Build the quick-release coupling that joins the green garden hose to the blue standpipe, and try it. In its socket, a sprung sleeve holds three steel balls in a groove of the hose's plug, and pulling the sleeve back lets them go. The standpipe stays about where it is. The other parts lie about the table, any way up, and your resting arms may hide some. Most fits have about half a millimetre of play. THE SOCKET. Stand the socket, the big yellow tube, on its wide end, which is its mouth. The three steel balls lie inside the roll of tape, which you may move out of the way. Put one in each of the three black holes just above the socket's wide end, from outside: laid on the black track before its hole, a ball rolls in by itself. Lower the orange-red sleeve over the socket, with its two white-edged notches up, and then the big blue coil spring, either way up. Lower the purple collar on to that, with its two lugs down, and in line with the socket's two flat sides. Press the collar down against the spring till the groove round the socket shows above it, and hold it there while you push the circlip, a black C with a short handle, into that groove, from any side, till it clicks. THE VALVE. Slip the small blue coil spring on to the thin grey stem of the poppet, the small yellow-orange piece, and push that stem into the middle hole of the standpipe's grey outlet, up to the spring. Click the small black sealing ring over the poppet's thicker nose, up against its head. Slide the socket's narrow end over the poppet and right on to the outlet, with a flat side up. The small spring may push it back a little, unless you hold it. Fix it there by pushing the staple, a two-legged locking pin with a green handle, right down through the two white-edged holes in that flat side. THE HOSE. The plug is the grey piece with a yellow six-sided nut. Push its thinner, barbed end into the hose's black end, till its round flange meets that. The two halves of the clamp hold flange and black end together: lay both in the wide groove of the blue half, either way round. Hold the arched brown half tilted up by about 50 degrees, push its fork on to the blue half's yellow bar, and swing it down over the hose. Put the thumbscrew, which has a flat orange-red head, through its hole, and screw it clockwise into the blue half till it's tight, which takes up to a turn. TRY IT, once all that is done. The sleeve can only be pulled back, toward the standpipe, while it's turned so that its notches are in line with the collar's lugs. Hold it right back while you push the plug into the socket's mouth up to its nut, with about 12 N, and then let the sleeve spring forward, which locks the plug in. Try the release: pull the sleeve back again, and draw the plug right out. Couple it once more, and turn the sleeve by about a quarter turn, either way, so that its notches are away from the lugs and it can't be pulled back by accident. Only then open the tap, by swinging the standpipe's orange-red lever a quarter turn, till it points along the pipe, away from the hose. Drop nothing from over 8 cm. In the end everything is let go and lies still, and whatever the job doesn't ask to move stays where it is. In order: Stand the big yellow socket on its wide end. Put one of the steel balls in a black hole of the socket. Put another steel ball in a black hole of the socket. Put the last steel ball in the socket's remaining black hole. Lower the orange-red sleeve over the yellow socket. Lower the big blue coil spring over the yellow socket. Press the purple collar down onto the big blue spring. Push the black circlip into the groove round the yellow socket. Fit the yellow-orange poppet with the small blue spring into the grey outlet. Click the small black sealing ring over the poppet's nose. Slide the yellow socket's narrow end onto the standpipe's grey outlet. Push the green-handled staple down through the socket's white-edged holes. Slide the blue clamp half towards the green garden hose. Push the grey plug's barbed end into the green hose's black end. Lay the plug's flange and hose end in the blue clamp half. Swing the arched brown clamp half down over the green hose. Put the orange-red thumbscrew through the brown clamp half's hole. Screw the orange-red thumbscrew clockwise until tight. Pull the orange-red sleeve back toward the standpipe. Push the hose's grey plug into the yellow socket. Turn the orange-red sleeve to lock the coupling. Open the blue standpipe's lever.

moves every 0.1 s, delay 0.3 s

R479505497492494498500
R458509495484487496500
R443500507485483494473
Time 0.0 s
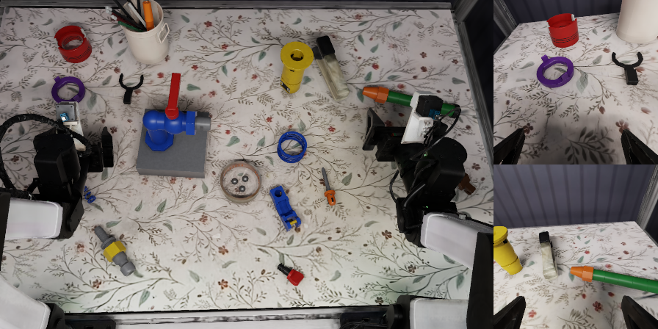C569 R579684350494527596600508504094 L422705348487548587599513508094

R442488521489482493473
R447490532491485494485
R451497537491487493500
R452508539491488493500
R453511540492489494500
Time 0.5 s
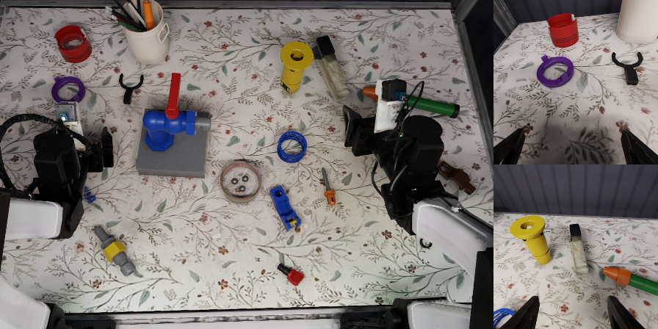C569 R559681356476539589597506523067 L422705348487548587599513508094

R455512542494490495500
R455511544497491496500
R470506529499494497500
R484502514500497497500
R495496504501499498500
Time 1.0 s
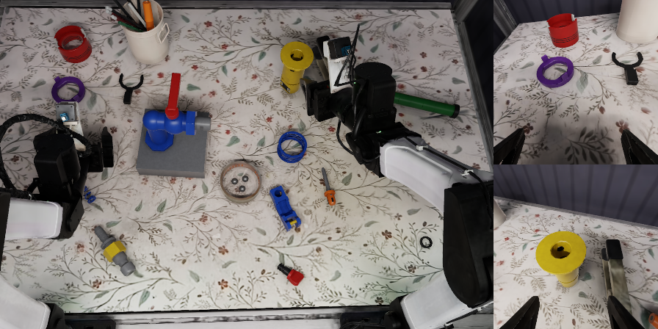C569 R540685374466549581593503537067 L422705348487548587599513508094

R498490506504500499500
R495500511503499499500
R492511515502499499500
R492510515
R493505510
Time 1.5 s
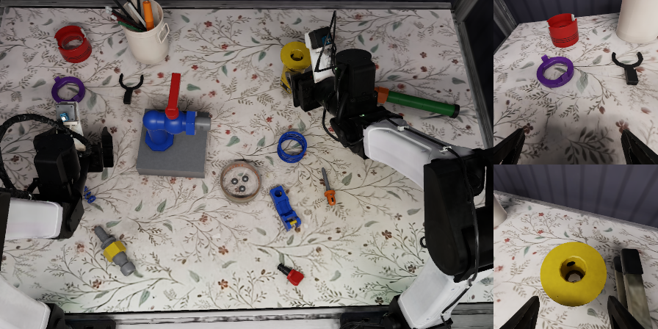C569 R537688376465551579592503539067 L422705348487548587599513508094

R494493507504499500500
R494487508505499500500
R494487507505499500500
R494487507505499500500
R495490506504499500500
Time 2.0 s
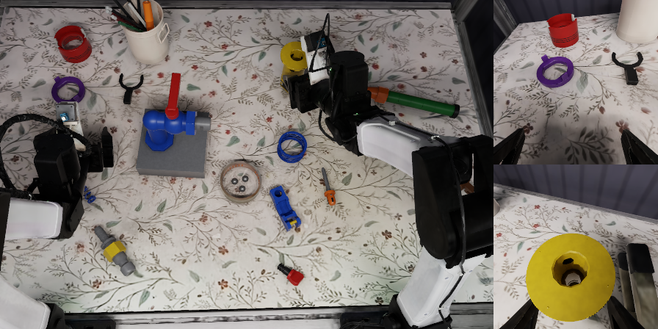C569 R536694378466553578592503539067 L422705348487548587599513508094

R498494504
R500498502
hold
hold
R501502499
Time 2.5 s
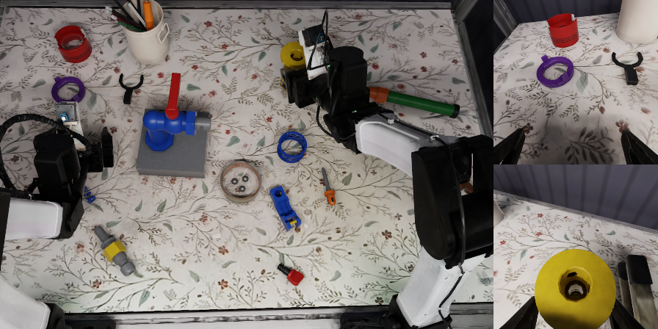C569 R534690380465550579592501540067 L422705348487548587599513508094

R501502499
hold
R501502499
R500502500
R500502499
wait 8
R498508506
R495515513501499500500
R494518516
R494513516
R494502513503499501500
R495495513504499501500
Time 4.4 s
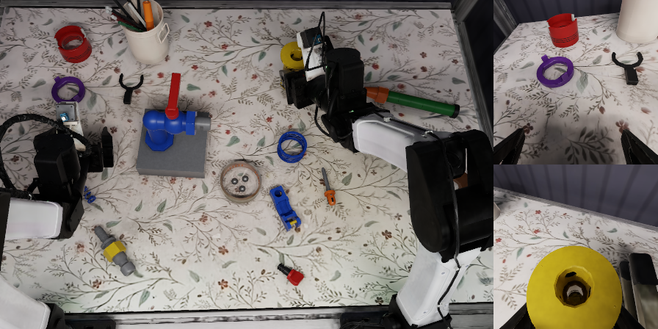C569 R534697382465552578592502540067 L422705348487548587599513508094

R496491510504499501500
R497491507504499501500
R497492505503499500500
R497493504
R498494504
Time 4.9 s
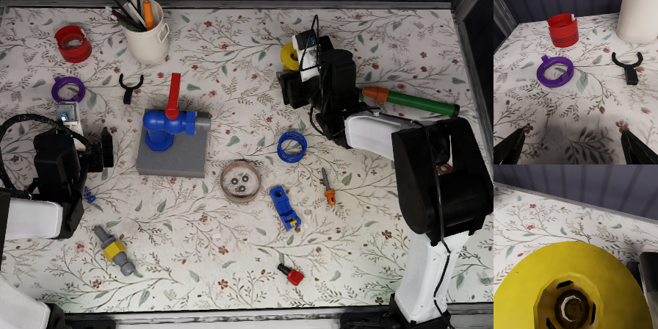C569 R533700384465551578592501540067 L422705348487548587599513508094

R498494504
R498494504
R498496503
R498498501
hold
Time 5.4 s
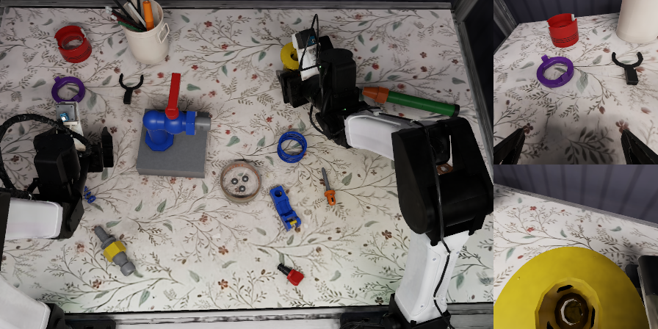C569 R533699385465550579592501540067 L422705348487548587599513508094

hold
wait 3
R500503498498500500460 L514494480499506496500
R501506496497500500460 L528489460498512492500
R501498496497500500460 L540477449501517489500
R501489496497500500460 L549468453504519486500
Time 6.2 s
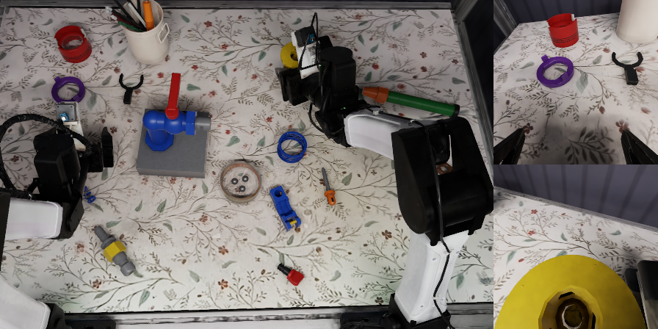C569 R533698386465549580592500540054 L422705347487548586599513508094

R496481493493500506460 L554467461505522485500
R492473490491500512490 L556470465503523484500
R481464483484500526490 L558470472502524485482
R472454478481500537490 L559468477501525485482
R466446476477501545460 L558464484500524487490
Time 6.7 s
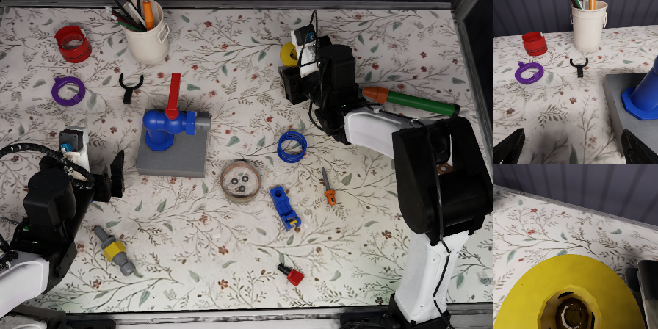C569 R532698385464553577592504540053 L440689329516539591599499483094

R463441474474501548460 L557455492501522487500
R464440471471501548460 L557445500503521487500
R465441468468500547490 L556442503503520488500
R468442463465500545490 L555445508502518489500
R469441461462499543490 L555447511501517490500
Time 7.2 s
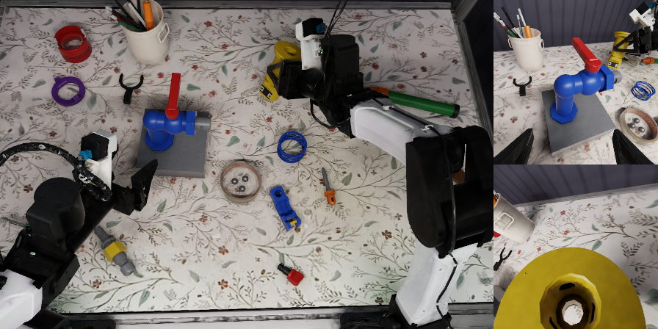C569 R523691378445554564582548530047 L460676324545531584589487457077

R472440459460497540490 L552450516502514491500
R474439458459496539490 L548450519503512492500
R477439456458494536490 L540467519502508494500
R480439454457493534490 L532483518500506496500
R483442457461492529490 L519494510499503498500
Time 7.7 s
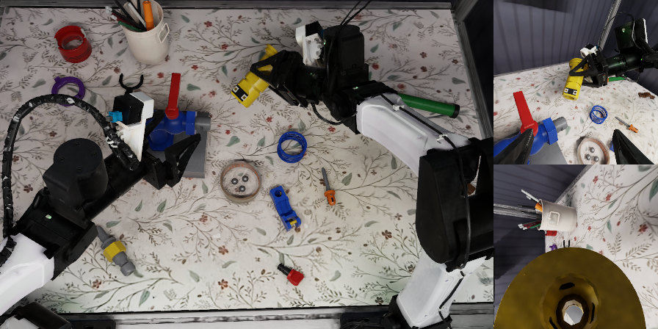C569 R511677365420544541544589490047 L482654330567520572574479437077

R487445460466492524490 L511493506500502498500
R492455470478494517490 L506486502503501497500
R496463479488496511490 L505484502503501497500
R498470486495497507490 L505486502503501497500
R499474489499497505490 L505486502503501497500
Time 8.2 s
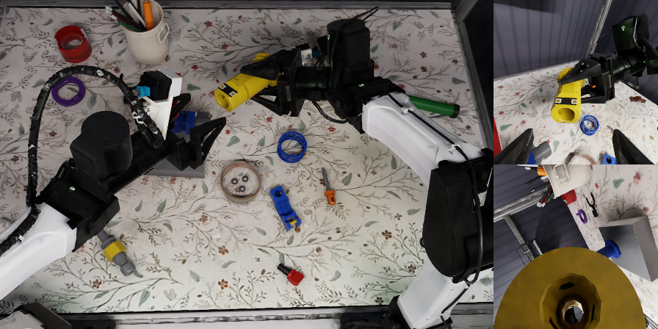C569 R505667354408532521519586452047 L489654334570522568572477434077

R500475490501497504490 L504488502502501497500
R500476491502497504490 L503492501
R500478492503498503490 L502496501
R500484495502499502490
R500493498
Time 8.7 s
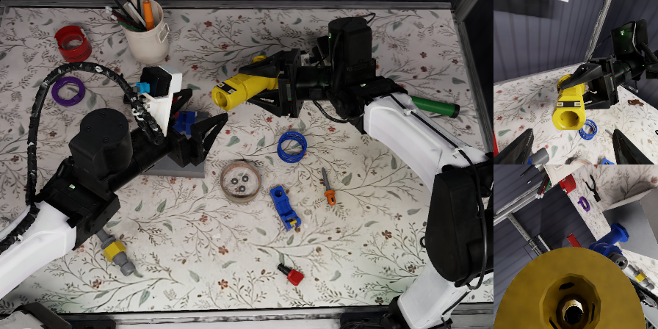C569 R504663351406529517515582444047 L490651334570519569571477434077

hold
R500503501
R500503502
R500503502
R500503502
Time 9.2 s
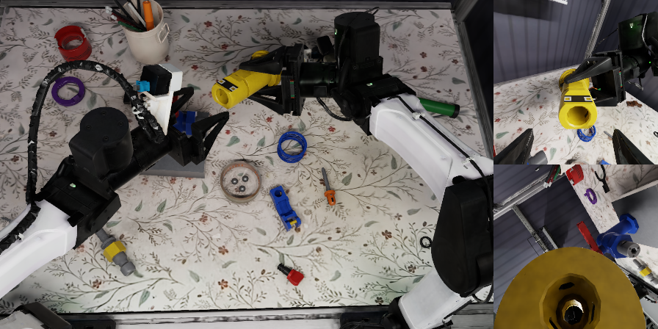C569 R504657349405526516513583446047 L491650334571518568570476433077

R500503502
R500503501
R500503501
R500503501
R500503501
R500503501
R500503501
R500503501
R500503501
R500503501
R500503501
R500502501 L500502502499497502500
R500502501 L501505505498494504500
R500502501 L505503505499494504500
L507504505498494504500
L507507508498495504500
L506509511498496503500
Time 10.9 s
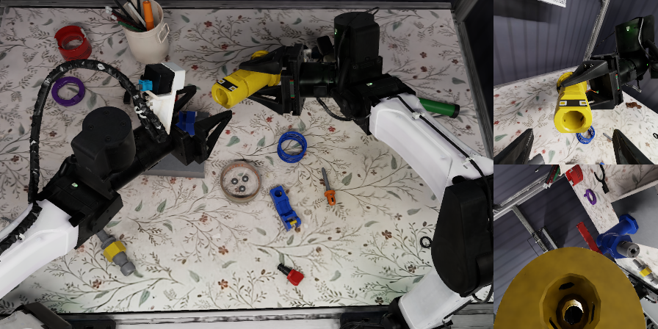C569 R504658349405526516513583446047 L493649334570518569571477434077

L505512514498496503500
L506512513498497503500
L506508512499498502500
L506504512
L506504511
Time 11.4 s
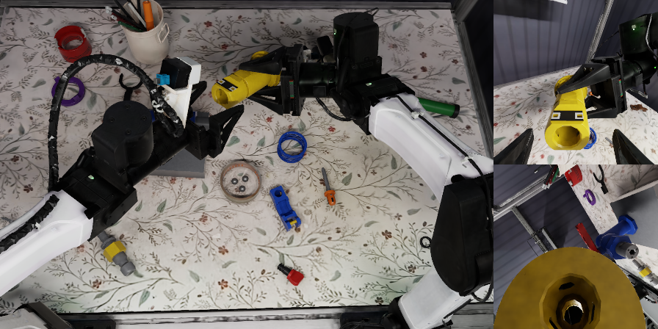C569 R504658349405526516513583446047 L496650337568520570573478436077

L506504511
L504503507
L501501505
L499499503
L498499502
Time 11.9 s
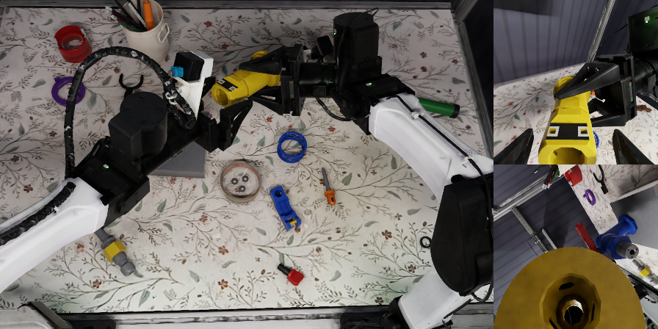C569 R504658349405526516513583446047 L500653341568522570574478436077

L498500502
L498501502
L498501502
L499501501
L499502501
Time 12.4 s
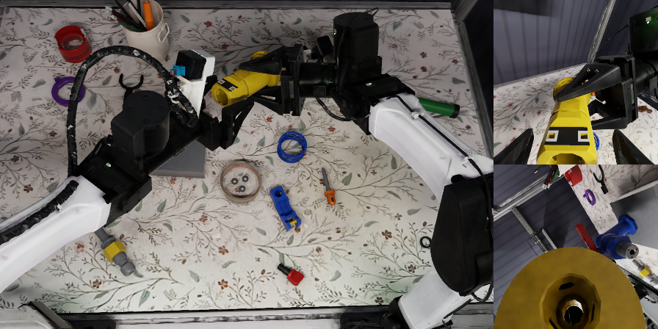C569 R504658349405526516513583446047 L500653341567522571574478436077

L500502500
hold
hold
hold
hold
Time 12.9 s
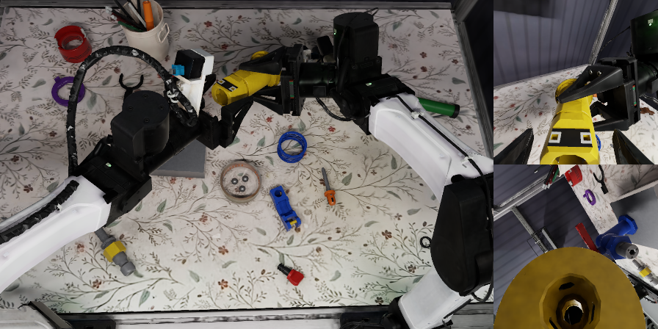C569 R504658349405526516513583446047 L500652342567521572575478437077

L500503500
L499504501
L499504501
L499504500
L499503500500501500460
L498503500499501501460
L498504500499501501460
L499504499499501501460
L500504498499501501460
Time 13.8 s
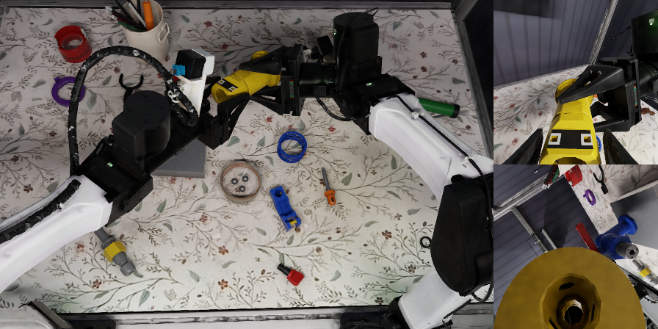C569 R504658349405526516513583446047 L500653342567521572575478437052

L501504498499501501460
L500504498
L500504499
L500504499
L500504498
L501504498
L500504498
L500504498
L500504498
L501504498
L501504498
L500503499
L500503499
L500503499
L501503498
L500503499
L500503499
L500503499
L501503499
L500503499
L500503499
L500503499
L500503499
L500503499
L500503499
L500503499
L499503500
L500503500
R500499500501500501521 L500503499
R500500500501500501521 L500502499
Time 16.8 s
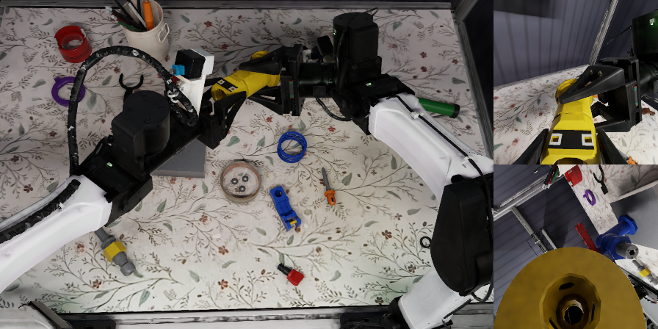C569 R504658349405526517514583446047 L500653342567521572575478437047

R500499500501500501519 L499502500
L498495504501498498490
L498495504500497498490
L499495503500498498490
R501502497500498500500 L499495503500498498490
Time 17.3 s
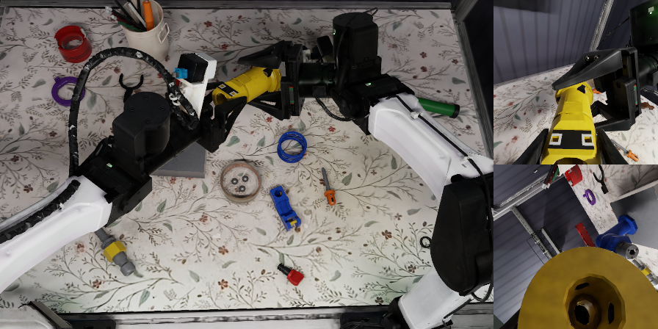C569 R504658349405526516514583446067 L500655341568523570573480435047

R500503493499497500500 L498495504500498498490
R511501491499497499500 L499495503500498498490
R522498489498497499500 L499495503
R533502491500500495500 L499508499495499501490
R544505497503504491500 L497519496491500504490
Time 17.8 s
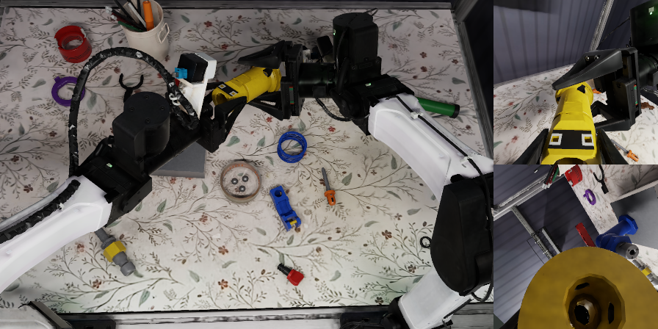C569 R504658349405526516513583446067 L500655341568523570573480435047

R548506506513508480500 L485520502479496509490
R549506513522510472500 L473519508468493513490
R548512513524509463500 L470509502462489513490
R549521509522508458500 L470501492461487511490
R555529502518506454500 L477511467460487512490
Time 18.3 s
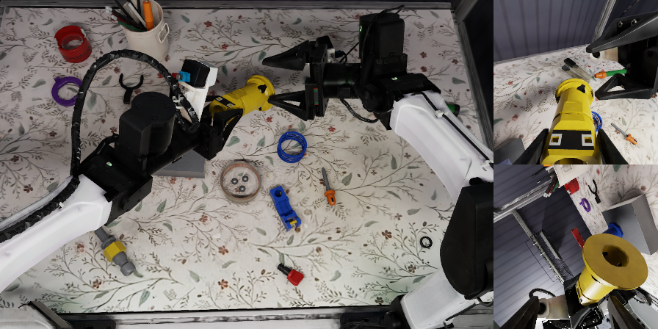C569 R516658351407531521518586452067 L497664340564542565577475441047

R562533498515505451500 L481523451458486514490
R566532492511501449500 L486527442463486516490
R568529487509498447500 L488528438466485519490
R570527481505495446500 L488525441474485520490
R572527474502493446500 L492518446481485520490
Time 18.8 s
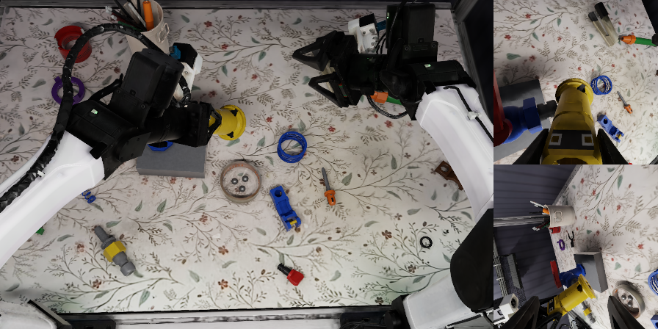C569 R533661358430557544553582478067 L489667333545579542589466469047

R574523470498490446500 L496513449489487519490
R575521467495489446500 L500512452494488518490
R568518465492489452500 L504515461498492515490
R561516463490491458500 L505520469500495512490
R543513467489494470500 L499525483501496509490
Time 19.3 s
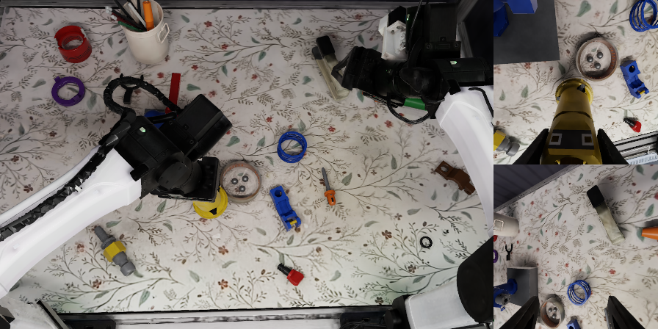C569 R558667356472581552593536494067 L487680304513598513599488490047

R528513470489496480500 L493527493501496507490
R517515473488498488500 L495517503503496503490
R513515475489499492500 L501507508505497500490
R511515476489500493500 L505500510506498498490
R510514476489501494500 L505499510505499498490
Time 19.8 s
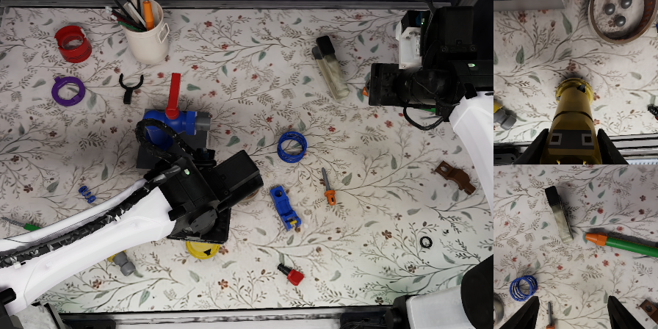C569 R571667353494586551600507501067 L486689293499600507600502492047

R508512479490501495500 L504499509505499499490
R506508483492501497500 L503499508504499499490
R503506487495501499500 L503499507504499499490
R501504492497500500500 L503499506
R500502496 L502499503
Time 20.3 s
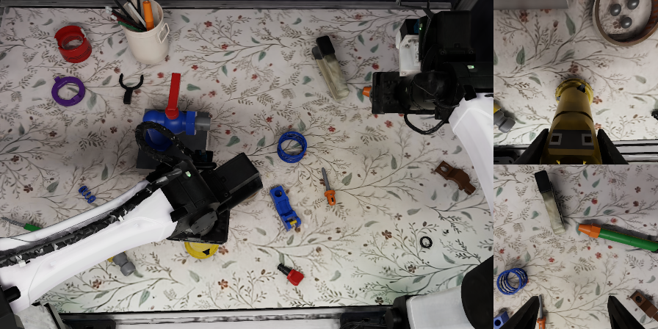C569 R573670349498589545600501501067 L487689294499600509600501493047

hold
R499499502
R499499502
R499499502
R499499502
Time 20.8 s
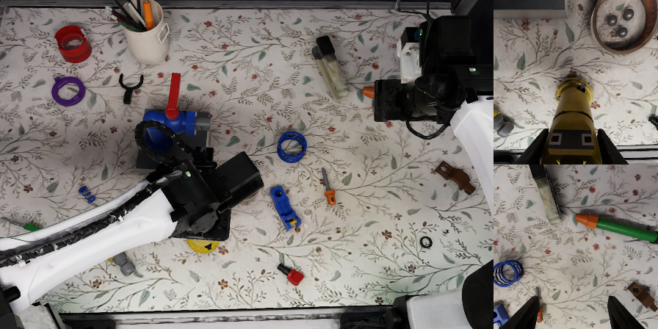C569 R574671346499590543600500501067 L487689295500599512600501494047

R499499502
R499499502
R499499502
R500499502
R500499502
R499499502
R499499502
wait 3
L501502501499501499490
L501503501
L500505500
L499507499498501500490
L498507499
L498507498
L497506498
L498505498
L498505498
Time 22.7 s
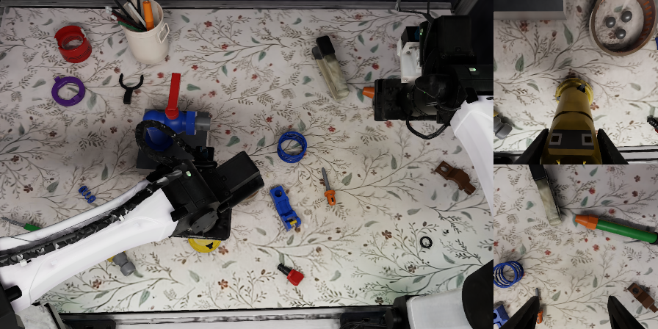C569 R574671347499590543600500501067 L488689296501599512600500494047

L498505498
L498504498
L498503499
L499501499
hold
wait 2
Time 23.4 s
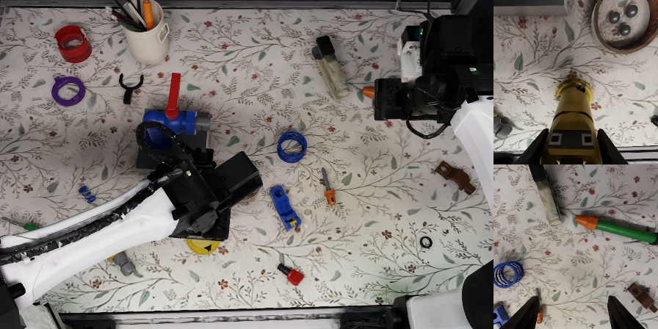C569 R574670347499590543600500501067 L487691295500599510600501493047

L500500500500500500520
L500500500500500500520
L500500500500500500519
hold
hold
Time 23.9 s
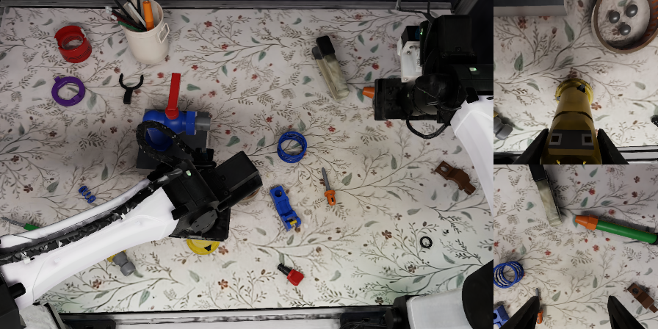C569 R574670347499590543600500501067 L487691295500599510600501493055

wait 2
L496500497499500501500
L493500495498500503500
L491491494497500504500
L490481493497500504500
L491466492497499503500
L494455492497498501500
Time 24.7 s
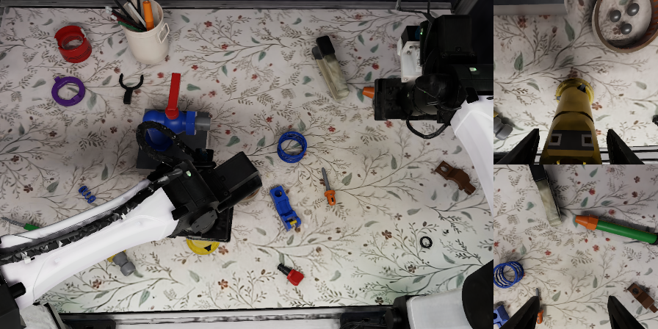C569 R574670347499590543600500501067 L486691295499600510600502493065

L513451510498493498500
L529453526498489495500
L541477542498485495460
L541507546495484497460
L531534539493485500474
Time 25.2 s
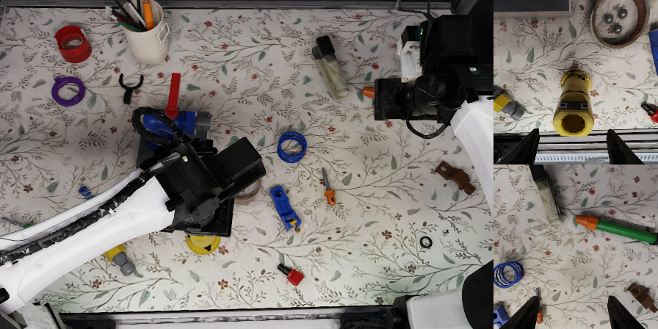C569 R574670347499590543600500501067 L489678296500600508600500495065

L527544535494487500495
L522548529496489499500
L523548529498490497500
L515544519499493498500
L508540510498494500500
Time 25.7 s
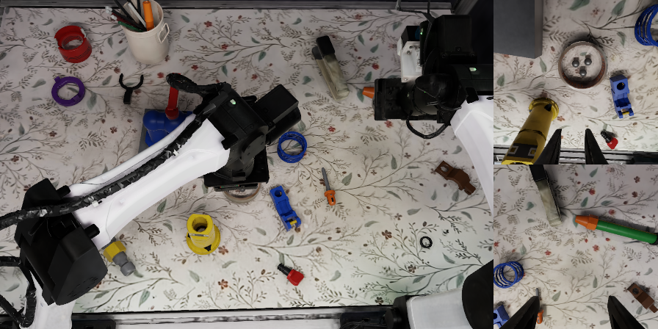C569 R574670347499590543600500501067 L503685314501600503599498511023

L504524504499496500500
L502513501499497500500
L502506501
L501504501
L500504500
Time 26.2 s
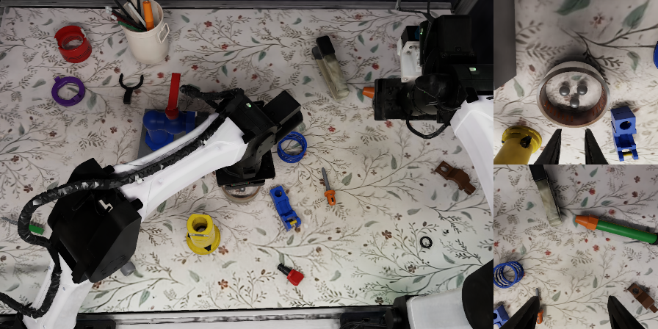C569 R574670347499590543600500501067 L506700319501600500599499517023

L500504499
L500504499
L500504500
L500503500
hold
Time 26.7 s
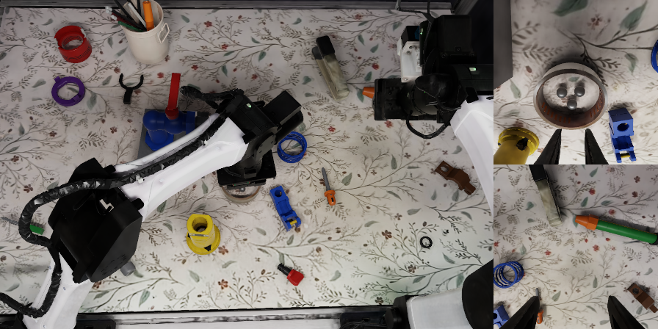C569 R574670347499590543600500501067 L506700319501600501598499518023

hold
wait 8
L502510502501500499500
L503521503502500498500
L501528502
L498530500500500500500
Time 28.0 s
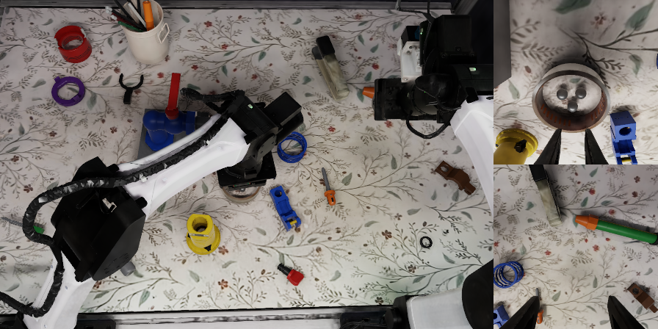C569 R574670347499590543600500501067 L506702319501600500598499519023

L499524500
L499519500500500501500
L499514499
L499510499
L498507498
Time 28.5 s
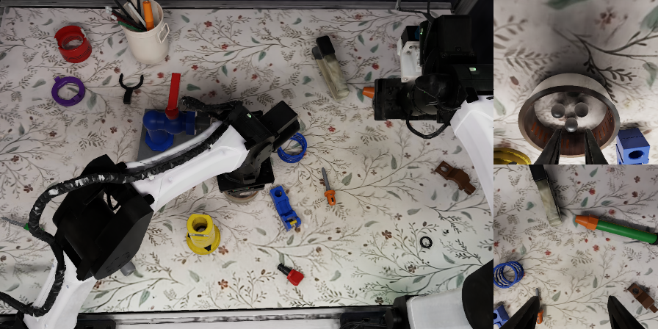C569 R574670347499590543600500501067 L506709319501600501598498519023

L498506498
L498506498
L498505498
L499503499
L499502499
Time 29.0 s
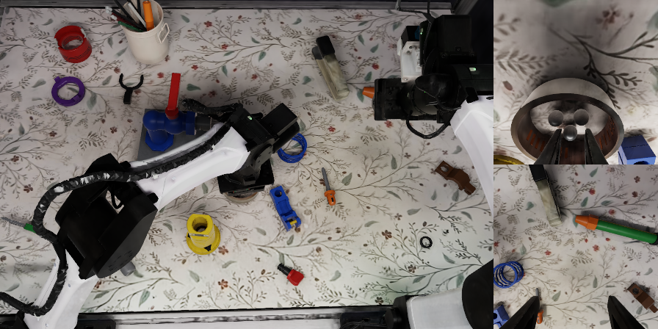C569 R574670347499590543600500501067 L506711319501600500598499519023

L499502499
L499502499
hold
hold
hold
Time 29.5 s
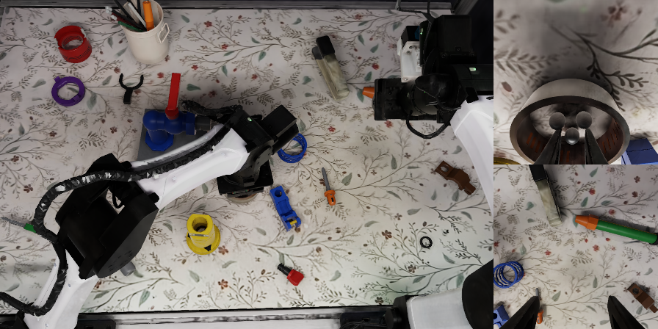C569 R574670347499590543600500501067 L506712319501600500598499519023

hold
L497500498498500501485
L494500495497500503485
L494489494497500503493
L494478494497500502495
L498468492496506500495
L504460492495511496495
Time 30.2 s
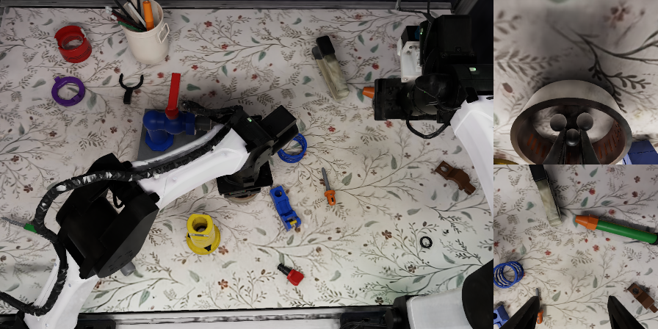C569 R574670347499590543600500501067 L505712319500600500598500519013

L499443491493520489490
L491429489492528483490
L484416493494534475504
L485406498498539468500
L486415499504543463500
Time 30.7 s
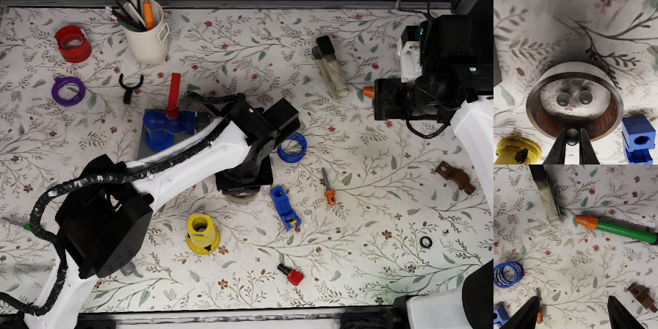C569 R574670347499590543600500501067 L505705317500600493600500510013

L488429496507547461490
L488448493513548461490
L490461494517548461504
L491473495524547460500
L495477500530545458500
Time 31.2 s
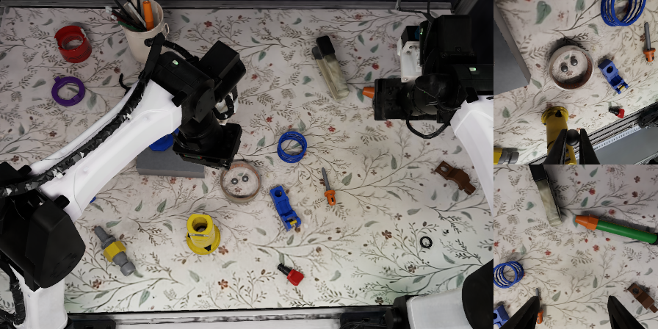C569 R574670347499590543600500501067 L494678319533593486587464466013

L495485500537543457490
L496489502542541456490
L494499497547538458504
L492504494550535459500
L490511483551531461500
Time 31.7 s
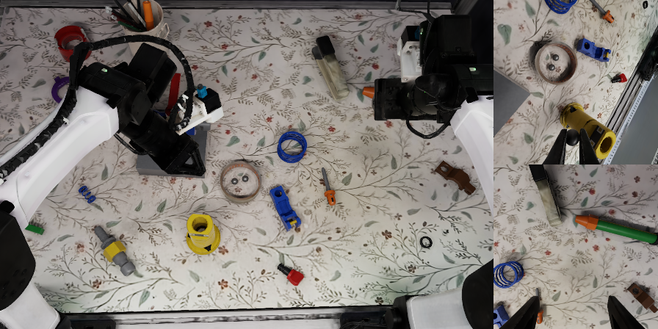C569 R574670347499590543600500501067 L484681316560578482544450426013

L490513478552527463490
L490517474546520468490
L490519475540513473504
L502519479530510478500
L512519482521510483500
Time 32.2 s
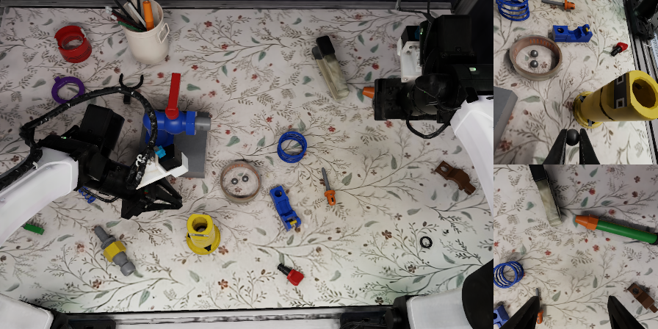C569 R574670347499590543600500501067 L474697304579561488507472404013

L516504496517509486490
L514494505514507488490
L510484510512504489504
L508485506509504491500
L507486502506503492500
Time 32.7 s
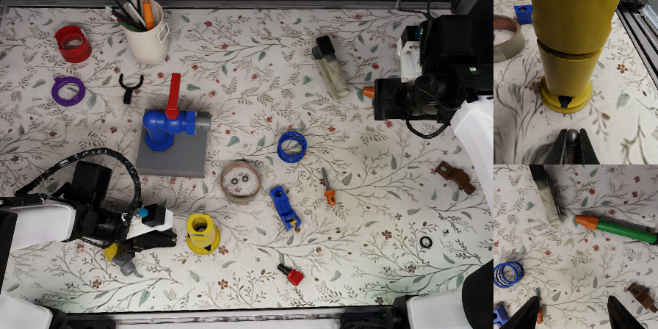C569 R574670347499590543600500501067 L472711293585551491496489401013

L507486501505503492490
L506488500504503493490
L504490499503503495504
L503493499502502497500
L501495500
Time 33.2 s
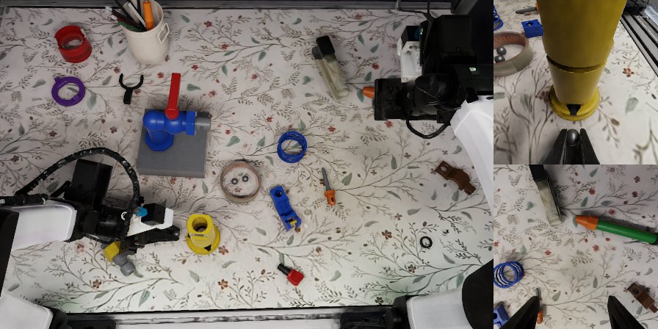C569 R574670347499590543600500501067 L473710295588548493494496400013

L501497501501500500490
hold
L499500500499500501504
hold
hold
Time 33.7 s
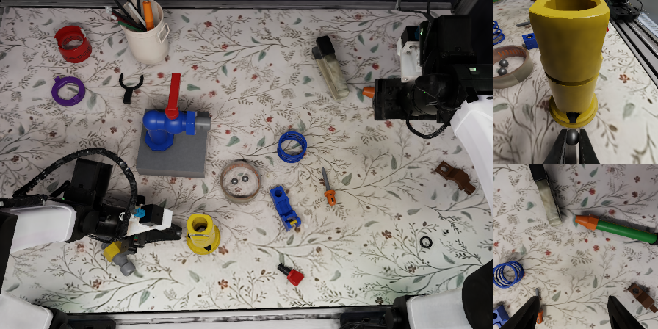C569 R574670347499590543600500501067 L474707295589544493492500400013

L499501502500499500490
L500500503
L500500503501499500504
L506501504
L511503506501498500500
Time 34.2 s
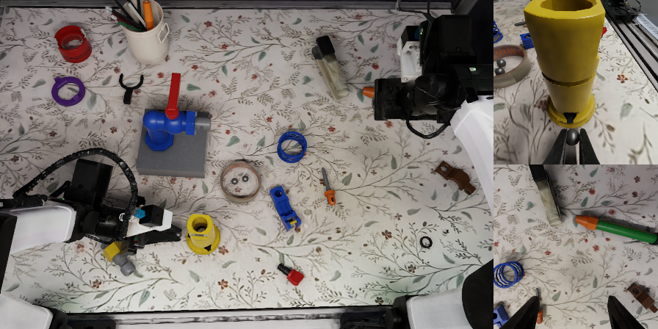C569 R574670347499590543600500501067 L474707294589544492492498400013

L513504505501499500490
L511507502
L507510498498498502504
L505511495497498503500
L502510496497498503500
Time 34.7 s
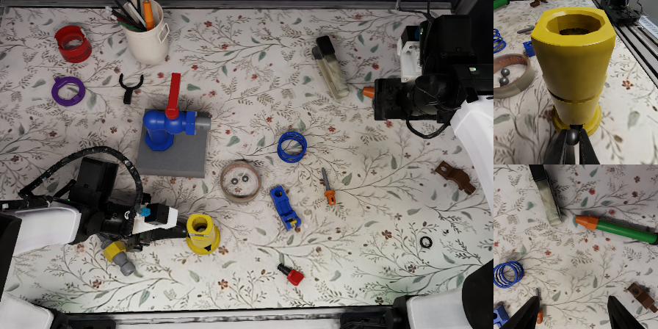C569 R574670347499590543600500501067 L478706296590543492491502400013

L501509497497498503490
L499509498497498503490
L499509497497499503504
L498509497497499503500
L498509497498499503500
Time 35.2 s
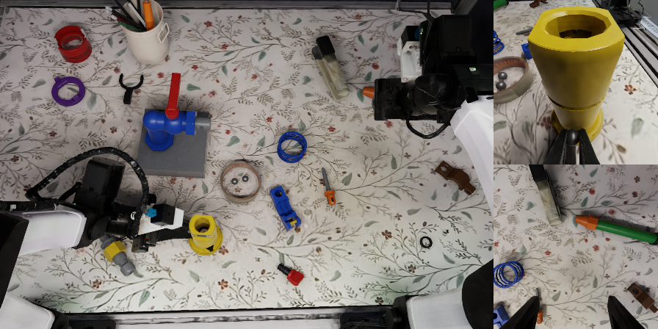C569 R574670347499590543600500501067 L480707295590543493491502400013

L499508497498499502490
L499505498
L499503499499499501504
hold
hold
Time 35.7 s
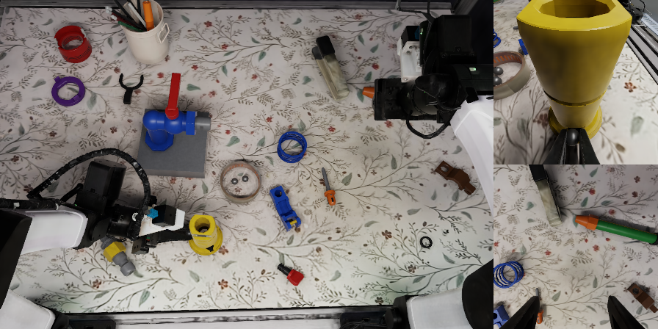C569 R574670347499590543600500501067 L480708294589544492492499400013

L500499500501500500490
hold
L501499500501500499504
L503499500
L503499500
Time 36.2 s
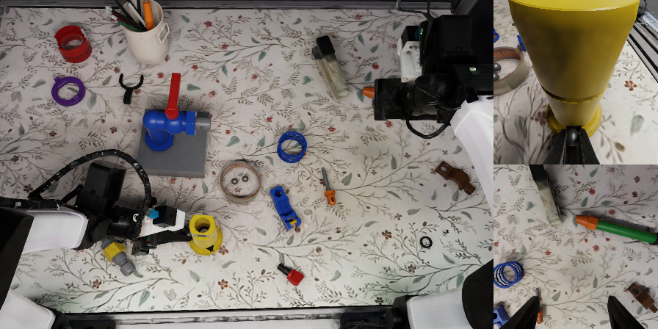C569 R574670347499590543600500501067 L479709294589545493492499400013

L502499500500500500490
hold
L500499500500500500504
hold
L500499500500500500514
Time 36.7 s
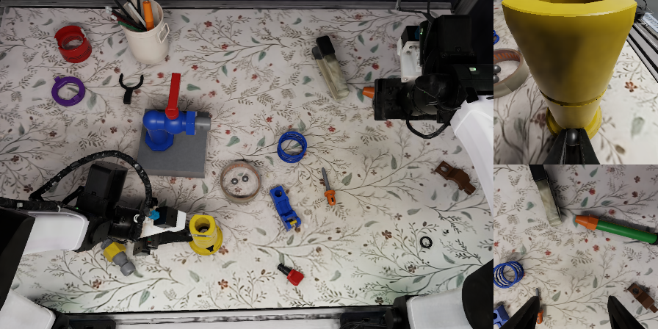C569 R574670347499590543600500501067 L480709294589545493492499400013

L500499500500500500507
hold
hold
hold
hold
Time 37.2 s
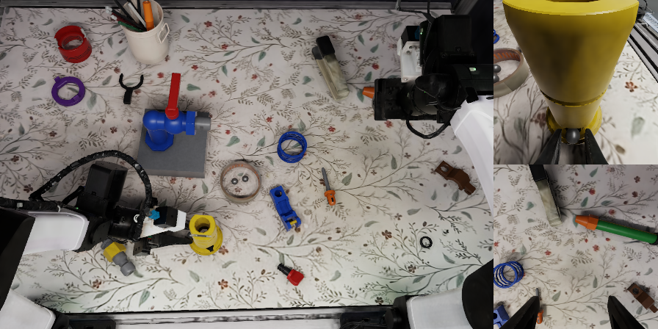C569 R574670347499590543600500501067 L480709294589545493492499400020

hold
hold
hold
hold
hold
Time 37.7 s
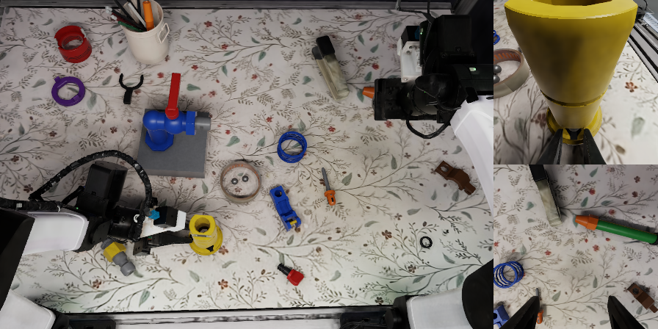C569 R574670347499590543600500501067 L480709294589545493492500400020

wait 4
L490497494497502501500
L480494486495504501500
L474483489491501504500
L472473493489498505500
L487462507488499509500
L500458520487500513500
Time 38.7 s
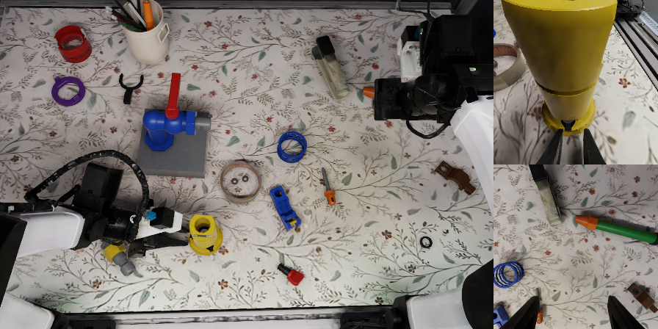C569 R574670347499590543600500501067 L475708293588547491493495400020

L509459529486500518500
L510462530483499523500
L507468526479495531500
L504471523478492537500
L508471519482490543500
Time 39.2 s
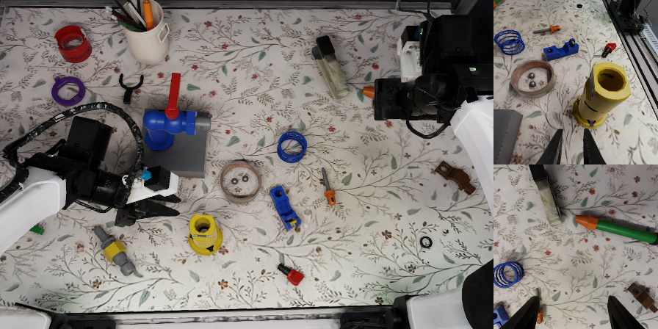C569 R574670347499590543600500501067 L477687307581557491494492400020

L511472517486489548500
L521494517494488548500
L525516518501487547500
L521548513503487543500
L518565513506488538500
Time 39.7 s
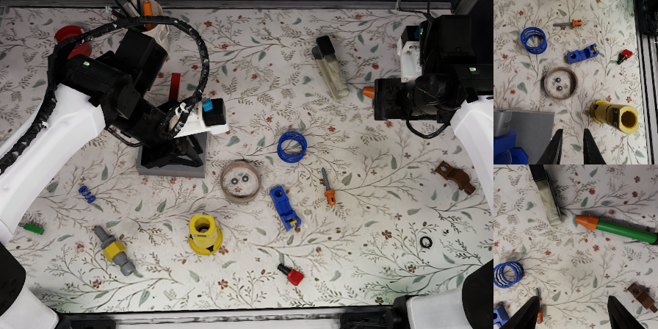C569 R574670347499590543600500501067 L488669320555583489504485401020

L513573512506490531500
L514571513508493523500
L508561511506495516500
L501554507504496512500
L495539506502497508500
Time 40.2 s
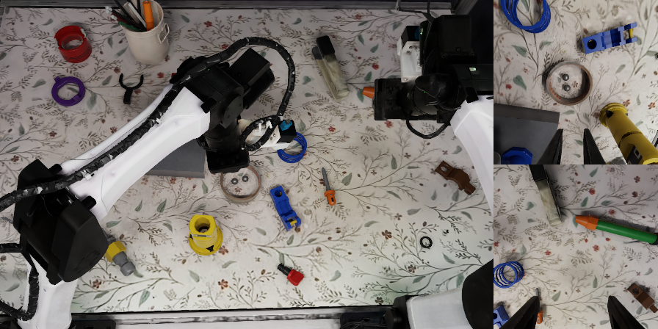C569 R574670347499590543600500501067 L501685321513599495516493401020

L495526506502497505500
L497516507502498503500
L498512506501499503500
L498511505500499503500
L497511504500499503500
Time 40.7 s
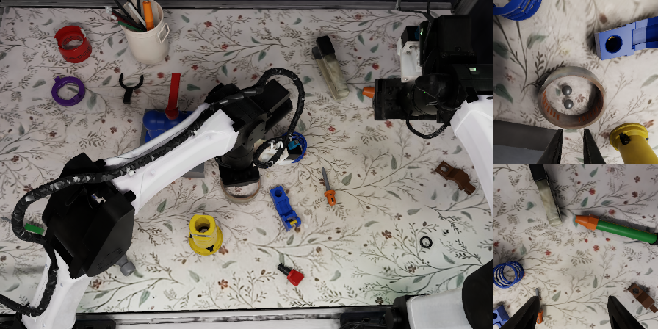C569 R574670347499590543600500501067 L503699322502600499519498402020

L498509504
L499506503
L500502502
hold
hold
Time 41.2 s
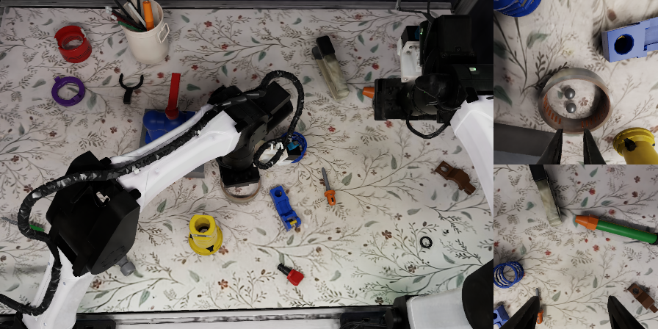C569 R574670347499590543600500501067 L502702322500600499519499402020

hold
hold
hold
hold
hold
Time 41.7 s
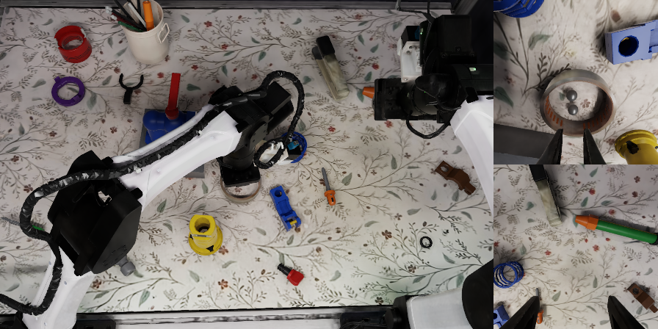C569 R574670347499590543600500501067 L502702323500600500519500402020

L501511502501500499500
L503522504
L501528502
L498530499
L496524497499500501500
L497517497
L498511498
L498508498
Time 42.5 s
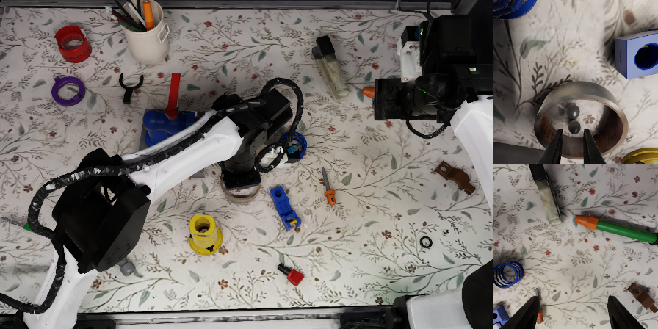C569 R574670347499590543600500501067 L503709323500600500519500402020

L497506497
L497505497
L496505496
L496505496
L497504497
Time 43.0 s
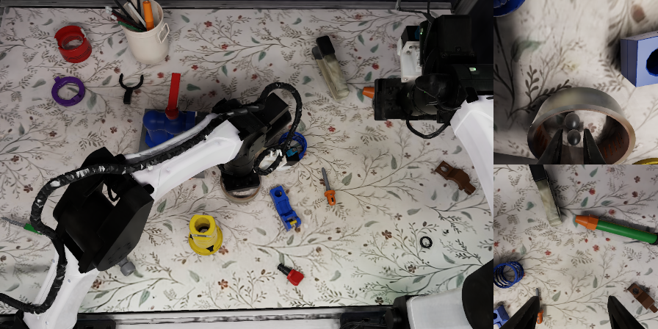C569 R574670347499590543600500501067 L503711324501600501519500402020

L498501498
hold
hold
hold
hold
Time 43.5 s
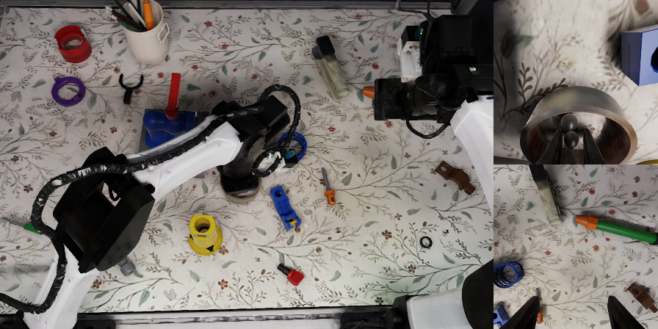C569 R574670347499590543600500501067 L502712323500600500519500402020

hold
L498498498499500502488
L495498495497500503488
L495488495497500503494
L496477496498500502495
L492467491496497504495
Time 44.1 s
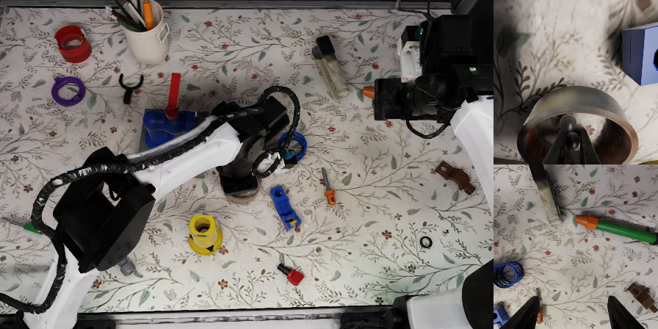C569 R574670347499590543600500501067 L502712322499600499519499402013

L486461486494493506495
L486445481492484507490
L488430478492476507490
L499430481495465503504
L505441481496458502500
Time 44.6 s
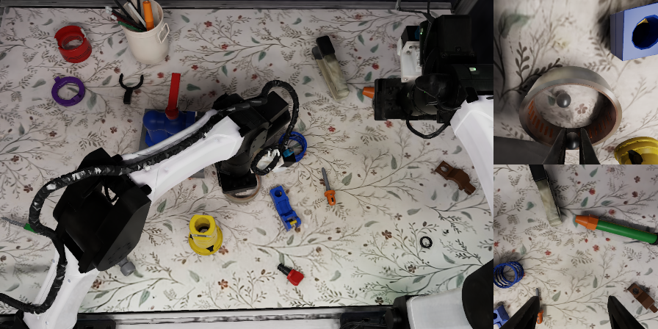C569 R574670347499590543600500501067 L500706320495600495523496403013

L502480474492457508500
L500512470488458513490
L492546467484466518490
L487563468483472519504
L479556465485482517500
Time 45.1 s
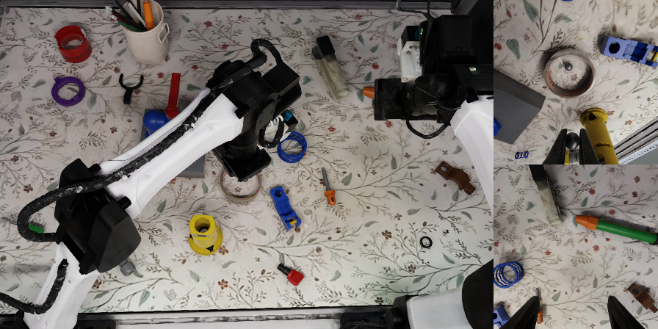C569 R574670347499590543600500501067 L502686318497600492561496421013

L477543466489489513500
L486522477494494507490
L497506489498497502490
L505494499502498498504
L504492499
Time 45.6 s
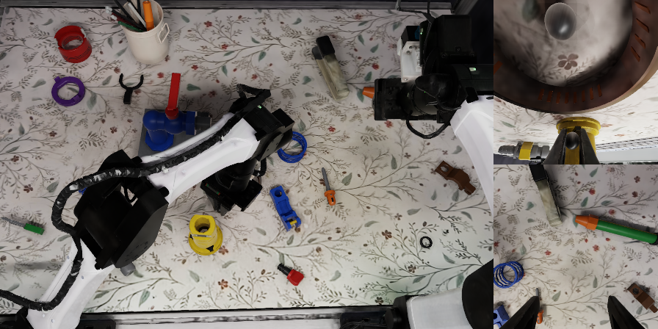C569 R574670347499590543600500501067 L494708305477592469581500441013

L503492498
L502491497500500499490
L501491497
L501491498500500499504
L500492499
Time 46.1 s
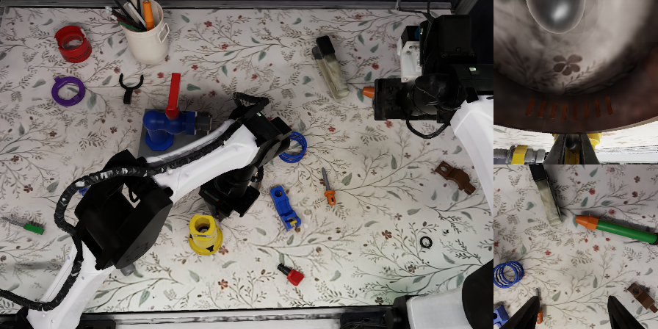C569 R574670347499590543600500501067 L494710304477592469582501443013

L499494499
L499497499499500500490
hold
L500500500500500500504
hold
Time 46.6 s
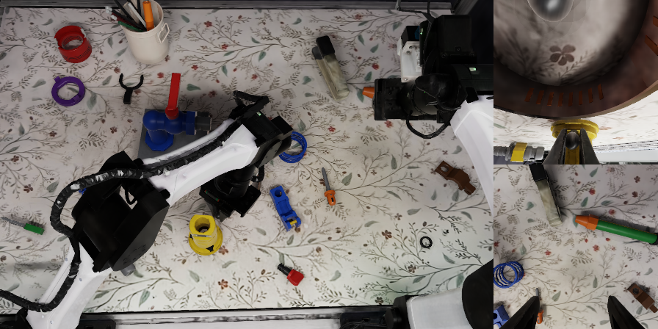C569 R574670347499590543600500501067 L494708304478593469582501443013

hold
L499503496501502499490
L498505491501503498490
L495506488500503499504
L495507489500503499500
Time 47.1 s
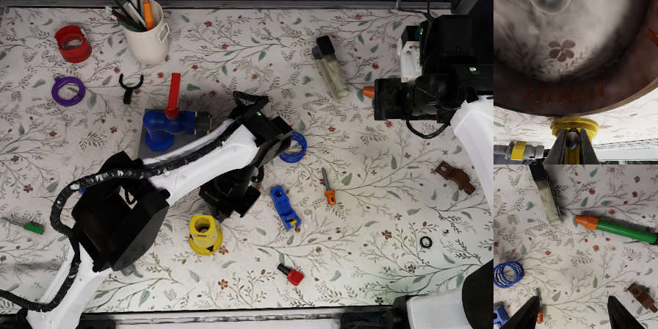C569 R574670347499590543600500501067 L494708303478592469582500443013

L497507495
L499507498500502499490
L500506499
L499506499500501500504
L500506499
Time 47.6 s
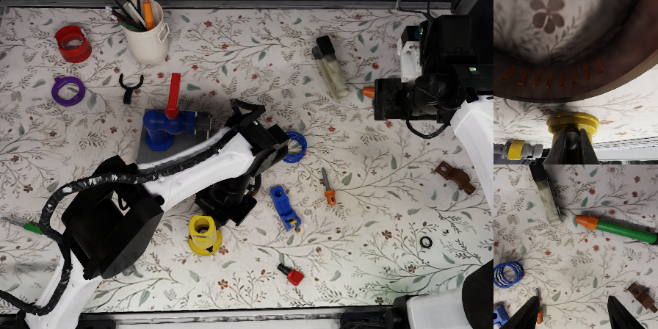C569 R574670347499590543600500501067 L492708300477592469581500441013

L499506499
L500505499500501500490
L499504500
L499502500500501500504
hold
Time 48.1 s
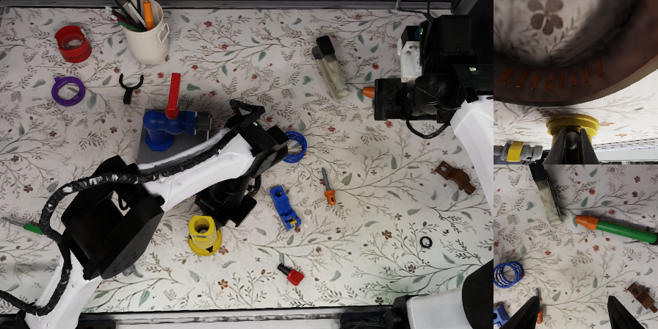C569 R574670347499590543600500501067 L492708299477592469581500441013

hold
L500500500500500500490
hold
L500500500500500500514
L500500500500500500508
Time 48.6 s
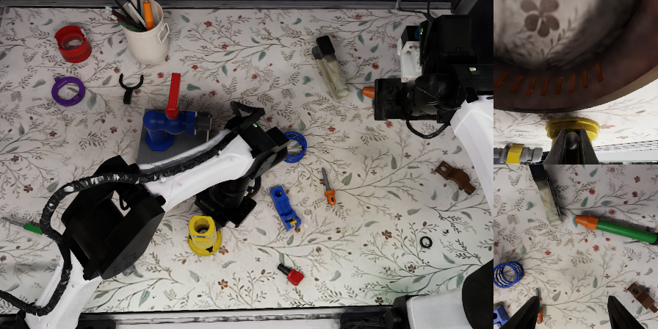C569 R574670347499590543600500501067 L492709299478592469580500441013

L500500500500500500505
hold
hold
hold
hold
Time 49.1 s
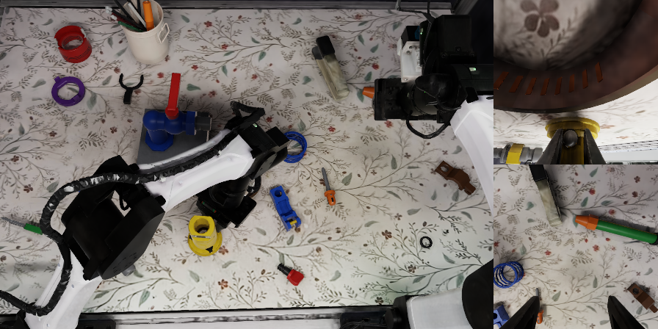C569 R574670347499590543600500501067 L492709299478592469580500441020

hold
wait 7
R502501498499506502500 L498491502498500503500
R503502497498511503500 L497483503495501506500
R482509497495515506500 L508474515498500503500
R460516497491517508500 L516474524501500500500
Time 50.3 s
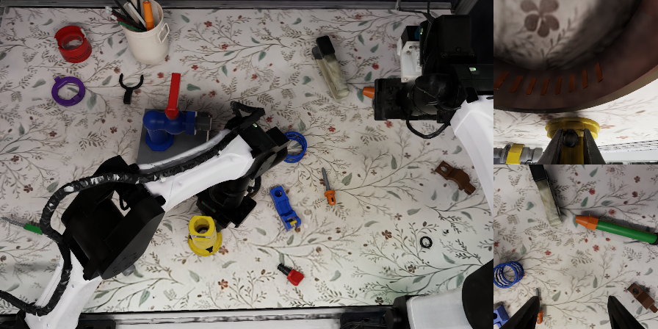C569 R574670347499590543600501501067 L492709299477592469580500441020

R443522496489519509500 L496467517503498499500
R438523495489521509500 L474458509505495499500
R444521491489524507460 L455449504506493500500
R447519489490526505460 L455437508511492496500
R448519485491526503474 L456437511514491493500
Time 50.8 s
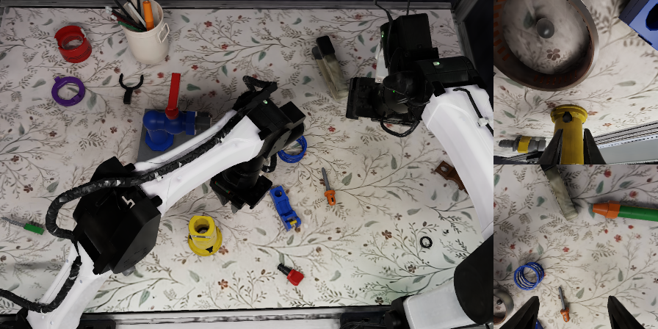C569 R560676346497593535599508487067 L498698306483595474580498440020

R449521481491526501494 L454445511515490494500
R451522477492526499500 L451456516516488494500
R453522476493527498500 L450462522518486494500
R455522472494526497500 L451468534523484493500
R457522469495526495500 L453471545528482492500
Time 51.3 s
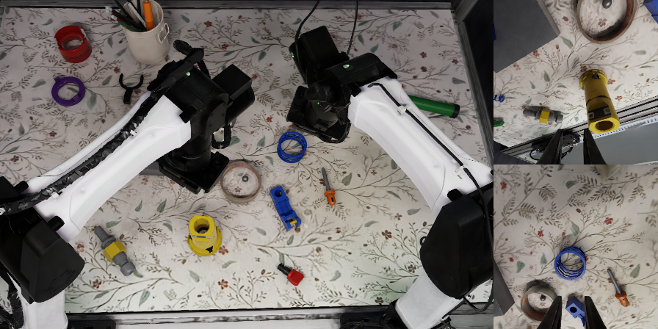C569 R535684340497597524593512464022 L481674308494599487587499450020

R455522470497521495500 L457480558530481492540
R453522472499517496500 L461486567530480493540
R472527478499512495500 L466493575530481494540
R491532484498510493500 L470497579529483495530
R505524493499508493500 L471498581528484496521
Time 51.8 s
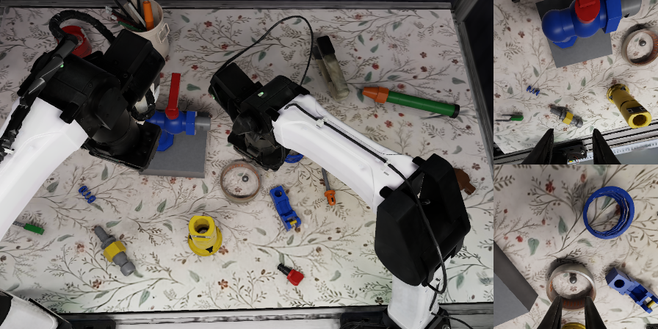C569 R509694328502599516582508443022 L458662321503599517597501475058

R511517498500506493500 L472496583528485497507
R511509499500503494500 L471501583526485498500
R510505500500502495500 L470509582524486499500
R510505499500502495500 L468515580522486500500
R510506498500501495500 L467514580522486500500
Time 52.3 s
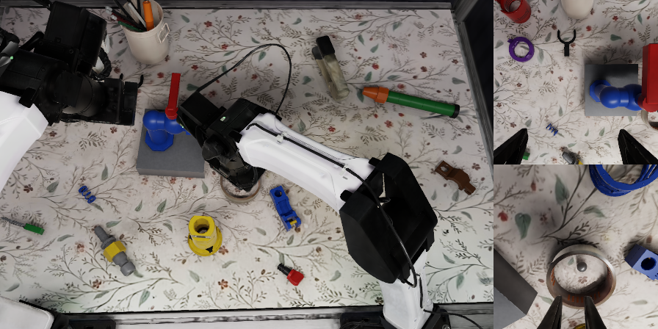C569 R504701324505599514578505437022 L445662344500590544600501496088

R509505498500501495500 L466514579522487500500
R507505498499501496500 L464516577522487500500
R505502499 L463520573521488500500
R503501499 L463523570520488501500
L464529566519489501500
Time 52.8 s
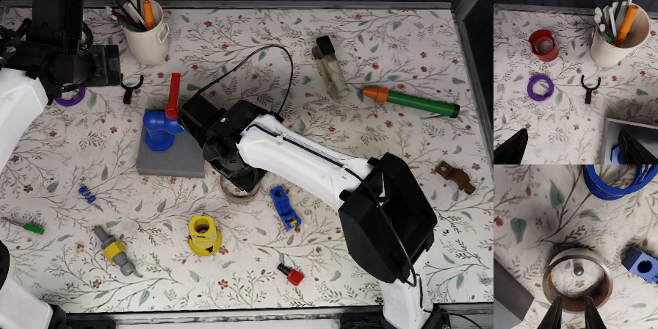C569 R505702324508599515577503436022 L434671366493582557599501511088

L464532563518489501500
L464534560516490501500
L464534557515490501500
L471529551513492501500
L477524543512493501500
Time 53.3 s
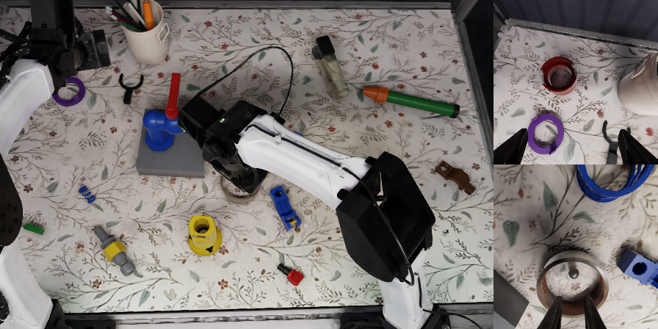C569 R506703323510598514577501436022 L420690386483574565597501524088

L485509532511495500500
L490498525510496500500
L491491520510497500500
L492489519510497500500
L492492517508497500500
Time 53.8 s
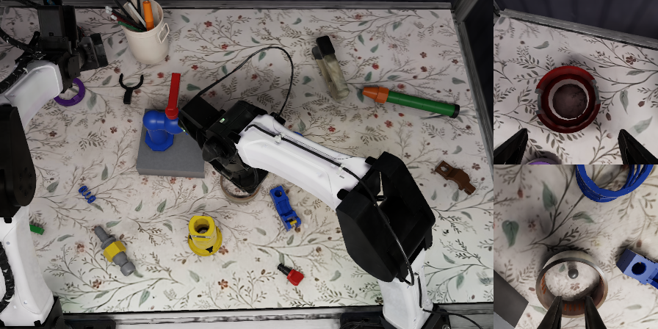C569 R506703323510598514577501436022 L414703395479572566596502528088

L491494515507497500500
L492496513506497500500
L495499508504498500500
L498500504
L501499503
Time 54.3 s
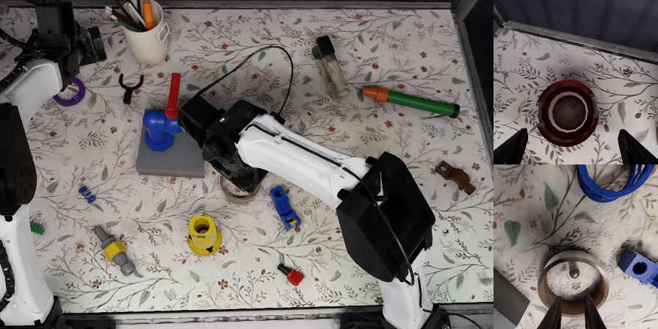C569 R506702323510598514577501436022 L412700399478568570595500530088

L501498502
hold
hold
L501502498
L501502498
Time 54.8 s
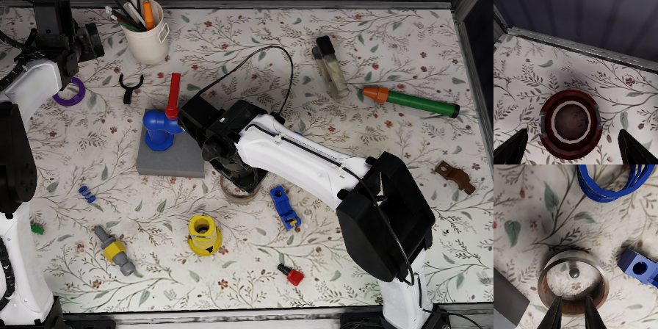C569 R506702323510598514577501436022 L412700401477566572595499531088

L501502498
L501502498
L501502498
L501502498
L501502498
L501502498
L500502499
L500502498
L500502498
L501502499
R500511503501500501500 L500502498
R499522506 L500502499
R501528505 L500502499
R505530503
R506523501499500499500
R505516501
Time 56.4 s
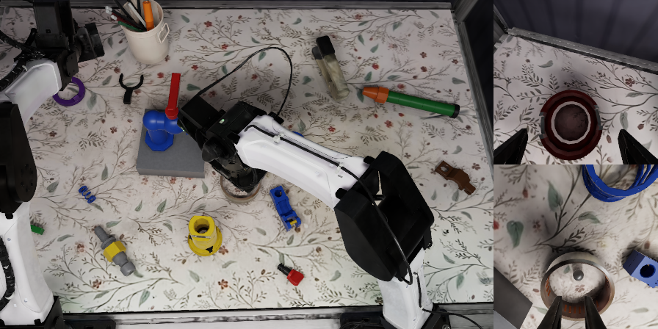C569 R505706324509598515577502436022 L412700400477566571595499531088

R503510501
R503508499
R504506498
R504505498
R505505498
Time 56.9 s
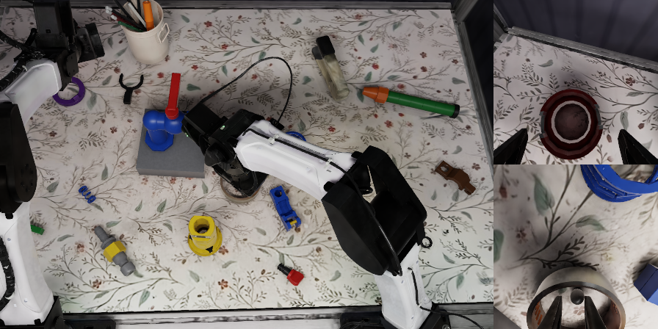C569 R506711325510598514576502435022 L412700400477567571595499531088

R504505498
R504504498
R503502499
hold
hold
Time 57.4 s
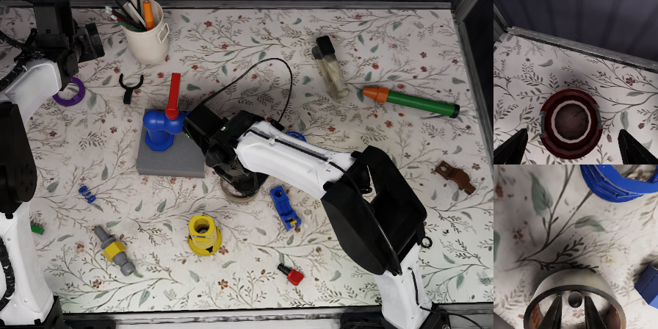C569 R507712324510599514576502435022 L412700400477567571595499531088

hold
hold
hold
R503500497499500498486
R506500494497500497486
R506489494497500497494
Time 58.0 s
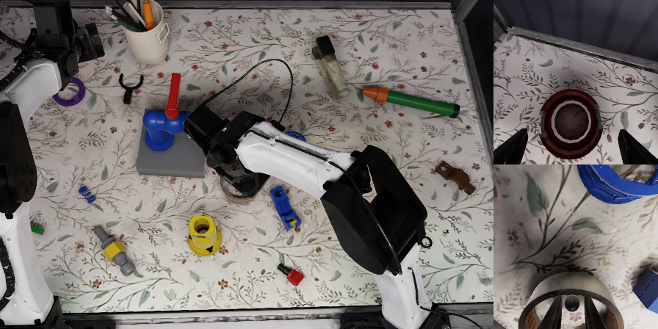C569 R507713324510599514577501436022 L412700400477567571595499531088

R505479494498500497500
R502468501501501499500
R498459509506501500500
R501453489509496498504
R507449466512492495500
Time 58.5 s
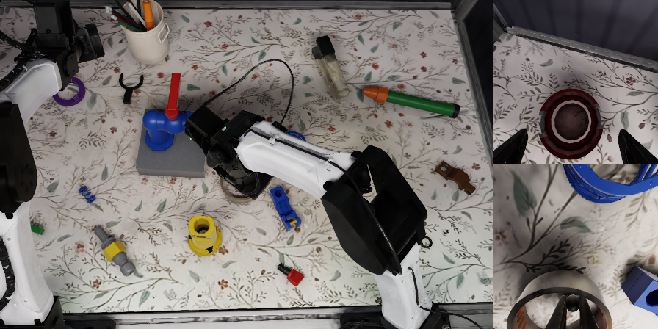C569 R509711323513599511577496436013 L412701400477567571595499531088

R511446449515487493500
R509448443517484493500
R507454449523481495500
R508459454527480496500
R502466457532474500500
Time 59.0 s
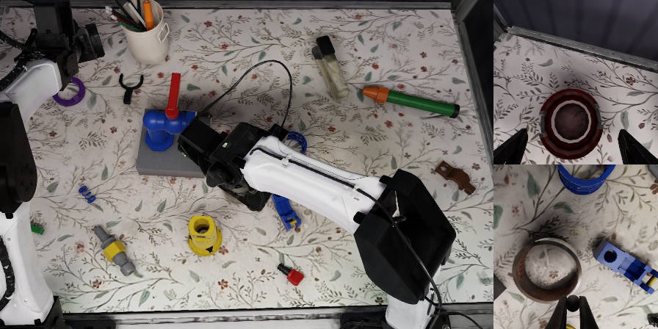C569 R510696310514596523585500447013 L412701400477567571595499531088

R492470460536469505500
R483481469538466506500
R475488477540465507500
R463498485541467507500
R453503488541468508500
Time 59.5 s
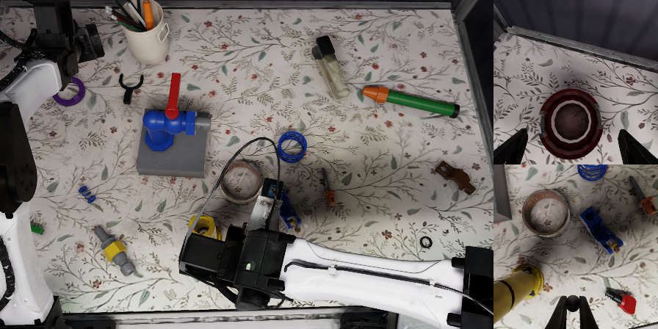C569 R512689288504586552598506482013 L412701400477567571595499531088

R441512493538473512500
R435521496534478514500
R449526507525487512500
R463523515518494511500
R473505513512498512500
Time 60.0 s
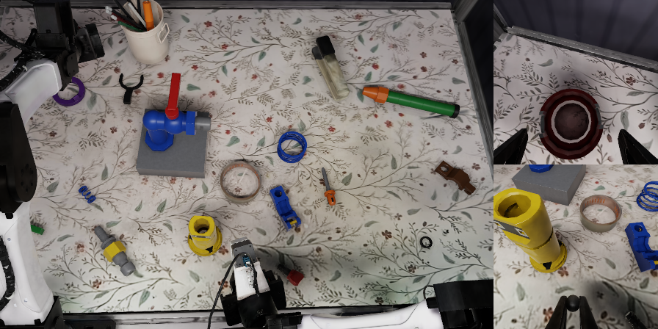C569 R502703280472557577594499535013 L412701400477567571595499531088

R480488510508501512500
R486485504504501510500
R491487502503501508500
R493489502503502506500
R495490502503502505500
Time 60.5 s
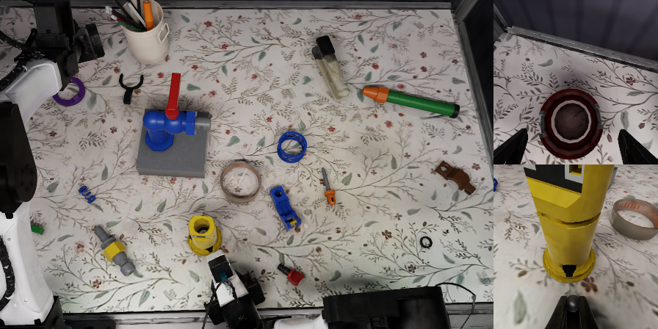C569 R494712283464545582591497542013 L412701400477567571595499531088

R497492502502502504500
R497494501502501503500
R498496500
R498497500
hold
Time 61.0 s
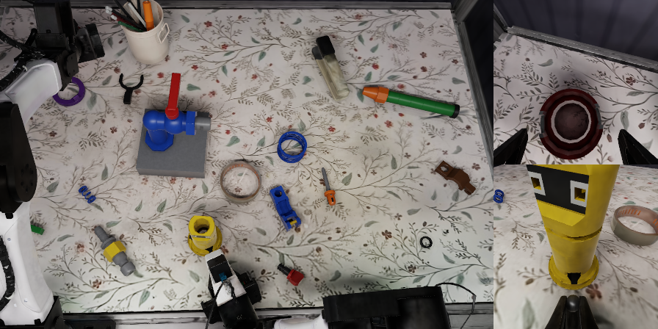C569 R493709283463541583591500541013 L412701400477567571595499531088

hold
hold
R496500504499498501500
R493500509500496501500
R493502511500496501500
R496506511499496500500
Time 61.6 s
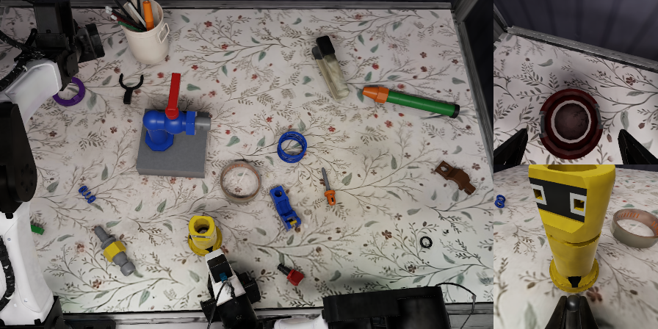C569 R492709284463540584591501541013 L412701400477567571595499531088

R497508507498497499500
R497508505498497499500
R498507502498497499500
R498507500498498499500
R499506499497498499500
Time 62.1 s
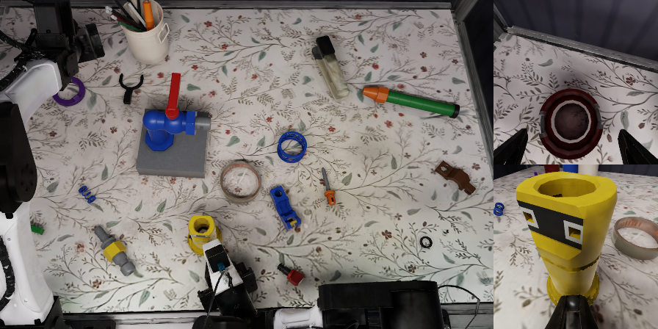C569 R491708288462538584591501541013 L412701400477567571595499531088

R499506499497498499500
R499506499497498499500
R500506499498498499500
R500505499
R500504499
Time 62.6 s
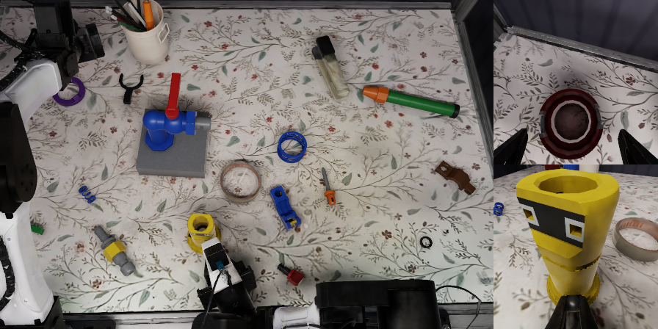C569 R490708289461538584591501542013 L412701400477567571595499531088

R501503499
R501502499
hold
hold
hold
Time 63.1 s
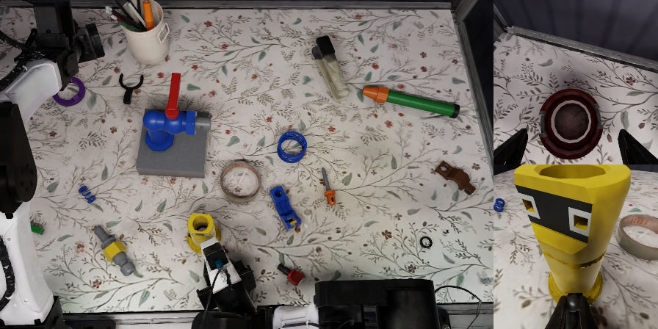C569 R490709289460540583590502543013 L412701400477567571595499531088

hold
hold
R500500502
R501500503
R501500503
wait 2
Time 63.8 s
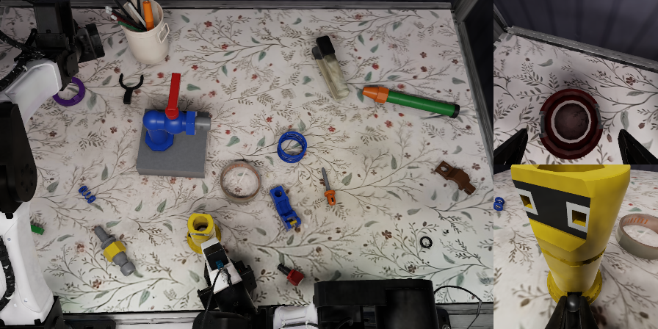C569 R490710289460540583590501543013 L412701400477567571595499531088

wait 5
R499501501
R498502502
R498502501
R499502501
hold
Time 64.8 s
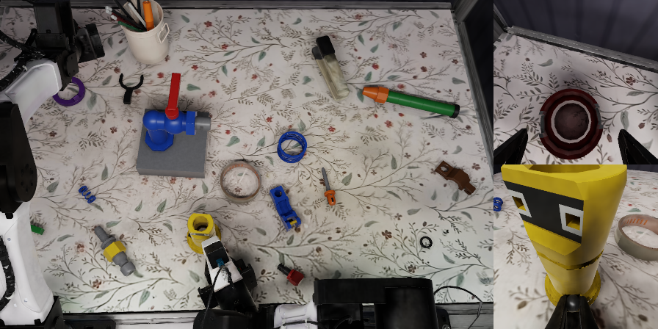C569 R490710289460540583590501543013 L412701400477567571595499531088

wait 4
R500502500
R500503500
R500503500
R500503500
R500503499
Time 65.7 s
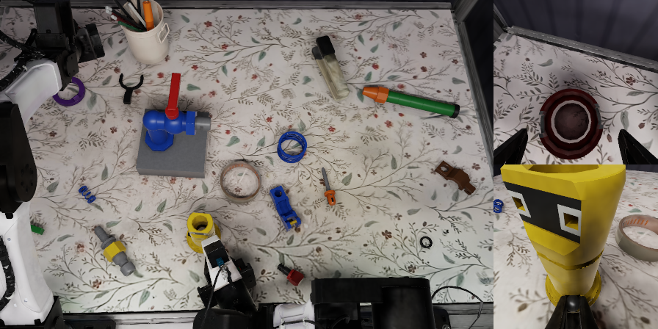C569 R490710290460539583590502543013 L412701400477567571595499531088

R501503499
R501503499
R501503499
R501503499
R501503499
R501501500500500499500
R500499501501501500500
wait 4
R501500501500500500514
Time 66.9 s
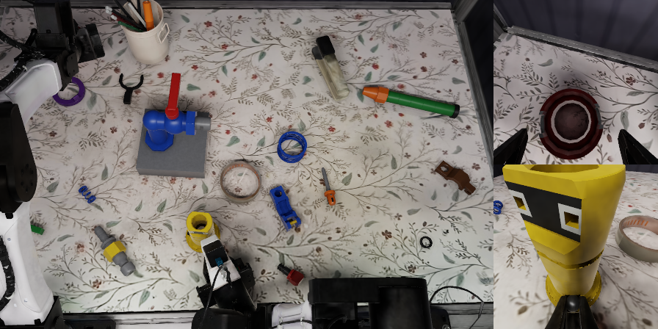C569 R490710290460539583591502542013 L412701400477567571595499531088

R501500501500500500508
hold
R499496501
R499493501501501503500
R499493501501501503500
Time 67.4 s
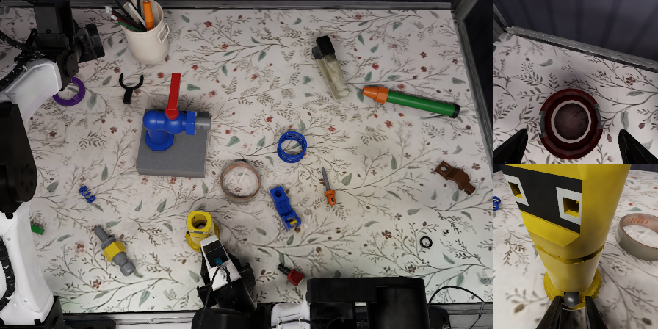C569 R490711290461540583590500543021 L412701400477567571595499531088

R499494501501501503500
R499494501501501503500
R499494501501501503500
R499494501501501503500
R500495501
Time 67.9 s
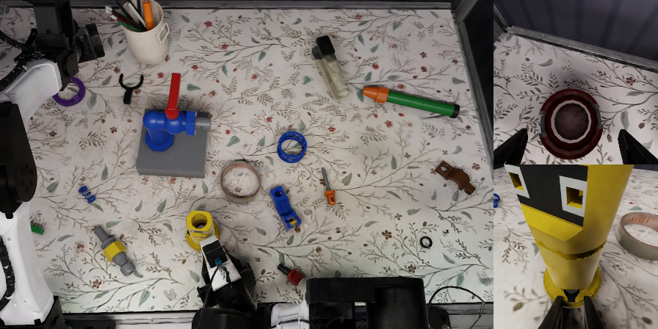C569 R490711290461540583590500543021 L412701400477567571595499531088

R500496501
R500496501
R500497500
R500498500
hold
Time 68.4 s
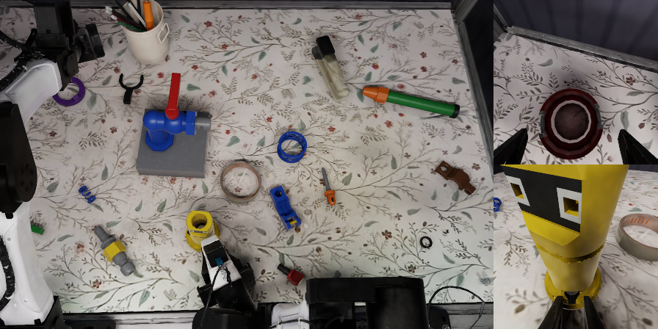C569 R490711290461539583591502542021 L412701400477567571595499531088

hold
hold
R510500493500501496500 L498509506501501500500
R521500486500503491500 L495518512
R516483480500502496500 L495523514
R506468476499499502500 L493522513
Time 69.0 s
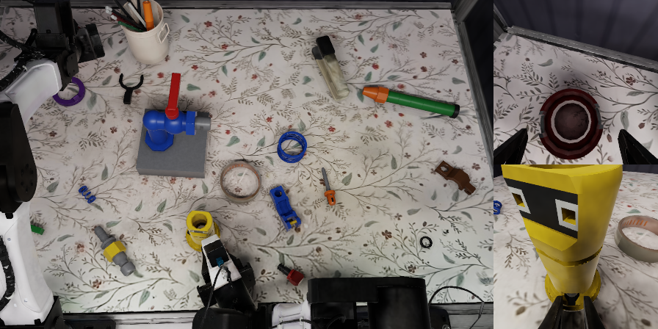C569 R490710290461538584591502542021 L412701400478567571595499531088

R503475484 L493513510
R503489492 L494504511503501501500
R504504497500501497500 L496497509503501501500
R502507497500501496500 L497495507503501501500
R500506497 L497496505
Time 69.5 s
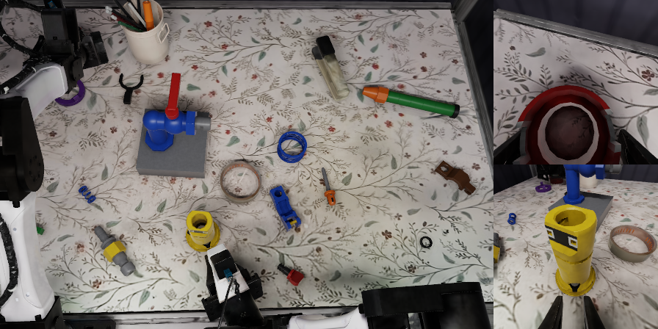C569 R493699284459537584591505542021 L411711403478568570595499530088

R499505497 L497497504
R498505497 L497497504
R499504498 L497497504
R500502499 L497498503
L497499502
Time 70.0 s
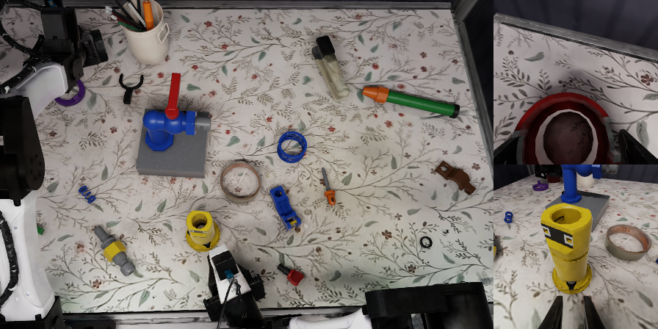C569 R493700284461538584591502541021 L411710404479567571595499530088

hold
hold
hold
hold
hold
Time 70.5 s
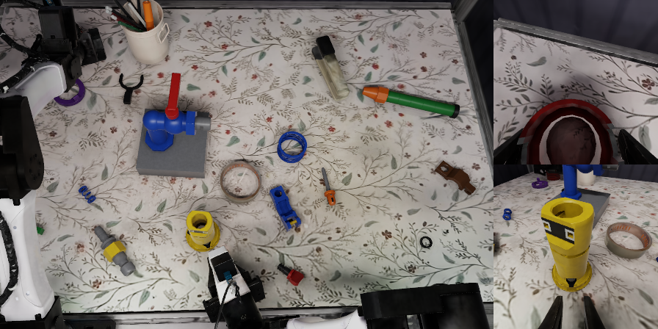C569 R493701284462538584591502541021 L410710405478566572596499530088

R521502509497502497500 L501503497498500500460
R542503518494505493500 L501507493495500500460
R560503526492508492500 L506498488491506501460
R565503530490509492500 L512489484487512502460
R565509527487510492500 L512469472483522503460
R564514525485511491500 L511449461480530504460
R560514526482515492540 L512431454482535504490
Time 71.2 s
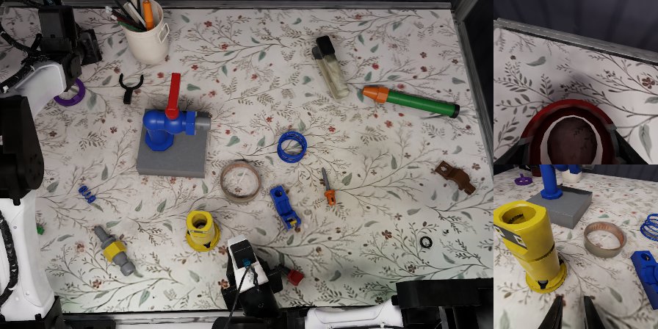C569 R507699291470543585594499533021 L410710405480568570596501527070

R558513528480518494540 L514416455487538504490
R545505536479520497539 L524417452492539502490
R529494544479522501519 L534427447492540501490
R510488551482520504510 L542441441492539499490
R501492553483517504500 L545447440493538498490
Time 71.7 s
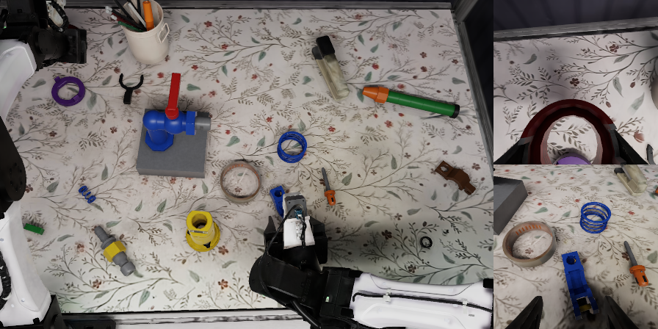C569 R529700304493557582599497510064 L412694394498580560599508493070

R493499555487512505500 L548451438495537497490
R488499558490510506500 L550450438498536496490
R492510544492506505500 L553452438500535495490
R499522529493504502500 L557457437500535494490
R504523509493501501500 L560467434499535493490
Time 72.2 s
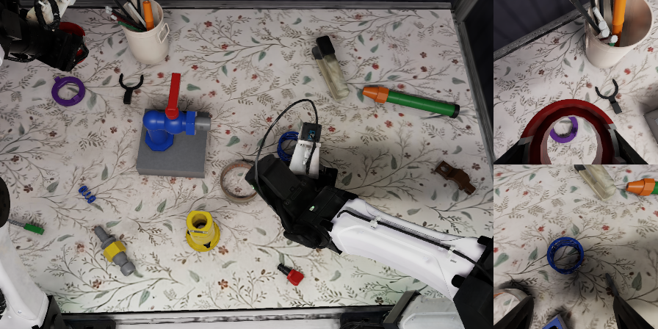C569 R533694329514569571598501480078 L423675378522584550587506451070

R501515503495499501500 L559474433499534493490
R498504502498498503500 L559480431499533492490
R497500502499499503500 L558480431500532491490
R498500502 L557482431500531490490
R498500502 L556484431501530490490
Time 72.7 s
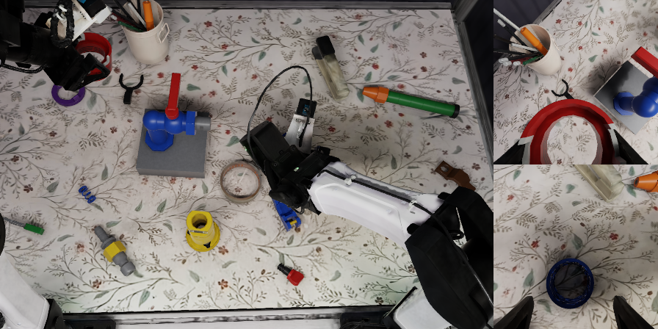C569 R532699338518573565596500474078 L441662360544581538561504421070

R499500502 L554489430500530490490
R499499502 L552492429500529490490
R499499502 L548495429500528490490
R499499501 L546498429500527489490
L542502429500526489490
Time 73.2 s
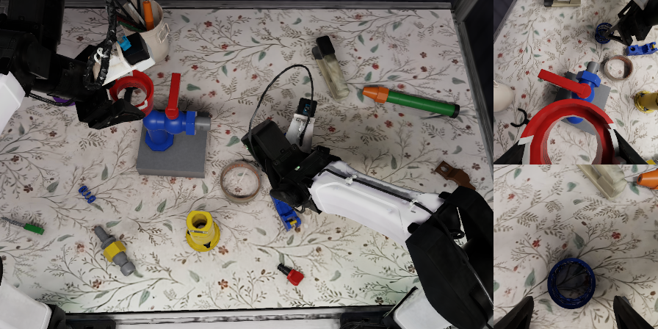C569 R532700338516574565596502474078 L461660339560577520528503404070

L540504431500526489490
L537508432500525490490
L535510434501524490490
L528516441500520491490
L523520450499516491490
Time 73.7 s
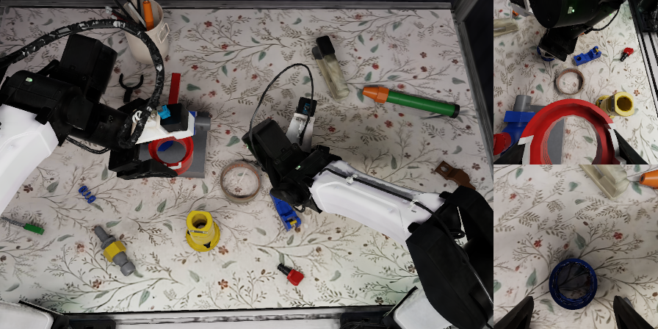C569 R532700338515575565597502475078 L479665314569572495492501400070

L512523464497510494490
L504526473495506496490
L501513482496503496490
L501503486497502496490
L502496488497502496490
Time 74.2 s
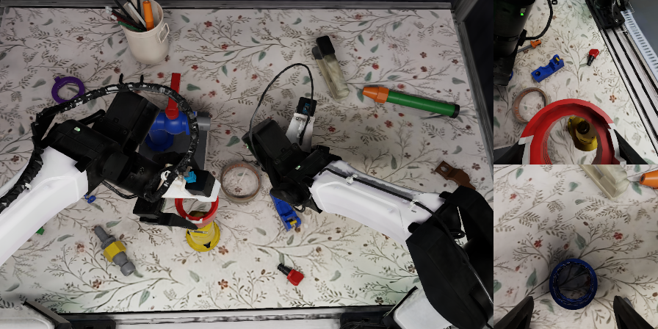C569 R532700338515575565597502475078 L486677298569570481473500404070

L501495487496502496490
L501496485495502497490
L500496485495502497490
L500497486496502498490
L499496489497501498490
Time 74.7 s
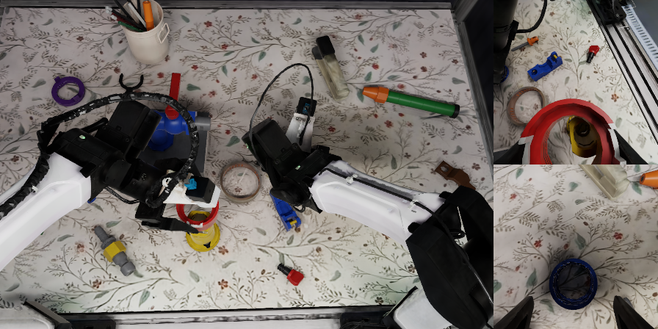C569 R532700338515575565597502475078 L487679298570569482473502404070

L499496492
L499498495
L499500498
hold
hold
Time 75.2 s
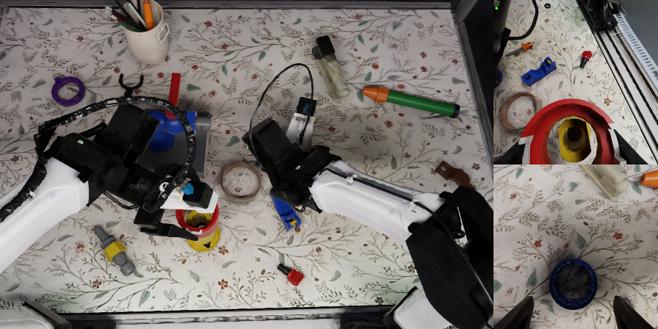C569 R532700338515575565597502475078 L487678295572566479472500404070

hold
hold
L500506502500496500490
L500511504500493500490
L501512504500494500490
L503509508502495499490
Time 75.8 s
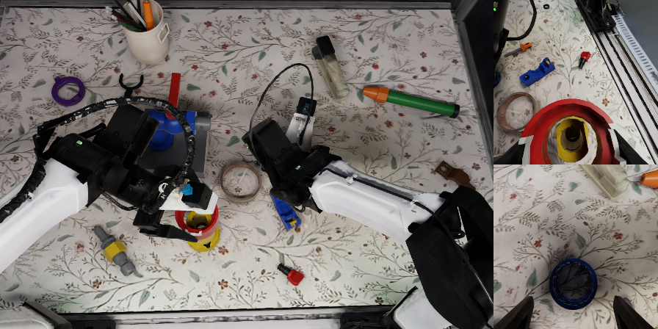C569 R532700338515575565597502475078 L487679294572566478472499404070

L503507509503497499490
L502509508503498500490
L502509507503498500490
L501511506
L500513505
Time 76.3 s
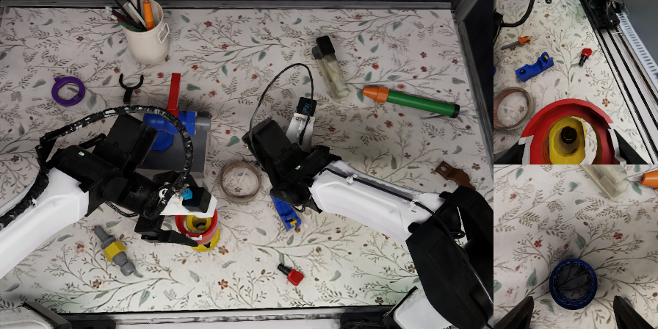C569 R532700338515575565597502475078 L486683294573566480476497403070

L499515502499498502490
L499512503499498503490
L499509503499498503490
L500508504499499503490
L499508504
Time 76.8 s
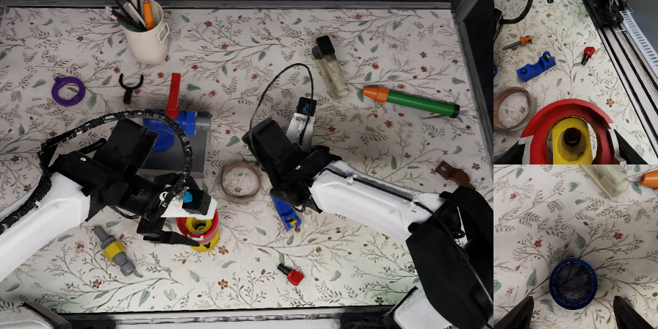C569 R532700338515575565597502475078 L487685294574565481476499403070

L499507504
L499506503
L499505503
L500503503
L500502503
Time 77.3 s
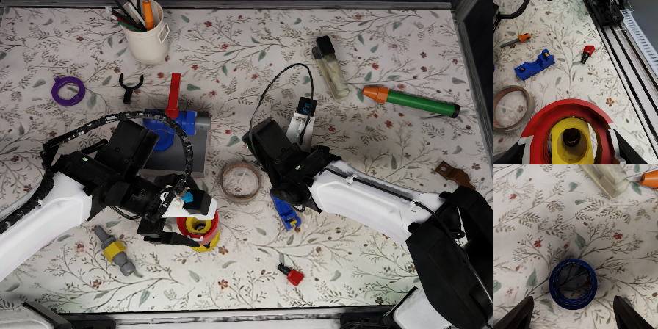C569 R532700338515575565597502474078 L487686294573565481476498403070

L500500502
L500499502
L501498502
L501498502
L501498501
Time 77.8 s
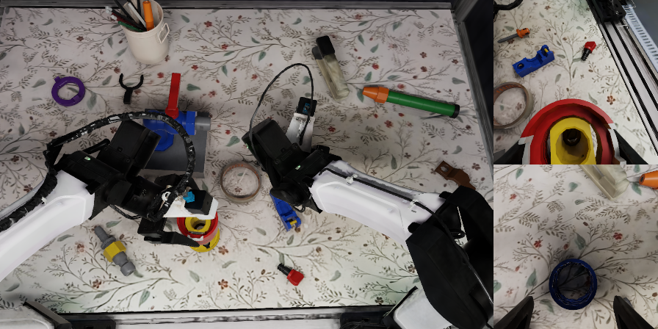C569 R532700338516575565597502474078 L486688294572567481477497403070

L501498500
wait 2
L503508504502499497490
L505518508505499496490
L505529507504499496490
L503536505503499497490
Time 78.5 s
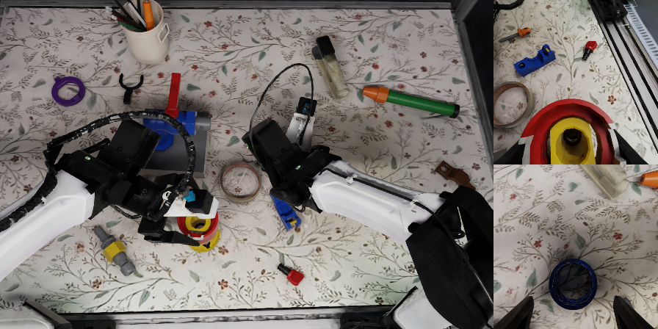C569 R532700338516574565597502474078 L487687295572567482477498403070

L502535503502499497490
L501533502502499497490
L499529500500499498490
L498526498499500499490
L499516497
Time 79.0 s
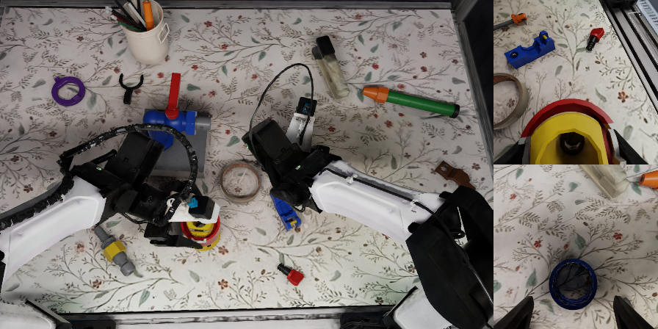C569 R532700338516574565597502474078 L487699295573566483478498402070

L499509497
L499504497
L498504498
L498504497
L498504497
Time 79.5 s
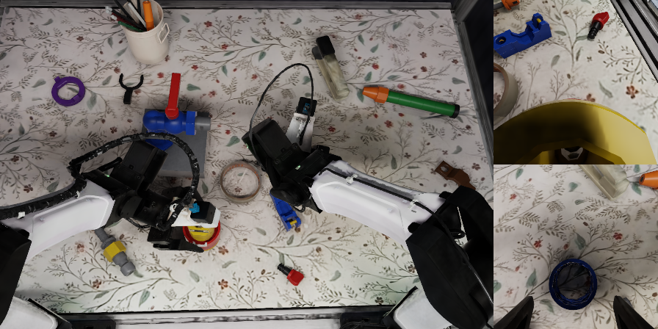C569 R532700338516574565597502474078 L487706295573566482478497402070

L499503497
L499502497
L499501497
L499500497
L499500497
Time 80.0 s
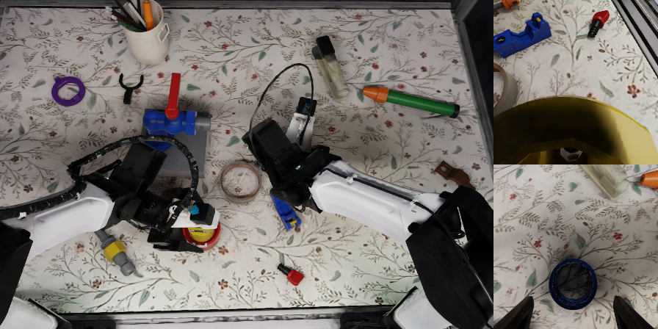C569 R532700338516574565597502474078 L487707295573566483478498402070

L499500498
L500500498
hold
hold
R499508507501499501500 L500500499499500500522
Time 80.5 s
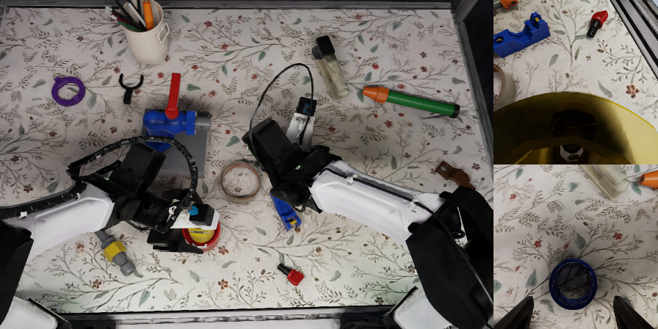C569 R532700338516574565597502474078 L487707295573566482478498402070

R498516514502499502500 L500500499499500500522
R500523514 L497501494498501502520
R501532509499498499500 L495503491497501503500
R501533502496498497500 L489496491496502504500
R501529499495498497500 L486487492497502503500
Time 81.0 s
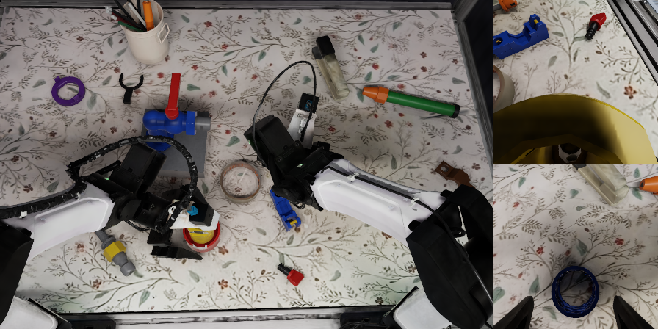C569 R532699341515573567596505473078 L487706294574565481478497403090

R500522498496498498500 L485471505501500501500
R500517497497498499500 L486458515506498498500
R500515496497498499500 L492463516507499498500
R500516495496497499500 L496477509505500499500
R501517494496497498500 L499491502
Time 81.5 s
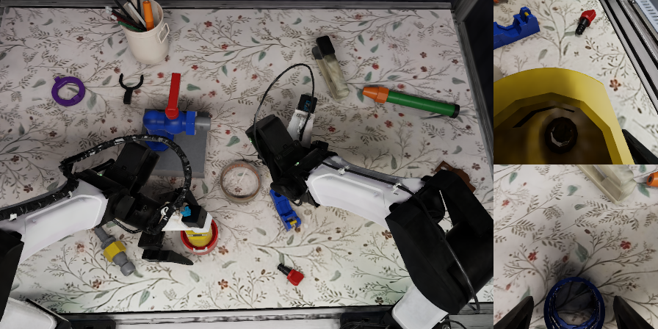C569 R533705344516572567596504473078 L483704292572566478477492403090

R501517494495498498500 L499495501
R501516494496498498500 L500495503
R500511496497498499500 L500495505503500500500
R499505497 L501494505504500500500
L501495505504499500500
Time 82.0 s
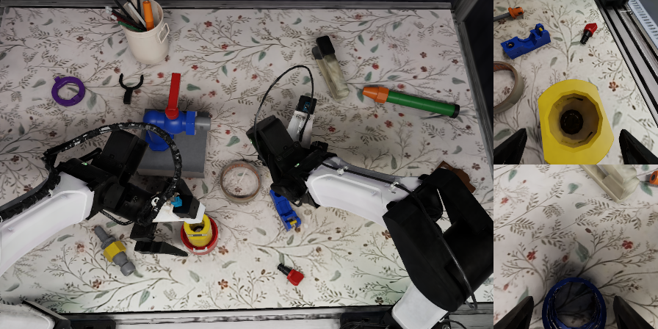C569 R533707344516573567596503474078 L481697294573565480478494403090

L500496504
L500499503
L499502502
L499502502
L500502501
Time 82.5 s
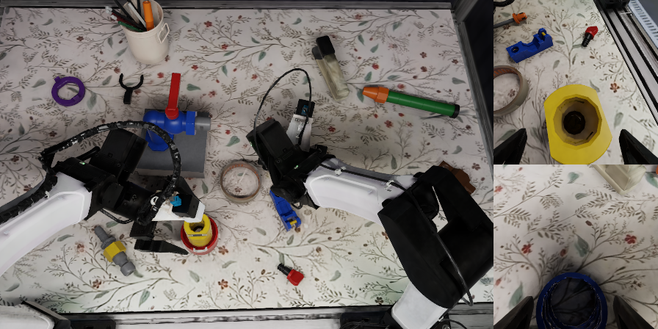C569 R533709343515574565597502475078 L482696295574565481478497403090

hold
hold
hold
hold
hold
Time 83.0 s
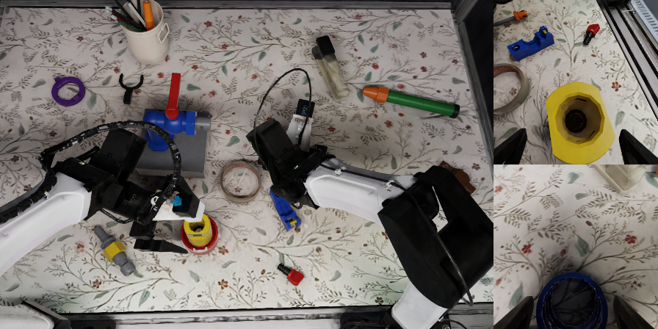C569 R533709343515574565597502475078 L481696296573566482478498402090

hold
hold
R504503496497501498460 L479499498491484510500
R507506492495501496460 L458497496484467521500
R504490493495498497460 L447493500482456524500
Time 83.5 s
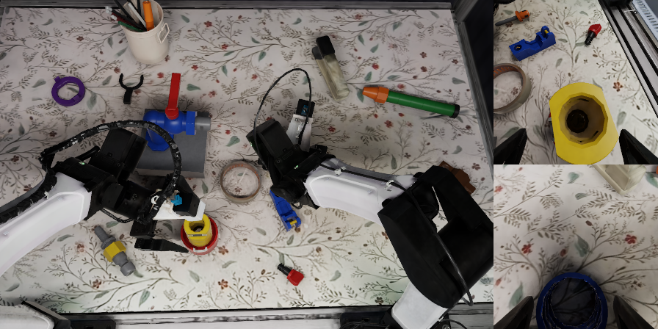C569 R533709343515574565597502475078 L481696296573566483479498402090

R500476493494495497460 L445492504482453524500
R482463486494485498460 L448497512483452521500
R463451481495475500460 L450500518483451520500
R450445476497468501490 L452496529487450517500
R443446471497464502490 L453491537491450515500
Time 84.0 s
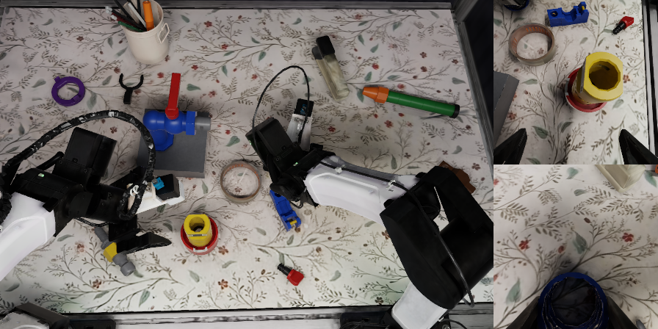C569 R533708341516577562597498477059 L469690298563578503520488403090

R446451465497463501490 L452488544494449513500
R449454461498462501490 L452488548496449512500
R451455455499461501490 L452491553497450510500
R452454452501459502490 L452494555498451509500
R453453448502458503490 L452495559500453507500
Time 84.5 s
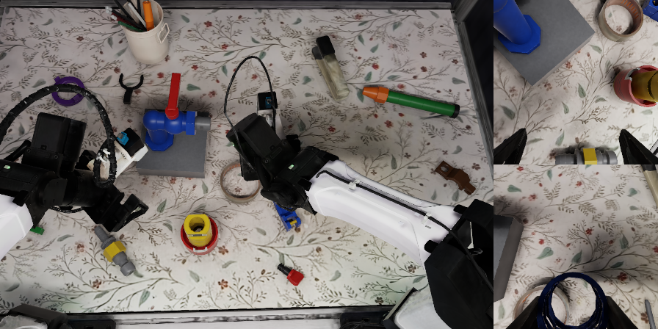C569 R515691333491579560599500516059 L452687311539589525574487434090

R455453446503458504490 L453495562503455506500
R456454443505458506490 L455497565506457506500
R457455442507458508490 L456500565507460505500
R463464446507463509490 L457506565508462505500
R468473452507468510490 L456510564508464505500
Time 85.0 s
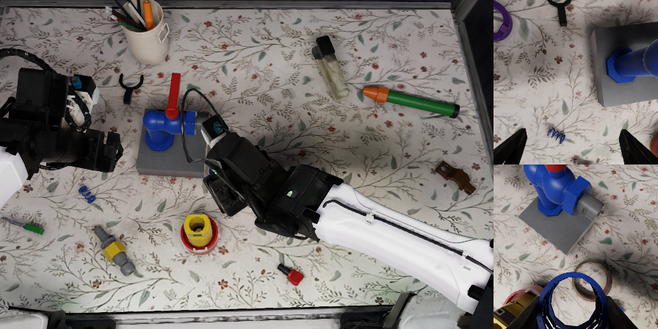C569 R495677313460579546576501565059 L435684334510592538599494490090

R481495468504479507490 L457516562508466505500
R493515479502487504490 L458520560508468505500
R499513490501493503490 L461522561509472504500
R497501494501496504490 L464522562509476504500
R492487498502497507490 L471526547507482504500
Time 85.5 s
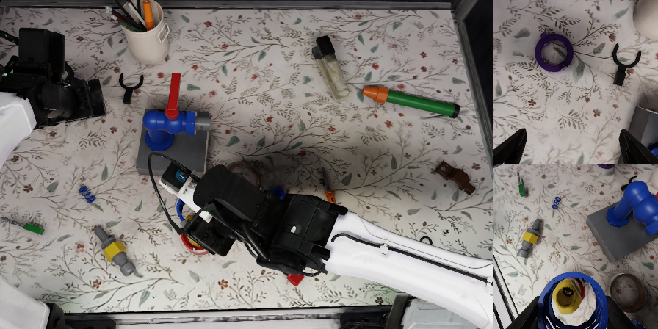C569 R486675297444576532549500587059 L422690357489590542595497531090

R491485499502498507490 L476531532503488504500
R493486498502498506490 L483523515501492503500
R494487497501498506490 L488512510501495503500
R495488497501498505490 L491502508502496503500
R496490497501498504490 L492499508503497503500
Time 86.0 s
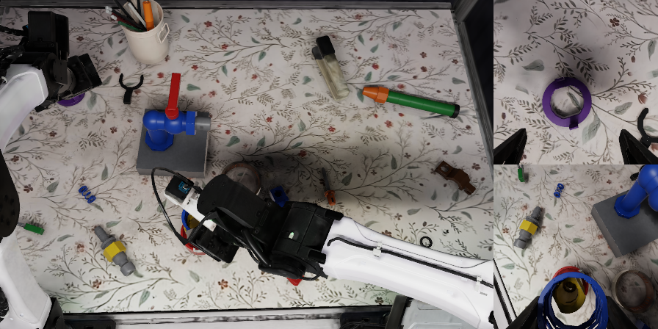C569 R487678297444577531548500588059 L414701372479588543588497548090

R498493498 L492500507502498503500
R499497499 L492501506502498504500
L493502505501498503500
L494503503
L497504501
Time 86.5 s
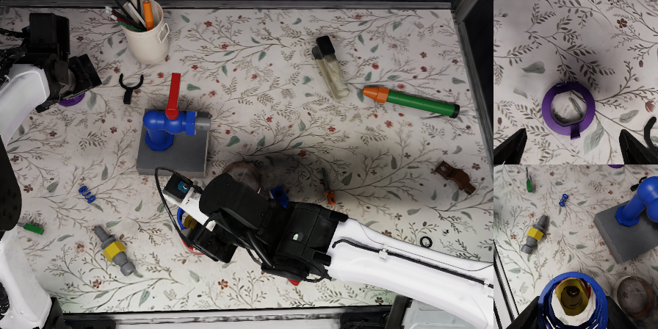C569 R485675296439573531546501589059 L413702373477587543586497551090

L498503500
hold
hold
hold
hold
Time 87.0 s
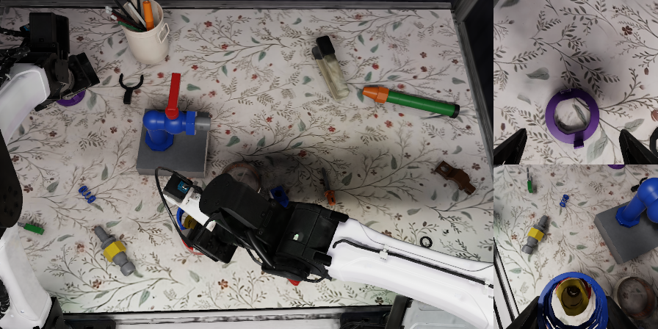C569 R485675296439573530546501589059 L411703374475587543586499552090

R499505499500499501490
R498509499501497502490
R499512499501497502490
R499511499
R498508501
R497507503
R499509502
R501512502499500500490
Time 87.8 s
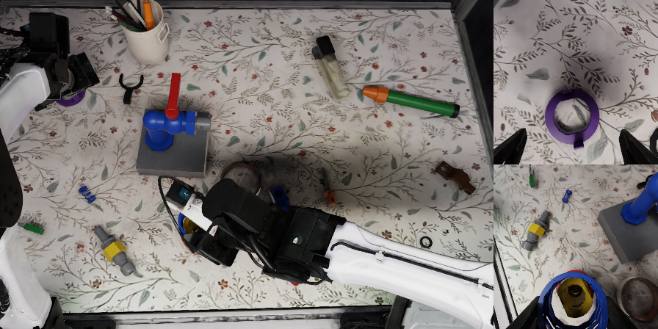C569 R485679295438573529543501590059 L411703374475587543586499552090

R501511501
R501508502
R500507502
R500507502
R500507502
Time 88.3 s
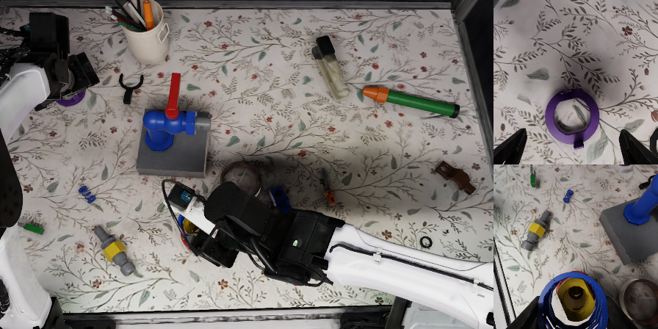C569 R485680295437572529543501590059 L411703374475587543586499552090

R501508501
R500507501
R500507500
R501506500
R501504499
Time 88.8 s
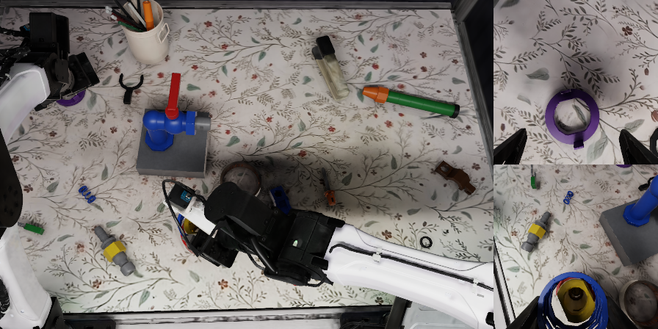C569 R485680295437572529543501590059 L411703374475587543586499552090

hold
hold
hold
R497505501501500501490
R494510503502499503490
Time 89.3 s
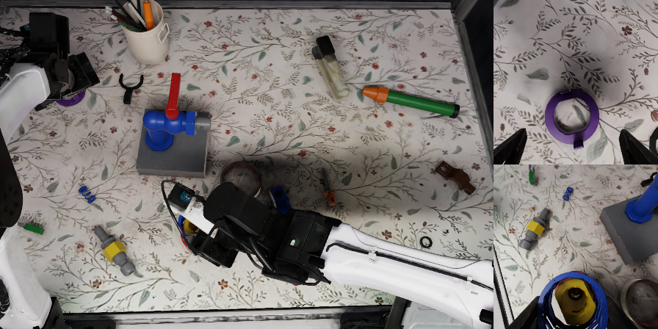C569 R485682295438573528543501590059 L411703374475587543586499552090

R494518503502499503490
R495522503502498503490
R494521504502498503490
R494519504502498503490
R497522504502499501490
R502527502501499499490
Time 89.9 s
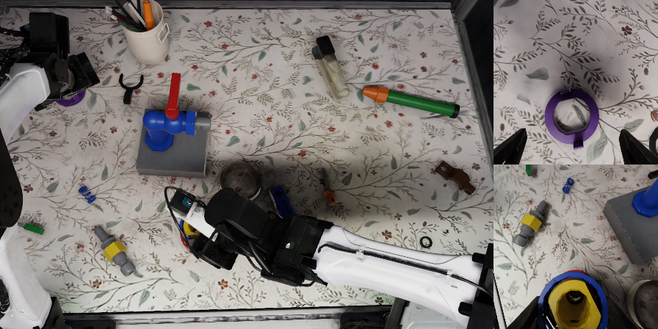C569 R485691295437573527541502591059 L411703374475587543586499552090

R501517503
R501508503
R499500503
R500499503
R500499504
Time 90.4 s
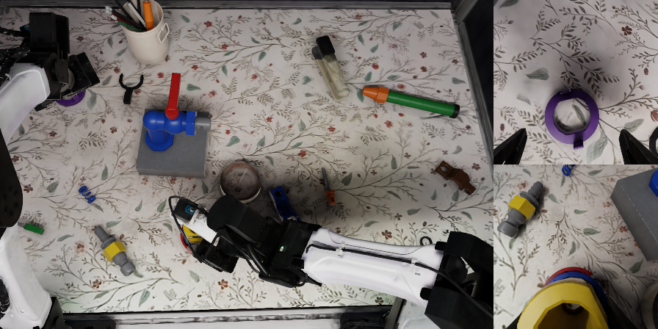C569 R485700295437573526540502592059 L411703374475587543586499552090

R500499504
R501499504
R501500503
R501500503
hold
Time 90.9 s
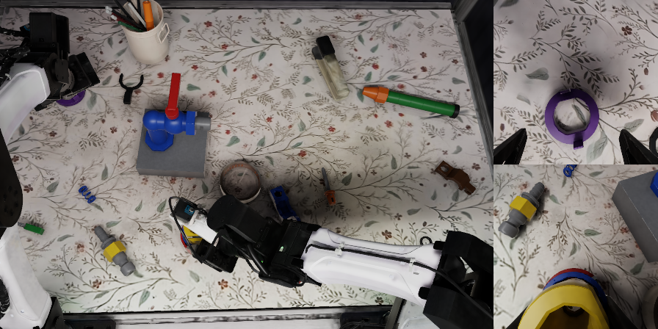C569 R485699295437573526539502592059 L411703374475587543586499552090

hold
R500500501500501500521 L498509504501500500500
R500500501500501500521 L495519509502500500500
R503503499499501498519 L494525510
R507507497498500495500 L495526509501500500500
R513501493497500494500 L497519506
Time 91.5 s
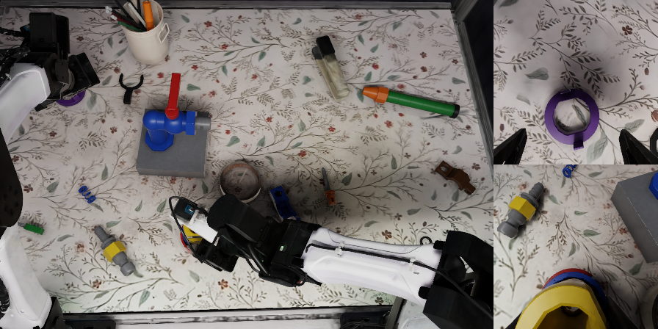C569 R485699295436573526539501592069 L411704374475587543585499552090

R518494491496500493500 L499513504
R517474492498500498500 L500507503
R512454495501500503500 L500505501
R507460497502500504500 L500505499
R503475497 L500506498
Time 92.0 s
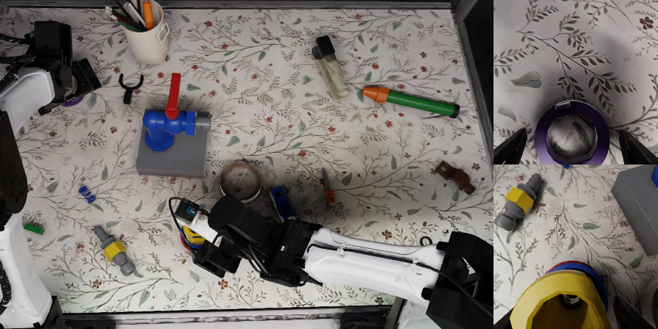C569 R488699294440576525540501592079 L409711377475587543585498553090

R504493497 L500506497
R504499496498500497500 L500506497
R503497497 L500506497
R501496497 L500503498
R500495498
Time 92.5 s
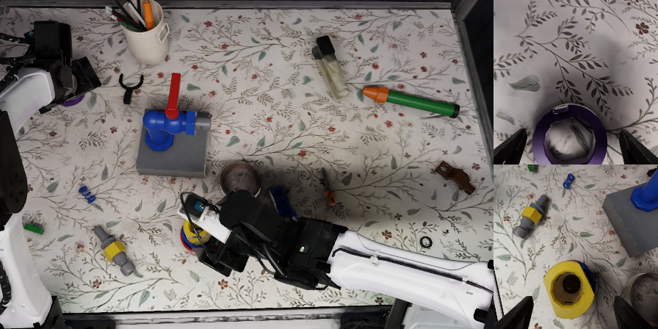C569 R489689294436572527540501592079 L409711377475586544585498553090

R499495499
R500496500
R500496500
R499496500
R499497500
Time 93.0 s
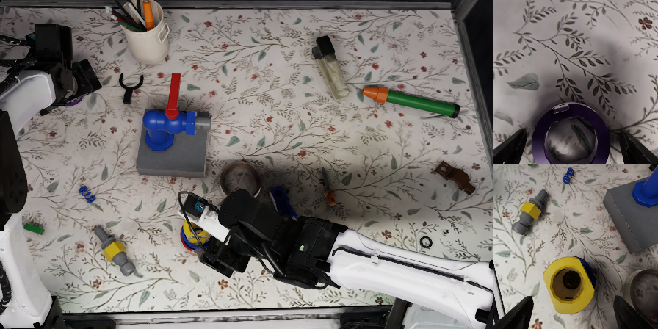C569 R490690293438574526540501592079 L409712377475586544585498552090

hold
hold
hold
R522490490486508497500 L500503496497500500460
R544479480472515492500 L500504493496500500460
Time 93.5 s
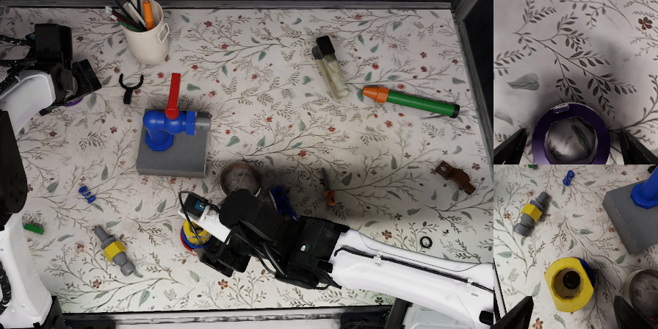C569 R490689294438573527540501592079 L409712377475586544585498552090

R555462476464521493500 L501495494496500500460
R557455475461524494500 L501486493496500500460
R559461469457526493500 L502477495497500499460
R560468464454527491500 L502468498499499499460
R555469464452530493500 L511450487502500498490
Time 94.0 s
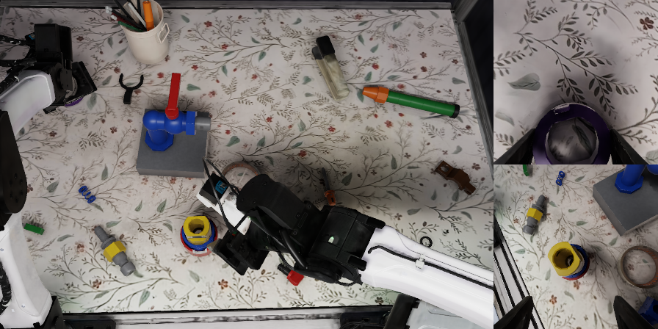C569 R499676292441577522553517583079 L409712377475586544585499552070

R550468464451532495500 L519432478506501497490
R540469468451533497514 L526417470510501497490
R531470472452533498514 L530414467511502496490
R519474483452533500508 L533421467511502496490
R509477494452534502500 L532429465510502495490
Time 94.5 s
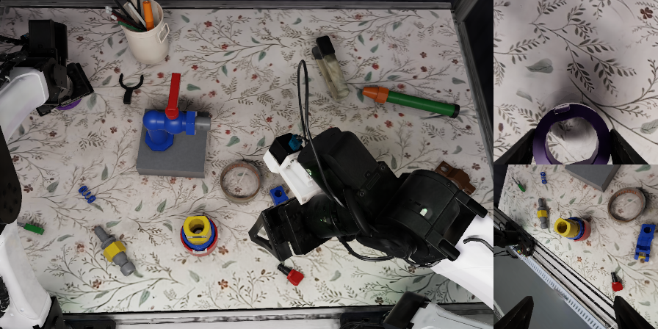C569 R519653286445583506579549535085 L411701369477588542586498551070

R501483511453534504500 L532434463510501494490
R494486523455534506500 L534434463512502493490
R490494539456533507500 L537436460515502491490
R488501551458532508500 L539439458517503489490
R490514556459529507500 L545443458519504486490
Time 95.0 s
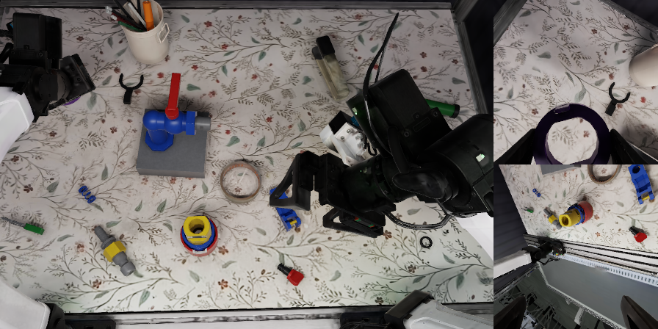C569 R523641289441580495579557477093 L422676358482583554588488547070

R492524557460527507500 L549443462522505483490
R494533553461524506500 L558448467525508478490
R495537553463523506500 L564451473527509474490
R495540554468520506500 L571459483526511471490
R495542555472518505500 L575463491525512470490
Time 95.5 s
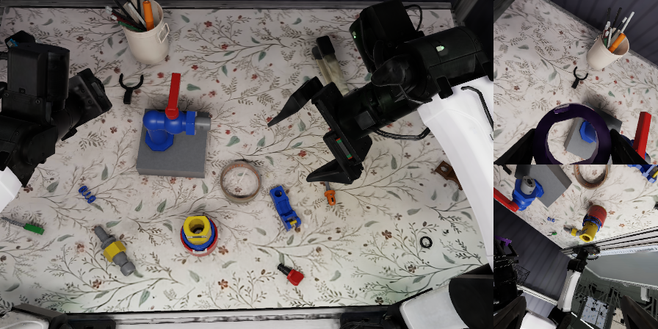C569 R521645313432572487555538426093 L440657341498571570588468535070

R489536533479512504500 L577471499523512470490
R484529509483506503500 L577474502521512469490
R486516494488502503500 L576478504519511469490
R489509491490501503500 L575482506517510470490
R492507492492500503500 L574488505515510471490
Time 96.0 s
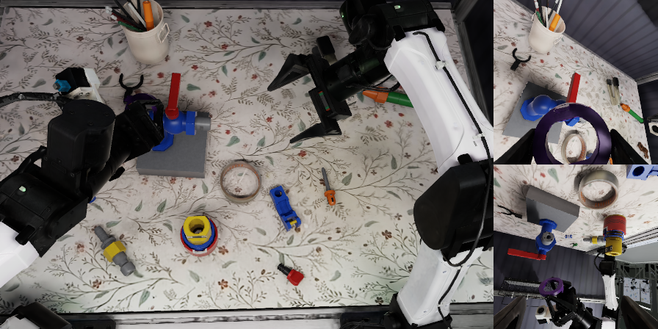C569 R520660334426566483534514407093 L467655332529552581580440510070

R495507492492500503500 L572490504514510471490
R495507491492500502500 L567504502510510477490
R496506491492499502500 L565518499506510482490
R496505492493499502500 L545504499506506485490
R497504494495499501500 L526485500507503487490
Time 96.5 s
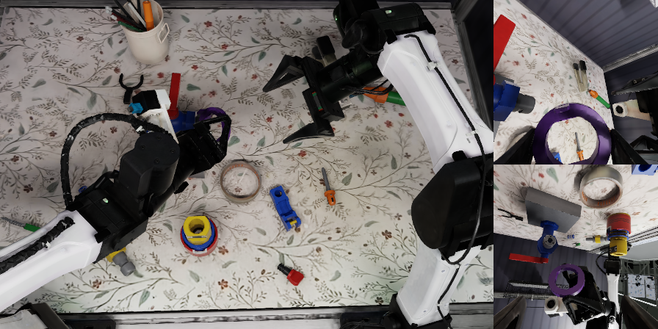C569 R518662335425564483531512406093 L494666332551537578564424494070

R499505495496500500500 L512466502508501487490
R500505497497500500500 L509463503508500488490
R500504499 L507469502506500491490
L506472502505500492490
L505475502505500493490
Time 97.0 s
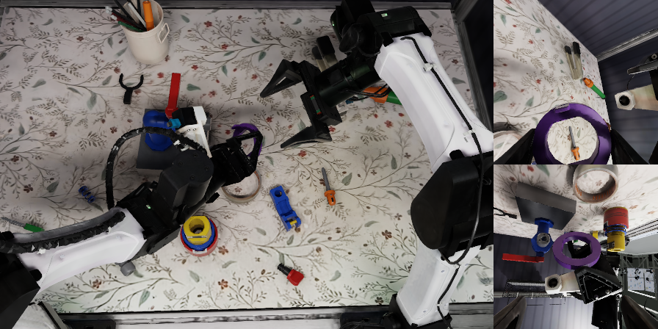C569 R517663332424562479532507405093 L507676331558533574558419490070

L505478501504500494490
L504483501503500496490
L503490501
L501496501
hold
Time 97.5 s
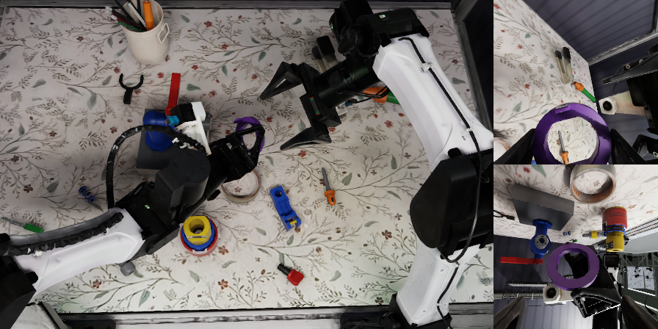C569 R517663332424561479532506405093 L508671331560526576553416487070

L499503500
L499503500
L499503500
L499503500
L500503500
L500503500
L500503500
L500503499
L500502499
L500502500
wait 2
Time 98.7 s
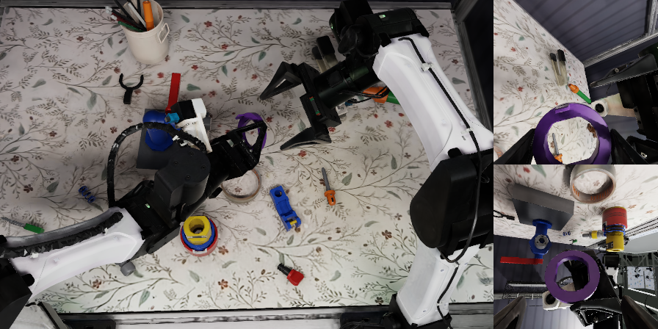C569 R517663332424561479532506405093 L508669332560524576552415486070

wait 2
R495503502
R489506503
R486509502501500499500
R485512500
R486514498
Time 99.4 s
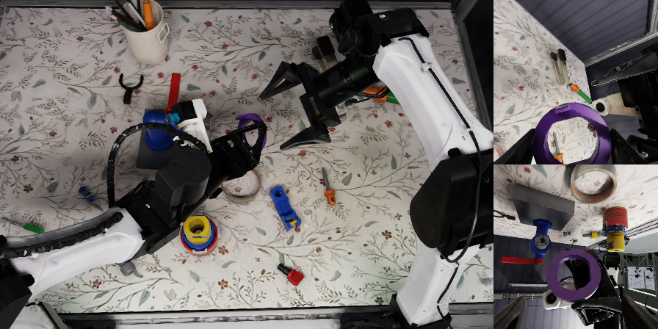C569 R516663333424561479531507405093 L508669331560525576552416486070

R488513499
R489511499
R490508500
R491506498
R492504497502500500500
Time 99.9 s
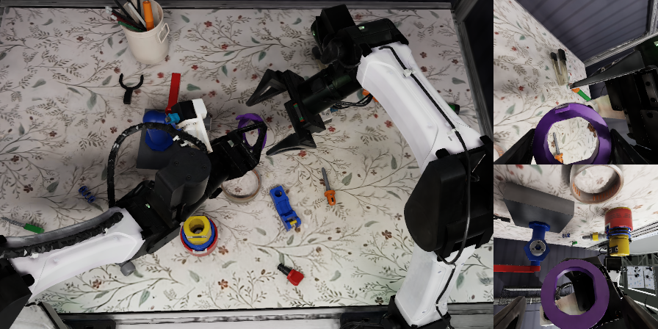C569 R511668331424561478532505405093 L508669331560525576552416486070

R495501497
R497496499
R499494500
R500494500
R500494499
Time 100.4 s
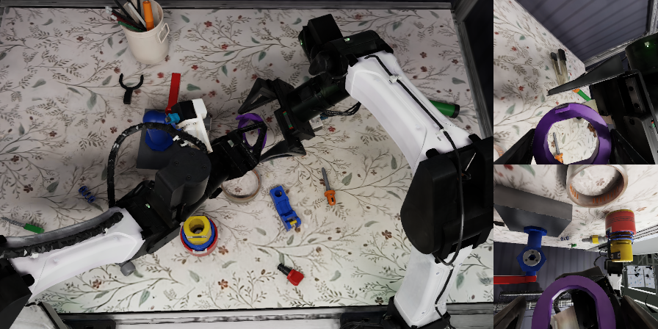C569 R508672330424561477532504405093 L508669331560525576552416486070

R500494499
R500494499
R500494499
R501496499
hold
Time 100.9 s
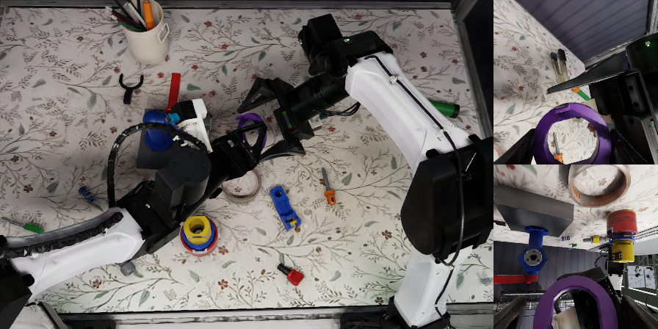C569 R507672331424561478532505405093 L508669331560525576552416486070

hold
hold
hold
R500501500499500500460
R500501500499500500460
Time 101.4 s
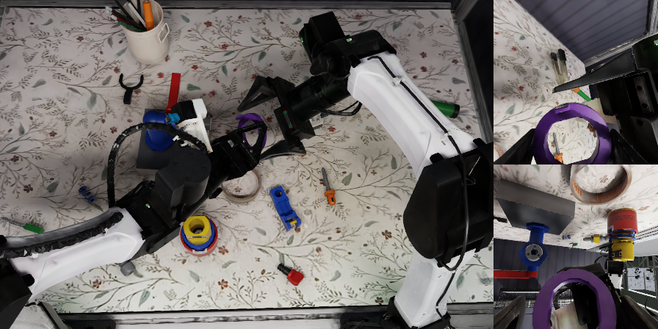C569 R507670330424562479532507405093 L508669331560525576552416486070

R500501500499500500460
R500501500500500500460
R500501500500500500460
R500501500500500500460
hold
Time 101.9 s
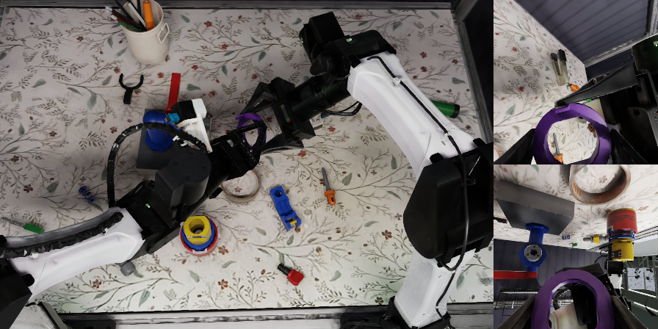C569 R507670330424562478532506405070 L508669332560525576552416486070

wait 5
L500500500500500500520
L500500500500500500520
L500500500500500500518
hold
hold
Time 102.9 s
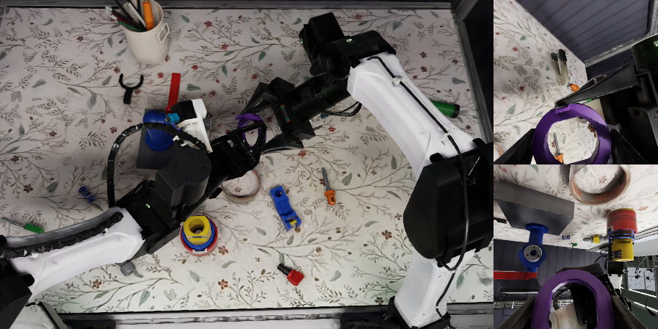C569 R507671330424562478532506405070 L508669332560525576552416487079

hold
L499501500
L498503500500500501500
L491501491
L484499482499500501500
R499499505506497501490 L478505470499503508500
R497499510513494503490 L476510463500506514500
R491498505525486506490 L461512477502506524500
R485497499535479508490 L444516495504504532500
R481497491542473509490 L431517507505503538500
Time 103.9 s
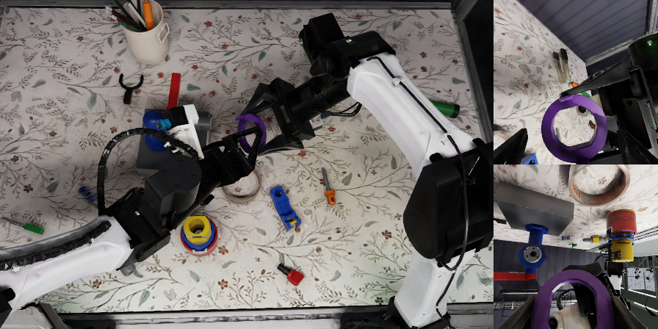C569 R508671330425562479533508406070 L503667326561526575554417485088

R479494488547471510490 L426520509504503541500
R480492490549470511490 L429526501501505542500
R480492492551470512490 L432526497499507542500
R480493493551470512490 L432522496497507539460
R479494492552470512490 L433517496497507537460
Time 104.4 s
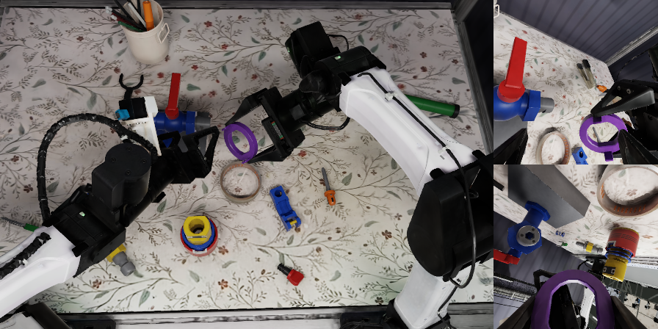C569 R502672325424563482555547431070 L479667329547539579580444479088

R479493491553471512490 L433509501497504532460
R479492491553471513490 L434504505498501528480
R480490491554471513490 L441504520498497522489
R480488492554472514490 L447507533499493518500
R480488490555472514490 L470524542497494513500
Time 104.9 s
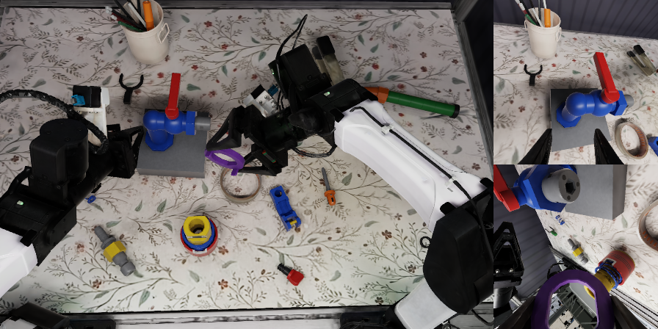C569 R496672319422561487562576482070 L453670333528555579596478481036

R481487488555473514490 L487537546496494509500
R481486487556473515490 L501542547498495506500
R482485486556474515490 L507539550500495504500
R483485486557475516490 L511534550503496502500
R484484485557476517490 L513532551504496501500
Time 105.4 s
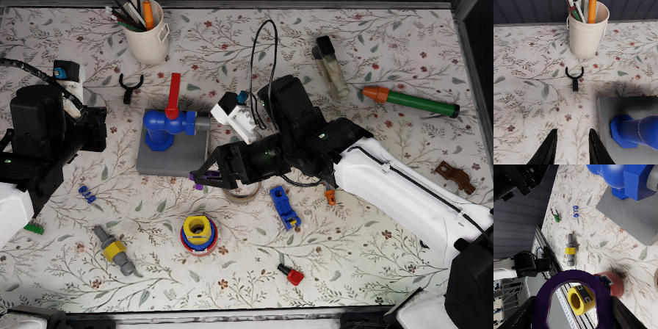C569 R489672310417555492544573552070 L438683349510566575599496490031

R486483483557478518490 L508532540503496501500
R486481482556479518490 L505533530501496500500
R488487483549482517490 L501519516501496500500
R489494484542485516490 L500506509502496499500
R494512491527490510490 L500497505503497499500
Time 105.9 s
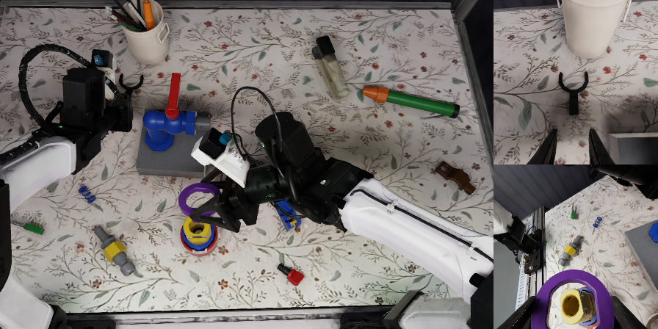C569 R486672301412547494515539591070 L442700364506568573600500491031

R497525496516494505490 L500495504502497499500
R496516503510497504490 L500497502501498499500
R495508504507499504490
R495498504506499504490
R496495504506499504490
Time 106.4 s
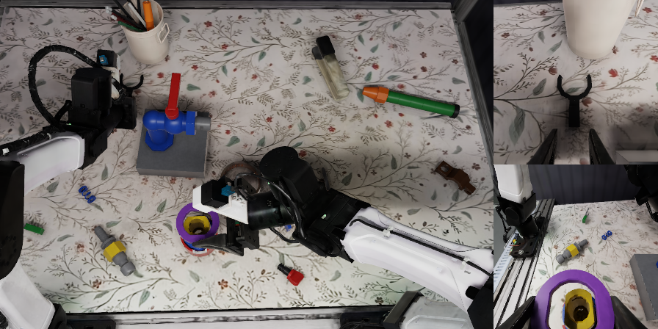C569 R485679294409541493496508600070 L442703367505567574600501493031

R496497503505499503490
R497497503504500503490
R497498503503500502490
R498501502
R499502501
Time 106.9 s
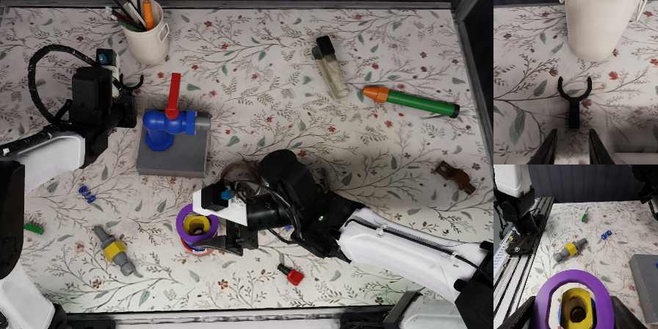C569 R484679294408539494496504600070 L442703367504567574600500494031

R500502500
hold
hold
hold
L501509505501500500500
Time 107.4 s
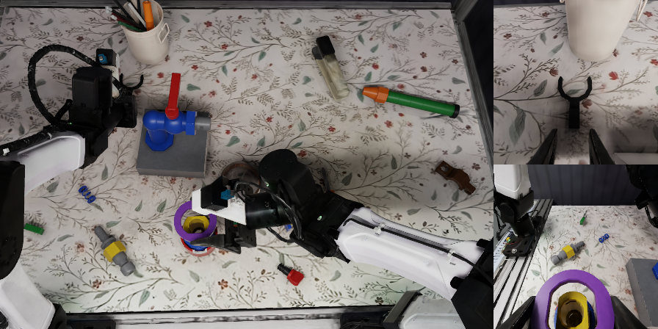C569 R484679295408538495496502600070 L442703367504567574600500494031

L502518512502500500500
L502524514
L502525513
L501514512501500500500
L501506513
L501501510
L500501507
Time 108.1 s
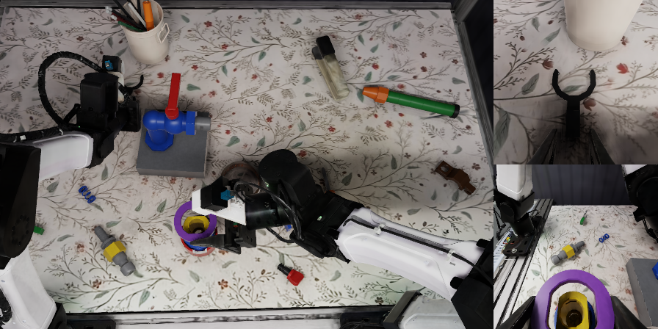C569 R484679295408538495496502600070 L442711369504569573600500494031

L499501504
L499502503
L499502503
L499502503
L499502502
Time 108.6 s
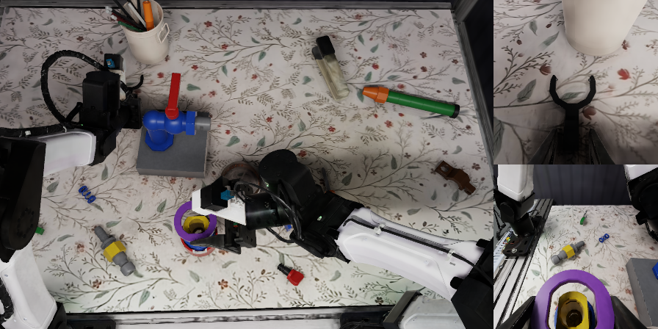C569 R484679295408538495496502600070 L443712371504567574600500494031

L500500502
hold
hold
hold
hold
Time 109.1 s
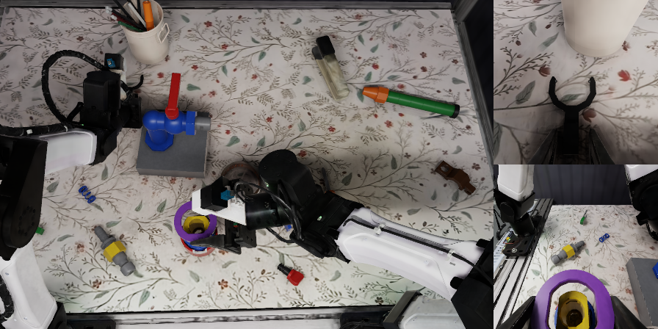C569 R484679295408538495496502600070 L443712372504567574600500494031

L499505495497500500469
L498510491494500501469
L500497489493502502487
L501483487492504502487
L500468469490507503487
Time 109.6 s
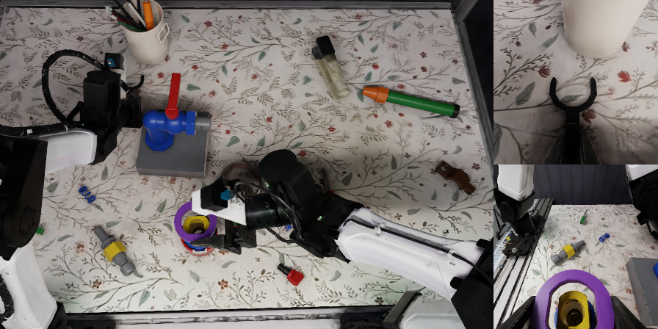C569 R484679295408538495496502600070 L443712372504567574600500494013

L498454452490511504490
L498443441491513504490
L497447434490515504490
L496456431487515505490
L496464428485515505490
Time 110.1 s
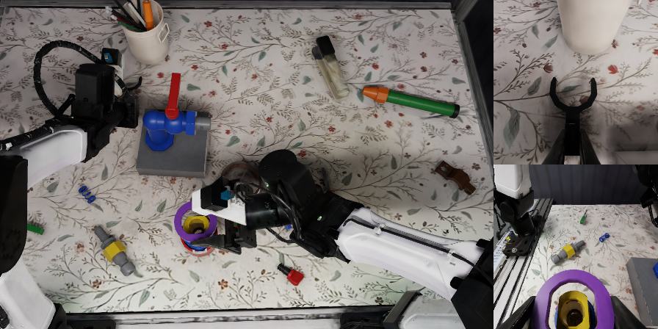C569 R484679295408538495496502600070 L443701366506571570599502489013

L497468425485517505490
L498467424487518505490
L498469421488519504490
L500471419489520503490
L501478415489522503490
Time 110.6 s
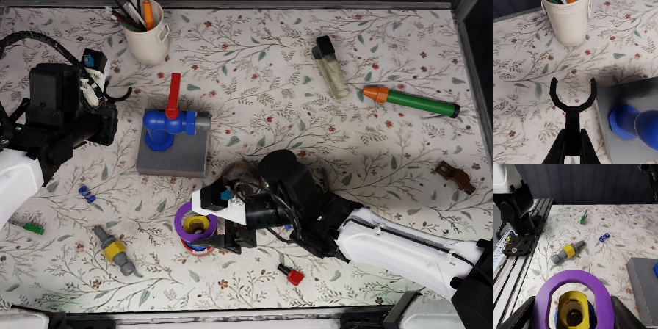C569 R484679295408538495496502600070 L442679345514576564596506472014

L503485412489523502490
L505492410489526502490
L507496409489527501490
L511503408489531500490
L515508407490535498490
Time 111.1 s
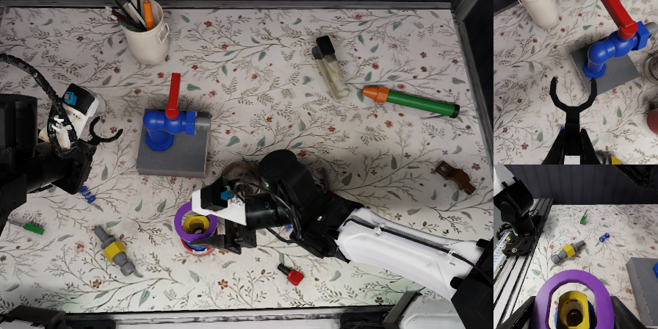C569 R484679295408538495496502600070 L441664316525580554585508449014

L522511415495540495490
L528513422499544492490
L534520449504548490490
L537526473509550488490
L535540501508544486490
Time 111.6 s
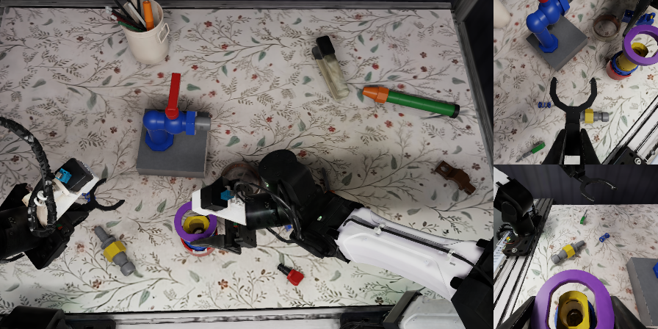C569 R484679295408538495496502600070 L444662288544580541560508420014

L531546521508538484490
L525548530505528484490
L520547531503521485490
L515536517503513488490
L511528503502508490490
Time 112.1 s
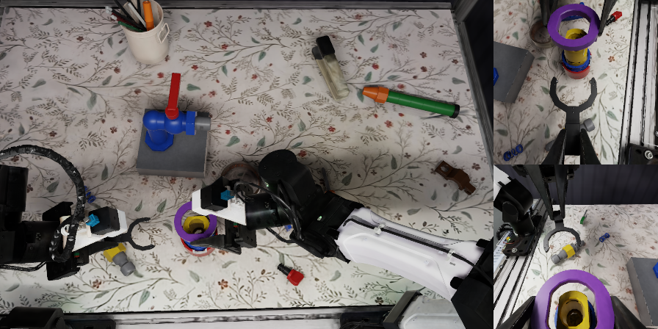C569 R484679295408538495496502600070 L453679286565575515520502402014

L508512495502504492490
L507503492500503493490
L506497492500502494490
L506497490498501494490
L505497489497501494490
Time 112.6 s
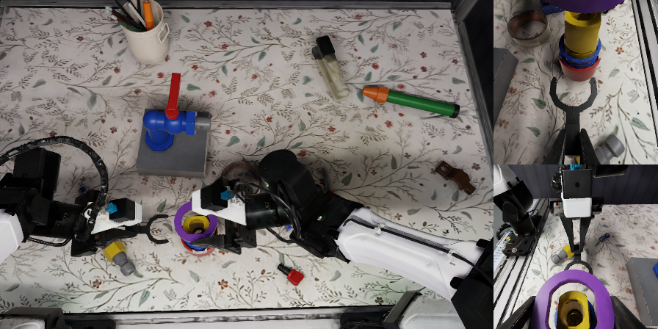C569 R484679295408538495496502600070 L456694293571570505506500400014

L505497487496501494490
L504497489496501495490
L503498491497501497490
L502498494
L501499496
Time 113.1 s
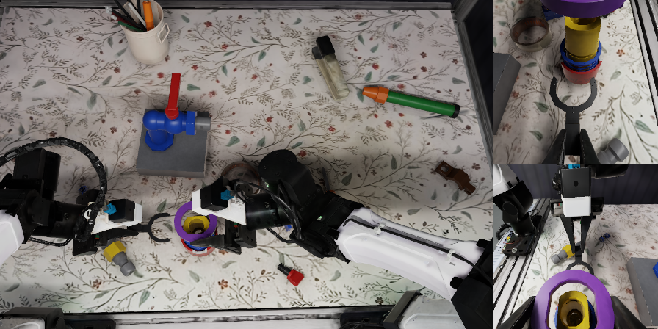C569 R484679295408538495496502600070 L456694293573568505505502400014

L500500498
hold
hold
hold
hold
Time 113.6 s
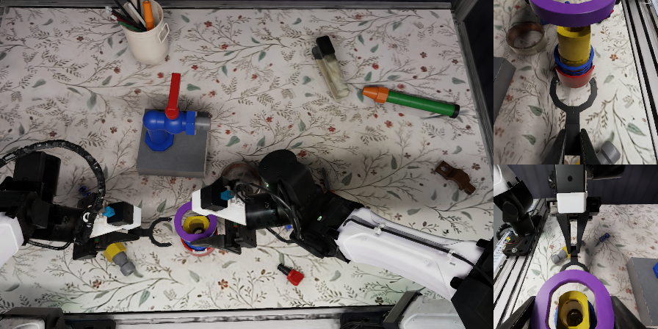C569 R484679295408538495496502600070 L457693291575566503505499400014

R500504500501500502490
R499508500501500503490
R499510501502501503490
R497510502501500503490
R496510503
R496511503
R498513502499500500490
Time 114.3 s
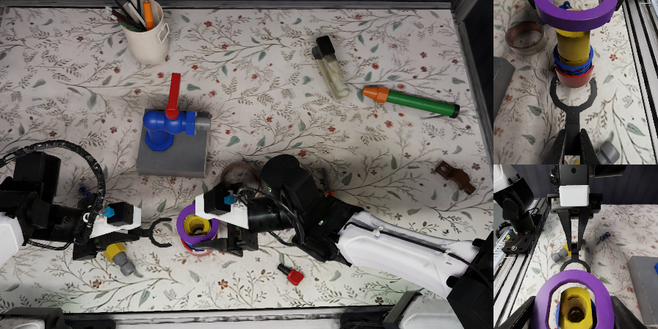C569 R485681294407537495496501600070 L457693291575566503505499400014

R499515501
R499512501
R499509501
R499507501
R499506501
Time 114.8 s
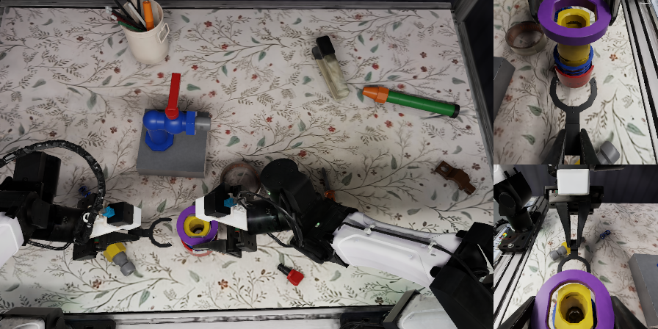C569 R484685294407536496496500600070 L457693291575566503505499400014

R499506501
R499507501
R499505500
R500504500
hold
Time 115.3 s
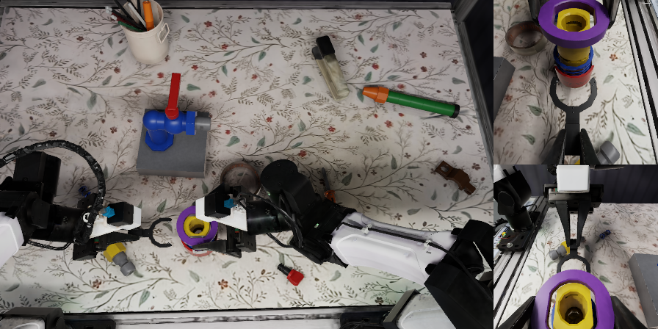C569 R484685295407536496496500600070 L457693291575566503505499400014

hold
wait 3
R499503501
R498505501
R498508501
R498508501
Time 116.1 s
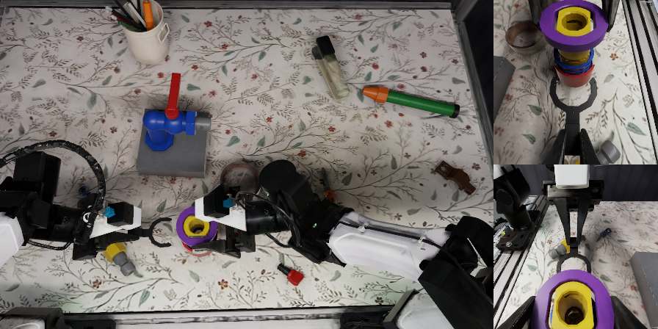C569 R484686295407536495496501600070 L457693292575567503505499400014

R499510501500500500490
R500511500
R500507500
R500502500
hold
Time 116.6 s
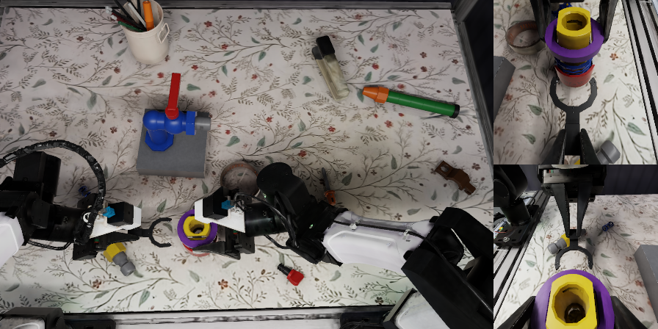C569 R484692294408538495496503600070 L457693292575567503505499400014

hold
R500504501500500499490
R500509501
R501514500499500498490
R502517500
R503518499499501497490
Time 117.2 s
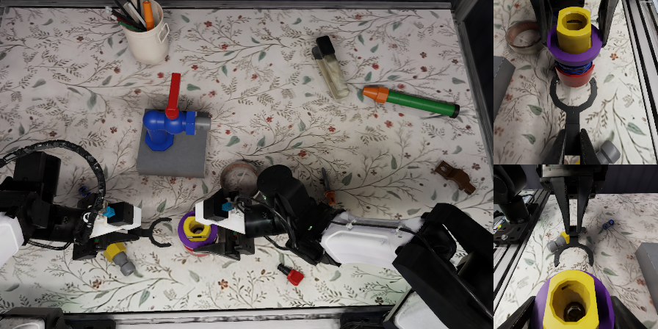C569 R484694294408538495496503600070 L457693292575567503505499400014

R504521498498501496490
R505519498497501495490
R505517498497501495490
R505514498497501495490
R505514498497501495490
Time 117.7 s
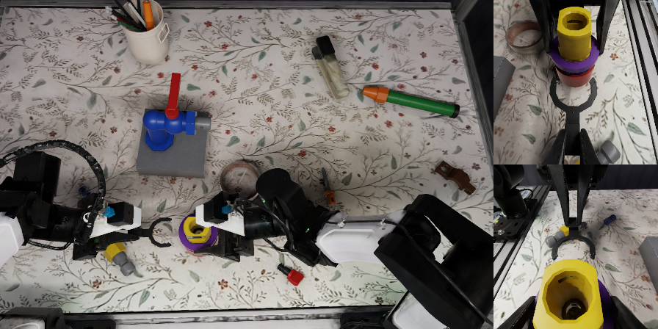C569 R484698294408538495496503600070 L457693292575567503505499400014

R505514498497501495490
R505514498497501495490
R505513498497501495490
R505512498497501495490
R505511498497501495490
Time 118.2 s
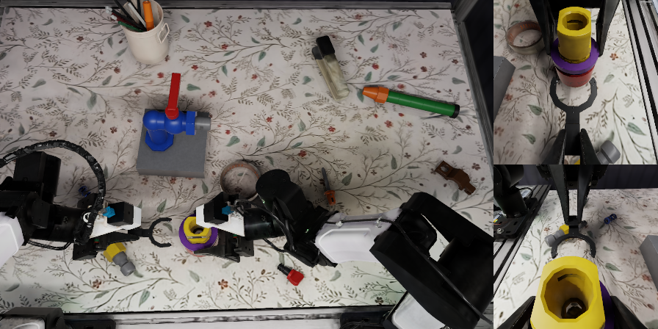C569 R484698294408538495496503600070 L457693292575567503505499400014

R505510498497501496490
R504509498497501496490
R503508498498500497490
R503507498498500497490
R503506498498500497490
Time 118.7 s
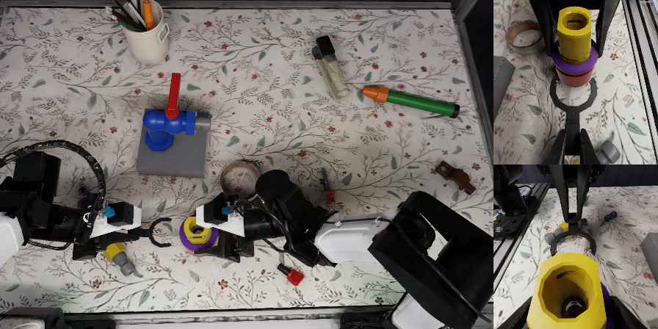C569 R484699294408539495496504600070 L457693292575567503505499400014

R503506497498500498490
R503506497497500498490
R503506498497500498490 L508499504500497500490
R503506498498500498490 L515499508499495500490
R503506497498500497490 L521499504500497500490
R502506497498500497490 L522497501501499500490
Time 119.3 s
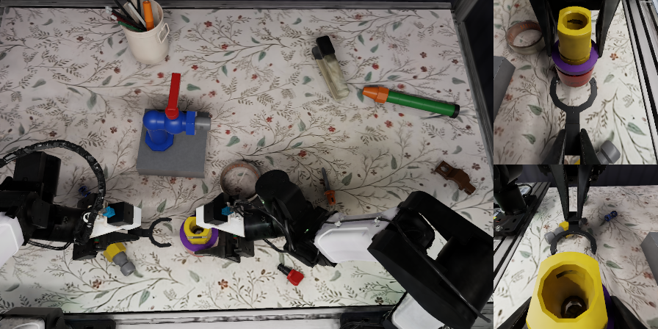C569 R484699294408539495496503600070 L457693292575567503505499400014

R503506497497500497490 L515497501
R503506498497500498490 L507497504
R503506498497500498490 L501497506501497500490
R503506497497500498490 L500498505
R502506497497500497490 L500498504
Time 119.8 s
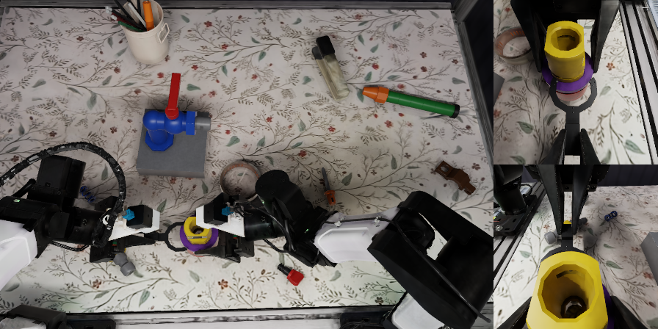C569 R484699294408539495495503600070 L464694290575567501504497400014

R502506497497500497490 L500498504
R502506497497500497490 L500498503
R503506498497500497490 L500498502
R503506498497501498490 L500498502
R503506498497501498490 L500498501
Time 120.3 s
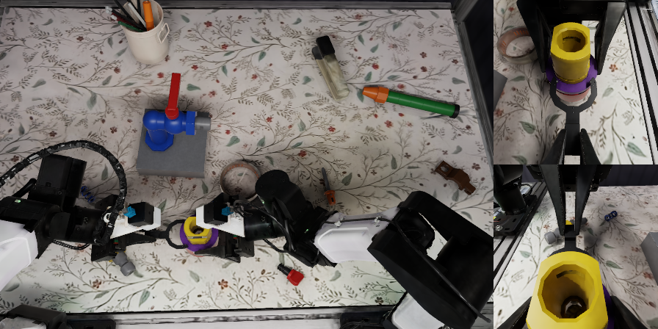C569 R484699294408539495495503600070 L464694291574567502506497400014

R502506497497500498490
R503506498497500498490
R503506497497500498490
R503506497497500497490
R502506497497500497490
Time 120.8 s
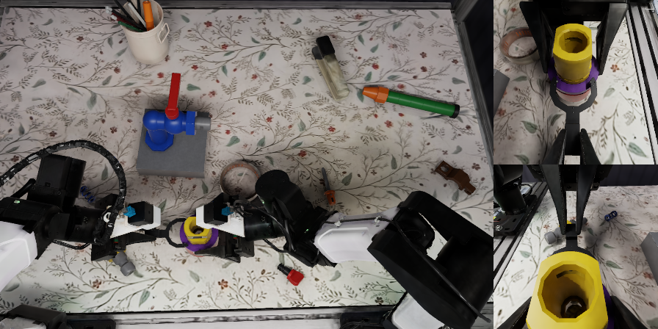C569 R484699294408539495495503600070 L464694291574567503506498400014

R502506497497500497490 L502499501
R503506498497501497490 L504499501
R503506498497501497490 L504499501
R503506498497500498490 L503499501
R503506497497500498490 L501499502
R503506497497500498490
R502506497497500497490
R503506498497501497490
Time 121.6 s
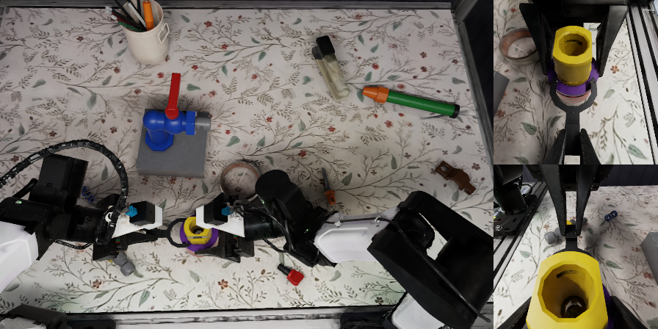C569 R484699294408539495495503600070 L465693291574567503506498400014

R503506498497501497490
R503506498497500498490
R503506497497500498490 L504499502
R503506497497500498490 L506499504501499499490
R502506497497500497490 L508499504
R503506498497500497490 L508499504
R503506498497501497490 L509500504
R503506498497501498490 L511500504
R502506497497500498490 L512500503
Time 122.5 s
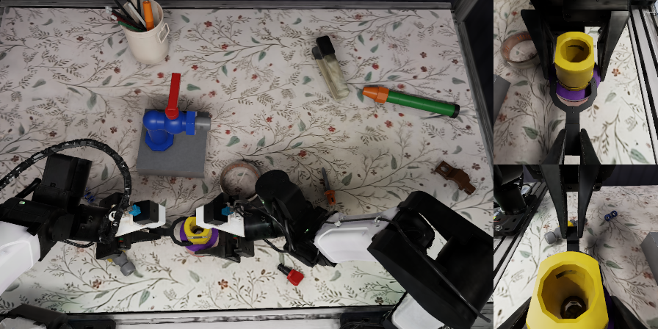C569 R484699294408539495495503600070 L467693292574567503506498400014

R503506497497500498490 L513500505
R503506497497500498490 L514500503
R502506498497500498490 L514501501500500498490
R502506498497500498490 L511501501
R502506497497500497490 L507501501
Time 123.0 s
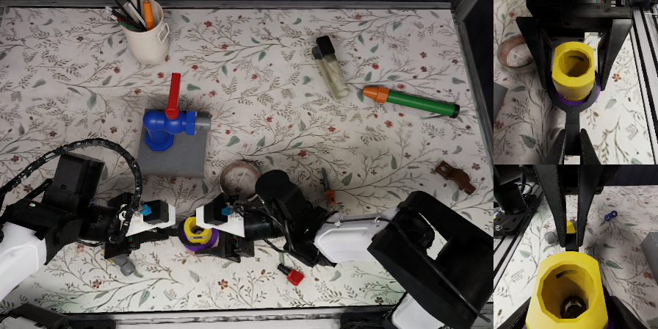C569 R484699294408539495495503600070 L471693292574568503506498400014

R502506497497500498490 L504501501
R502506498497500498490 L503501501
R503506498497501497490 L503501501
R502506498497501497490 L503501501
R502506497497500498490 L503501501
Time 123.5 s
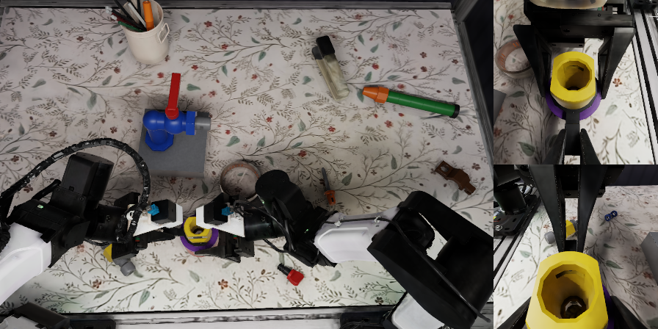C569 R484699294408539495495503600070 L473693292574568503506498400014

R503505498497500498490 L503501501
R503506498497501498490 L503501501
R502502498498500499490 L501501500500500500490
R500499498499500500490 L498501499
R500496499500500500490 L498501499500500501521
R499494500501500501490 L498500499500500501521
R499494500501499501522 L497502494497501501517
R499494500500499501522 L495505487495502503500
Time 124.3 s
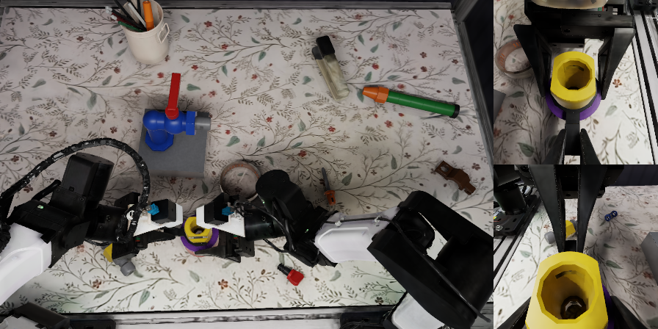C569 R484699294408539495495503600070 L473693292574567503507497400015

R501498497499499499520 L490497484494503503500
R497490499501498503500 L485489482493504503500
R500478500503497505500 L479475494494497503500
R505469501504496506500 L476464505495491503500
R514460507502502504500 L475476509487481506500
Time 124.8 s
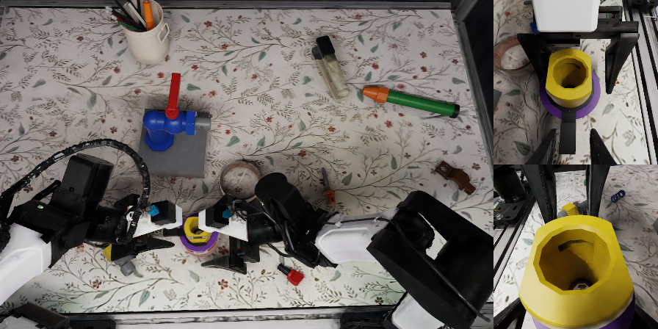C569 R488705292412547492497512599091 L472693290573569500506494400033

R519453514501507503500 L475493508478474510500
R532459517499518498500 L473510507470467513500
R543472516495527493500 L471515510467462515500
R553485515492534488500 L469514512468459515500
R555490518491538487500 L468513513469457515500
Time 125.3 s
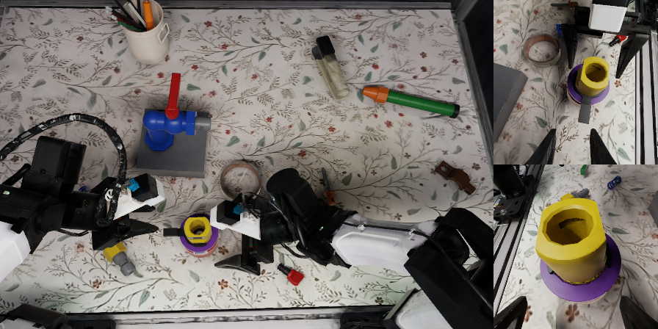C569 R496700293415553496506516599091 L465684296568573508529484406033

R555492522492541486460 L466513513470456515500
R556495524493543486460 L465513512471455516500
R557495525494544486460 L464513511473454516500
R559494527496545487479 L463512510474453516500
R557489529498545487489 L461512508476452516500
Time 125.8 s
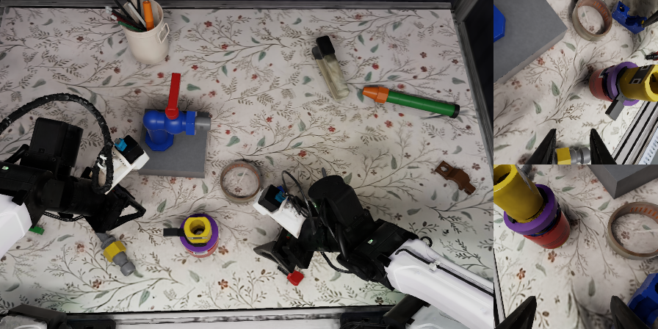C569 R518700295432571519548522585062 L457688303553584511569465436033

R555483533502546488500 L460512507477452517500
R543471544507542492500 L458511506479451517500
R534461555513539496500 L457511506480451517500
R522474550512529498500 L456511505482451518500
R514492539509520499500 L457510503484451518500
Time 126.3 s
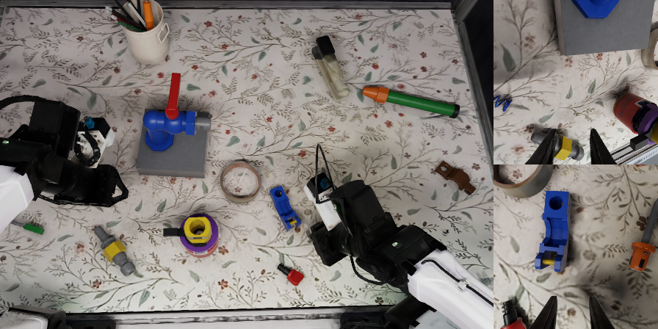C569 R546705298475590535591510540032 L446692311531595511595469499033

R504494529509511501500 L460510506487456517500
R495486528512507504500 L462510509491460515500
R490478529515504507500 L468518501490470513500
R488477528515503508500 L474526492489478511500
R487477527515502508500 L481521489491487509500
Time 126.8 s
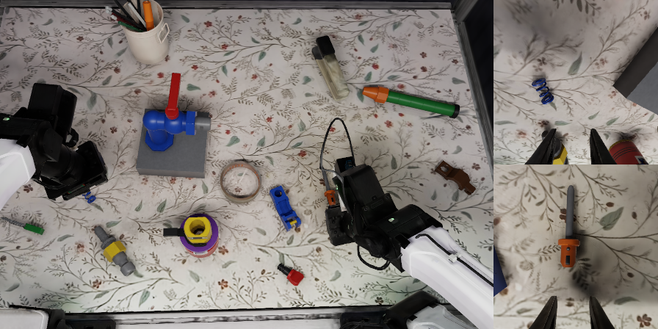C569 R555708304496594535598498517032 L435696318511599508583486554033

R487478527514502508500 L485514488493493507500
R488479525513501507500 L487506488494496506500
R490482521511501506500 L488504488495498505500
R492485517509500505500 L488504488494499505500
R494488513506500503500 L489504488494499505500
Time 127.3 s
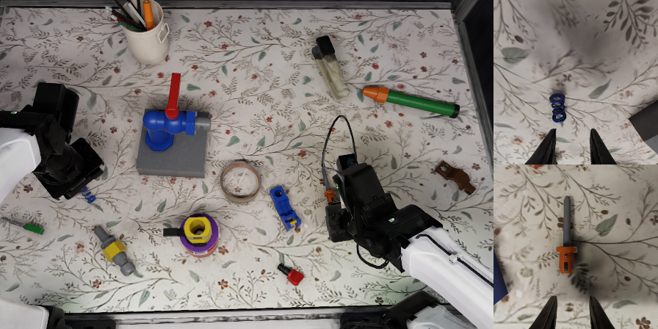C569 R554706306494592539599500515032 L431701319505600504573493568033

R496493508504500502500 L491504488495499504500
R498497503 L494503489495500503500
L496503491496500502500
R501502498 L498501495
R501502498 L500501498
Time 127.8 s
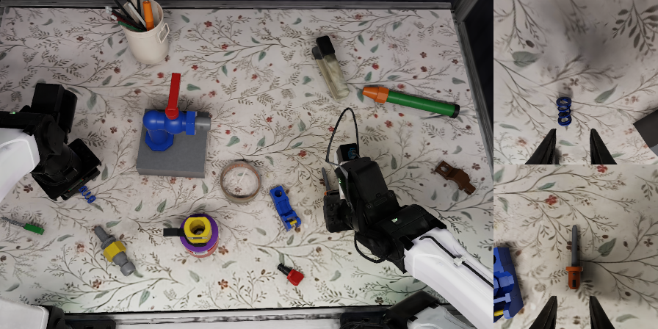C569 R552702311490587548599503515032 L429702317501600502572497569033

R501502498
R501502498
R501502498
R501502498
R501502498
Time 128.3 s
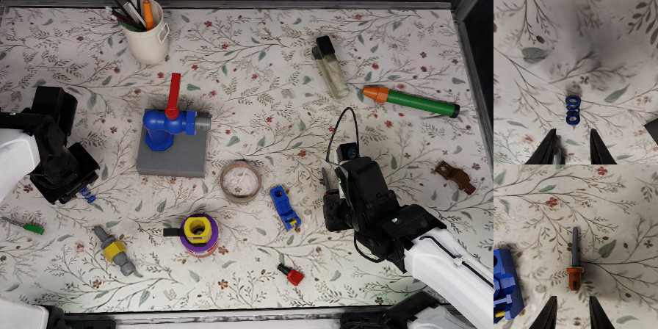C569 R552702311490587548599503515032 L428703316500600500572500569033

R501502498
R501502498
R501502498
R501502498
R501502498
R501502498
R501502499
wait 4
R497508507501500501500 L500510504502500500500
R495516515503500502500 L500521507503500500500
R496522515502500501500 L500526505
R496522513 L500524505502500500500
R495514510502499501500 L500516505
R495510508 L500511506502500500500
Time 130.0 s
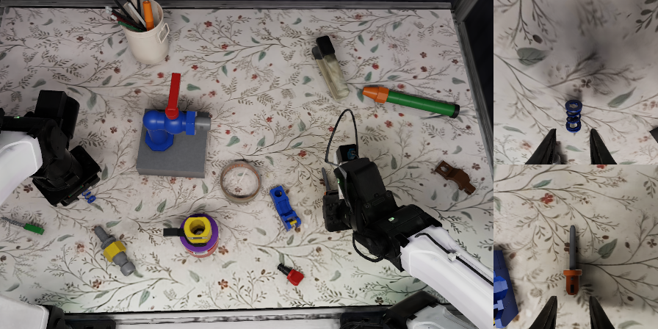C569 R553706312491588547599503513032 L428707315500600499572500569033

R495505507 L500506505
R496502505 L500503505
R496500504 L500500504
R497500504 L500500503
R497501503 L500500503
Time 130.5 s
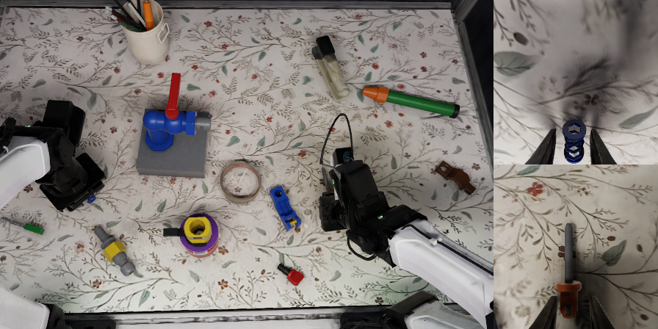C569 R552712313492588547599503513032 L428713315500600499572501569033

R498501502 L500500503
R498501501 L500500503
L500500503
L500500503
L500500503
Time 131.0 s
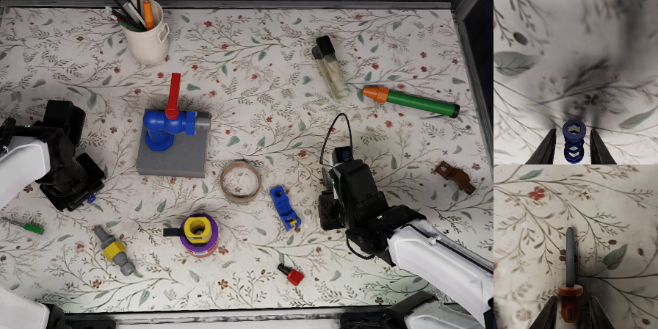C569 R552712314491587548599503513032 L428713315500600499572501569033

L500500503
R503505491495500498468 L499500496499500500467
R507509483491500496468 L499500489495500500467
R496491485492493500486 L498485491496499501483
R485474487493486504486 L498470494498498501483
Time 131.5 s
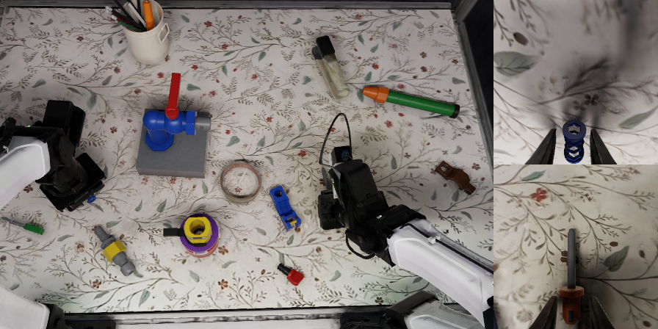C569 R552712314491587548599503514015 L428713315500600499572501569017

R467458494495474512486 L504449502504498502483
R452446504499465519490 L510431514514499502490
R444441509502458523490 L515421521520499502490
R441440508504454525490 L518422520521498502490
R443441505506452527490 L520424522523497501490
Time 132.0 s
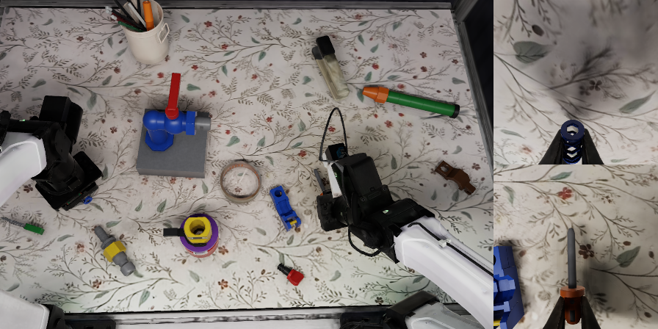C569 R545703314476588541594512531015 L429703316500600501572500570017

R446441502509452529490 L522426523526496499490
R455445506510458527490 L529424527531495496490
R462448511511465525490 L534422531535495493490
R474462507508476518490 L543423536539495488490
R484475499505485512490 L549423541542494483490
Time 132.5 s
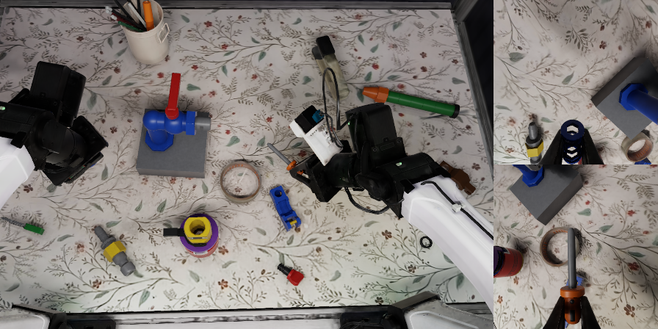C569 R527683322434571524560531574015 L439676324501595530573479565017

R491484493502491507490 L555431542541494479490
R494488494500494505490 L560437542540495476490
R495489496500496504490 L563451538538496473490
R496490497499497504490 L565462533535496471490
R497491499500498503490 L564475527533497468490
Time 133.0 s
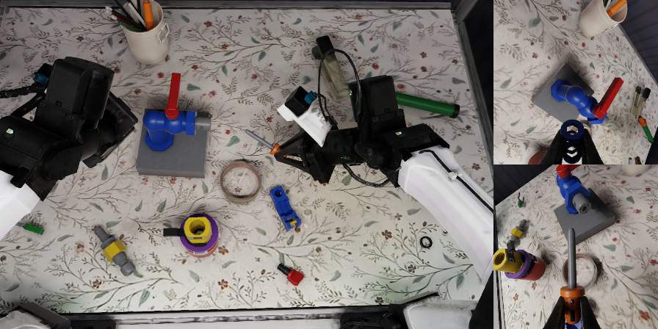C569 R521676324422560515541532585015 L460657334515575565567444549017

R498494499 L563482524533497466490
R499498499 L555502516526497472490
L549512509520497477490
L544499501516498482490
L541486496513499485490
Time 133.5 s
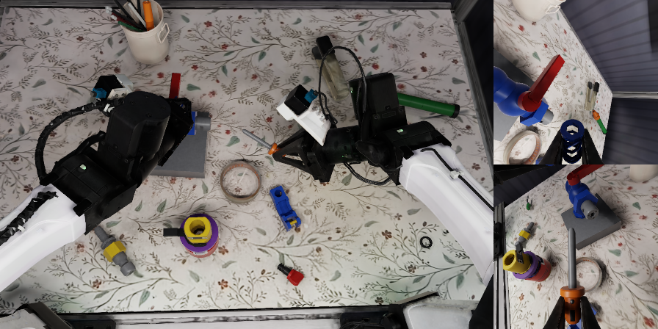C569 R520674324419557513538534586015 L482662338531551580552420531017

L528471499512498486490
L514470504510497488490
L504473508508496491490
L501477508507497493490
L502479507506497494490
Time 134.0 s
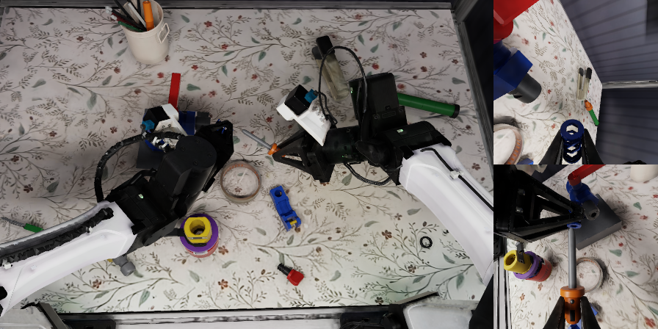C569 R520674324419557513538534586015 L498671335539541582543413522017

L502479507506498494490
L502482506505498494490
L502485504504499495490
L502488503503499497490
L501492502
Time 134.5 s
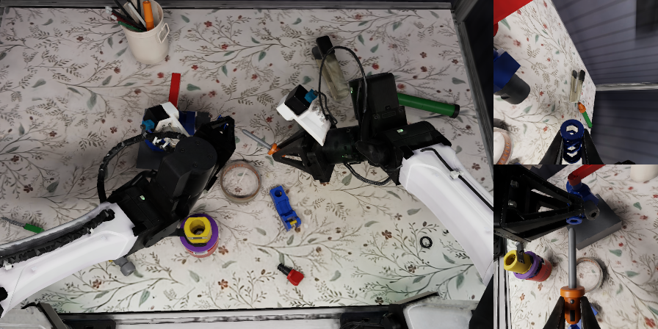C569 R520674324419557513538534586015 L498669336539537585540411520017

L501495501
hold
hold
hold
L502501496500499501490
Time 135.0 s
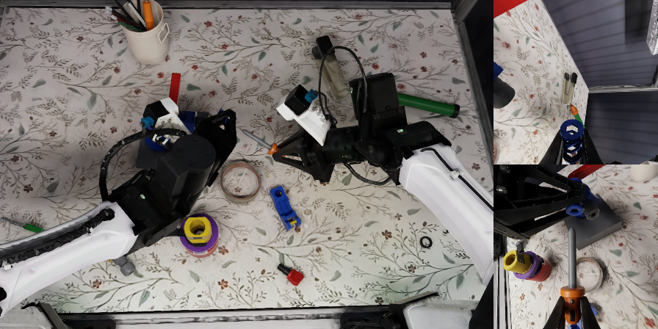C569 R520674324419557513538534586015 L499666337539533586537409518017

L504502493501497501490
L505503492501497501490
L507504492
L506505495
L505507497
L506508497
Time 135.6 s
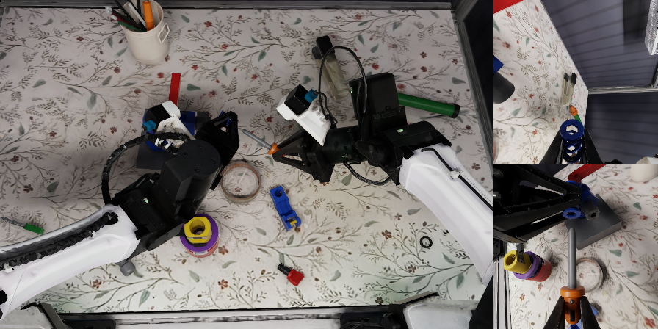C569 R520674324419557513538534586015 L500665335537532587537409517017

L507507496
L509506496
L509506496
L507506497
L504506498
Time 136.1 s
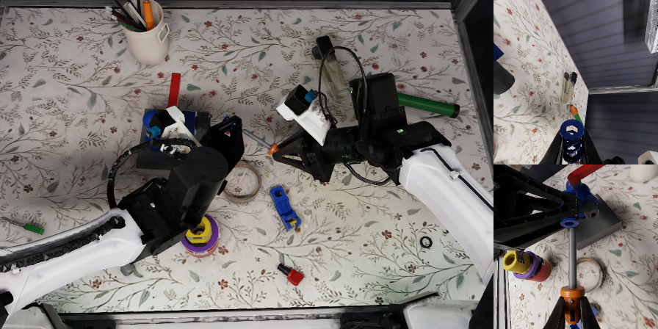C569 R520674324419557513538534586015 L502666334536531588537409517017

L504506498
L504506498
L504506498
L504506498
L504505498
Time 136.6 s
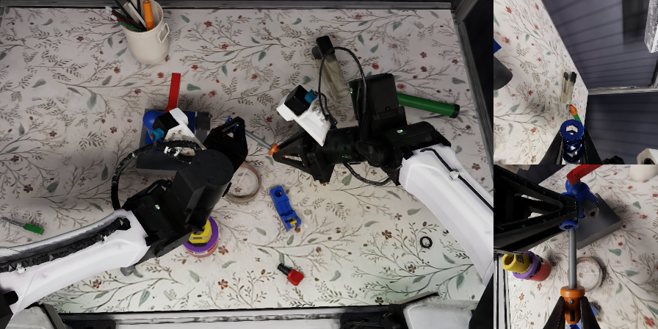C569 R520674324419558513538534586015 L502666333535531588536409517017

L504504497
L504503497
L503502497
L501501498
hold
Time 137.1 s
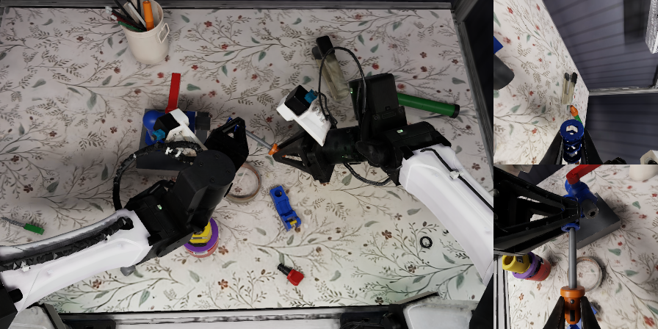C569 R520674324419558513538534586015 L503667334534531589537409518017

hold
L499500500499503501490
L498500501499504501490
L489497507499503501490
L478494513
L477493512
L481495508
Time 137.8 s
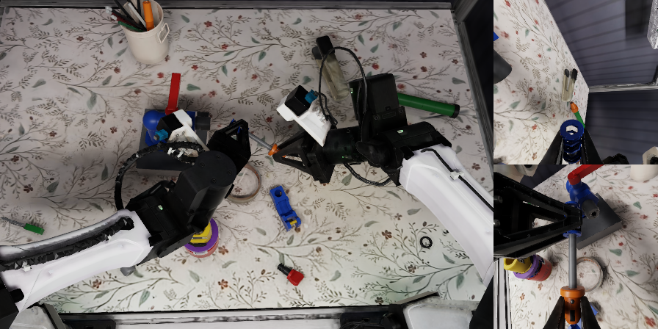C569 R520674323419557513538534586015 L504667333538532587537409518017

L489499501
L490502500
L490501500501499502490
L490501501501498502490
L492500500
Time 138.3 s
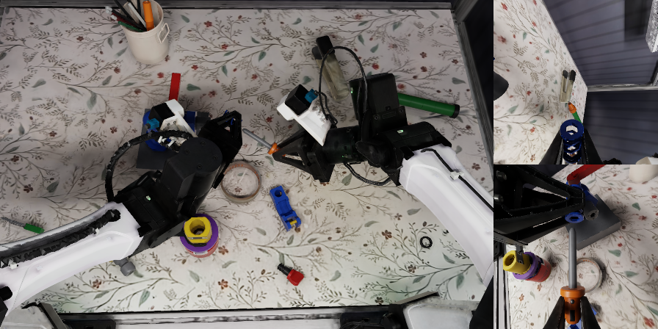C569 R520674324419557514538534586015 L501666336540532586535408518017

L494499501
L495499502
L495500502
L496500502
L498500501
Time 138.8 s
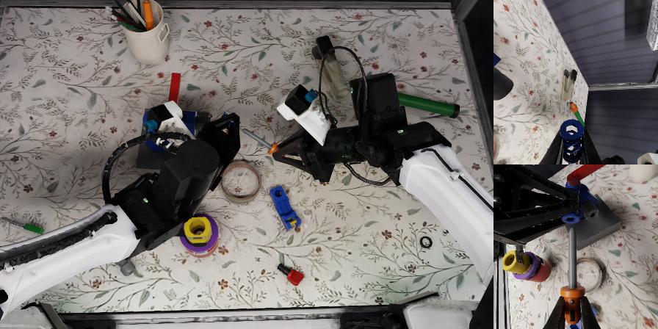C569 R520674324419557514538534586015 L500666335540532586537409517017

hold
hold
hold
hold
L503500499
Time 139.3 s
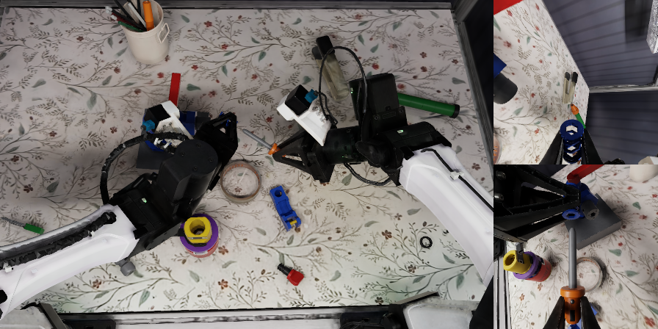C569 R520674324419557513538534586015 L499666336538532587537409518017

L506501497500499500490
L508502496
L509502496
L511503496
L511504497
L511505498
L512505498
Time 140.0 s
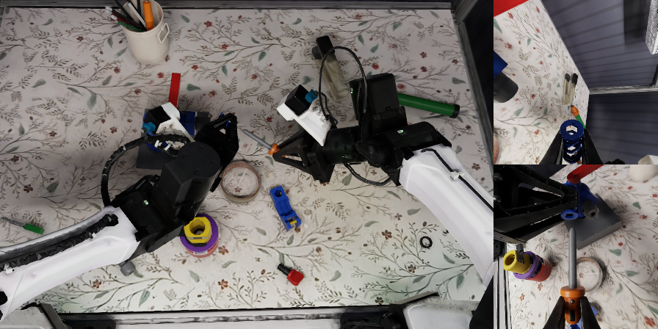C569 R520674324419557513538534586015 L499666335537532587538409517017

L513505498
L514503498
L512502499
L510500501
L509500502
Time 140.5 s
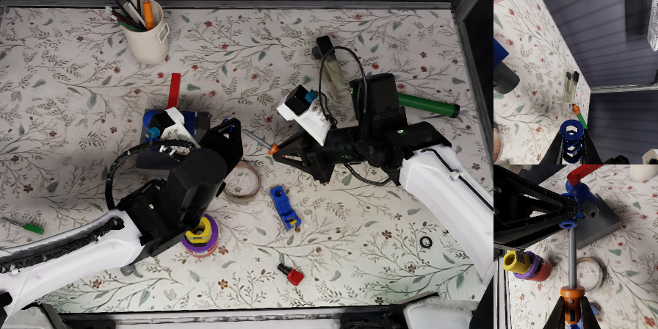C569 R520674324419557513538534586015 L501667333536532587539410517017

L509499502
L509500501
L509499501
L508500501
L507500499
L504500499
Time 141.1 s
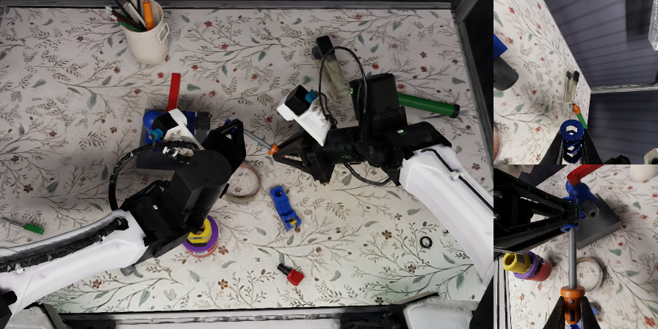C569 R520674323419557513538534586015 L502667333535532588538409518017

hold
hold
hold
L496499502500501502490
L492498504501501503490
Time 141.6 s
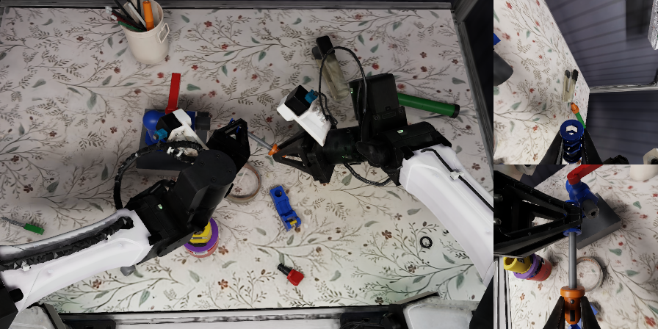C569 R520674323419557513538534586015 L503667333536532587537409518017

L486494506502500503490
L480490508503499504490
L481490507503499504490
L485492503502499503490
L491497498501500503490
L493499498501500503490
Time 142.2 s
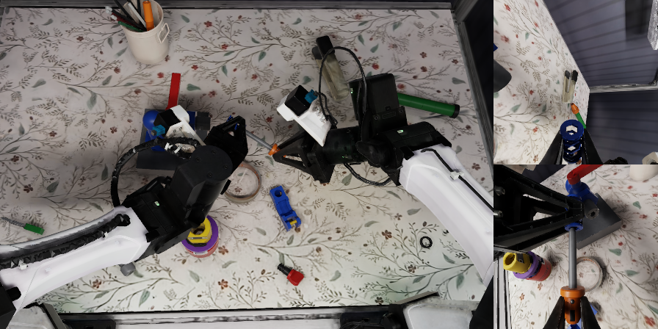C569 R520674323419558513538534586015 L502666335536532588538409517017

L493500498501500503490
L493500498501500503490
L493500498
L494501499
L496502500
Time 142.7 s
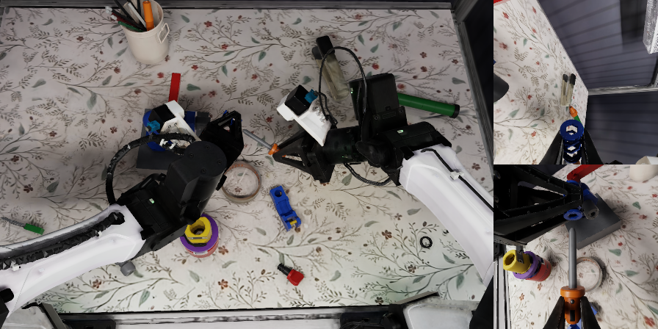C569 R520674324419557513538534586015 L501665336536531588538409516017

L497503500
L498503500
L499502500
hold
hold
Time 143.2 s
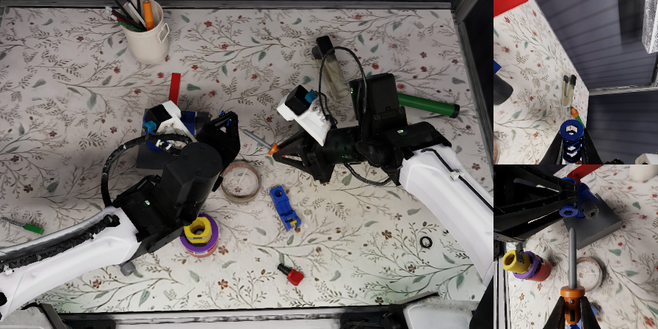C569 R520674324419557513538534586015 L499665335536531588540410515017

hold
L503501499
L506503497
L507504496
L508504497
L510505496
L510506497
L510506498
L510506498
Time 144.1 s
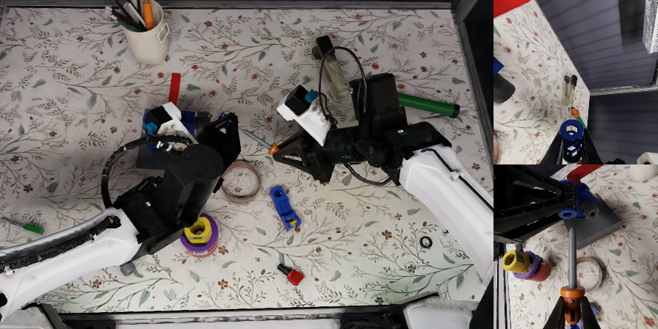C569 R520674324419557513538534586015 L500665334535531588541410515017

L511505498
L512504498
L510503499
L509500501
L509499501500500497490
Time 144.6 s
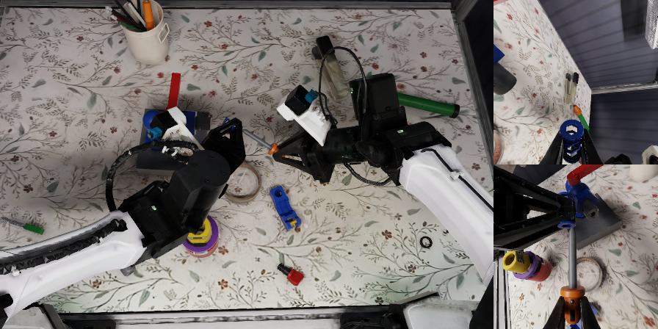C569 R520674324419557513538534586015 L501666333535532588542411515017

L509499501500500497490
L509499501500500497490
L509499501500500497490
L509499501
L508498499
L506498498
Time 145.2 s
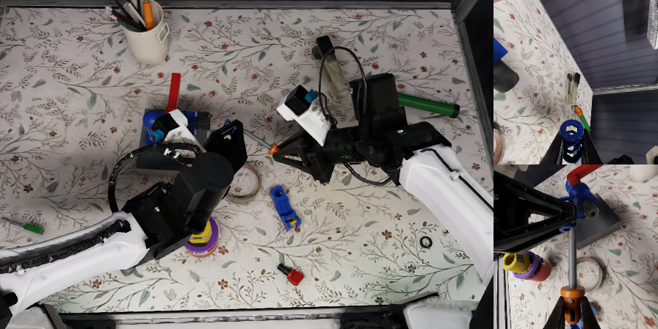C569 R520674324419557513538534586015 L502667333533532589542411516016

L504499498
hold
hold
hold
hold
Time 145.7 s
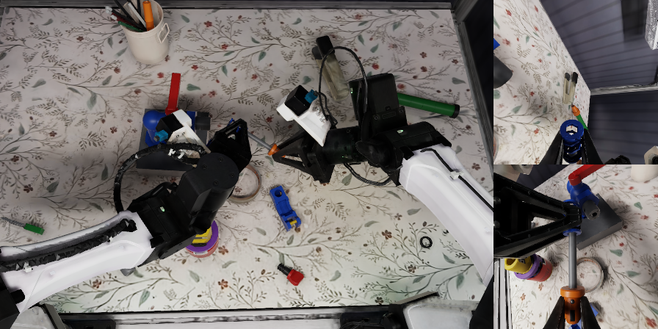C569 R520674323419557513538534586015 L503667333534531589540410516016

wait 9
L502501499500499500509
L506502496500498500500
L511504494
L515505492
L516505491
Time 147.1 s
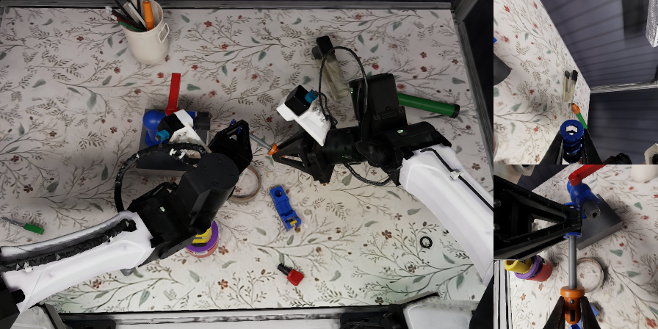C569 R520674323419557513538534586015 L504667333535531588540410516017

L515505491500499501500
L516504490
L517505489500500501500
L516504489
L515503489498504500500
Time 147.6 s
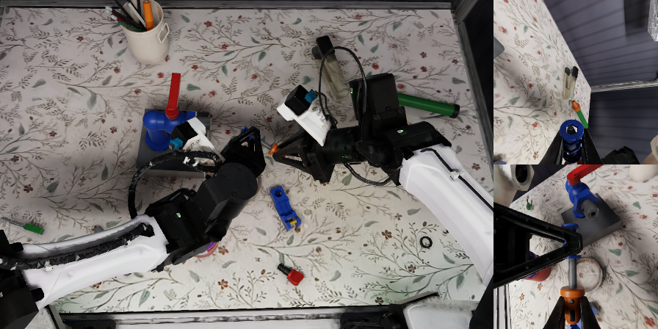C569 R520674324419558513538534586015 L509669330533531589541410516017

R499498500 L515503489498506500500
R499498501 L515502489498506500500
R499498500 L515502489498506500500
R499498500 L515502489498506500500
R499498500 L514502490499506499500
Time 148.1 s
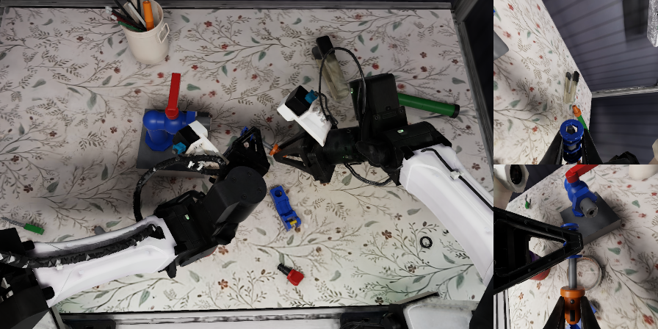C569 R520674324420558514539533586015 L509669331528530591541410517017

R499498501 L514502490499506499500
R498498501 L515502490499507499500
R498498501 L515502490499507499500
R498497501 L514502491499506499500
R499497502 L514501491499506499500
R499497502 L514501491499506499500
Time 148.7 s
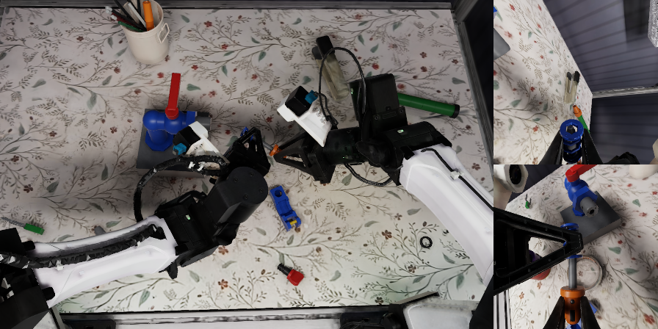C569 R520674323420558513539534586015 L509669330528531591541410518017

R498497502 L514501491499507499500
R498497502 L513501491499507499500
R498497502 L513501491499507499500
R499497503 L514501491499507499500
R499497503 L513501491499507499500
R498497502 L513501491499507499500
R498497502 L513501491499507499500
R498497502 L513501491499507499500
R499497503 L513501491499507499500
R498497502 L513501491499507499500
R498497502 L513501491499507499500
R498497502 L513501491499507499500
R498497503 L510500494499506498500
R499497503 L507499496499506497500
R498497502 L501499498499505496500
R498497502 L496499501499504496500
R498497502 L499501499499504496500
R499498501 L503502495498504497500
L506504493498504499500
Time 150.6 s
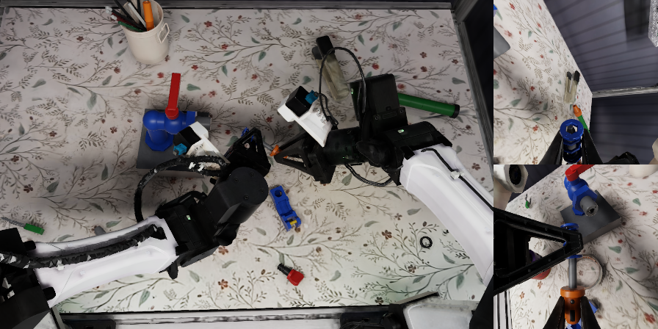C569 R521674324420558513539534585015 L509669331529530591540410518017

L509505491498504499500
L511505490498505499500
L514506489498505499500
L518507488498506500500
L521508486498507500500
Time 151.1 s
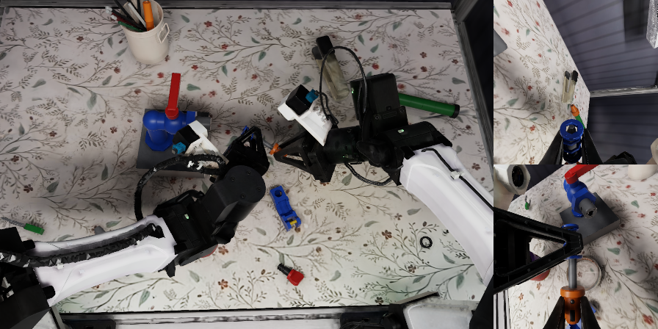C569 R520674324420558514539534586015 L509669331529530591538409518017

L520508487498507500500
R498498500 L519507487497508500500
R498498501 L519507487497509500500
R498498501 L519507487497509500500
R498498501 L519507487497509499500
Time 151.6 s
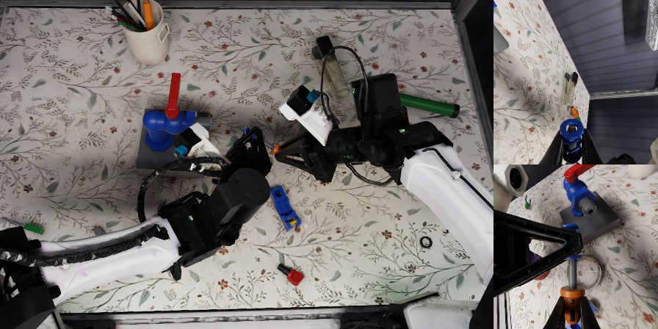C569 R521674324420558514539534585015 L510669331527529592537409518017

R498498501 L518507487497509499500
R498498501 L518507487497509499500
R497498501 L518507487497509500500
R497498501 L520507486496512499500
R498498501 L521508485495516499500
R498498501 L521508485494518499500
R497498501 L520508485494519499500
R497498501 L517506487494519499500
R496497500 L513505488495517500500
R495497500 L511504488496515500500
R496497499 L510504487496513500500
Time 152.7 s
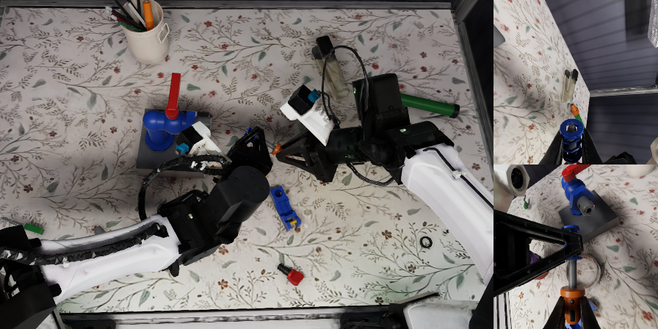C569 R522675324420559514540534585015 L511670331531531590537409518017

R497499498 L502504492498508501500
R498499498 L499504494498505501500
R498500498 L498503494498505501500
R498500498 L498503494498505501500
R499500498 L498503495499504501500
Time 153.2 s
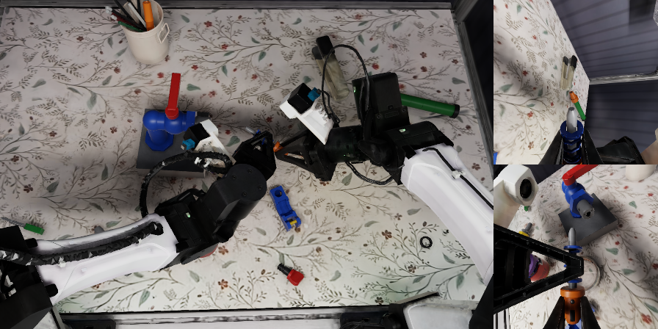C569 R521674324420558515540534585015 L515670329540533586538409517017

L500503496499503502500
L501504498
L500503499
L498503500
L497503501
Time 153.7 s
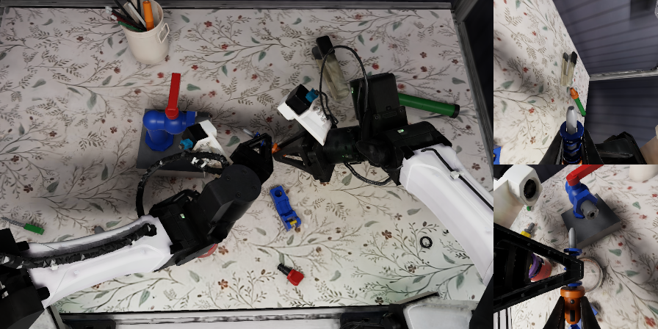C569 R520674324419557513538535586015 L514670328543533584538409517017

L497503501
L497503501
L497503501
L498503501
L498503501
L498502501
L498502501
L498502501
L498502501
L498502501
L498502501
L498502501
L498502501
L498502501
L499502501
L499501501
L499501501
R501505515517496491490 L499501501500499500517
R501511530534492482490 L499501500500499500517
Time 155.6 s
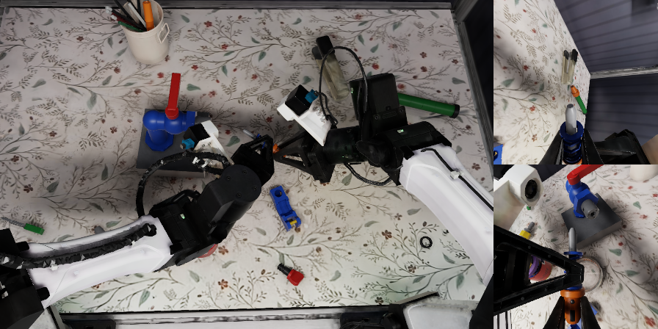C569 R520674324419557513538534586015 L515671327544534583539409516017

R500515538542489477490 L498501501500499500510
R498518538542487475490 L498498502501498498500
R498519534539488475490 L492495494501498499500
R499519532537489474490 L486493485500497500500
R497520527531491476490 L484476476504501502500
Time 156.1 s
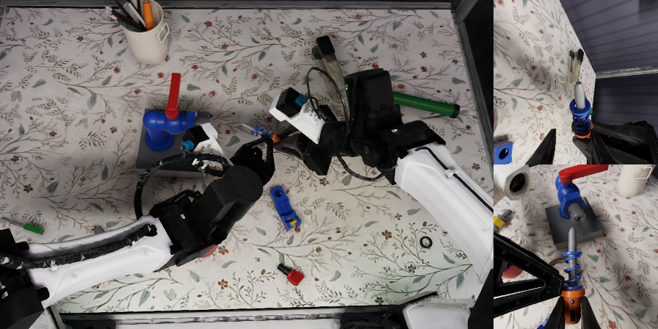C569 R520676331426562525534502594015 L514673327543538582543412519033

R497525521525492478490 L486454472508504503500
R491526512516494483490 L475455481514508512500
R487524504509495488490 L461470489518510523500
R490519499504497492490 L453490496520511533500
R496516497500499495490 L453498500521512538500
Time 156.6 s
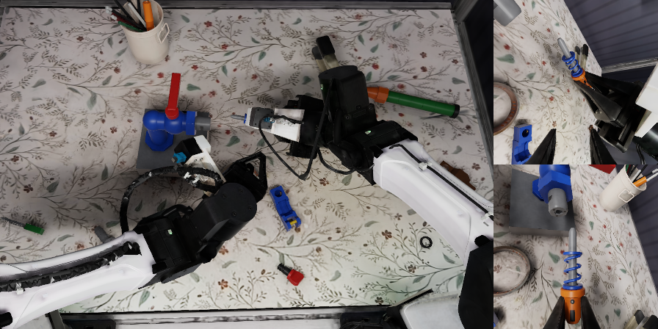C569 R517680343438566544515455588015 L510670318544540580550415515033

R501513497499500496490 L461498503522514539500
R502513496497501497490 L466497503522516539500
R502514495497501498490 L471498504522517539500
R501513495496500498490 L475500504522518540500
R501513494496500498490 L479500506521518540500
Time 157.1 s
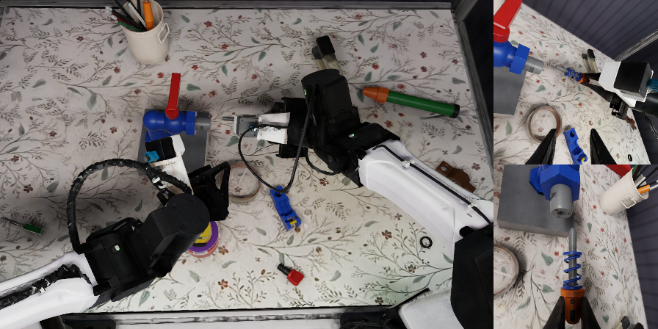C569 R514682344441566547508447584015 L492668314539542582584448486033

R501511495496500498490 L482501507521518539500
R501508495497500499490 L484500509521519539500
R502505496 L486500510521519538500
R501504497 L490497513521520537500
R501501498 L494495515522520536500
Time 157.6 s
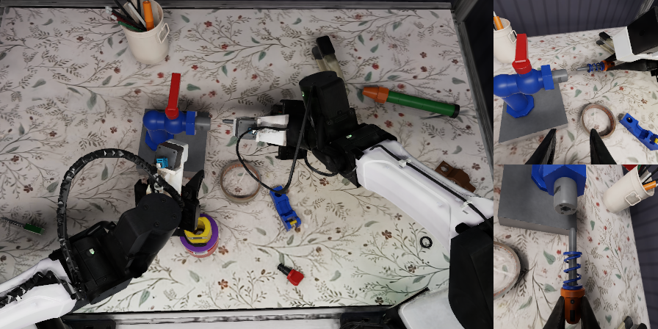C569 R514684344442567546507448585015 L481675314534547582592503460033

L498494519522520535500
L501497521522521536500
L501503523518518533500
L501506524514515529500
L504498520511510517500
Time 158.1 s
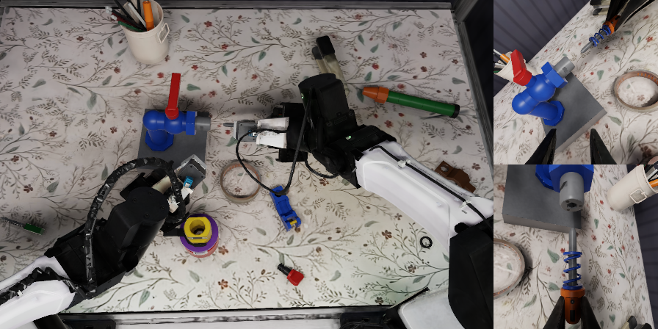C569 R514685343443569545506449586015 L476681317530550582567550445033

L506489515510506506500
L508479512510503497500
L508477512509501493500
L507479511508500492500
L507480510507500491500
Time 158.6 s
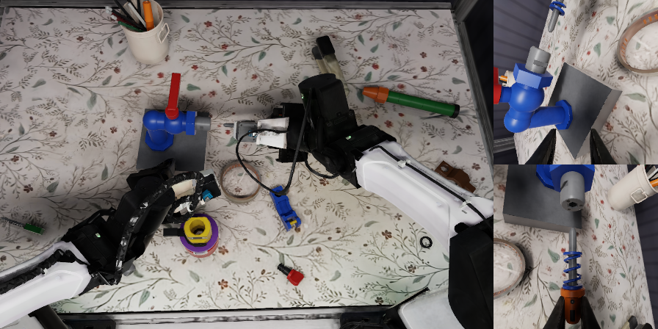C569 R514685343443569545506449586015 L474688321525554580533573440033

L506481509506499492500
L505485507505499493500
L504488505504499495500
L503491504503500496500
L502494502501500497500
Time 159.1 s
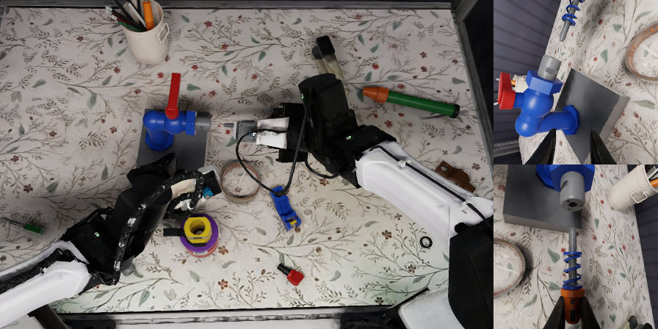C569 R514685343443569545506449586015 L475686323527550582535574443033

L501497501
hold
hold
hold
hold
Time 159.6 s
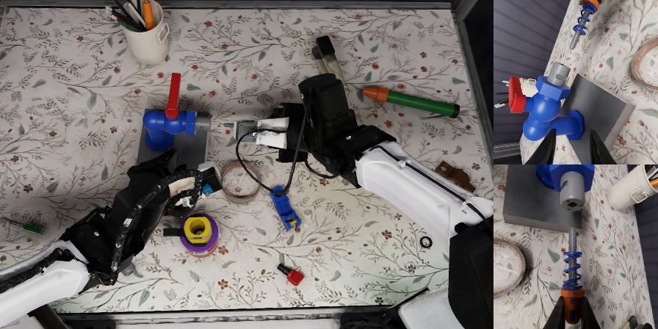C569 R514685343443569545506449586015 L476684324529547583538575445033

hold
hold
hold
hold
hold
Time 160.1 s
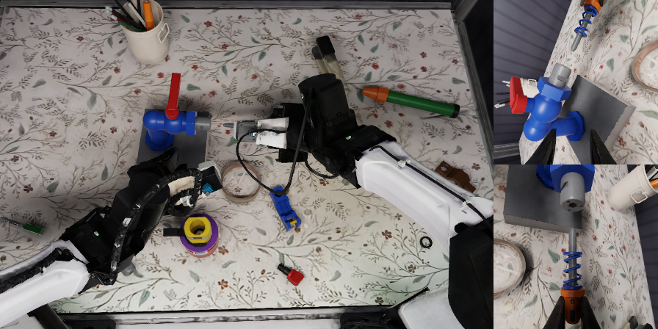C569 R514685343443569545506450586015 L476683324529547584539574445033

hold
R495498501
R491497501
R489497502
R488497503
R489498504
R491501504
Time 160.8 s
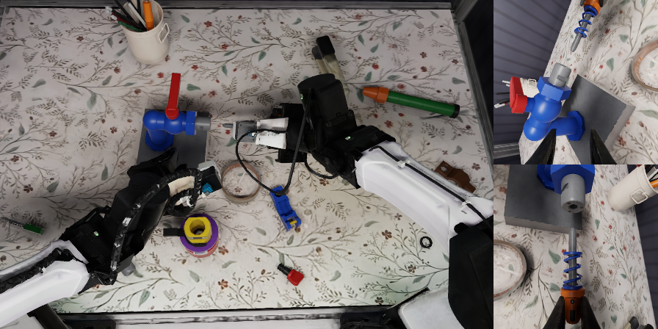C569 R513685342442568544506450586015 L476683324529547583538574445033

R491504505
R491505505
R491505505
R491504505
R494504505
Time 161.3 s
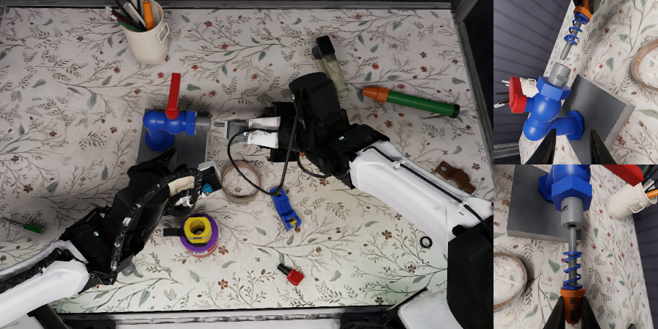C569 R509683342441567544506450586015 L476683324529547583538574445033

R495504505
R495504504
R495503504
R495503504
R495503504
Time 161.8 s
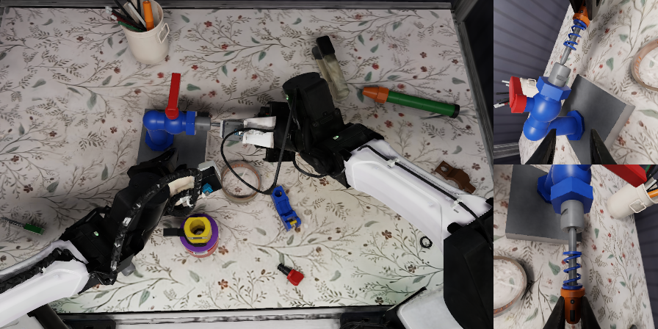C569 R508684342442568544507450586015 L476683324529547583538574445033

R495502504
R497500503
R499499502
hold
hold
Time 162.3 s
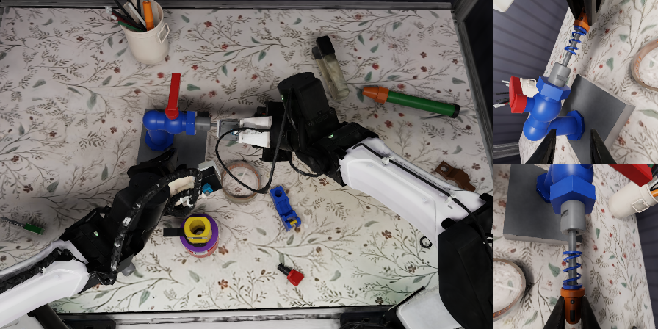C569 R507685343443569544506450586015 L476683324529547583538574445033

hold
R498499502501500500509
R495499503
R492500503
R491500502
R491500501
R491500501
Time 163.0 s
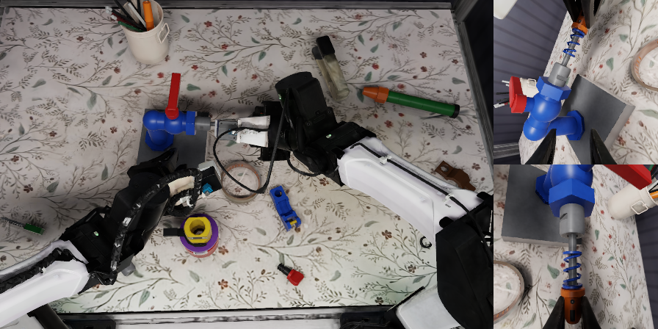C569 R506685343442569544506449586016 L476683324529547583538574445033

R494500501
R497500501
hold
hold
hold
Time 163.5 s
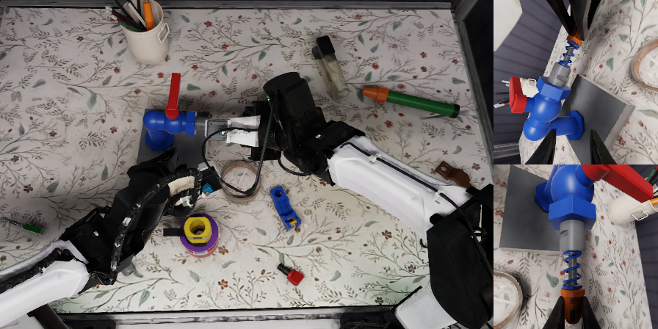C569 R502685343442568545506449586016 L476683324529547583538574445033

R500500500500501500515 L478500493485490489500
R501500501500501500515 L457500486470480479500
R501502498499500499509 L446485491465472470500
R502505496498499498500 L449480494465469467500
R511502489497498497500 L458483501465470467500
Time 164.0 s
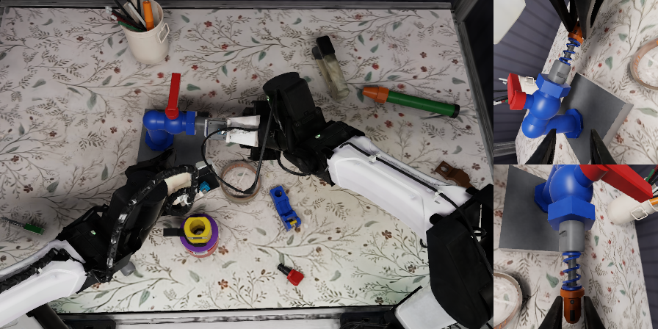C569 R502684344442568545506448585030 L471681324527551582549566443033

R519498483496498497500 L464485505465470466500
R533490481497499495500 L468478524472471469500
R544481480498500494500 L471473540478473472500
R560489484497504488500 L483488528483482482500
R570504485494506483500 L494505509487491489500
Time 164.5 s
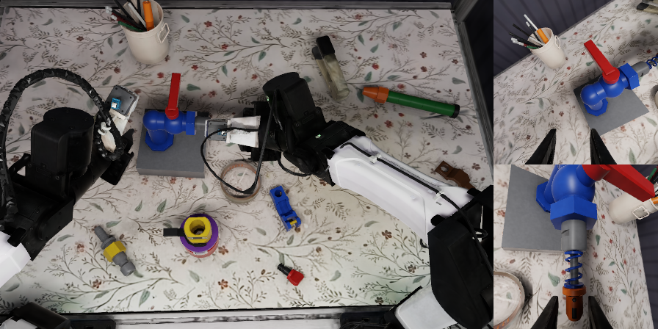C569 R503684342443569544506450586030 L452662331519562576588524459033

R575521482491508478500 L502518491489498495500
R579528479489509476500 L504518491491501498500
R579529473488509475500 L503514494494501499500
R578525470488508476500 L503512496495501500500
R576524465487507476500 L502511498496500500500
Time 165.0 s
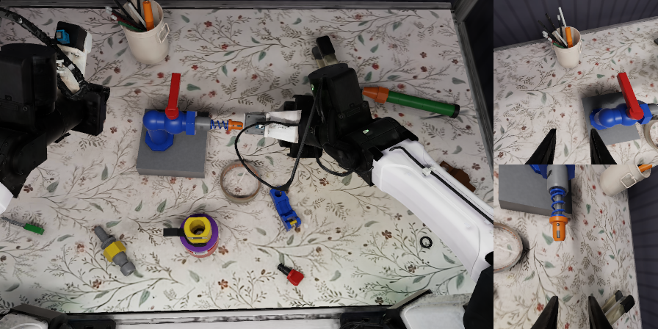C569 R527678341459577549508450586030 L445654341517568572597501477033

R575525461486507476500 L502510499
R573525456484506476510 L501507499
R571525451482505477510 L501505499
R569524446481504478505 L500503499
R566523441479504479500 L500502499
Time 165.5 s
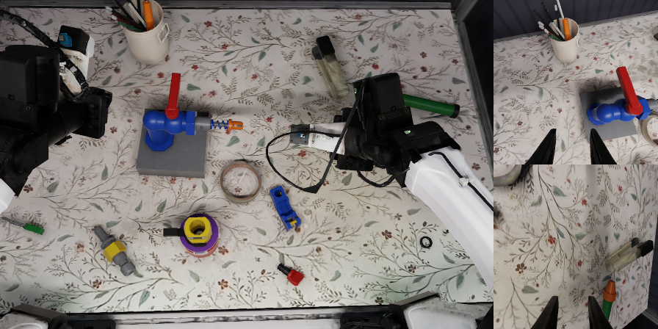C569 R551683336484588545509456589032 L446656341517570569597499477033

R561522436478503479500
R558520434476502480500
R554520430475501482500
R552519428474501483500
R546520432476501485500
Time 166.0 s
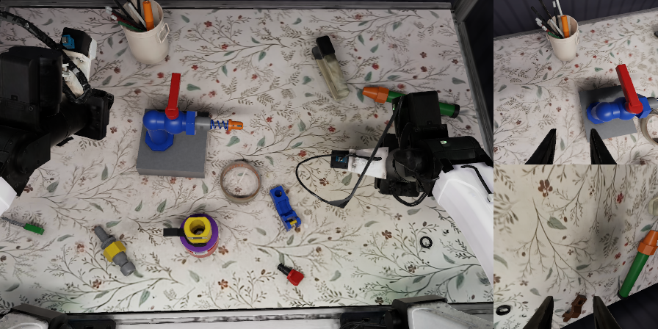C569 R577690320511595528510471595039 L446657340518571568597499476033

R541520439479501487500
R530526445481501492500
R520532449481500495500
R510525461485499498500
R505515474489498499500
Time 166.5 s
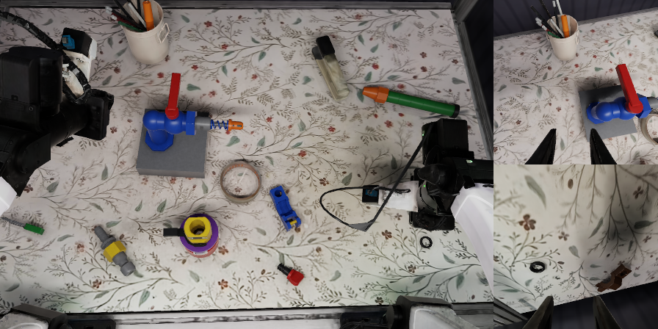C569 R594696303528596508514488598039 L446657340518571568597499476033

R503507482492498499500
R501506482492498500500
R501506480492498500500
R500506480491498500500
R500505481492498500500
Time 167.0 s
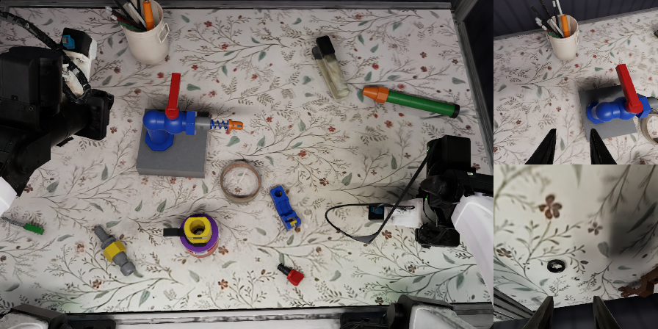C569 R597701298530595503515493599039 L446657340518571568597499476033

R500502486494499500500
R500501491496499500500
R500500495
R500500498
hold
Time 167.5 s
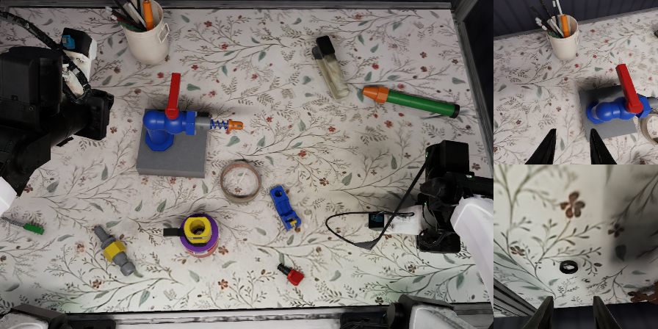C569 R597703294530595497513499599039 L446657340518571568597499476033

hold
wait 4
R503511504502500500500
R506521508504500499500
R506526507503500499500
R505525507502499499500
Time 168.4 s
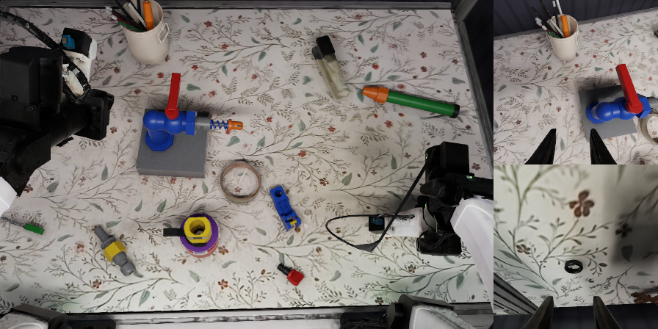C569 R597703293530595496512500599039 L446657340518571568597499476033

R504518506502499499500
R503513504501500500500
R502508505
R502505505
R501503504
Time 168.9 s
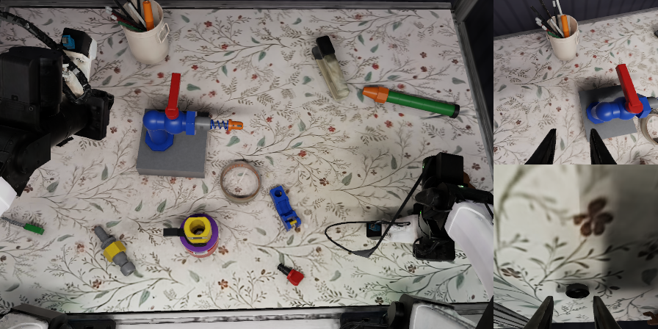C569 R598711292530595495513501599039 L446657340518571568597499476033

R500502503
R500502502
R499502502
R499502502
R499502501
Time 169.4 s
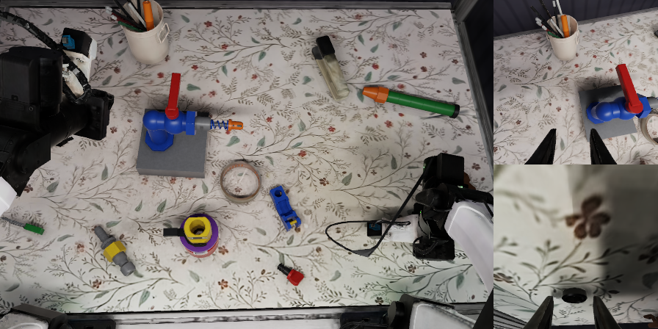C569 R599712293531595496513500599039 L446657340518571568597499476033

hold
hold
hold
hold
hold
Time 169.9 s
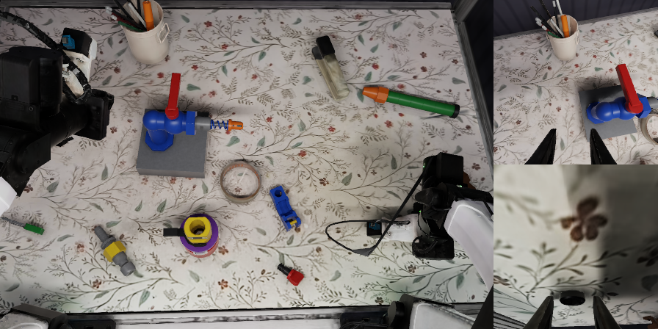C569 R599713293531595496513500599039 L446657340518571568597499476033

R498500491496500501461 L513507489503506499500
R496500483492500502461 L525514477506512498500
R493487497499501504478 L537521468508517498500
R491473513507502507478 L543518471510519497500
R479469537517501513478 L549517479511520496500
R468471558525501518490 L552519485510521496500
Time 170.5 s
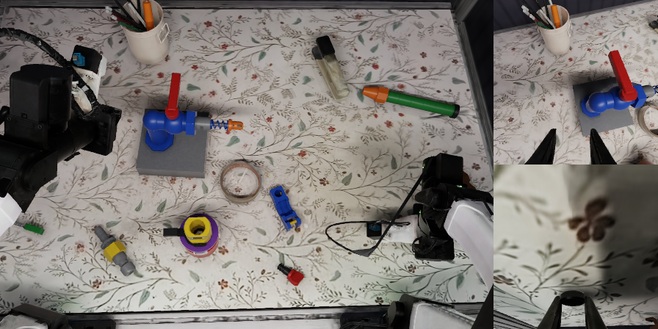C569 R599713292530595494513502599023 L450663334522571567595499470033

R457479564526499523490 L556520491509521496500
R450482568526498527490 L560518495509521495500
R447479570527497529490 L560524498506520497500
R445475572528496530490 L559531498502518499500
R441470571528494531490 L540519502502512499500
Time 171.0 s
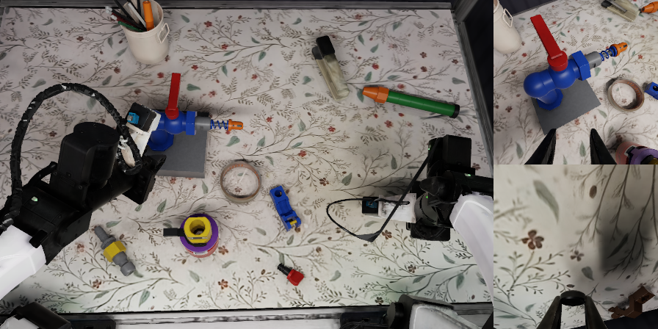C569 R591705305515598513513485598023 L469675322541567562584499446033

R439467570528492532490 L522505504503507498500
R435463566527490533490 L509493507505503497500
R432458563527488534490 L505492506504501498500
R428453557526484536490 L504494505503501498500
R426448552526481537490 L503496504
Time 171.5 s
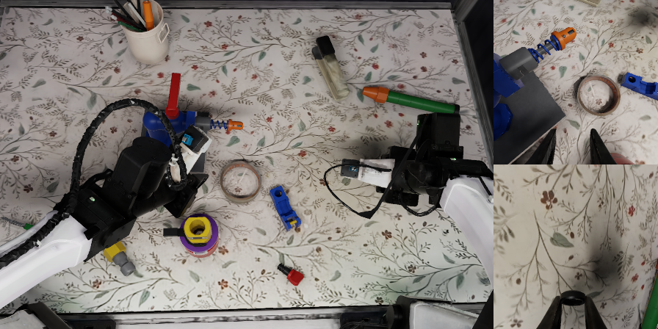C569 R572701326481591538514465593023 L485686319551568552573498431033

R423446541525477539490 L502496504
R420444531524473540490 L502498503
R421450519522470539490 L501499502
R424455509521468537490
R432467502517472530490
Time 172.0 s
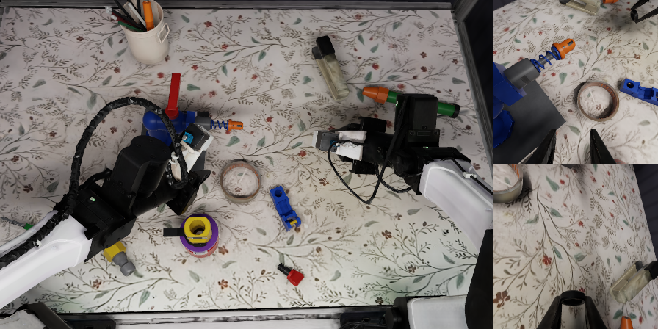C569 R544692343437562547514449585023 L486684320553565554572499431033

R439477497512476524490
R450480495509482517490
R459480496507487512490
R474477501507493509490
R485478505506496507490
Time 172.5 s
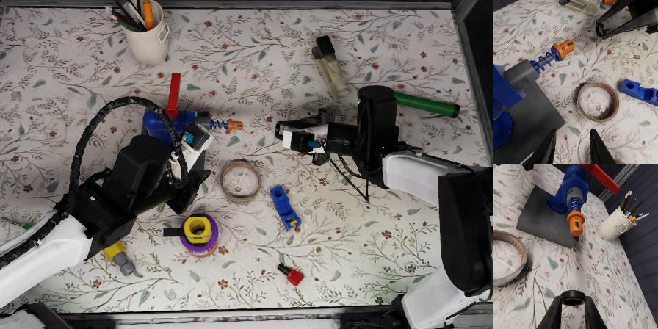C569 R519690343410533528505444583023 L486684320553565554572499430033

R492481506505498505490
R494485505504498504490
R494486504504498504490
R494486504503498504490
R495488503503498503490
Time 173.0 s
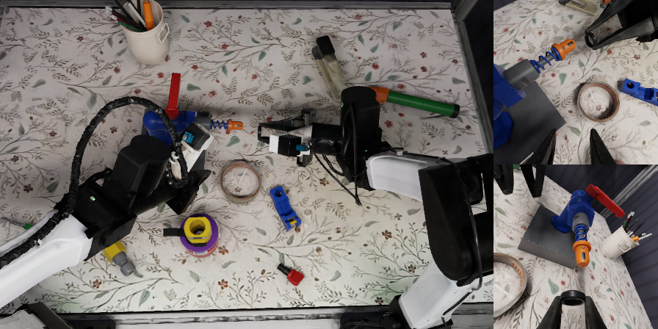C569 R514688342407528525504442581023 L486684320553565554572499430033

R496493501502498502490
R498498500
hold
hold
hold
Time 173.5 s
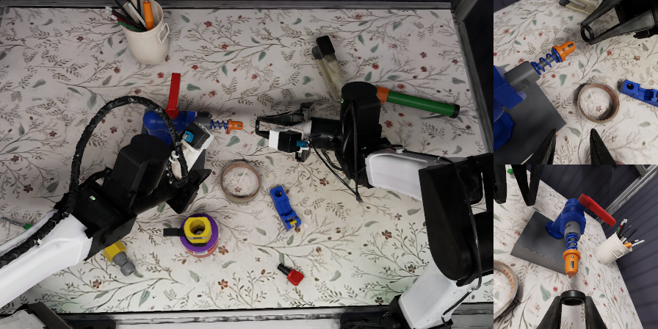C569 R512684343406524524505439579023 L486684321553565554572499430033

hold
R496500501
R492500501499501498490
R490500501
R492501502499502498490
R495503503499503498490
R496504504499504498490
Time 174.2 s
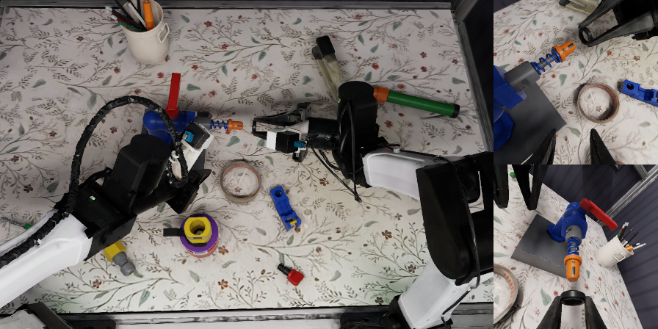C569 R510684343406524523504439579023 L486684321553565554572499430033

R496504505499504498490
R495503505499504499490
R496502506500504499490
R496501506500503499490
R494501505
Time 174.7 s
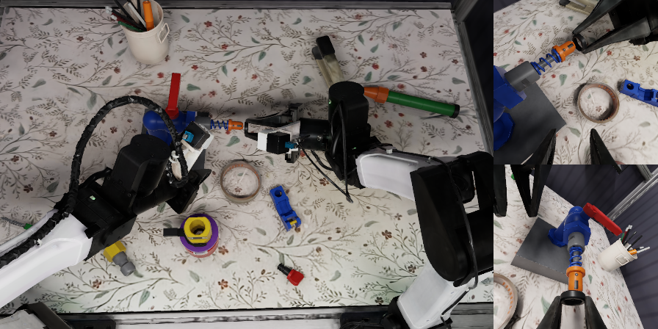C569 R507684342406525522503440580023 L486684321553565554572499430033

R492500503
R493500502
R497500503
R499500503
R500500503
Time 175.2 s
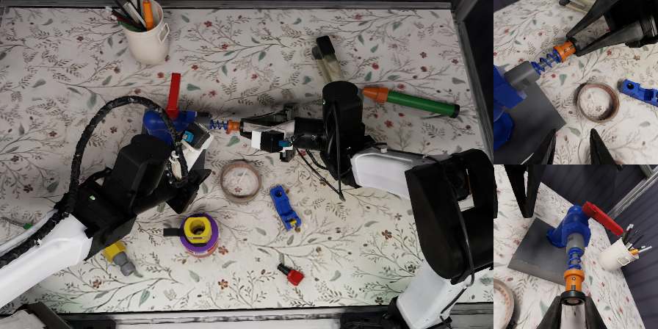C569 R505684343406525523503440580023 L486684320553565554572499430033

R500500502
R500500502
R500500502
R501500502
R501500502
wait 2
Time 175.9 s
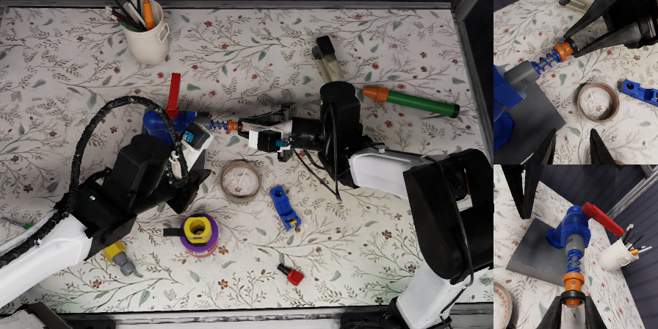C569 R504684343406526524504440580023 L486684320553565554572499430033

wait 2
R497500501
R493500503500501500490
R490500503
R488500503
R488500501
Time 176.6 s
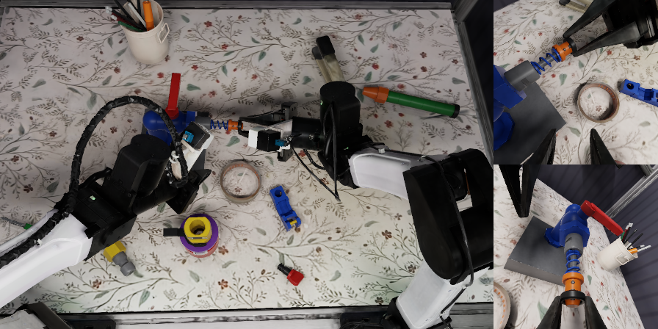C569 R504684343407526525504440580023 L486684320553565554572499430033

R487500501
R490500500
R492500500
R495500500
R495500500
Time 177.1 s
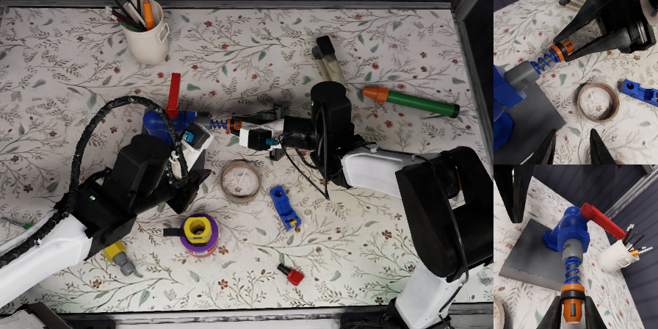C569 R500684344407526525505440580023 L486684320553565554572499430033

R495500500
R496500500
R497500500
hold
hold
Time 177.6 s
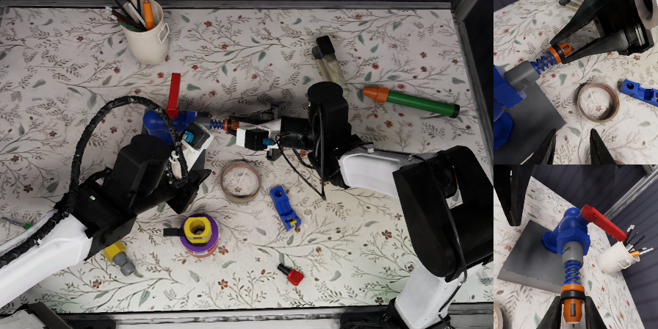C569 R499684344407526525505440580023 L486684320553565554572499430033

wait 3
R503500500 L474502497499505515500
R506500500 L447504494498510530500
R506500500 L431496495498512536500
R505500500 L429490493499514536500
R505500500 L430492487497515535500
R505500500 L429498482494516535500
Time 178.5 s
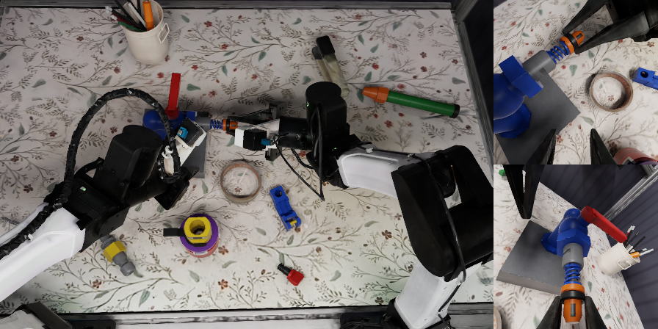C569 R499684344407526525505440580023 L475683323542574552569511428033

R505500500500499500514 L429503476491517534500
R505500500500499500514 L430505472489518532500
R505501498500498500513 L433507467487520530500
R503502495500496500500 L436509464485521527500
R512504491498496499500 L440512461483523525500
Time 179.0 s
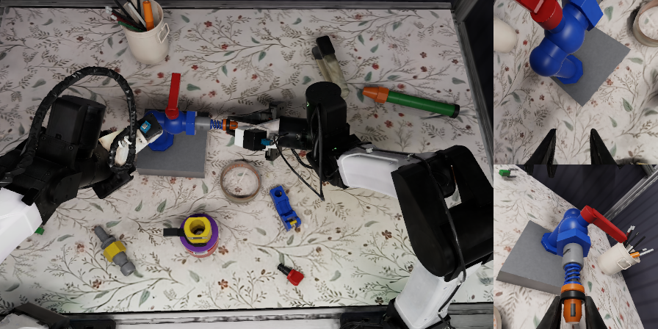C569 R499684344407526525505440580036 L448679322517588545551531420033

R523507490496496499500 L442515460482524522500
R536500492493499499500 L447520458480524519500
R543492491490501500500 L450526456479524516500
R525470476488497503500 L456535457479521512500
R505454462487492506500 L461543457478517509500
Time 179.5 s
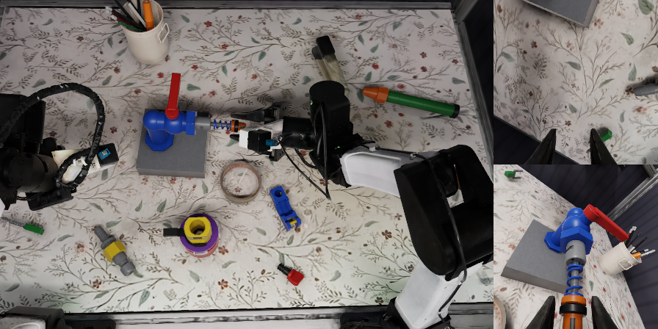C569 R502685343406526523503441580036 L425682313499596529529528408033

R489451448484487509500 L475546461480513505500
R482453440480485510500 L487546466483510502500
R479466435477482510540 L496531476489508500500
R478476432475480509540 L500518485493505500500
R480498434474479507535 L501507492496503500500
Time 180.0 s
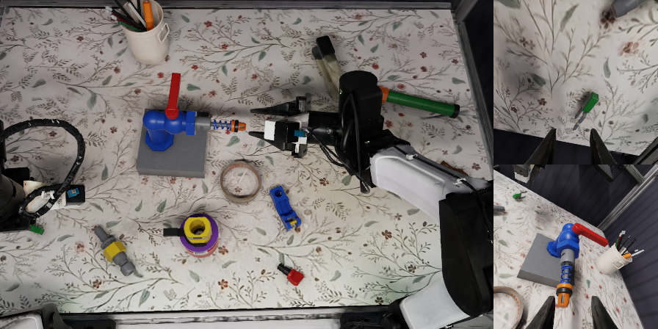C569 R507669335404522516503449586036 L408696300491599506510507401033

R481513438474479506514 L502506491496502500500
R486528445476481504507 L503506489495502500500
R489538451478482503500 L503506489495502499500
R492547459480486501500 L503506489496501499500
R494549464482489500500 L502505490496501499500
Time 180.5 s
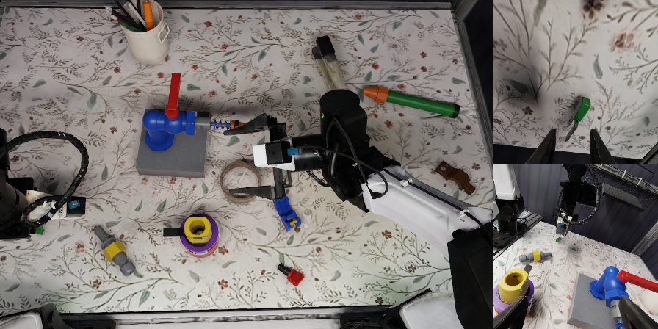C569 R498666314402514490486470595090 L407699299490599505507505400033

R491542469486492499500 L502502493497501499500
R488535472489493498500 L501500496
R491517481495495500500 L501500498
R497506490498498501500
R502499497
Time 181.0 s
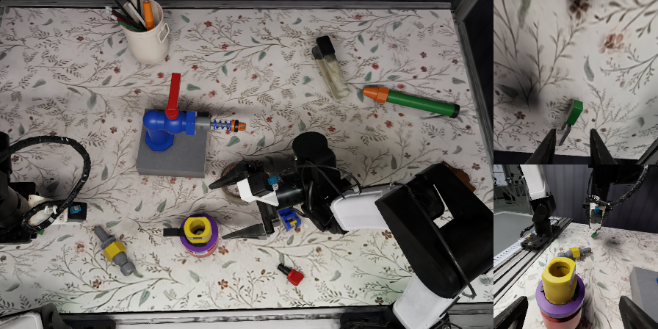C569 R492689299405511470470499595090 L407700297491600501505502400033

R503500497
R504503496
R504504496497500498500
R504504497497500498500
R502502499
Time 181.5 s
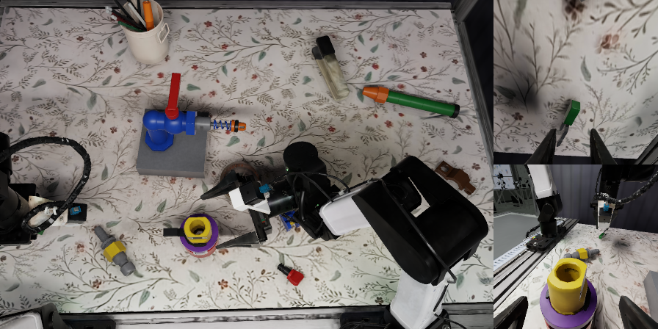C569 R490689297406509468468498595090 L408700296491600501505501400033

R502502499
hold
hold
hold
hold
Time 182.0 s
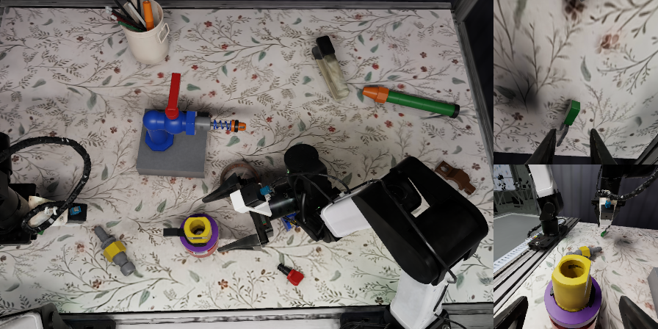C569 R491690296406510468468500595090 L408700296491600501505501400033

hold
R500498500
R500498500
R500498500
R500498500
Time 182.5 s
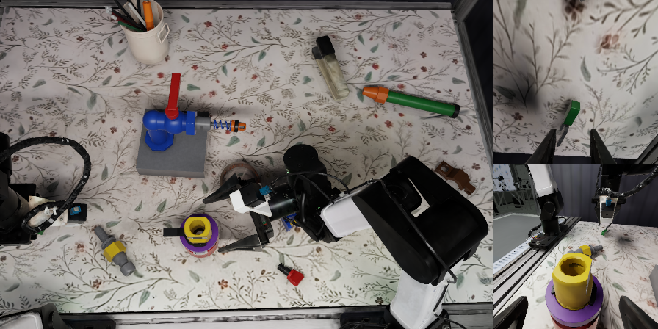C569 R491691296406510468468502595090 L408700296491600501505501400033

R500498500
R500498500
R500498499
R500498500
R500498500
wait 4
R491505499502503501500
R482510499503506502500
R479515498502506501500
R479521497499505500500
R485516500498505499500
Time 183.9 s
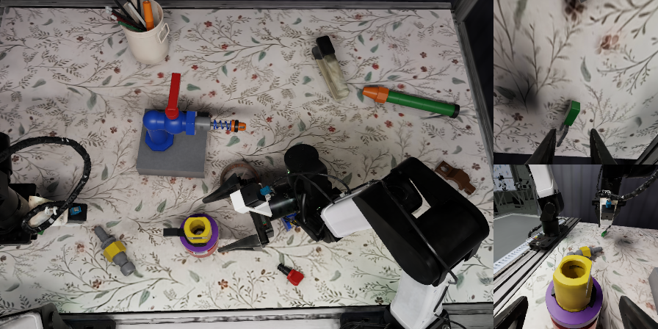C569 R489690295405509469468498595090 L408700296491600501505501400033

R488513502499504499500
R491507504499503500500
R493506505499503500500
R495506505499503500500
R495506504
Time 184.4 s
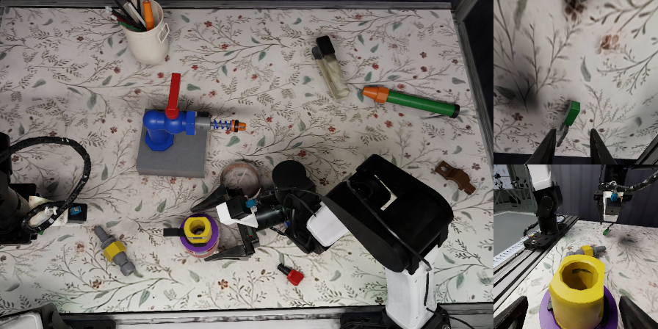C569 R485695293405510470469499595090 L408700296491600501505501400033

R496506504
R496507503
R497505503
R497503502
R498500502
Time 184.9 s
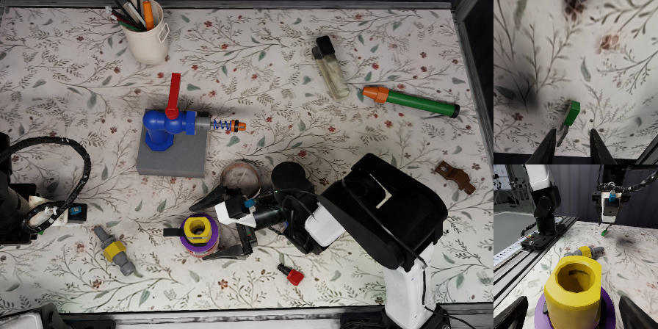C569 R484696293405509471471499596090 L408700296491600501505501400033

hold
hold
hold
hold
R501503499498500498460
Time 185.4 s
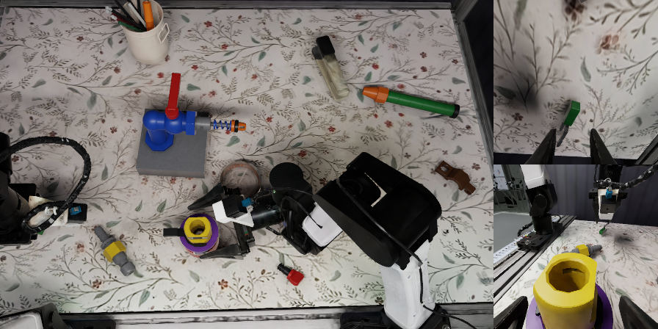C569 R483697294404509472472500596090 L408700296491600501505501400033

R501506498496500497460
R501497499496500496460
R502489499497500497460
R502486502496503494460
R502484505497505493460
R505464508504510493490
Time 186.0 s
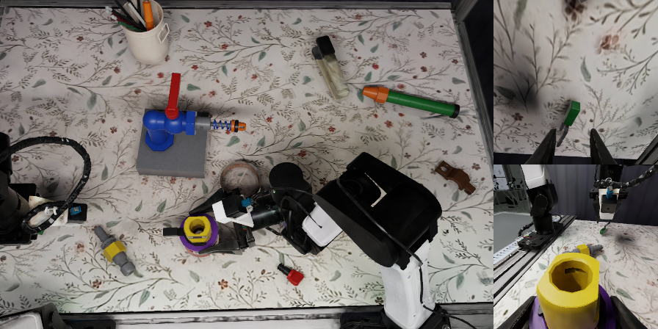C569 R483697294404510472472501596070 L408700296491600501505501400033

R509444511510513495490
R512427513517516496490
R513423516520518495490
R520432518521522491490
R525437521522525487490
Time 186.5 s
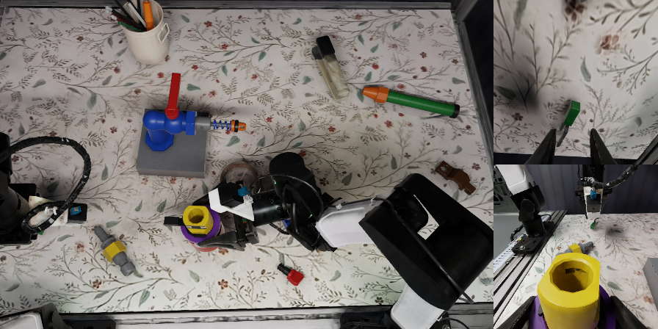C569 R485687297403520483484505599070 L408700296491600501505501400033

R540440519527528484490
R551441517531530482490
R561446520535533480490
R565450524537535479490
R564458535538536477490
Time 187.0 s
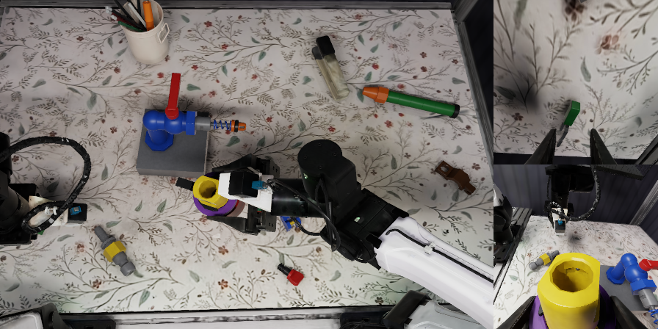C569 R496659303409534522515476596070 L408700296491600501505501400033

R562461542538537477490
R555466552537538476490
R549465556537538476490
R537473560535537477490
R528481562533536478490
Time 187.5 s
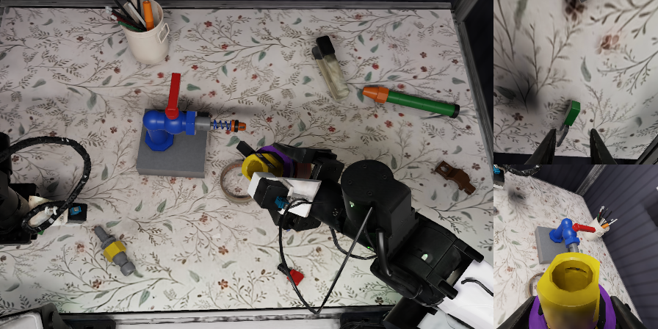C569 R518652312440543567532436570070 L408700296491600501505501400033

R520497556529532481490
R517510549526530482490
R515518540523526485490
R512521535521524487490
R507524529517520488490
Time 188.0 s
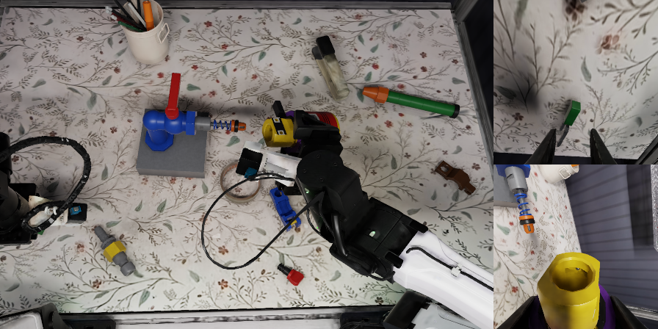C569 R526663330481541589520413544070 L408700296491600501505501400033

R501527525514518488490
R490505518513512495490
R480481515514508502490
R481459514516506508490
R488454513516506510490
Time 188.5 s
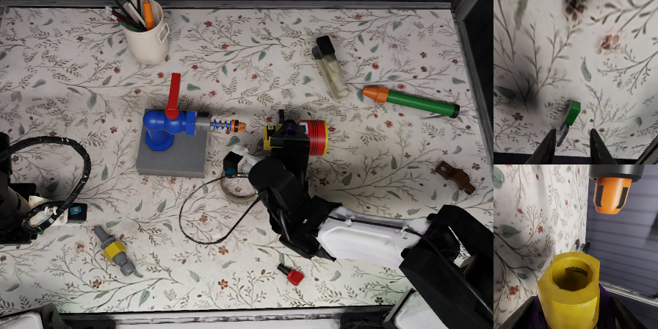C569 R528691340511538592498408538070 L408700296491600501505501400033

R499465509512506507490
R505474506509506504490
R504476506508506503490
R504476506508505503490
R503478505507504503490
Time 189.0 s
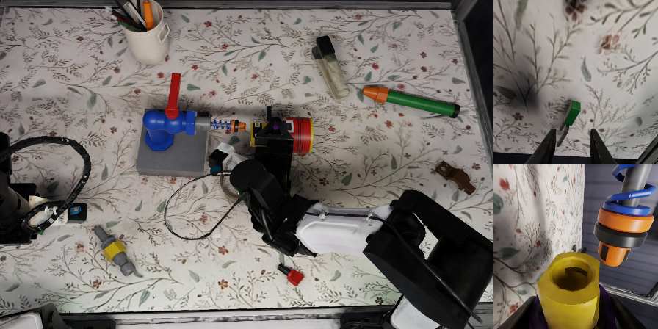C569 R522689342511532594499405533070 L408700296491600501505501400033

R501481505506503504490
R500485503504502503490
R500488502503501503490
R500493501
R500497500
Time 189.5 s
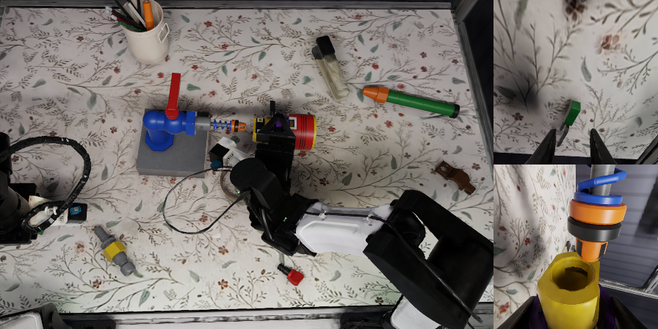C569 R522685343515527595502404527070 L408700296491600501505501400033

hold
R500502500
R500502500
R499502500
R499502499
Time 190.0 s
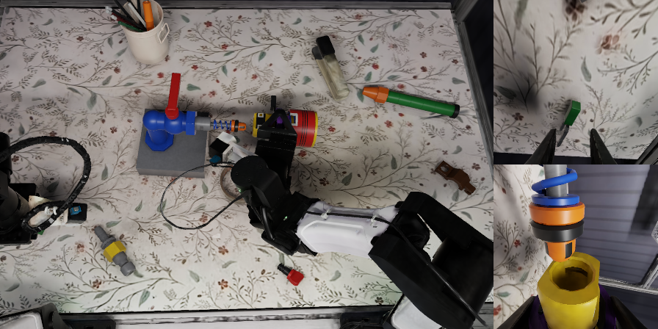C569 R522683343515525595504403525070 L408700296491600501505501400033

R499502499
R499502500
hold
hold
R499502500
R499502500
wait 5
R496501500
R492501499501499499490
R489502500
R487504499
R487505499
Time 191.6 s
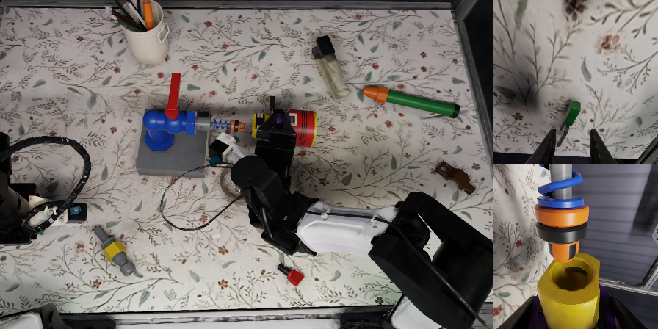C569 R522683343515526595503403526070 L408700296491600501505501400033

R490506499
R493507499499501497490
R494506499499502497490
R493507499500502498490
R492507499
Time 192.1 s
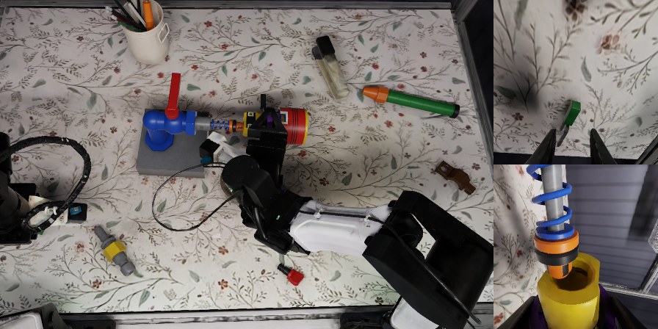C569 R517682344512525596503403525070 L408700296491600501505501400033

R492508498
R492506499
R493505499
R494506499500503499490
R492506499
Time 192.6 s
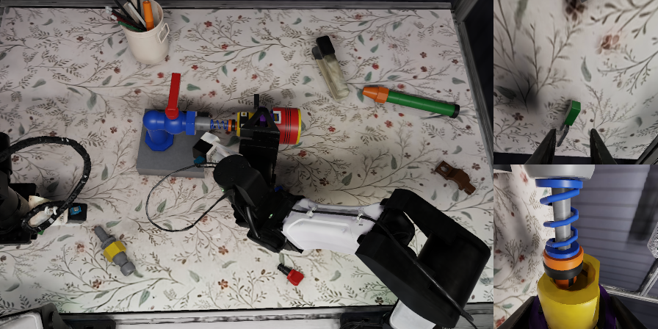C569 R514682344512525596502403525070 L408700296491600501505501400033

R489505499
R489505499
R490505499
R489505499500498503490
R489505499500498503490
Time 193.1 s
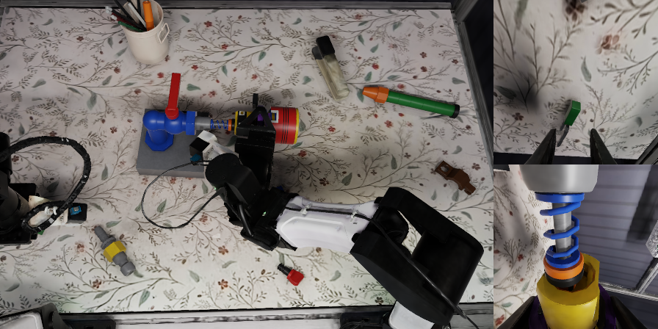C569 R514682344516525595500403525070 L408700296491600501505501400033

R489505499500498503490
R489505499500498503490
R490505499500498503490
R491502499501497503490
hold
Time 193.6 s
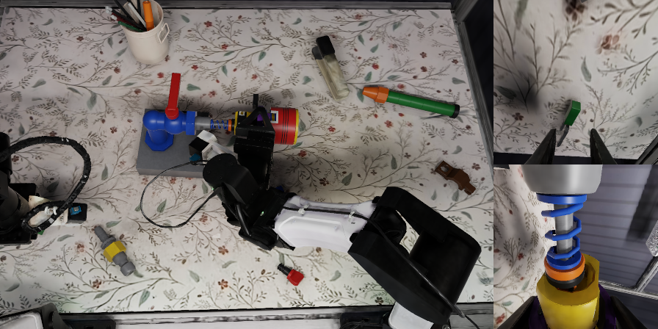C569 R514683344517525595500403525070 L408700296491600501505501400033

R507501501
R509503501500503498490
R509503500500502497490
R507503500500502497490
R506503499499502497490
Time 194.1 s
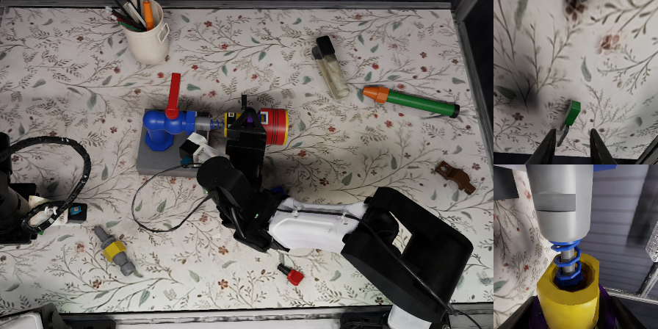C569 R509683343511525596504403525070 L408700296491600501505501400033

R506502500499502498490
R505502500
R505502500
R504502499
R503501499
R502501499
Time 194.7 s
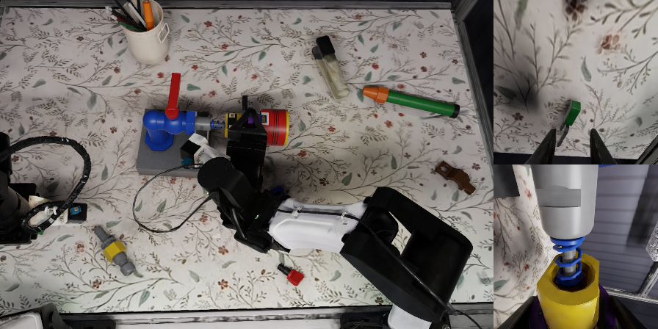C569 R509683343512525596503403525070 L408700296491600501505501400033

hold
hold
hold
hold
hold
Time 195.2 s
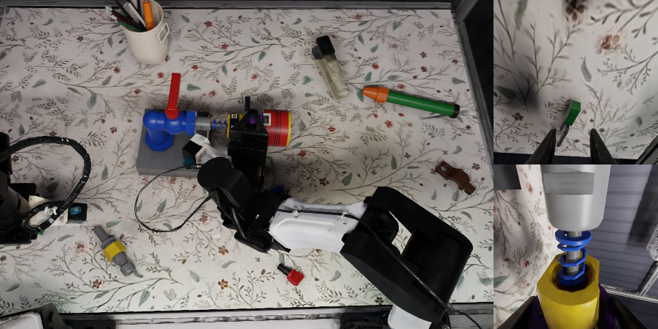C569 R510684343514525596501403525070 L408700296491600501505501400033

R496498501501500500490
R492498501502500500490
R488498501
R484498502
R483497503
R482497502
R483498500
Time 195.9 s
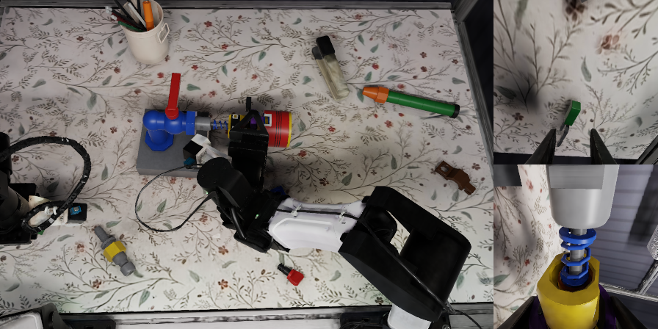C569 R510684344516525596501403525070 L408700296491600501505501400033

R484498500
R484498500
R484498500
R484498500
R484498500
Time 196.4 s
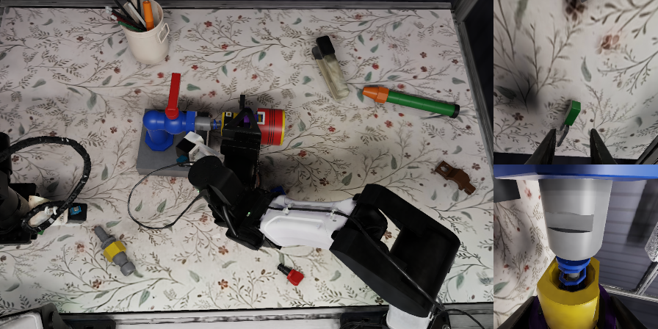C569 R507684344515524596501403524070 L408700296491600501505501400033

R484498500
R484498500
R486498500
R488498500
R490498500
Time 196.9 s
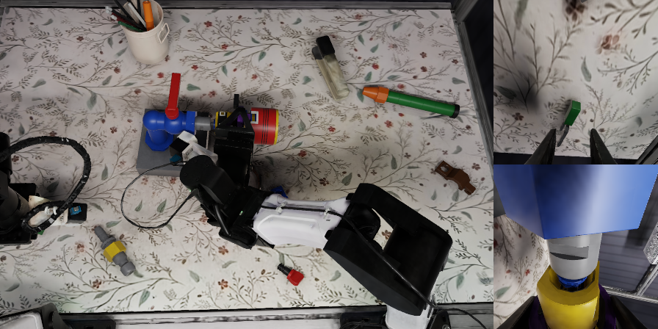C569 R504684344515524596501403524070 L408700296491600501505501400033

R491498500
R491498500
R492498500
R495499500
R496499500
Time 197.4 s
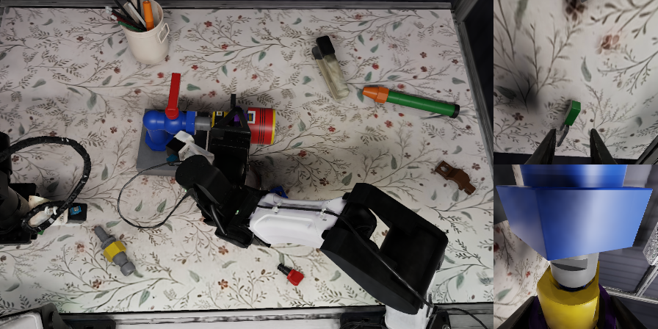C569 R503684344515524596501403524070 L408700296491600501505501400033

R496499500
R496499500
R496499500
R496499500
R496499500
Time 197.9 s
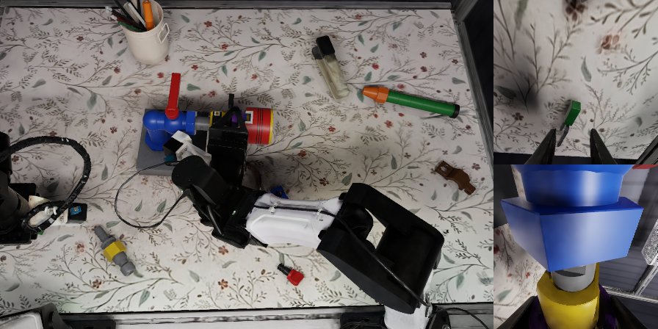C569 R502683344516523596501403524070 L408700296491600501505501400033

R497499500
R498501498498499500490
R500504496496499499490
R497503496495499500490
R495502496494498500490
R492501497494497500490
R489501497494496501490
R486499498495495502490
R483497498496494504490
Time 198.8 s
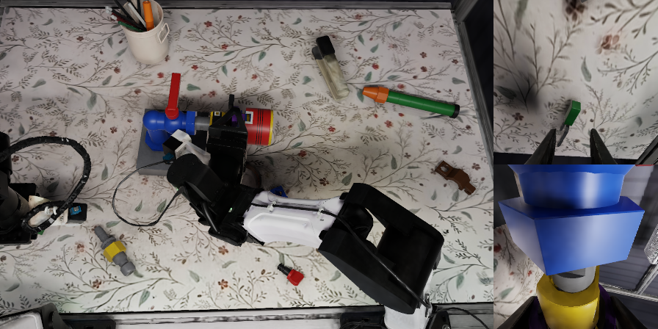C569 R502683344519526595501403526070 L408700296491600501505501400033

R483497498497494504490
R483497498497493505490
R483497498498493505490
R483498498498493505490
R483498498498493505490
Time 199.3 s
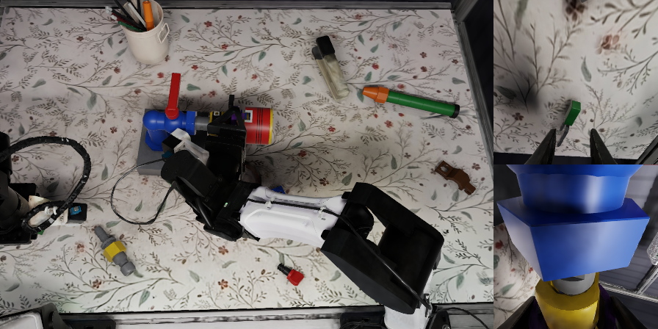C569 R502683344520528594500404529070 L408700296491600501505501400033

R483497498498493505490
R483498498498493505490
R483498498498493505490
R489494499503495505490
R494490500507498505490
R499495498507499504490
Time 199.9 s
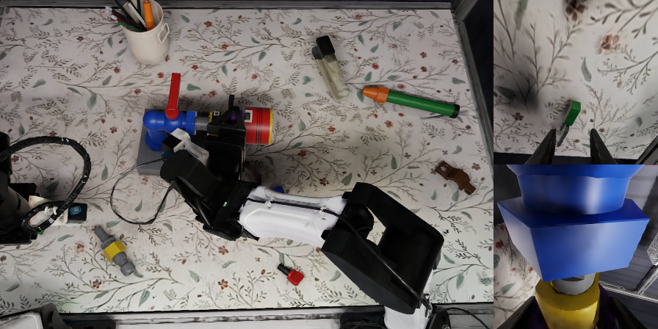C569 R502683344521529594500404529070 L408700296491600501505501400033

R507501497506501502490
R510501498505502500490
R508500499504502499490
R506500499502502499490
R504499498502502499490
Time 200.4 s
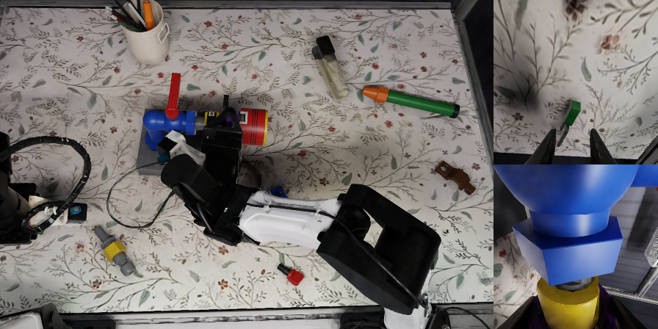C569 R500683344516526595503403526070 L408700296491600501505501400033

R503499498
R501499499
R501499499
R503499499
R506499498501502498490
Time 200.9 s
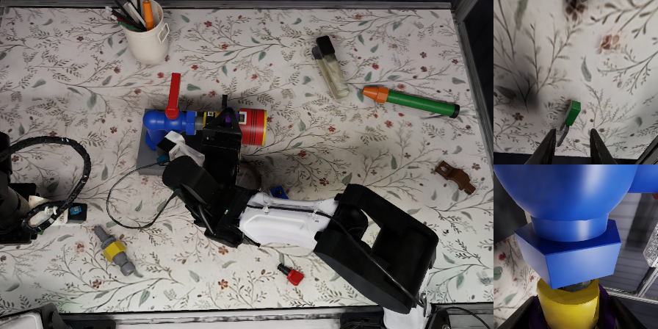C569 R499683344515525596503403525070 L408700296491600501505501400033

R506499498501502498490
R507499498501502498490
R507499498501502498490
R506499498501502498490
R506499498501502499490
R506499498
R501501498498501499490
R496504498496499499490
R490501499495497500490
R484499500495496501490
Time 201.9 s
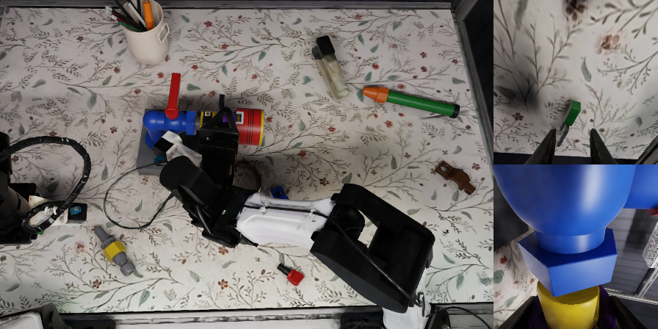C569 R498683344515524596503403524070 L408700296491600501505501400033

R478493501498495503490
R474488503501494506490
R476494501502493506490
R478499498503493505490
R479499498502493505490
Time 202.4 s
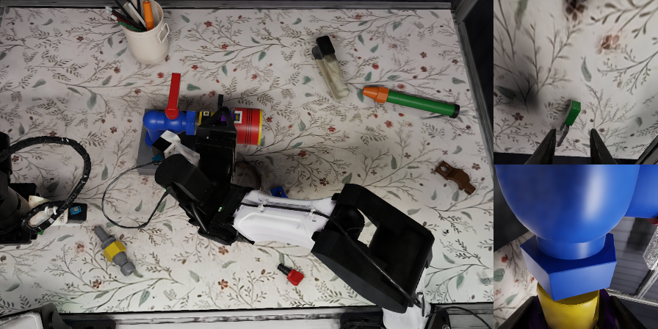C569 R497683344516526595502404526070 L408700296491600501505501400033

R481499498502494505490
R482499498500493505490
R482499499500493506490
R482499498500493506490
R482499498500493505490
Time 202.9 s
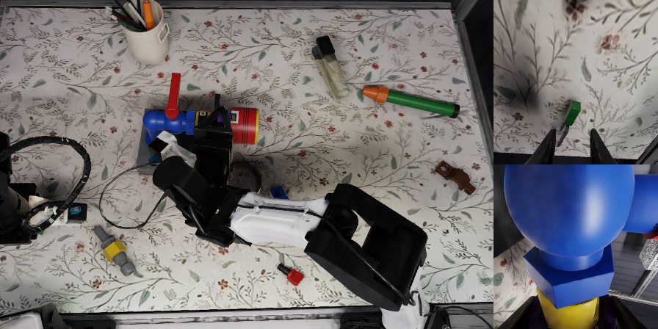C569 R496683344516523596501403524070 L408700296491600501505501400033

R483499498499493505490
R484499499499494505490
R485498499499494505490
R489499499499495503490 L498508504502509501500
R492500499500497502490 L496517509503518502500
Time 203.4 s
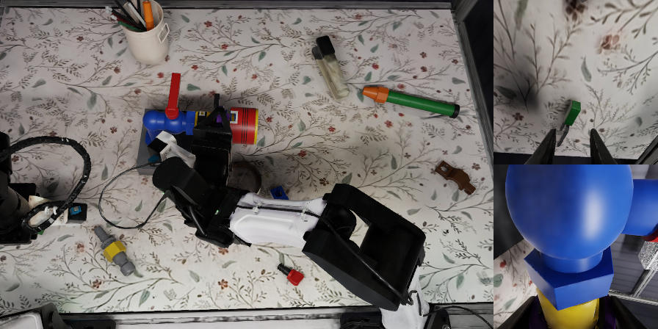C569 R495683344516523596501403523070 L408700296491600501505501400033

R495500499500498501490 L496525505502519502500
R498501499500499500490 L497529500499515501500
R499502500 L498525497498509500500
R501503500499500499490 L498520497498505500500
R500503500499500499522 L499513497499503500500
R500503500499500499522 L499508497
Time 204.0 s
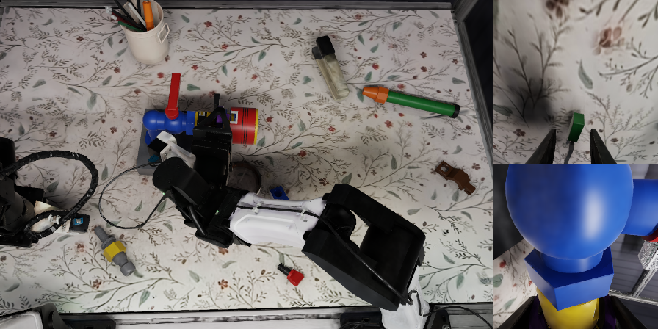C569 R495683344516522596501403522070 L407708297491600502489501401033

R500503500499500499520 L499505497
R506507502497501496500 L499505496
R512511505496502493500 L500505495
R514513505495502492500 L500505494
R512513504495502492500 L500504495
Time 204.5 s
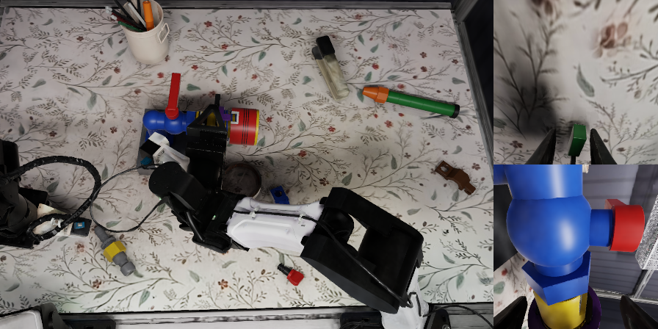C569 R492681343512520597506402519091 L407710298490599503487502401033

R513514502495503492500 L500502497
R514514501495504493500
R511510490496504494500
R509507480497504495500
R502498470499502497500
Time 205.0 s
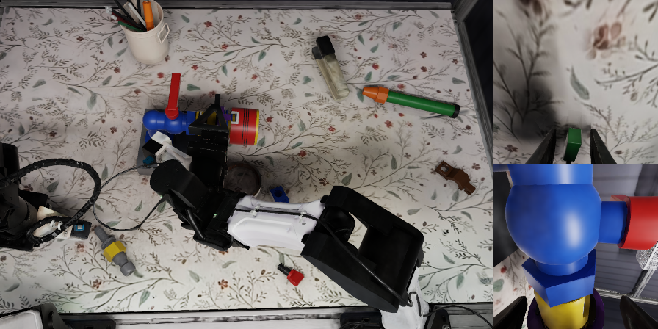C569 R493682343514521597503402521091 L407711297491600502486501401033

R493489462500499499500
R494487469
R501490482
R508495494501503499500
R509497498500503498500
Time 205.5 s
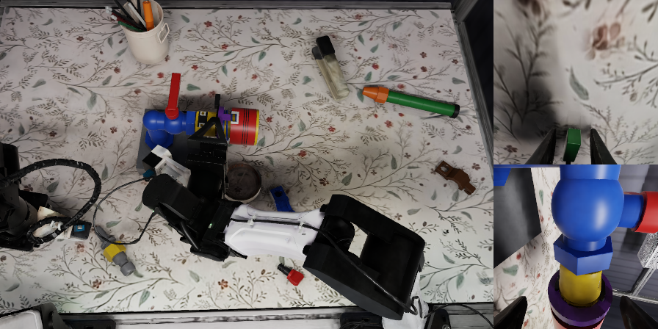C569 R492683336514524596500403524091 L407711296491600502486501401033

R508497498500503498500
R508497498500503498500
R506496499
R503495499
R501496500
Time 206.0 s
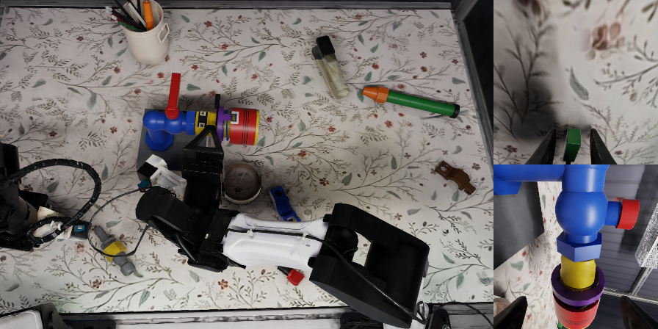C569 R492682332514524596500403524091 L407711296491600502486501401033

R500498500
hold
hold
hold
R512484490498502500500 L502500492496500499466
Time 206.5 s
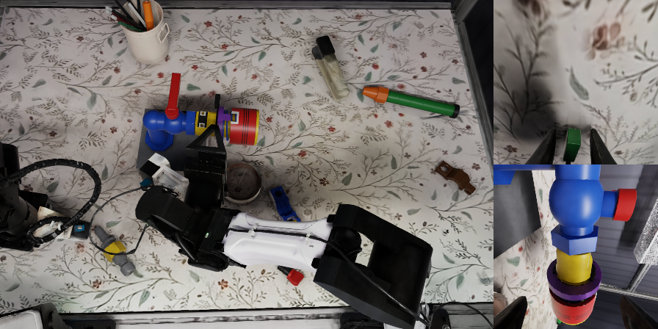C569 R493681332516523596500403523091 L407711296491600502486501401033

R526468481496505500500 L504501484493500498466
R532453475493505500500 L502485488495496500486
R531448472490504500500 L499469495499493501489
R535466480481503499500 L499450512508489505489
R542487490472502497500 L501436528516487508489
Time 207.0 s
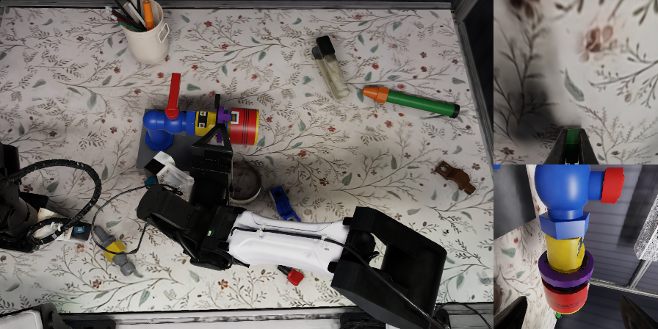C569 R497675330518525595502403525091 L407711295491600499486498401012

R547519503461502499460 L505431534521484509490
R550540513454501502460 L508432534522482508490
R540557511450497508460 L509433535525479506490
R525564504448491513460 L510432537528478504490
R507560496450483521460 L515432540532477500490
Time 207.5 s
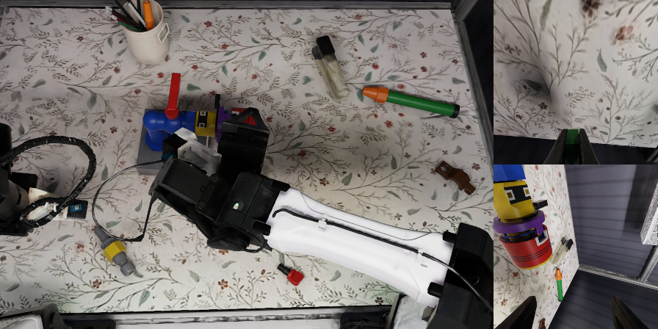C569 R513658331522551583515414548052 L409690304484598515497515401012

R495555491452479527477 L518430542536476497490
R485544489458474534500 L524430544539475492490
R477535487463471539500 L528428547543475488490
R474524489471469544500 L533428549545475483490
R473515491478468548500 L537427550547476478490
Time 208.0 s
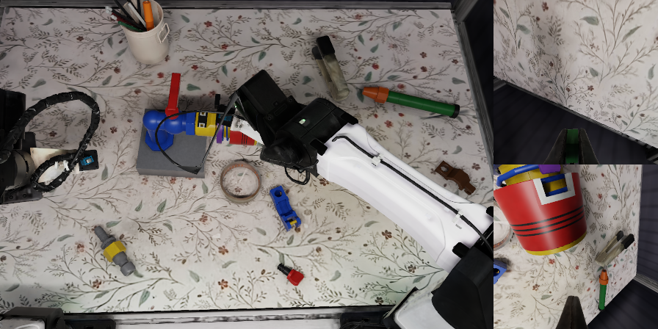C569 R526676337501589545528457585000 L418669317478588542516546413012

R476505494485469552500 L543428549548477472490
R478496497490471554500 L547429548548478467490
R481497503494477549500 L552433546546480462490
R484499507496483542500 L556435544545481457490
R476502501496486530500 L559441537543483453490
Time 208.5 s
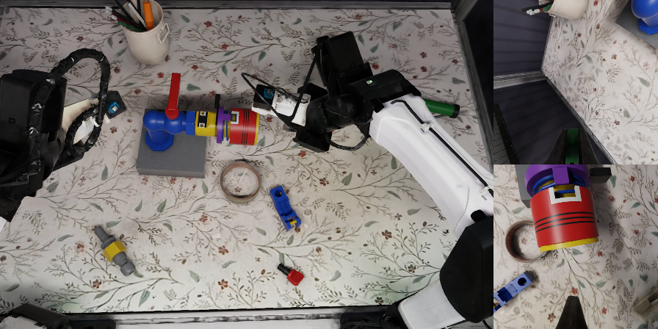C569 R526679340452585521522489597000 L433654330481570569541570441011

R468503495496488521500 L562446531542484449490
R466502490497490515500 L561460522538486446490
R467502488497491511500 L561471516535488444490
R472504488496492509500 L559483507532491443490
R478505488495493508500 L558488501530493443490
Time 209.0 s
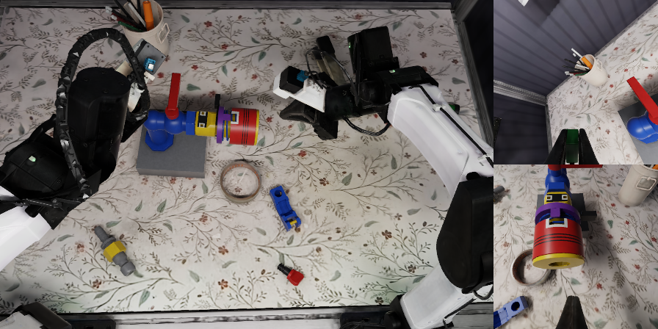C569 R521677345423562512512496599000 L461643343496540592580557479011

R481505489495493508500 L549498497525496451490
R482505489495493509500 L541505496520497459490
R482505489495493508500 L523505498515496471490
R482506488495492508500 L510502500511496479490
R485508488494493507500 L501489501510496484490
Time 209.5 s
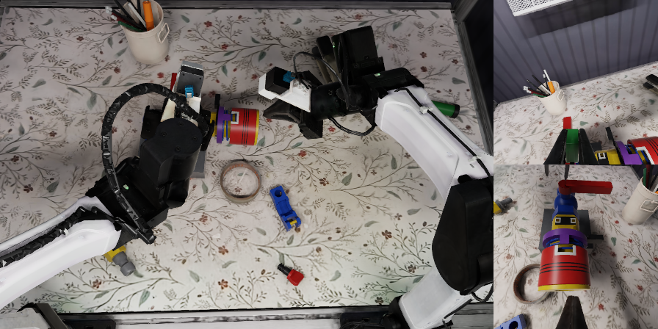C569 R515675344420559511509494599000 L483654343506522597597521489011

R488508489494494506500 L499480502509496486490
R490509490493495505500 L500480501507497489490
R491510490493495505500 L500482501506497491490
R491510490494495505500 L500483501506497492490
R491510490494495505500 L500483501506498492490
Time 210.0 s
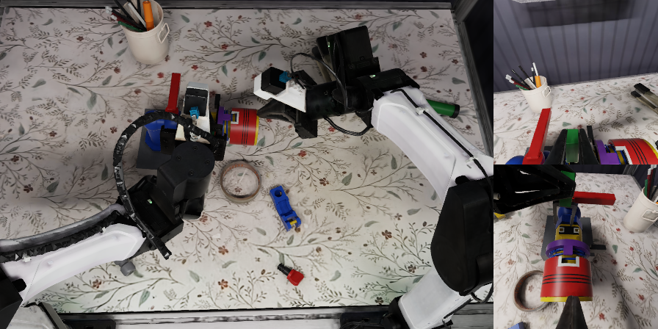C569 R513674343418556510507493600000 L487661342507515599599508491011

R493509491494495504500 L501485501505498493490
R495507492495496503500 L502489500504499495490
R497507494496498501500 L502493500502500497490
R499506495 L501495500
R501507496 L501497501
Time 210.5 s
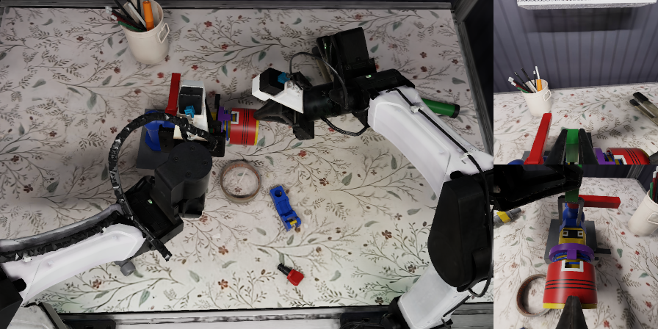C569 R511675342415553505504496600000 L486658342506511599600503494011

R501507497 L501498501
R501507497 L501498501
R501507497 L500498501
R501506497
R501506498
R501506498
R512507501499502498500 L501499500501500500490
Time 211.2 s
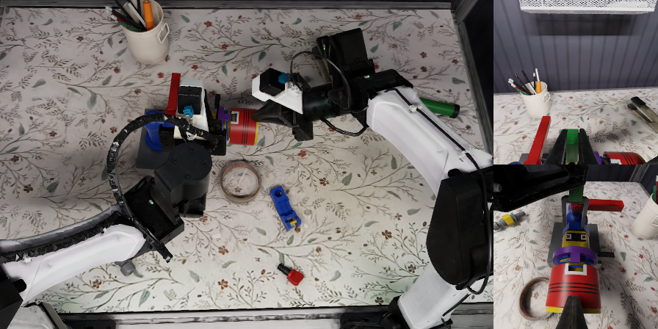C569 R510675342414551504503497600000 L487657342506509599600501494011

R523508503500503497500 L501499500503500500490
R521514503498504495500 L501500501503500500490
R516520503496505492500 L500502501504500501490
R508518502497505492500 L500506501503500502490
R503517502497504493500 L500509500503501503490
R502515502498503494500 L499513499501500504490
R500513502499502495500 L498517498500500505490
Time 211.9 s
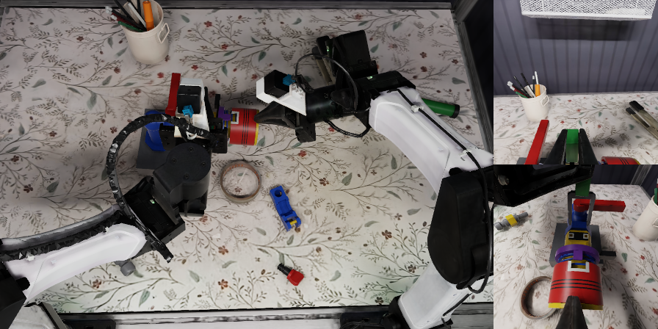C569 R511675341413549502501497600000 L487655343506506600600499494011

R498512500499501496500 L498515498500500504490
R497512500499501496500 L497513498500500504490
R499512500498501496500 L497511498500500503490
R500513500498502495500 L498509498499500503490
R500513500498502495500 L498510498499500503490
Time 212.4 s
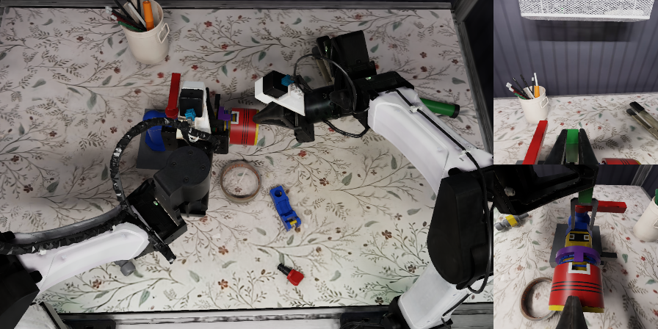C569 R510675341413549502501497600000 L488656343506504600600500494011

R500513500498502495500 L498511498499500503490
R500513500498502495500 L498510499499500503490
R500513500498502495500 L499506500
R500513500498502495500
R500513500498502495500
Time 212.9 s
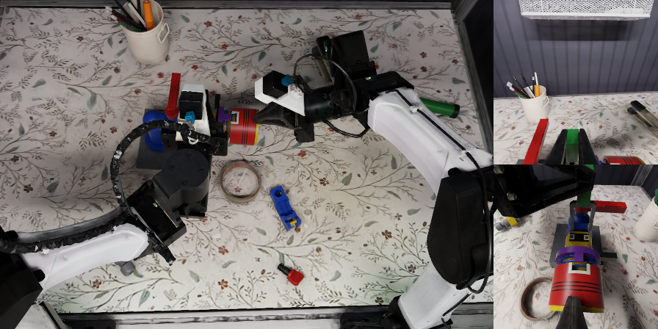C569 R510675341413549502501497600000 L487659343506504600600502494011

R500513500498502495500
R504504497499499498500 L500501500
R508496494500497501500 L500502500
R518498498500500500500 L500505500
R527501504500504498500 L500507500
R523505508500506496500 L500508500500501499490
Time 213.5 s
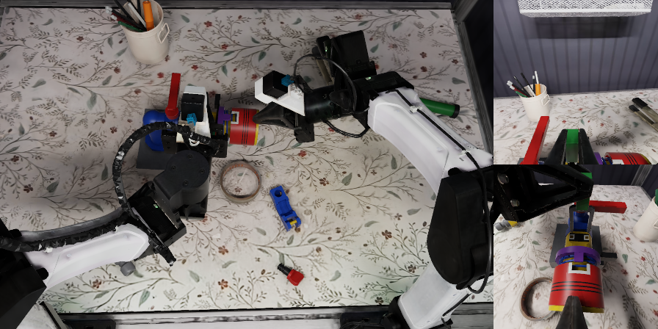C569 R510675340413549501500496600000 L487659343506504600600503494011

R518509511500508493500 L500508500
R507506511502506493500 L500507500
R502504511502505494500 L501506501
R500500511502504496500 L500507501499501499490
R501496511503504498500 L500507501
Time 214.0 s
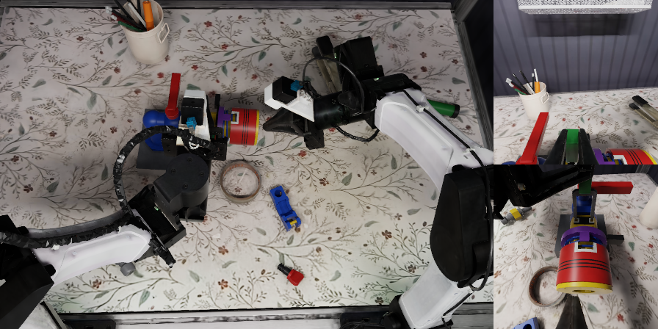C569 R516679339415553501503503600000 L487662342507504600600503493011

R500492512505504499500 L499506501
R497489513506503500500 L499506501
R494487511506502501500 L499506501
R492486511506501502500 L499505500
R492485511507500503500 L499505500
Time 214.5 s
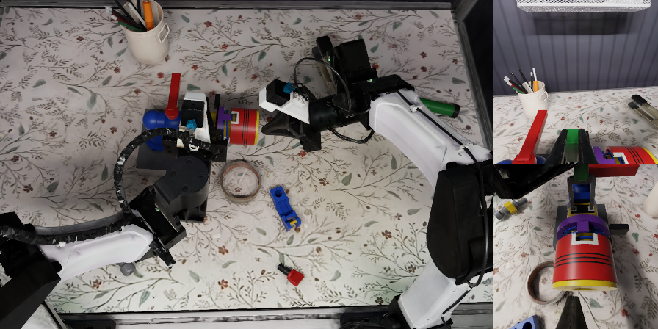C569 R515683339418557501504505600000 L487663342508504600600502492011

R493484511508500504500 L499505500
R491483511508499505500 L500504500
R490482510508498505500 L500504500
R490482510508498505500 L500504500
R490482510509498505500 L500503500
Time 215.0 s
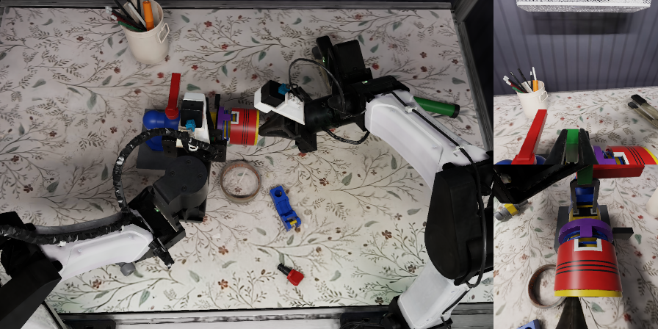C569 R513683338418557500504506600000 L487663343508504600600501492011

R490482510509498505500
R490482510509498505500
R490482510509499505500
R490482510509498505500
R490482510508499505500
R490482509508498505500
R490482510508498505500 L499505500498499502490
R490482510509498505500 L498509500498499503490
R490482510509498505500 L498513501497499504490
R490482510509498505500 L497517501496498505490
R490482510509498505500 L496521500494498507490
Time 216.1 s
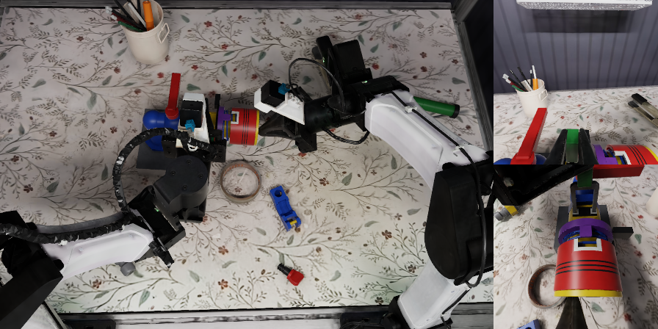C569 R513683338418557500504506600000 L487664343508505600600501492011

R490482510509498505500 L495525499493498508490
R490482510509498505500 L494531497491499511490
R490482510509498505500 L492538496490499513490
R490482510509498505500 L491544495488499515490
R491482510509498505500 L490550494486499517490
R491482510509498505500 L488557493484499519490
R491482510508498505500 L487563491483499521490
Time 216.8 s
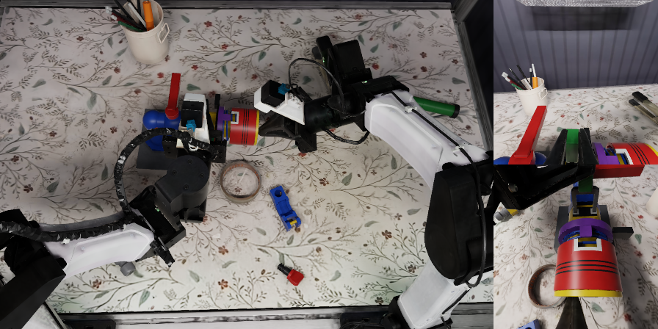C569 R513683338418557500504506600000 L487665343508506600600502492011

R491482510508499505500 L486569490481499523490
R491482509508499505500 L484574489480499526490
R491482509508499505500 L483579487478499528490
R491483509508498505500 L482584486476499529490
R491483509508498505500 L482582487477499528490
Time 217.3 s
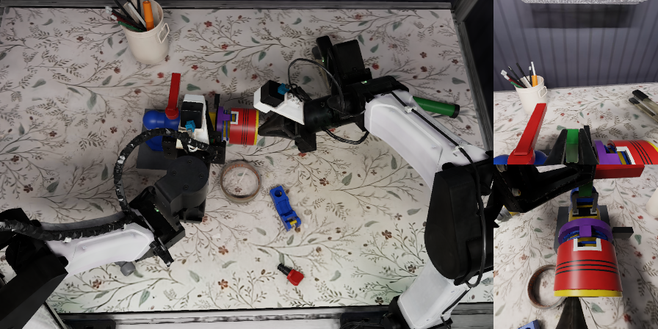C569 R513683338418557500504506600000 L487667343508507599600502492011

R491483509508498505500 L483583488478499528490
R491482509508498505500 L483587488478499528490
R491482509508498505500 L482590487479499527490
R491482509508498505500 L482583487480499527490
R491483509508498505500 L482576487480499527490
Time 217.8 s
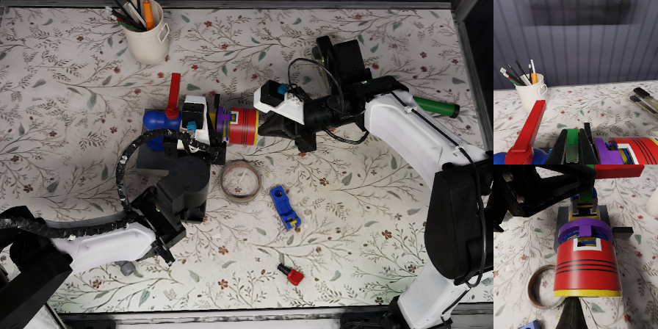C569 R513683338418557500504506600000 L487669343508508599600503492011

R491483509508498505500 L483575487479499527490
R491483509508498505500 L483575487479499527490
R491483509508498505500 L483575487479499528490
R491483509508498505500 L483575487479499527490
R492483509508499505500 L483575487479499528490
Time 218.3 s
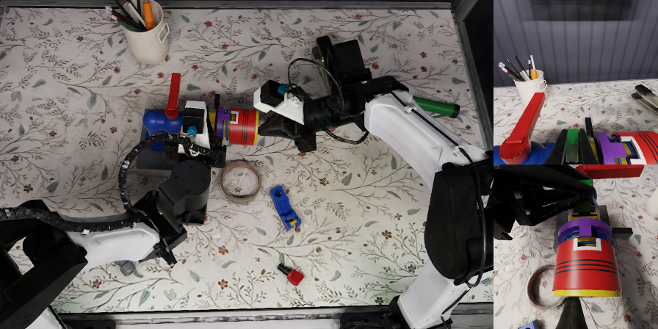C569 R513683338418557500504506600000 L487672343507508599600502493011

R491483509508498505500 L483575488478499528490
R499471490492508494500 L478586470461499517490
R506459472476517483500 L473597451443498506490
R510445457470524477500 L459600432432493500490
R515435447470527474500 L449599412426488496490
R522446443473530473540 L434599392421481492540
R535466447474535468540 L419600372415473489540
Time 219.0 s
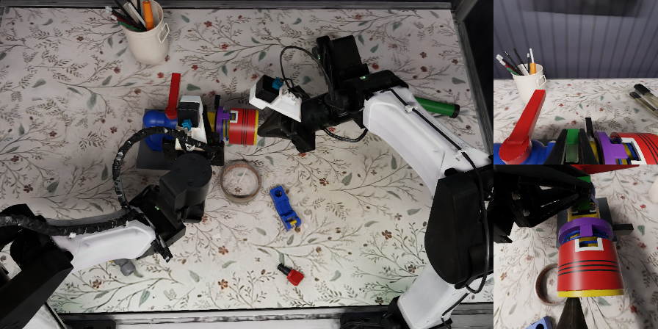C569 R513679336424565499513516598000 L486672344507515599600496493011

R544496455476540465534 L406592359415465489536
R545511463480542463509 L392584353414457490510
R542527473487542464500 L396536359430446485505
R540540480492541465500 L405503370445440485500
R539553487497537468500 L421497392458445489500
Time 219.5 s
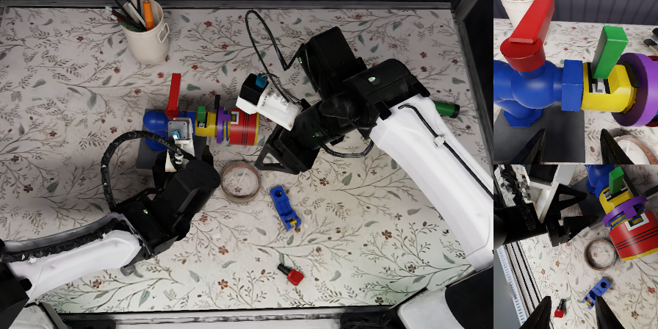C569 R515663314450586496552534579048 L476697324502566575600495502057

R536558495502534472500 L439498416468454493500
R531558501506527477500 L455509443479467500500
R525557503508522482500 L464519463486478503500
R521549504506515486500 L475517477491487504500
R520545503504511488500 L485508488495493503500
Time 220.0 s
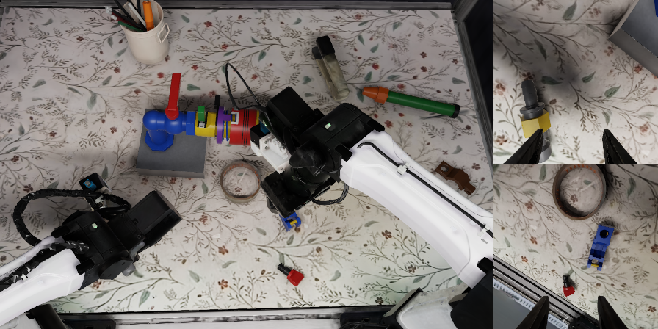C569 R524683303484599495583516553048 L453697293487593535584491554057

R516526507504508492500 L496498498500497501500
R512510510505506495500 L497497500
R509498511506504497500 L497497500
R510497510505504497500 L497497500
R511496508505503496500 L497497501
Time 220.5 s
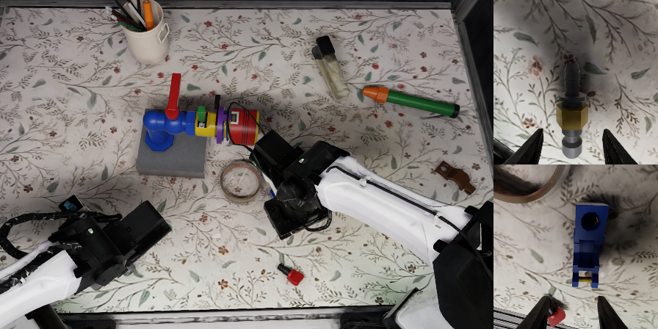C569 R529703299497600495591504542048 L447702285481595523575499566057

R512496507504503496500 L497497501
R511497506503503497500 L498497502
R508497504502502498500 L499497502
R506497501 L500497502
R504497500 L501498502
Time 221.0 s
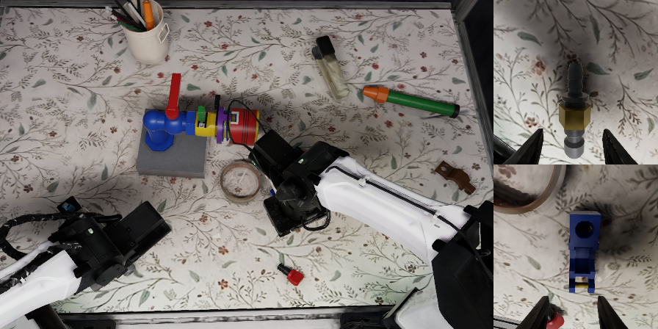C569 R529703301499600498591502541048 L446702285480595523575500566057

R503497499 L501498502
R501499499 L501499502
L502499502
L502499501
L502499501
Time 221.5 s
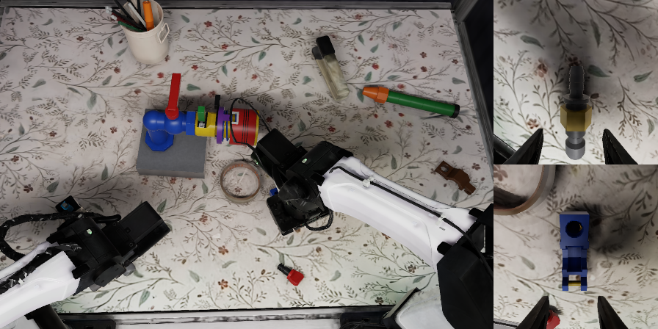C569 R531702302500600500592500540048 L445702285479595524575500566057

hold
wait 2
R498511503501500501500
R496522505502500502500
R497527504
R497528504501500501500
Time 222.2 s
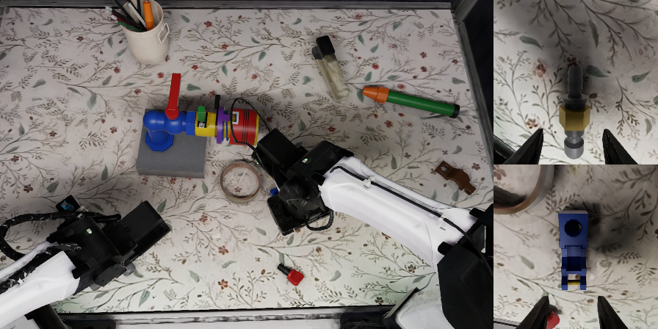C569 R531702301500600500592500540048 L446701286479595524575500566057

R497522504
R497517504500500500500
R497511503
R497508503
R498506502
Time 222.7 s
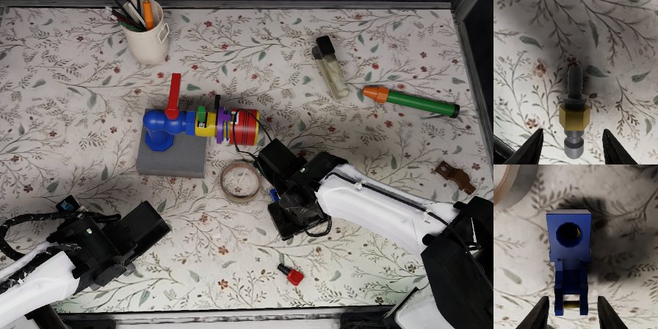C569 R532710301500600500592500540048 L446701286479595524575500566057

R498506502
R499506501
R499505501
R499502501
hold
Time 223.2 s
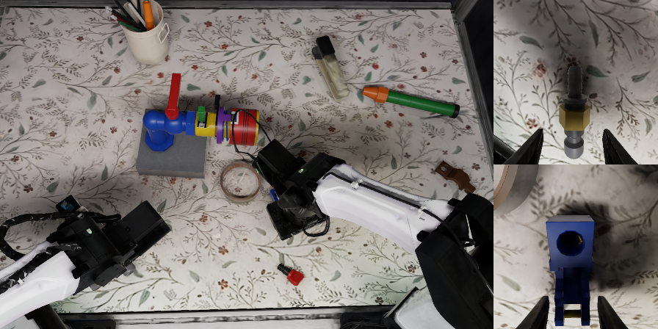C569 R531712301500600501592500540048 L446701286480595524575500566057

hold
hold
R500500500500500500460
R500500500500500500460
R500500500500500500472
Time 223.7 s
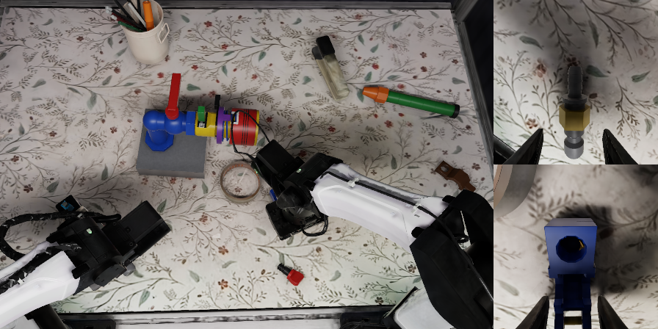C569 R531712302500600500592500540048 L446701286480595524575500566057

R500500500500500500473
R500500500500500500473
hold
R503500497498499499490
R505500494497498498490
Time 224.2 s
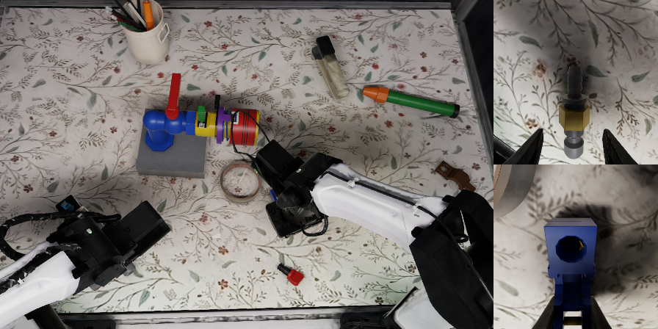C569 R531712302500600500592500540028 L446701286480595524575499566057

R508492501498499499490
R512484508500500501490
R525484517500504501490
R534484525501506502490
R537486532503508503490
R536487536504509503490
R528492531504507503490
R521498525504505502490
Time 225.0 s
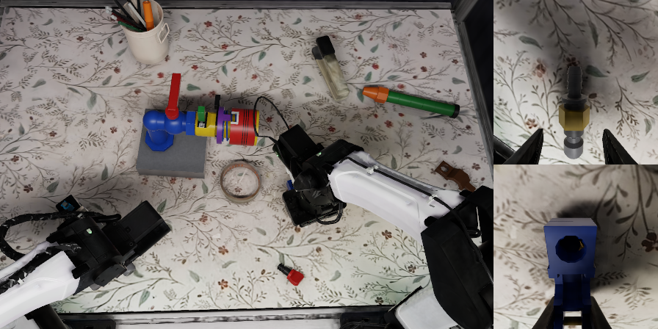C569 R541711307501600498595499531028 L446701286480595524575499566057

R510504513502500501490
R503509505500498501490
R499506502500497501490
R499503501
hold
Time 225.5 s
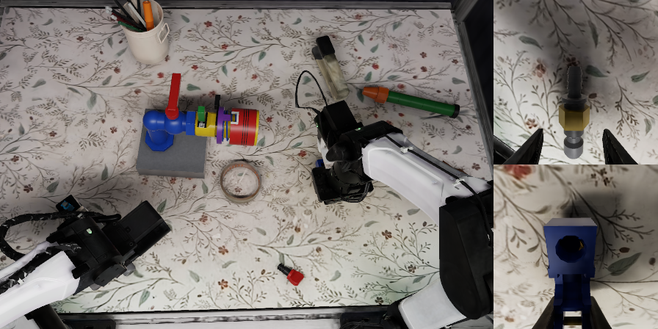C569 R552711316500600500598500519028 L446701286480595524575499566057

hold
hold
hold
hold
R499500499500499501521
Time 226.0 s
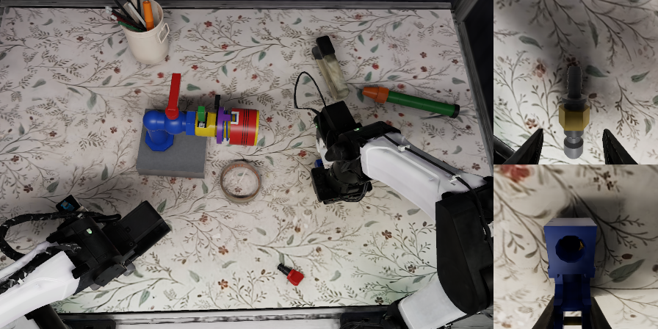C569 R552712316500600501598500520028 L446701286480595524575499566057

R499500499500499501521
R499500499500500500519
hold
hold
hold
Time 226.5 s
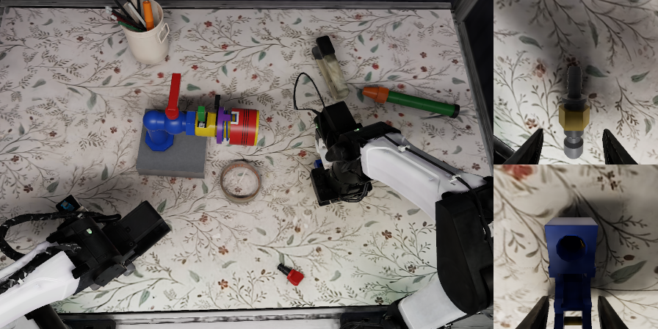C569 R552712316499600501598500521048 L446701286480595524575499566057

R501499496498500499500
R503499491496500499500
R504490489495500498500
R504480488495500498500
R503466496499505498500
R502453507504510498500
R511453527508524495500
R522461539508536492500
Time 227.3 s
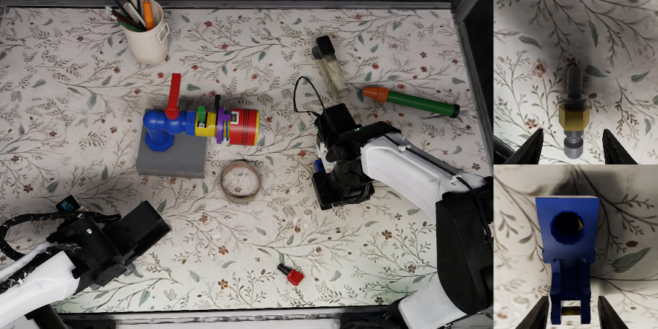C569 R553711313501600495598500521048 L446701286480595524575499566057

R533471547507545490500
R539479548506550489500
R543484545506551489500
R544485544507551489500
R548486543509552489500
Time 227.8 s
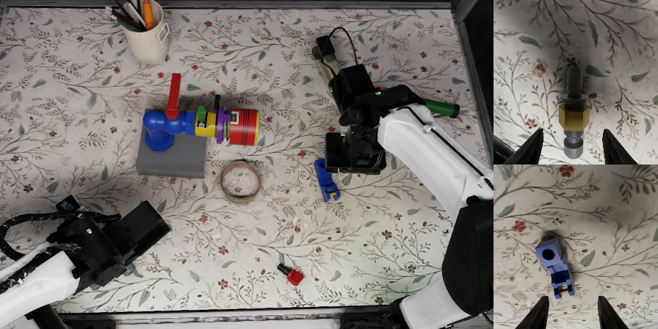C569 R558695329506600505598495482048 L446701286480595524575499566058

R550488542510552489500
R554491538511552488500
R556494535511552488500
R559497532512551488500
R561499530513551488500
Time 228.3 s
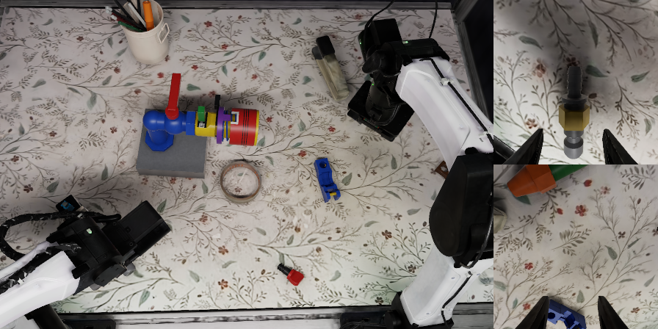C569 R574691348519598508569493428048 L446701286480595524575499566058

R563502527514551488500
R564504525515551487500
R564508524515546488500
R564511525515541488500
R551519515510530490500
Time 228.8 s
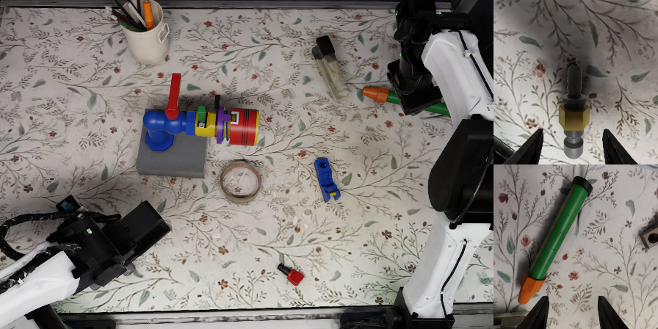C569 R593692360532594507519501402048 L446701286480595524575499566058

R539525506505521492500
R522518500502512494500
R512510500501507494500
R507504500500504495500
R507503499499503495500
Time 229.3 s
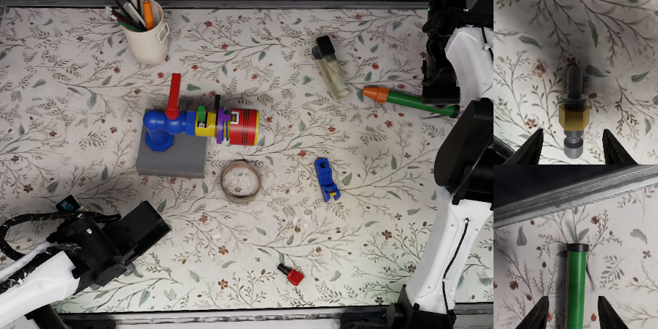C569 R612701367541591503478513403048 L446701286480595524575499566058

R506503498499503495500
R506503498499503495500
R505503499499502496500
R504503499499501497500
R502502499
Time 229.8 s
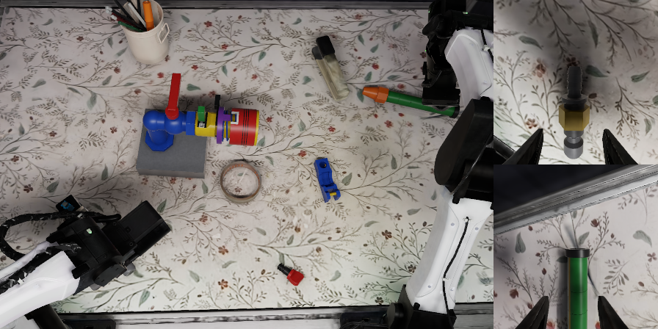C569 R613701367543590503476515404048 L446701286480595524575499566058

hold
hold
hold
hold
hold
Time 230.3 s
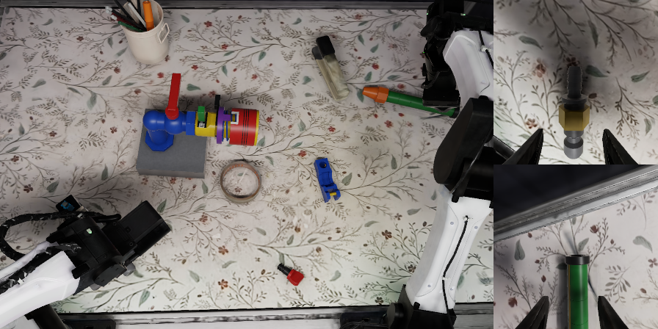C569 R615702367546589501475515404048 L446701286480595524575499566058

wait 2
R502509503501499502500 L502510505501500498500
R504520505502498503500 L504521509502501497500
R505525504502498504500 L501527508
R506527502501498504500 L497528504499501500500
R505522502500498503500 L497521502
R503518502500498503500 L496516500499501501500
R500513503500498503500 L496511499
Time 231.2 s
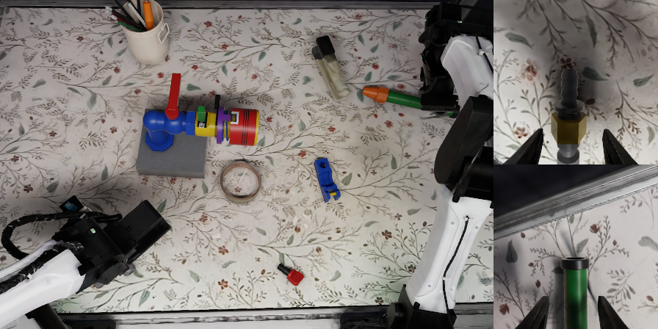C569 R616707366545589502474515404048 L446707287481595524574498567058

R499509502500498503500 L496508499
R499506502499498503500 L496506498
R499506501499499503500 L496505497
R499506501499499503500 L495505496
R500505501 L495505496
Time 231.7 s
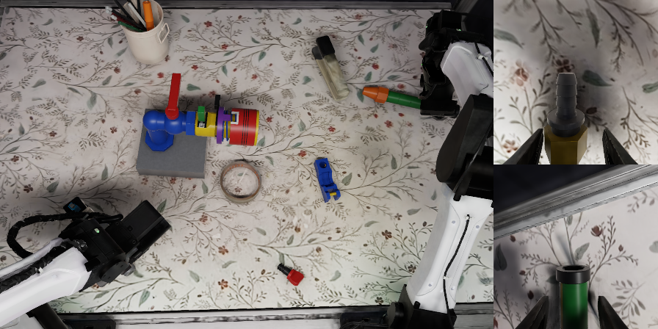C569 R617711366545589502475515404048 L446710288482595525574497567058

R500502501 L496504497
L497502499
R500498502
R500498502
R500499502
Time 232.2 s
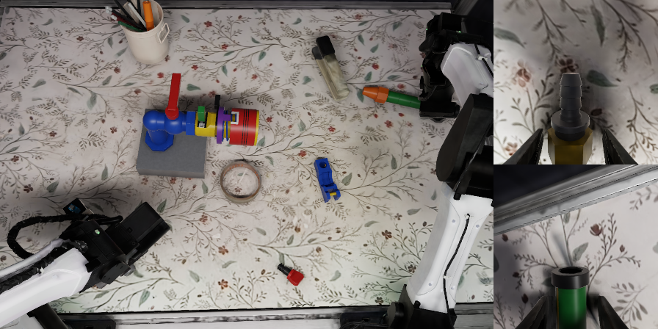C569 R617713366543590502475514404048 L445711287481595524575499566058

hold
hold
hold
hold
R498501494497500500460 L494500494497500503460
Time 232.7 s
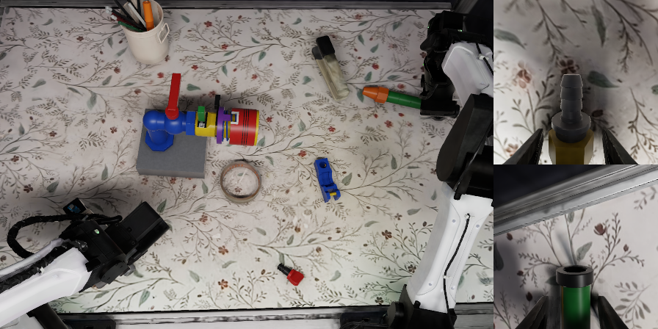C569 R617712367542590503475514404048 L445711287480595524575499566058

R497501488495500501460 L488500488495500506460
R496486489493496502471 L493484497498505505460
R495472490492492502475 L500468508503510503462
R486452486490484504476 L506463514507523506462
R478438482489477506476 L511466519510535509462
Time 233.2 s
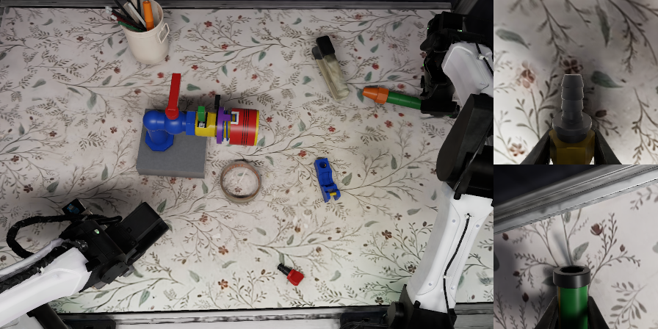C569 R616712366542591501475512404026 L444711286479595522575501566038

R470427477489470508490 L511474517511542516490
R467414478491467508490 L513477517511546519490
R462411482494461508490 L519475522513547520490
R459415482494458509490 L526472527515547520490
R456424480494453508490 L534469529517546521490
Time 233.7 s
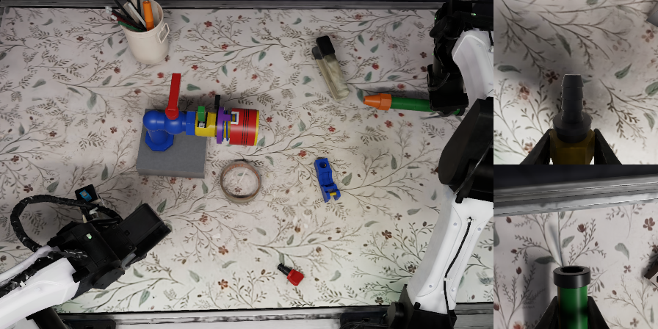C569 R613699360536593495496497400026 L447703289481592535592505538038

R454429480495450508490 L540467531518545521490
R452434481498447506490 L547466531519543523490
R452436484502445505490 L550466530520542523490
R452442484505444504490 L557465528521541524490
R453446486507444504490 L561464526522539525490
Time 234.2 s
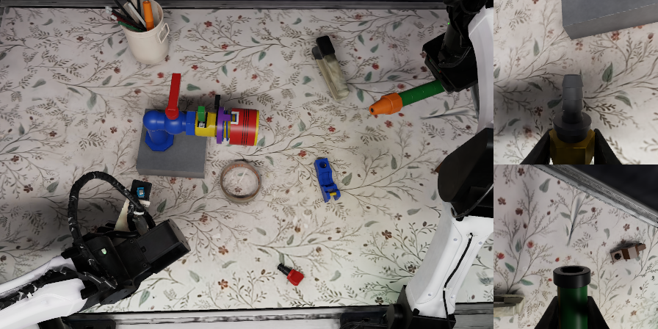C569 R598669357525597508552493415025 L457696296486581557592532477038

R454453486507443503490 L569465523523537526490
R454460485507443502490 L574467520524535526490
R453468483506443501490 L577474515523532524490
R453473480506442501490 L577479511521529523490
R454481475504442501490 L573485508518523518490
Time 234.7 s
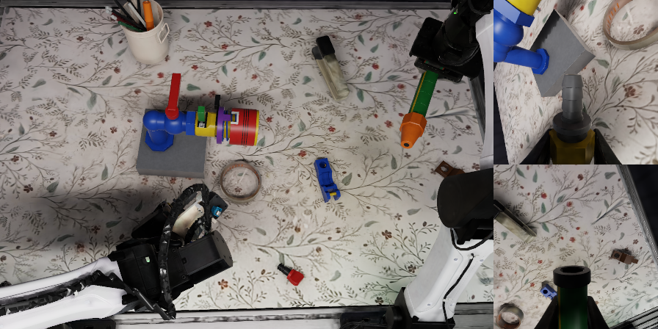C569 R584655353511597521591498459025 L475691301494567574557563448038

R455488473503442501490 L568488506515518514490
R456495470502443502490 L559486508512510505490
R456500468501443503490 L552484510509505499490
R457505464500443505490 L536483509507502496490
R458509461499443507490 L523483506506500495490
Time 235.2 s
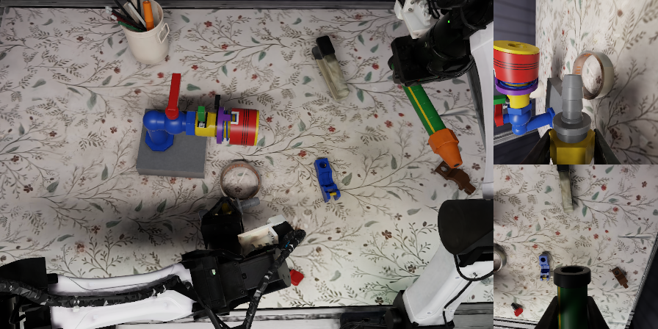C569 R570650346495597523597499526025 L500692303504554584514583446038

R460515458499444509490 L513486503505500495490
R461518457499444511490 L511487503504499495490
R462525460501446513490 L511488502504499495490
R462530465504447515490 L511488502504499494490
R463539471507449517490 L510490501503499495490
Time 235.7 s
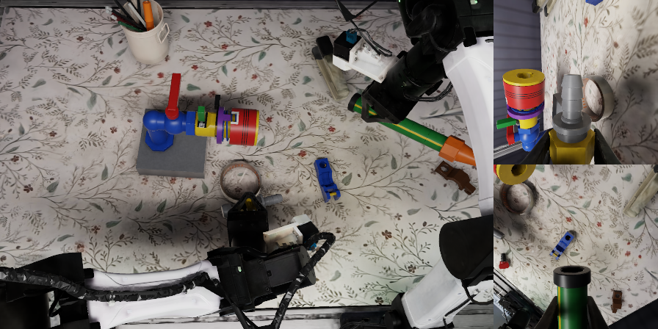C569 R556660331479598501554511583025 L508691305505551586510585448039

R463545475509451519490 L507494500502500496490
R468549473507459518490 L504497500501500497490
R472551469503465517490
R479530479503477513490
R484509491505486511490
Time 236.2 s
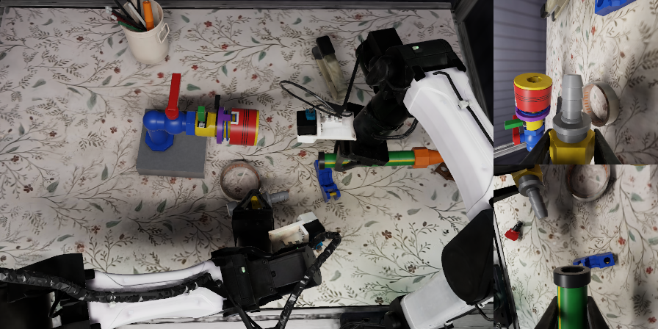C569 R546678319471594482501519598025 L511688306507549587513586451039

R487496500506494509490
R489494497503497507490
R491494494501498506490
R492494492500498505490
R493494492500499504490
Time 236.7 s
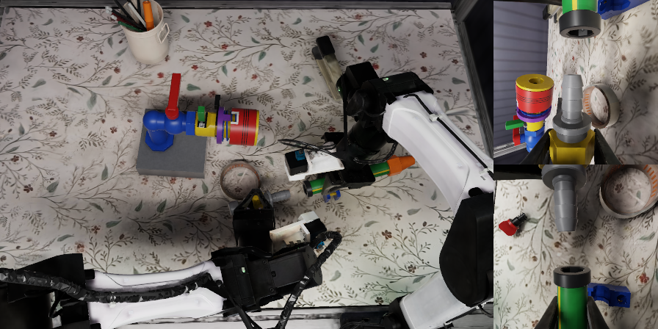C569 R542690315468592477476515596025 L511688306508548587514586451039

R495494495500500503490
R497496497
R500498499
hold
hold
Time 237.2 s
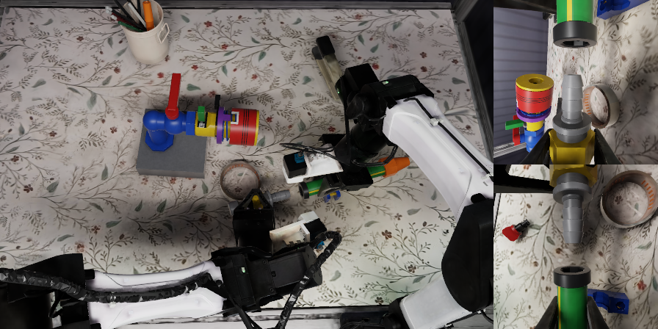C569 R540688313464591477474514596025 L511688306507548587514586451039

hold
hold
hold
hold
hold
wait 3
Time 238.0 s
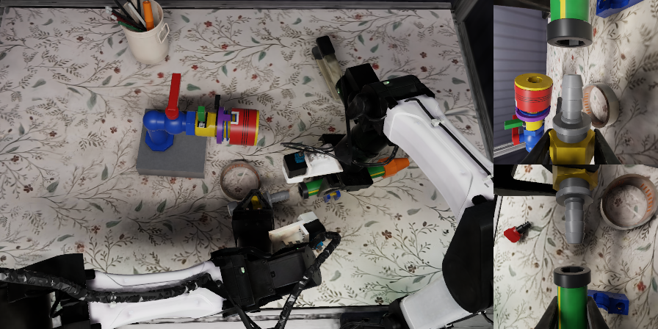C569 R540688313464590477474514596025 L511688306507548587514586451039

L504499500500499499490
L508499500501498498490
L510499500501498498490
L512499501
L510499503
L508499504
L507499504
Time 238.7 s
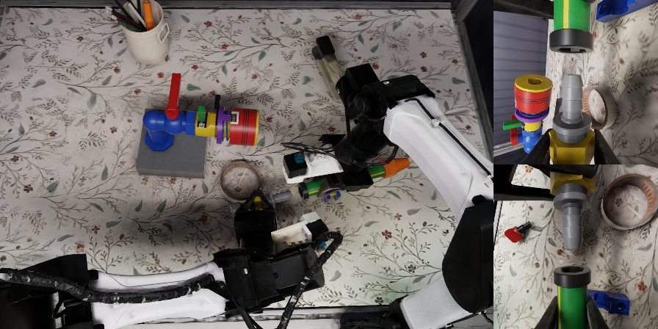C569 R540688313464590477474514596025 L513688305508548587517586451039

L507499504
L508499504
L508499504
L507500504
L507500504
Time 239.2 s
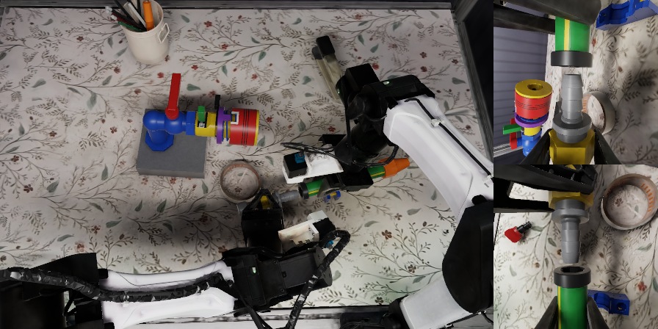C569 R540688313464590477474514596025 L516688306508548587518586451039

L505500504
L504499503
L502499503
L502500503
L502500503
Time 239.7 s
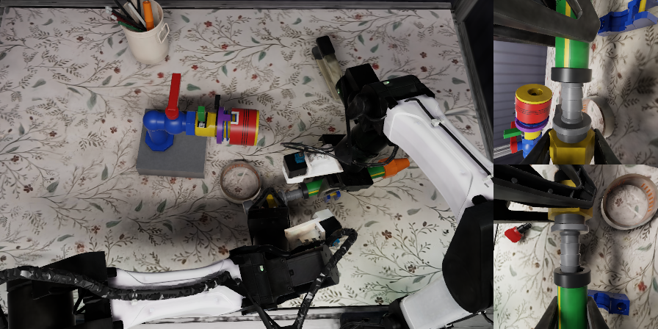C569 R540688313464590477474514596025 L518688307508548587518586451039

L502500503
L501500502
hold
hold
hold
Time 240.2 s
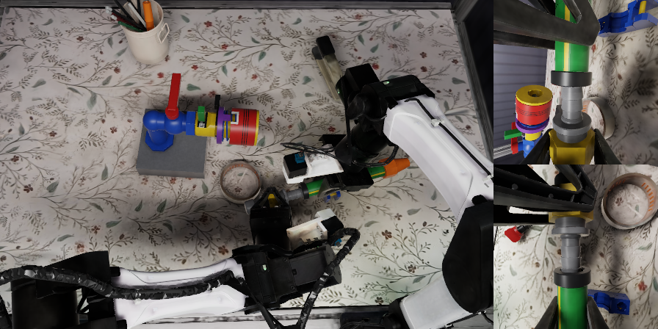C569 R540688313464590477474514595025 L519688307508548588517586452039

hold
hold
L503500501
L506500502499500501490
L510500503
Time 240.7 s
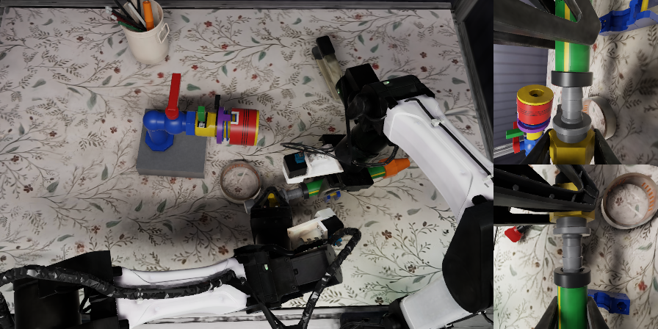C569 R540688313464590477474515596025 L518688307507547588516586452039

L511501503
L512501502
L512501502
L513500503
L514500503
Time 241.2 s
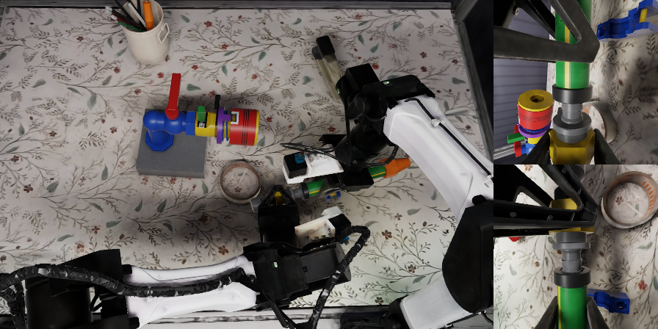C569 R540688313465591477474515596025 L522687308506547588516586452039

L510500502
L506500500
R498500500 L503500499
R498500500 L503500499
R498500500 L503500500
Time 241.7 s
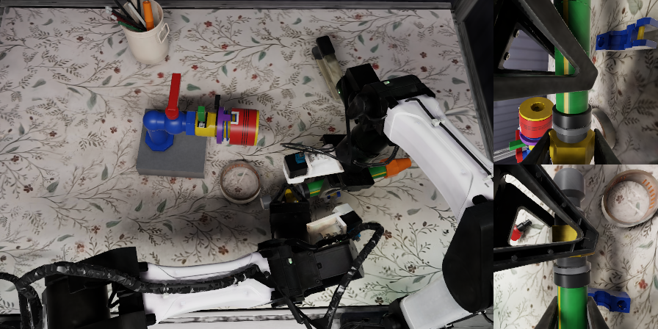C569 R540688313465591477474515596025 L526687309505547588515587452039

R498500500 L503500500
L503500500
R498500500 L503500499
L503500499
L503500499
L503500500
L503500500
L503500500
L503500499
L503500499
L502500500
L502499500
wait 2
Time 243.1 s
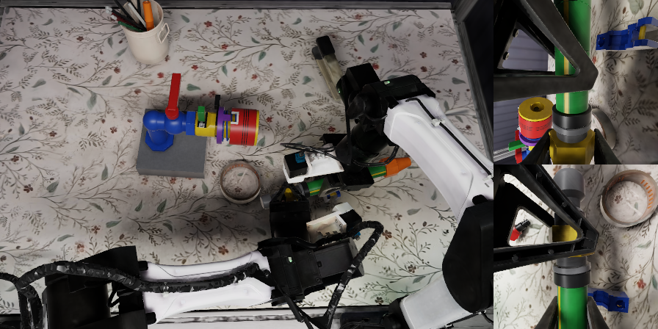C569 R540688313465591477474514596025 L526687310505548588515586452039

R499500498 L505499501500501497490
R499500498 L509498502501503494490
R499500498 L509498502501503494490
R498500497 L509498501501503494490
R497499496 L507498499501502495490
R497499495 L507497499501502495490
R497499495 L506497499501501495490
R497499495 L506497499501501494490
R497499495 L506498499501501494490
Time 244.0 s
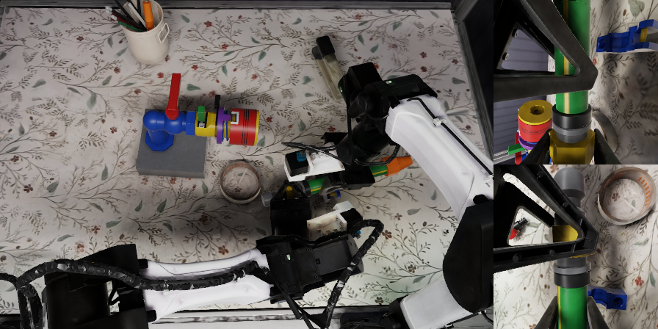C569 R541689314465591479475513596026 L526688310506548588515586452039

R497499495 L506498499501501494490
R497499495 L504498498501501494490
R497499495 L502497497501501494490
R496499495 L499498496501501494490
R496499495 L496498496500501495490
R496499495 L496497495500501496526
R496498495 L496497495500501498526
R497499496 L496496496500501498524
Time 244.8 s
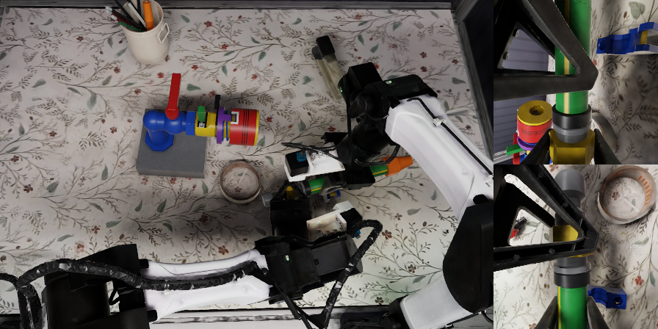C569 R541689314465591479475513596026 L527688311508547588517587453039

R504501498 L492496497
R508502500500500496490 L489497497
R509502500500500496490 L488497497
R508503501501500496490 L489497497
R507503502501500496490 L488499498501498503500
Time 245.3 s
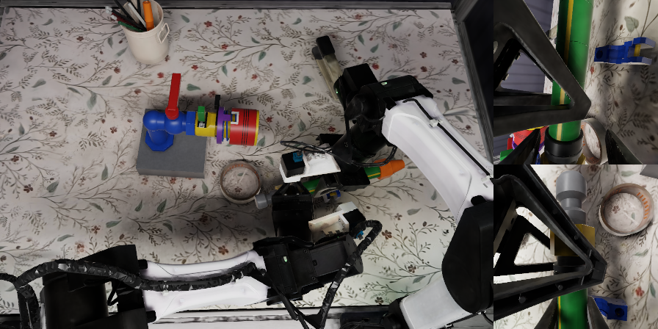C569 R538688312461589476474514595026 L528688310511547587520585451063

R506502501501499497490 L485502499500496505500
R504502502502497498490 L484497489500496504500
R503501502503495499490 L485491479501496502500
R518508514503497500490 L484492463496503505500
R532515525502500501490 L481497454491508510500
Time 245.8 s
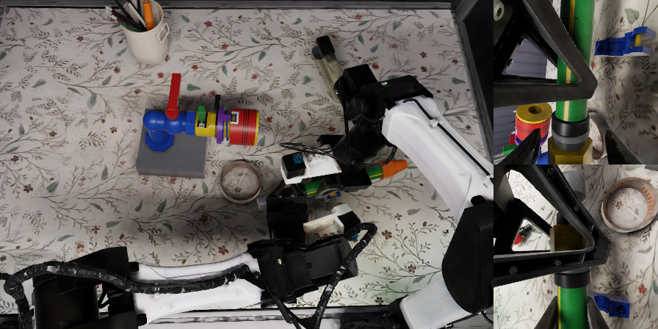C569 R539688312464590476474515595026 L526688309510548587518585451063

R543521537502504501490 L482506465480513516500
R545523544503505501490 L486514479471516519500
R532522538506502501490 L491519487464520520500
R521523530506500501490 L496517488461523519500
R509523515504498501490 L499516480459527515466
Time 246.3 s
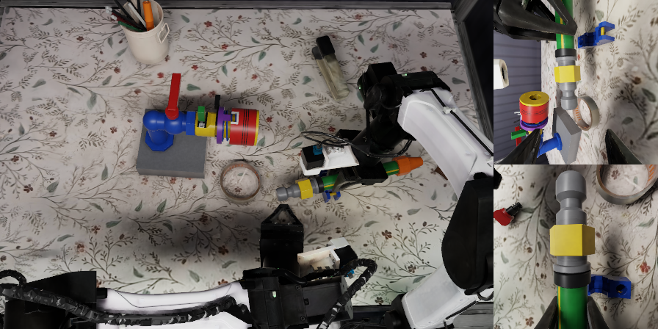C569 R552695320463590476480517596026 L522685294515560578503579439063

R502523506502497501490 L500517473458530512466
R500516503501497501490 L500518468457533507481
R499510502 L502516465456534503500
R499505504 L506514463457534496500
R499503504 L509513462457534491500
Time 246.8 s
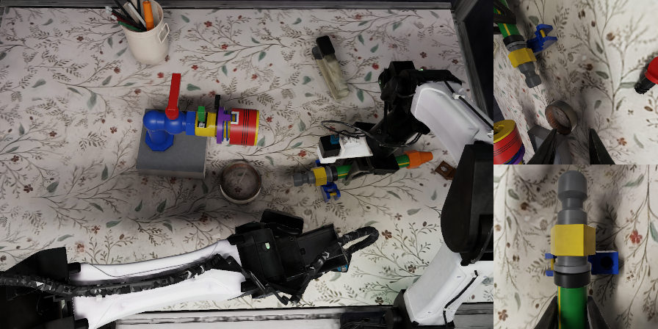C569 R557703325462590478482516597026 L521689291520590538473542414030

R499503503 L510519468461529489500
R499503503 L510524477465524488500
R499503502 L507532479472517492500
R499502502 L505537479477513496500
L503530480484509499500
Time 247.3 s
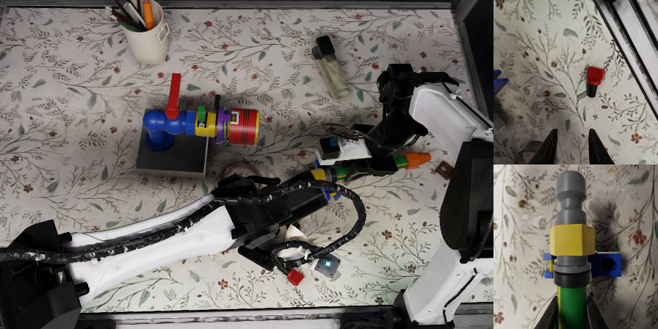C569 R557704325462590479480515597026 L522692285533594488447508416030

L501522485488506500500
L500513489492503500500
L500510492493502500500
L498511492493502501500
L498510493493502501500
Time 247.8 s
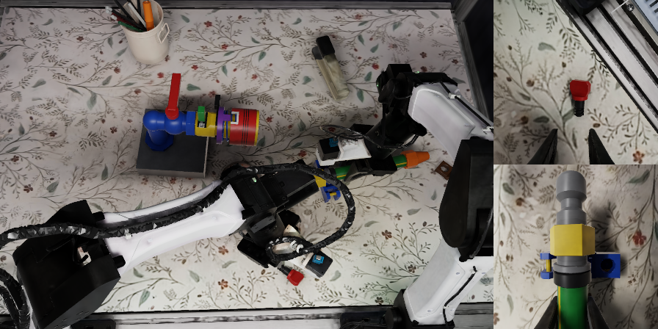C569 R557704326462590479480514597026 L523699282535590473440499420030

L498511493494501502500
L497509495496501502500
L497505497497500502500
L498501499
hold
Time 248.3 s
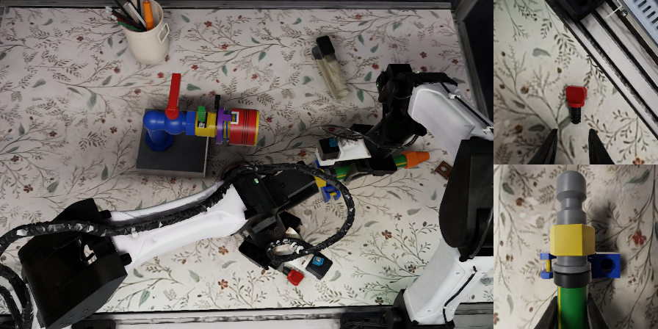C569 R557704326462590479480514597026 L524701280535588468438496422030

hold
hold
hold
hold
hold
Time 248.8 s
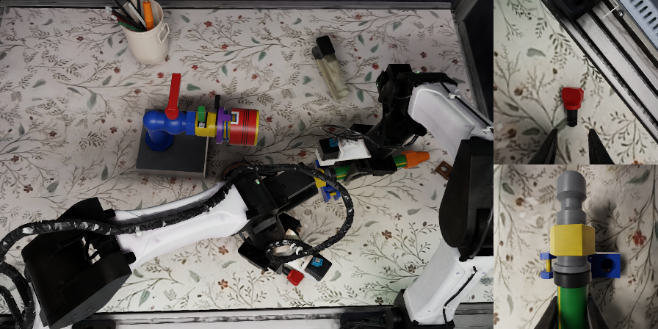C569 R557704326462590479480514597026 L523702279534588466438494422030

L501499502
L501499502
R500504502501500501490 L501499502
R500508503 L501499502
R500512503502500502490 L501498502
R500513501 L501498502
R500513499 L501499502
R500513498
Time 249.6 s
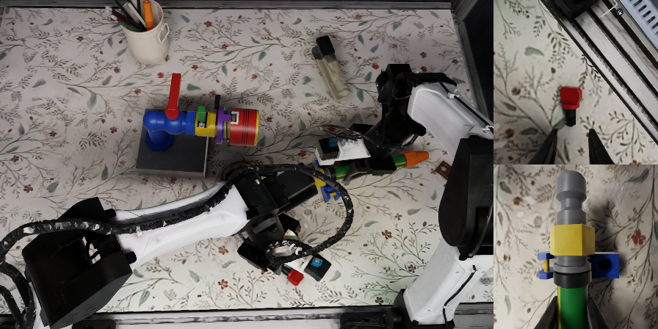C569 R557705326462590479480514597026 L523702279534588466438493422030

R500513497499500501490
R500513495
R500510495
R501507496
R501504497
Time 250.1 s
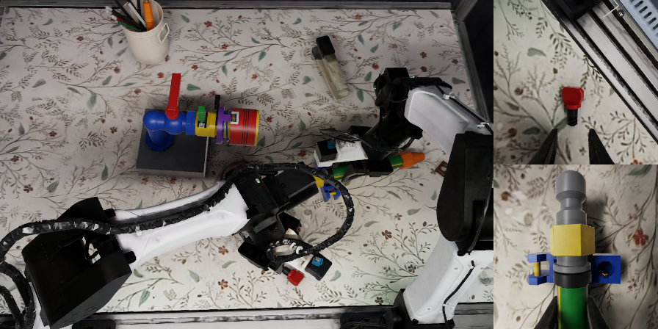C569 R557709327461590480479513597026 L524701280534588466438494422030

R500504496
R501504496
R501504496
R500503496
R500501497
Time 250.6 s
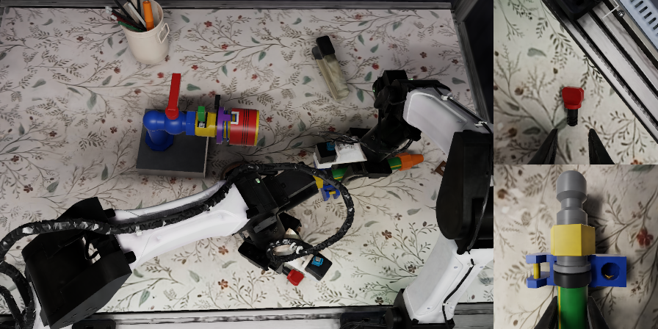C569 R557710327461590480479513597026 L524701280534588466438494422030

R500501498
R500500498
hold
hold
hold
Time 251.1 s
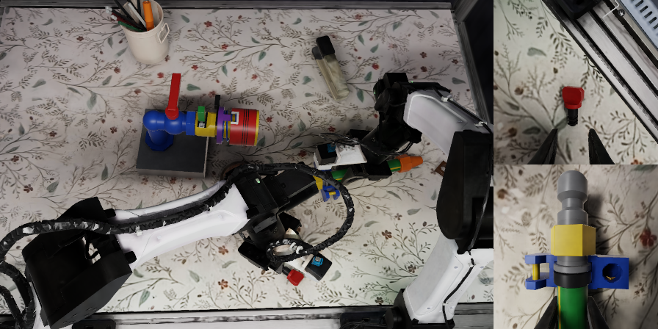C569 R557711326460590480479513597026 L524702280534588466438494422030

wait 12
R501500499499500500521
R501500499499500500521
R501500499499500500519
R501500502
R501500504
R500500504
R500499500500500500500
R501498496498499500500
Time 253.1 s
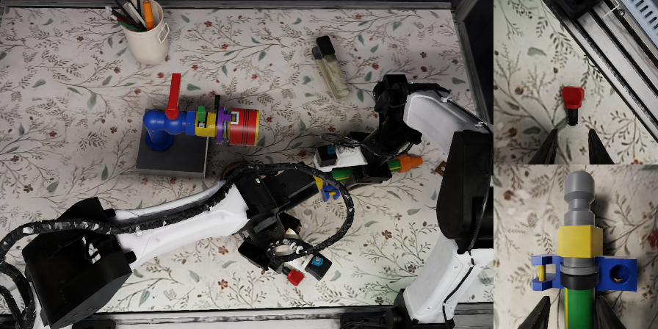C569 R557711325460589478479515597046 L524702280534588466438494422030

R503489495497499500500
R505479495496499500500
R512468503497503496500
R518461508499506493500
R535463512499515485500
R549466513499524479500
R561472514499531474500
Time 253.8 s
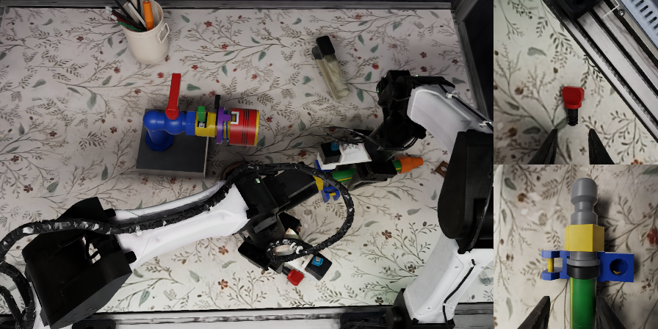C569 R559706325462589475479518596046 L524702280534588466438494422030

R566476514499534472500
R568482512500536471500
R570485512502537471500
R571491510503538471500
R572494511505538471500
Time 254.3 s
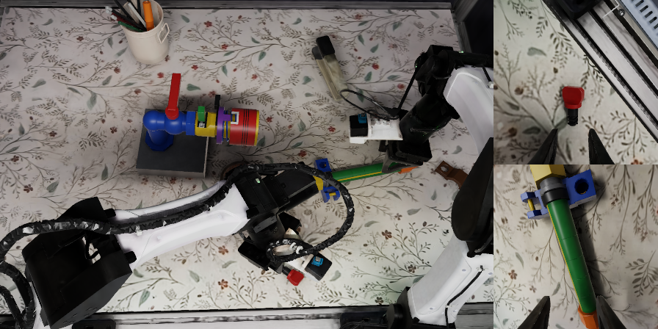C569 R581697331482597483517520596046 L524702280534588466438494422030

R568501512506534473500
R564507514508531476500
R547518508505523483500
R531527503502516489500
R516523501501509494500
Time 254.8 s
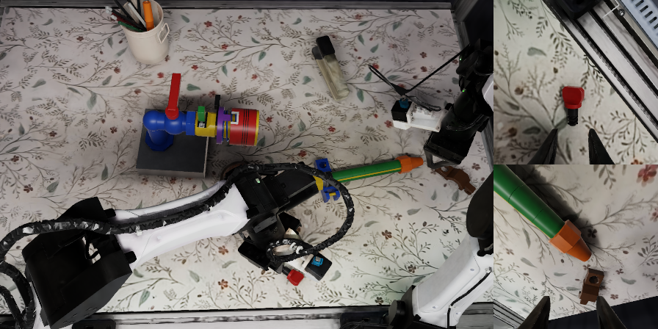C569 R606696331507599486560507580046 L524702280534588466438494422030

R508515503501505496500
R506505507503504496500
R506502508504503497500
R505502507503503497500
R504502506503502498500
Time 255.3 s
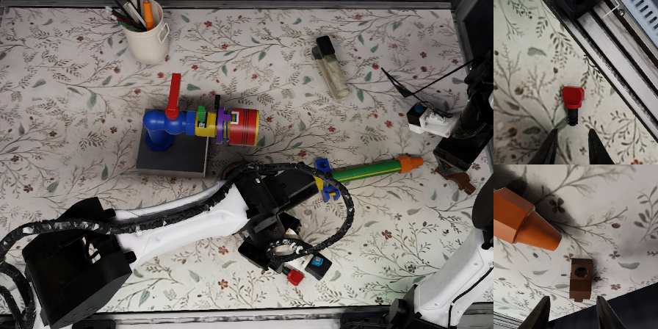C569 R612702330512598484569503573046 L524702280534588466438494422030

R504502505502502498500
R502502503
R501502501
hold
hold
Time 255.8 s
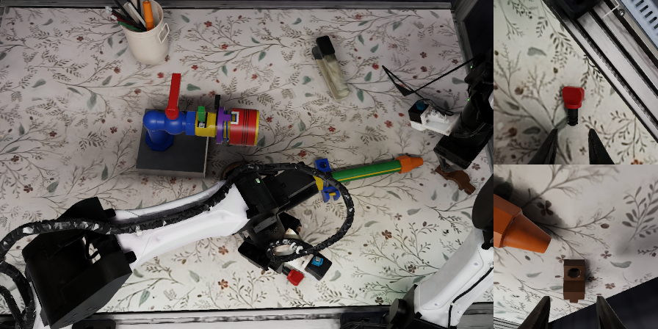C569 R613702332514598487570500572046 L524702280534588466438494422030

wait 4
R502511501501500499500 L504510499501499499500
R504522502502500498500 L509520498501499498500
R504526501501500499500 L508526495
R504524501 L504529494500499500500
R505516502502500499500 L502523493499499501500
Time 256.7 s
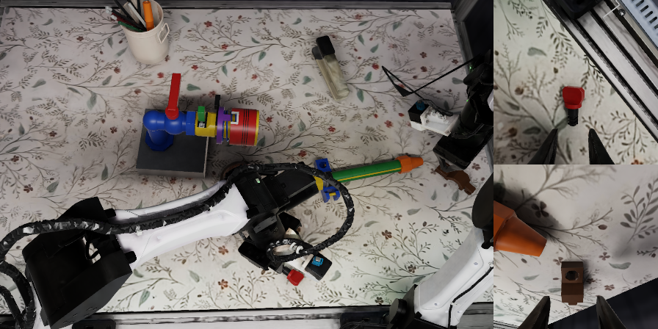C569 R614705331514598486570500571046 L524702280535588467438495421030

R504511502501500499500 L503517493
R503505503 L502511494
R502503503 L501508494
R502500502 L500506494
R501499502 L500505495
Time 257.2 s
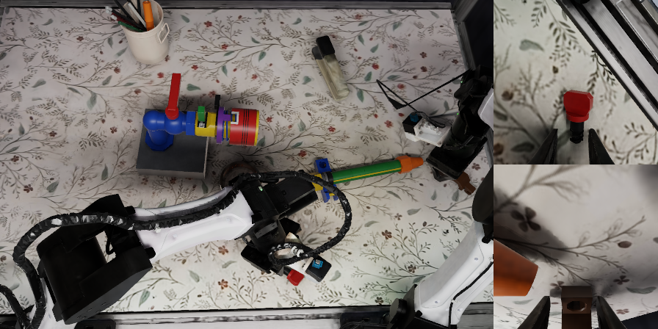C569 R614713330514598485571500570046 L525710280535588467439494421030

R501499501 L499506494
L499506494
L499505495
L499502498
L500501500
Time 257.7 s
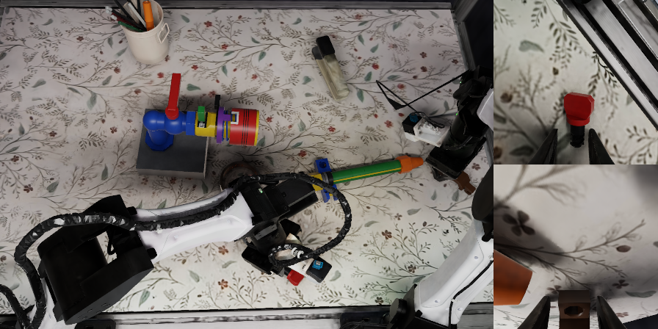C569 R614713330515598486571500570046 L525711279535587466440494421030

hold
hold
hold
hold
R498499495498500501460 L494501498499501503470
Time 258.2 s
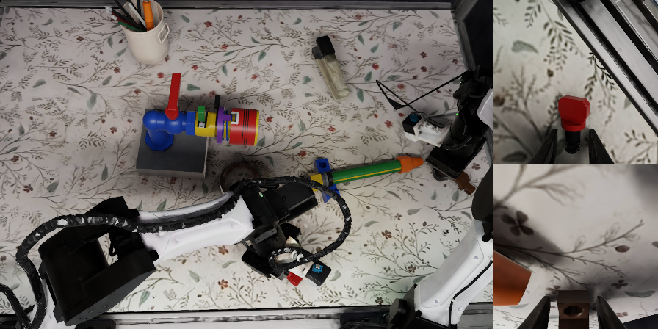C569 R614713331515598486571500570046 L525711278535587466440494421030

R496498490496500502460 L490502495498501505470
R496483492497502502475 L502484501498495501487
R497469496499505501476 L515466508499490496487
R488449502505507499476 L508459510496477493487
R479433508512509497490 L501454512494467490490
R469424510518511496490 L494456512490459488490
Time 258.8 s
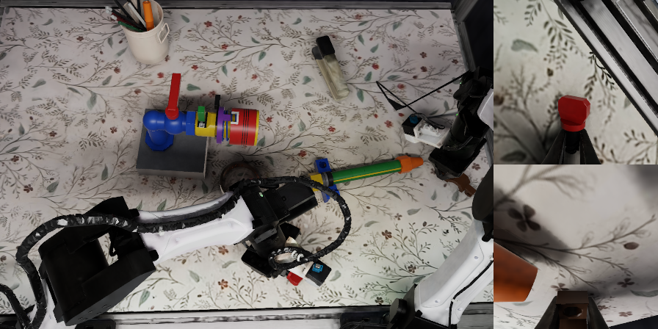C569 R614713329514598483571502570025 L525711278534588466441492420014

R462423513520512496490 L498460517488456486490
R457429515524514498490 L506467523485455483490
R454435515526517501490 L511471524483455482490
R446441516531519505490 L515471526481457480490
R440443518536520509490 L519467528480458477490
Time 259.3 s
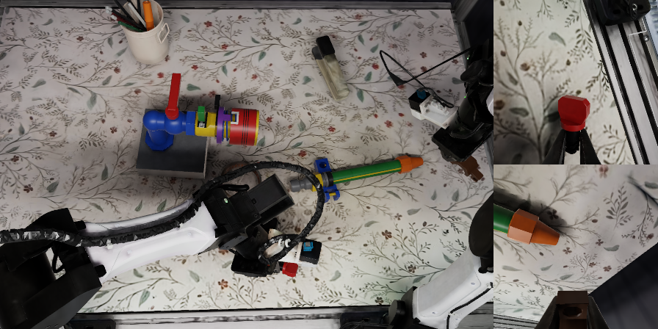C569 R605687333519598500578484561025 L520703280552582477483483403014

R431452519540519515490 L522464531479460474490
R426462521542518520490 L524463533478461472490
R424479520539516526490 L526462536477463471490
R423490521538515530490 L528461538476465469490
R428504519534512532490 L525476538477469474490
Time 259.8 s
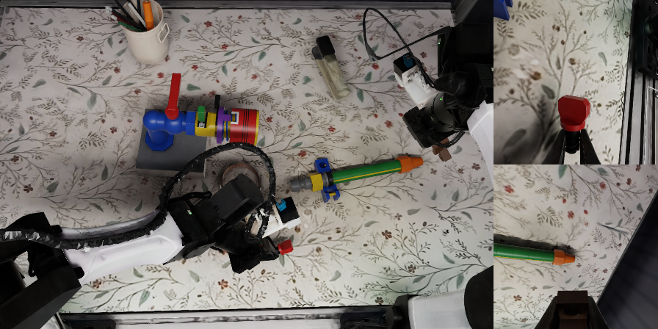C569 R585670336517594531587471541025 L520704286569571489527461412014

R432510518532510533490 L520496535476474480490
R444519510526507529490 L515497525484483485490
R452525502520505525490 L511489517492490488490
R467517499516503519490 L510477511500496489490
R478507499513502514490 L509476509503498491490
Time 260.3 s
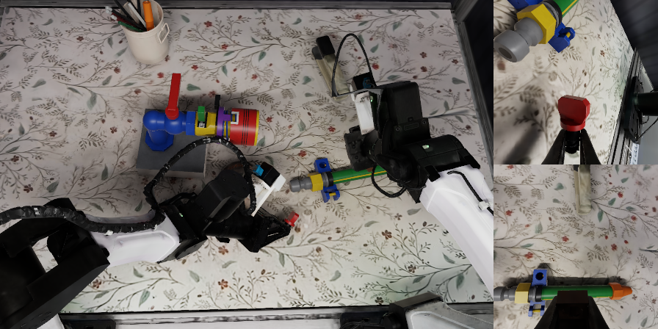C569 R559681334498583556596486524026 L526704297584555503547431446014

R486489507513502511490 L507479508504499492490
R488483509511501509490 L506481507504500493490
R489483510509501507490 L505483506504500494490
R489484510508500506490 L503487505503500496490
R490485509508500506490 L503489503502500497490
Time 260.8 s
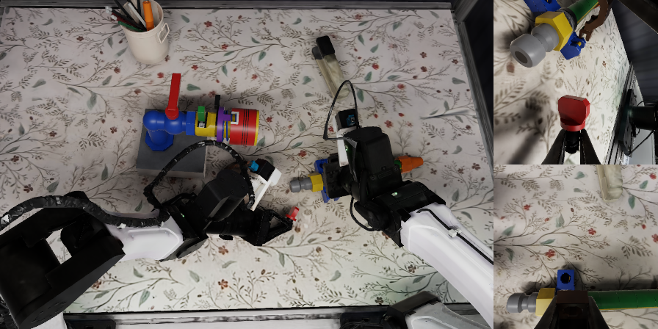C569 R552694328490578562598497520026 L527704299586550505547425454014

R491485508507500505490 L502492502
R492487507506500504490 L502493501
R494490505504500503490 L501495501
R497494503503500502490 L501497501
R499496502
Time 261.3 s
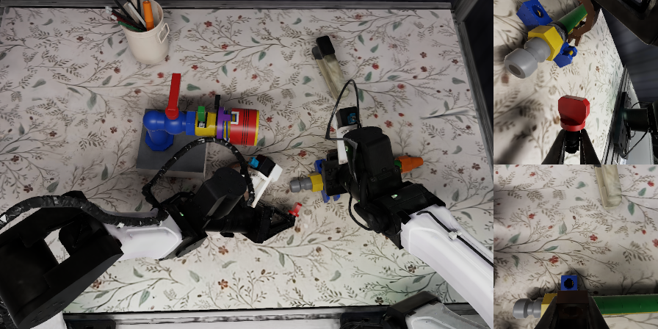C569 R550691330487574566598500519026 L528701300588547507544424452014

R499498501
hold
hold
hold
hold
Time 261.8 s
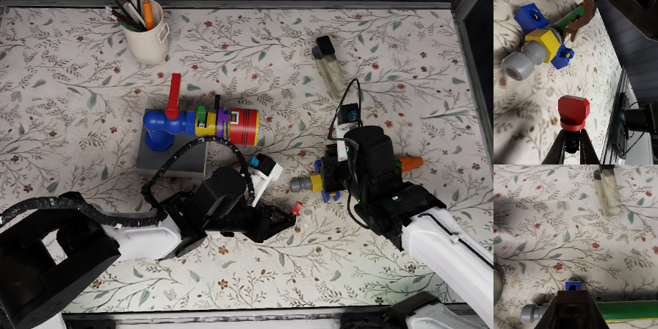C569 R549690331486572568598501519026 L528700300588546507543424452014

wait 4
L499502500
L499502499
L499502499
L499502499
L499502499
hold
R500504497
R500506494498501501490
R500507494
R501504495
R501503496
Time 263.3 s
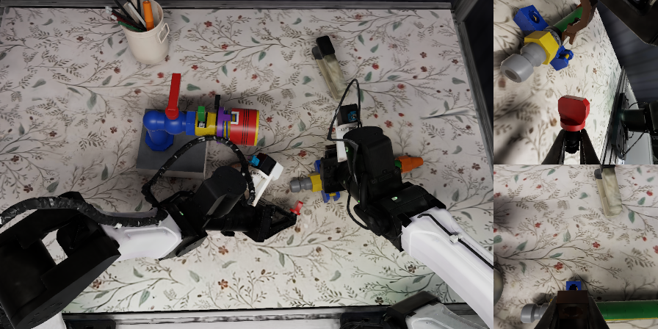C569 R549690330486572568598501519026 L528700300589546507543424451014

R501501497
R500499498
R500498499503500501490
R500498499503500501490
R500498499503501501490
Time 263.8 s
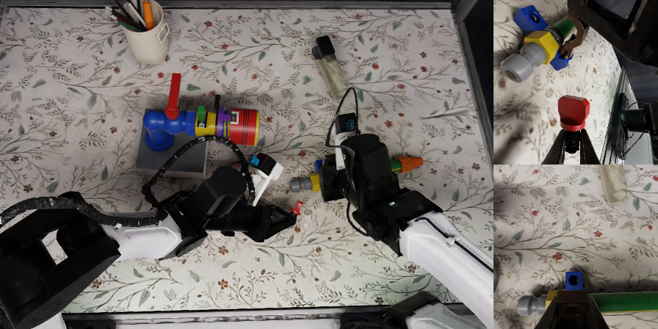C569 R549694327486575565598502519026 L528700300589546507543424451014

R500498499503501501490
R501498499
R501498499
R501496501
R500494502
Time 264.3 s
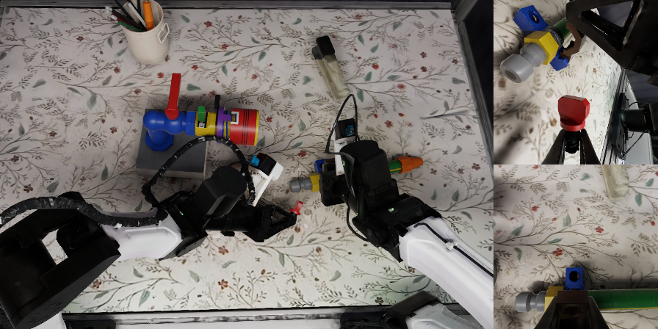C569 R549696326486574565598501519026 L528700300589546507543424451014

R500494503
R501494503
R501494503
R500494503
R501496502
R501498501
hold
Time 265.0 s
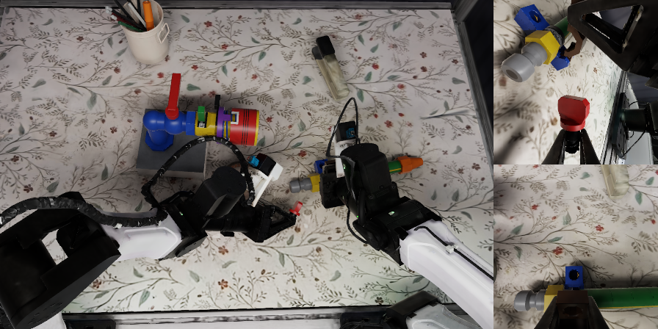C569 R549696326486574566598502519026 L528700300588546507543424452014

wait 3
R500502499
R500502499501499501490
R500504497
R500506495
R500505495
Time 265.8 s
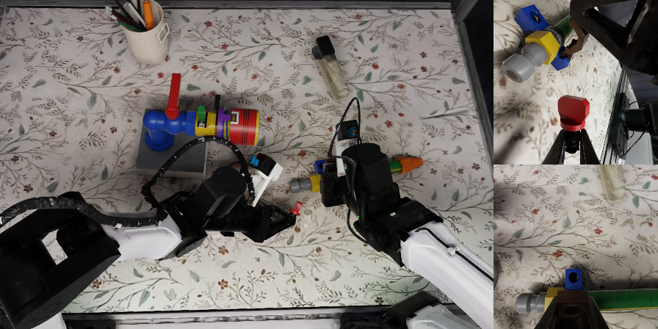C569 R549695326486573567598502518026 L528700300588546507543424452014

R500506496
R500506496497499499490
R500506496497499499490
R500506497497499499490
R500506497497499499490
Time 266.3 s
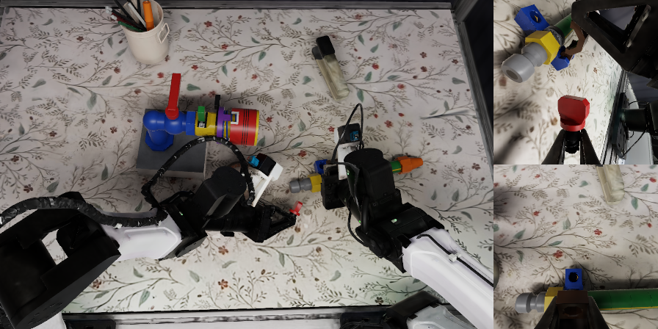C569 R550695325485570569598503519026 L528700300588546507543424452014

R500506497497499499490
R500506497497499499490
R500506497497499499490
R500506497
R500503498
R500501498498499499490
R500503497
R501504496497498499490
R501506495497498499490
R501506496497499499490
R500504497
R501504497
R501504498
R501504498
R501504498
R501503497
R501503497
R501503497
R501503498
R501503497
R501503497
R500503497
R500503497
R500503497
R501503498
R501503498
R501503498
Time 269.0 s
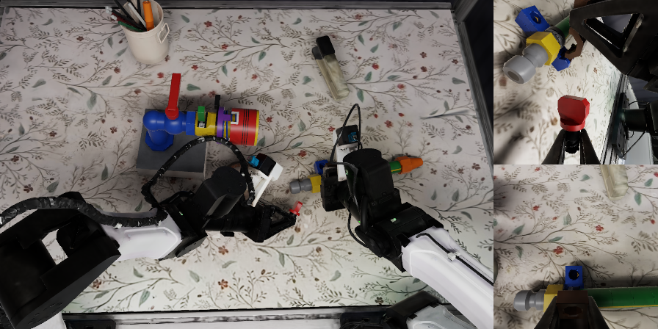C569 R550697325485572568598503520026 L528700300588546507543424452014

R500503497
R500503498
R501503498
R501503498
R501502498
R500502497
R500502498
hold
R501507497490500498490
R502513496480500495490
R501513498475500494490
R501512500474500494490
R502514497475500494490
R502513496476500495490
R502512496476500495490
R502512495475500495490
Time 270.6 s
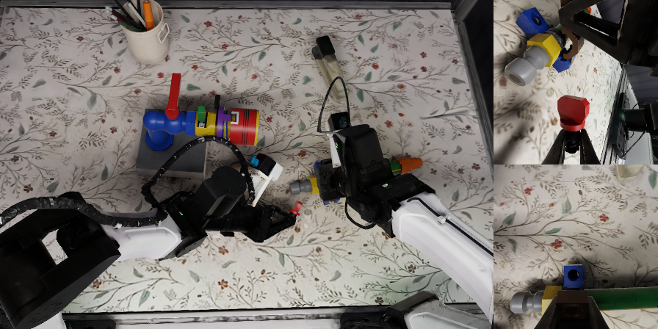C569 R549699327489587548598502520026 L528700300588546507543424452014

R502512494475500494490
R503511493475500494490
R503511493475500495490
R503510493476500495490
R501509502480500495490
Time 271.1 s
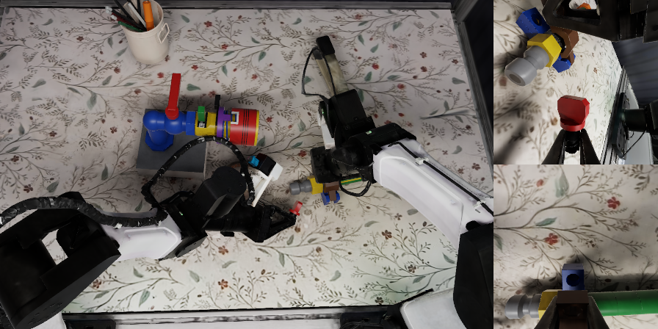C569 R548703328495598521598501519026 L528700300588546507543424452014

R499509510484500496490
R500505510490500497490
R500501510497500499490
R500499510
R499498511503499500490
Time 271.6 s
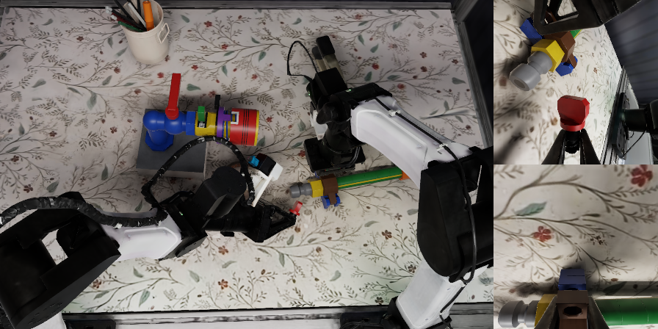C569 R548708327501600492598501518026 L528700300588546507543424452014

R499498513504499500490
R500497513505499500490
R500497514505500500490
R500497513505500500490
R500497513505500500490
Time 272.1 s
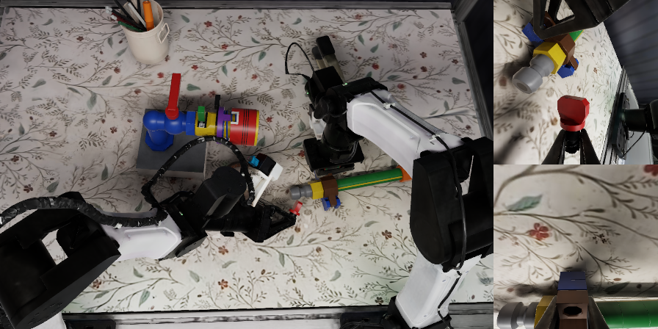C569 R548708326501599490598501518026 L528700300588546507543424452014

R499497512505500500490
R498498510504500500490
R499498507503500500490
R499499504
hold
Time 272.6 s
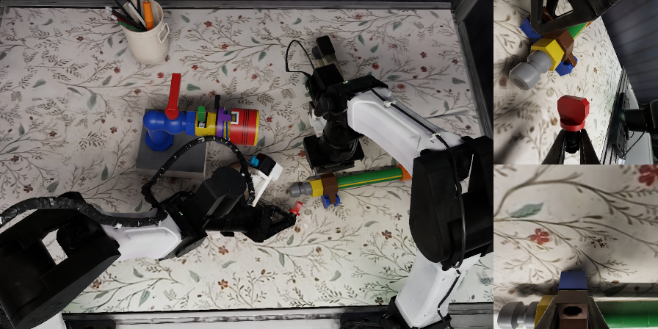C569 R548708329500600492598501518026 L528700300588546507543424452014

hold
R500500500501500499521 L499494499499500502490
R500500500501500499521 L497489498498500503490
R502500496499500499519 L503467498505504497490
R503499489495500499500 L511446500513508490490
R503489486494500499500 L505442499523514483490
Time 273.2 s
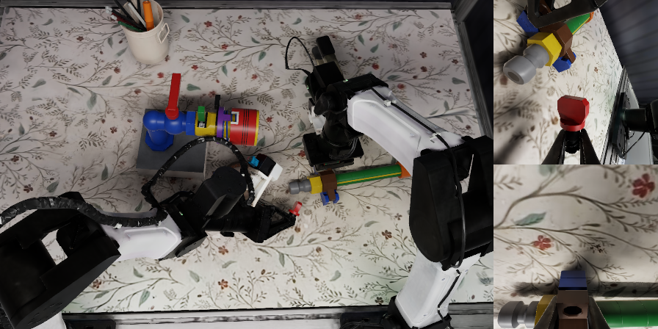C569 R548707330500600494598501518036 L528700300588547506545424452014

R503480485493500499500 L494446497531519479490
R502466487494496499500 L483455495536521478490
R501457487494492500500 L477459493540522478490
R492444484497481503500 L477457489543522476490
R484435481498472504500 L476453486546522475490
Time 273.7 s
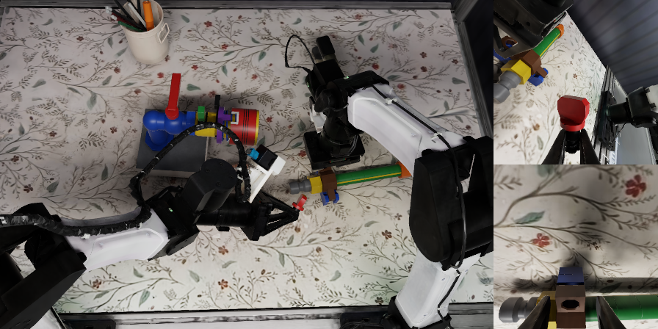C569 R549705330501600492598500518045 L526687300593536504530429436014

R477428478500463506500 L473454482548521475490
R471427475501457507500 L471456479549521476490
R471432470502453507500 L470464482544517480490
R472436465503451507500 L470472486538513483490
R471440463506449508500 L480481489526509488490
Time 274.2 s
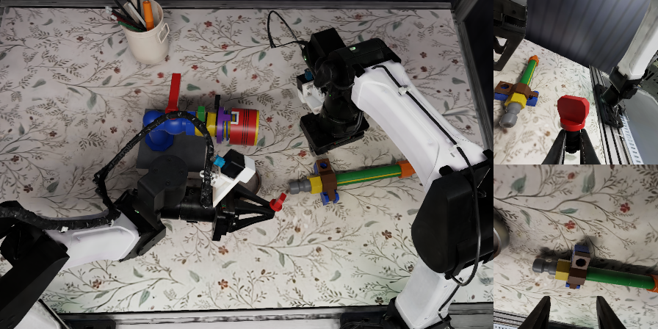C569 R543684332500600496590502544045 L515677298599513495500461408014

R471443463508448508500 L489487491517507492490
R471448463510448509492 L497490492511505495490
R472453464511448508492 L498493495507503497490
R474460462511448507495 L499496497505502498490
R475464461511447507500 L499496497504502498490
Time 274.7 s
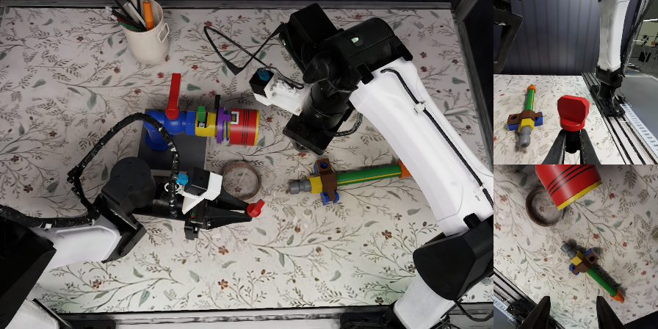C569 R531661326492599507549498587044 L507670295599501486486493401014

R478470458511447506500 L499497498503501499490
R480474456511446505500 L499498499
R482481454511447505500
R483489453510447504500
R485502454508452503500 L500502501
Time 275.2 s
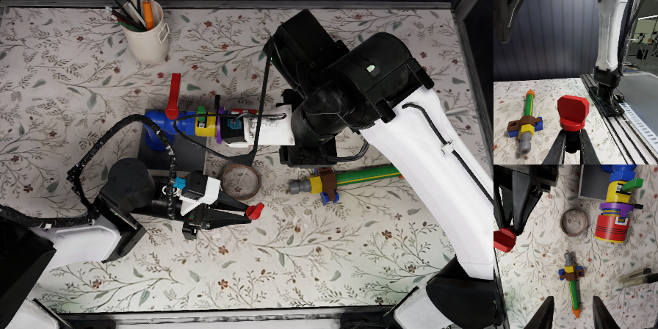C569 R519646314478597514482482597038 L507669294599500483483499401014

R484511458507458503500 L500502501
R488520467503470501500 L500502501
R491523475500480501500 L500502501
R494515485498488502500 L500502501
R495506489498493503500
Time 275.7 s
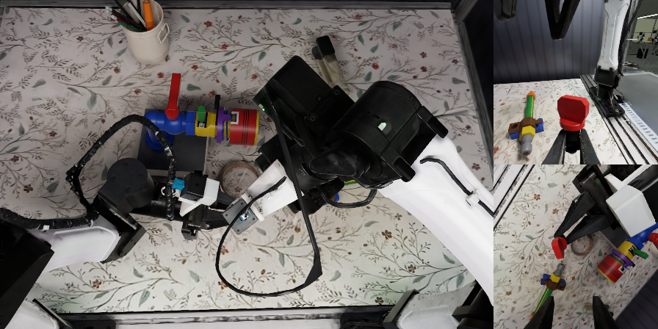C569 R514648299472596509434474571038 L507668294599499483483500401014

R496498490498495504500
R497498490498497504500
R498498489497497503500
R499499489497497503500
R499499489497498502500
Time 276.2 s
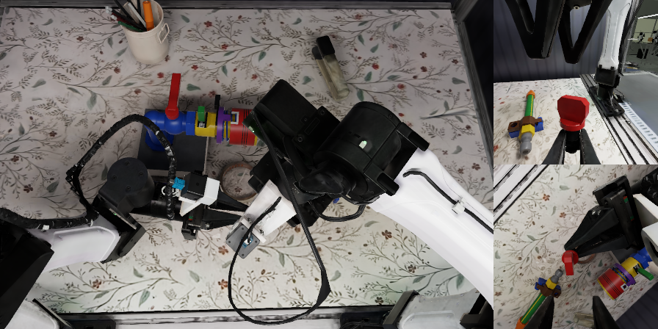C569 R513652297473596508429474565038 L507669294599500483483499401014

R500499492
R500500495
R501501498
R502502499
R501501500
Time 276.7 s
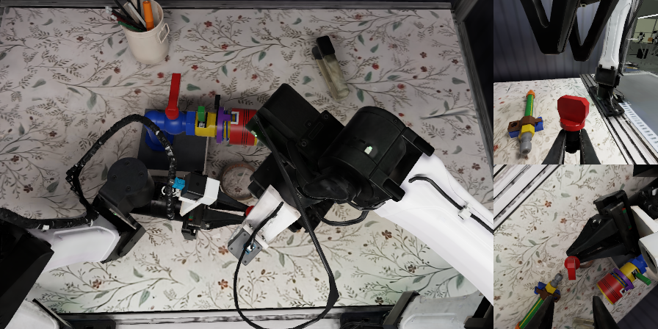C569 R512651295469595505428473564038 L507669294599500483483499401014

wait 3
R496506502501500501500
R492512504502499502500
R490516505502499502500
R488516506503499502500
R488513506503500503500
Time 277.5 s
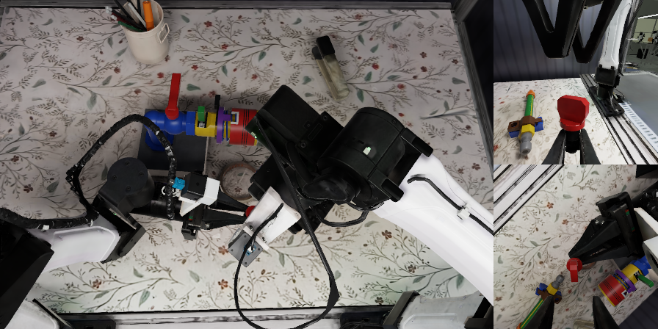C569 R513653294470595504427475564038 L507669294599500483483499401014

R489514505503500502500
R492513505
R494512504502501501500
R496507504
R496501505
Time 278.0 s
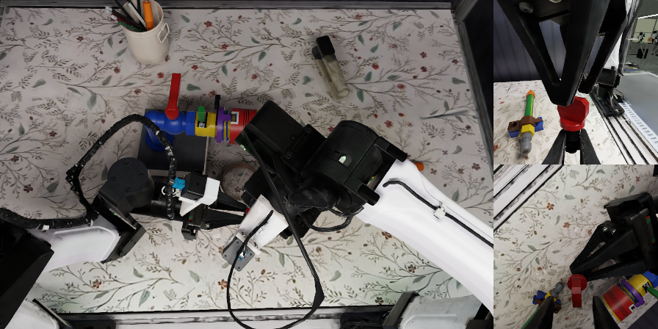C569 R510660294471596503426476563038 L507669294599500483483499401014

R497499505
R498498504
R498499504
R498499504
R499499503
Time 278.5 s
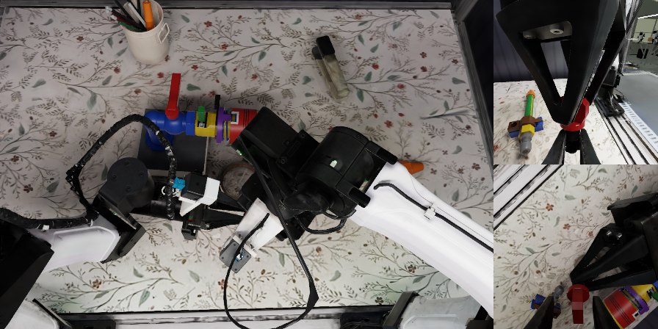C569 R510663294471596503426475562038 L507669294599500483483499401014

R500499502
hold
hold
hold
hold
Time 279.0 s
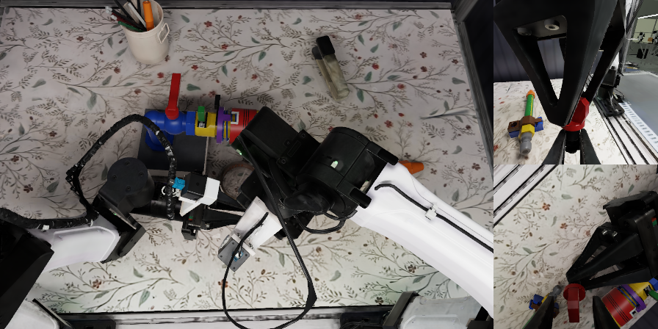C569 R509663295470595505427474563038 L507669294599500483483499401014

hold
R500501500499500500462
R500501500499500500462
R500500500499500500485
R500501500499500500493
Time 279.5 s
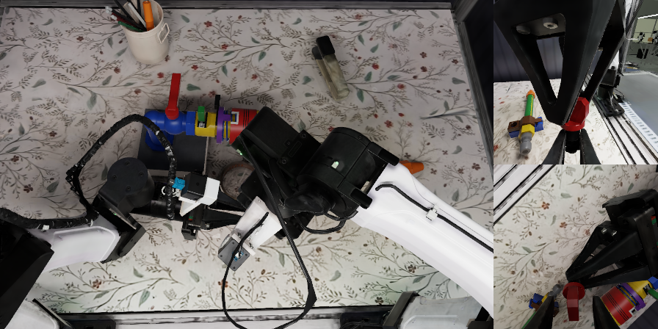C569 R509663295470595505427474563016 L507669294599500483483499401014

R501501500499500500493
R500501500499500500493
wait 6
L500500500500500500516
L500500500500500500516
L500500500500500500514
hold
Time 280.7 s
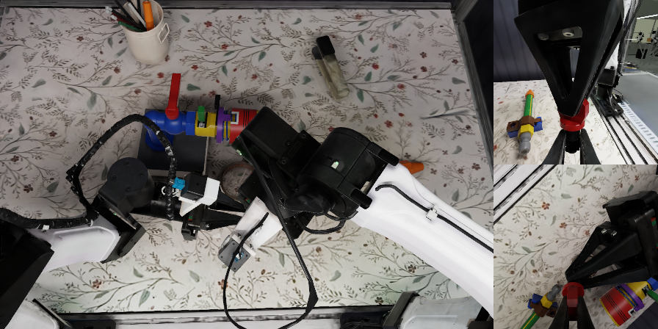C569 R509663295470595505426473562008 L507669294599500483483498401014

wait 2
L499500496501503500500
L499500493501505500500
L488500495501504500500
L476500498500504500500
R501500501502499499493 L469508512495495503500
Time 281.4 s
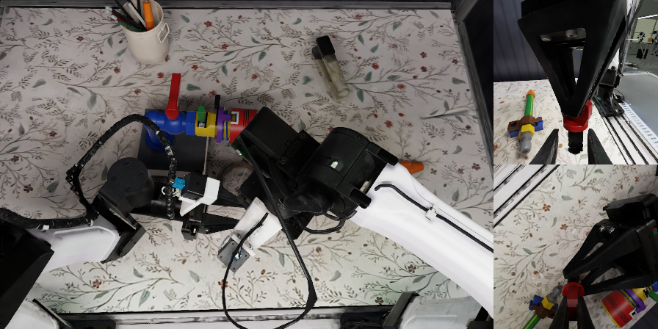C569 R509663295470595504427474563008 L507669294599500483483499401028

R502500502503498498493 L468512523492488505500
R514509521502502495493 L481499509486479512500
R526517541502507491493 L492488494481472519500
R537525554501511488493 L495489485481467527500
R542528557500512486493 L492509490480463534500
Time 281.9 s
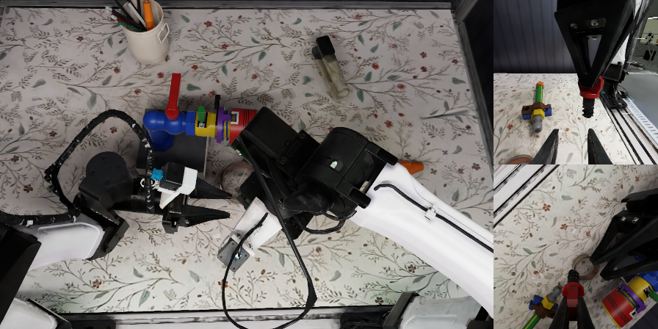C569 R509663295470595504426474562008 L496672301600504495496491401028

R544526552500510487493 L484539507479459542500
R547523550500509488493 L477551514482457547500
R550521548500509489493 L474544522493458547500
R552520546500509489493 L474530526502460546500
R549521543500509491493 L485519533512463543500
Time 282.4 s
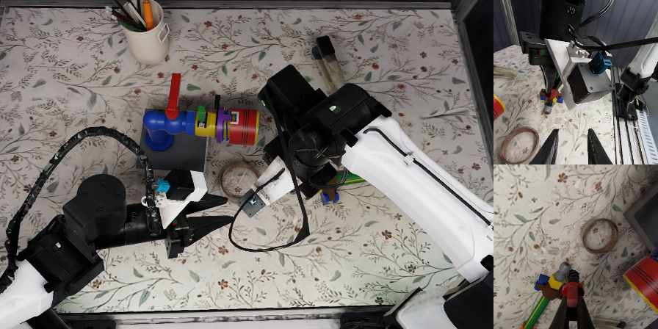C569 R526676316487599503437489577008 L498663294590534529535484408028

R546522541501508493493 L494513536518466542500
R532522526500504495493 L512516534522471538500
R519522512500501496493 L526517531525475534500
R508514503500498497493 L534526523525480528500
R503509499500498497493 L536531517524484524500
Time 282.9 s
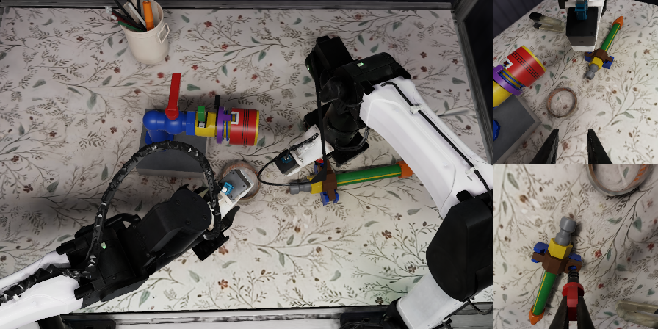C569 R544686330497600499449499586008 L500671301551564557563517425028

R502502502501498497493 L533534512522487519500
R502501501501498497493 L535534510522490516500
R502501500500498497493 L540536507519493512500
R502501500 L545540503516495511500
L532524502512496506500
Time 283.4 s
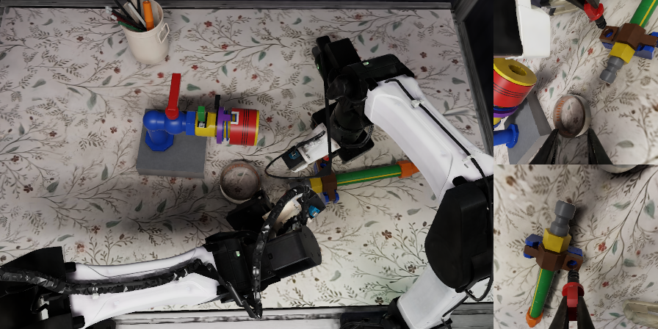C569 R547690332498600499451500587008 L518692307513559580556562445028

L515506501508497502500
L500491502506497499500
L500487502505497498500
L500488501504497497500
L500489501504497498500
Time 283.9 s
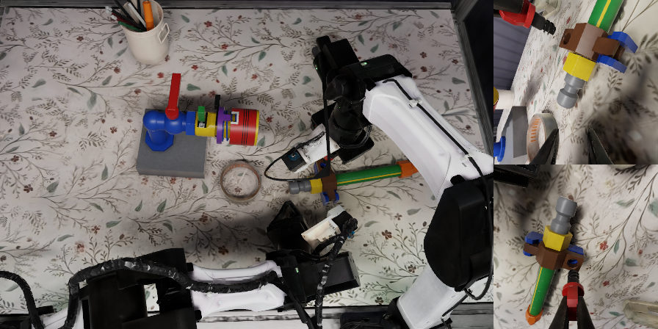C569 R548691332500600499449501586008 L529705307506551586548574453028

L500491501503498498500
L501493500
L500496499
L500497499
L501498498
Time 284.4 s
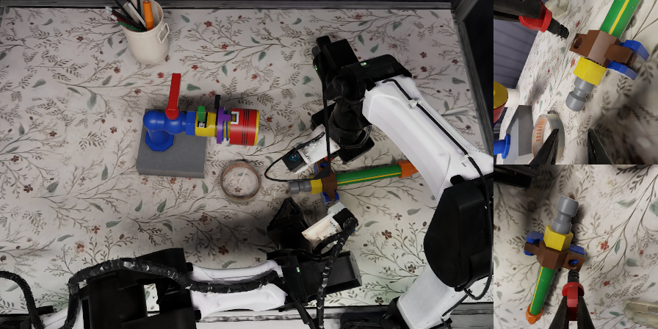C569 R548691332501600499449501586008 L529703308505547588551575457028

L501498499
L501498499
hold
hold
hold
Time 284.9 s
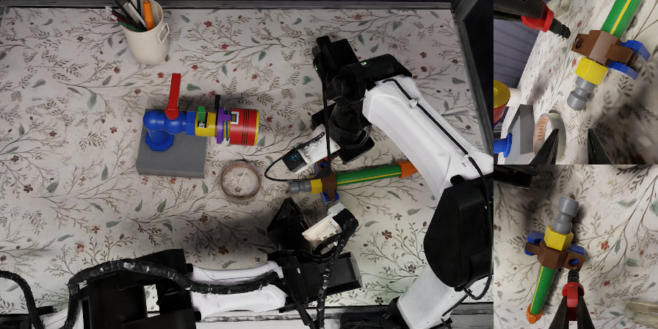C569 R548690332501600499449501586008 L529703308505547588551575458028

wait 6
R499505500502501501493
R499509501504501501493
R499511500504501501493
R500510499503501501493
R500506501504501501493
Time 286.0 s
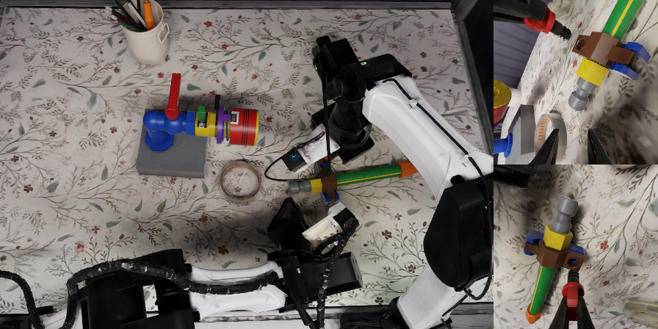C569 R548691332500600500449501586008 L529702308505547588551575458028

R500505502503501501493
R500505501503501501493
R500505501503501501493
R501507499
R502507498501501500493
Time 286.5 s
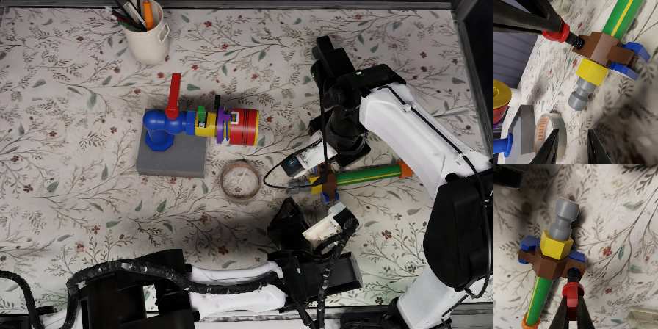C569 R547695332500600501449500586008 L529702308505547588551575458028

R501504498
R501502499
R501502499
R501502499
R501502499
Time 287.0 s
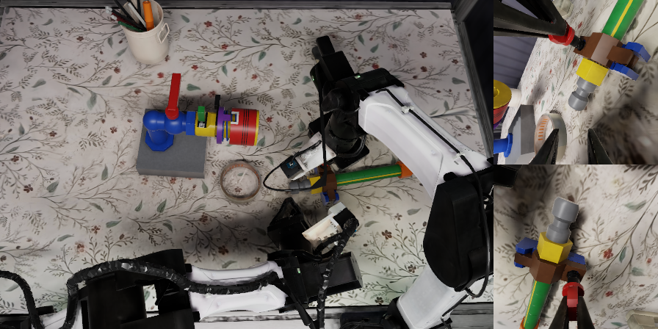C569 R547697331500600501449499586008 L529702308505547588551575458028

R501502499
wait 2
R501498500
R501497499
R501497500
R501497500
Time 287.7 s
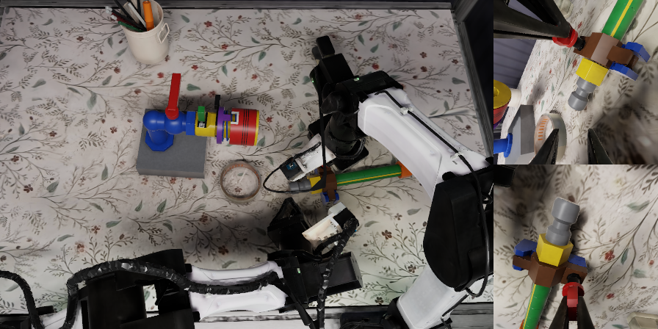C569 R547698331500600501449499586008 L529702308505547588551575457028

R501498500
hold
hold
hold
hold
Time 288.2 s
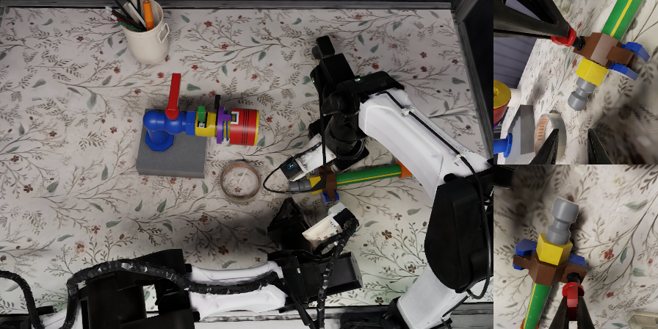C569 R548698331500600502449498586008 L529702308505547588551575457028

R500502501
R500504502501500500493
R499507502
R499509502
R499509502
R499510501500500500493
R499508501
R499508501
R499507501
R499506501
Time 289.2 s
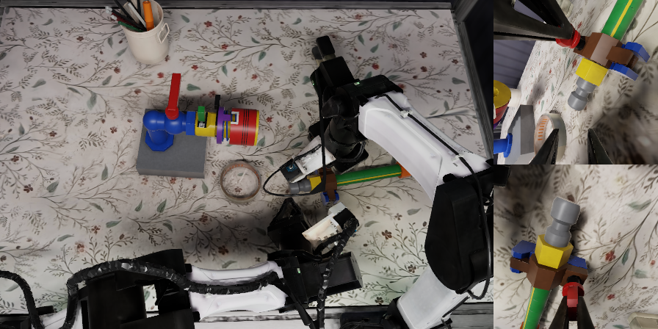C569 R548699331500600503449498586008 L529702308505547588551575457028

R500506501
R500506501
R500506501
R499505501
R499504501
R500504501
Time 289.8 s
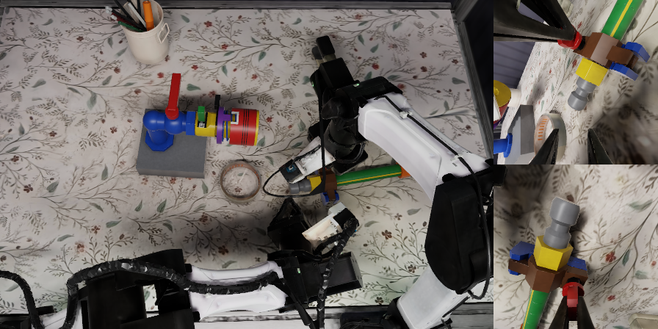C569 R548700331500600503449497586008 L529702308505547588551575457028

R500504501
R501510496495500499493
R503516491491500499493
R503515492491500499493
R502515492492500499493
R502515491492500499493
R502515491493500499493
R502515491493500499493
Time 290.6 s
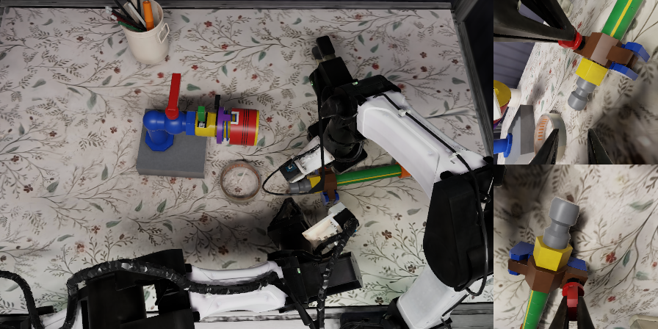C569 R547700331500600502449499586008 L530702308505547588551575457028

R502515491493500499493
R502515491493500499493
R502515491493500499493
R502515491493522499493
R503515491493544499493
R503515491493563499493
R503515491493573499493
R502515491493577499493
R502515491493580499493
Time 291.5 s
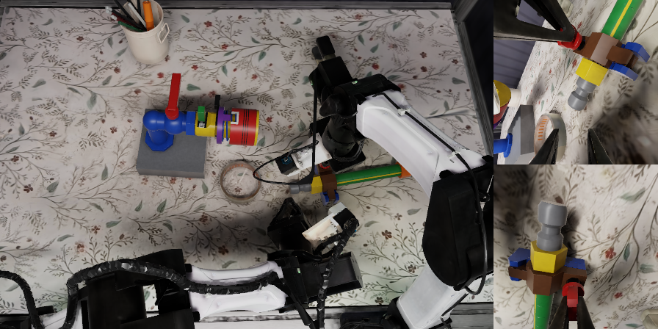C569 R548700331500600501476499597008 L530702308505547588551575457028

R502516491493581498493
R502516491493582498493
R502515491493582498493
R502515491494582498493
R502515491494582498493
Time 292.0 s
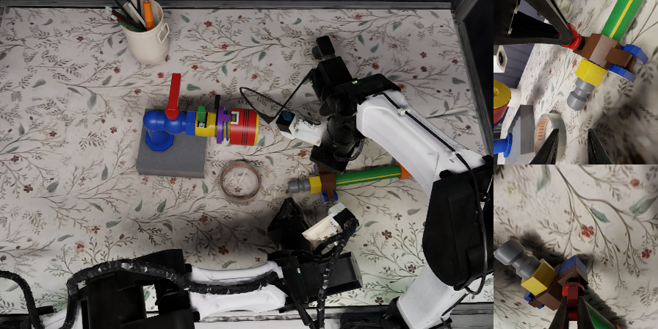C569 R548700331500600501555499583008 L530702308505547588551575457028

R503515492494582498493
R503514492494582498493
R503514492494582498493
R503514492494582498493
R504513492494582498493
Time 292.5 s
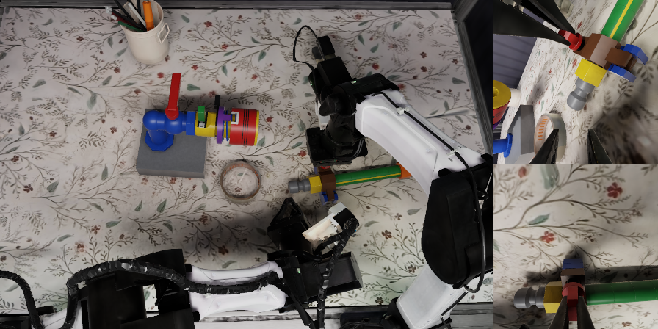C569 R548700330500600501600500492008 L530702308505547588551575457028

R503513491494582498493
R503513491494582498493
R503513491494560498493
R504512491494538498493
R504512491494519498493
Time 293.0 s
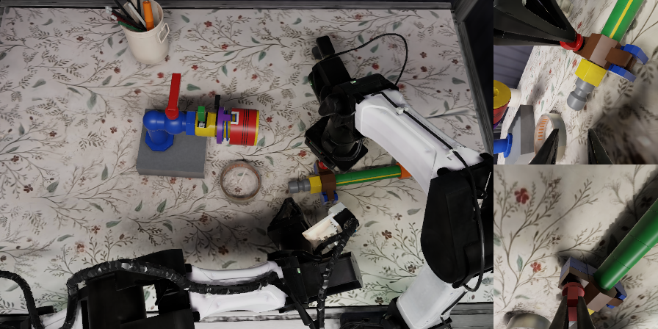C569 R547701329500600501558501419008 L530702308505547588551575457028

R504512491494510499493
R503512491494505499493
R503512491494503499493
R503512491494502499493
R504512491494502499493
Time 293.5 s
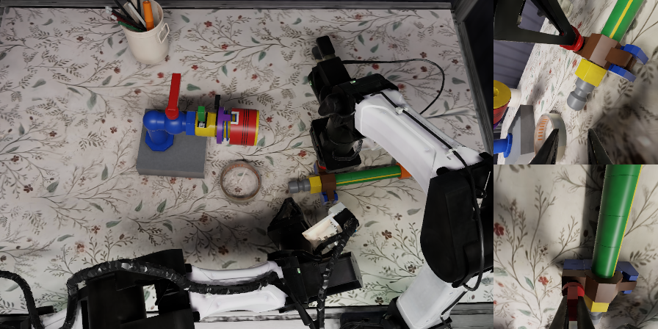C569 R547701330500600501521501402008 L530702308505547588551575457028

R502506496497501499493
R500499500500500500493
R500500500500500500532
R501500500499500500532
R501500500499500500524
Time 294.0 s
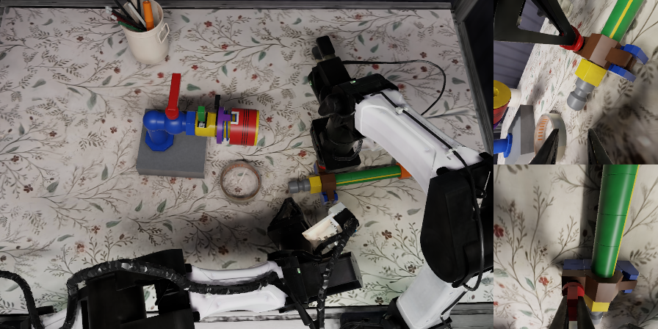C569 R547701330500600501520501402008 L530702308505547588551575457028

hold
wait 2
R501500500500494500500
R500499500500488500500
R500499501500466500500
R500499501500446500500
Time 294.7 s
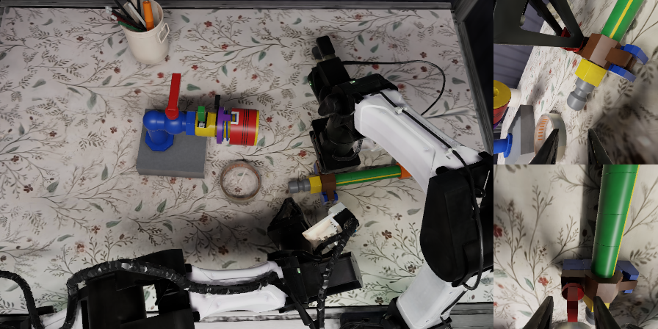C569 R546701330500600501520501402039 L530702308505547588551575457028

R500499501500431499500
R500499500501423499500
R500498501501420499500
R501498501501418500500
R500498501501417500500
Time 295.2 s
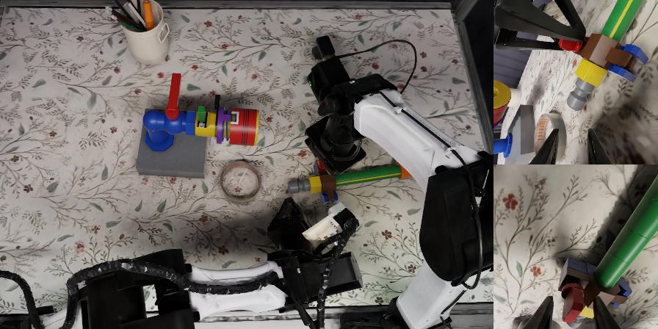C569 R547702329500600500570500428039 L530702308505547588551575457028

R500498501501417500500
R499498501501416500500
R499498502501416500500
R499498502502416500500
R499498502502416500500
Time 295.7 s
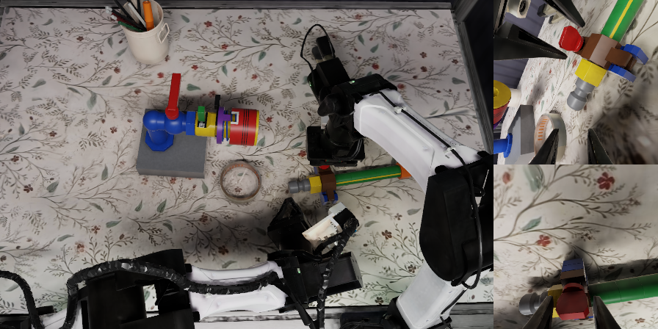C569 R548702330499600499599501517039 L530702308505547588551575457028

R500498502502416500500
R500498502502416500500
R500498502502422500500
R500498502502428500500
R499498502502449500500
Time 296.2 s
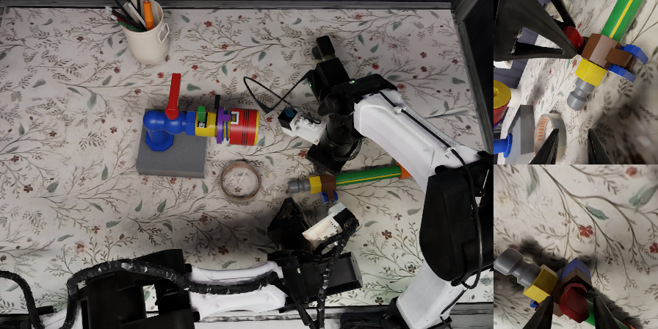C569 R548702330499600499541501591039 L530702308505547588551575457028

R499498502501468500500
R500498502501483500500
R500498502501491500500
R500498502501495500460
R500498502501497500460
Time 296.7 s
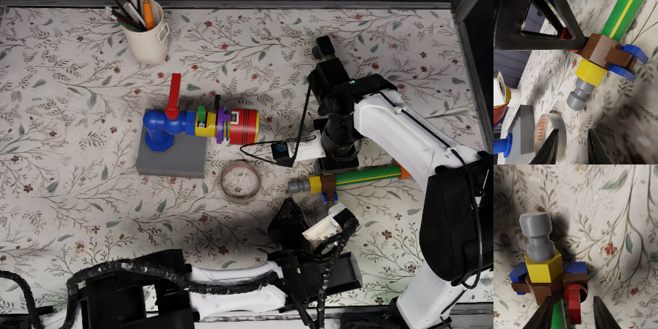C569 R547702331500600499486501599039 L530702308505547588551575457028

R500498502501498501483
R500498501501499501492
R499498501501500501493
R499499501501500501493
R499499502
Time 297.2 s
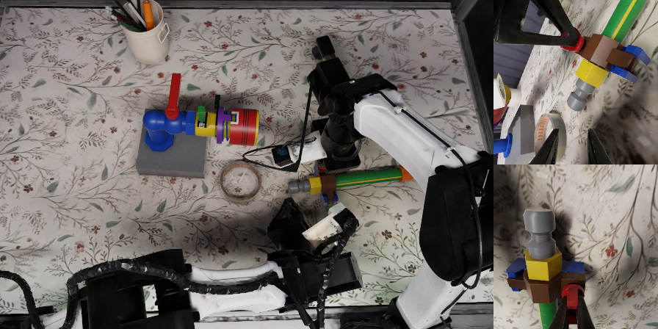C569 R547702331500600499479501598009 L530702308505547588551575457028

R499498502
R500507497498501500492
R502516492495501498492
R502515492495501498492
R502515492495501499492
R503515493495501499492
R503515493495501499492
R502515492495501499492
R502514492496501499492
R502514493496501499492
R502515492495501499492
R502515492495523498492
R502515492496545498492
R502514492496564497492
R502514492496574497492
R503514492496579497492
R503514492496581497492
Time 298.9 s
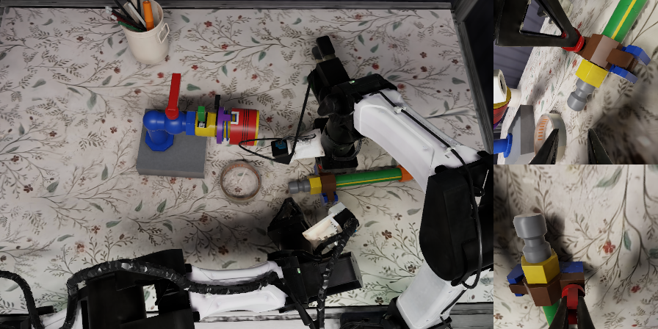C569 R548702331500600499507501600009 L530702308505547588551575457028

R503514492495583497492
R503513492495583497492
R503513492495584497492
R502513492496584497492
R501512491496584498492
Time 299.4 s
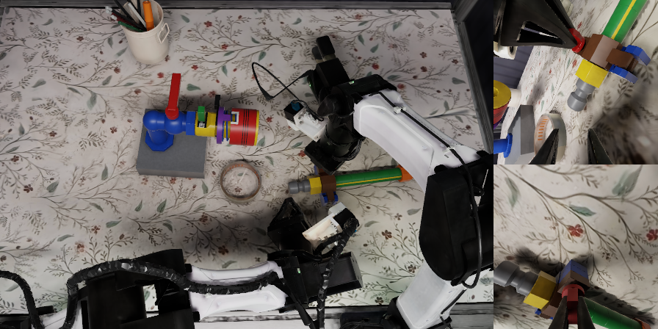C569 R548702330500600500578500562009 L530702308505547588551575457028

R502512491496584498492
R502512492496584498492
R501512492496584498492
R501512492496584498492
R501511492496584498492
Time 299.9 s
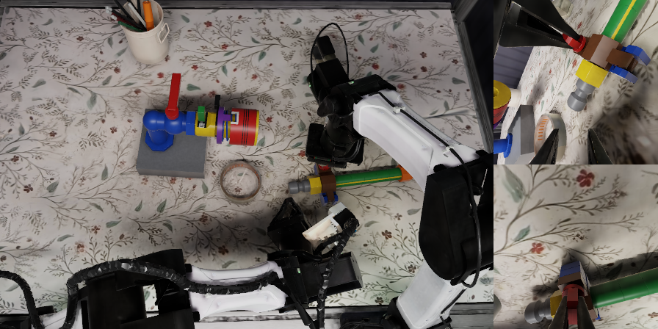C569 R548702330501600500596500471009 L530702308505547588551575457028

R501511492496584498492
R501511492496584498492
R501510492496562498492
R501510492496540499492
R501510493496522499492
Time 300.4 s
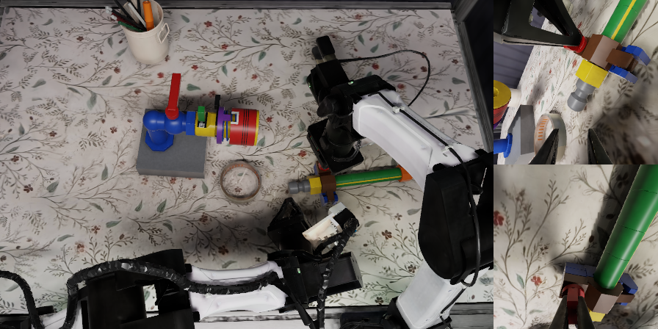C569 R547703329501600500521499402009 L530702308505547588551575457028

R501510493496512499492
R501510493496507499492
R501510493496505500492
R502510493496504500492
R501509493496502500492
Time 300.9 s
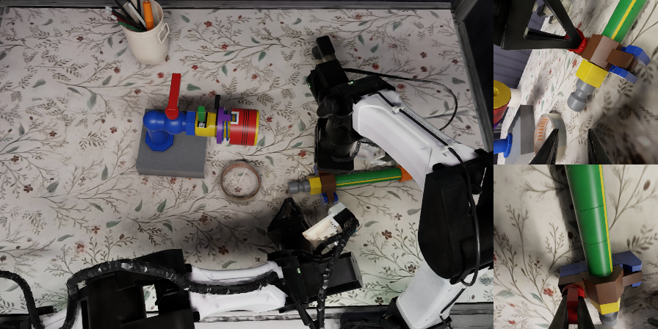C569 R547703329501600499490500401009 L530702308505547588551575457028

R501509493496501500492
R501509493496500500492
R500504497499500500492
R500498501502500501492
R500498501502500501538
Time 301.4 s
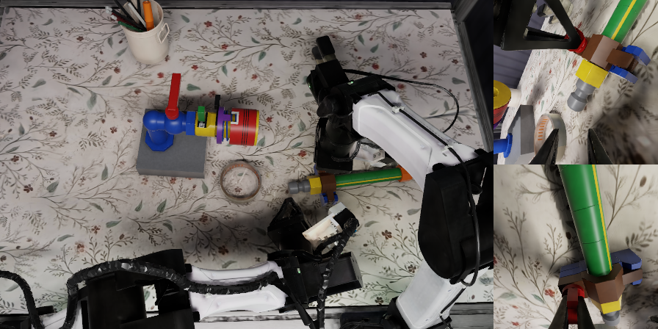C569 R547703329501600499487500401009 L530702308505547588551575457028

R500498500501499501538
R500498501501499501527
R501496500
R502496500
R502496501
R502497501
R502497500501494499500
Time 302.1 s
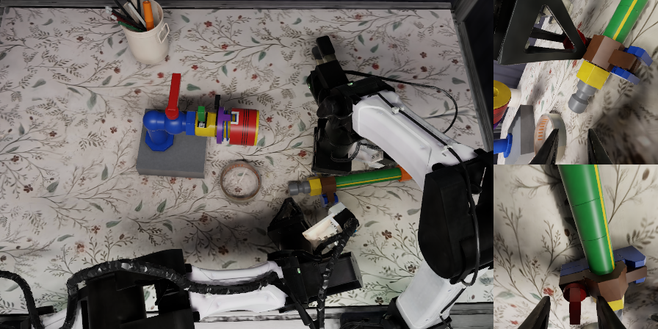C569 R546703329499600499486499401046 L530702308505547588551575457028

R502497501501488499500
R502497501502466499500
R502497501502446499500
R502497500502431499500
R502497501502424499500
R502497501502420499500
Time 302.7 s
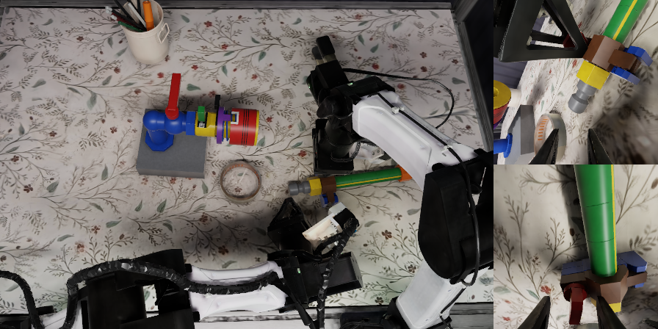C569 R546703329499600499503499400046 L530702308505547588551575457028

R502496501502418499500
R502496501502424499500
R502496501502429499500
R502496501502450499500
R501496502502469499500
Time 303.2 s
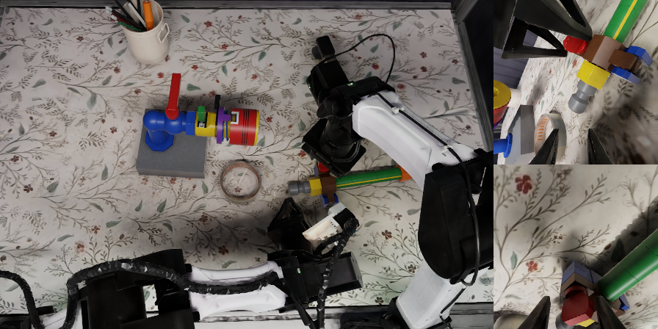C569 R547703329499600499579500439046 L530702308505547588551575457028

R501497502502484499500
R501496502502491500500
R501496502502495500460
R501496502502497500460
R501496503502498500473
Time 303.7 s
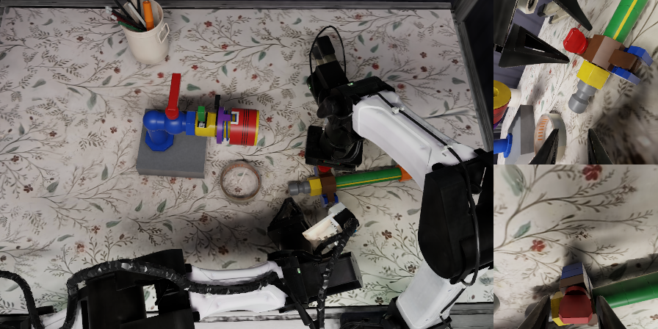C569 R547703329499600499599501483046 L530702308505547588551575457028

R501496502502499500474
R501497502502500500474
R501497503
R500498503
R503509496497501498490
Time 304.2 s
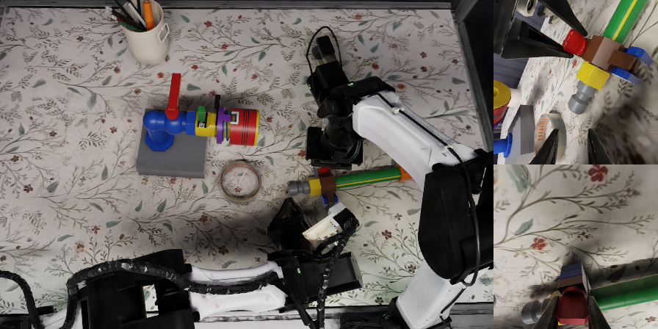C569 R547703329499600499599501488027 L530702308505547588551575457028

R505520488493501497490
R505520488493501497490
R504518489493501497490
R504517490493501497490
R504518489493501497490
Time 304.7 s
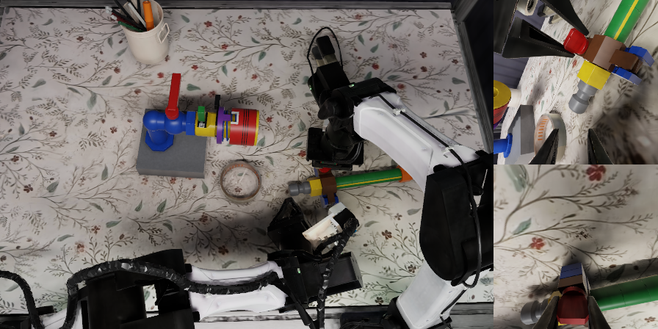C569 R548703329499600499599501488027 L530702308505547588551575457028

R504518489493501497490
R504517490493501497490
R504518490493501497490
R504518489493501497490
R504518489493517497490
R504518489494533496490
R504518489494546496490
R504518490494554495490
R505518491494542495490
R506518491494528495490
R506517492494515495490
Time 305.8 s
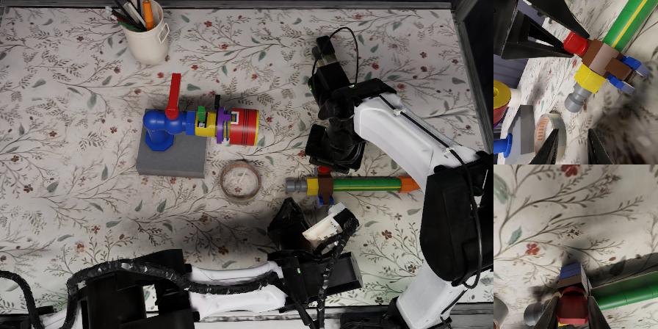C569 R547703328498600499590501457027 L530702308505547588551575457028

R506517492494509495490
R507517492494506495490
R507517492494504495490
R507517492494503495490
R507518492494503495490
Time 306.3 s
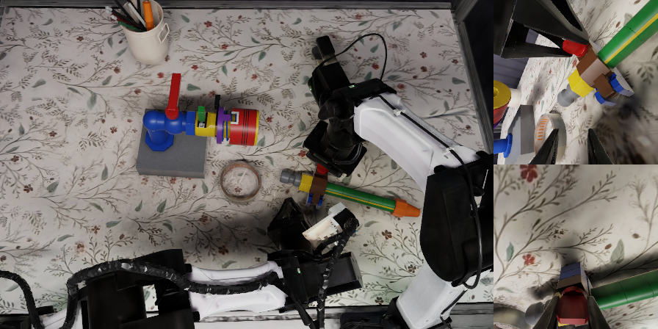C569 R547703328498600498579501439027 L530702308505547588551575457028

R507517492494503495490
R507517492494503495490
R507517492494502495490
R507517492494502495490
R507517492494502495490
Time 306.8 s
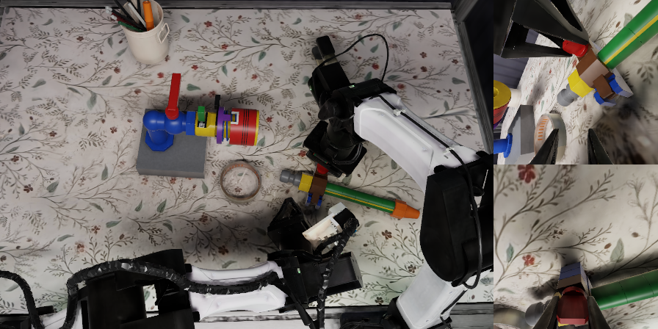C569 R547703328498600498578501438027 L530702308505547588551575457028

R505514494496501496490 L496480506498506505500
R504511495497500496490 L492460512495513510500
R503508496499500497490 L490438519496518508500
R502505498500499497490 L491422526498519503500
R501503499501499498490 L489423530503524502500
R500500500502498498490 L488432530507529503500
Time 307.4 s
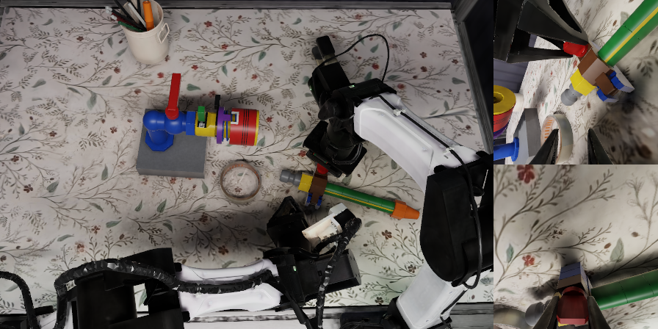C569 R547703328498600498578501438027 L528694309509550586542576451028

R500500500502499498519 L478449535517533510540
R501500500501499498519 L472455540528536514540
R503500497499499497517 L465477537537532515540
R501499493497499498500 L464490533543527514524
R501490490496499499500 L481509526534521511514
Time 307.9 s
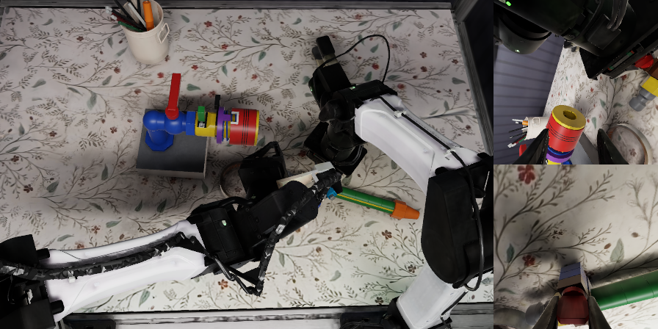C569 R547704328499600500578501438045 L515670324530544585524583449067

R500480489496499499500 L496517525524515508500
R493466496499493503500 L511504517517511502500
R486453504502487507500 L511495507511508499500
R490457500503474514500 L509486501508507497500
R496467492502463519500 L506487501506505496500
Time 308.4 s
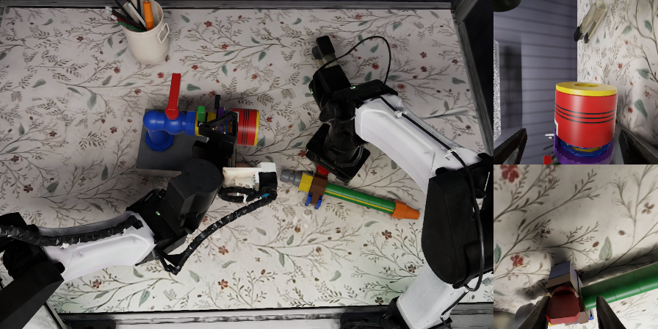C569 R549702326501600496578497438045 L501681336539528588498595470090

R502480484503454521500 L504492500504503497500
R505487483505451522500 L503493500503503497500
R501492485509448523500 L503494501502502497500
R496493489514446525500 L503494501502501497500
R495494493519447525500 L503494501502501497500
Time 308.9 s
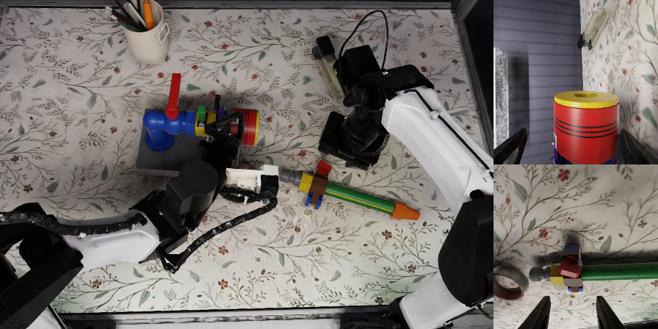C569 R552690325486599500595514470045 L503680336544523587496597477090

R493494495524448525500 L502494501502501498500
R493495498530449524500 L502495501
R493495500534450524500 L502495501
R493495502538452522500 L502495500
R493495504541454521500 L502495500
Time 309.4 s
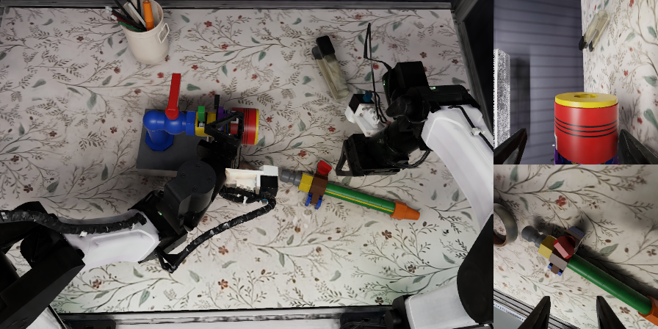C569 R556691321463593500589536528045 L503680337546522586496597478090

R492496504545456519500 L502495500
R493496504547458517500 L502496500
R496499506547464513500 L501496501
R499502508546470511500 L501496501
R491510503535477510500 L502496500
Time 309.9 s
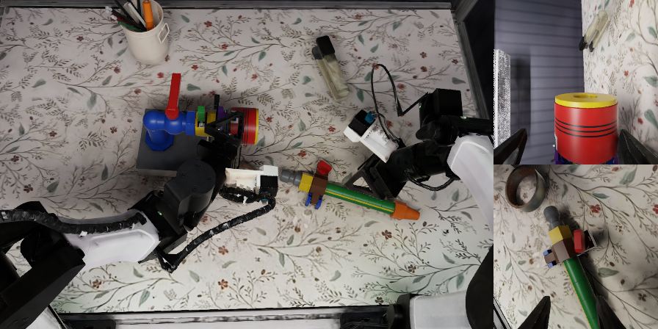C569 R559694319445583510559531575045 L503680337546521586496597478090

R482516498523482510500 L501496500
R481509501515488509500 L501496500
R484501505510492508500 L501496501
R487494507507495508500 L501497501
R488493505505496508500 L501497500
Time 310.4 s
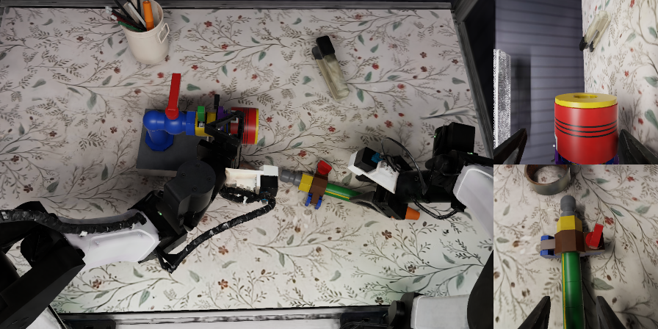C569 R560702316434573521533503594045 L503680337546521586496597478090

R488493502503496508500 L501497500
R488494501502496507500 L501497500
R490495500501497506500 L501497501
R493495501501498505500 L501497501
R496496501501499503500 L501497501
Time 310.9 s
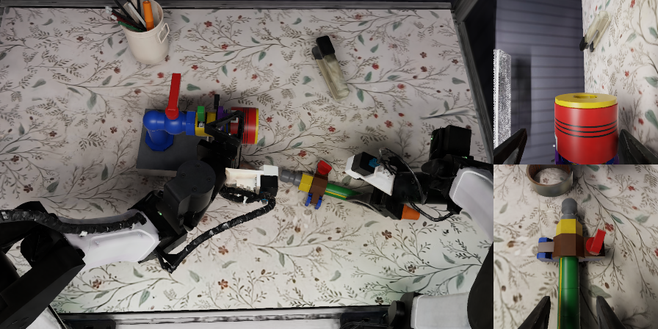C569 R559702318433570523530498595045 L503680337546521586497597478090

R498497501 L501497501
R500498501 L501497501
L501497501
L501497500
L501497500
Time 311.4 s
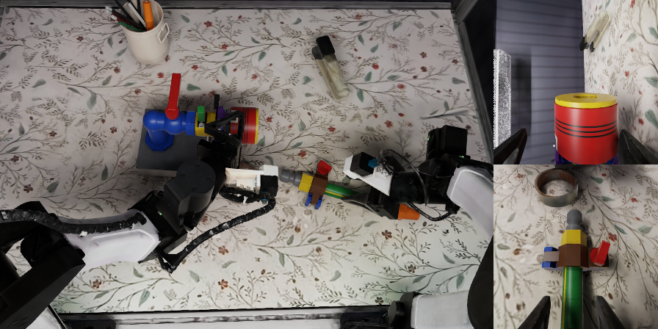C569 R556701317428566522528499596045 L503680337546521586497597478090

R497509506502502500500 L501497501
R492518511503504499500 L500498501
R489524508501503500500 L501498501
R489526503499503500500 L501498500
R494521502498503500500 L501498500
R496516500498503500500 L501498500
R498511500498503499500 L500498501
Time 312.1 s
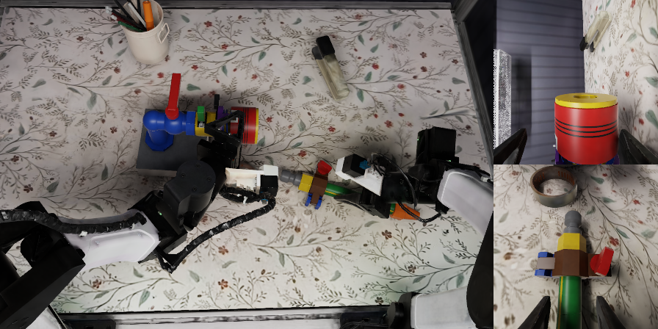C569 R553706319428566522527498596045 L503679337546521586497598478090

R500508499498503499500 L500498501
R501506498498502499500 L501498501
R502506497498502499500 L501498500
R502507496497502499500 L501498500
R502507496497502499500
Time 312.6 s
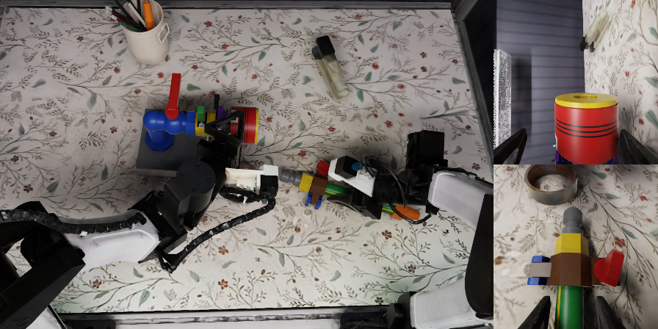C569 R551709320428565523528497596045 L503679337546521586497598478090

R502506496498502499500
R502504498 L500498501
R502502499 L500498501
R502501501
hold
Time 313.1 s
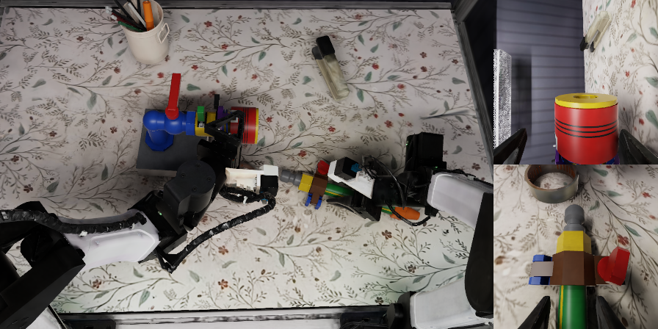C569 R551710319428566522529499596045 L503679337546521586497598478090

hold
L501498500
hold
R499500496498500500460 L501501500501500498500
R498500492495500501460 L500504501502499497500
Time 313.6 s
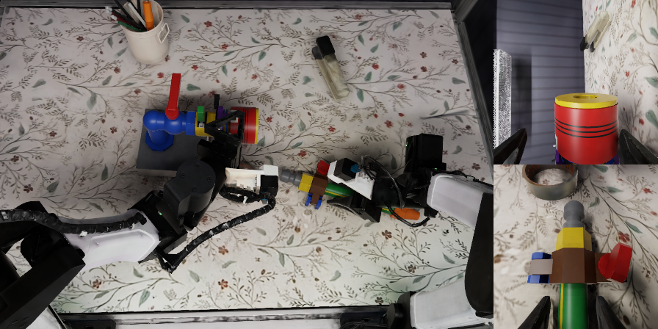C569 R552711319429566523530499596045 L503679337546521586497598478090

R499491492495500501475 L500512500501499498500
R499482494496500501475 L498519500500499500500
R499473498501498500475 L496518499
R499464507508496500490 L494517498497498503500
R498458526518491500490 L493517497497498504500
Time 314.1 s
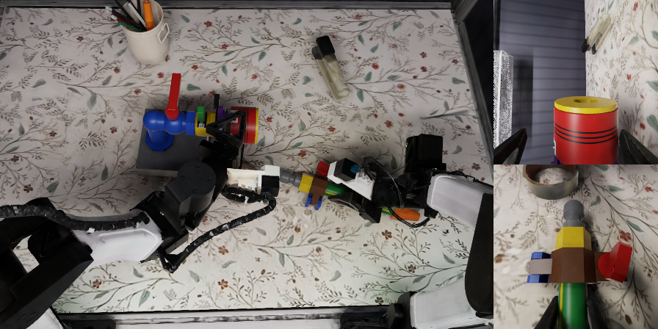C569 R552711317429567521530501595026 L504680337547518586499598480090

R497455541524486499490 L492517498496498504500
R496454552528484499490 L492517498496498504500
R494455555530483499490 L492517497496498504500
R489461549525485500490 L493517497496498504500
R484464543522487501490 L493517497497498504500
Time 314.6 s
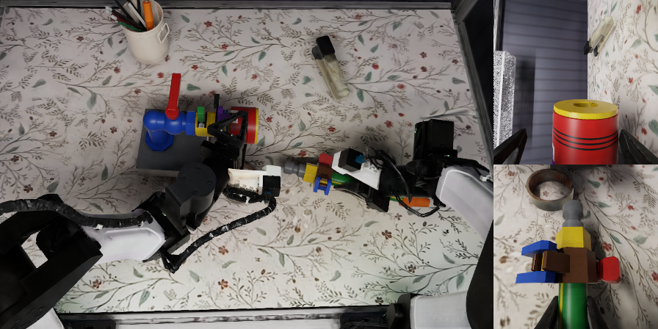C569 R553700324431568525525489596026 L505680337548516586500598481090

R477472528516489502490 L493516497497498504500
R472478515512490503490 L494515498497498504500
R478484507508492504490 L494514499496498504500
R486485507507495504490 L495514499496498504500
R493486509506497504490 L495514499496499504500
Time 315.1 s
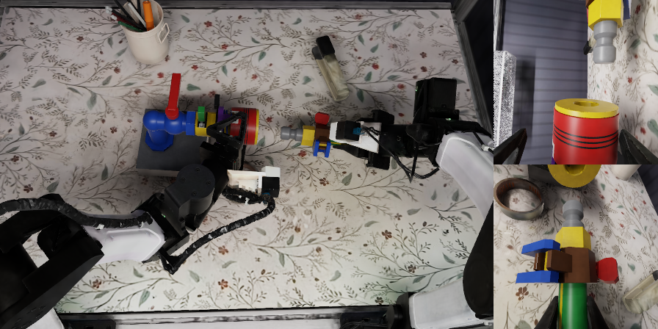C569 R549690339430565530510466594026 L505681337548516586501598482090

R494486509506498504490 L496514498497499504500
R494486508506498504490 L498513498497500504500
R494486508506498504490 L499511498497500504500
R494487507505498504490 L500508499497501503500
R495488505504498504490 L501505499
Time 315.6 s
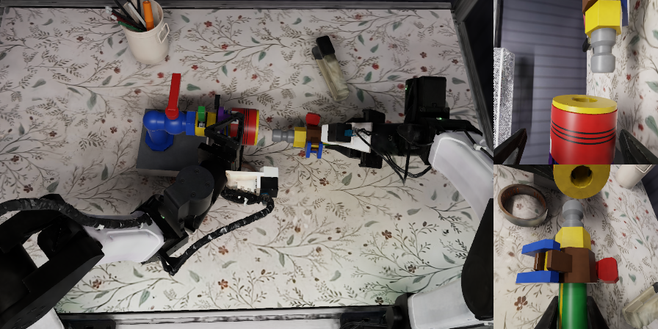C569 R547690339429564530507465593026 L503682337546517587500598481090

R496490504503498503490 L501502499
R497494502
R498497500 L502498500
L502497500
L501497500
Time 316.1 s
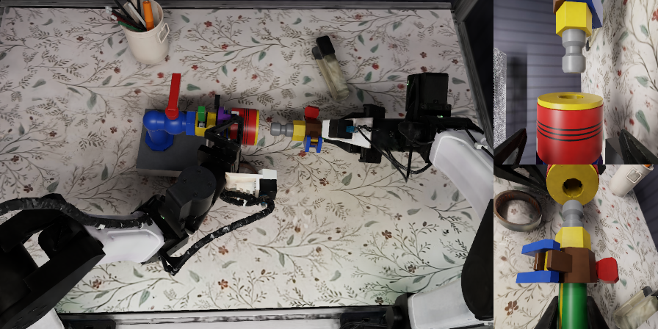C569 R546687341427561531507461592026 L503685337545521587497597478090

L501497500
L501497500
L501497500
L501497501
L500497501
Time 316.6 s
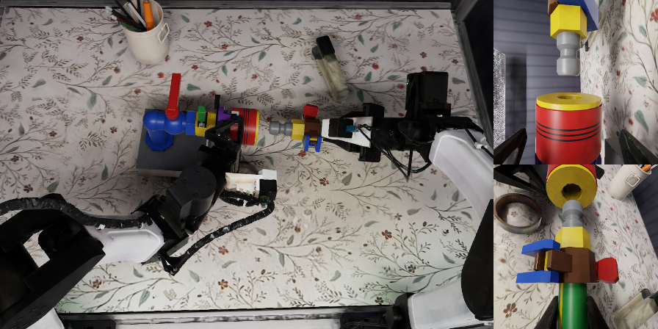C569 R545686341426560531507461592026 L503685337545521587497597478090

L500497501
L500497501
L500497501
L500497501
L500497501
L500497501
L500497501
L504500507
L508503514499500501500
L512504521
L512510523498500502500
L508515514498500503460
L504512507498500502460
L502505503500500501460
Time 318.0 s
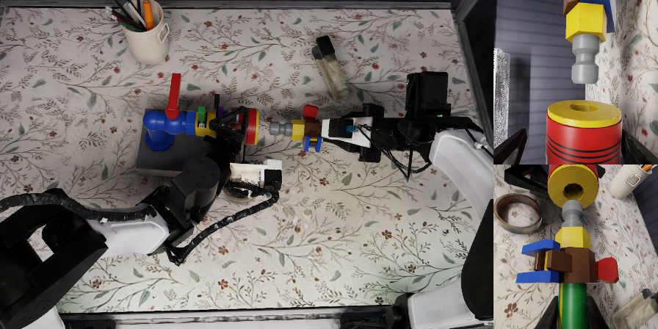C569 R545687341426560531507461592026 L505682341546519587499598479090

L502502503500500500460
L502502503500500500460
L502503503500500500460
L502503503
L501503503
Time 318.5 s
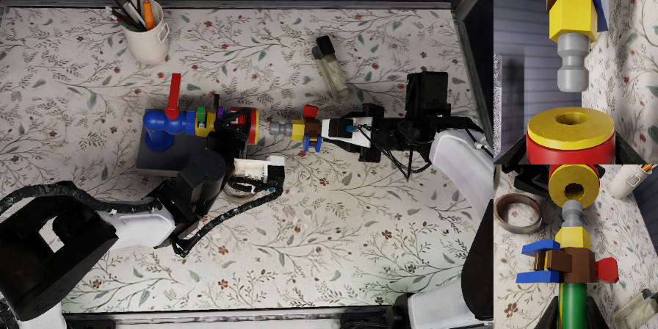C569 R545687341426560531507461592026 L506685343545522586497597477070

L500503504500499500490
L498503505500497501490
L486505508500493502490
L475508512500489503490
L464510516499485504490
L453513519499481506490
L444515522498478506490
L435517525498475507490
L437517525498475508490
L440517525498476508490
L442517524498476508490
L442517524498476508490
L442517524498476508490
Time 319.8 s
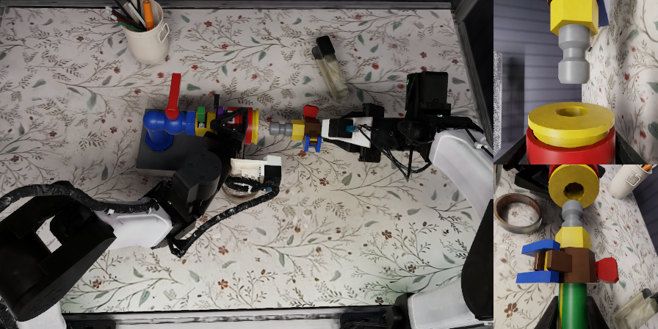C569 R545687341426560531507461592026 L505685343545521587498597477070

L442517524498476508490
L442517524498476508490
L442517524498476508490
L442517524498476508490
L442517524498476508490
L442517524498476508490
L442517524498476508490
L442517524498476508490
L442517524498476508490
L442517524498476508490
L442517524498475508490
L443517524497475508490
L443517524498475508490
L440523520496475510490
L437528515495475513490
L437528516495475512490
L439528516495475512490
L441528516495475512490
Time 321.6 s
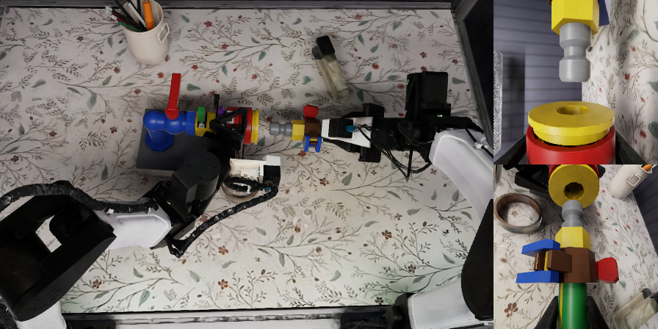C569 R545687341426560531507461592026 L504685343545521587498597478070

L441528516495475512490
L441528516495475512490
L441528516495475512490
L441528516495475512490
L441528516495475512490
R496499503502500500490 L441528516495475512490
R492499505504500500490 L441528516495475512490
R489499505504500500490 L441528516495475512490
R489499504 L441528516495475512490
R491500502 L441528516495475512490
R493501502 L441528516495475512490
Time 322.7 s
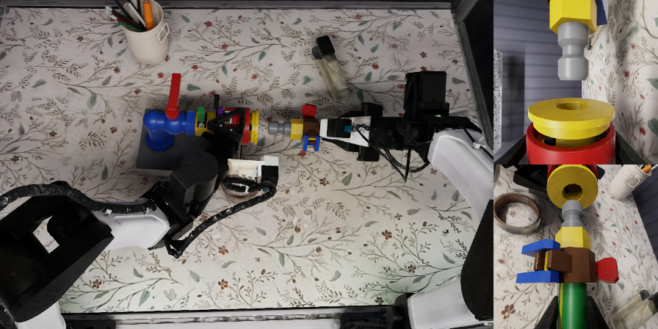C569 R544686342426560531506459591026 L504685343545521587498597478070

R493501501 L441528516495475512490
R493502501 L441528516495475512490
R492501501 L441528516495475512490
R492501501 L441528516495475512490
R492501500500501500490 L441528516495475512490
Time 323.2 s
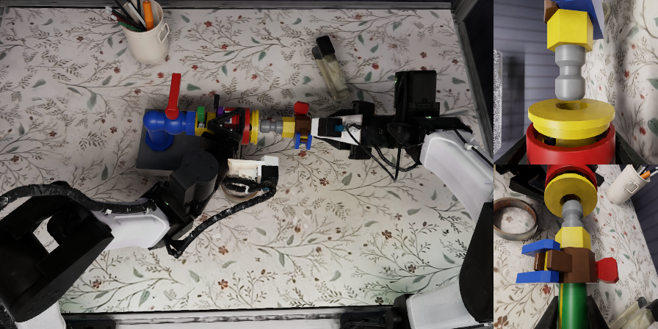C569 R540686342426559532505458591026 L504685343545521587498597478070

R493502499 L441528516495475512490
R495501500 L441528516495475512490
R497501501 L441528516495475512490
L441528516495475512490
L441528516495475512490
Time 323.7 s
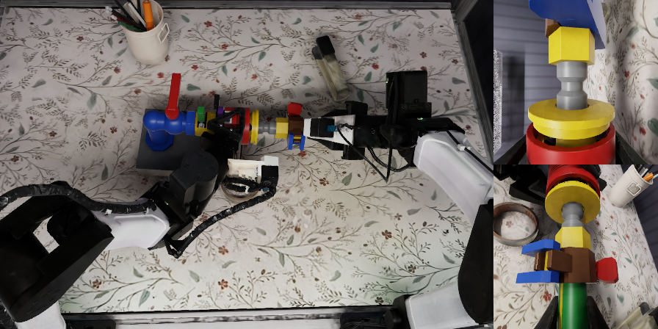C569 R537686342426560531505458591026 L504685343545521587498597478070

L441528516495475512490
L441528516495475512490
L441528516495475512490
L441528516495475512490
L441528516495475512490
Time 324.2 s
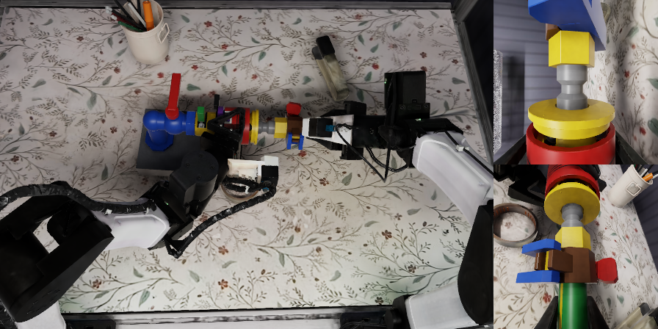C569 R537686342426559532505458591026 L504685343545521587498597478070

L441528516495475512490
L441527516495475512490
L441528516495475512490
R496500501499500501490 L442527516495476512490
R491499503499501501490 L443527516495476512490
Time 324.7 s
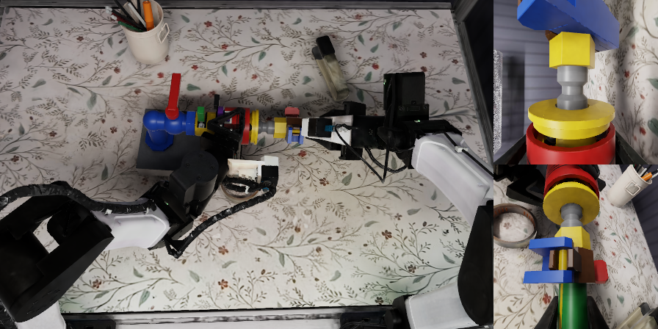C569 R537686342426559532506458591026 L504685343545521587498597478070

R484498501499500502490 L447526514495478511490
R481497500500498503490 L450525513495480510490
R478493498501496505490 L453525512495481510490
R476489496501493507490 L455524511495481510490
R472485493502491509490 L455524512495481510490
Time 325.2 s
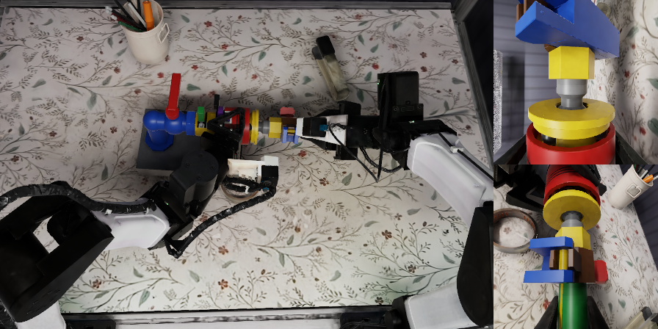C569 R534686342426559532506459591026 L504685343545521587498597478070

R468482491503488512490 L454524512495481510490
R462480488503486513490 L454524512495481510490
R458478485503483514490 L455525512495481510490
R461478485503484514490 L455524512495481510490
R464478486503484514490 L455524512496481510490
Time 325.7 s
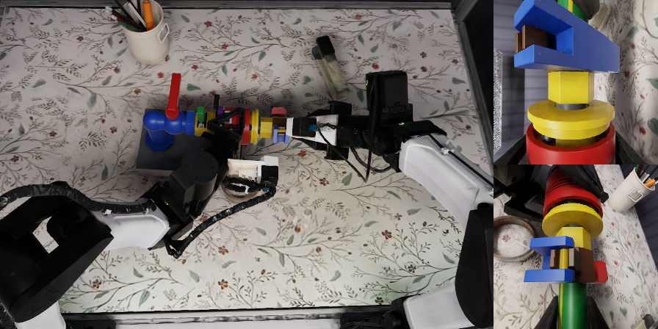C569 R530686342426559532506458591026 L504685343545521587498597477070

R465478486503484514490 L455525512495481510490
R464478486503484514490 L455525512495481510490
R464478486503484514490 L455524512496481510490
R464478486503484514490 L455524512496481510490
R464478486503484514490 L455524512495481510490
R464478486503484514490 L455524512496481510490
R464478486503483514490 L466520509496485508490
R465478486503483514490 L477515507497490505490
R464478486504483514490 L486511504498493504490
R464478486504483514490 L495507502499496502490
R464478486504483514490 L503503501499498501490
R464478486503483514490 L510500500500500500490
R464478486504483514490 L508500500500499500514
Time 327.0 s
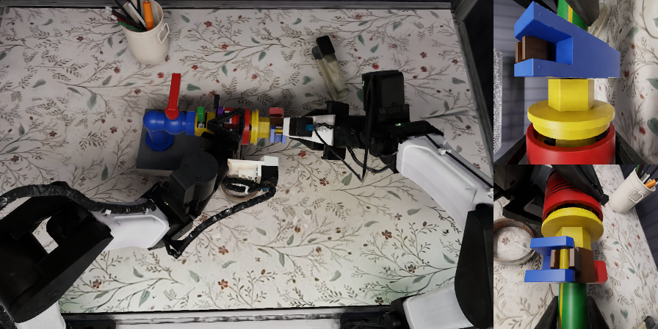C569 R529686342426559532506459591026 L504685343545521587498597477070

R464478486504483514490 L504500501501498500514
R465478486504484514490 L500500502501498500513
R465478486504484514490 L499501502
R465478486504483514490
R465478487504483514490
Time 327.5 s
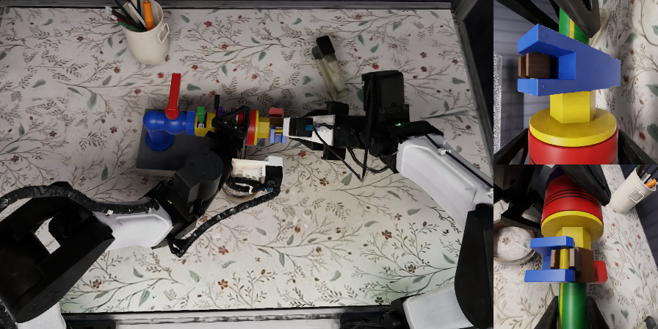C569 R529686342426560532506459591026 L506685343546522586498597477082

R467481487504485512490
R469484488503486510490 L501502501
R481492494502492505490 L500503501
R494499499500497501490 L500503500
R503503502499500499490
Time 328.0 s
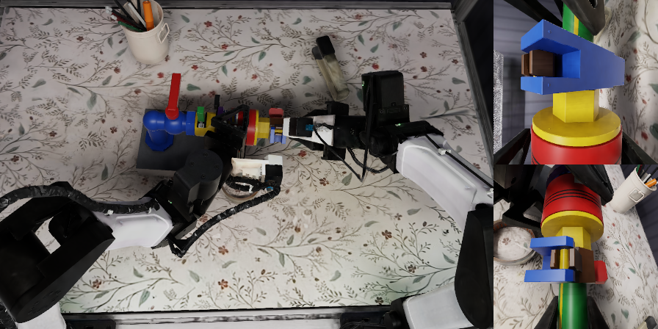C569 R529686342426560532506459591026 L505684343545521587498597478082

R512507506498504497490
R511507505498503497490
R509506505499503498490
R507506503499502498490
R507506504499502498490
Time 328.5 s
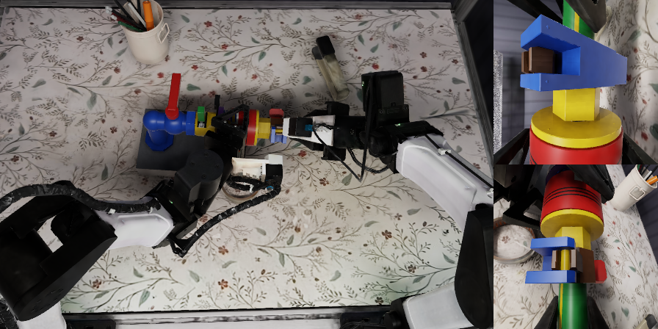C569 R529687342427561532506459591026 L505685343545521587498597478082

R507506504499502498490
R507506504499502498490
R507506503
R506506503
R506506503
R505506503
R505505503
R504504502
R504504502
R504504502
R504504502
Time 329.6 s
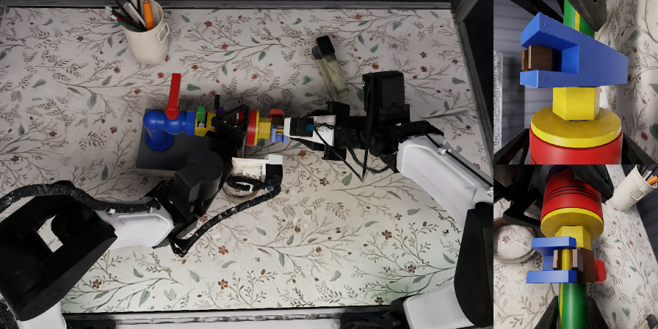C569 R530687342427560532506460591026 L505685343545521587498597478082

R504504502
R504504502
R491494498503496504490 L500501500500500500460
R479483495508491509490 L500501500500500500460
R472481490509488511490 L498498501501498499460
R465480485509485512490 L497499502500497500460
R467480486508486512490 L487503504500494502460
R469480487508487511490 L477506507499491503490
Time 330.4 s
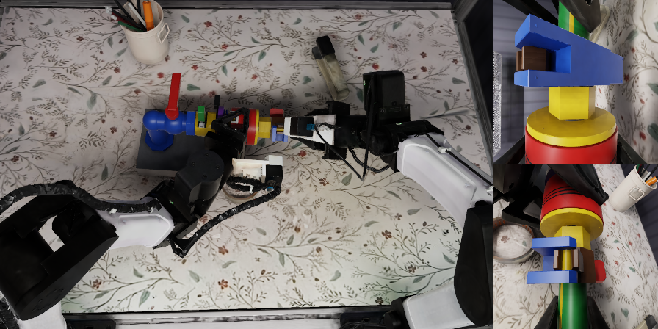C569 R530687342426559532506459591026 L506685343545521587497597477070

R470480487507487511490 L467509509498488505490
R470480487507487511490 L460512509498485506490
R470480487507487510490 L451515511497482508490
R470480487507487510490 L444518514496479509490
R470480487507487510490 L440521515495477510490
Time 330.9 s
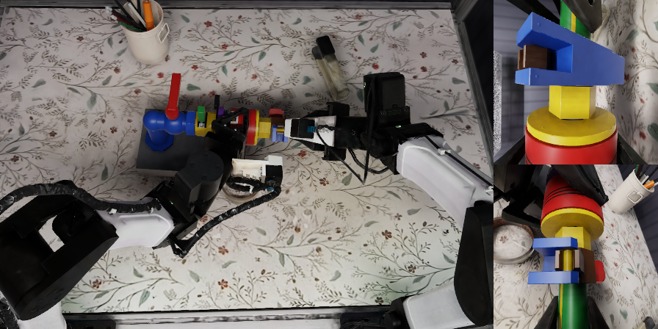C569 R529687342425558532506458590026 L505685343545521587498597478070

R470480487507487510490 L433524517494475511490
R470480487507487510490 L434524517494475511490
R470480487507487510490 L437524516494475510490
R470480487507487510490 L437524516494475510490
R470480487507487510490 L437524516494475510490
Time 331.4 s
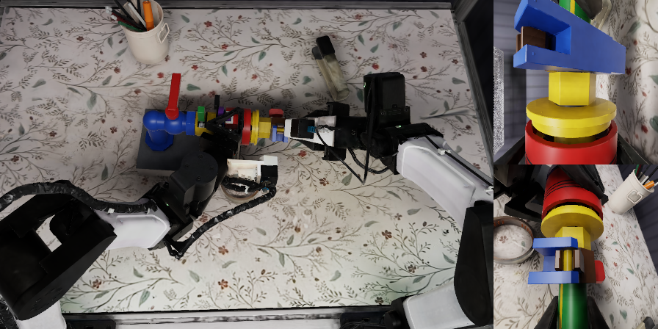C569 R529687342425558532506457590026 L503685343544520588497598479070

R470480487507487510490 L437524516494475510490
R470480487507487510490 L437524516494475511490
R470480487507488511490 L437524516494475511490
R470480487506488511490 L437524516494475511490
R482488491505492506490 L437524516494475511490
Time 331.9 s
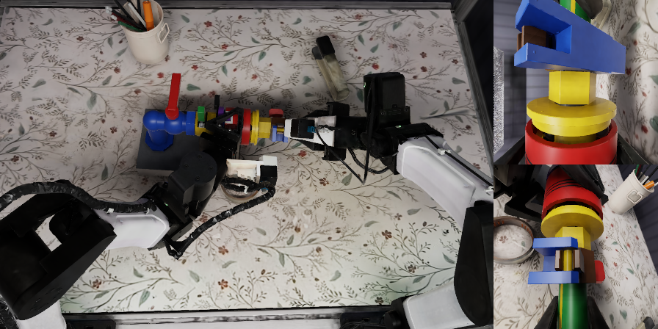C569 R529687342425558532506457590026 L503685343544520588497598479070

R494497495504497501490 L437524516493475511490
R499499495504497500490 L437524516494475511490
R504501494503497500490 L437524516494474511490
R510500492502496500490 L438524516494475511490
R516501491501496501490 L437524516494474511490
R524502490500497501490 L437524516493474511490
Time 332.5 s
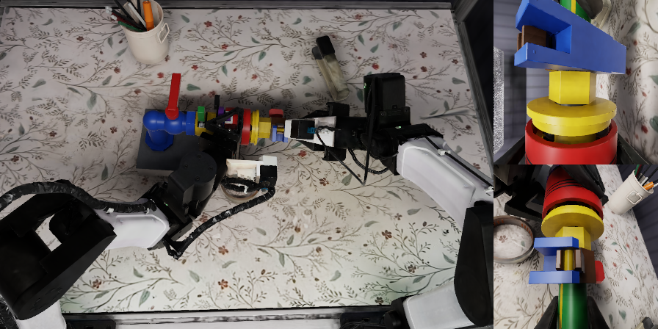C569 R530687342425558533505456589026 L503685343544520588497598479070

R527501489 L437524517493474511490
R525499492501498501490 L438524517493474511490
R522497495501499501490 L438524517493474511490
R504492493502495504490 L438524517493474511490
R488488491502492506490 L438524517493474511490
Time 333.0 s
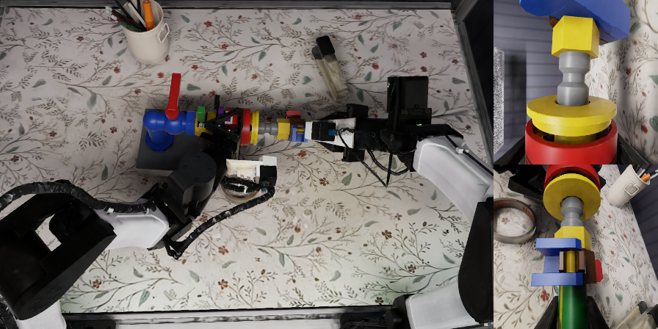C569 R543689343429561536508456589026 L503685343544520588498598479070

R480485492503491508490 L438524517493475511490
R478483493504491508490 L438524517494474511490
R478483494504491508490 L438524517493474511490
R478483494504491508490 L438524517493475511490
R479483494504492508490 L438524517494474511490
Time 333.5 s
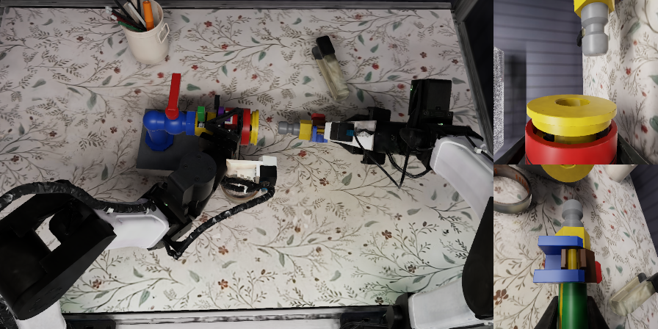C569 R550691343433564538510457590026 L503685343544520587498598479070

R482483495503493509490 L438524517494474511490
R487484496503494508490 L438524517493474511490
R492486498503496506490 L438524517493474511490
R494488499503497504490 L438524517493474511490
R496491500502498503490 L438524517493474511490
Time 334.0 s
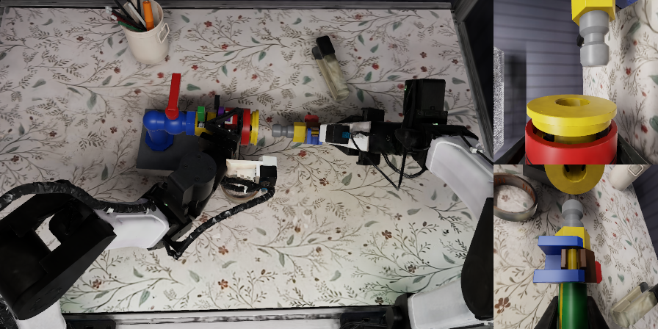C569 R546690342429561535506456590026 L503685343544520587498598479070

R498495500 L438524517494474511490
L438524517494474511490
L438524517494475511490
R501502500 L438524517494474511490
R501502500 L438524517493474511490
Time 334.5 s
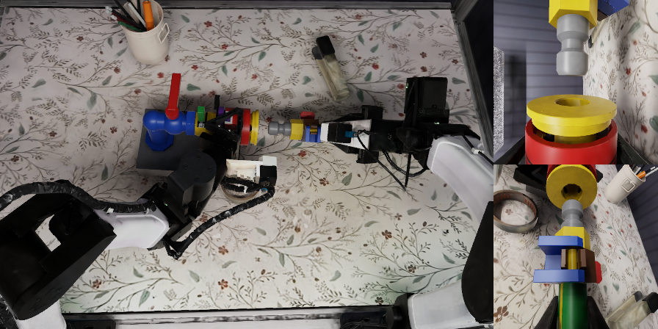C569 R545687342425557534506454589026 L503685343544520587498598479070

R501502500 L438524517493474511490
R501502500 L438524517493474511490
R501502500 L438524517493474511490
R501502500 L438524517493474511490
R501502500 L438524517493474511490
R501502500 L438524517493474511490
R501502500 L438524517493474511490
R501502500 L438524517493474511490
R497501500500502499490 L438524517493474511490
R493500501500503499490 L438524517493474511490
R491500500500503499490 L438524517494474511490
R490501499500503499490 L438524517493474511490
R493502499499504499490 L438524517493474511490
R495503500499504499490 L438524517494474511490
R496503500499504499490 L438524517494474511490
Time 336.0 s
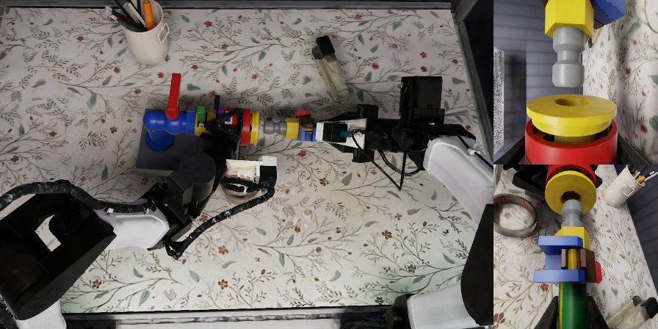C569 R542686342425556535505453588026 L503685343544520587498598479070

R496503500499503499490 L438524517493474511490
R495503500499503499490 L438524517493474511490
R494503500499503499490 L438524517494474511490
R493502499 L438524517494474511490
R493502499 L438524517493474511490
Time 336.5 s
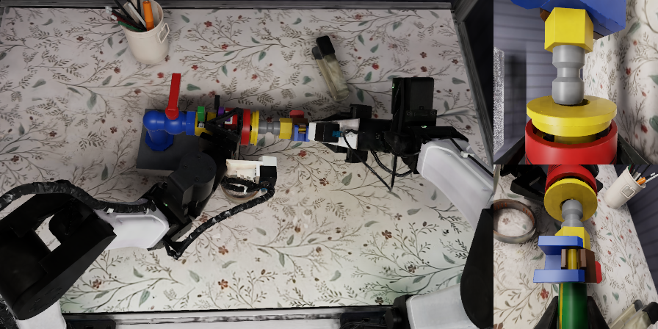C569 R539686342425557535506454588026 L503685343544520587498598479070

R495501500 L438524517493474511490
R498501500 L438524517494474511490
L438524517494474511490
L438524517493474511490
L438524517493474511490
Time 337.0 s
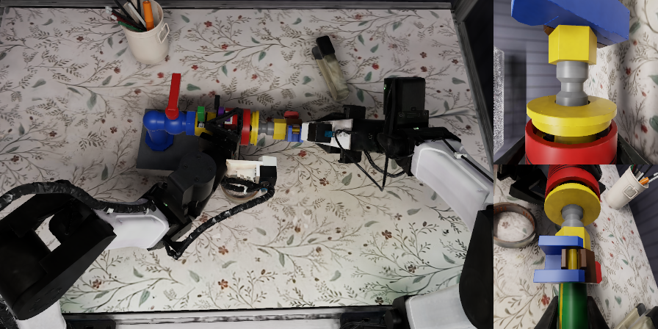C569 R537687342426557535506454589026 L503685343544520587498598479070

L438524517493474511490
L438524517493474511490
L438524517494474511490
L438524517494474511490
L438524517493474511490
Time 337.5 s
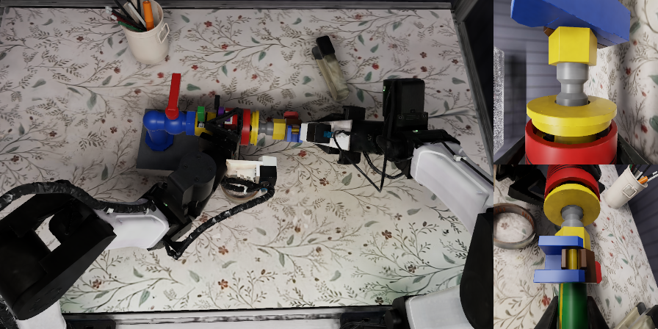C569 R536687341426557536507454589026 L503685343544520587498598479070

L438524517493474511490
L438524517494474511490
R496499501501500500490 L439523517494475511490
R491498504501501501490 L440522517494475510490
R485496502502500502490 L444521516495477510490
R481495499502498503490 L448521514496479509490
R479492497502495505490 L451521513496480509490
R477487496503493506490 L453522513496481509490
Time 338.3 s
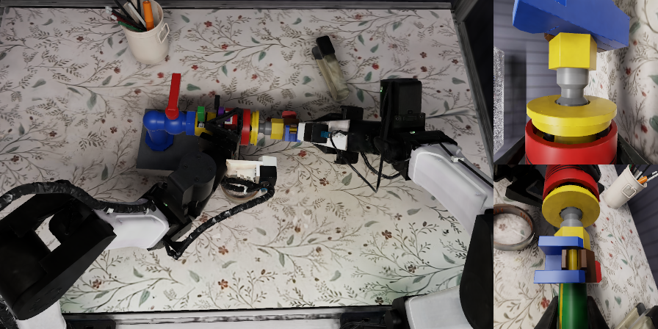C569 R534687342427557536508454588026 L503685343544520587498598479070

R473483493503491508490 L453522513496480509490
R467480490504488510490 L453522513496480509490
R461477488505485512490 L453522513496480509490
R455475485506482513490 L453522513496480509490
R456475485506482513490 L453522513496480509490
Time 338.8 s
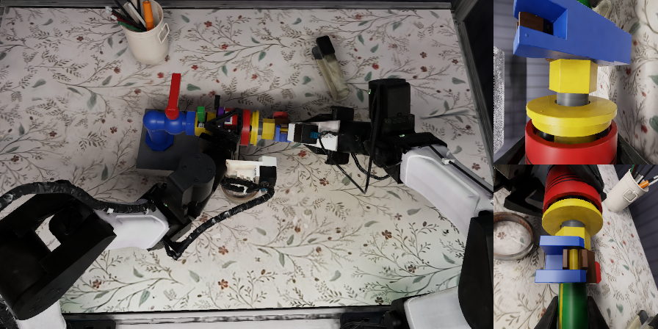C569 R531687341427557537508454588026 L503685343544519587498598479070

R457475486506482513490 L453522513495480509490
R457475486506482513490 L453522513495480509490
R457475485506482513490 L453522513495480509490
R458475485506482513490 L453522513496480509490
R459475485506482513490 L453522513496480509490
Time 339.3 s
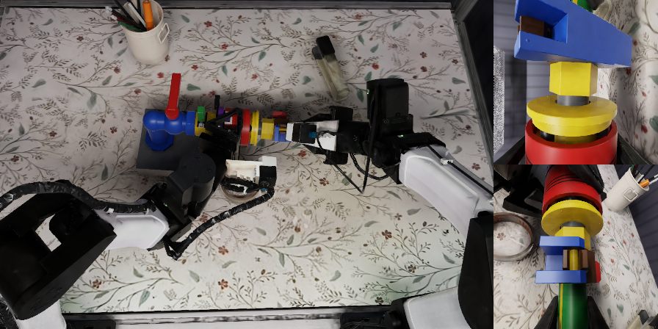C569 R531687342427557537508454588026 L503685343544519587498598479070

R459475485505482513490 L453522513495480509490
R460475485505482513490 L453522513495480509490
R461475485505483513490 L453522513495480509490
R461475485505482513490 L453522513496480509490
R461475485505482513490 L453522513496480509490
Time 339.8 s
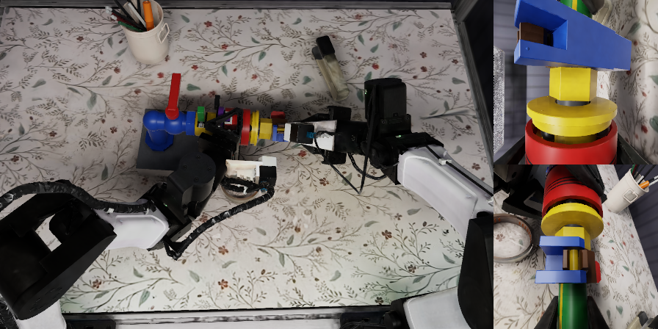C569 R530687342427557537508453588026 L503685343544519587498598480070

R462475485505482513490 L453522513495480509490
R462475485505482513490 L453522513495480509490
R462475485505482513490 L453522513495480509490
R462475485505482513490 L453522513495480509490
R462475485505482513490 L453522513495480509490
R463475485505482513490 L453522513495480509490
R463475485505482513490 L453522513495480509490
R463476485505483513490 L453522513495480509490
R463475485505483513490 L453522513495480509490
R463475485505482513490 L453522513495480509490
R463476485505482513490 L453522513495480509490
R463476485505482513490 L453522513495480509490
R463475485505482513490 L453522513495480509490
R463475485505482513490 L453522513495480509490
R463476485505482513490 L453522513495480509490
R463476485505482513490 L453522513495480509490
R463476485505482513490 L453522513495480509490
R463476485505483513490 L453522513495480509490
R463476485505483513490 L465518510496485507490
R464476485505482513490 L476513507497489505490
R464476485505482513490 L485510505498493504490
R464476485505482513490 L494506503499496502490
R464476485505482513490 L502503501499498501490
R464476485505482513490 L510500500500500500490
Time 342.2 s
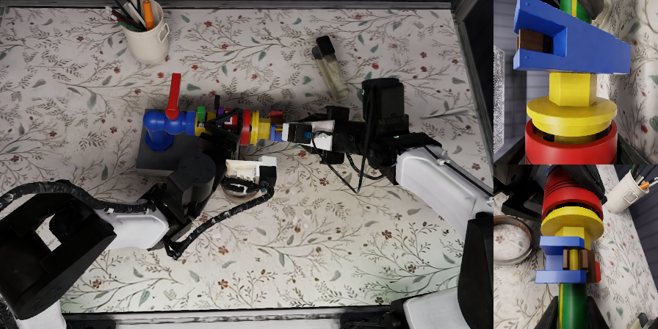C569 R529687342427557537508453588026 L503685343544519587498598480070

R464476485505482513490 L508500501500500500514
R464476485505482513490 L504500502500499500514
R464476485505482513490 L498500502499498500513
R464476485505482513490 L498500502
R464476485505482513490 L498500502
R464476485505482513490 L499500502
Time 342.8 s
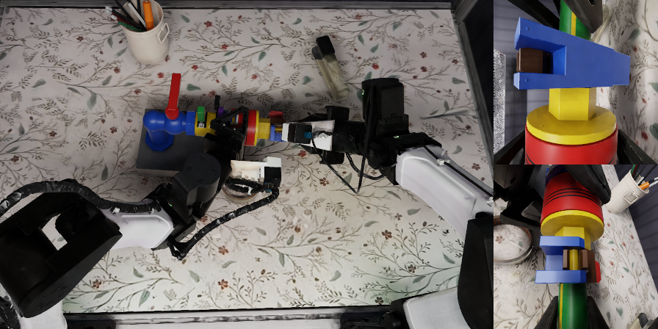C569 R529686342427557537508453588026 L505685343545519587498598480082

R466479486504484511490 L499500502
R468483487503486509490
R482490492502491505490 L500499501
R495498497500497501490 L500498501
R504503500499501499490 L500497501
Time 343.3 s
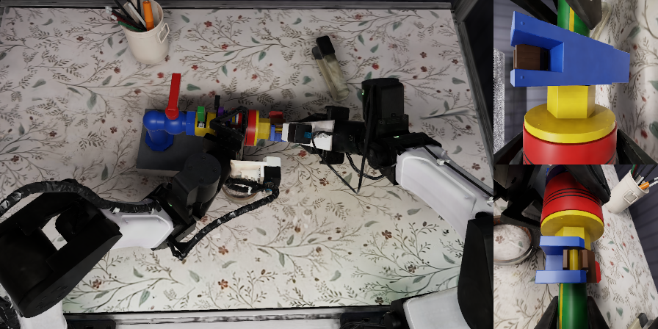C569 R529687342427558537508453588026 L505686343544520588497598480082

R513507503498504496490 L500497501
R513507503498504497490 L501497500
R511507502498503497490 L501497500
R508507501498502497490 L500497500
R508507501498502497490 L500498500
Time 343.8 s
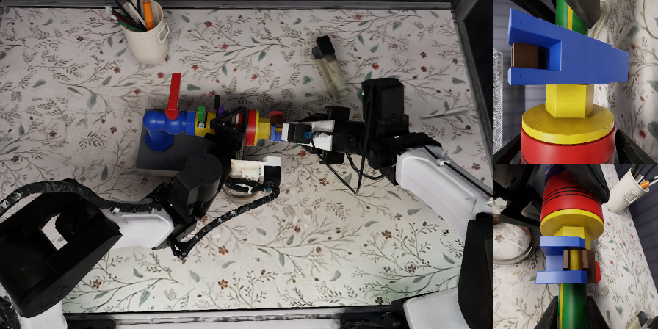C569 R529687342428558538508453588026 L505686343544520588498598479082

R508507501498502497490 L500498500
R508507501498502497490 L500498500
R508506501498502498490 L500498500
R507506501498502498490 L501498499
R507506501498502498490 L501498499
R506506501498502498490
R506506501498502498490 L500498500
R506505501498502498490
R505505501498502498490 L500498500
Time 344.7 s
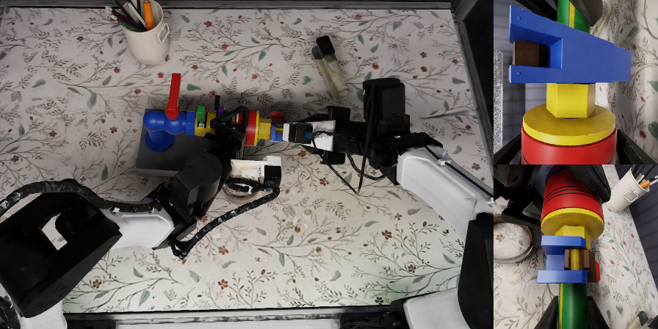C569 R530687342428558537508453588026 L505686343544520588498598479082

R505505501498502498490
R503503500499501499505 L501490500509500498500
R500501500499500500500 L503482501517500496500
R498500499 L504492500517500498500
R496499499500499501500 L504506499515499500500
R497499499500499501521 L502506498511499500495
R497499499500499500521 L501505498507500501495
R496499499500499501513 L499503498504500501490
R492498498 L498505498503500502490
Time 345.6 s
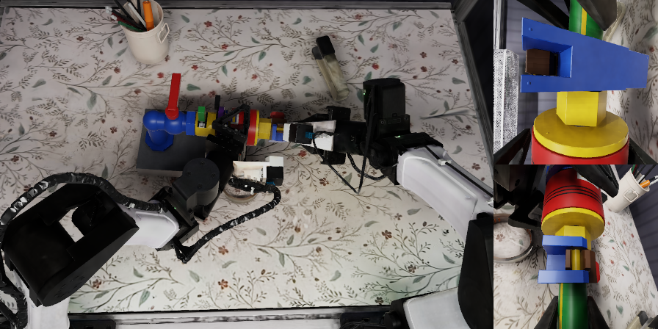C569 R530687342428558537508453588029 L506684344545508589500600491082

R491497497501497502500 L498504498503499501490
R491497497501497502500 L498501499503499500490
R492497498501497502500 L498501499503499500490
R494497498501498502500 L498501499502499500495
R494497498501498502500 L498501499501499500495
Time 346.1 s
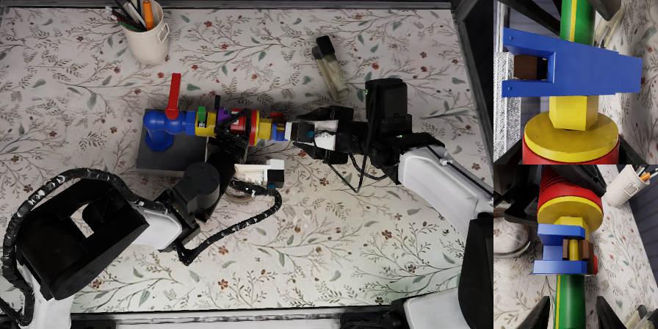C569 R531687342430559539509454588046 L507685344545506589499600494070

R494500494498497501500 L498513498495499502495
R495504489495496501500 L497526498490499505505
R503497484494496500500 L497526497483499505500
R509488480493496500500 L497526495477499506500
R517472480496496500500 L496527494470499506500
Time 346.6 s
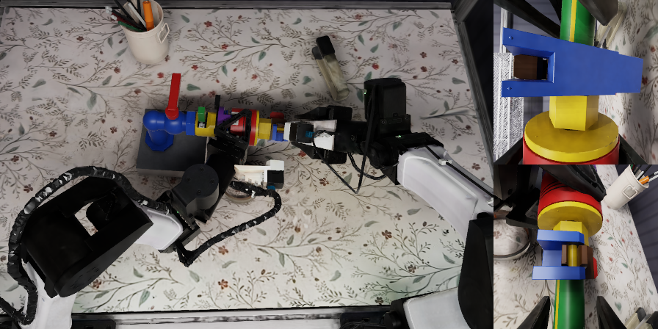C569 R530687342429559538509453588046 L507685344545504589499600496070

R523459482499496501500 L496527493467499507500
R532458484499497501500 L495526492466499506500
R536463484497497501500 L495526491466500506500
R540466492497500500500 L495524489466500506500
R541465499499502500500 L495523488465500506500
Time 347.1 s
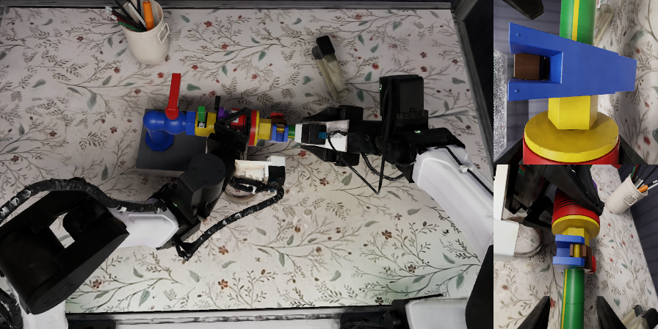C569 R535678337427559535505455589046 L507685344544520588498598479070

R527476498 L495522486465501505500
R512489494497499501500 L495521485465502505500
R501502490495498501500 L495520484465502504500
R499504491495498502500 L495519483465502504500
R500503494496499501500 L495517482465502504500
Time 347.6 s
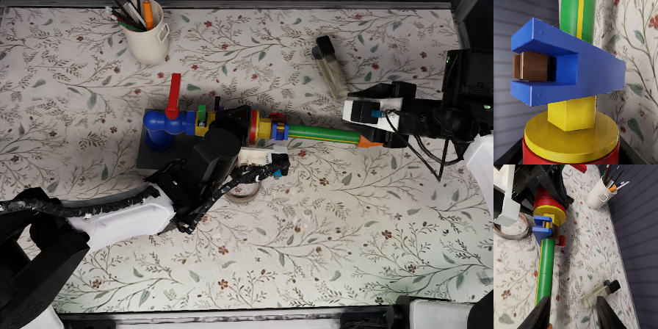C569 R550663340429557541509450586046 L507686343542545579497588452070

R500503495497499501500 L495516481465502504500
R500502496497499501500 L494515481465501504500
R500501498 L494514481465501504500
L494513480465501503500
L494511479465501503500
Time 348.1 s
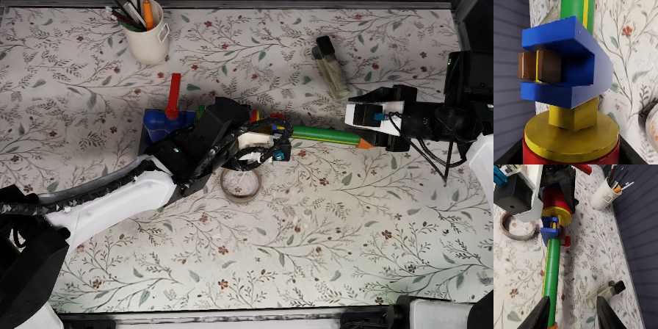C569 R550663338428558538508453588046 L506687342540569560495567426070

L493510478466501503500
L493509478466501503500
L493508477466501503500
L493507477466501503500
L492506476466500503500
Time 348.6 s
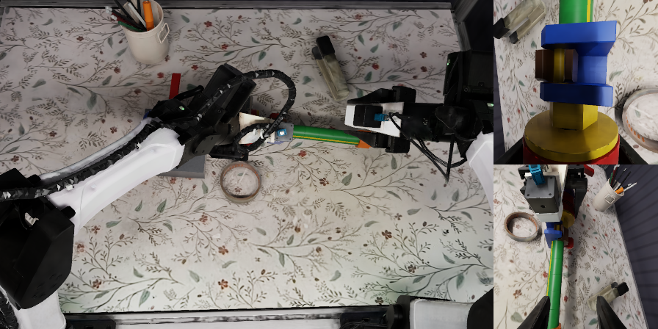C569 R550664337427558536507454589046 L506687342538585537494542409070

L491504475465500503500
L495502485470500501500
L500499494475499500500
L500499495483499499500
L500499496489499499500
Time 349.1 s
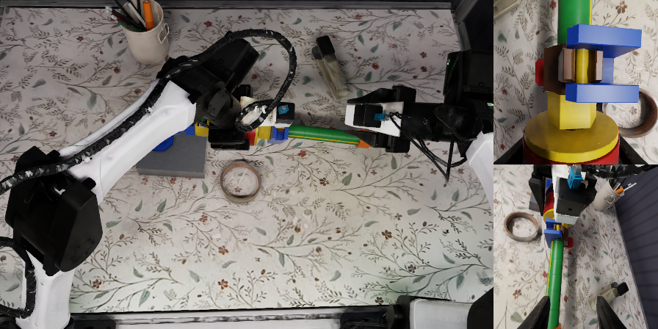C569 R550663337427558536507454589046 L506687341536593509494512401070

L500499497494499498500
L500499497495499498500
L500499497495499497500
L500499497495499497500
L500499497495499498500
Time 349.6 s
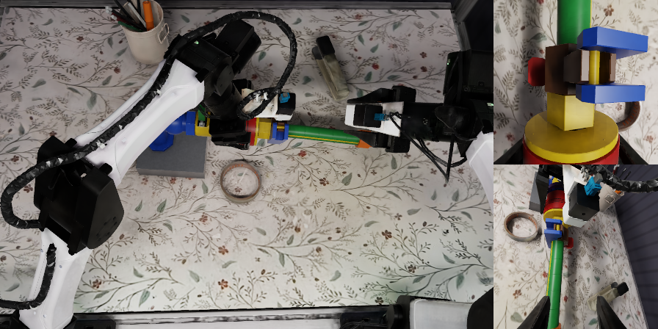C569 R550663337427558536507454589046 L506687341535594500495501400070

L500499497496500498500
L500499497497500498500
L500499497
L500499497
L500499497
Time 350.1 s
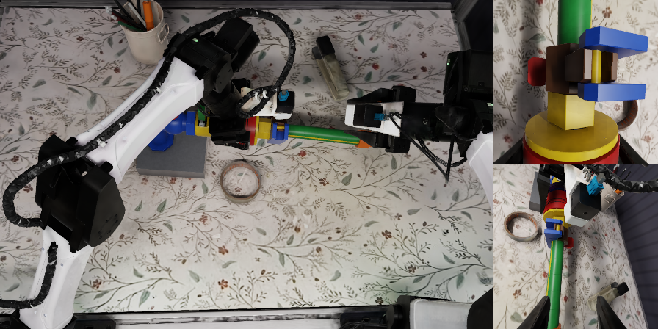C569 R550663337427558536507454589046 L506687340536593497495499400070

L500499497
L500499497
L500499498
L500499498
L500499498
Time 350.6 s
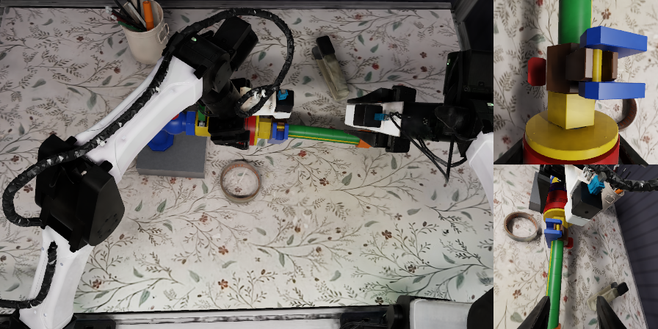C569 R550663337427558536507454588046 L506687340537593497495498400070

L500499498
L500499498
L500499498
L500499498
L500500498
L500500498
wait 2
L499500499500500501522
L499499499500500501522
L497500499500499502514
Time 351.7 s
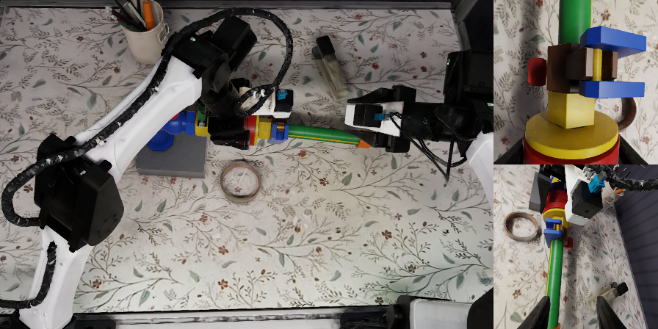C569 R550663337427558536507454588046 L506687340538593496496498400070

L496500499
L496500499
L496500500
L495500499
L496500498499499502500
L497486502500495499500
L498473505501491496500
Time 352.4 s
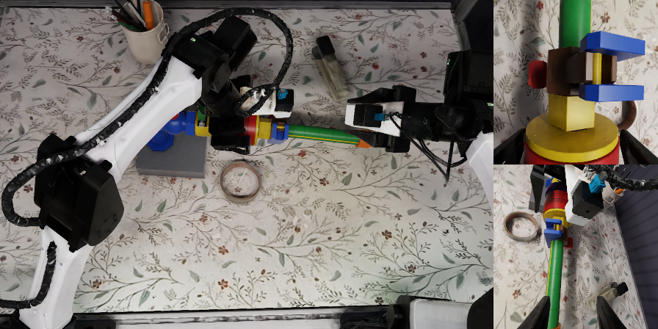C569 R550663337427558536507454588046 L507687340538592496496498400090

L492457511500480492500
L487442516500471488500
L475443530494455487500
L467454541487443487500
L460474539478436489460
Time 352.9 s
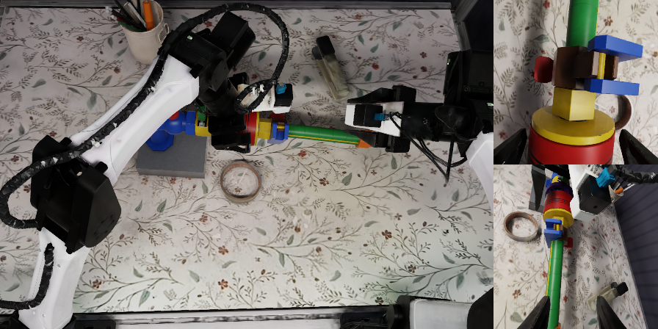C569 R550663337427558536507454588046 L505681342541591500510496401090

L456487530472433491460
L452497516467433493461
L451500508466434494482
L451501509472443496490
L450502513478452498500
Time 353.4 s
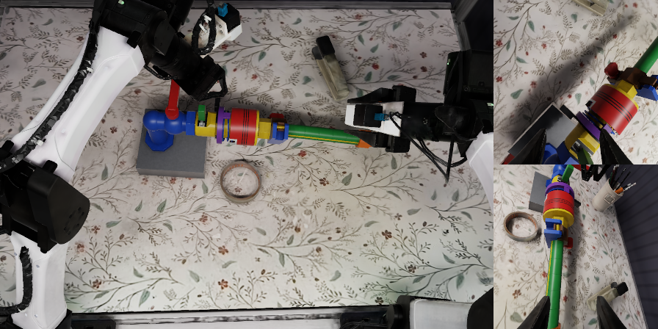C569 R550663337427558536507454588046 L488668355545588516574474438043

L467501510487469499500
L483502507493483500500
L495507502496492501500
L500506501497497502500
L500506501
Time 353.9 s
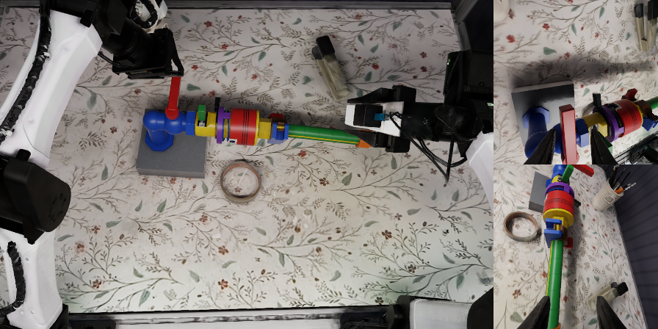C569 R550663337427558536507454588046 L471667359540590517592461494034

L500506502
L501507502
L501507502
L500505502
L500502502
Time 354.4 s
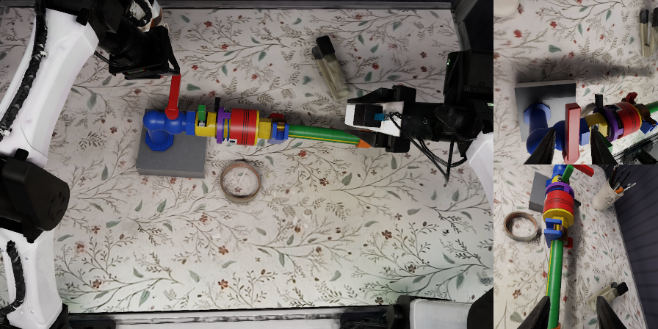C569 R550663337427558536507454588046 L471667359539591516592461497034

hold
hold
hold
hold
L505507504501499499500
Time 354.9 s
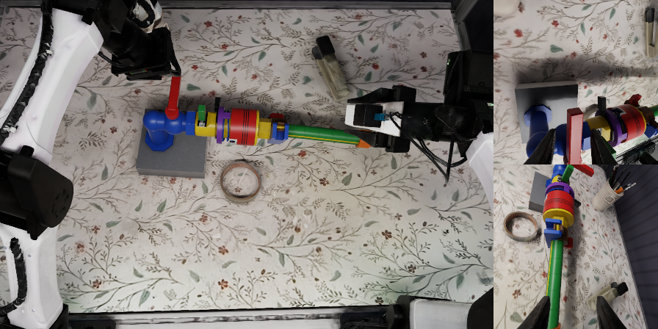C569 R550663337427558536507454588046 L472668359538591515593462497034

L510516507501497498500
L508521506497490497493
L504521504494484496493
L494509504492477495493
L485502503490471494500
L479498498489467494500
L472497495487464494500
L468497492486462495500
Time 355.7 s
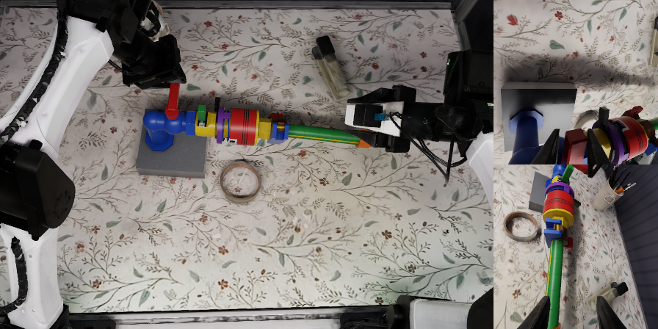C569 R550663337427558536507454588046 L474676360539591513590459513026

L468497490485462495500
L471498485484462495500
L473498483484462495500
L475498480483462495500
L476498478483461495500
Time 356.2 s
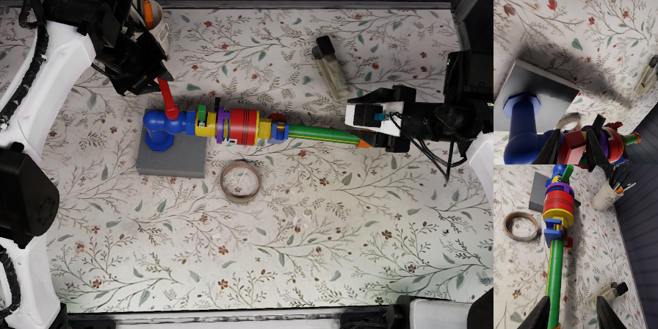C569 R550663337427558536507454588046 L468675359541590516574458553025

L479499475482461495500
L481499473482461494500
L484500471481461494500
L487500470480461494500
L490501468482466495500
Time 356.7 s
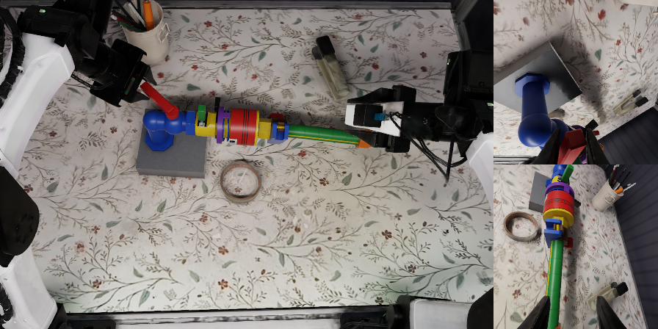C569 R550663337427558536507454588046 L461675354540590519536466587025

L491502466483471496500
L493502471487480497500
L495502477489488498500
L496502483492493499500
L497503484493496499500
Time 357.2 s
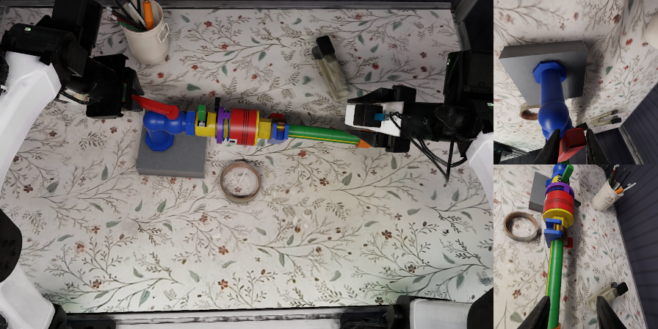C569 R550663337427558536507454588046 L457674347537591520499479598025

L497503484494498500500
L497502484494498500500
L497502485495499500500
L498502487495499500500
L499502490496500500500
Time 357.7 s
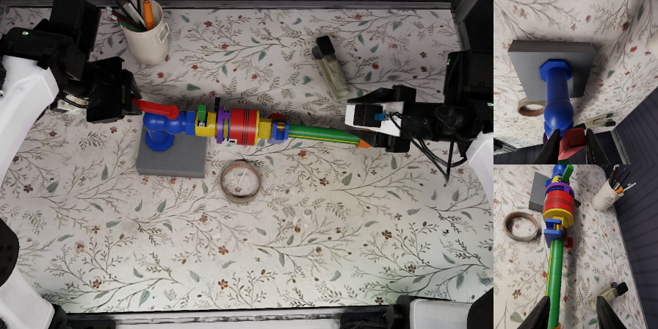C569 R550663337427558536507454588046 L457675346537591520494481598025

L500502495
L500501496
L500502496
L500501496
L500501496
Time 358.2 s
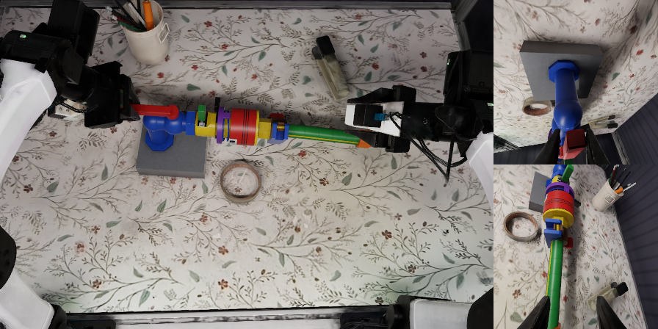C569 R550663337427558536507454588046 L456675344537591518493484598025

L500501496
L501501496
L496496492498507501511
L492490489498514502511
L487477487498514502506
L483465487499511502500
L476457493502505501500
L472454504507502500500
L479465514511501500500
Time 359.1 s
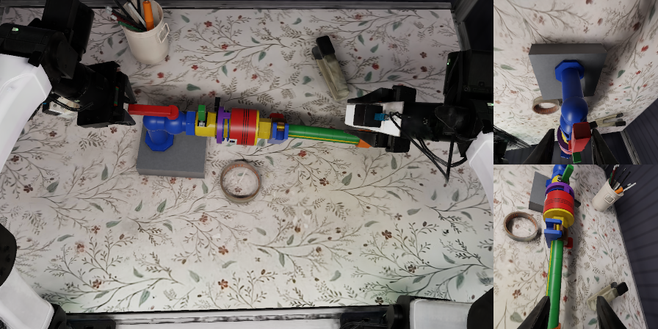C569 R550663337427558536507454588046 L454671341538592512501487599036

L488478517512502500500
L497490516510503501500
L500492519511503500500
L500491521512502500500
L500491523513502500500
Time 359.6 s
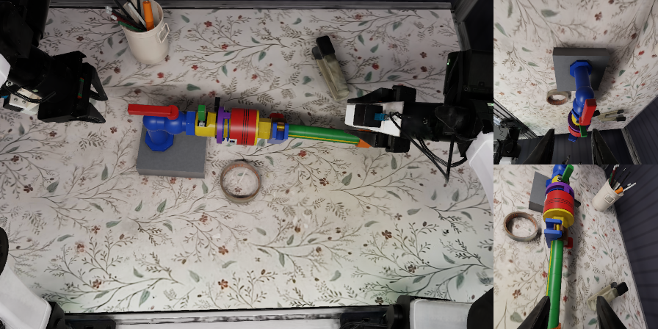C569 R550663337427558536507454588046 L446661336538592507501492600036

L500491522512502501500
L501492520511501501500
L500495516509501501500
L499499511505500501500
L499500506503500501500
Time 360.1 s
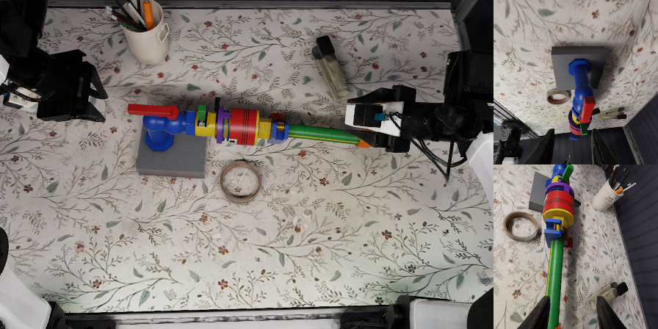C569 R550663337427558536507454588046 L446659338538592510502488599036

L499501503
hold
hold
hold
hold
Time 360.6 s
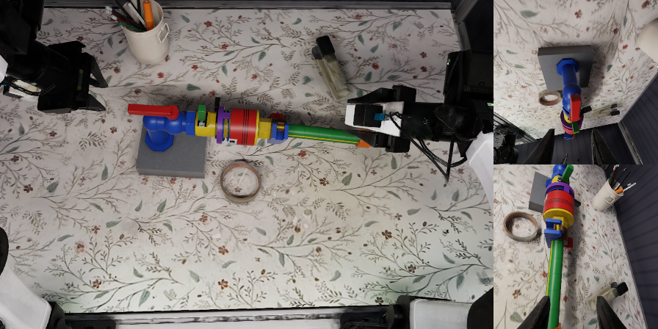C569 R550663337427558536507454588046 L446658341538591516503481598036

hold
hold
hold
hold
hold
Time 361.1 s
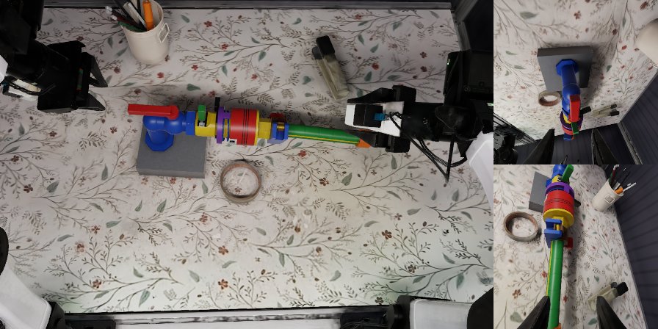C569 R550663337427558536507454588046 L446658341537591516503481598036

hold
hold
hold
hold
hold
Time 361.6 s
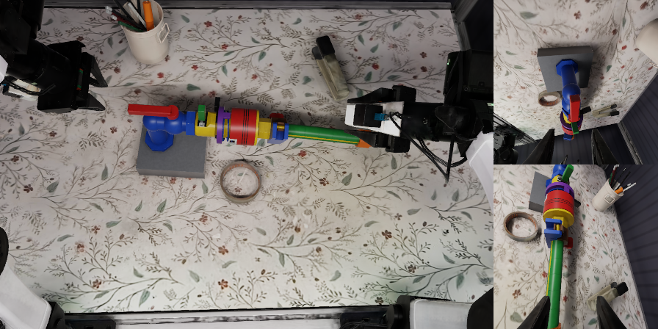C569 R550663337427558536507454588046 L446658341537591516503481598036

hold
hold
hold
hold
hold
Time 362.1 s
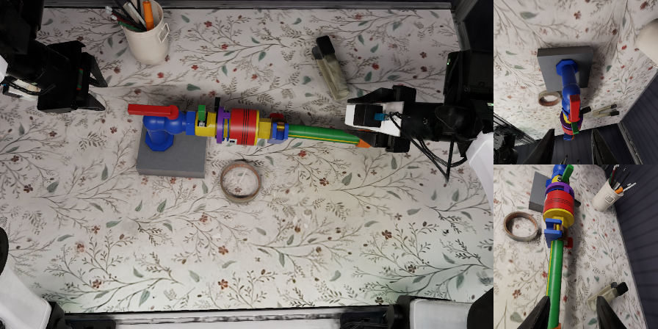C569 R550663337427558536507454588046 L446658341537591516503481598036

done
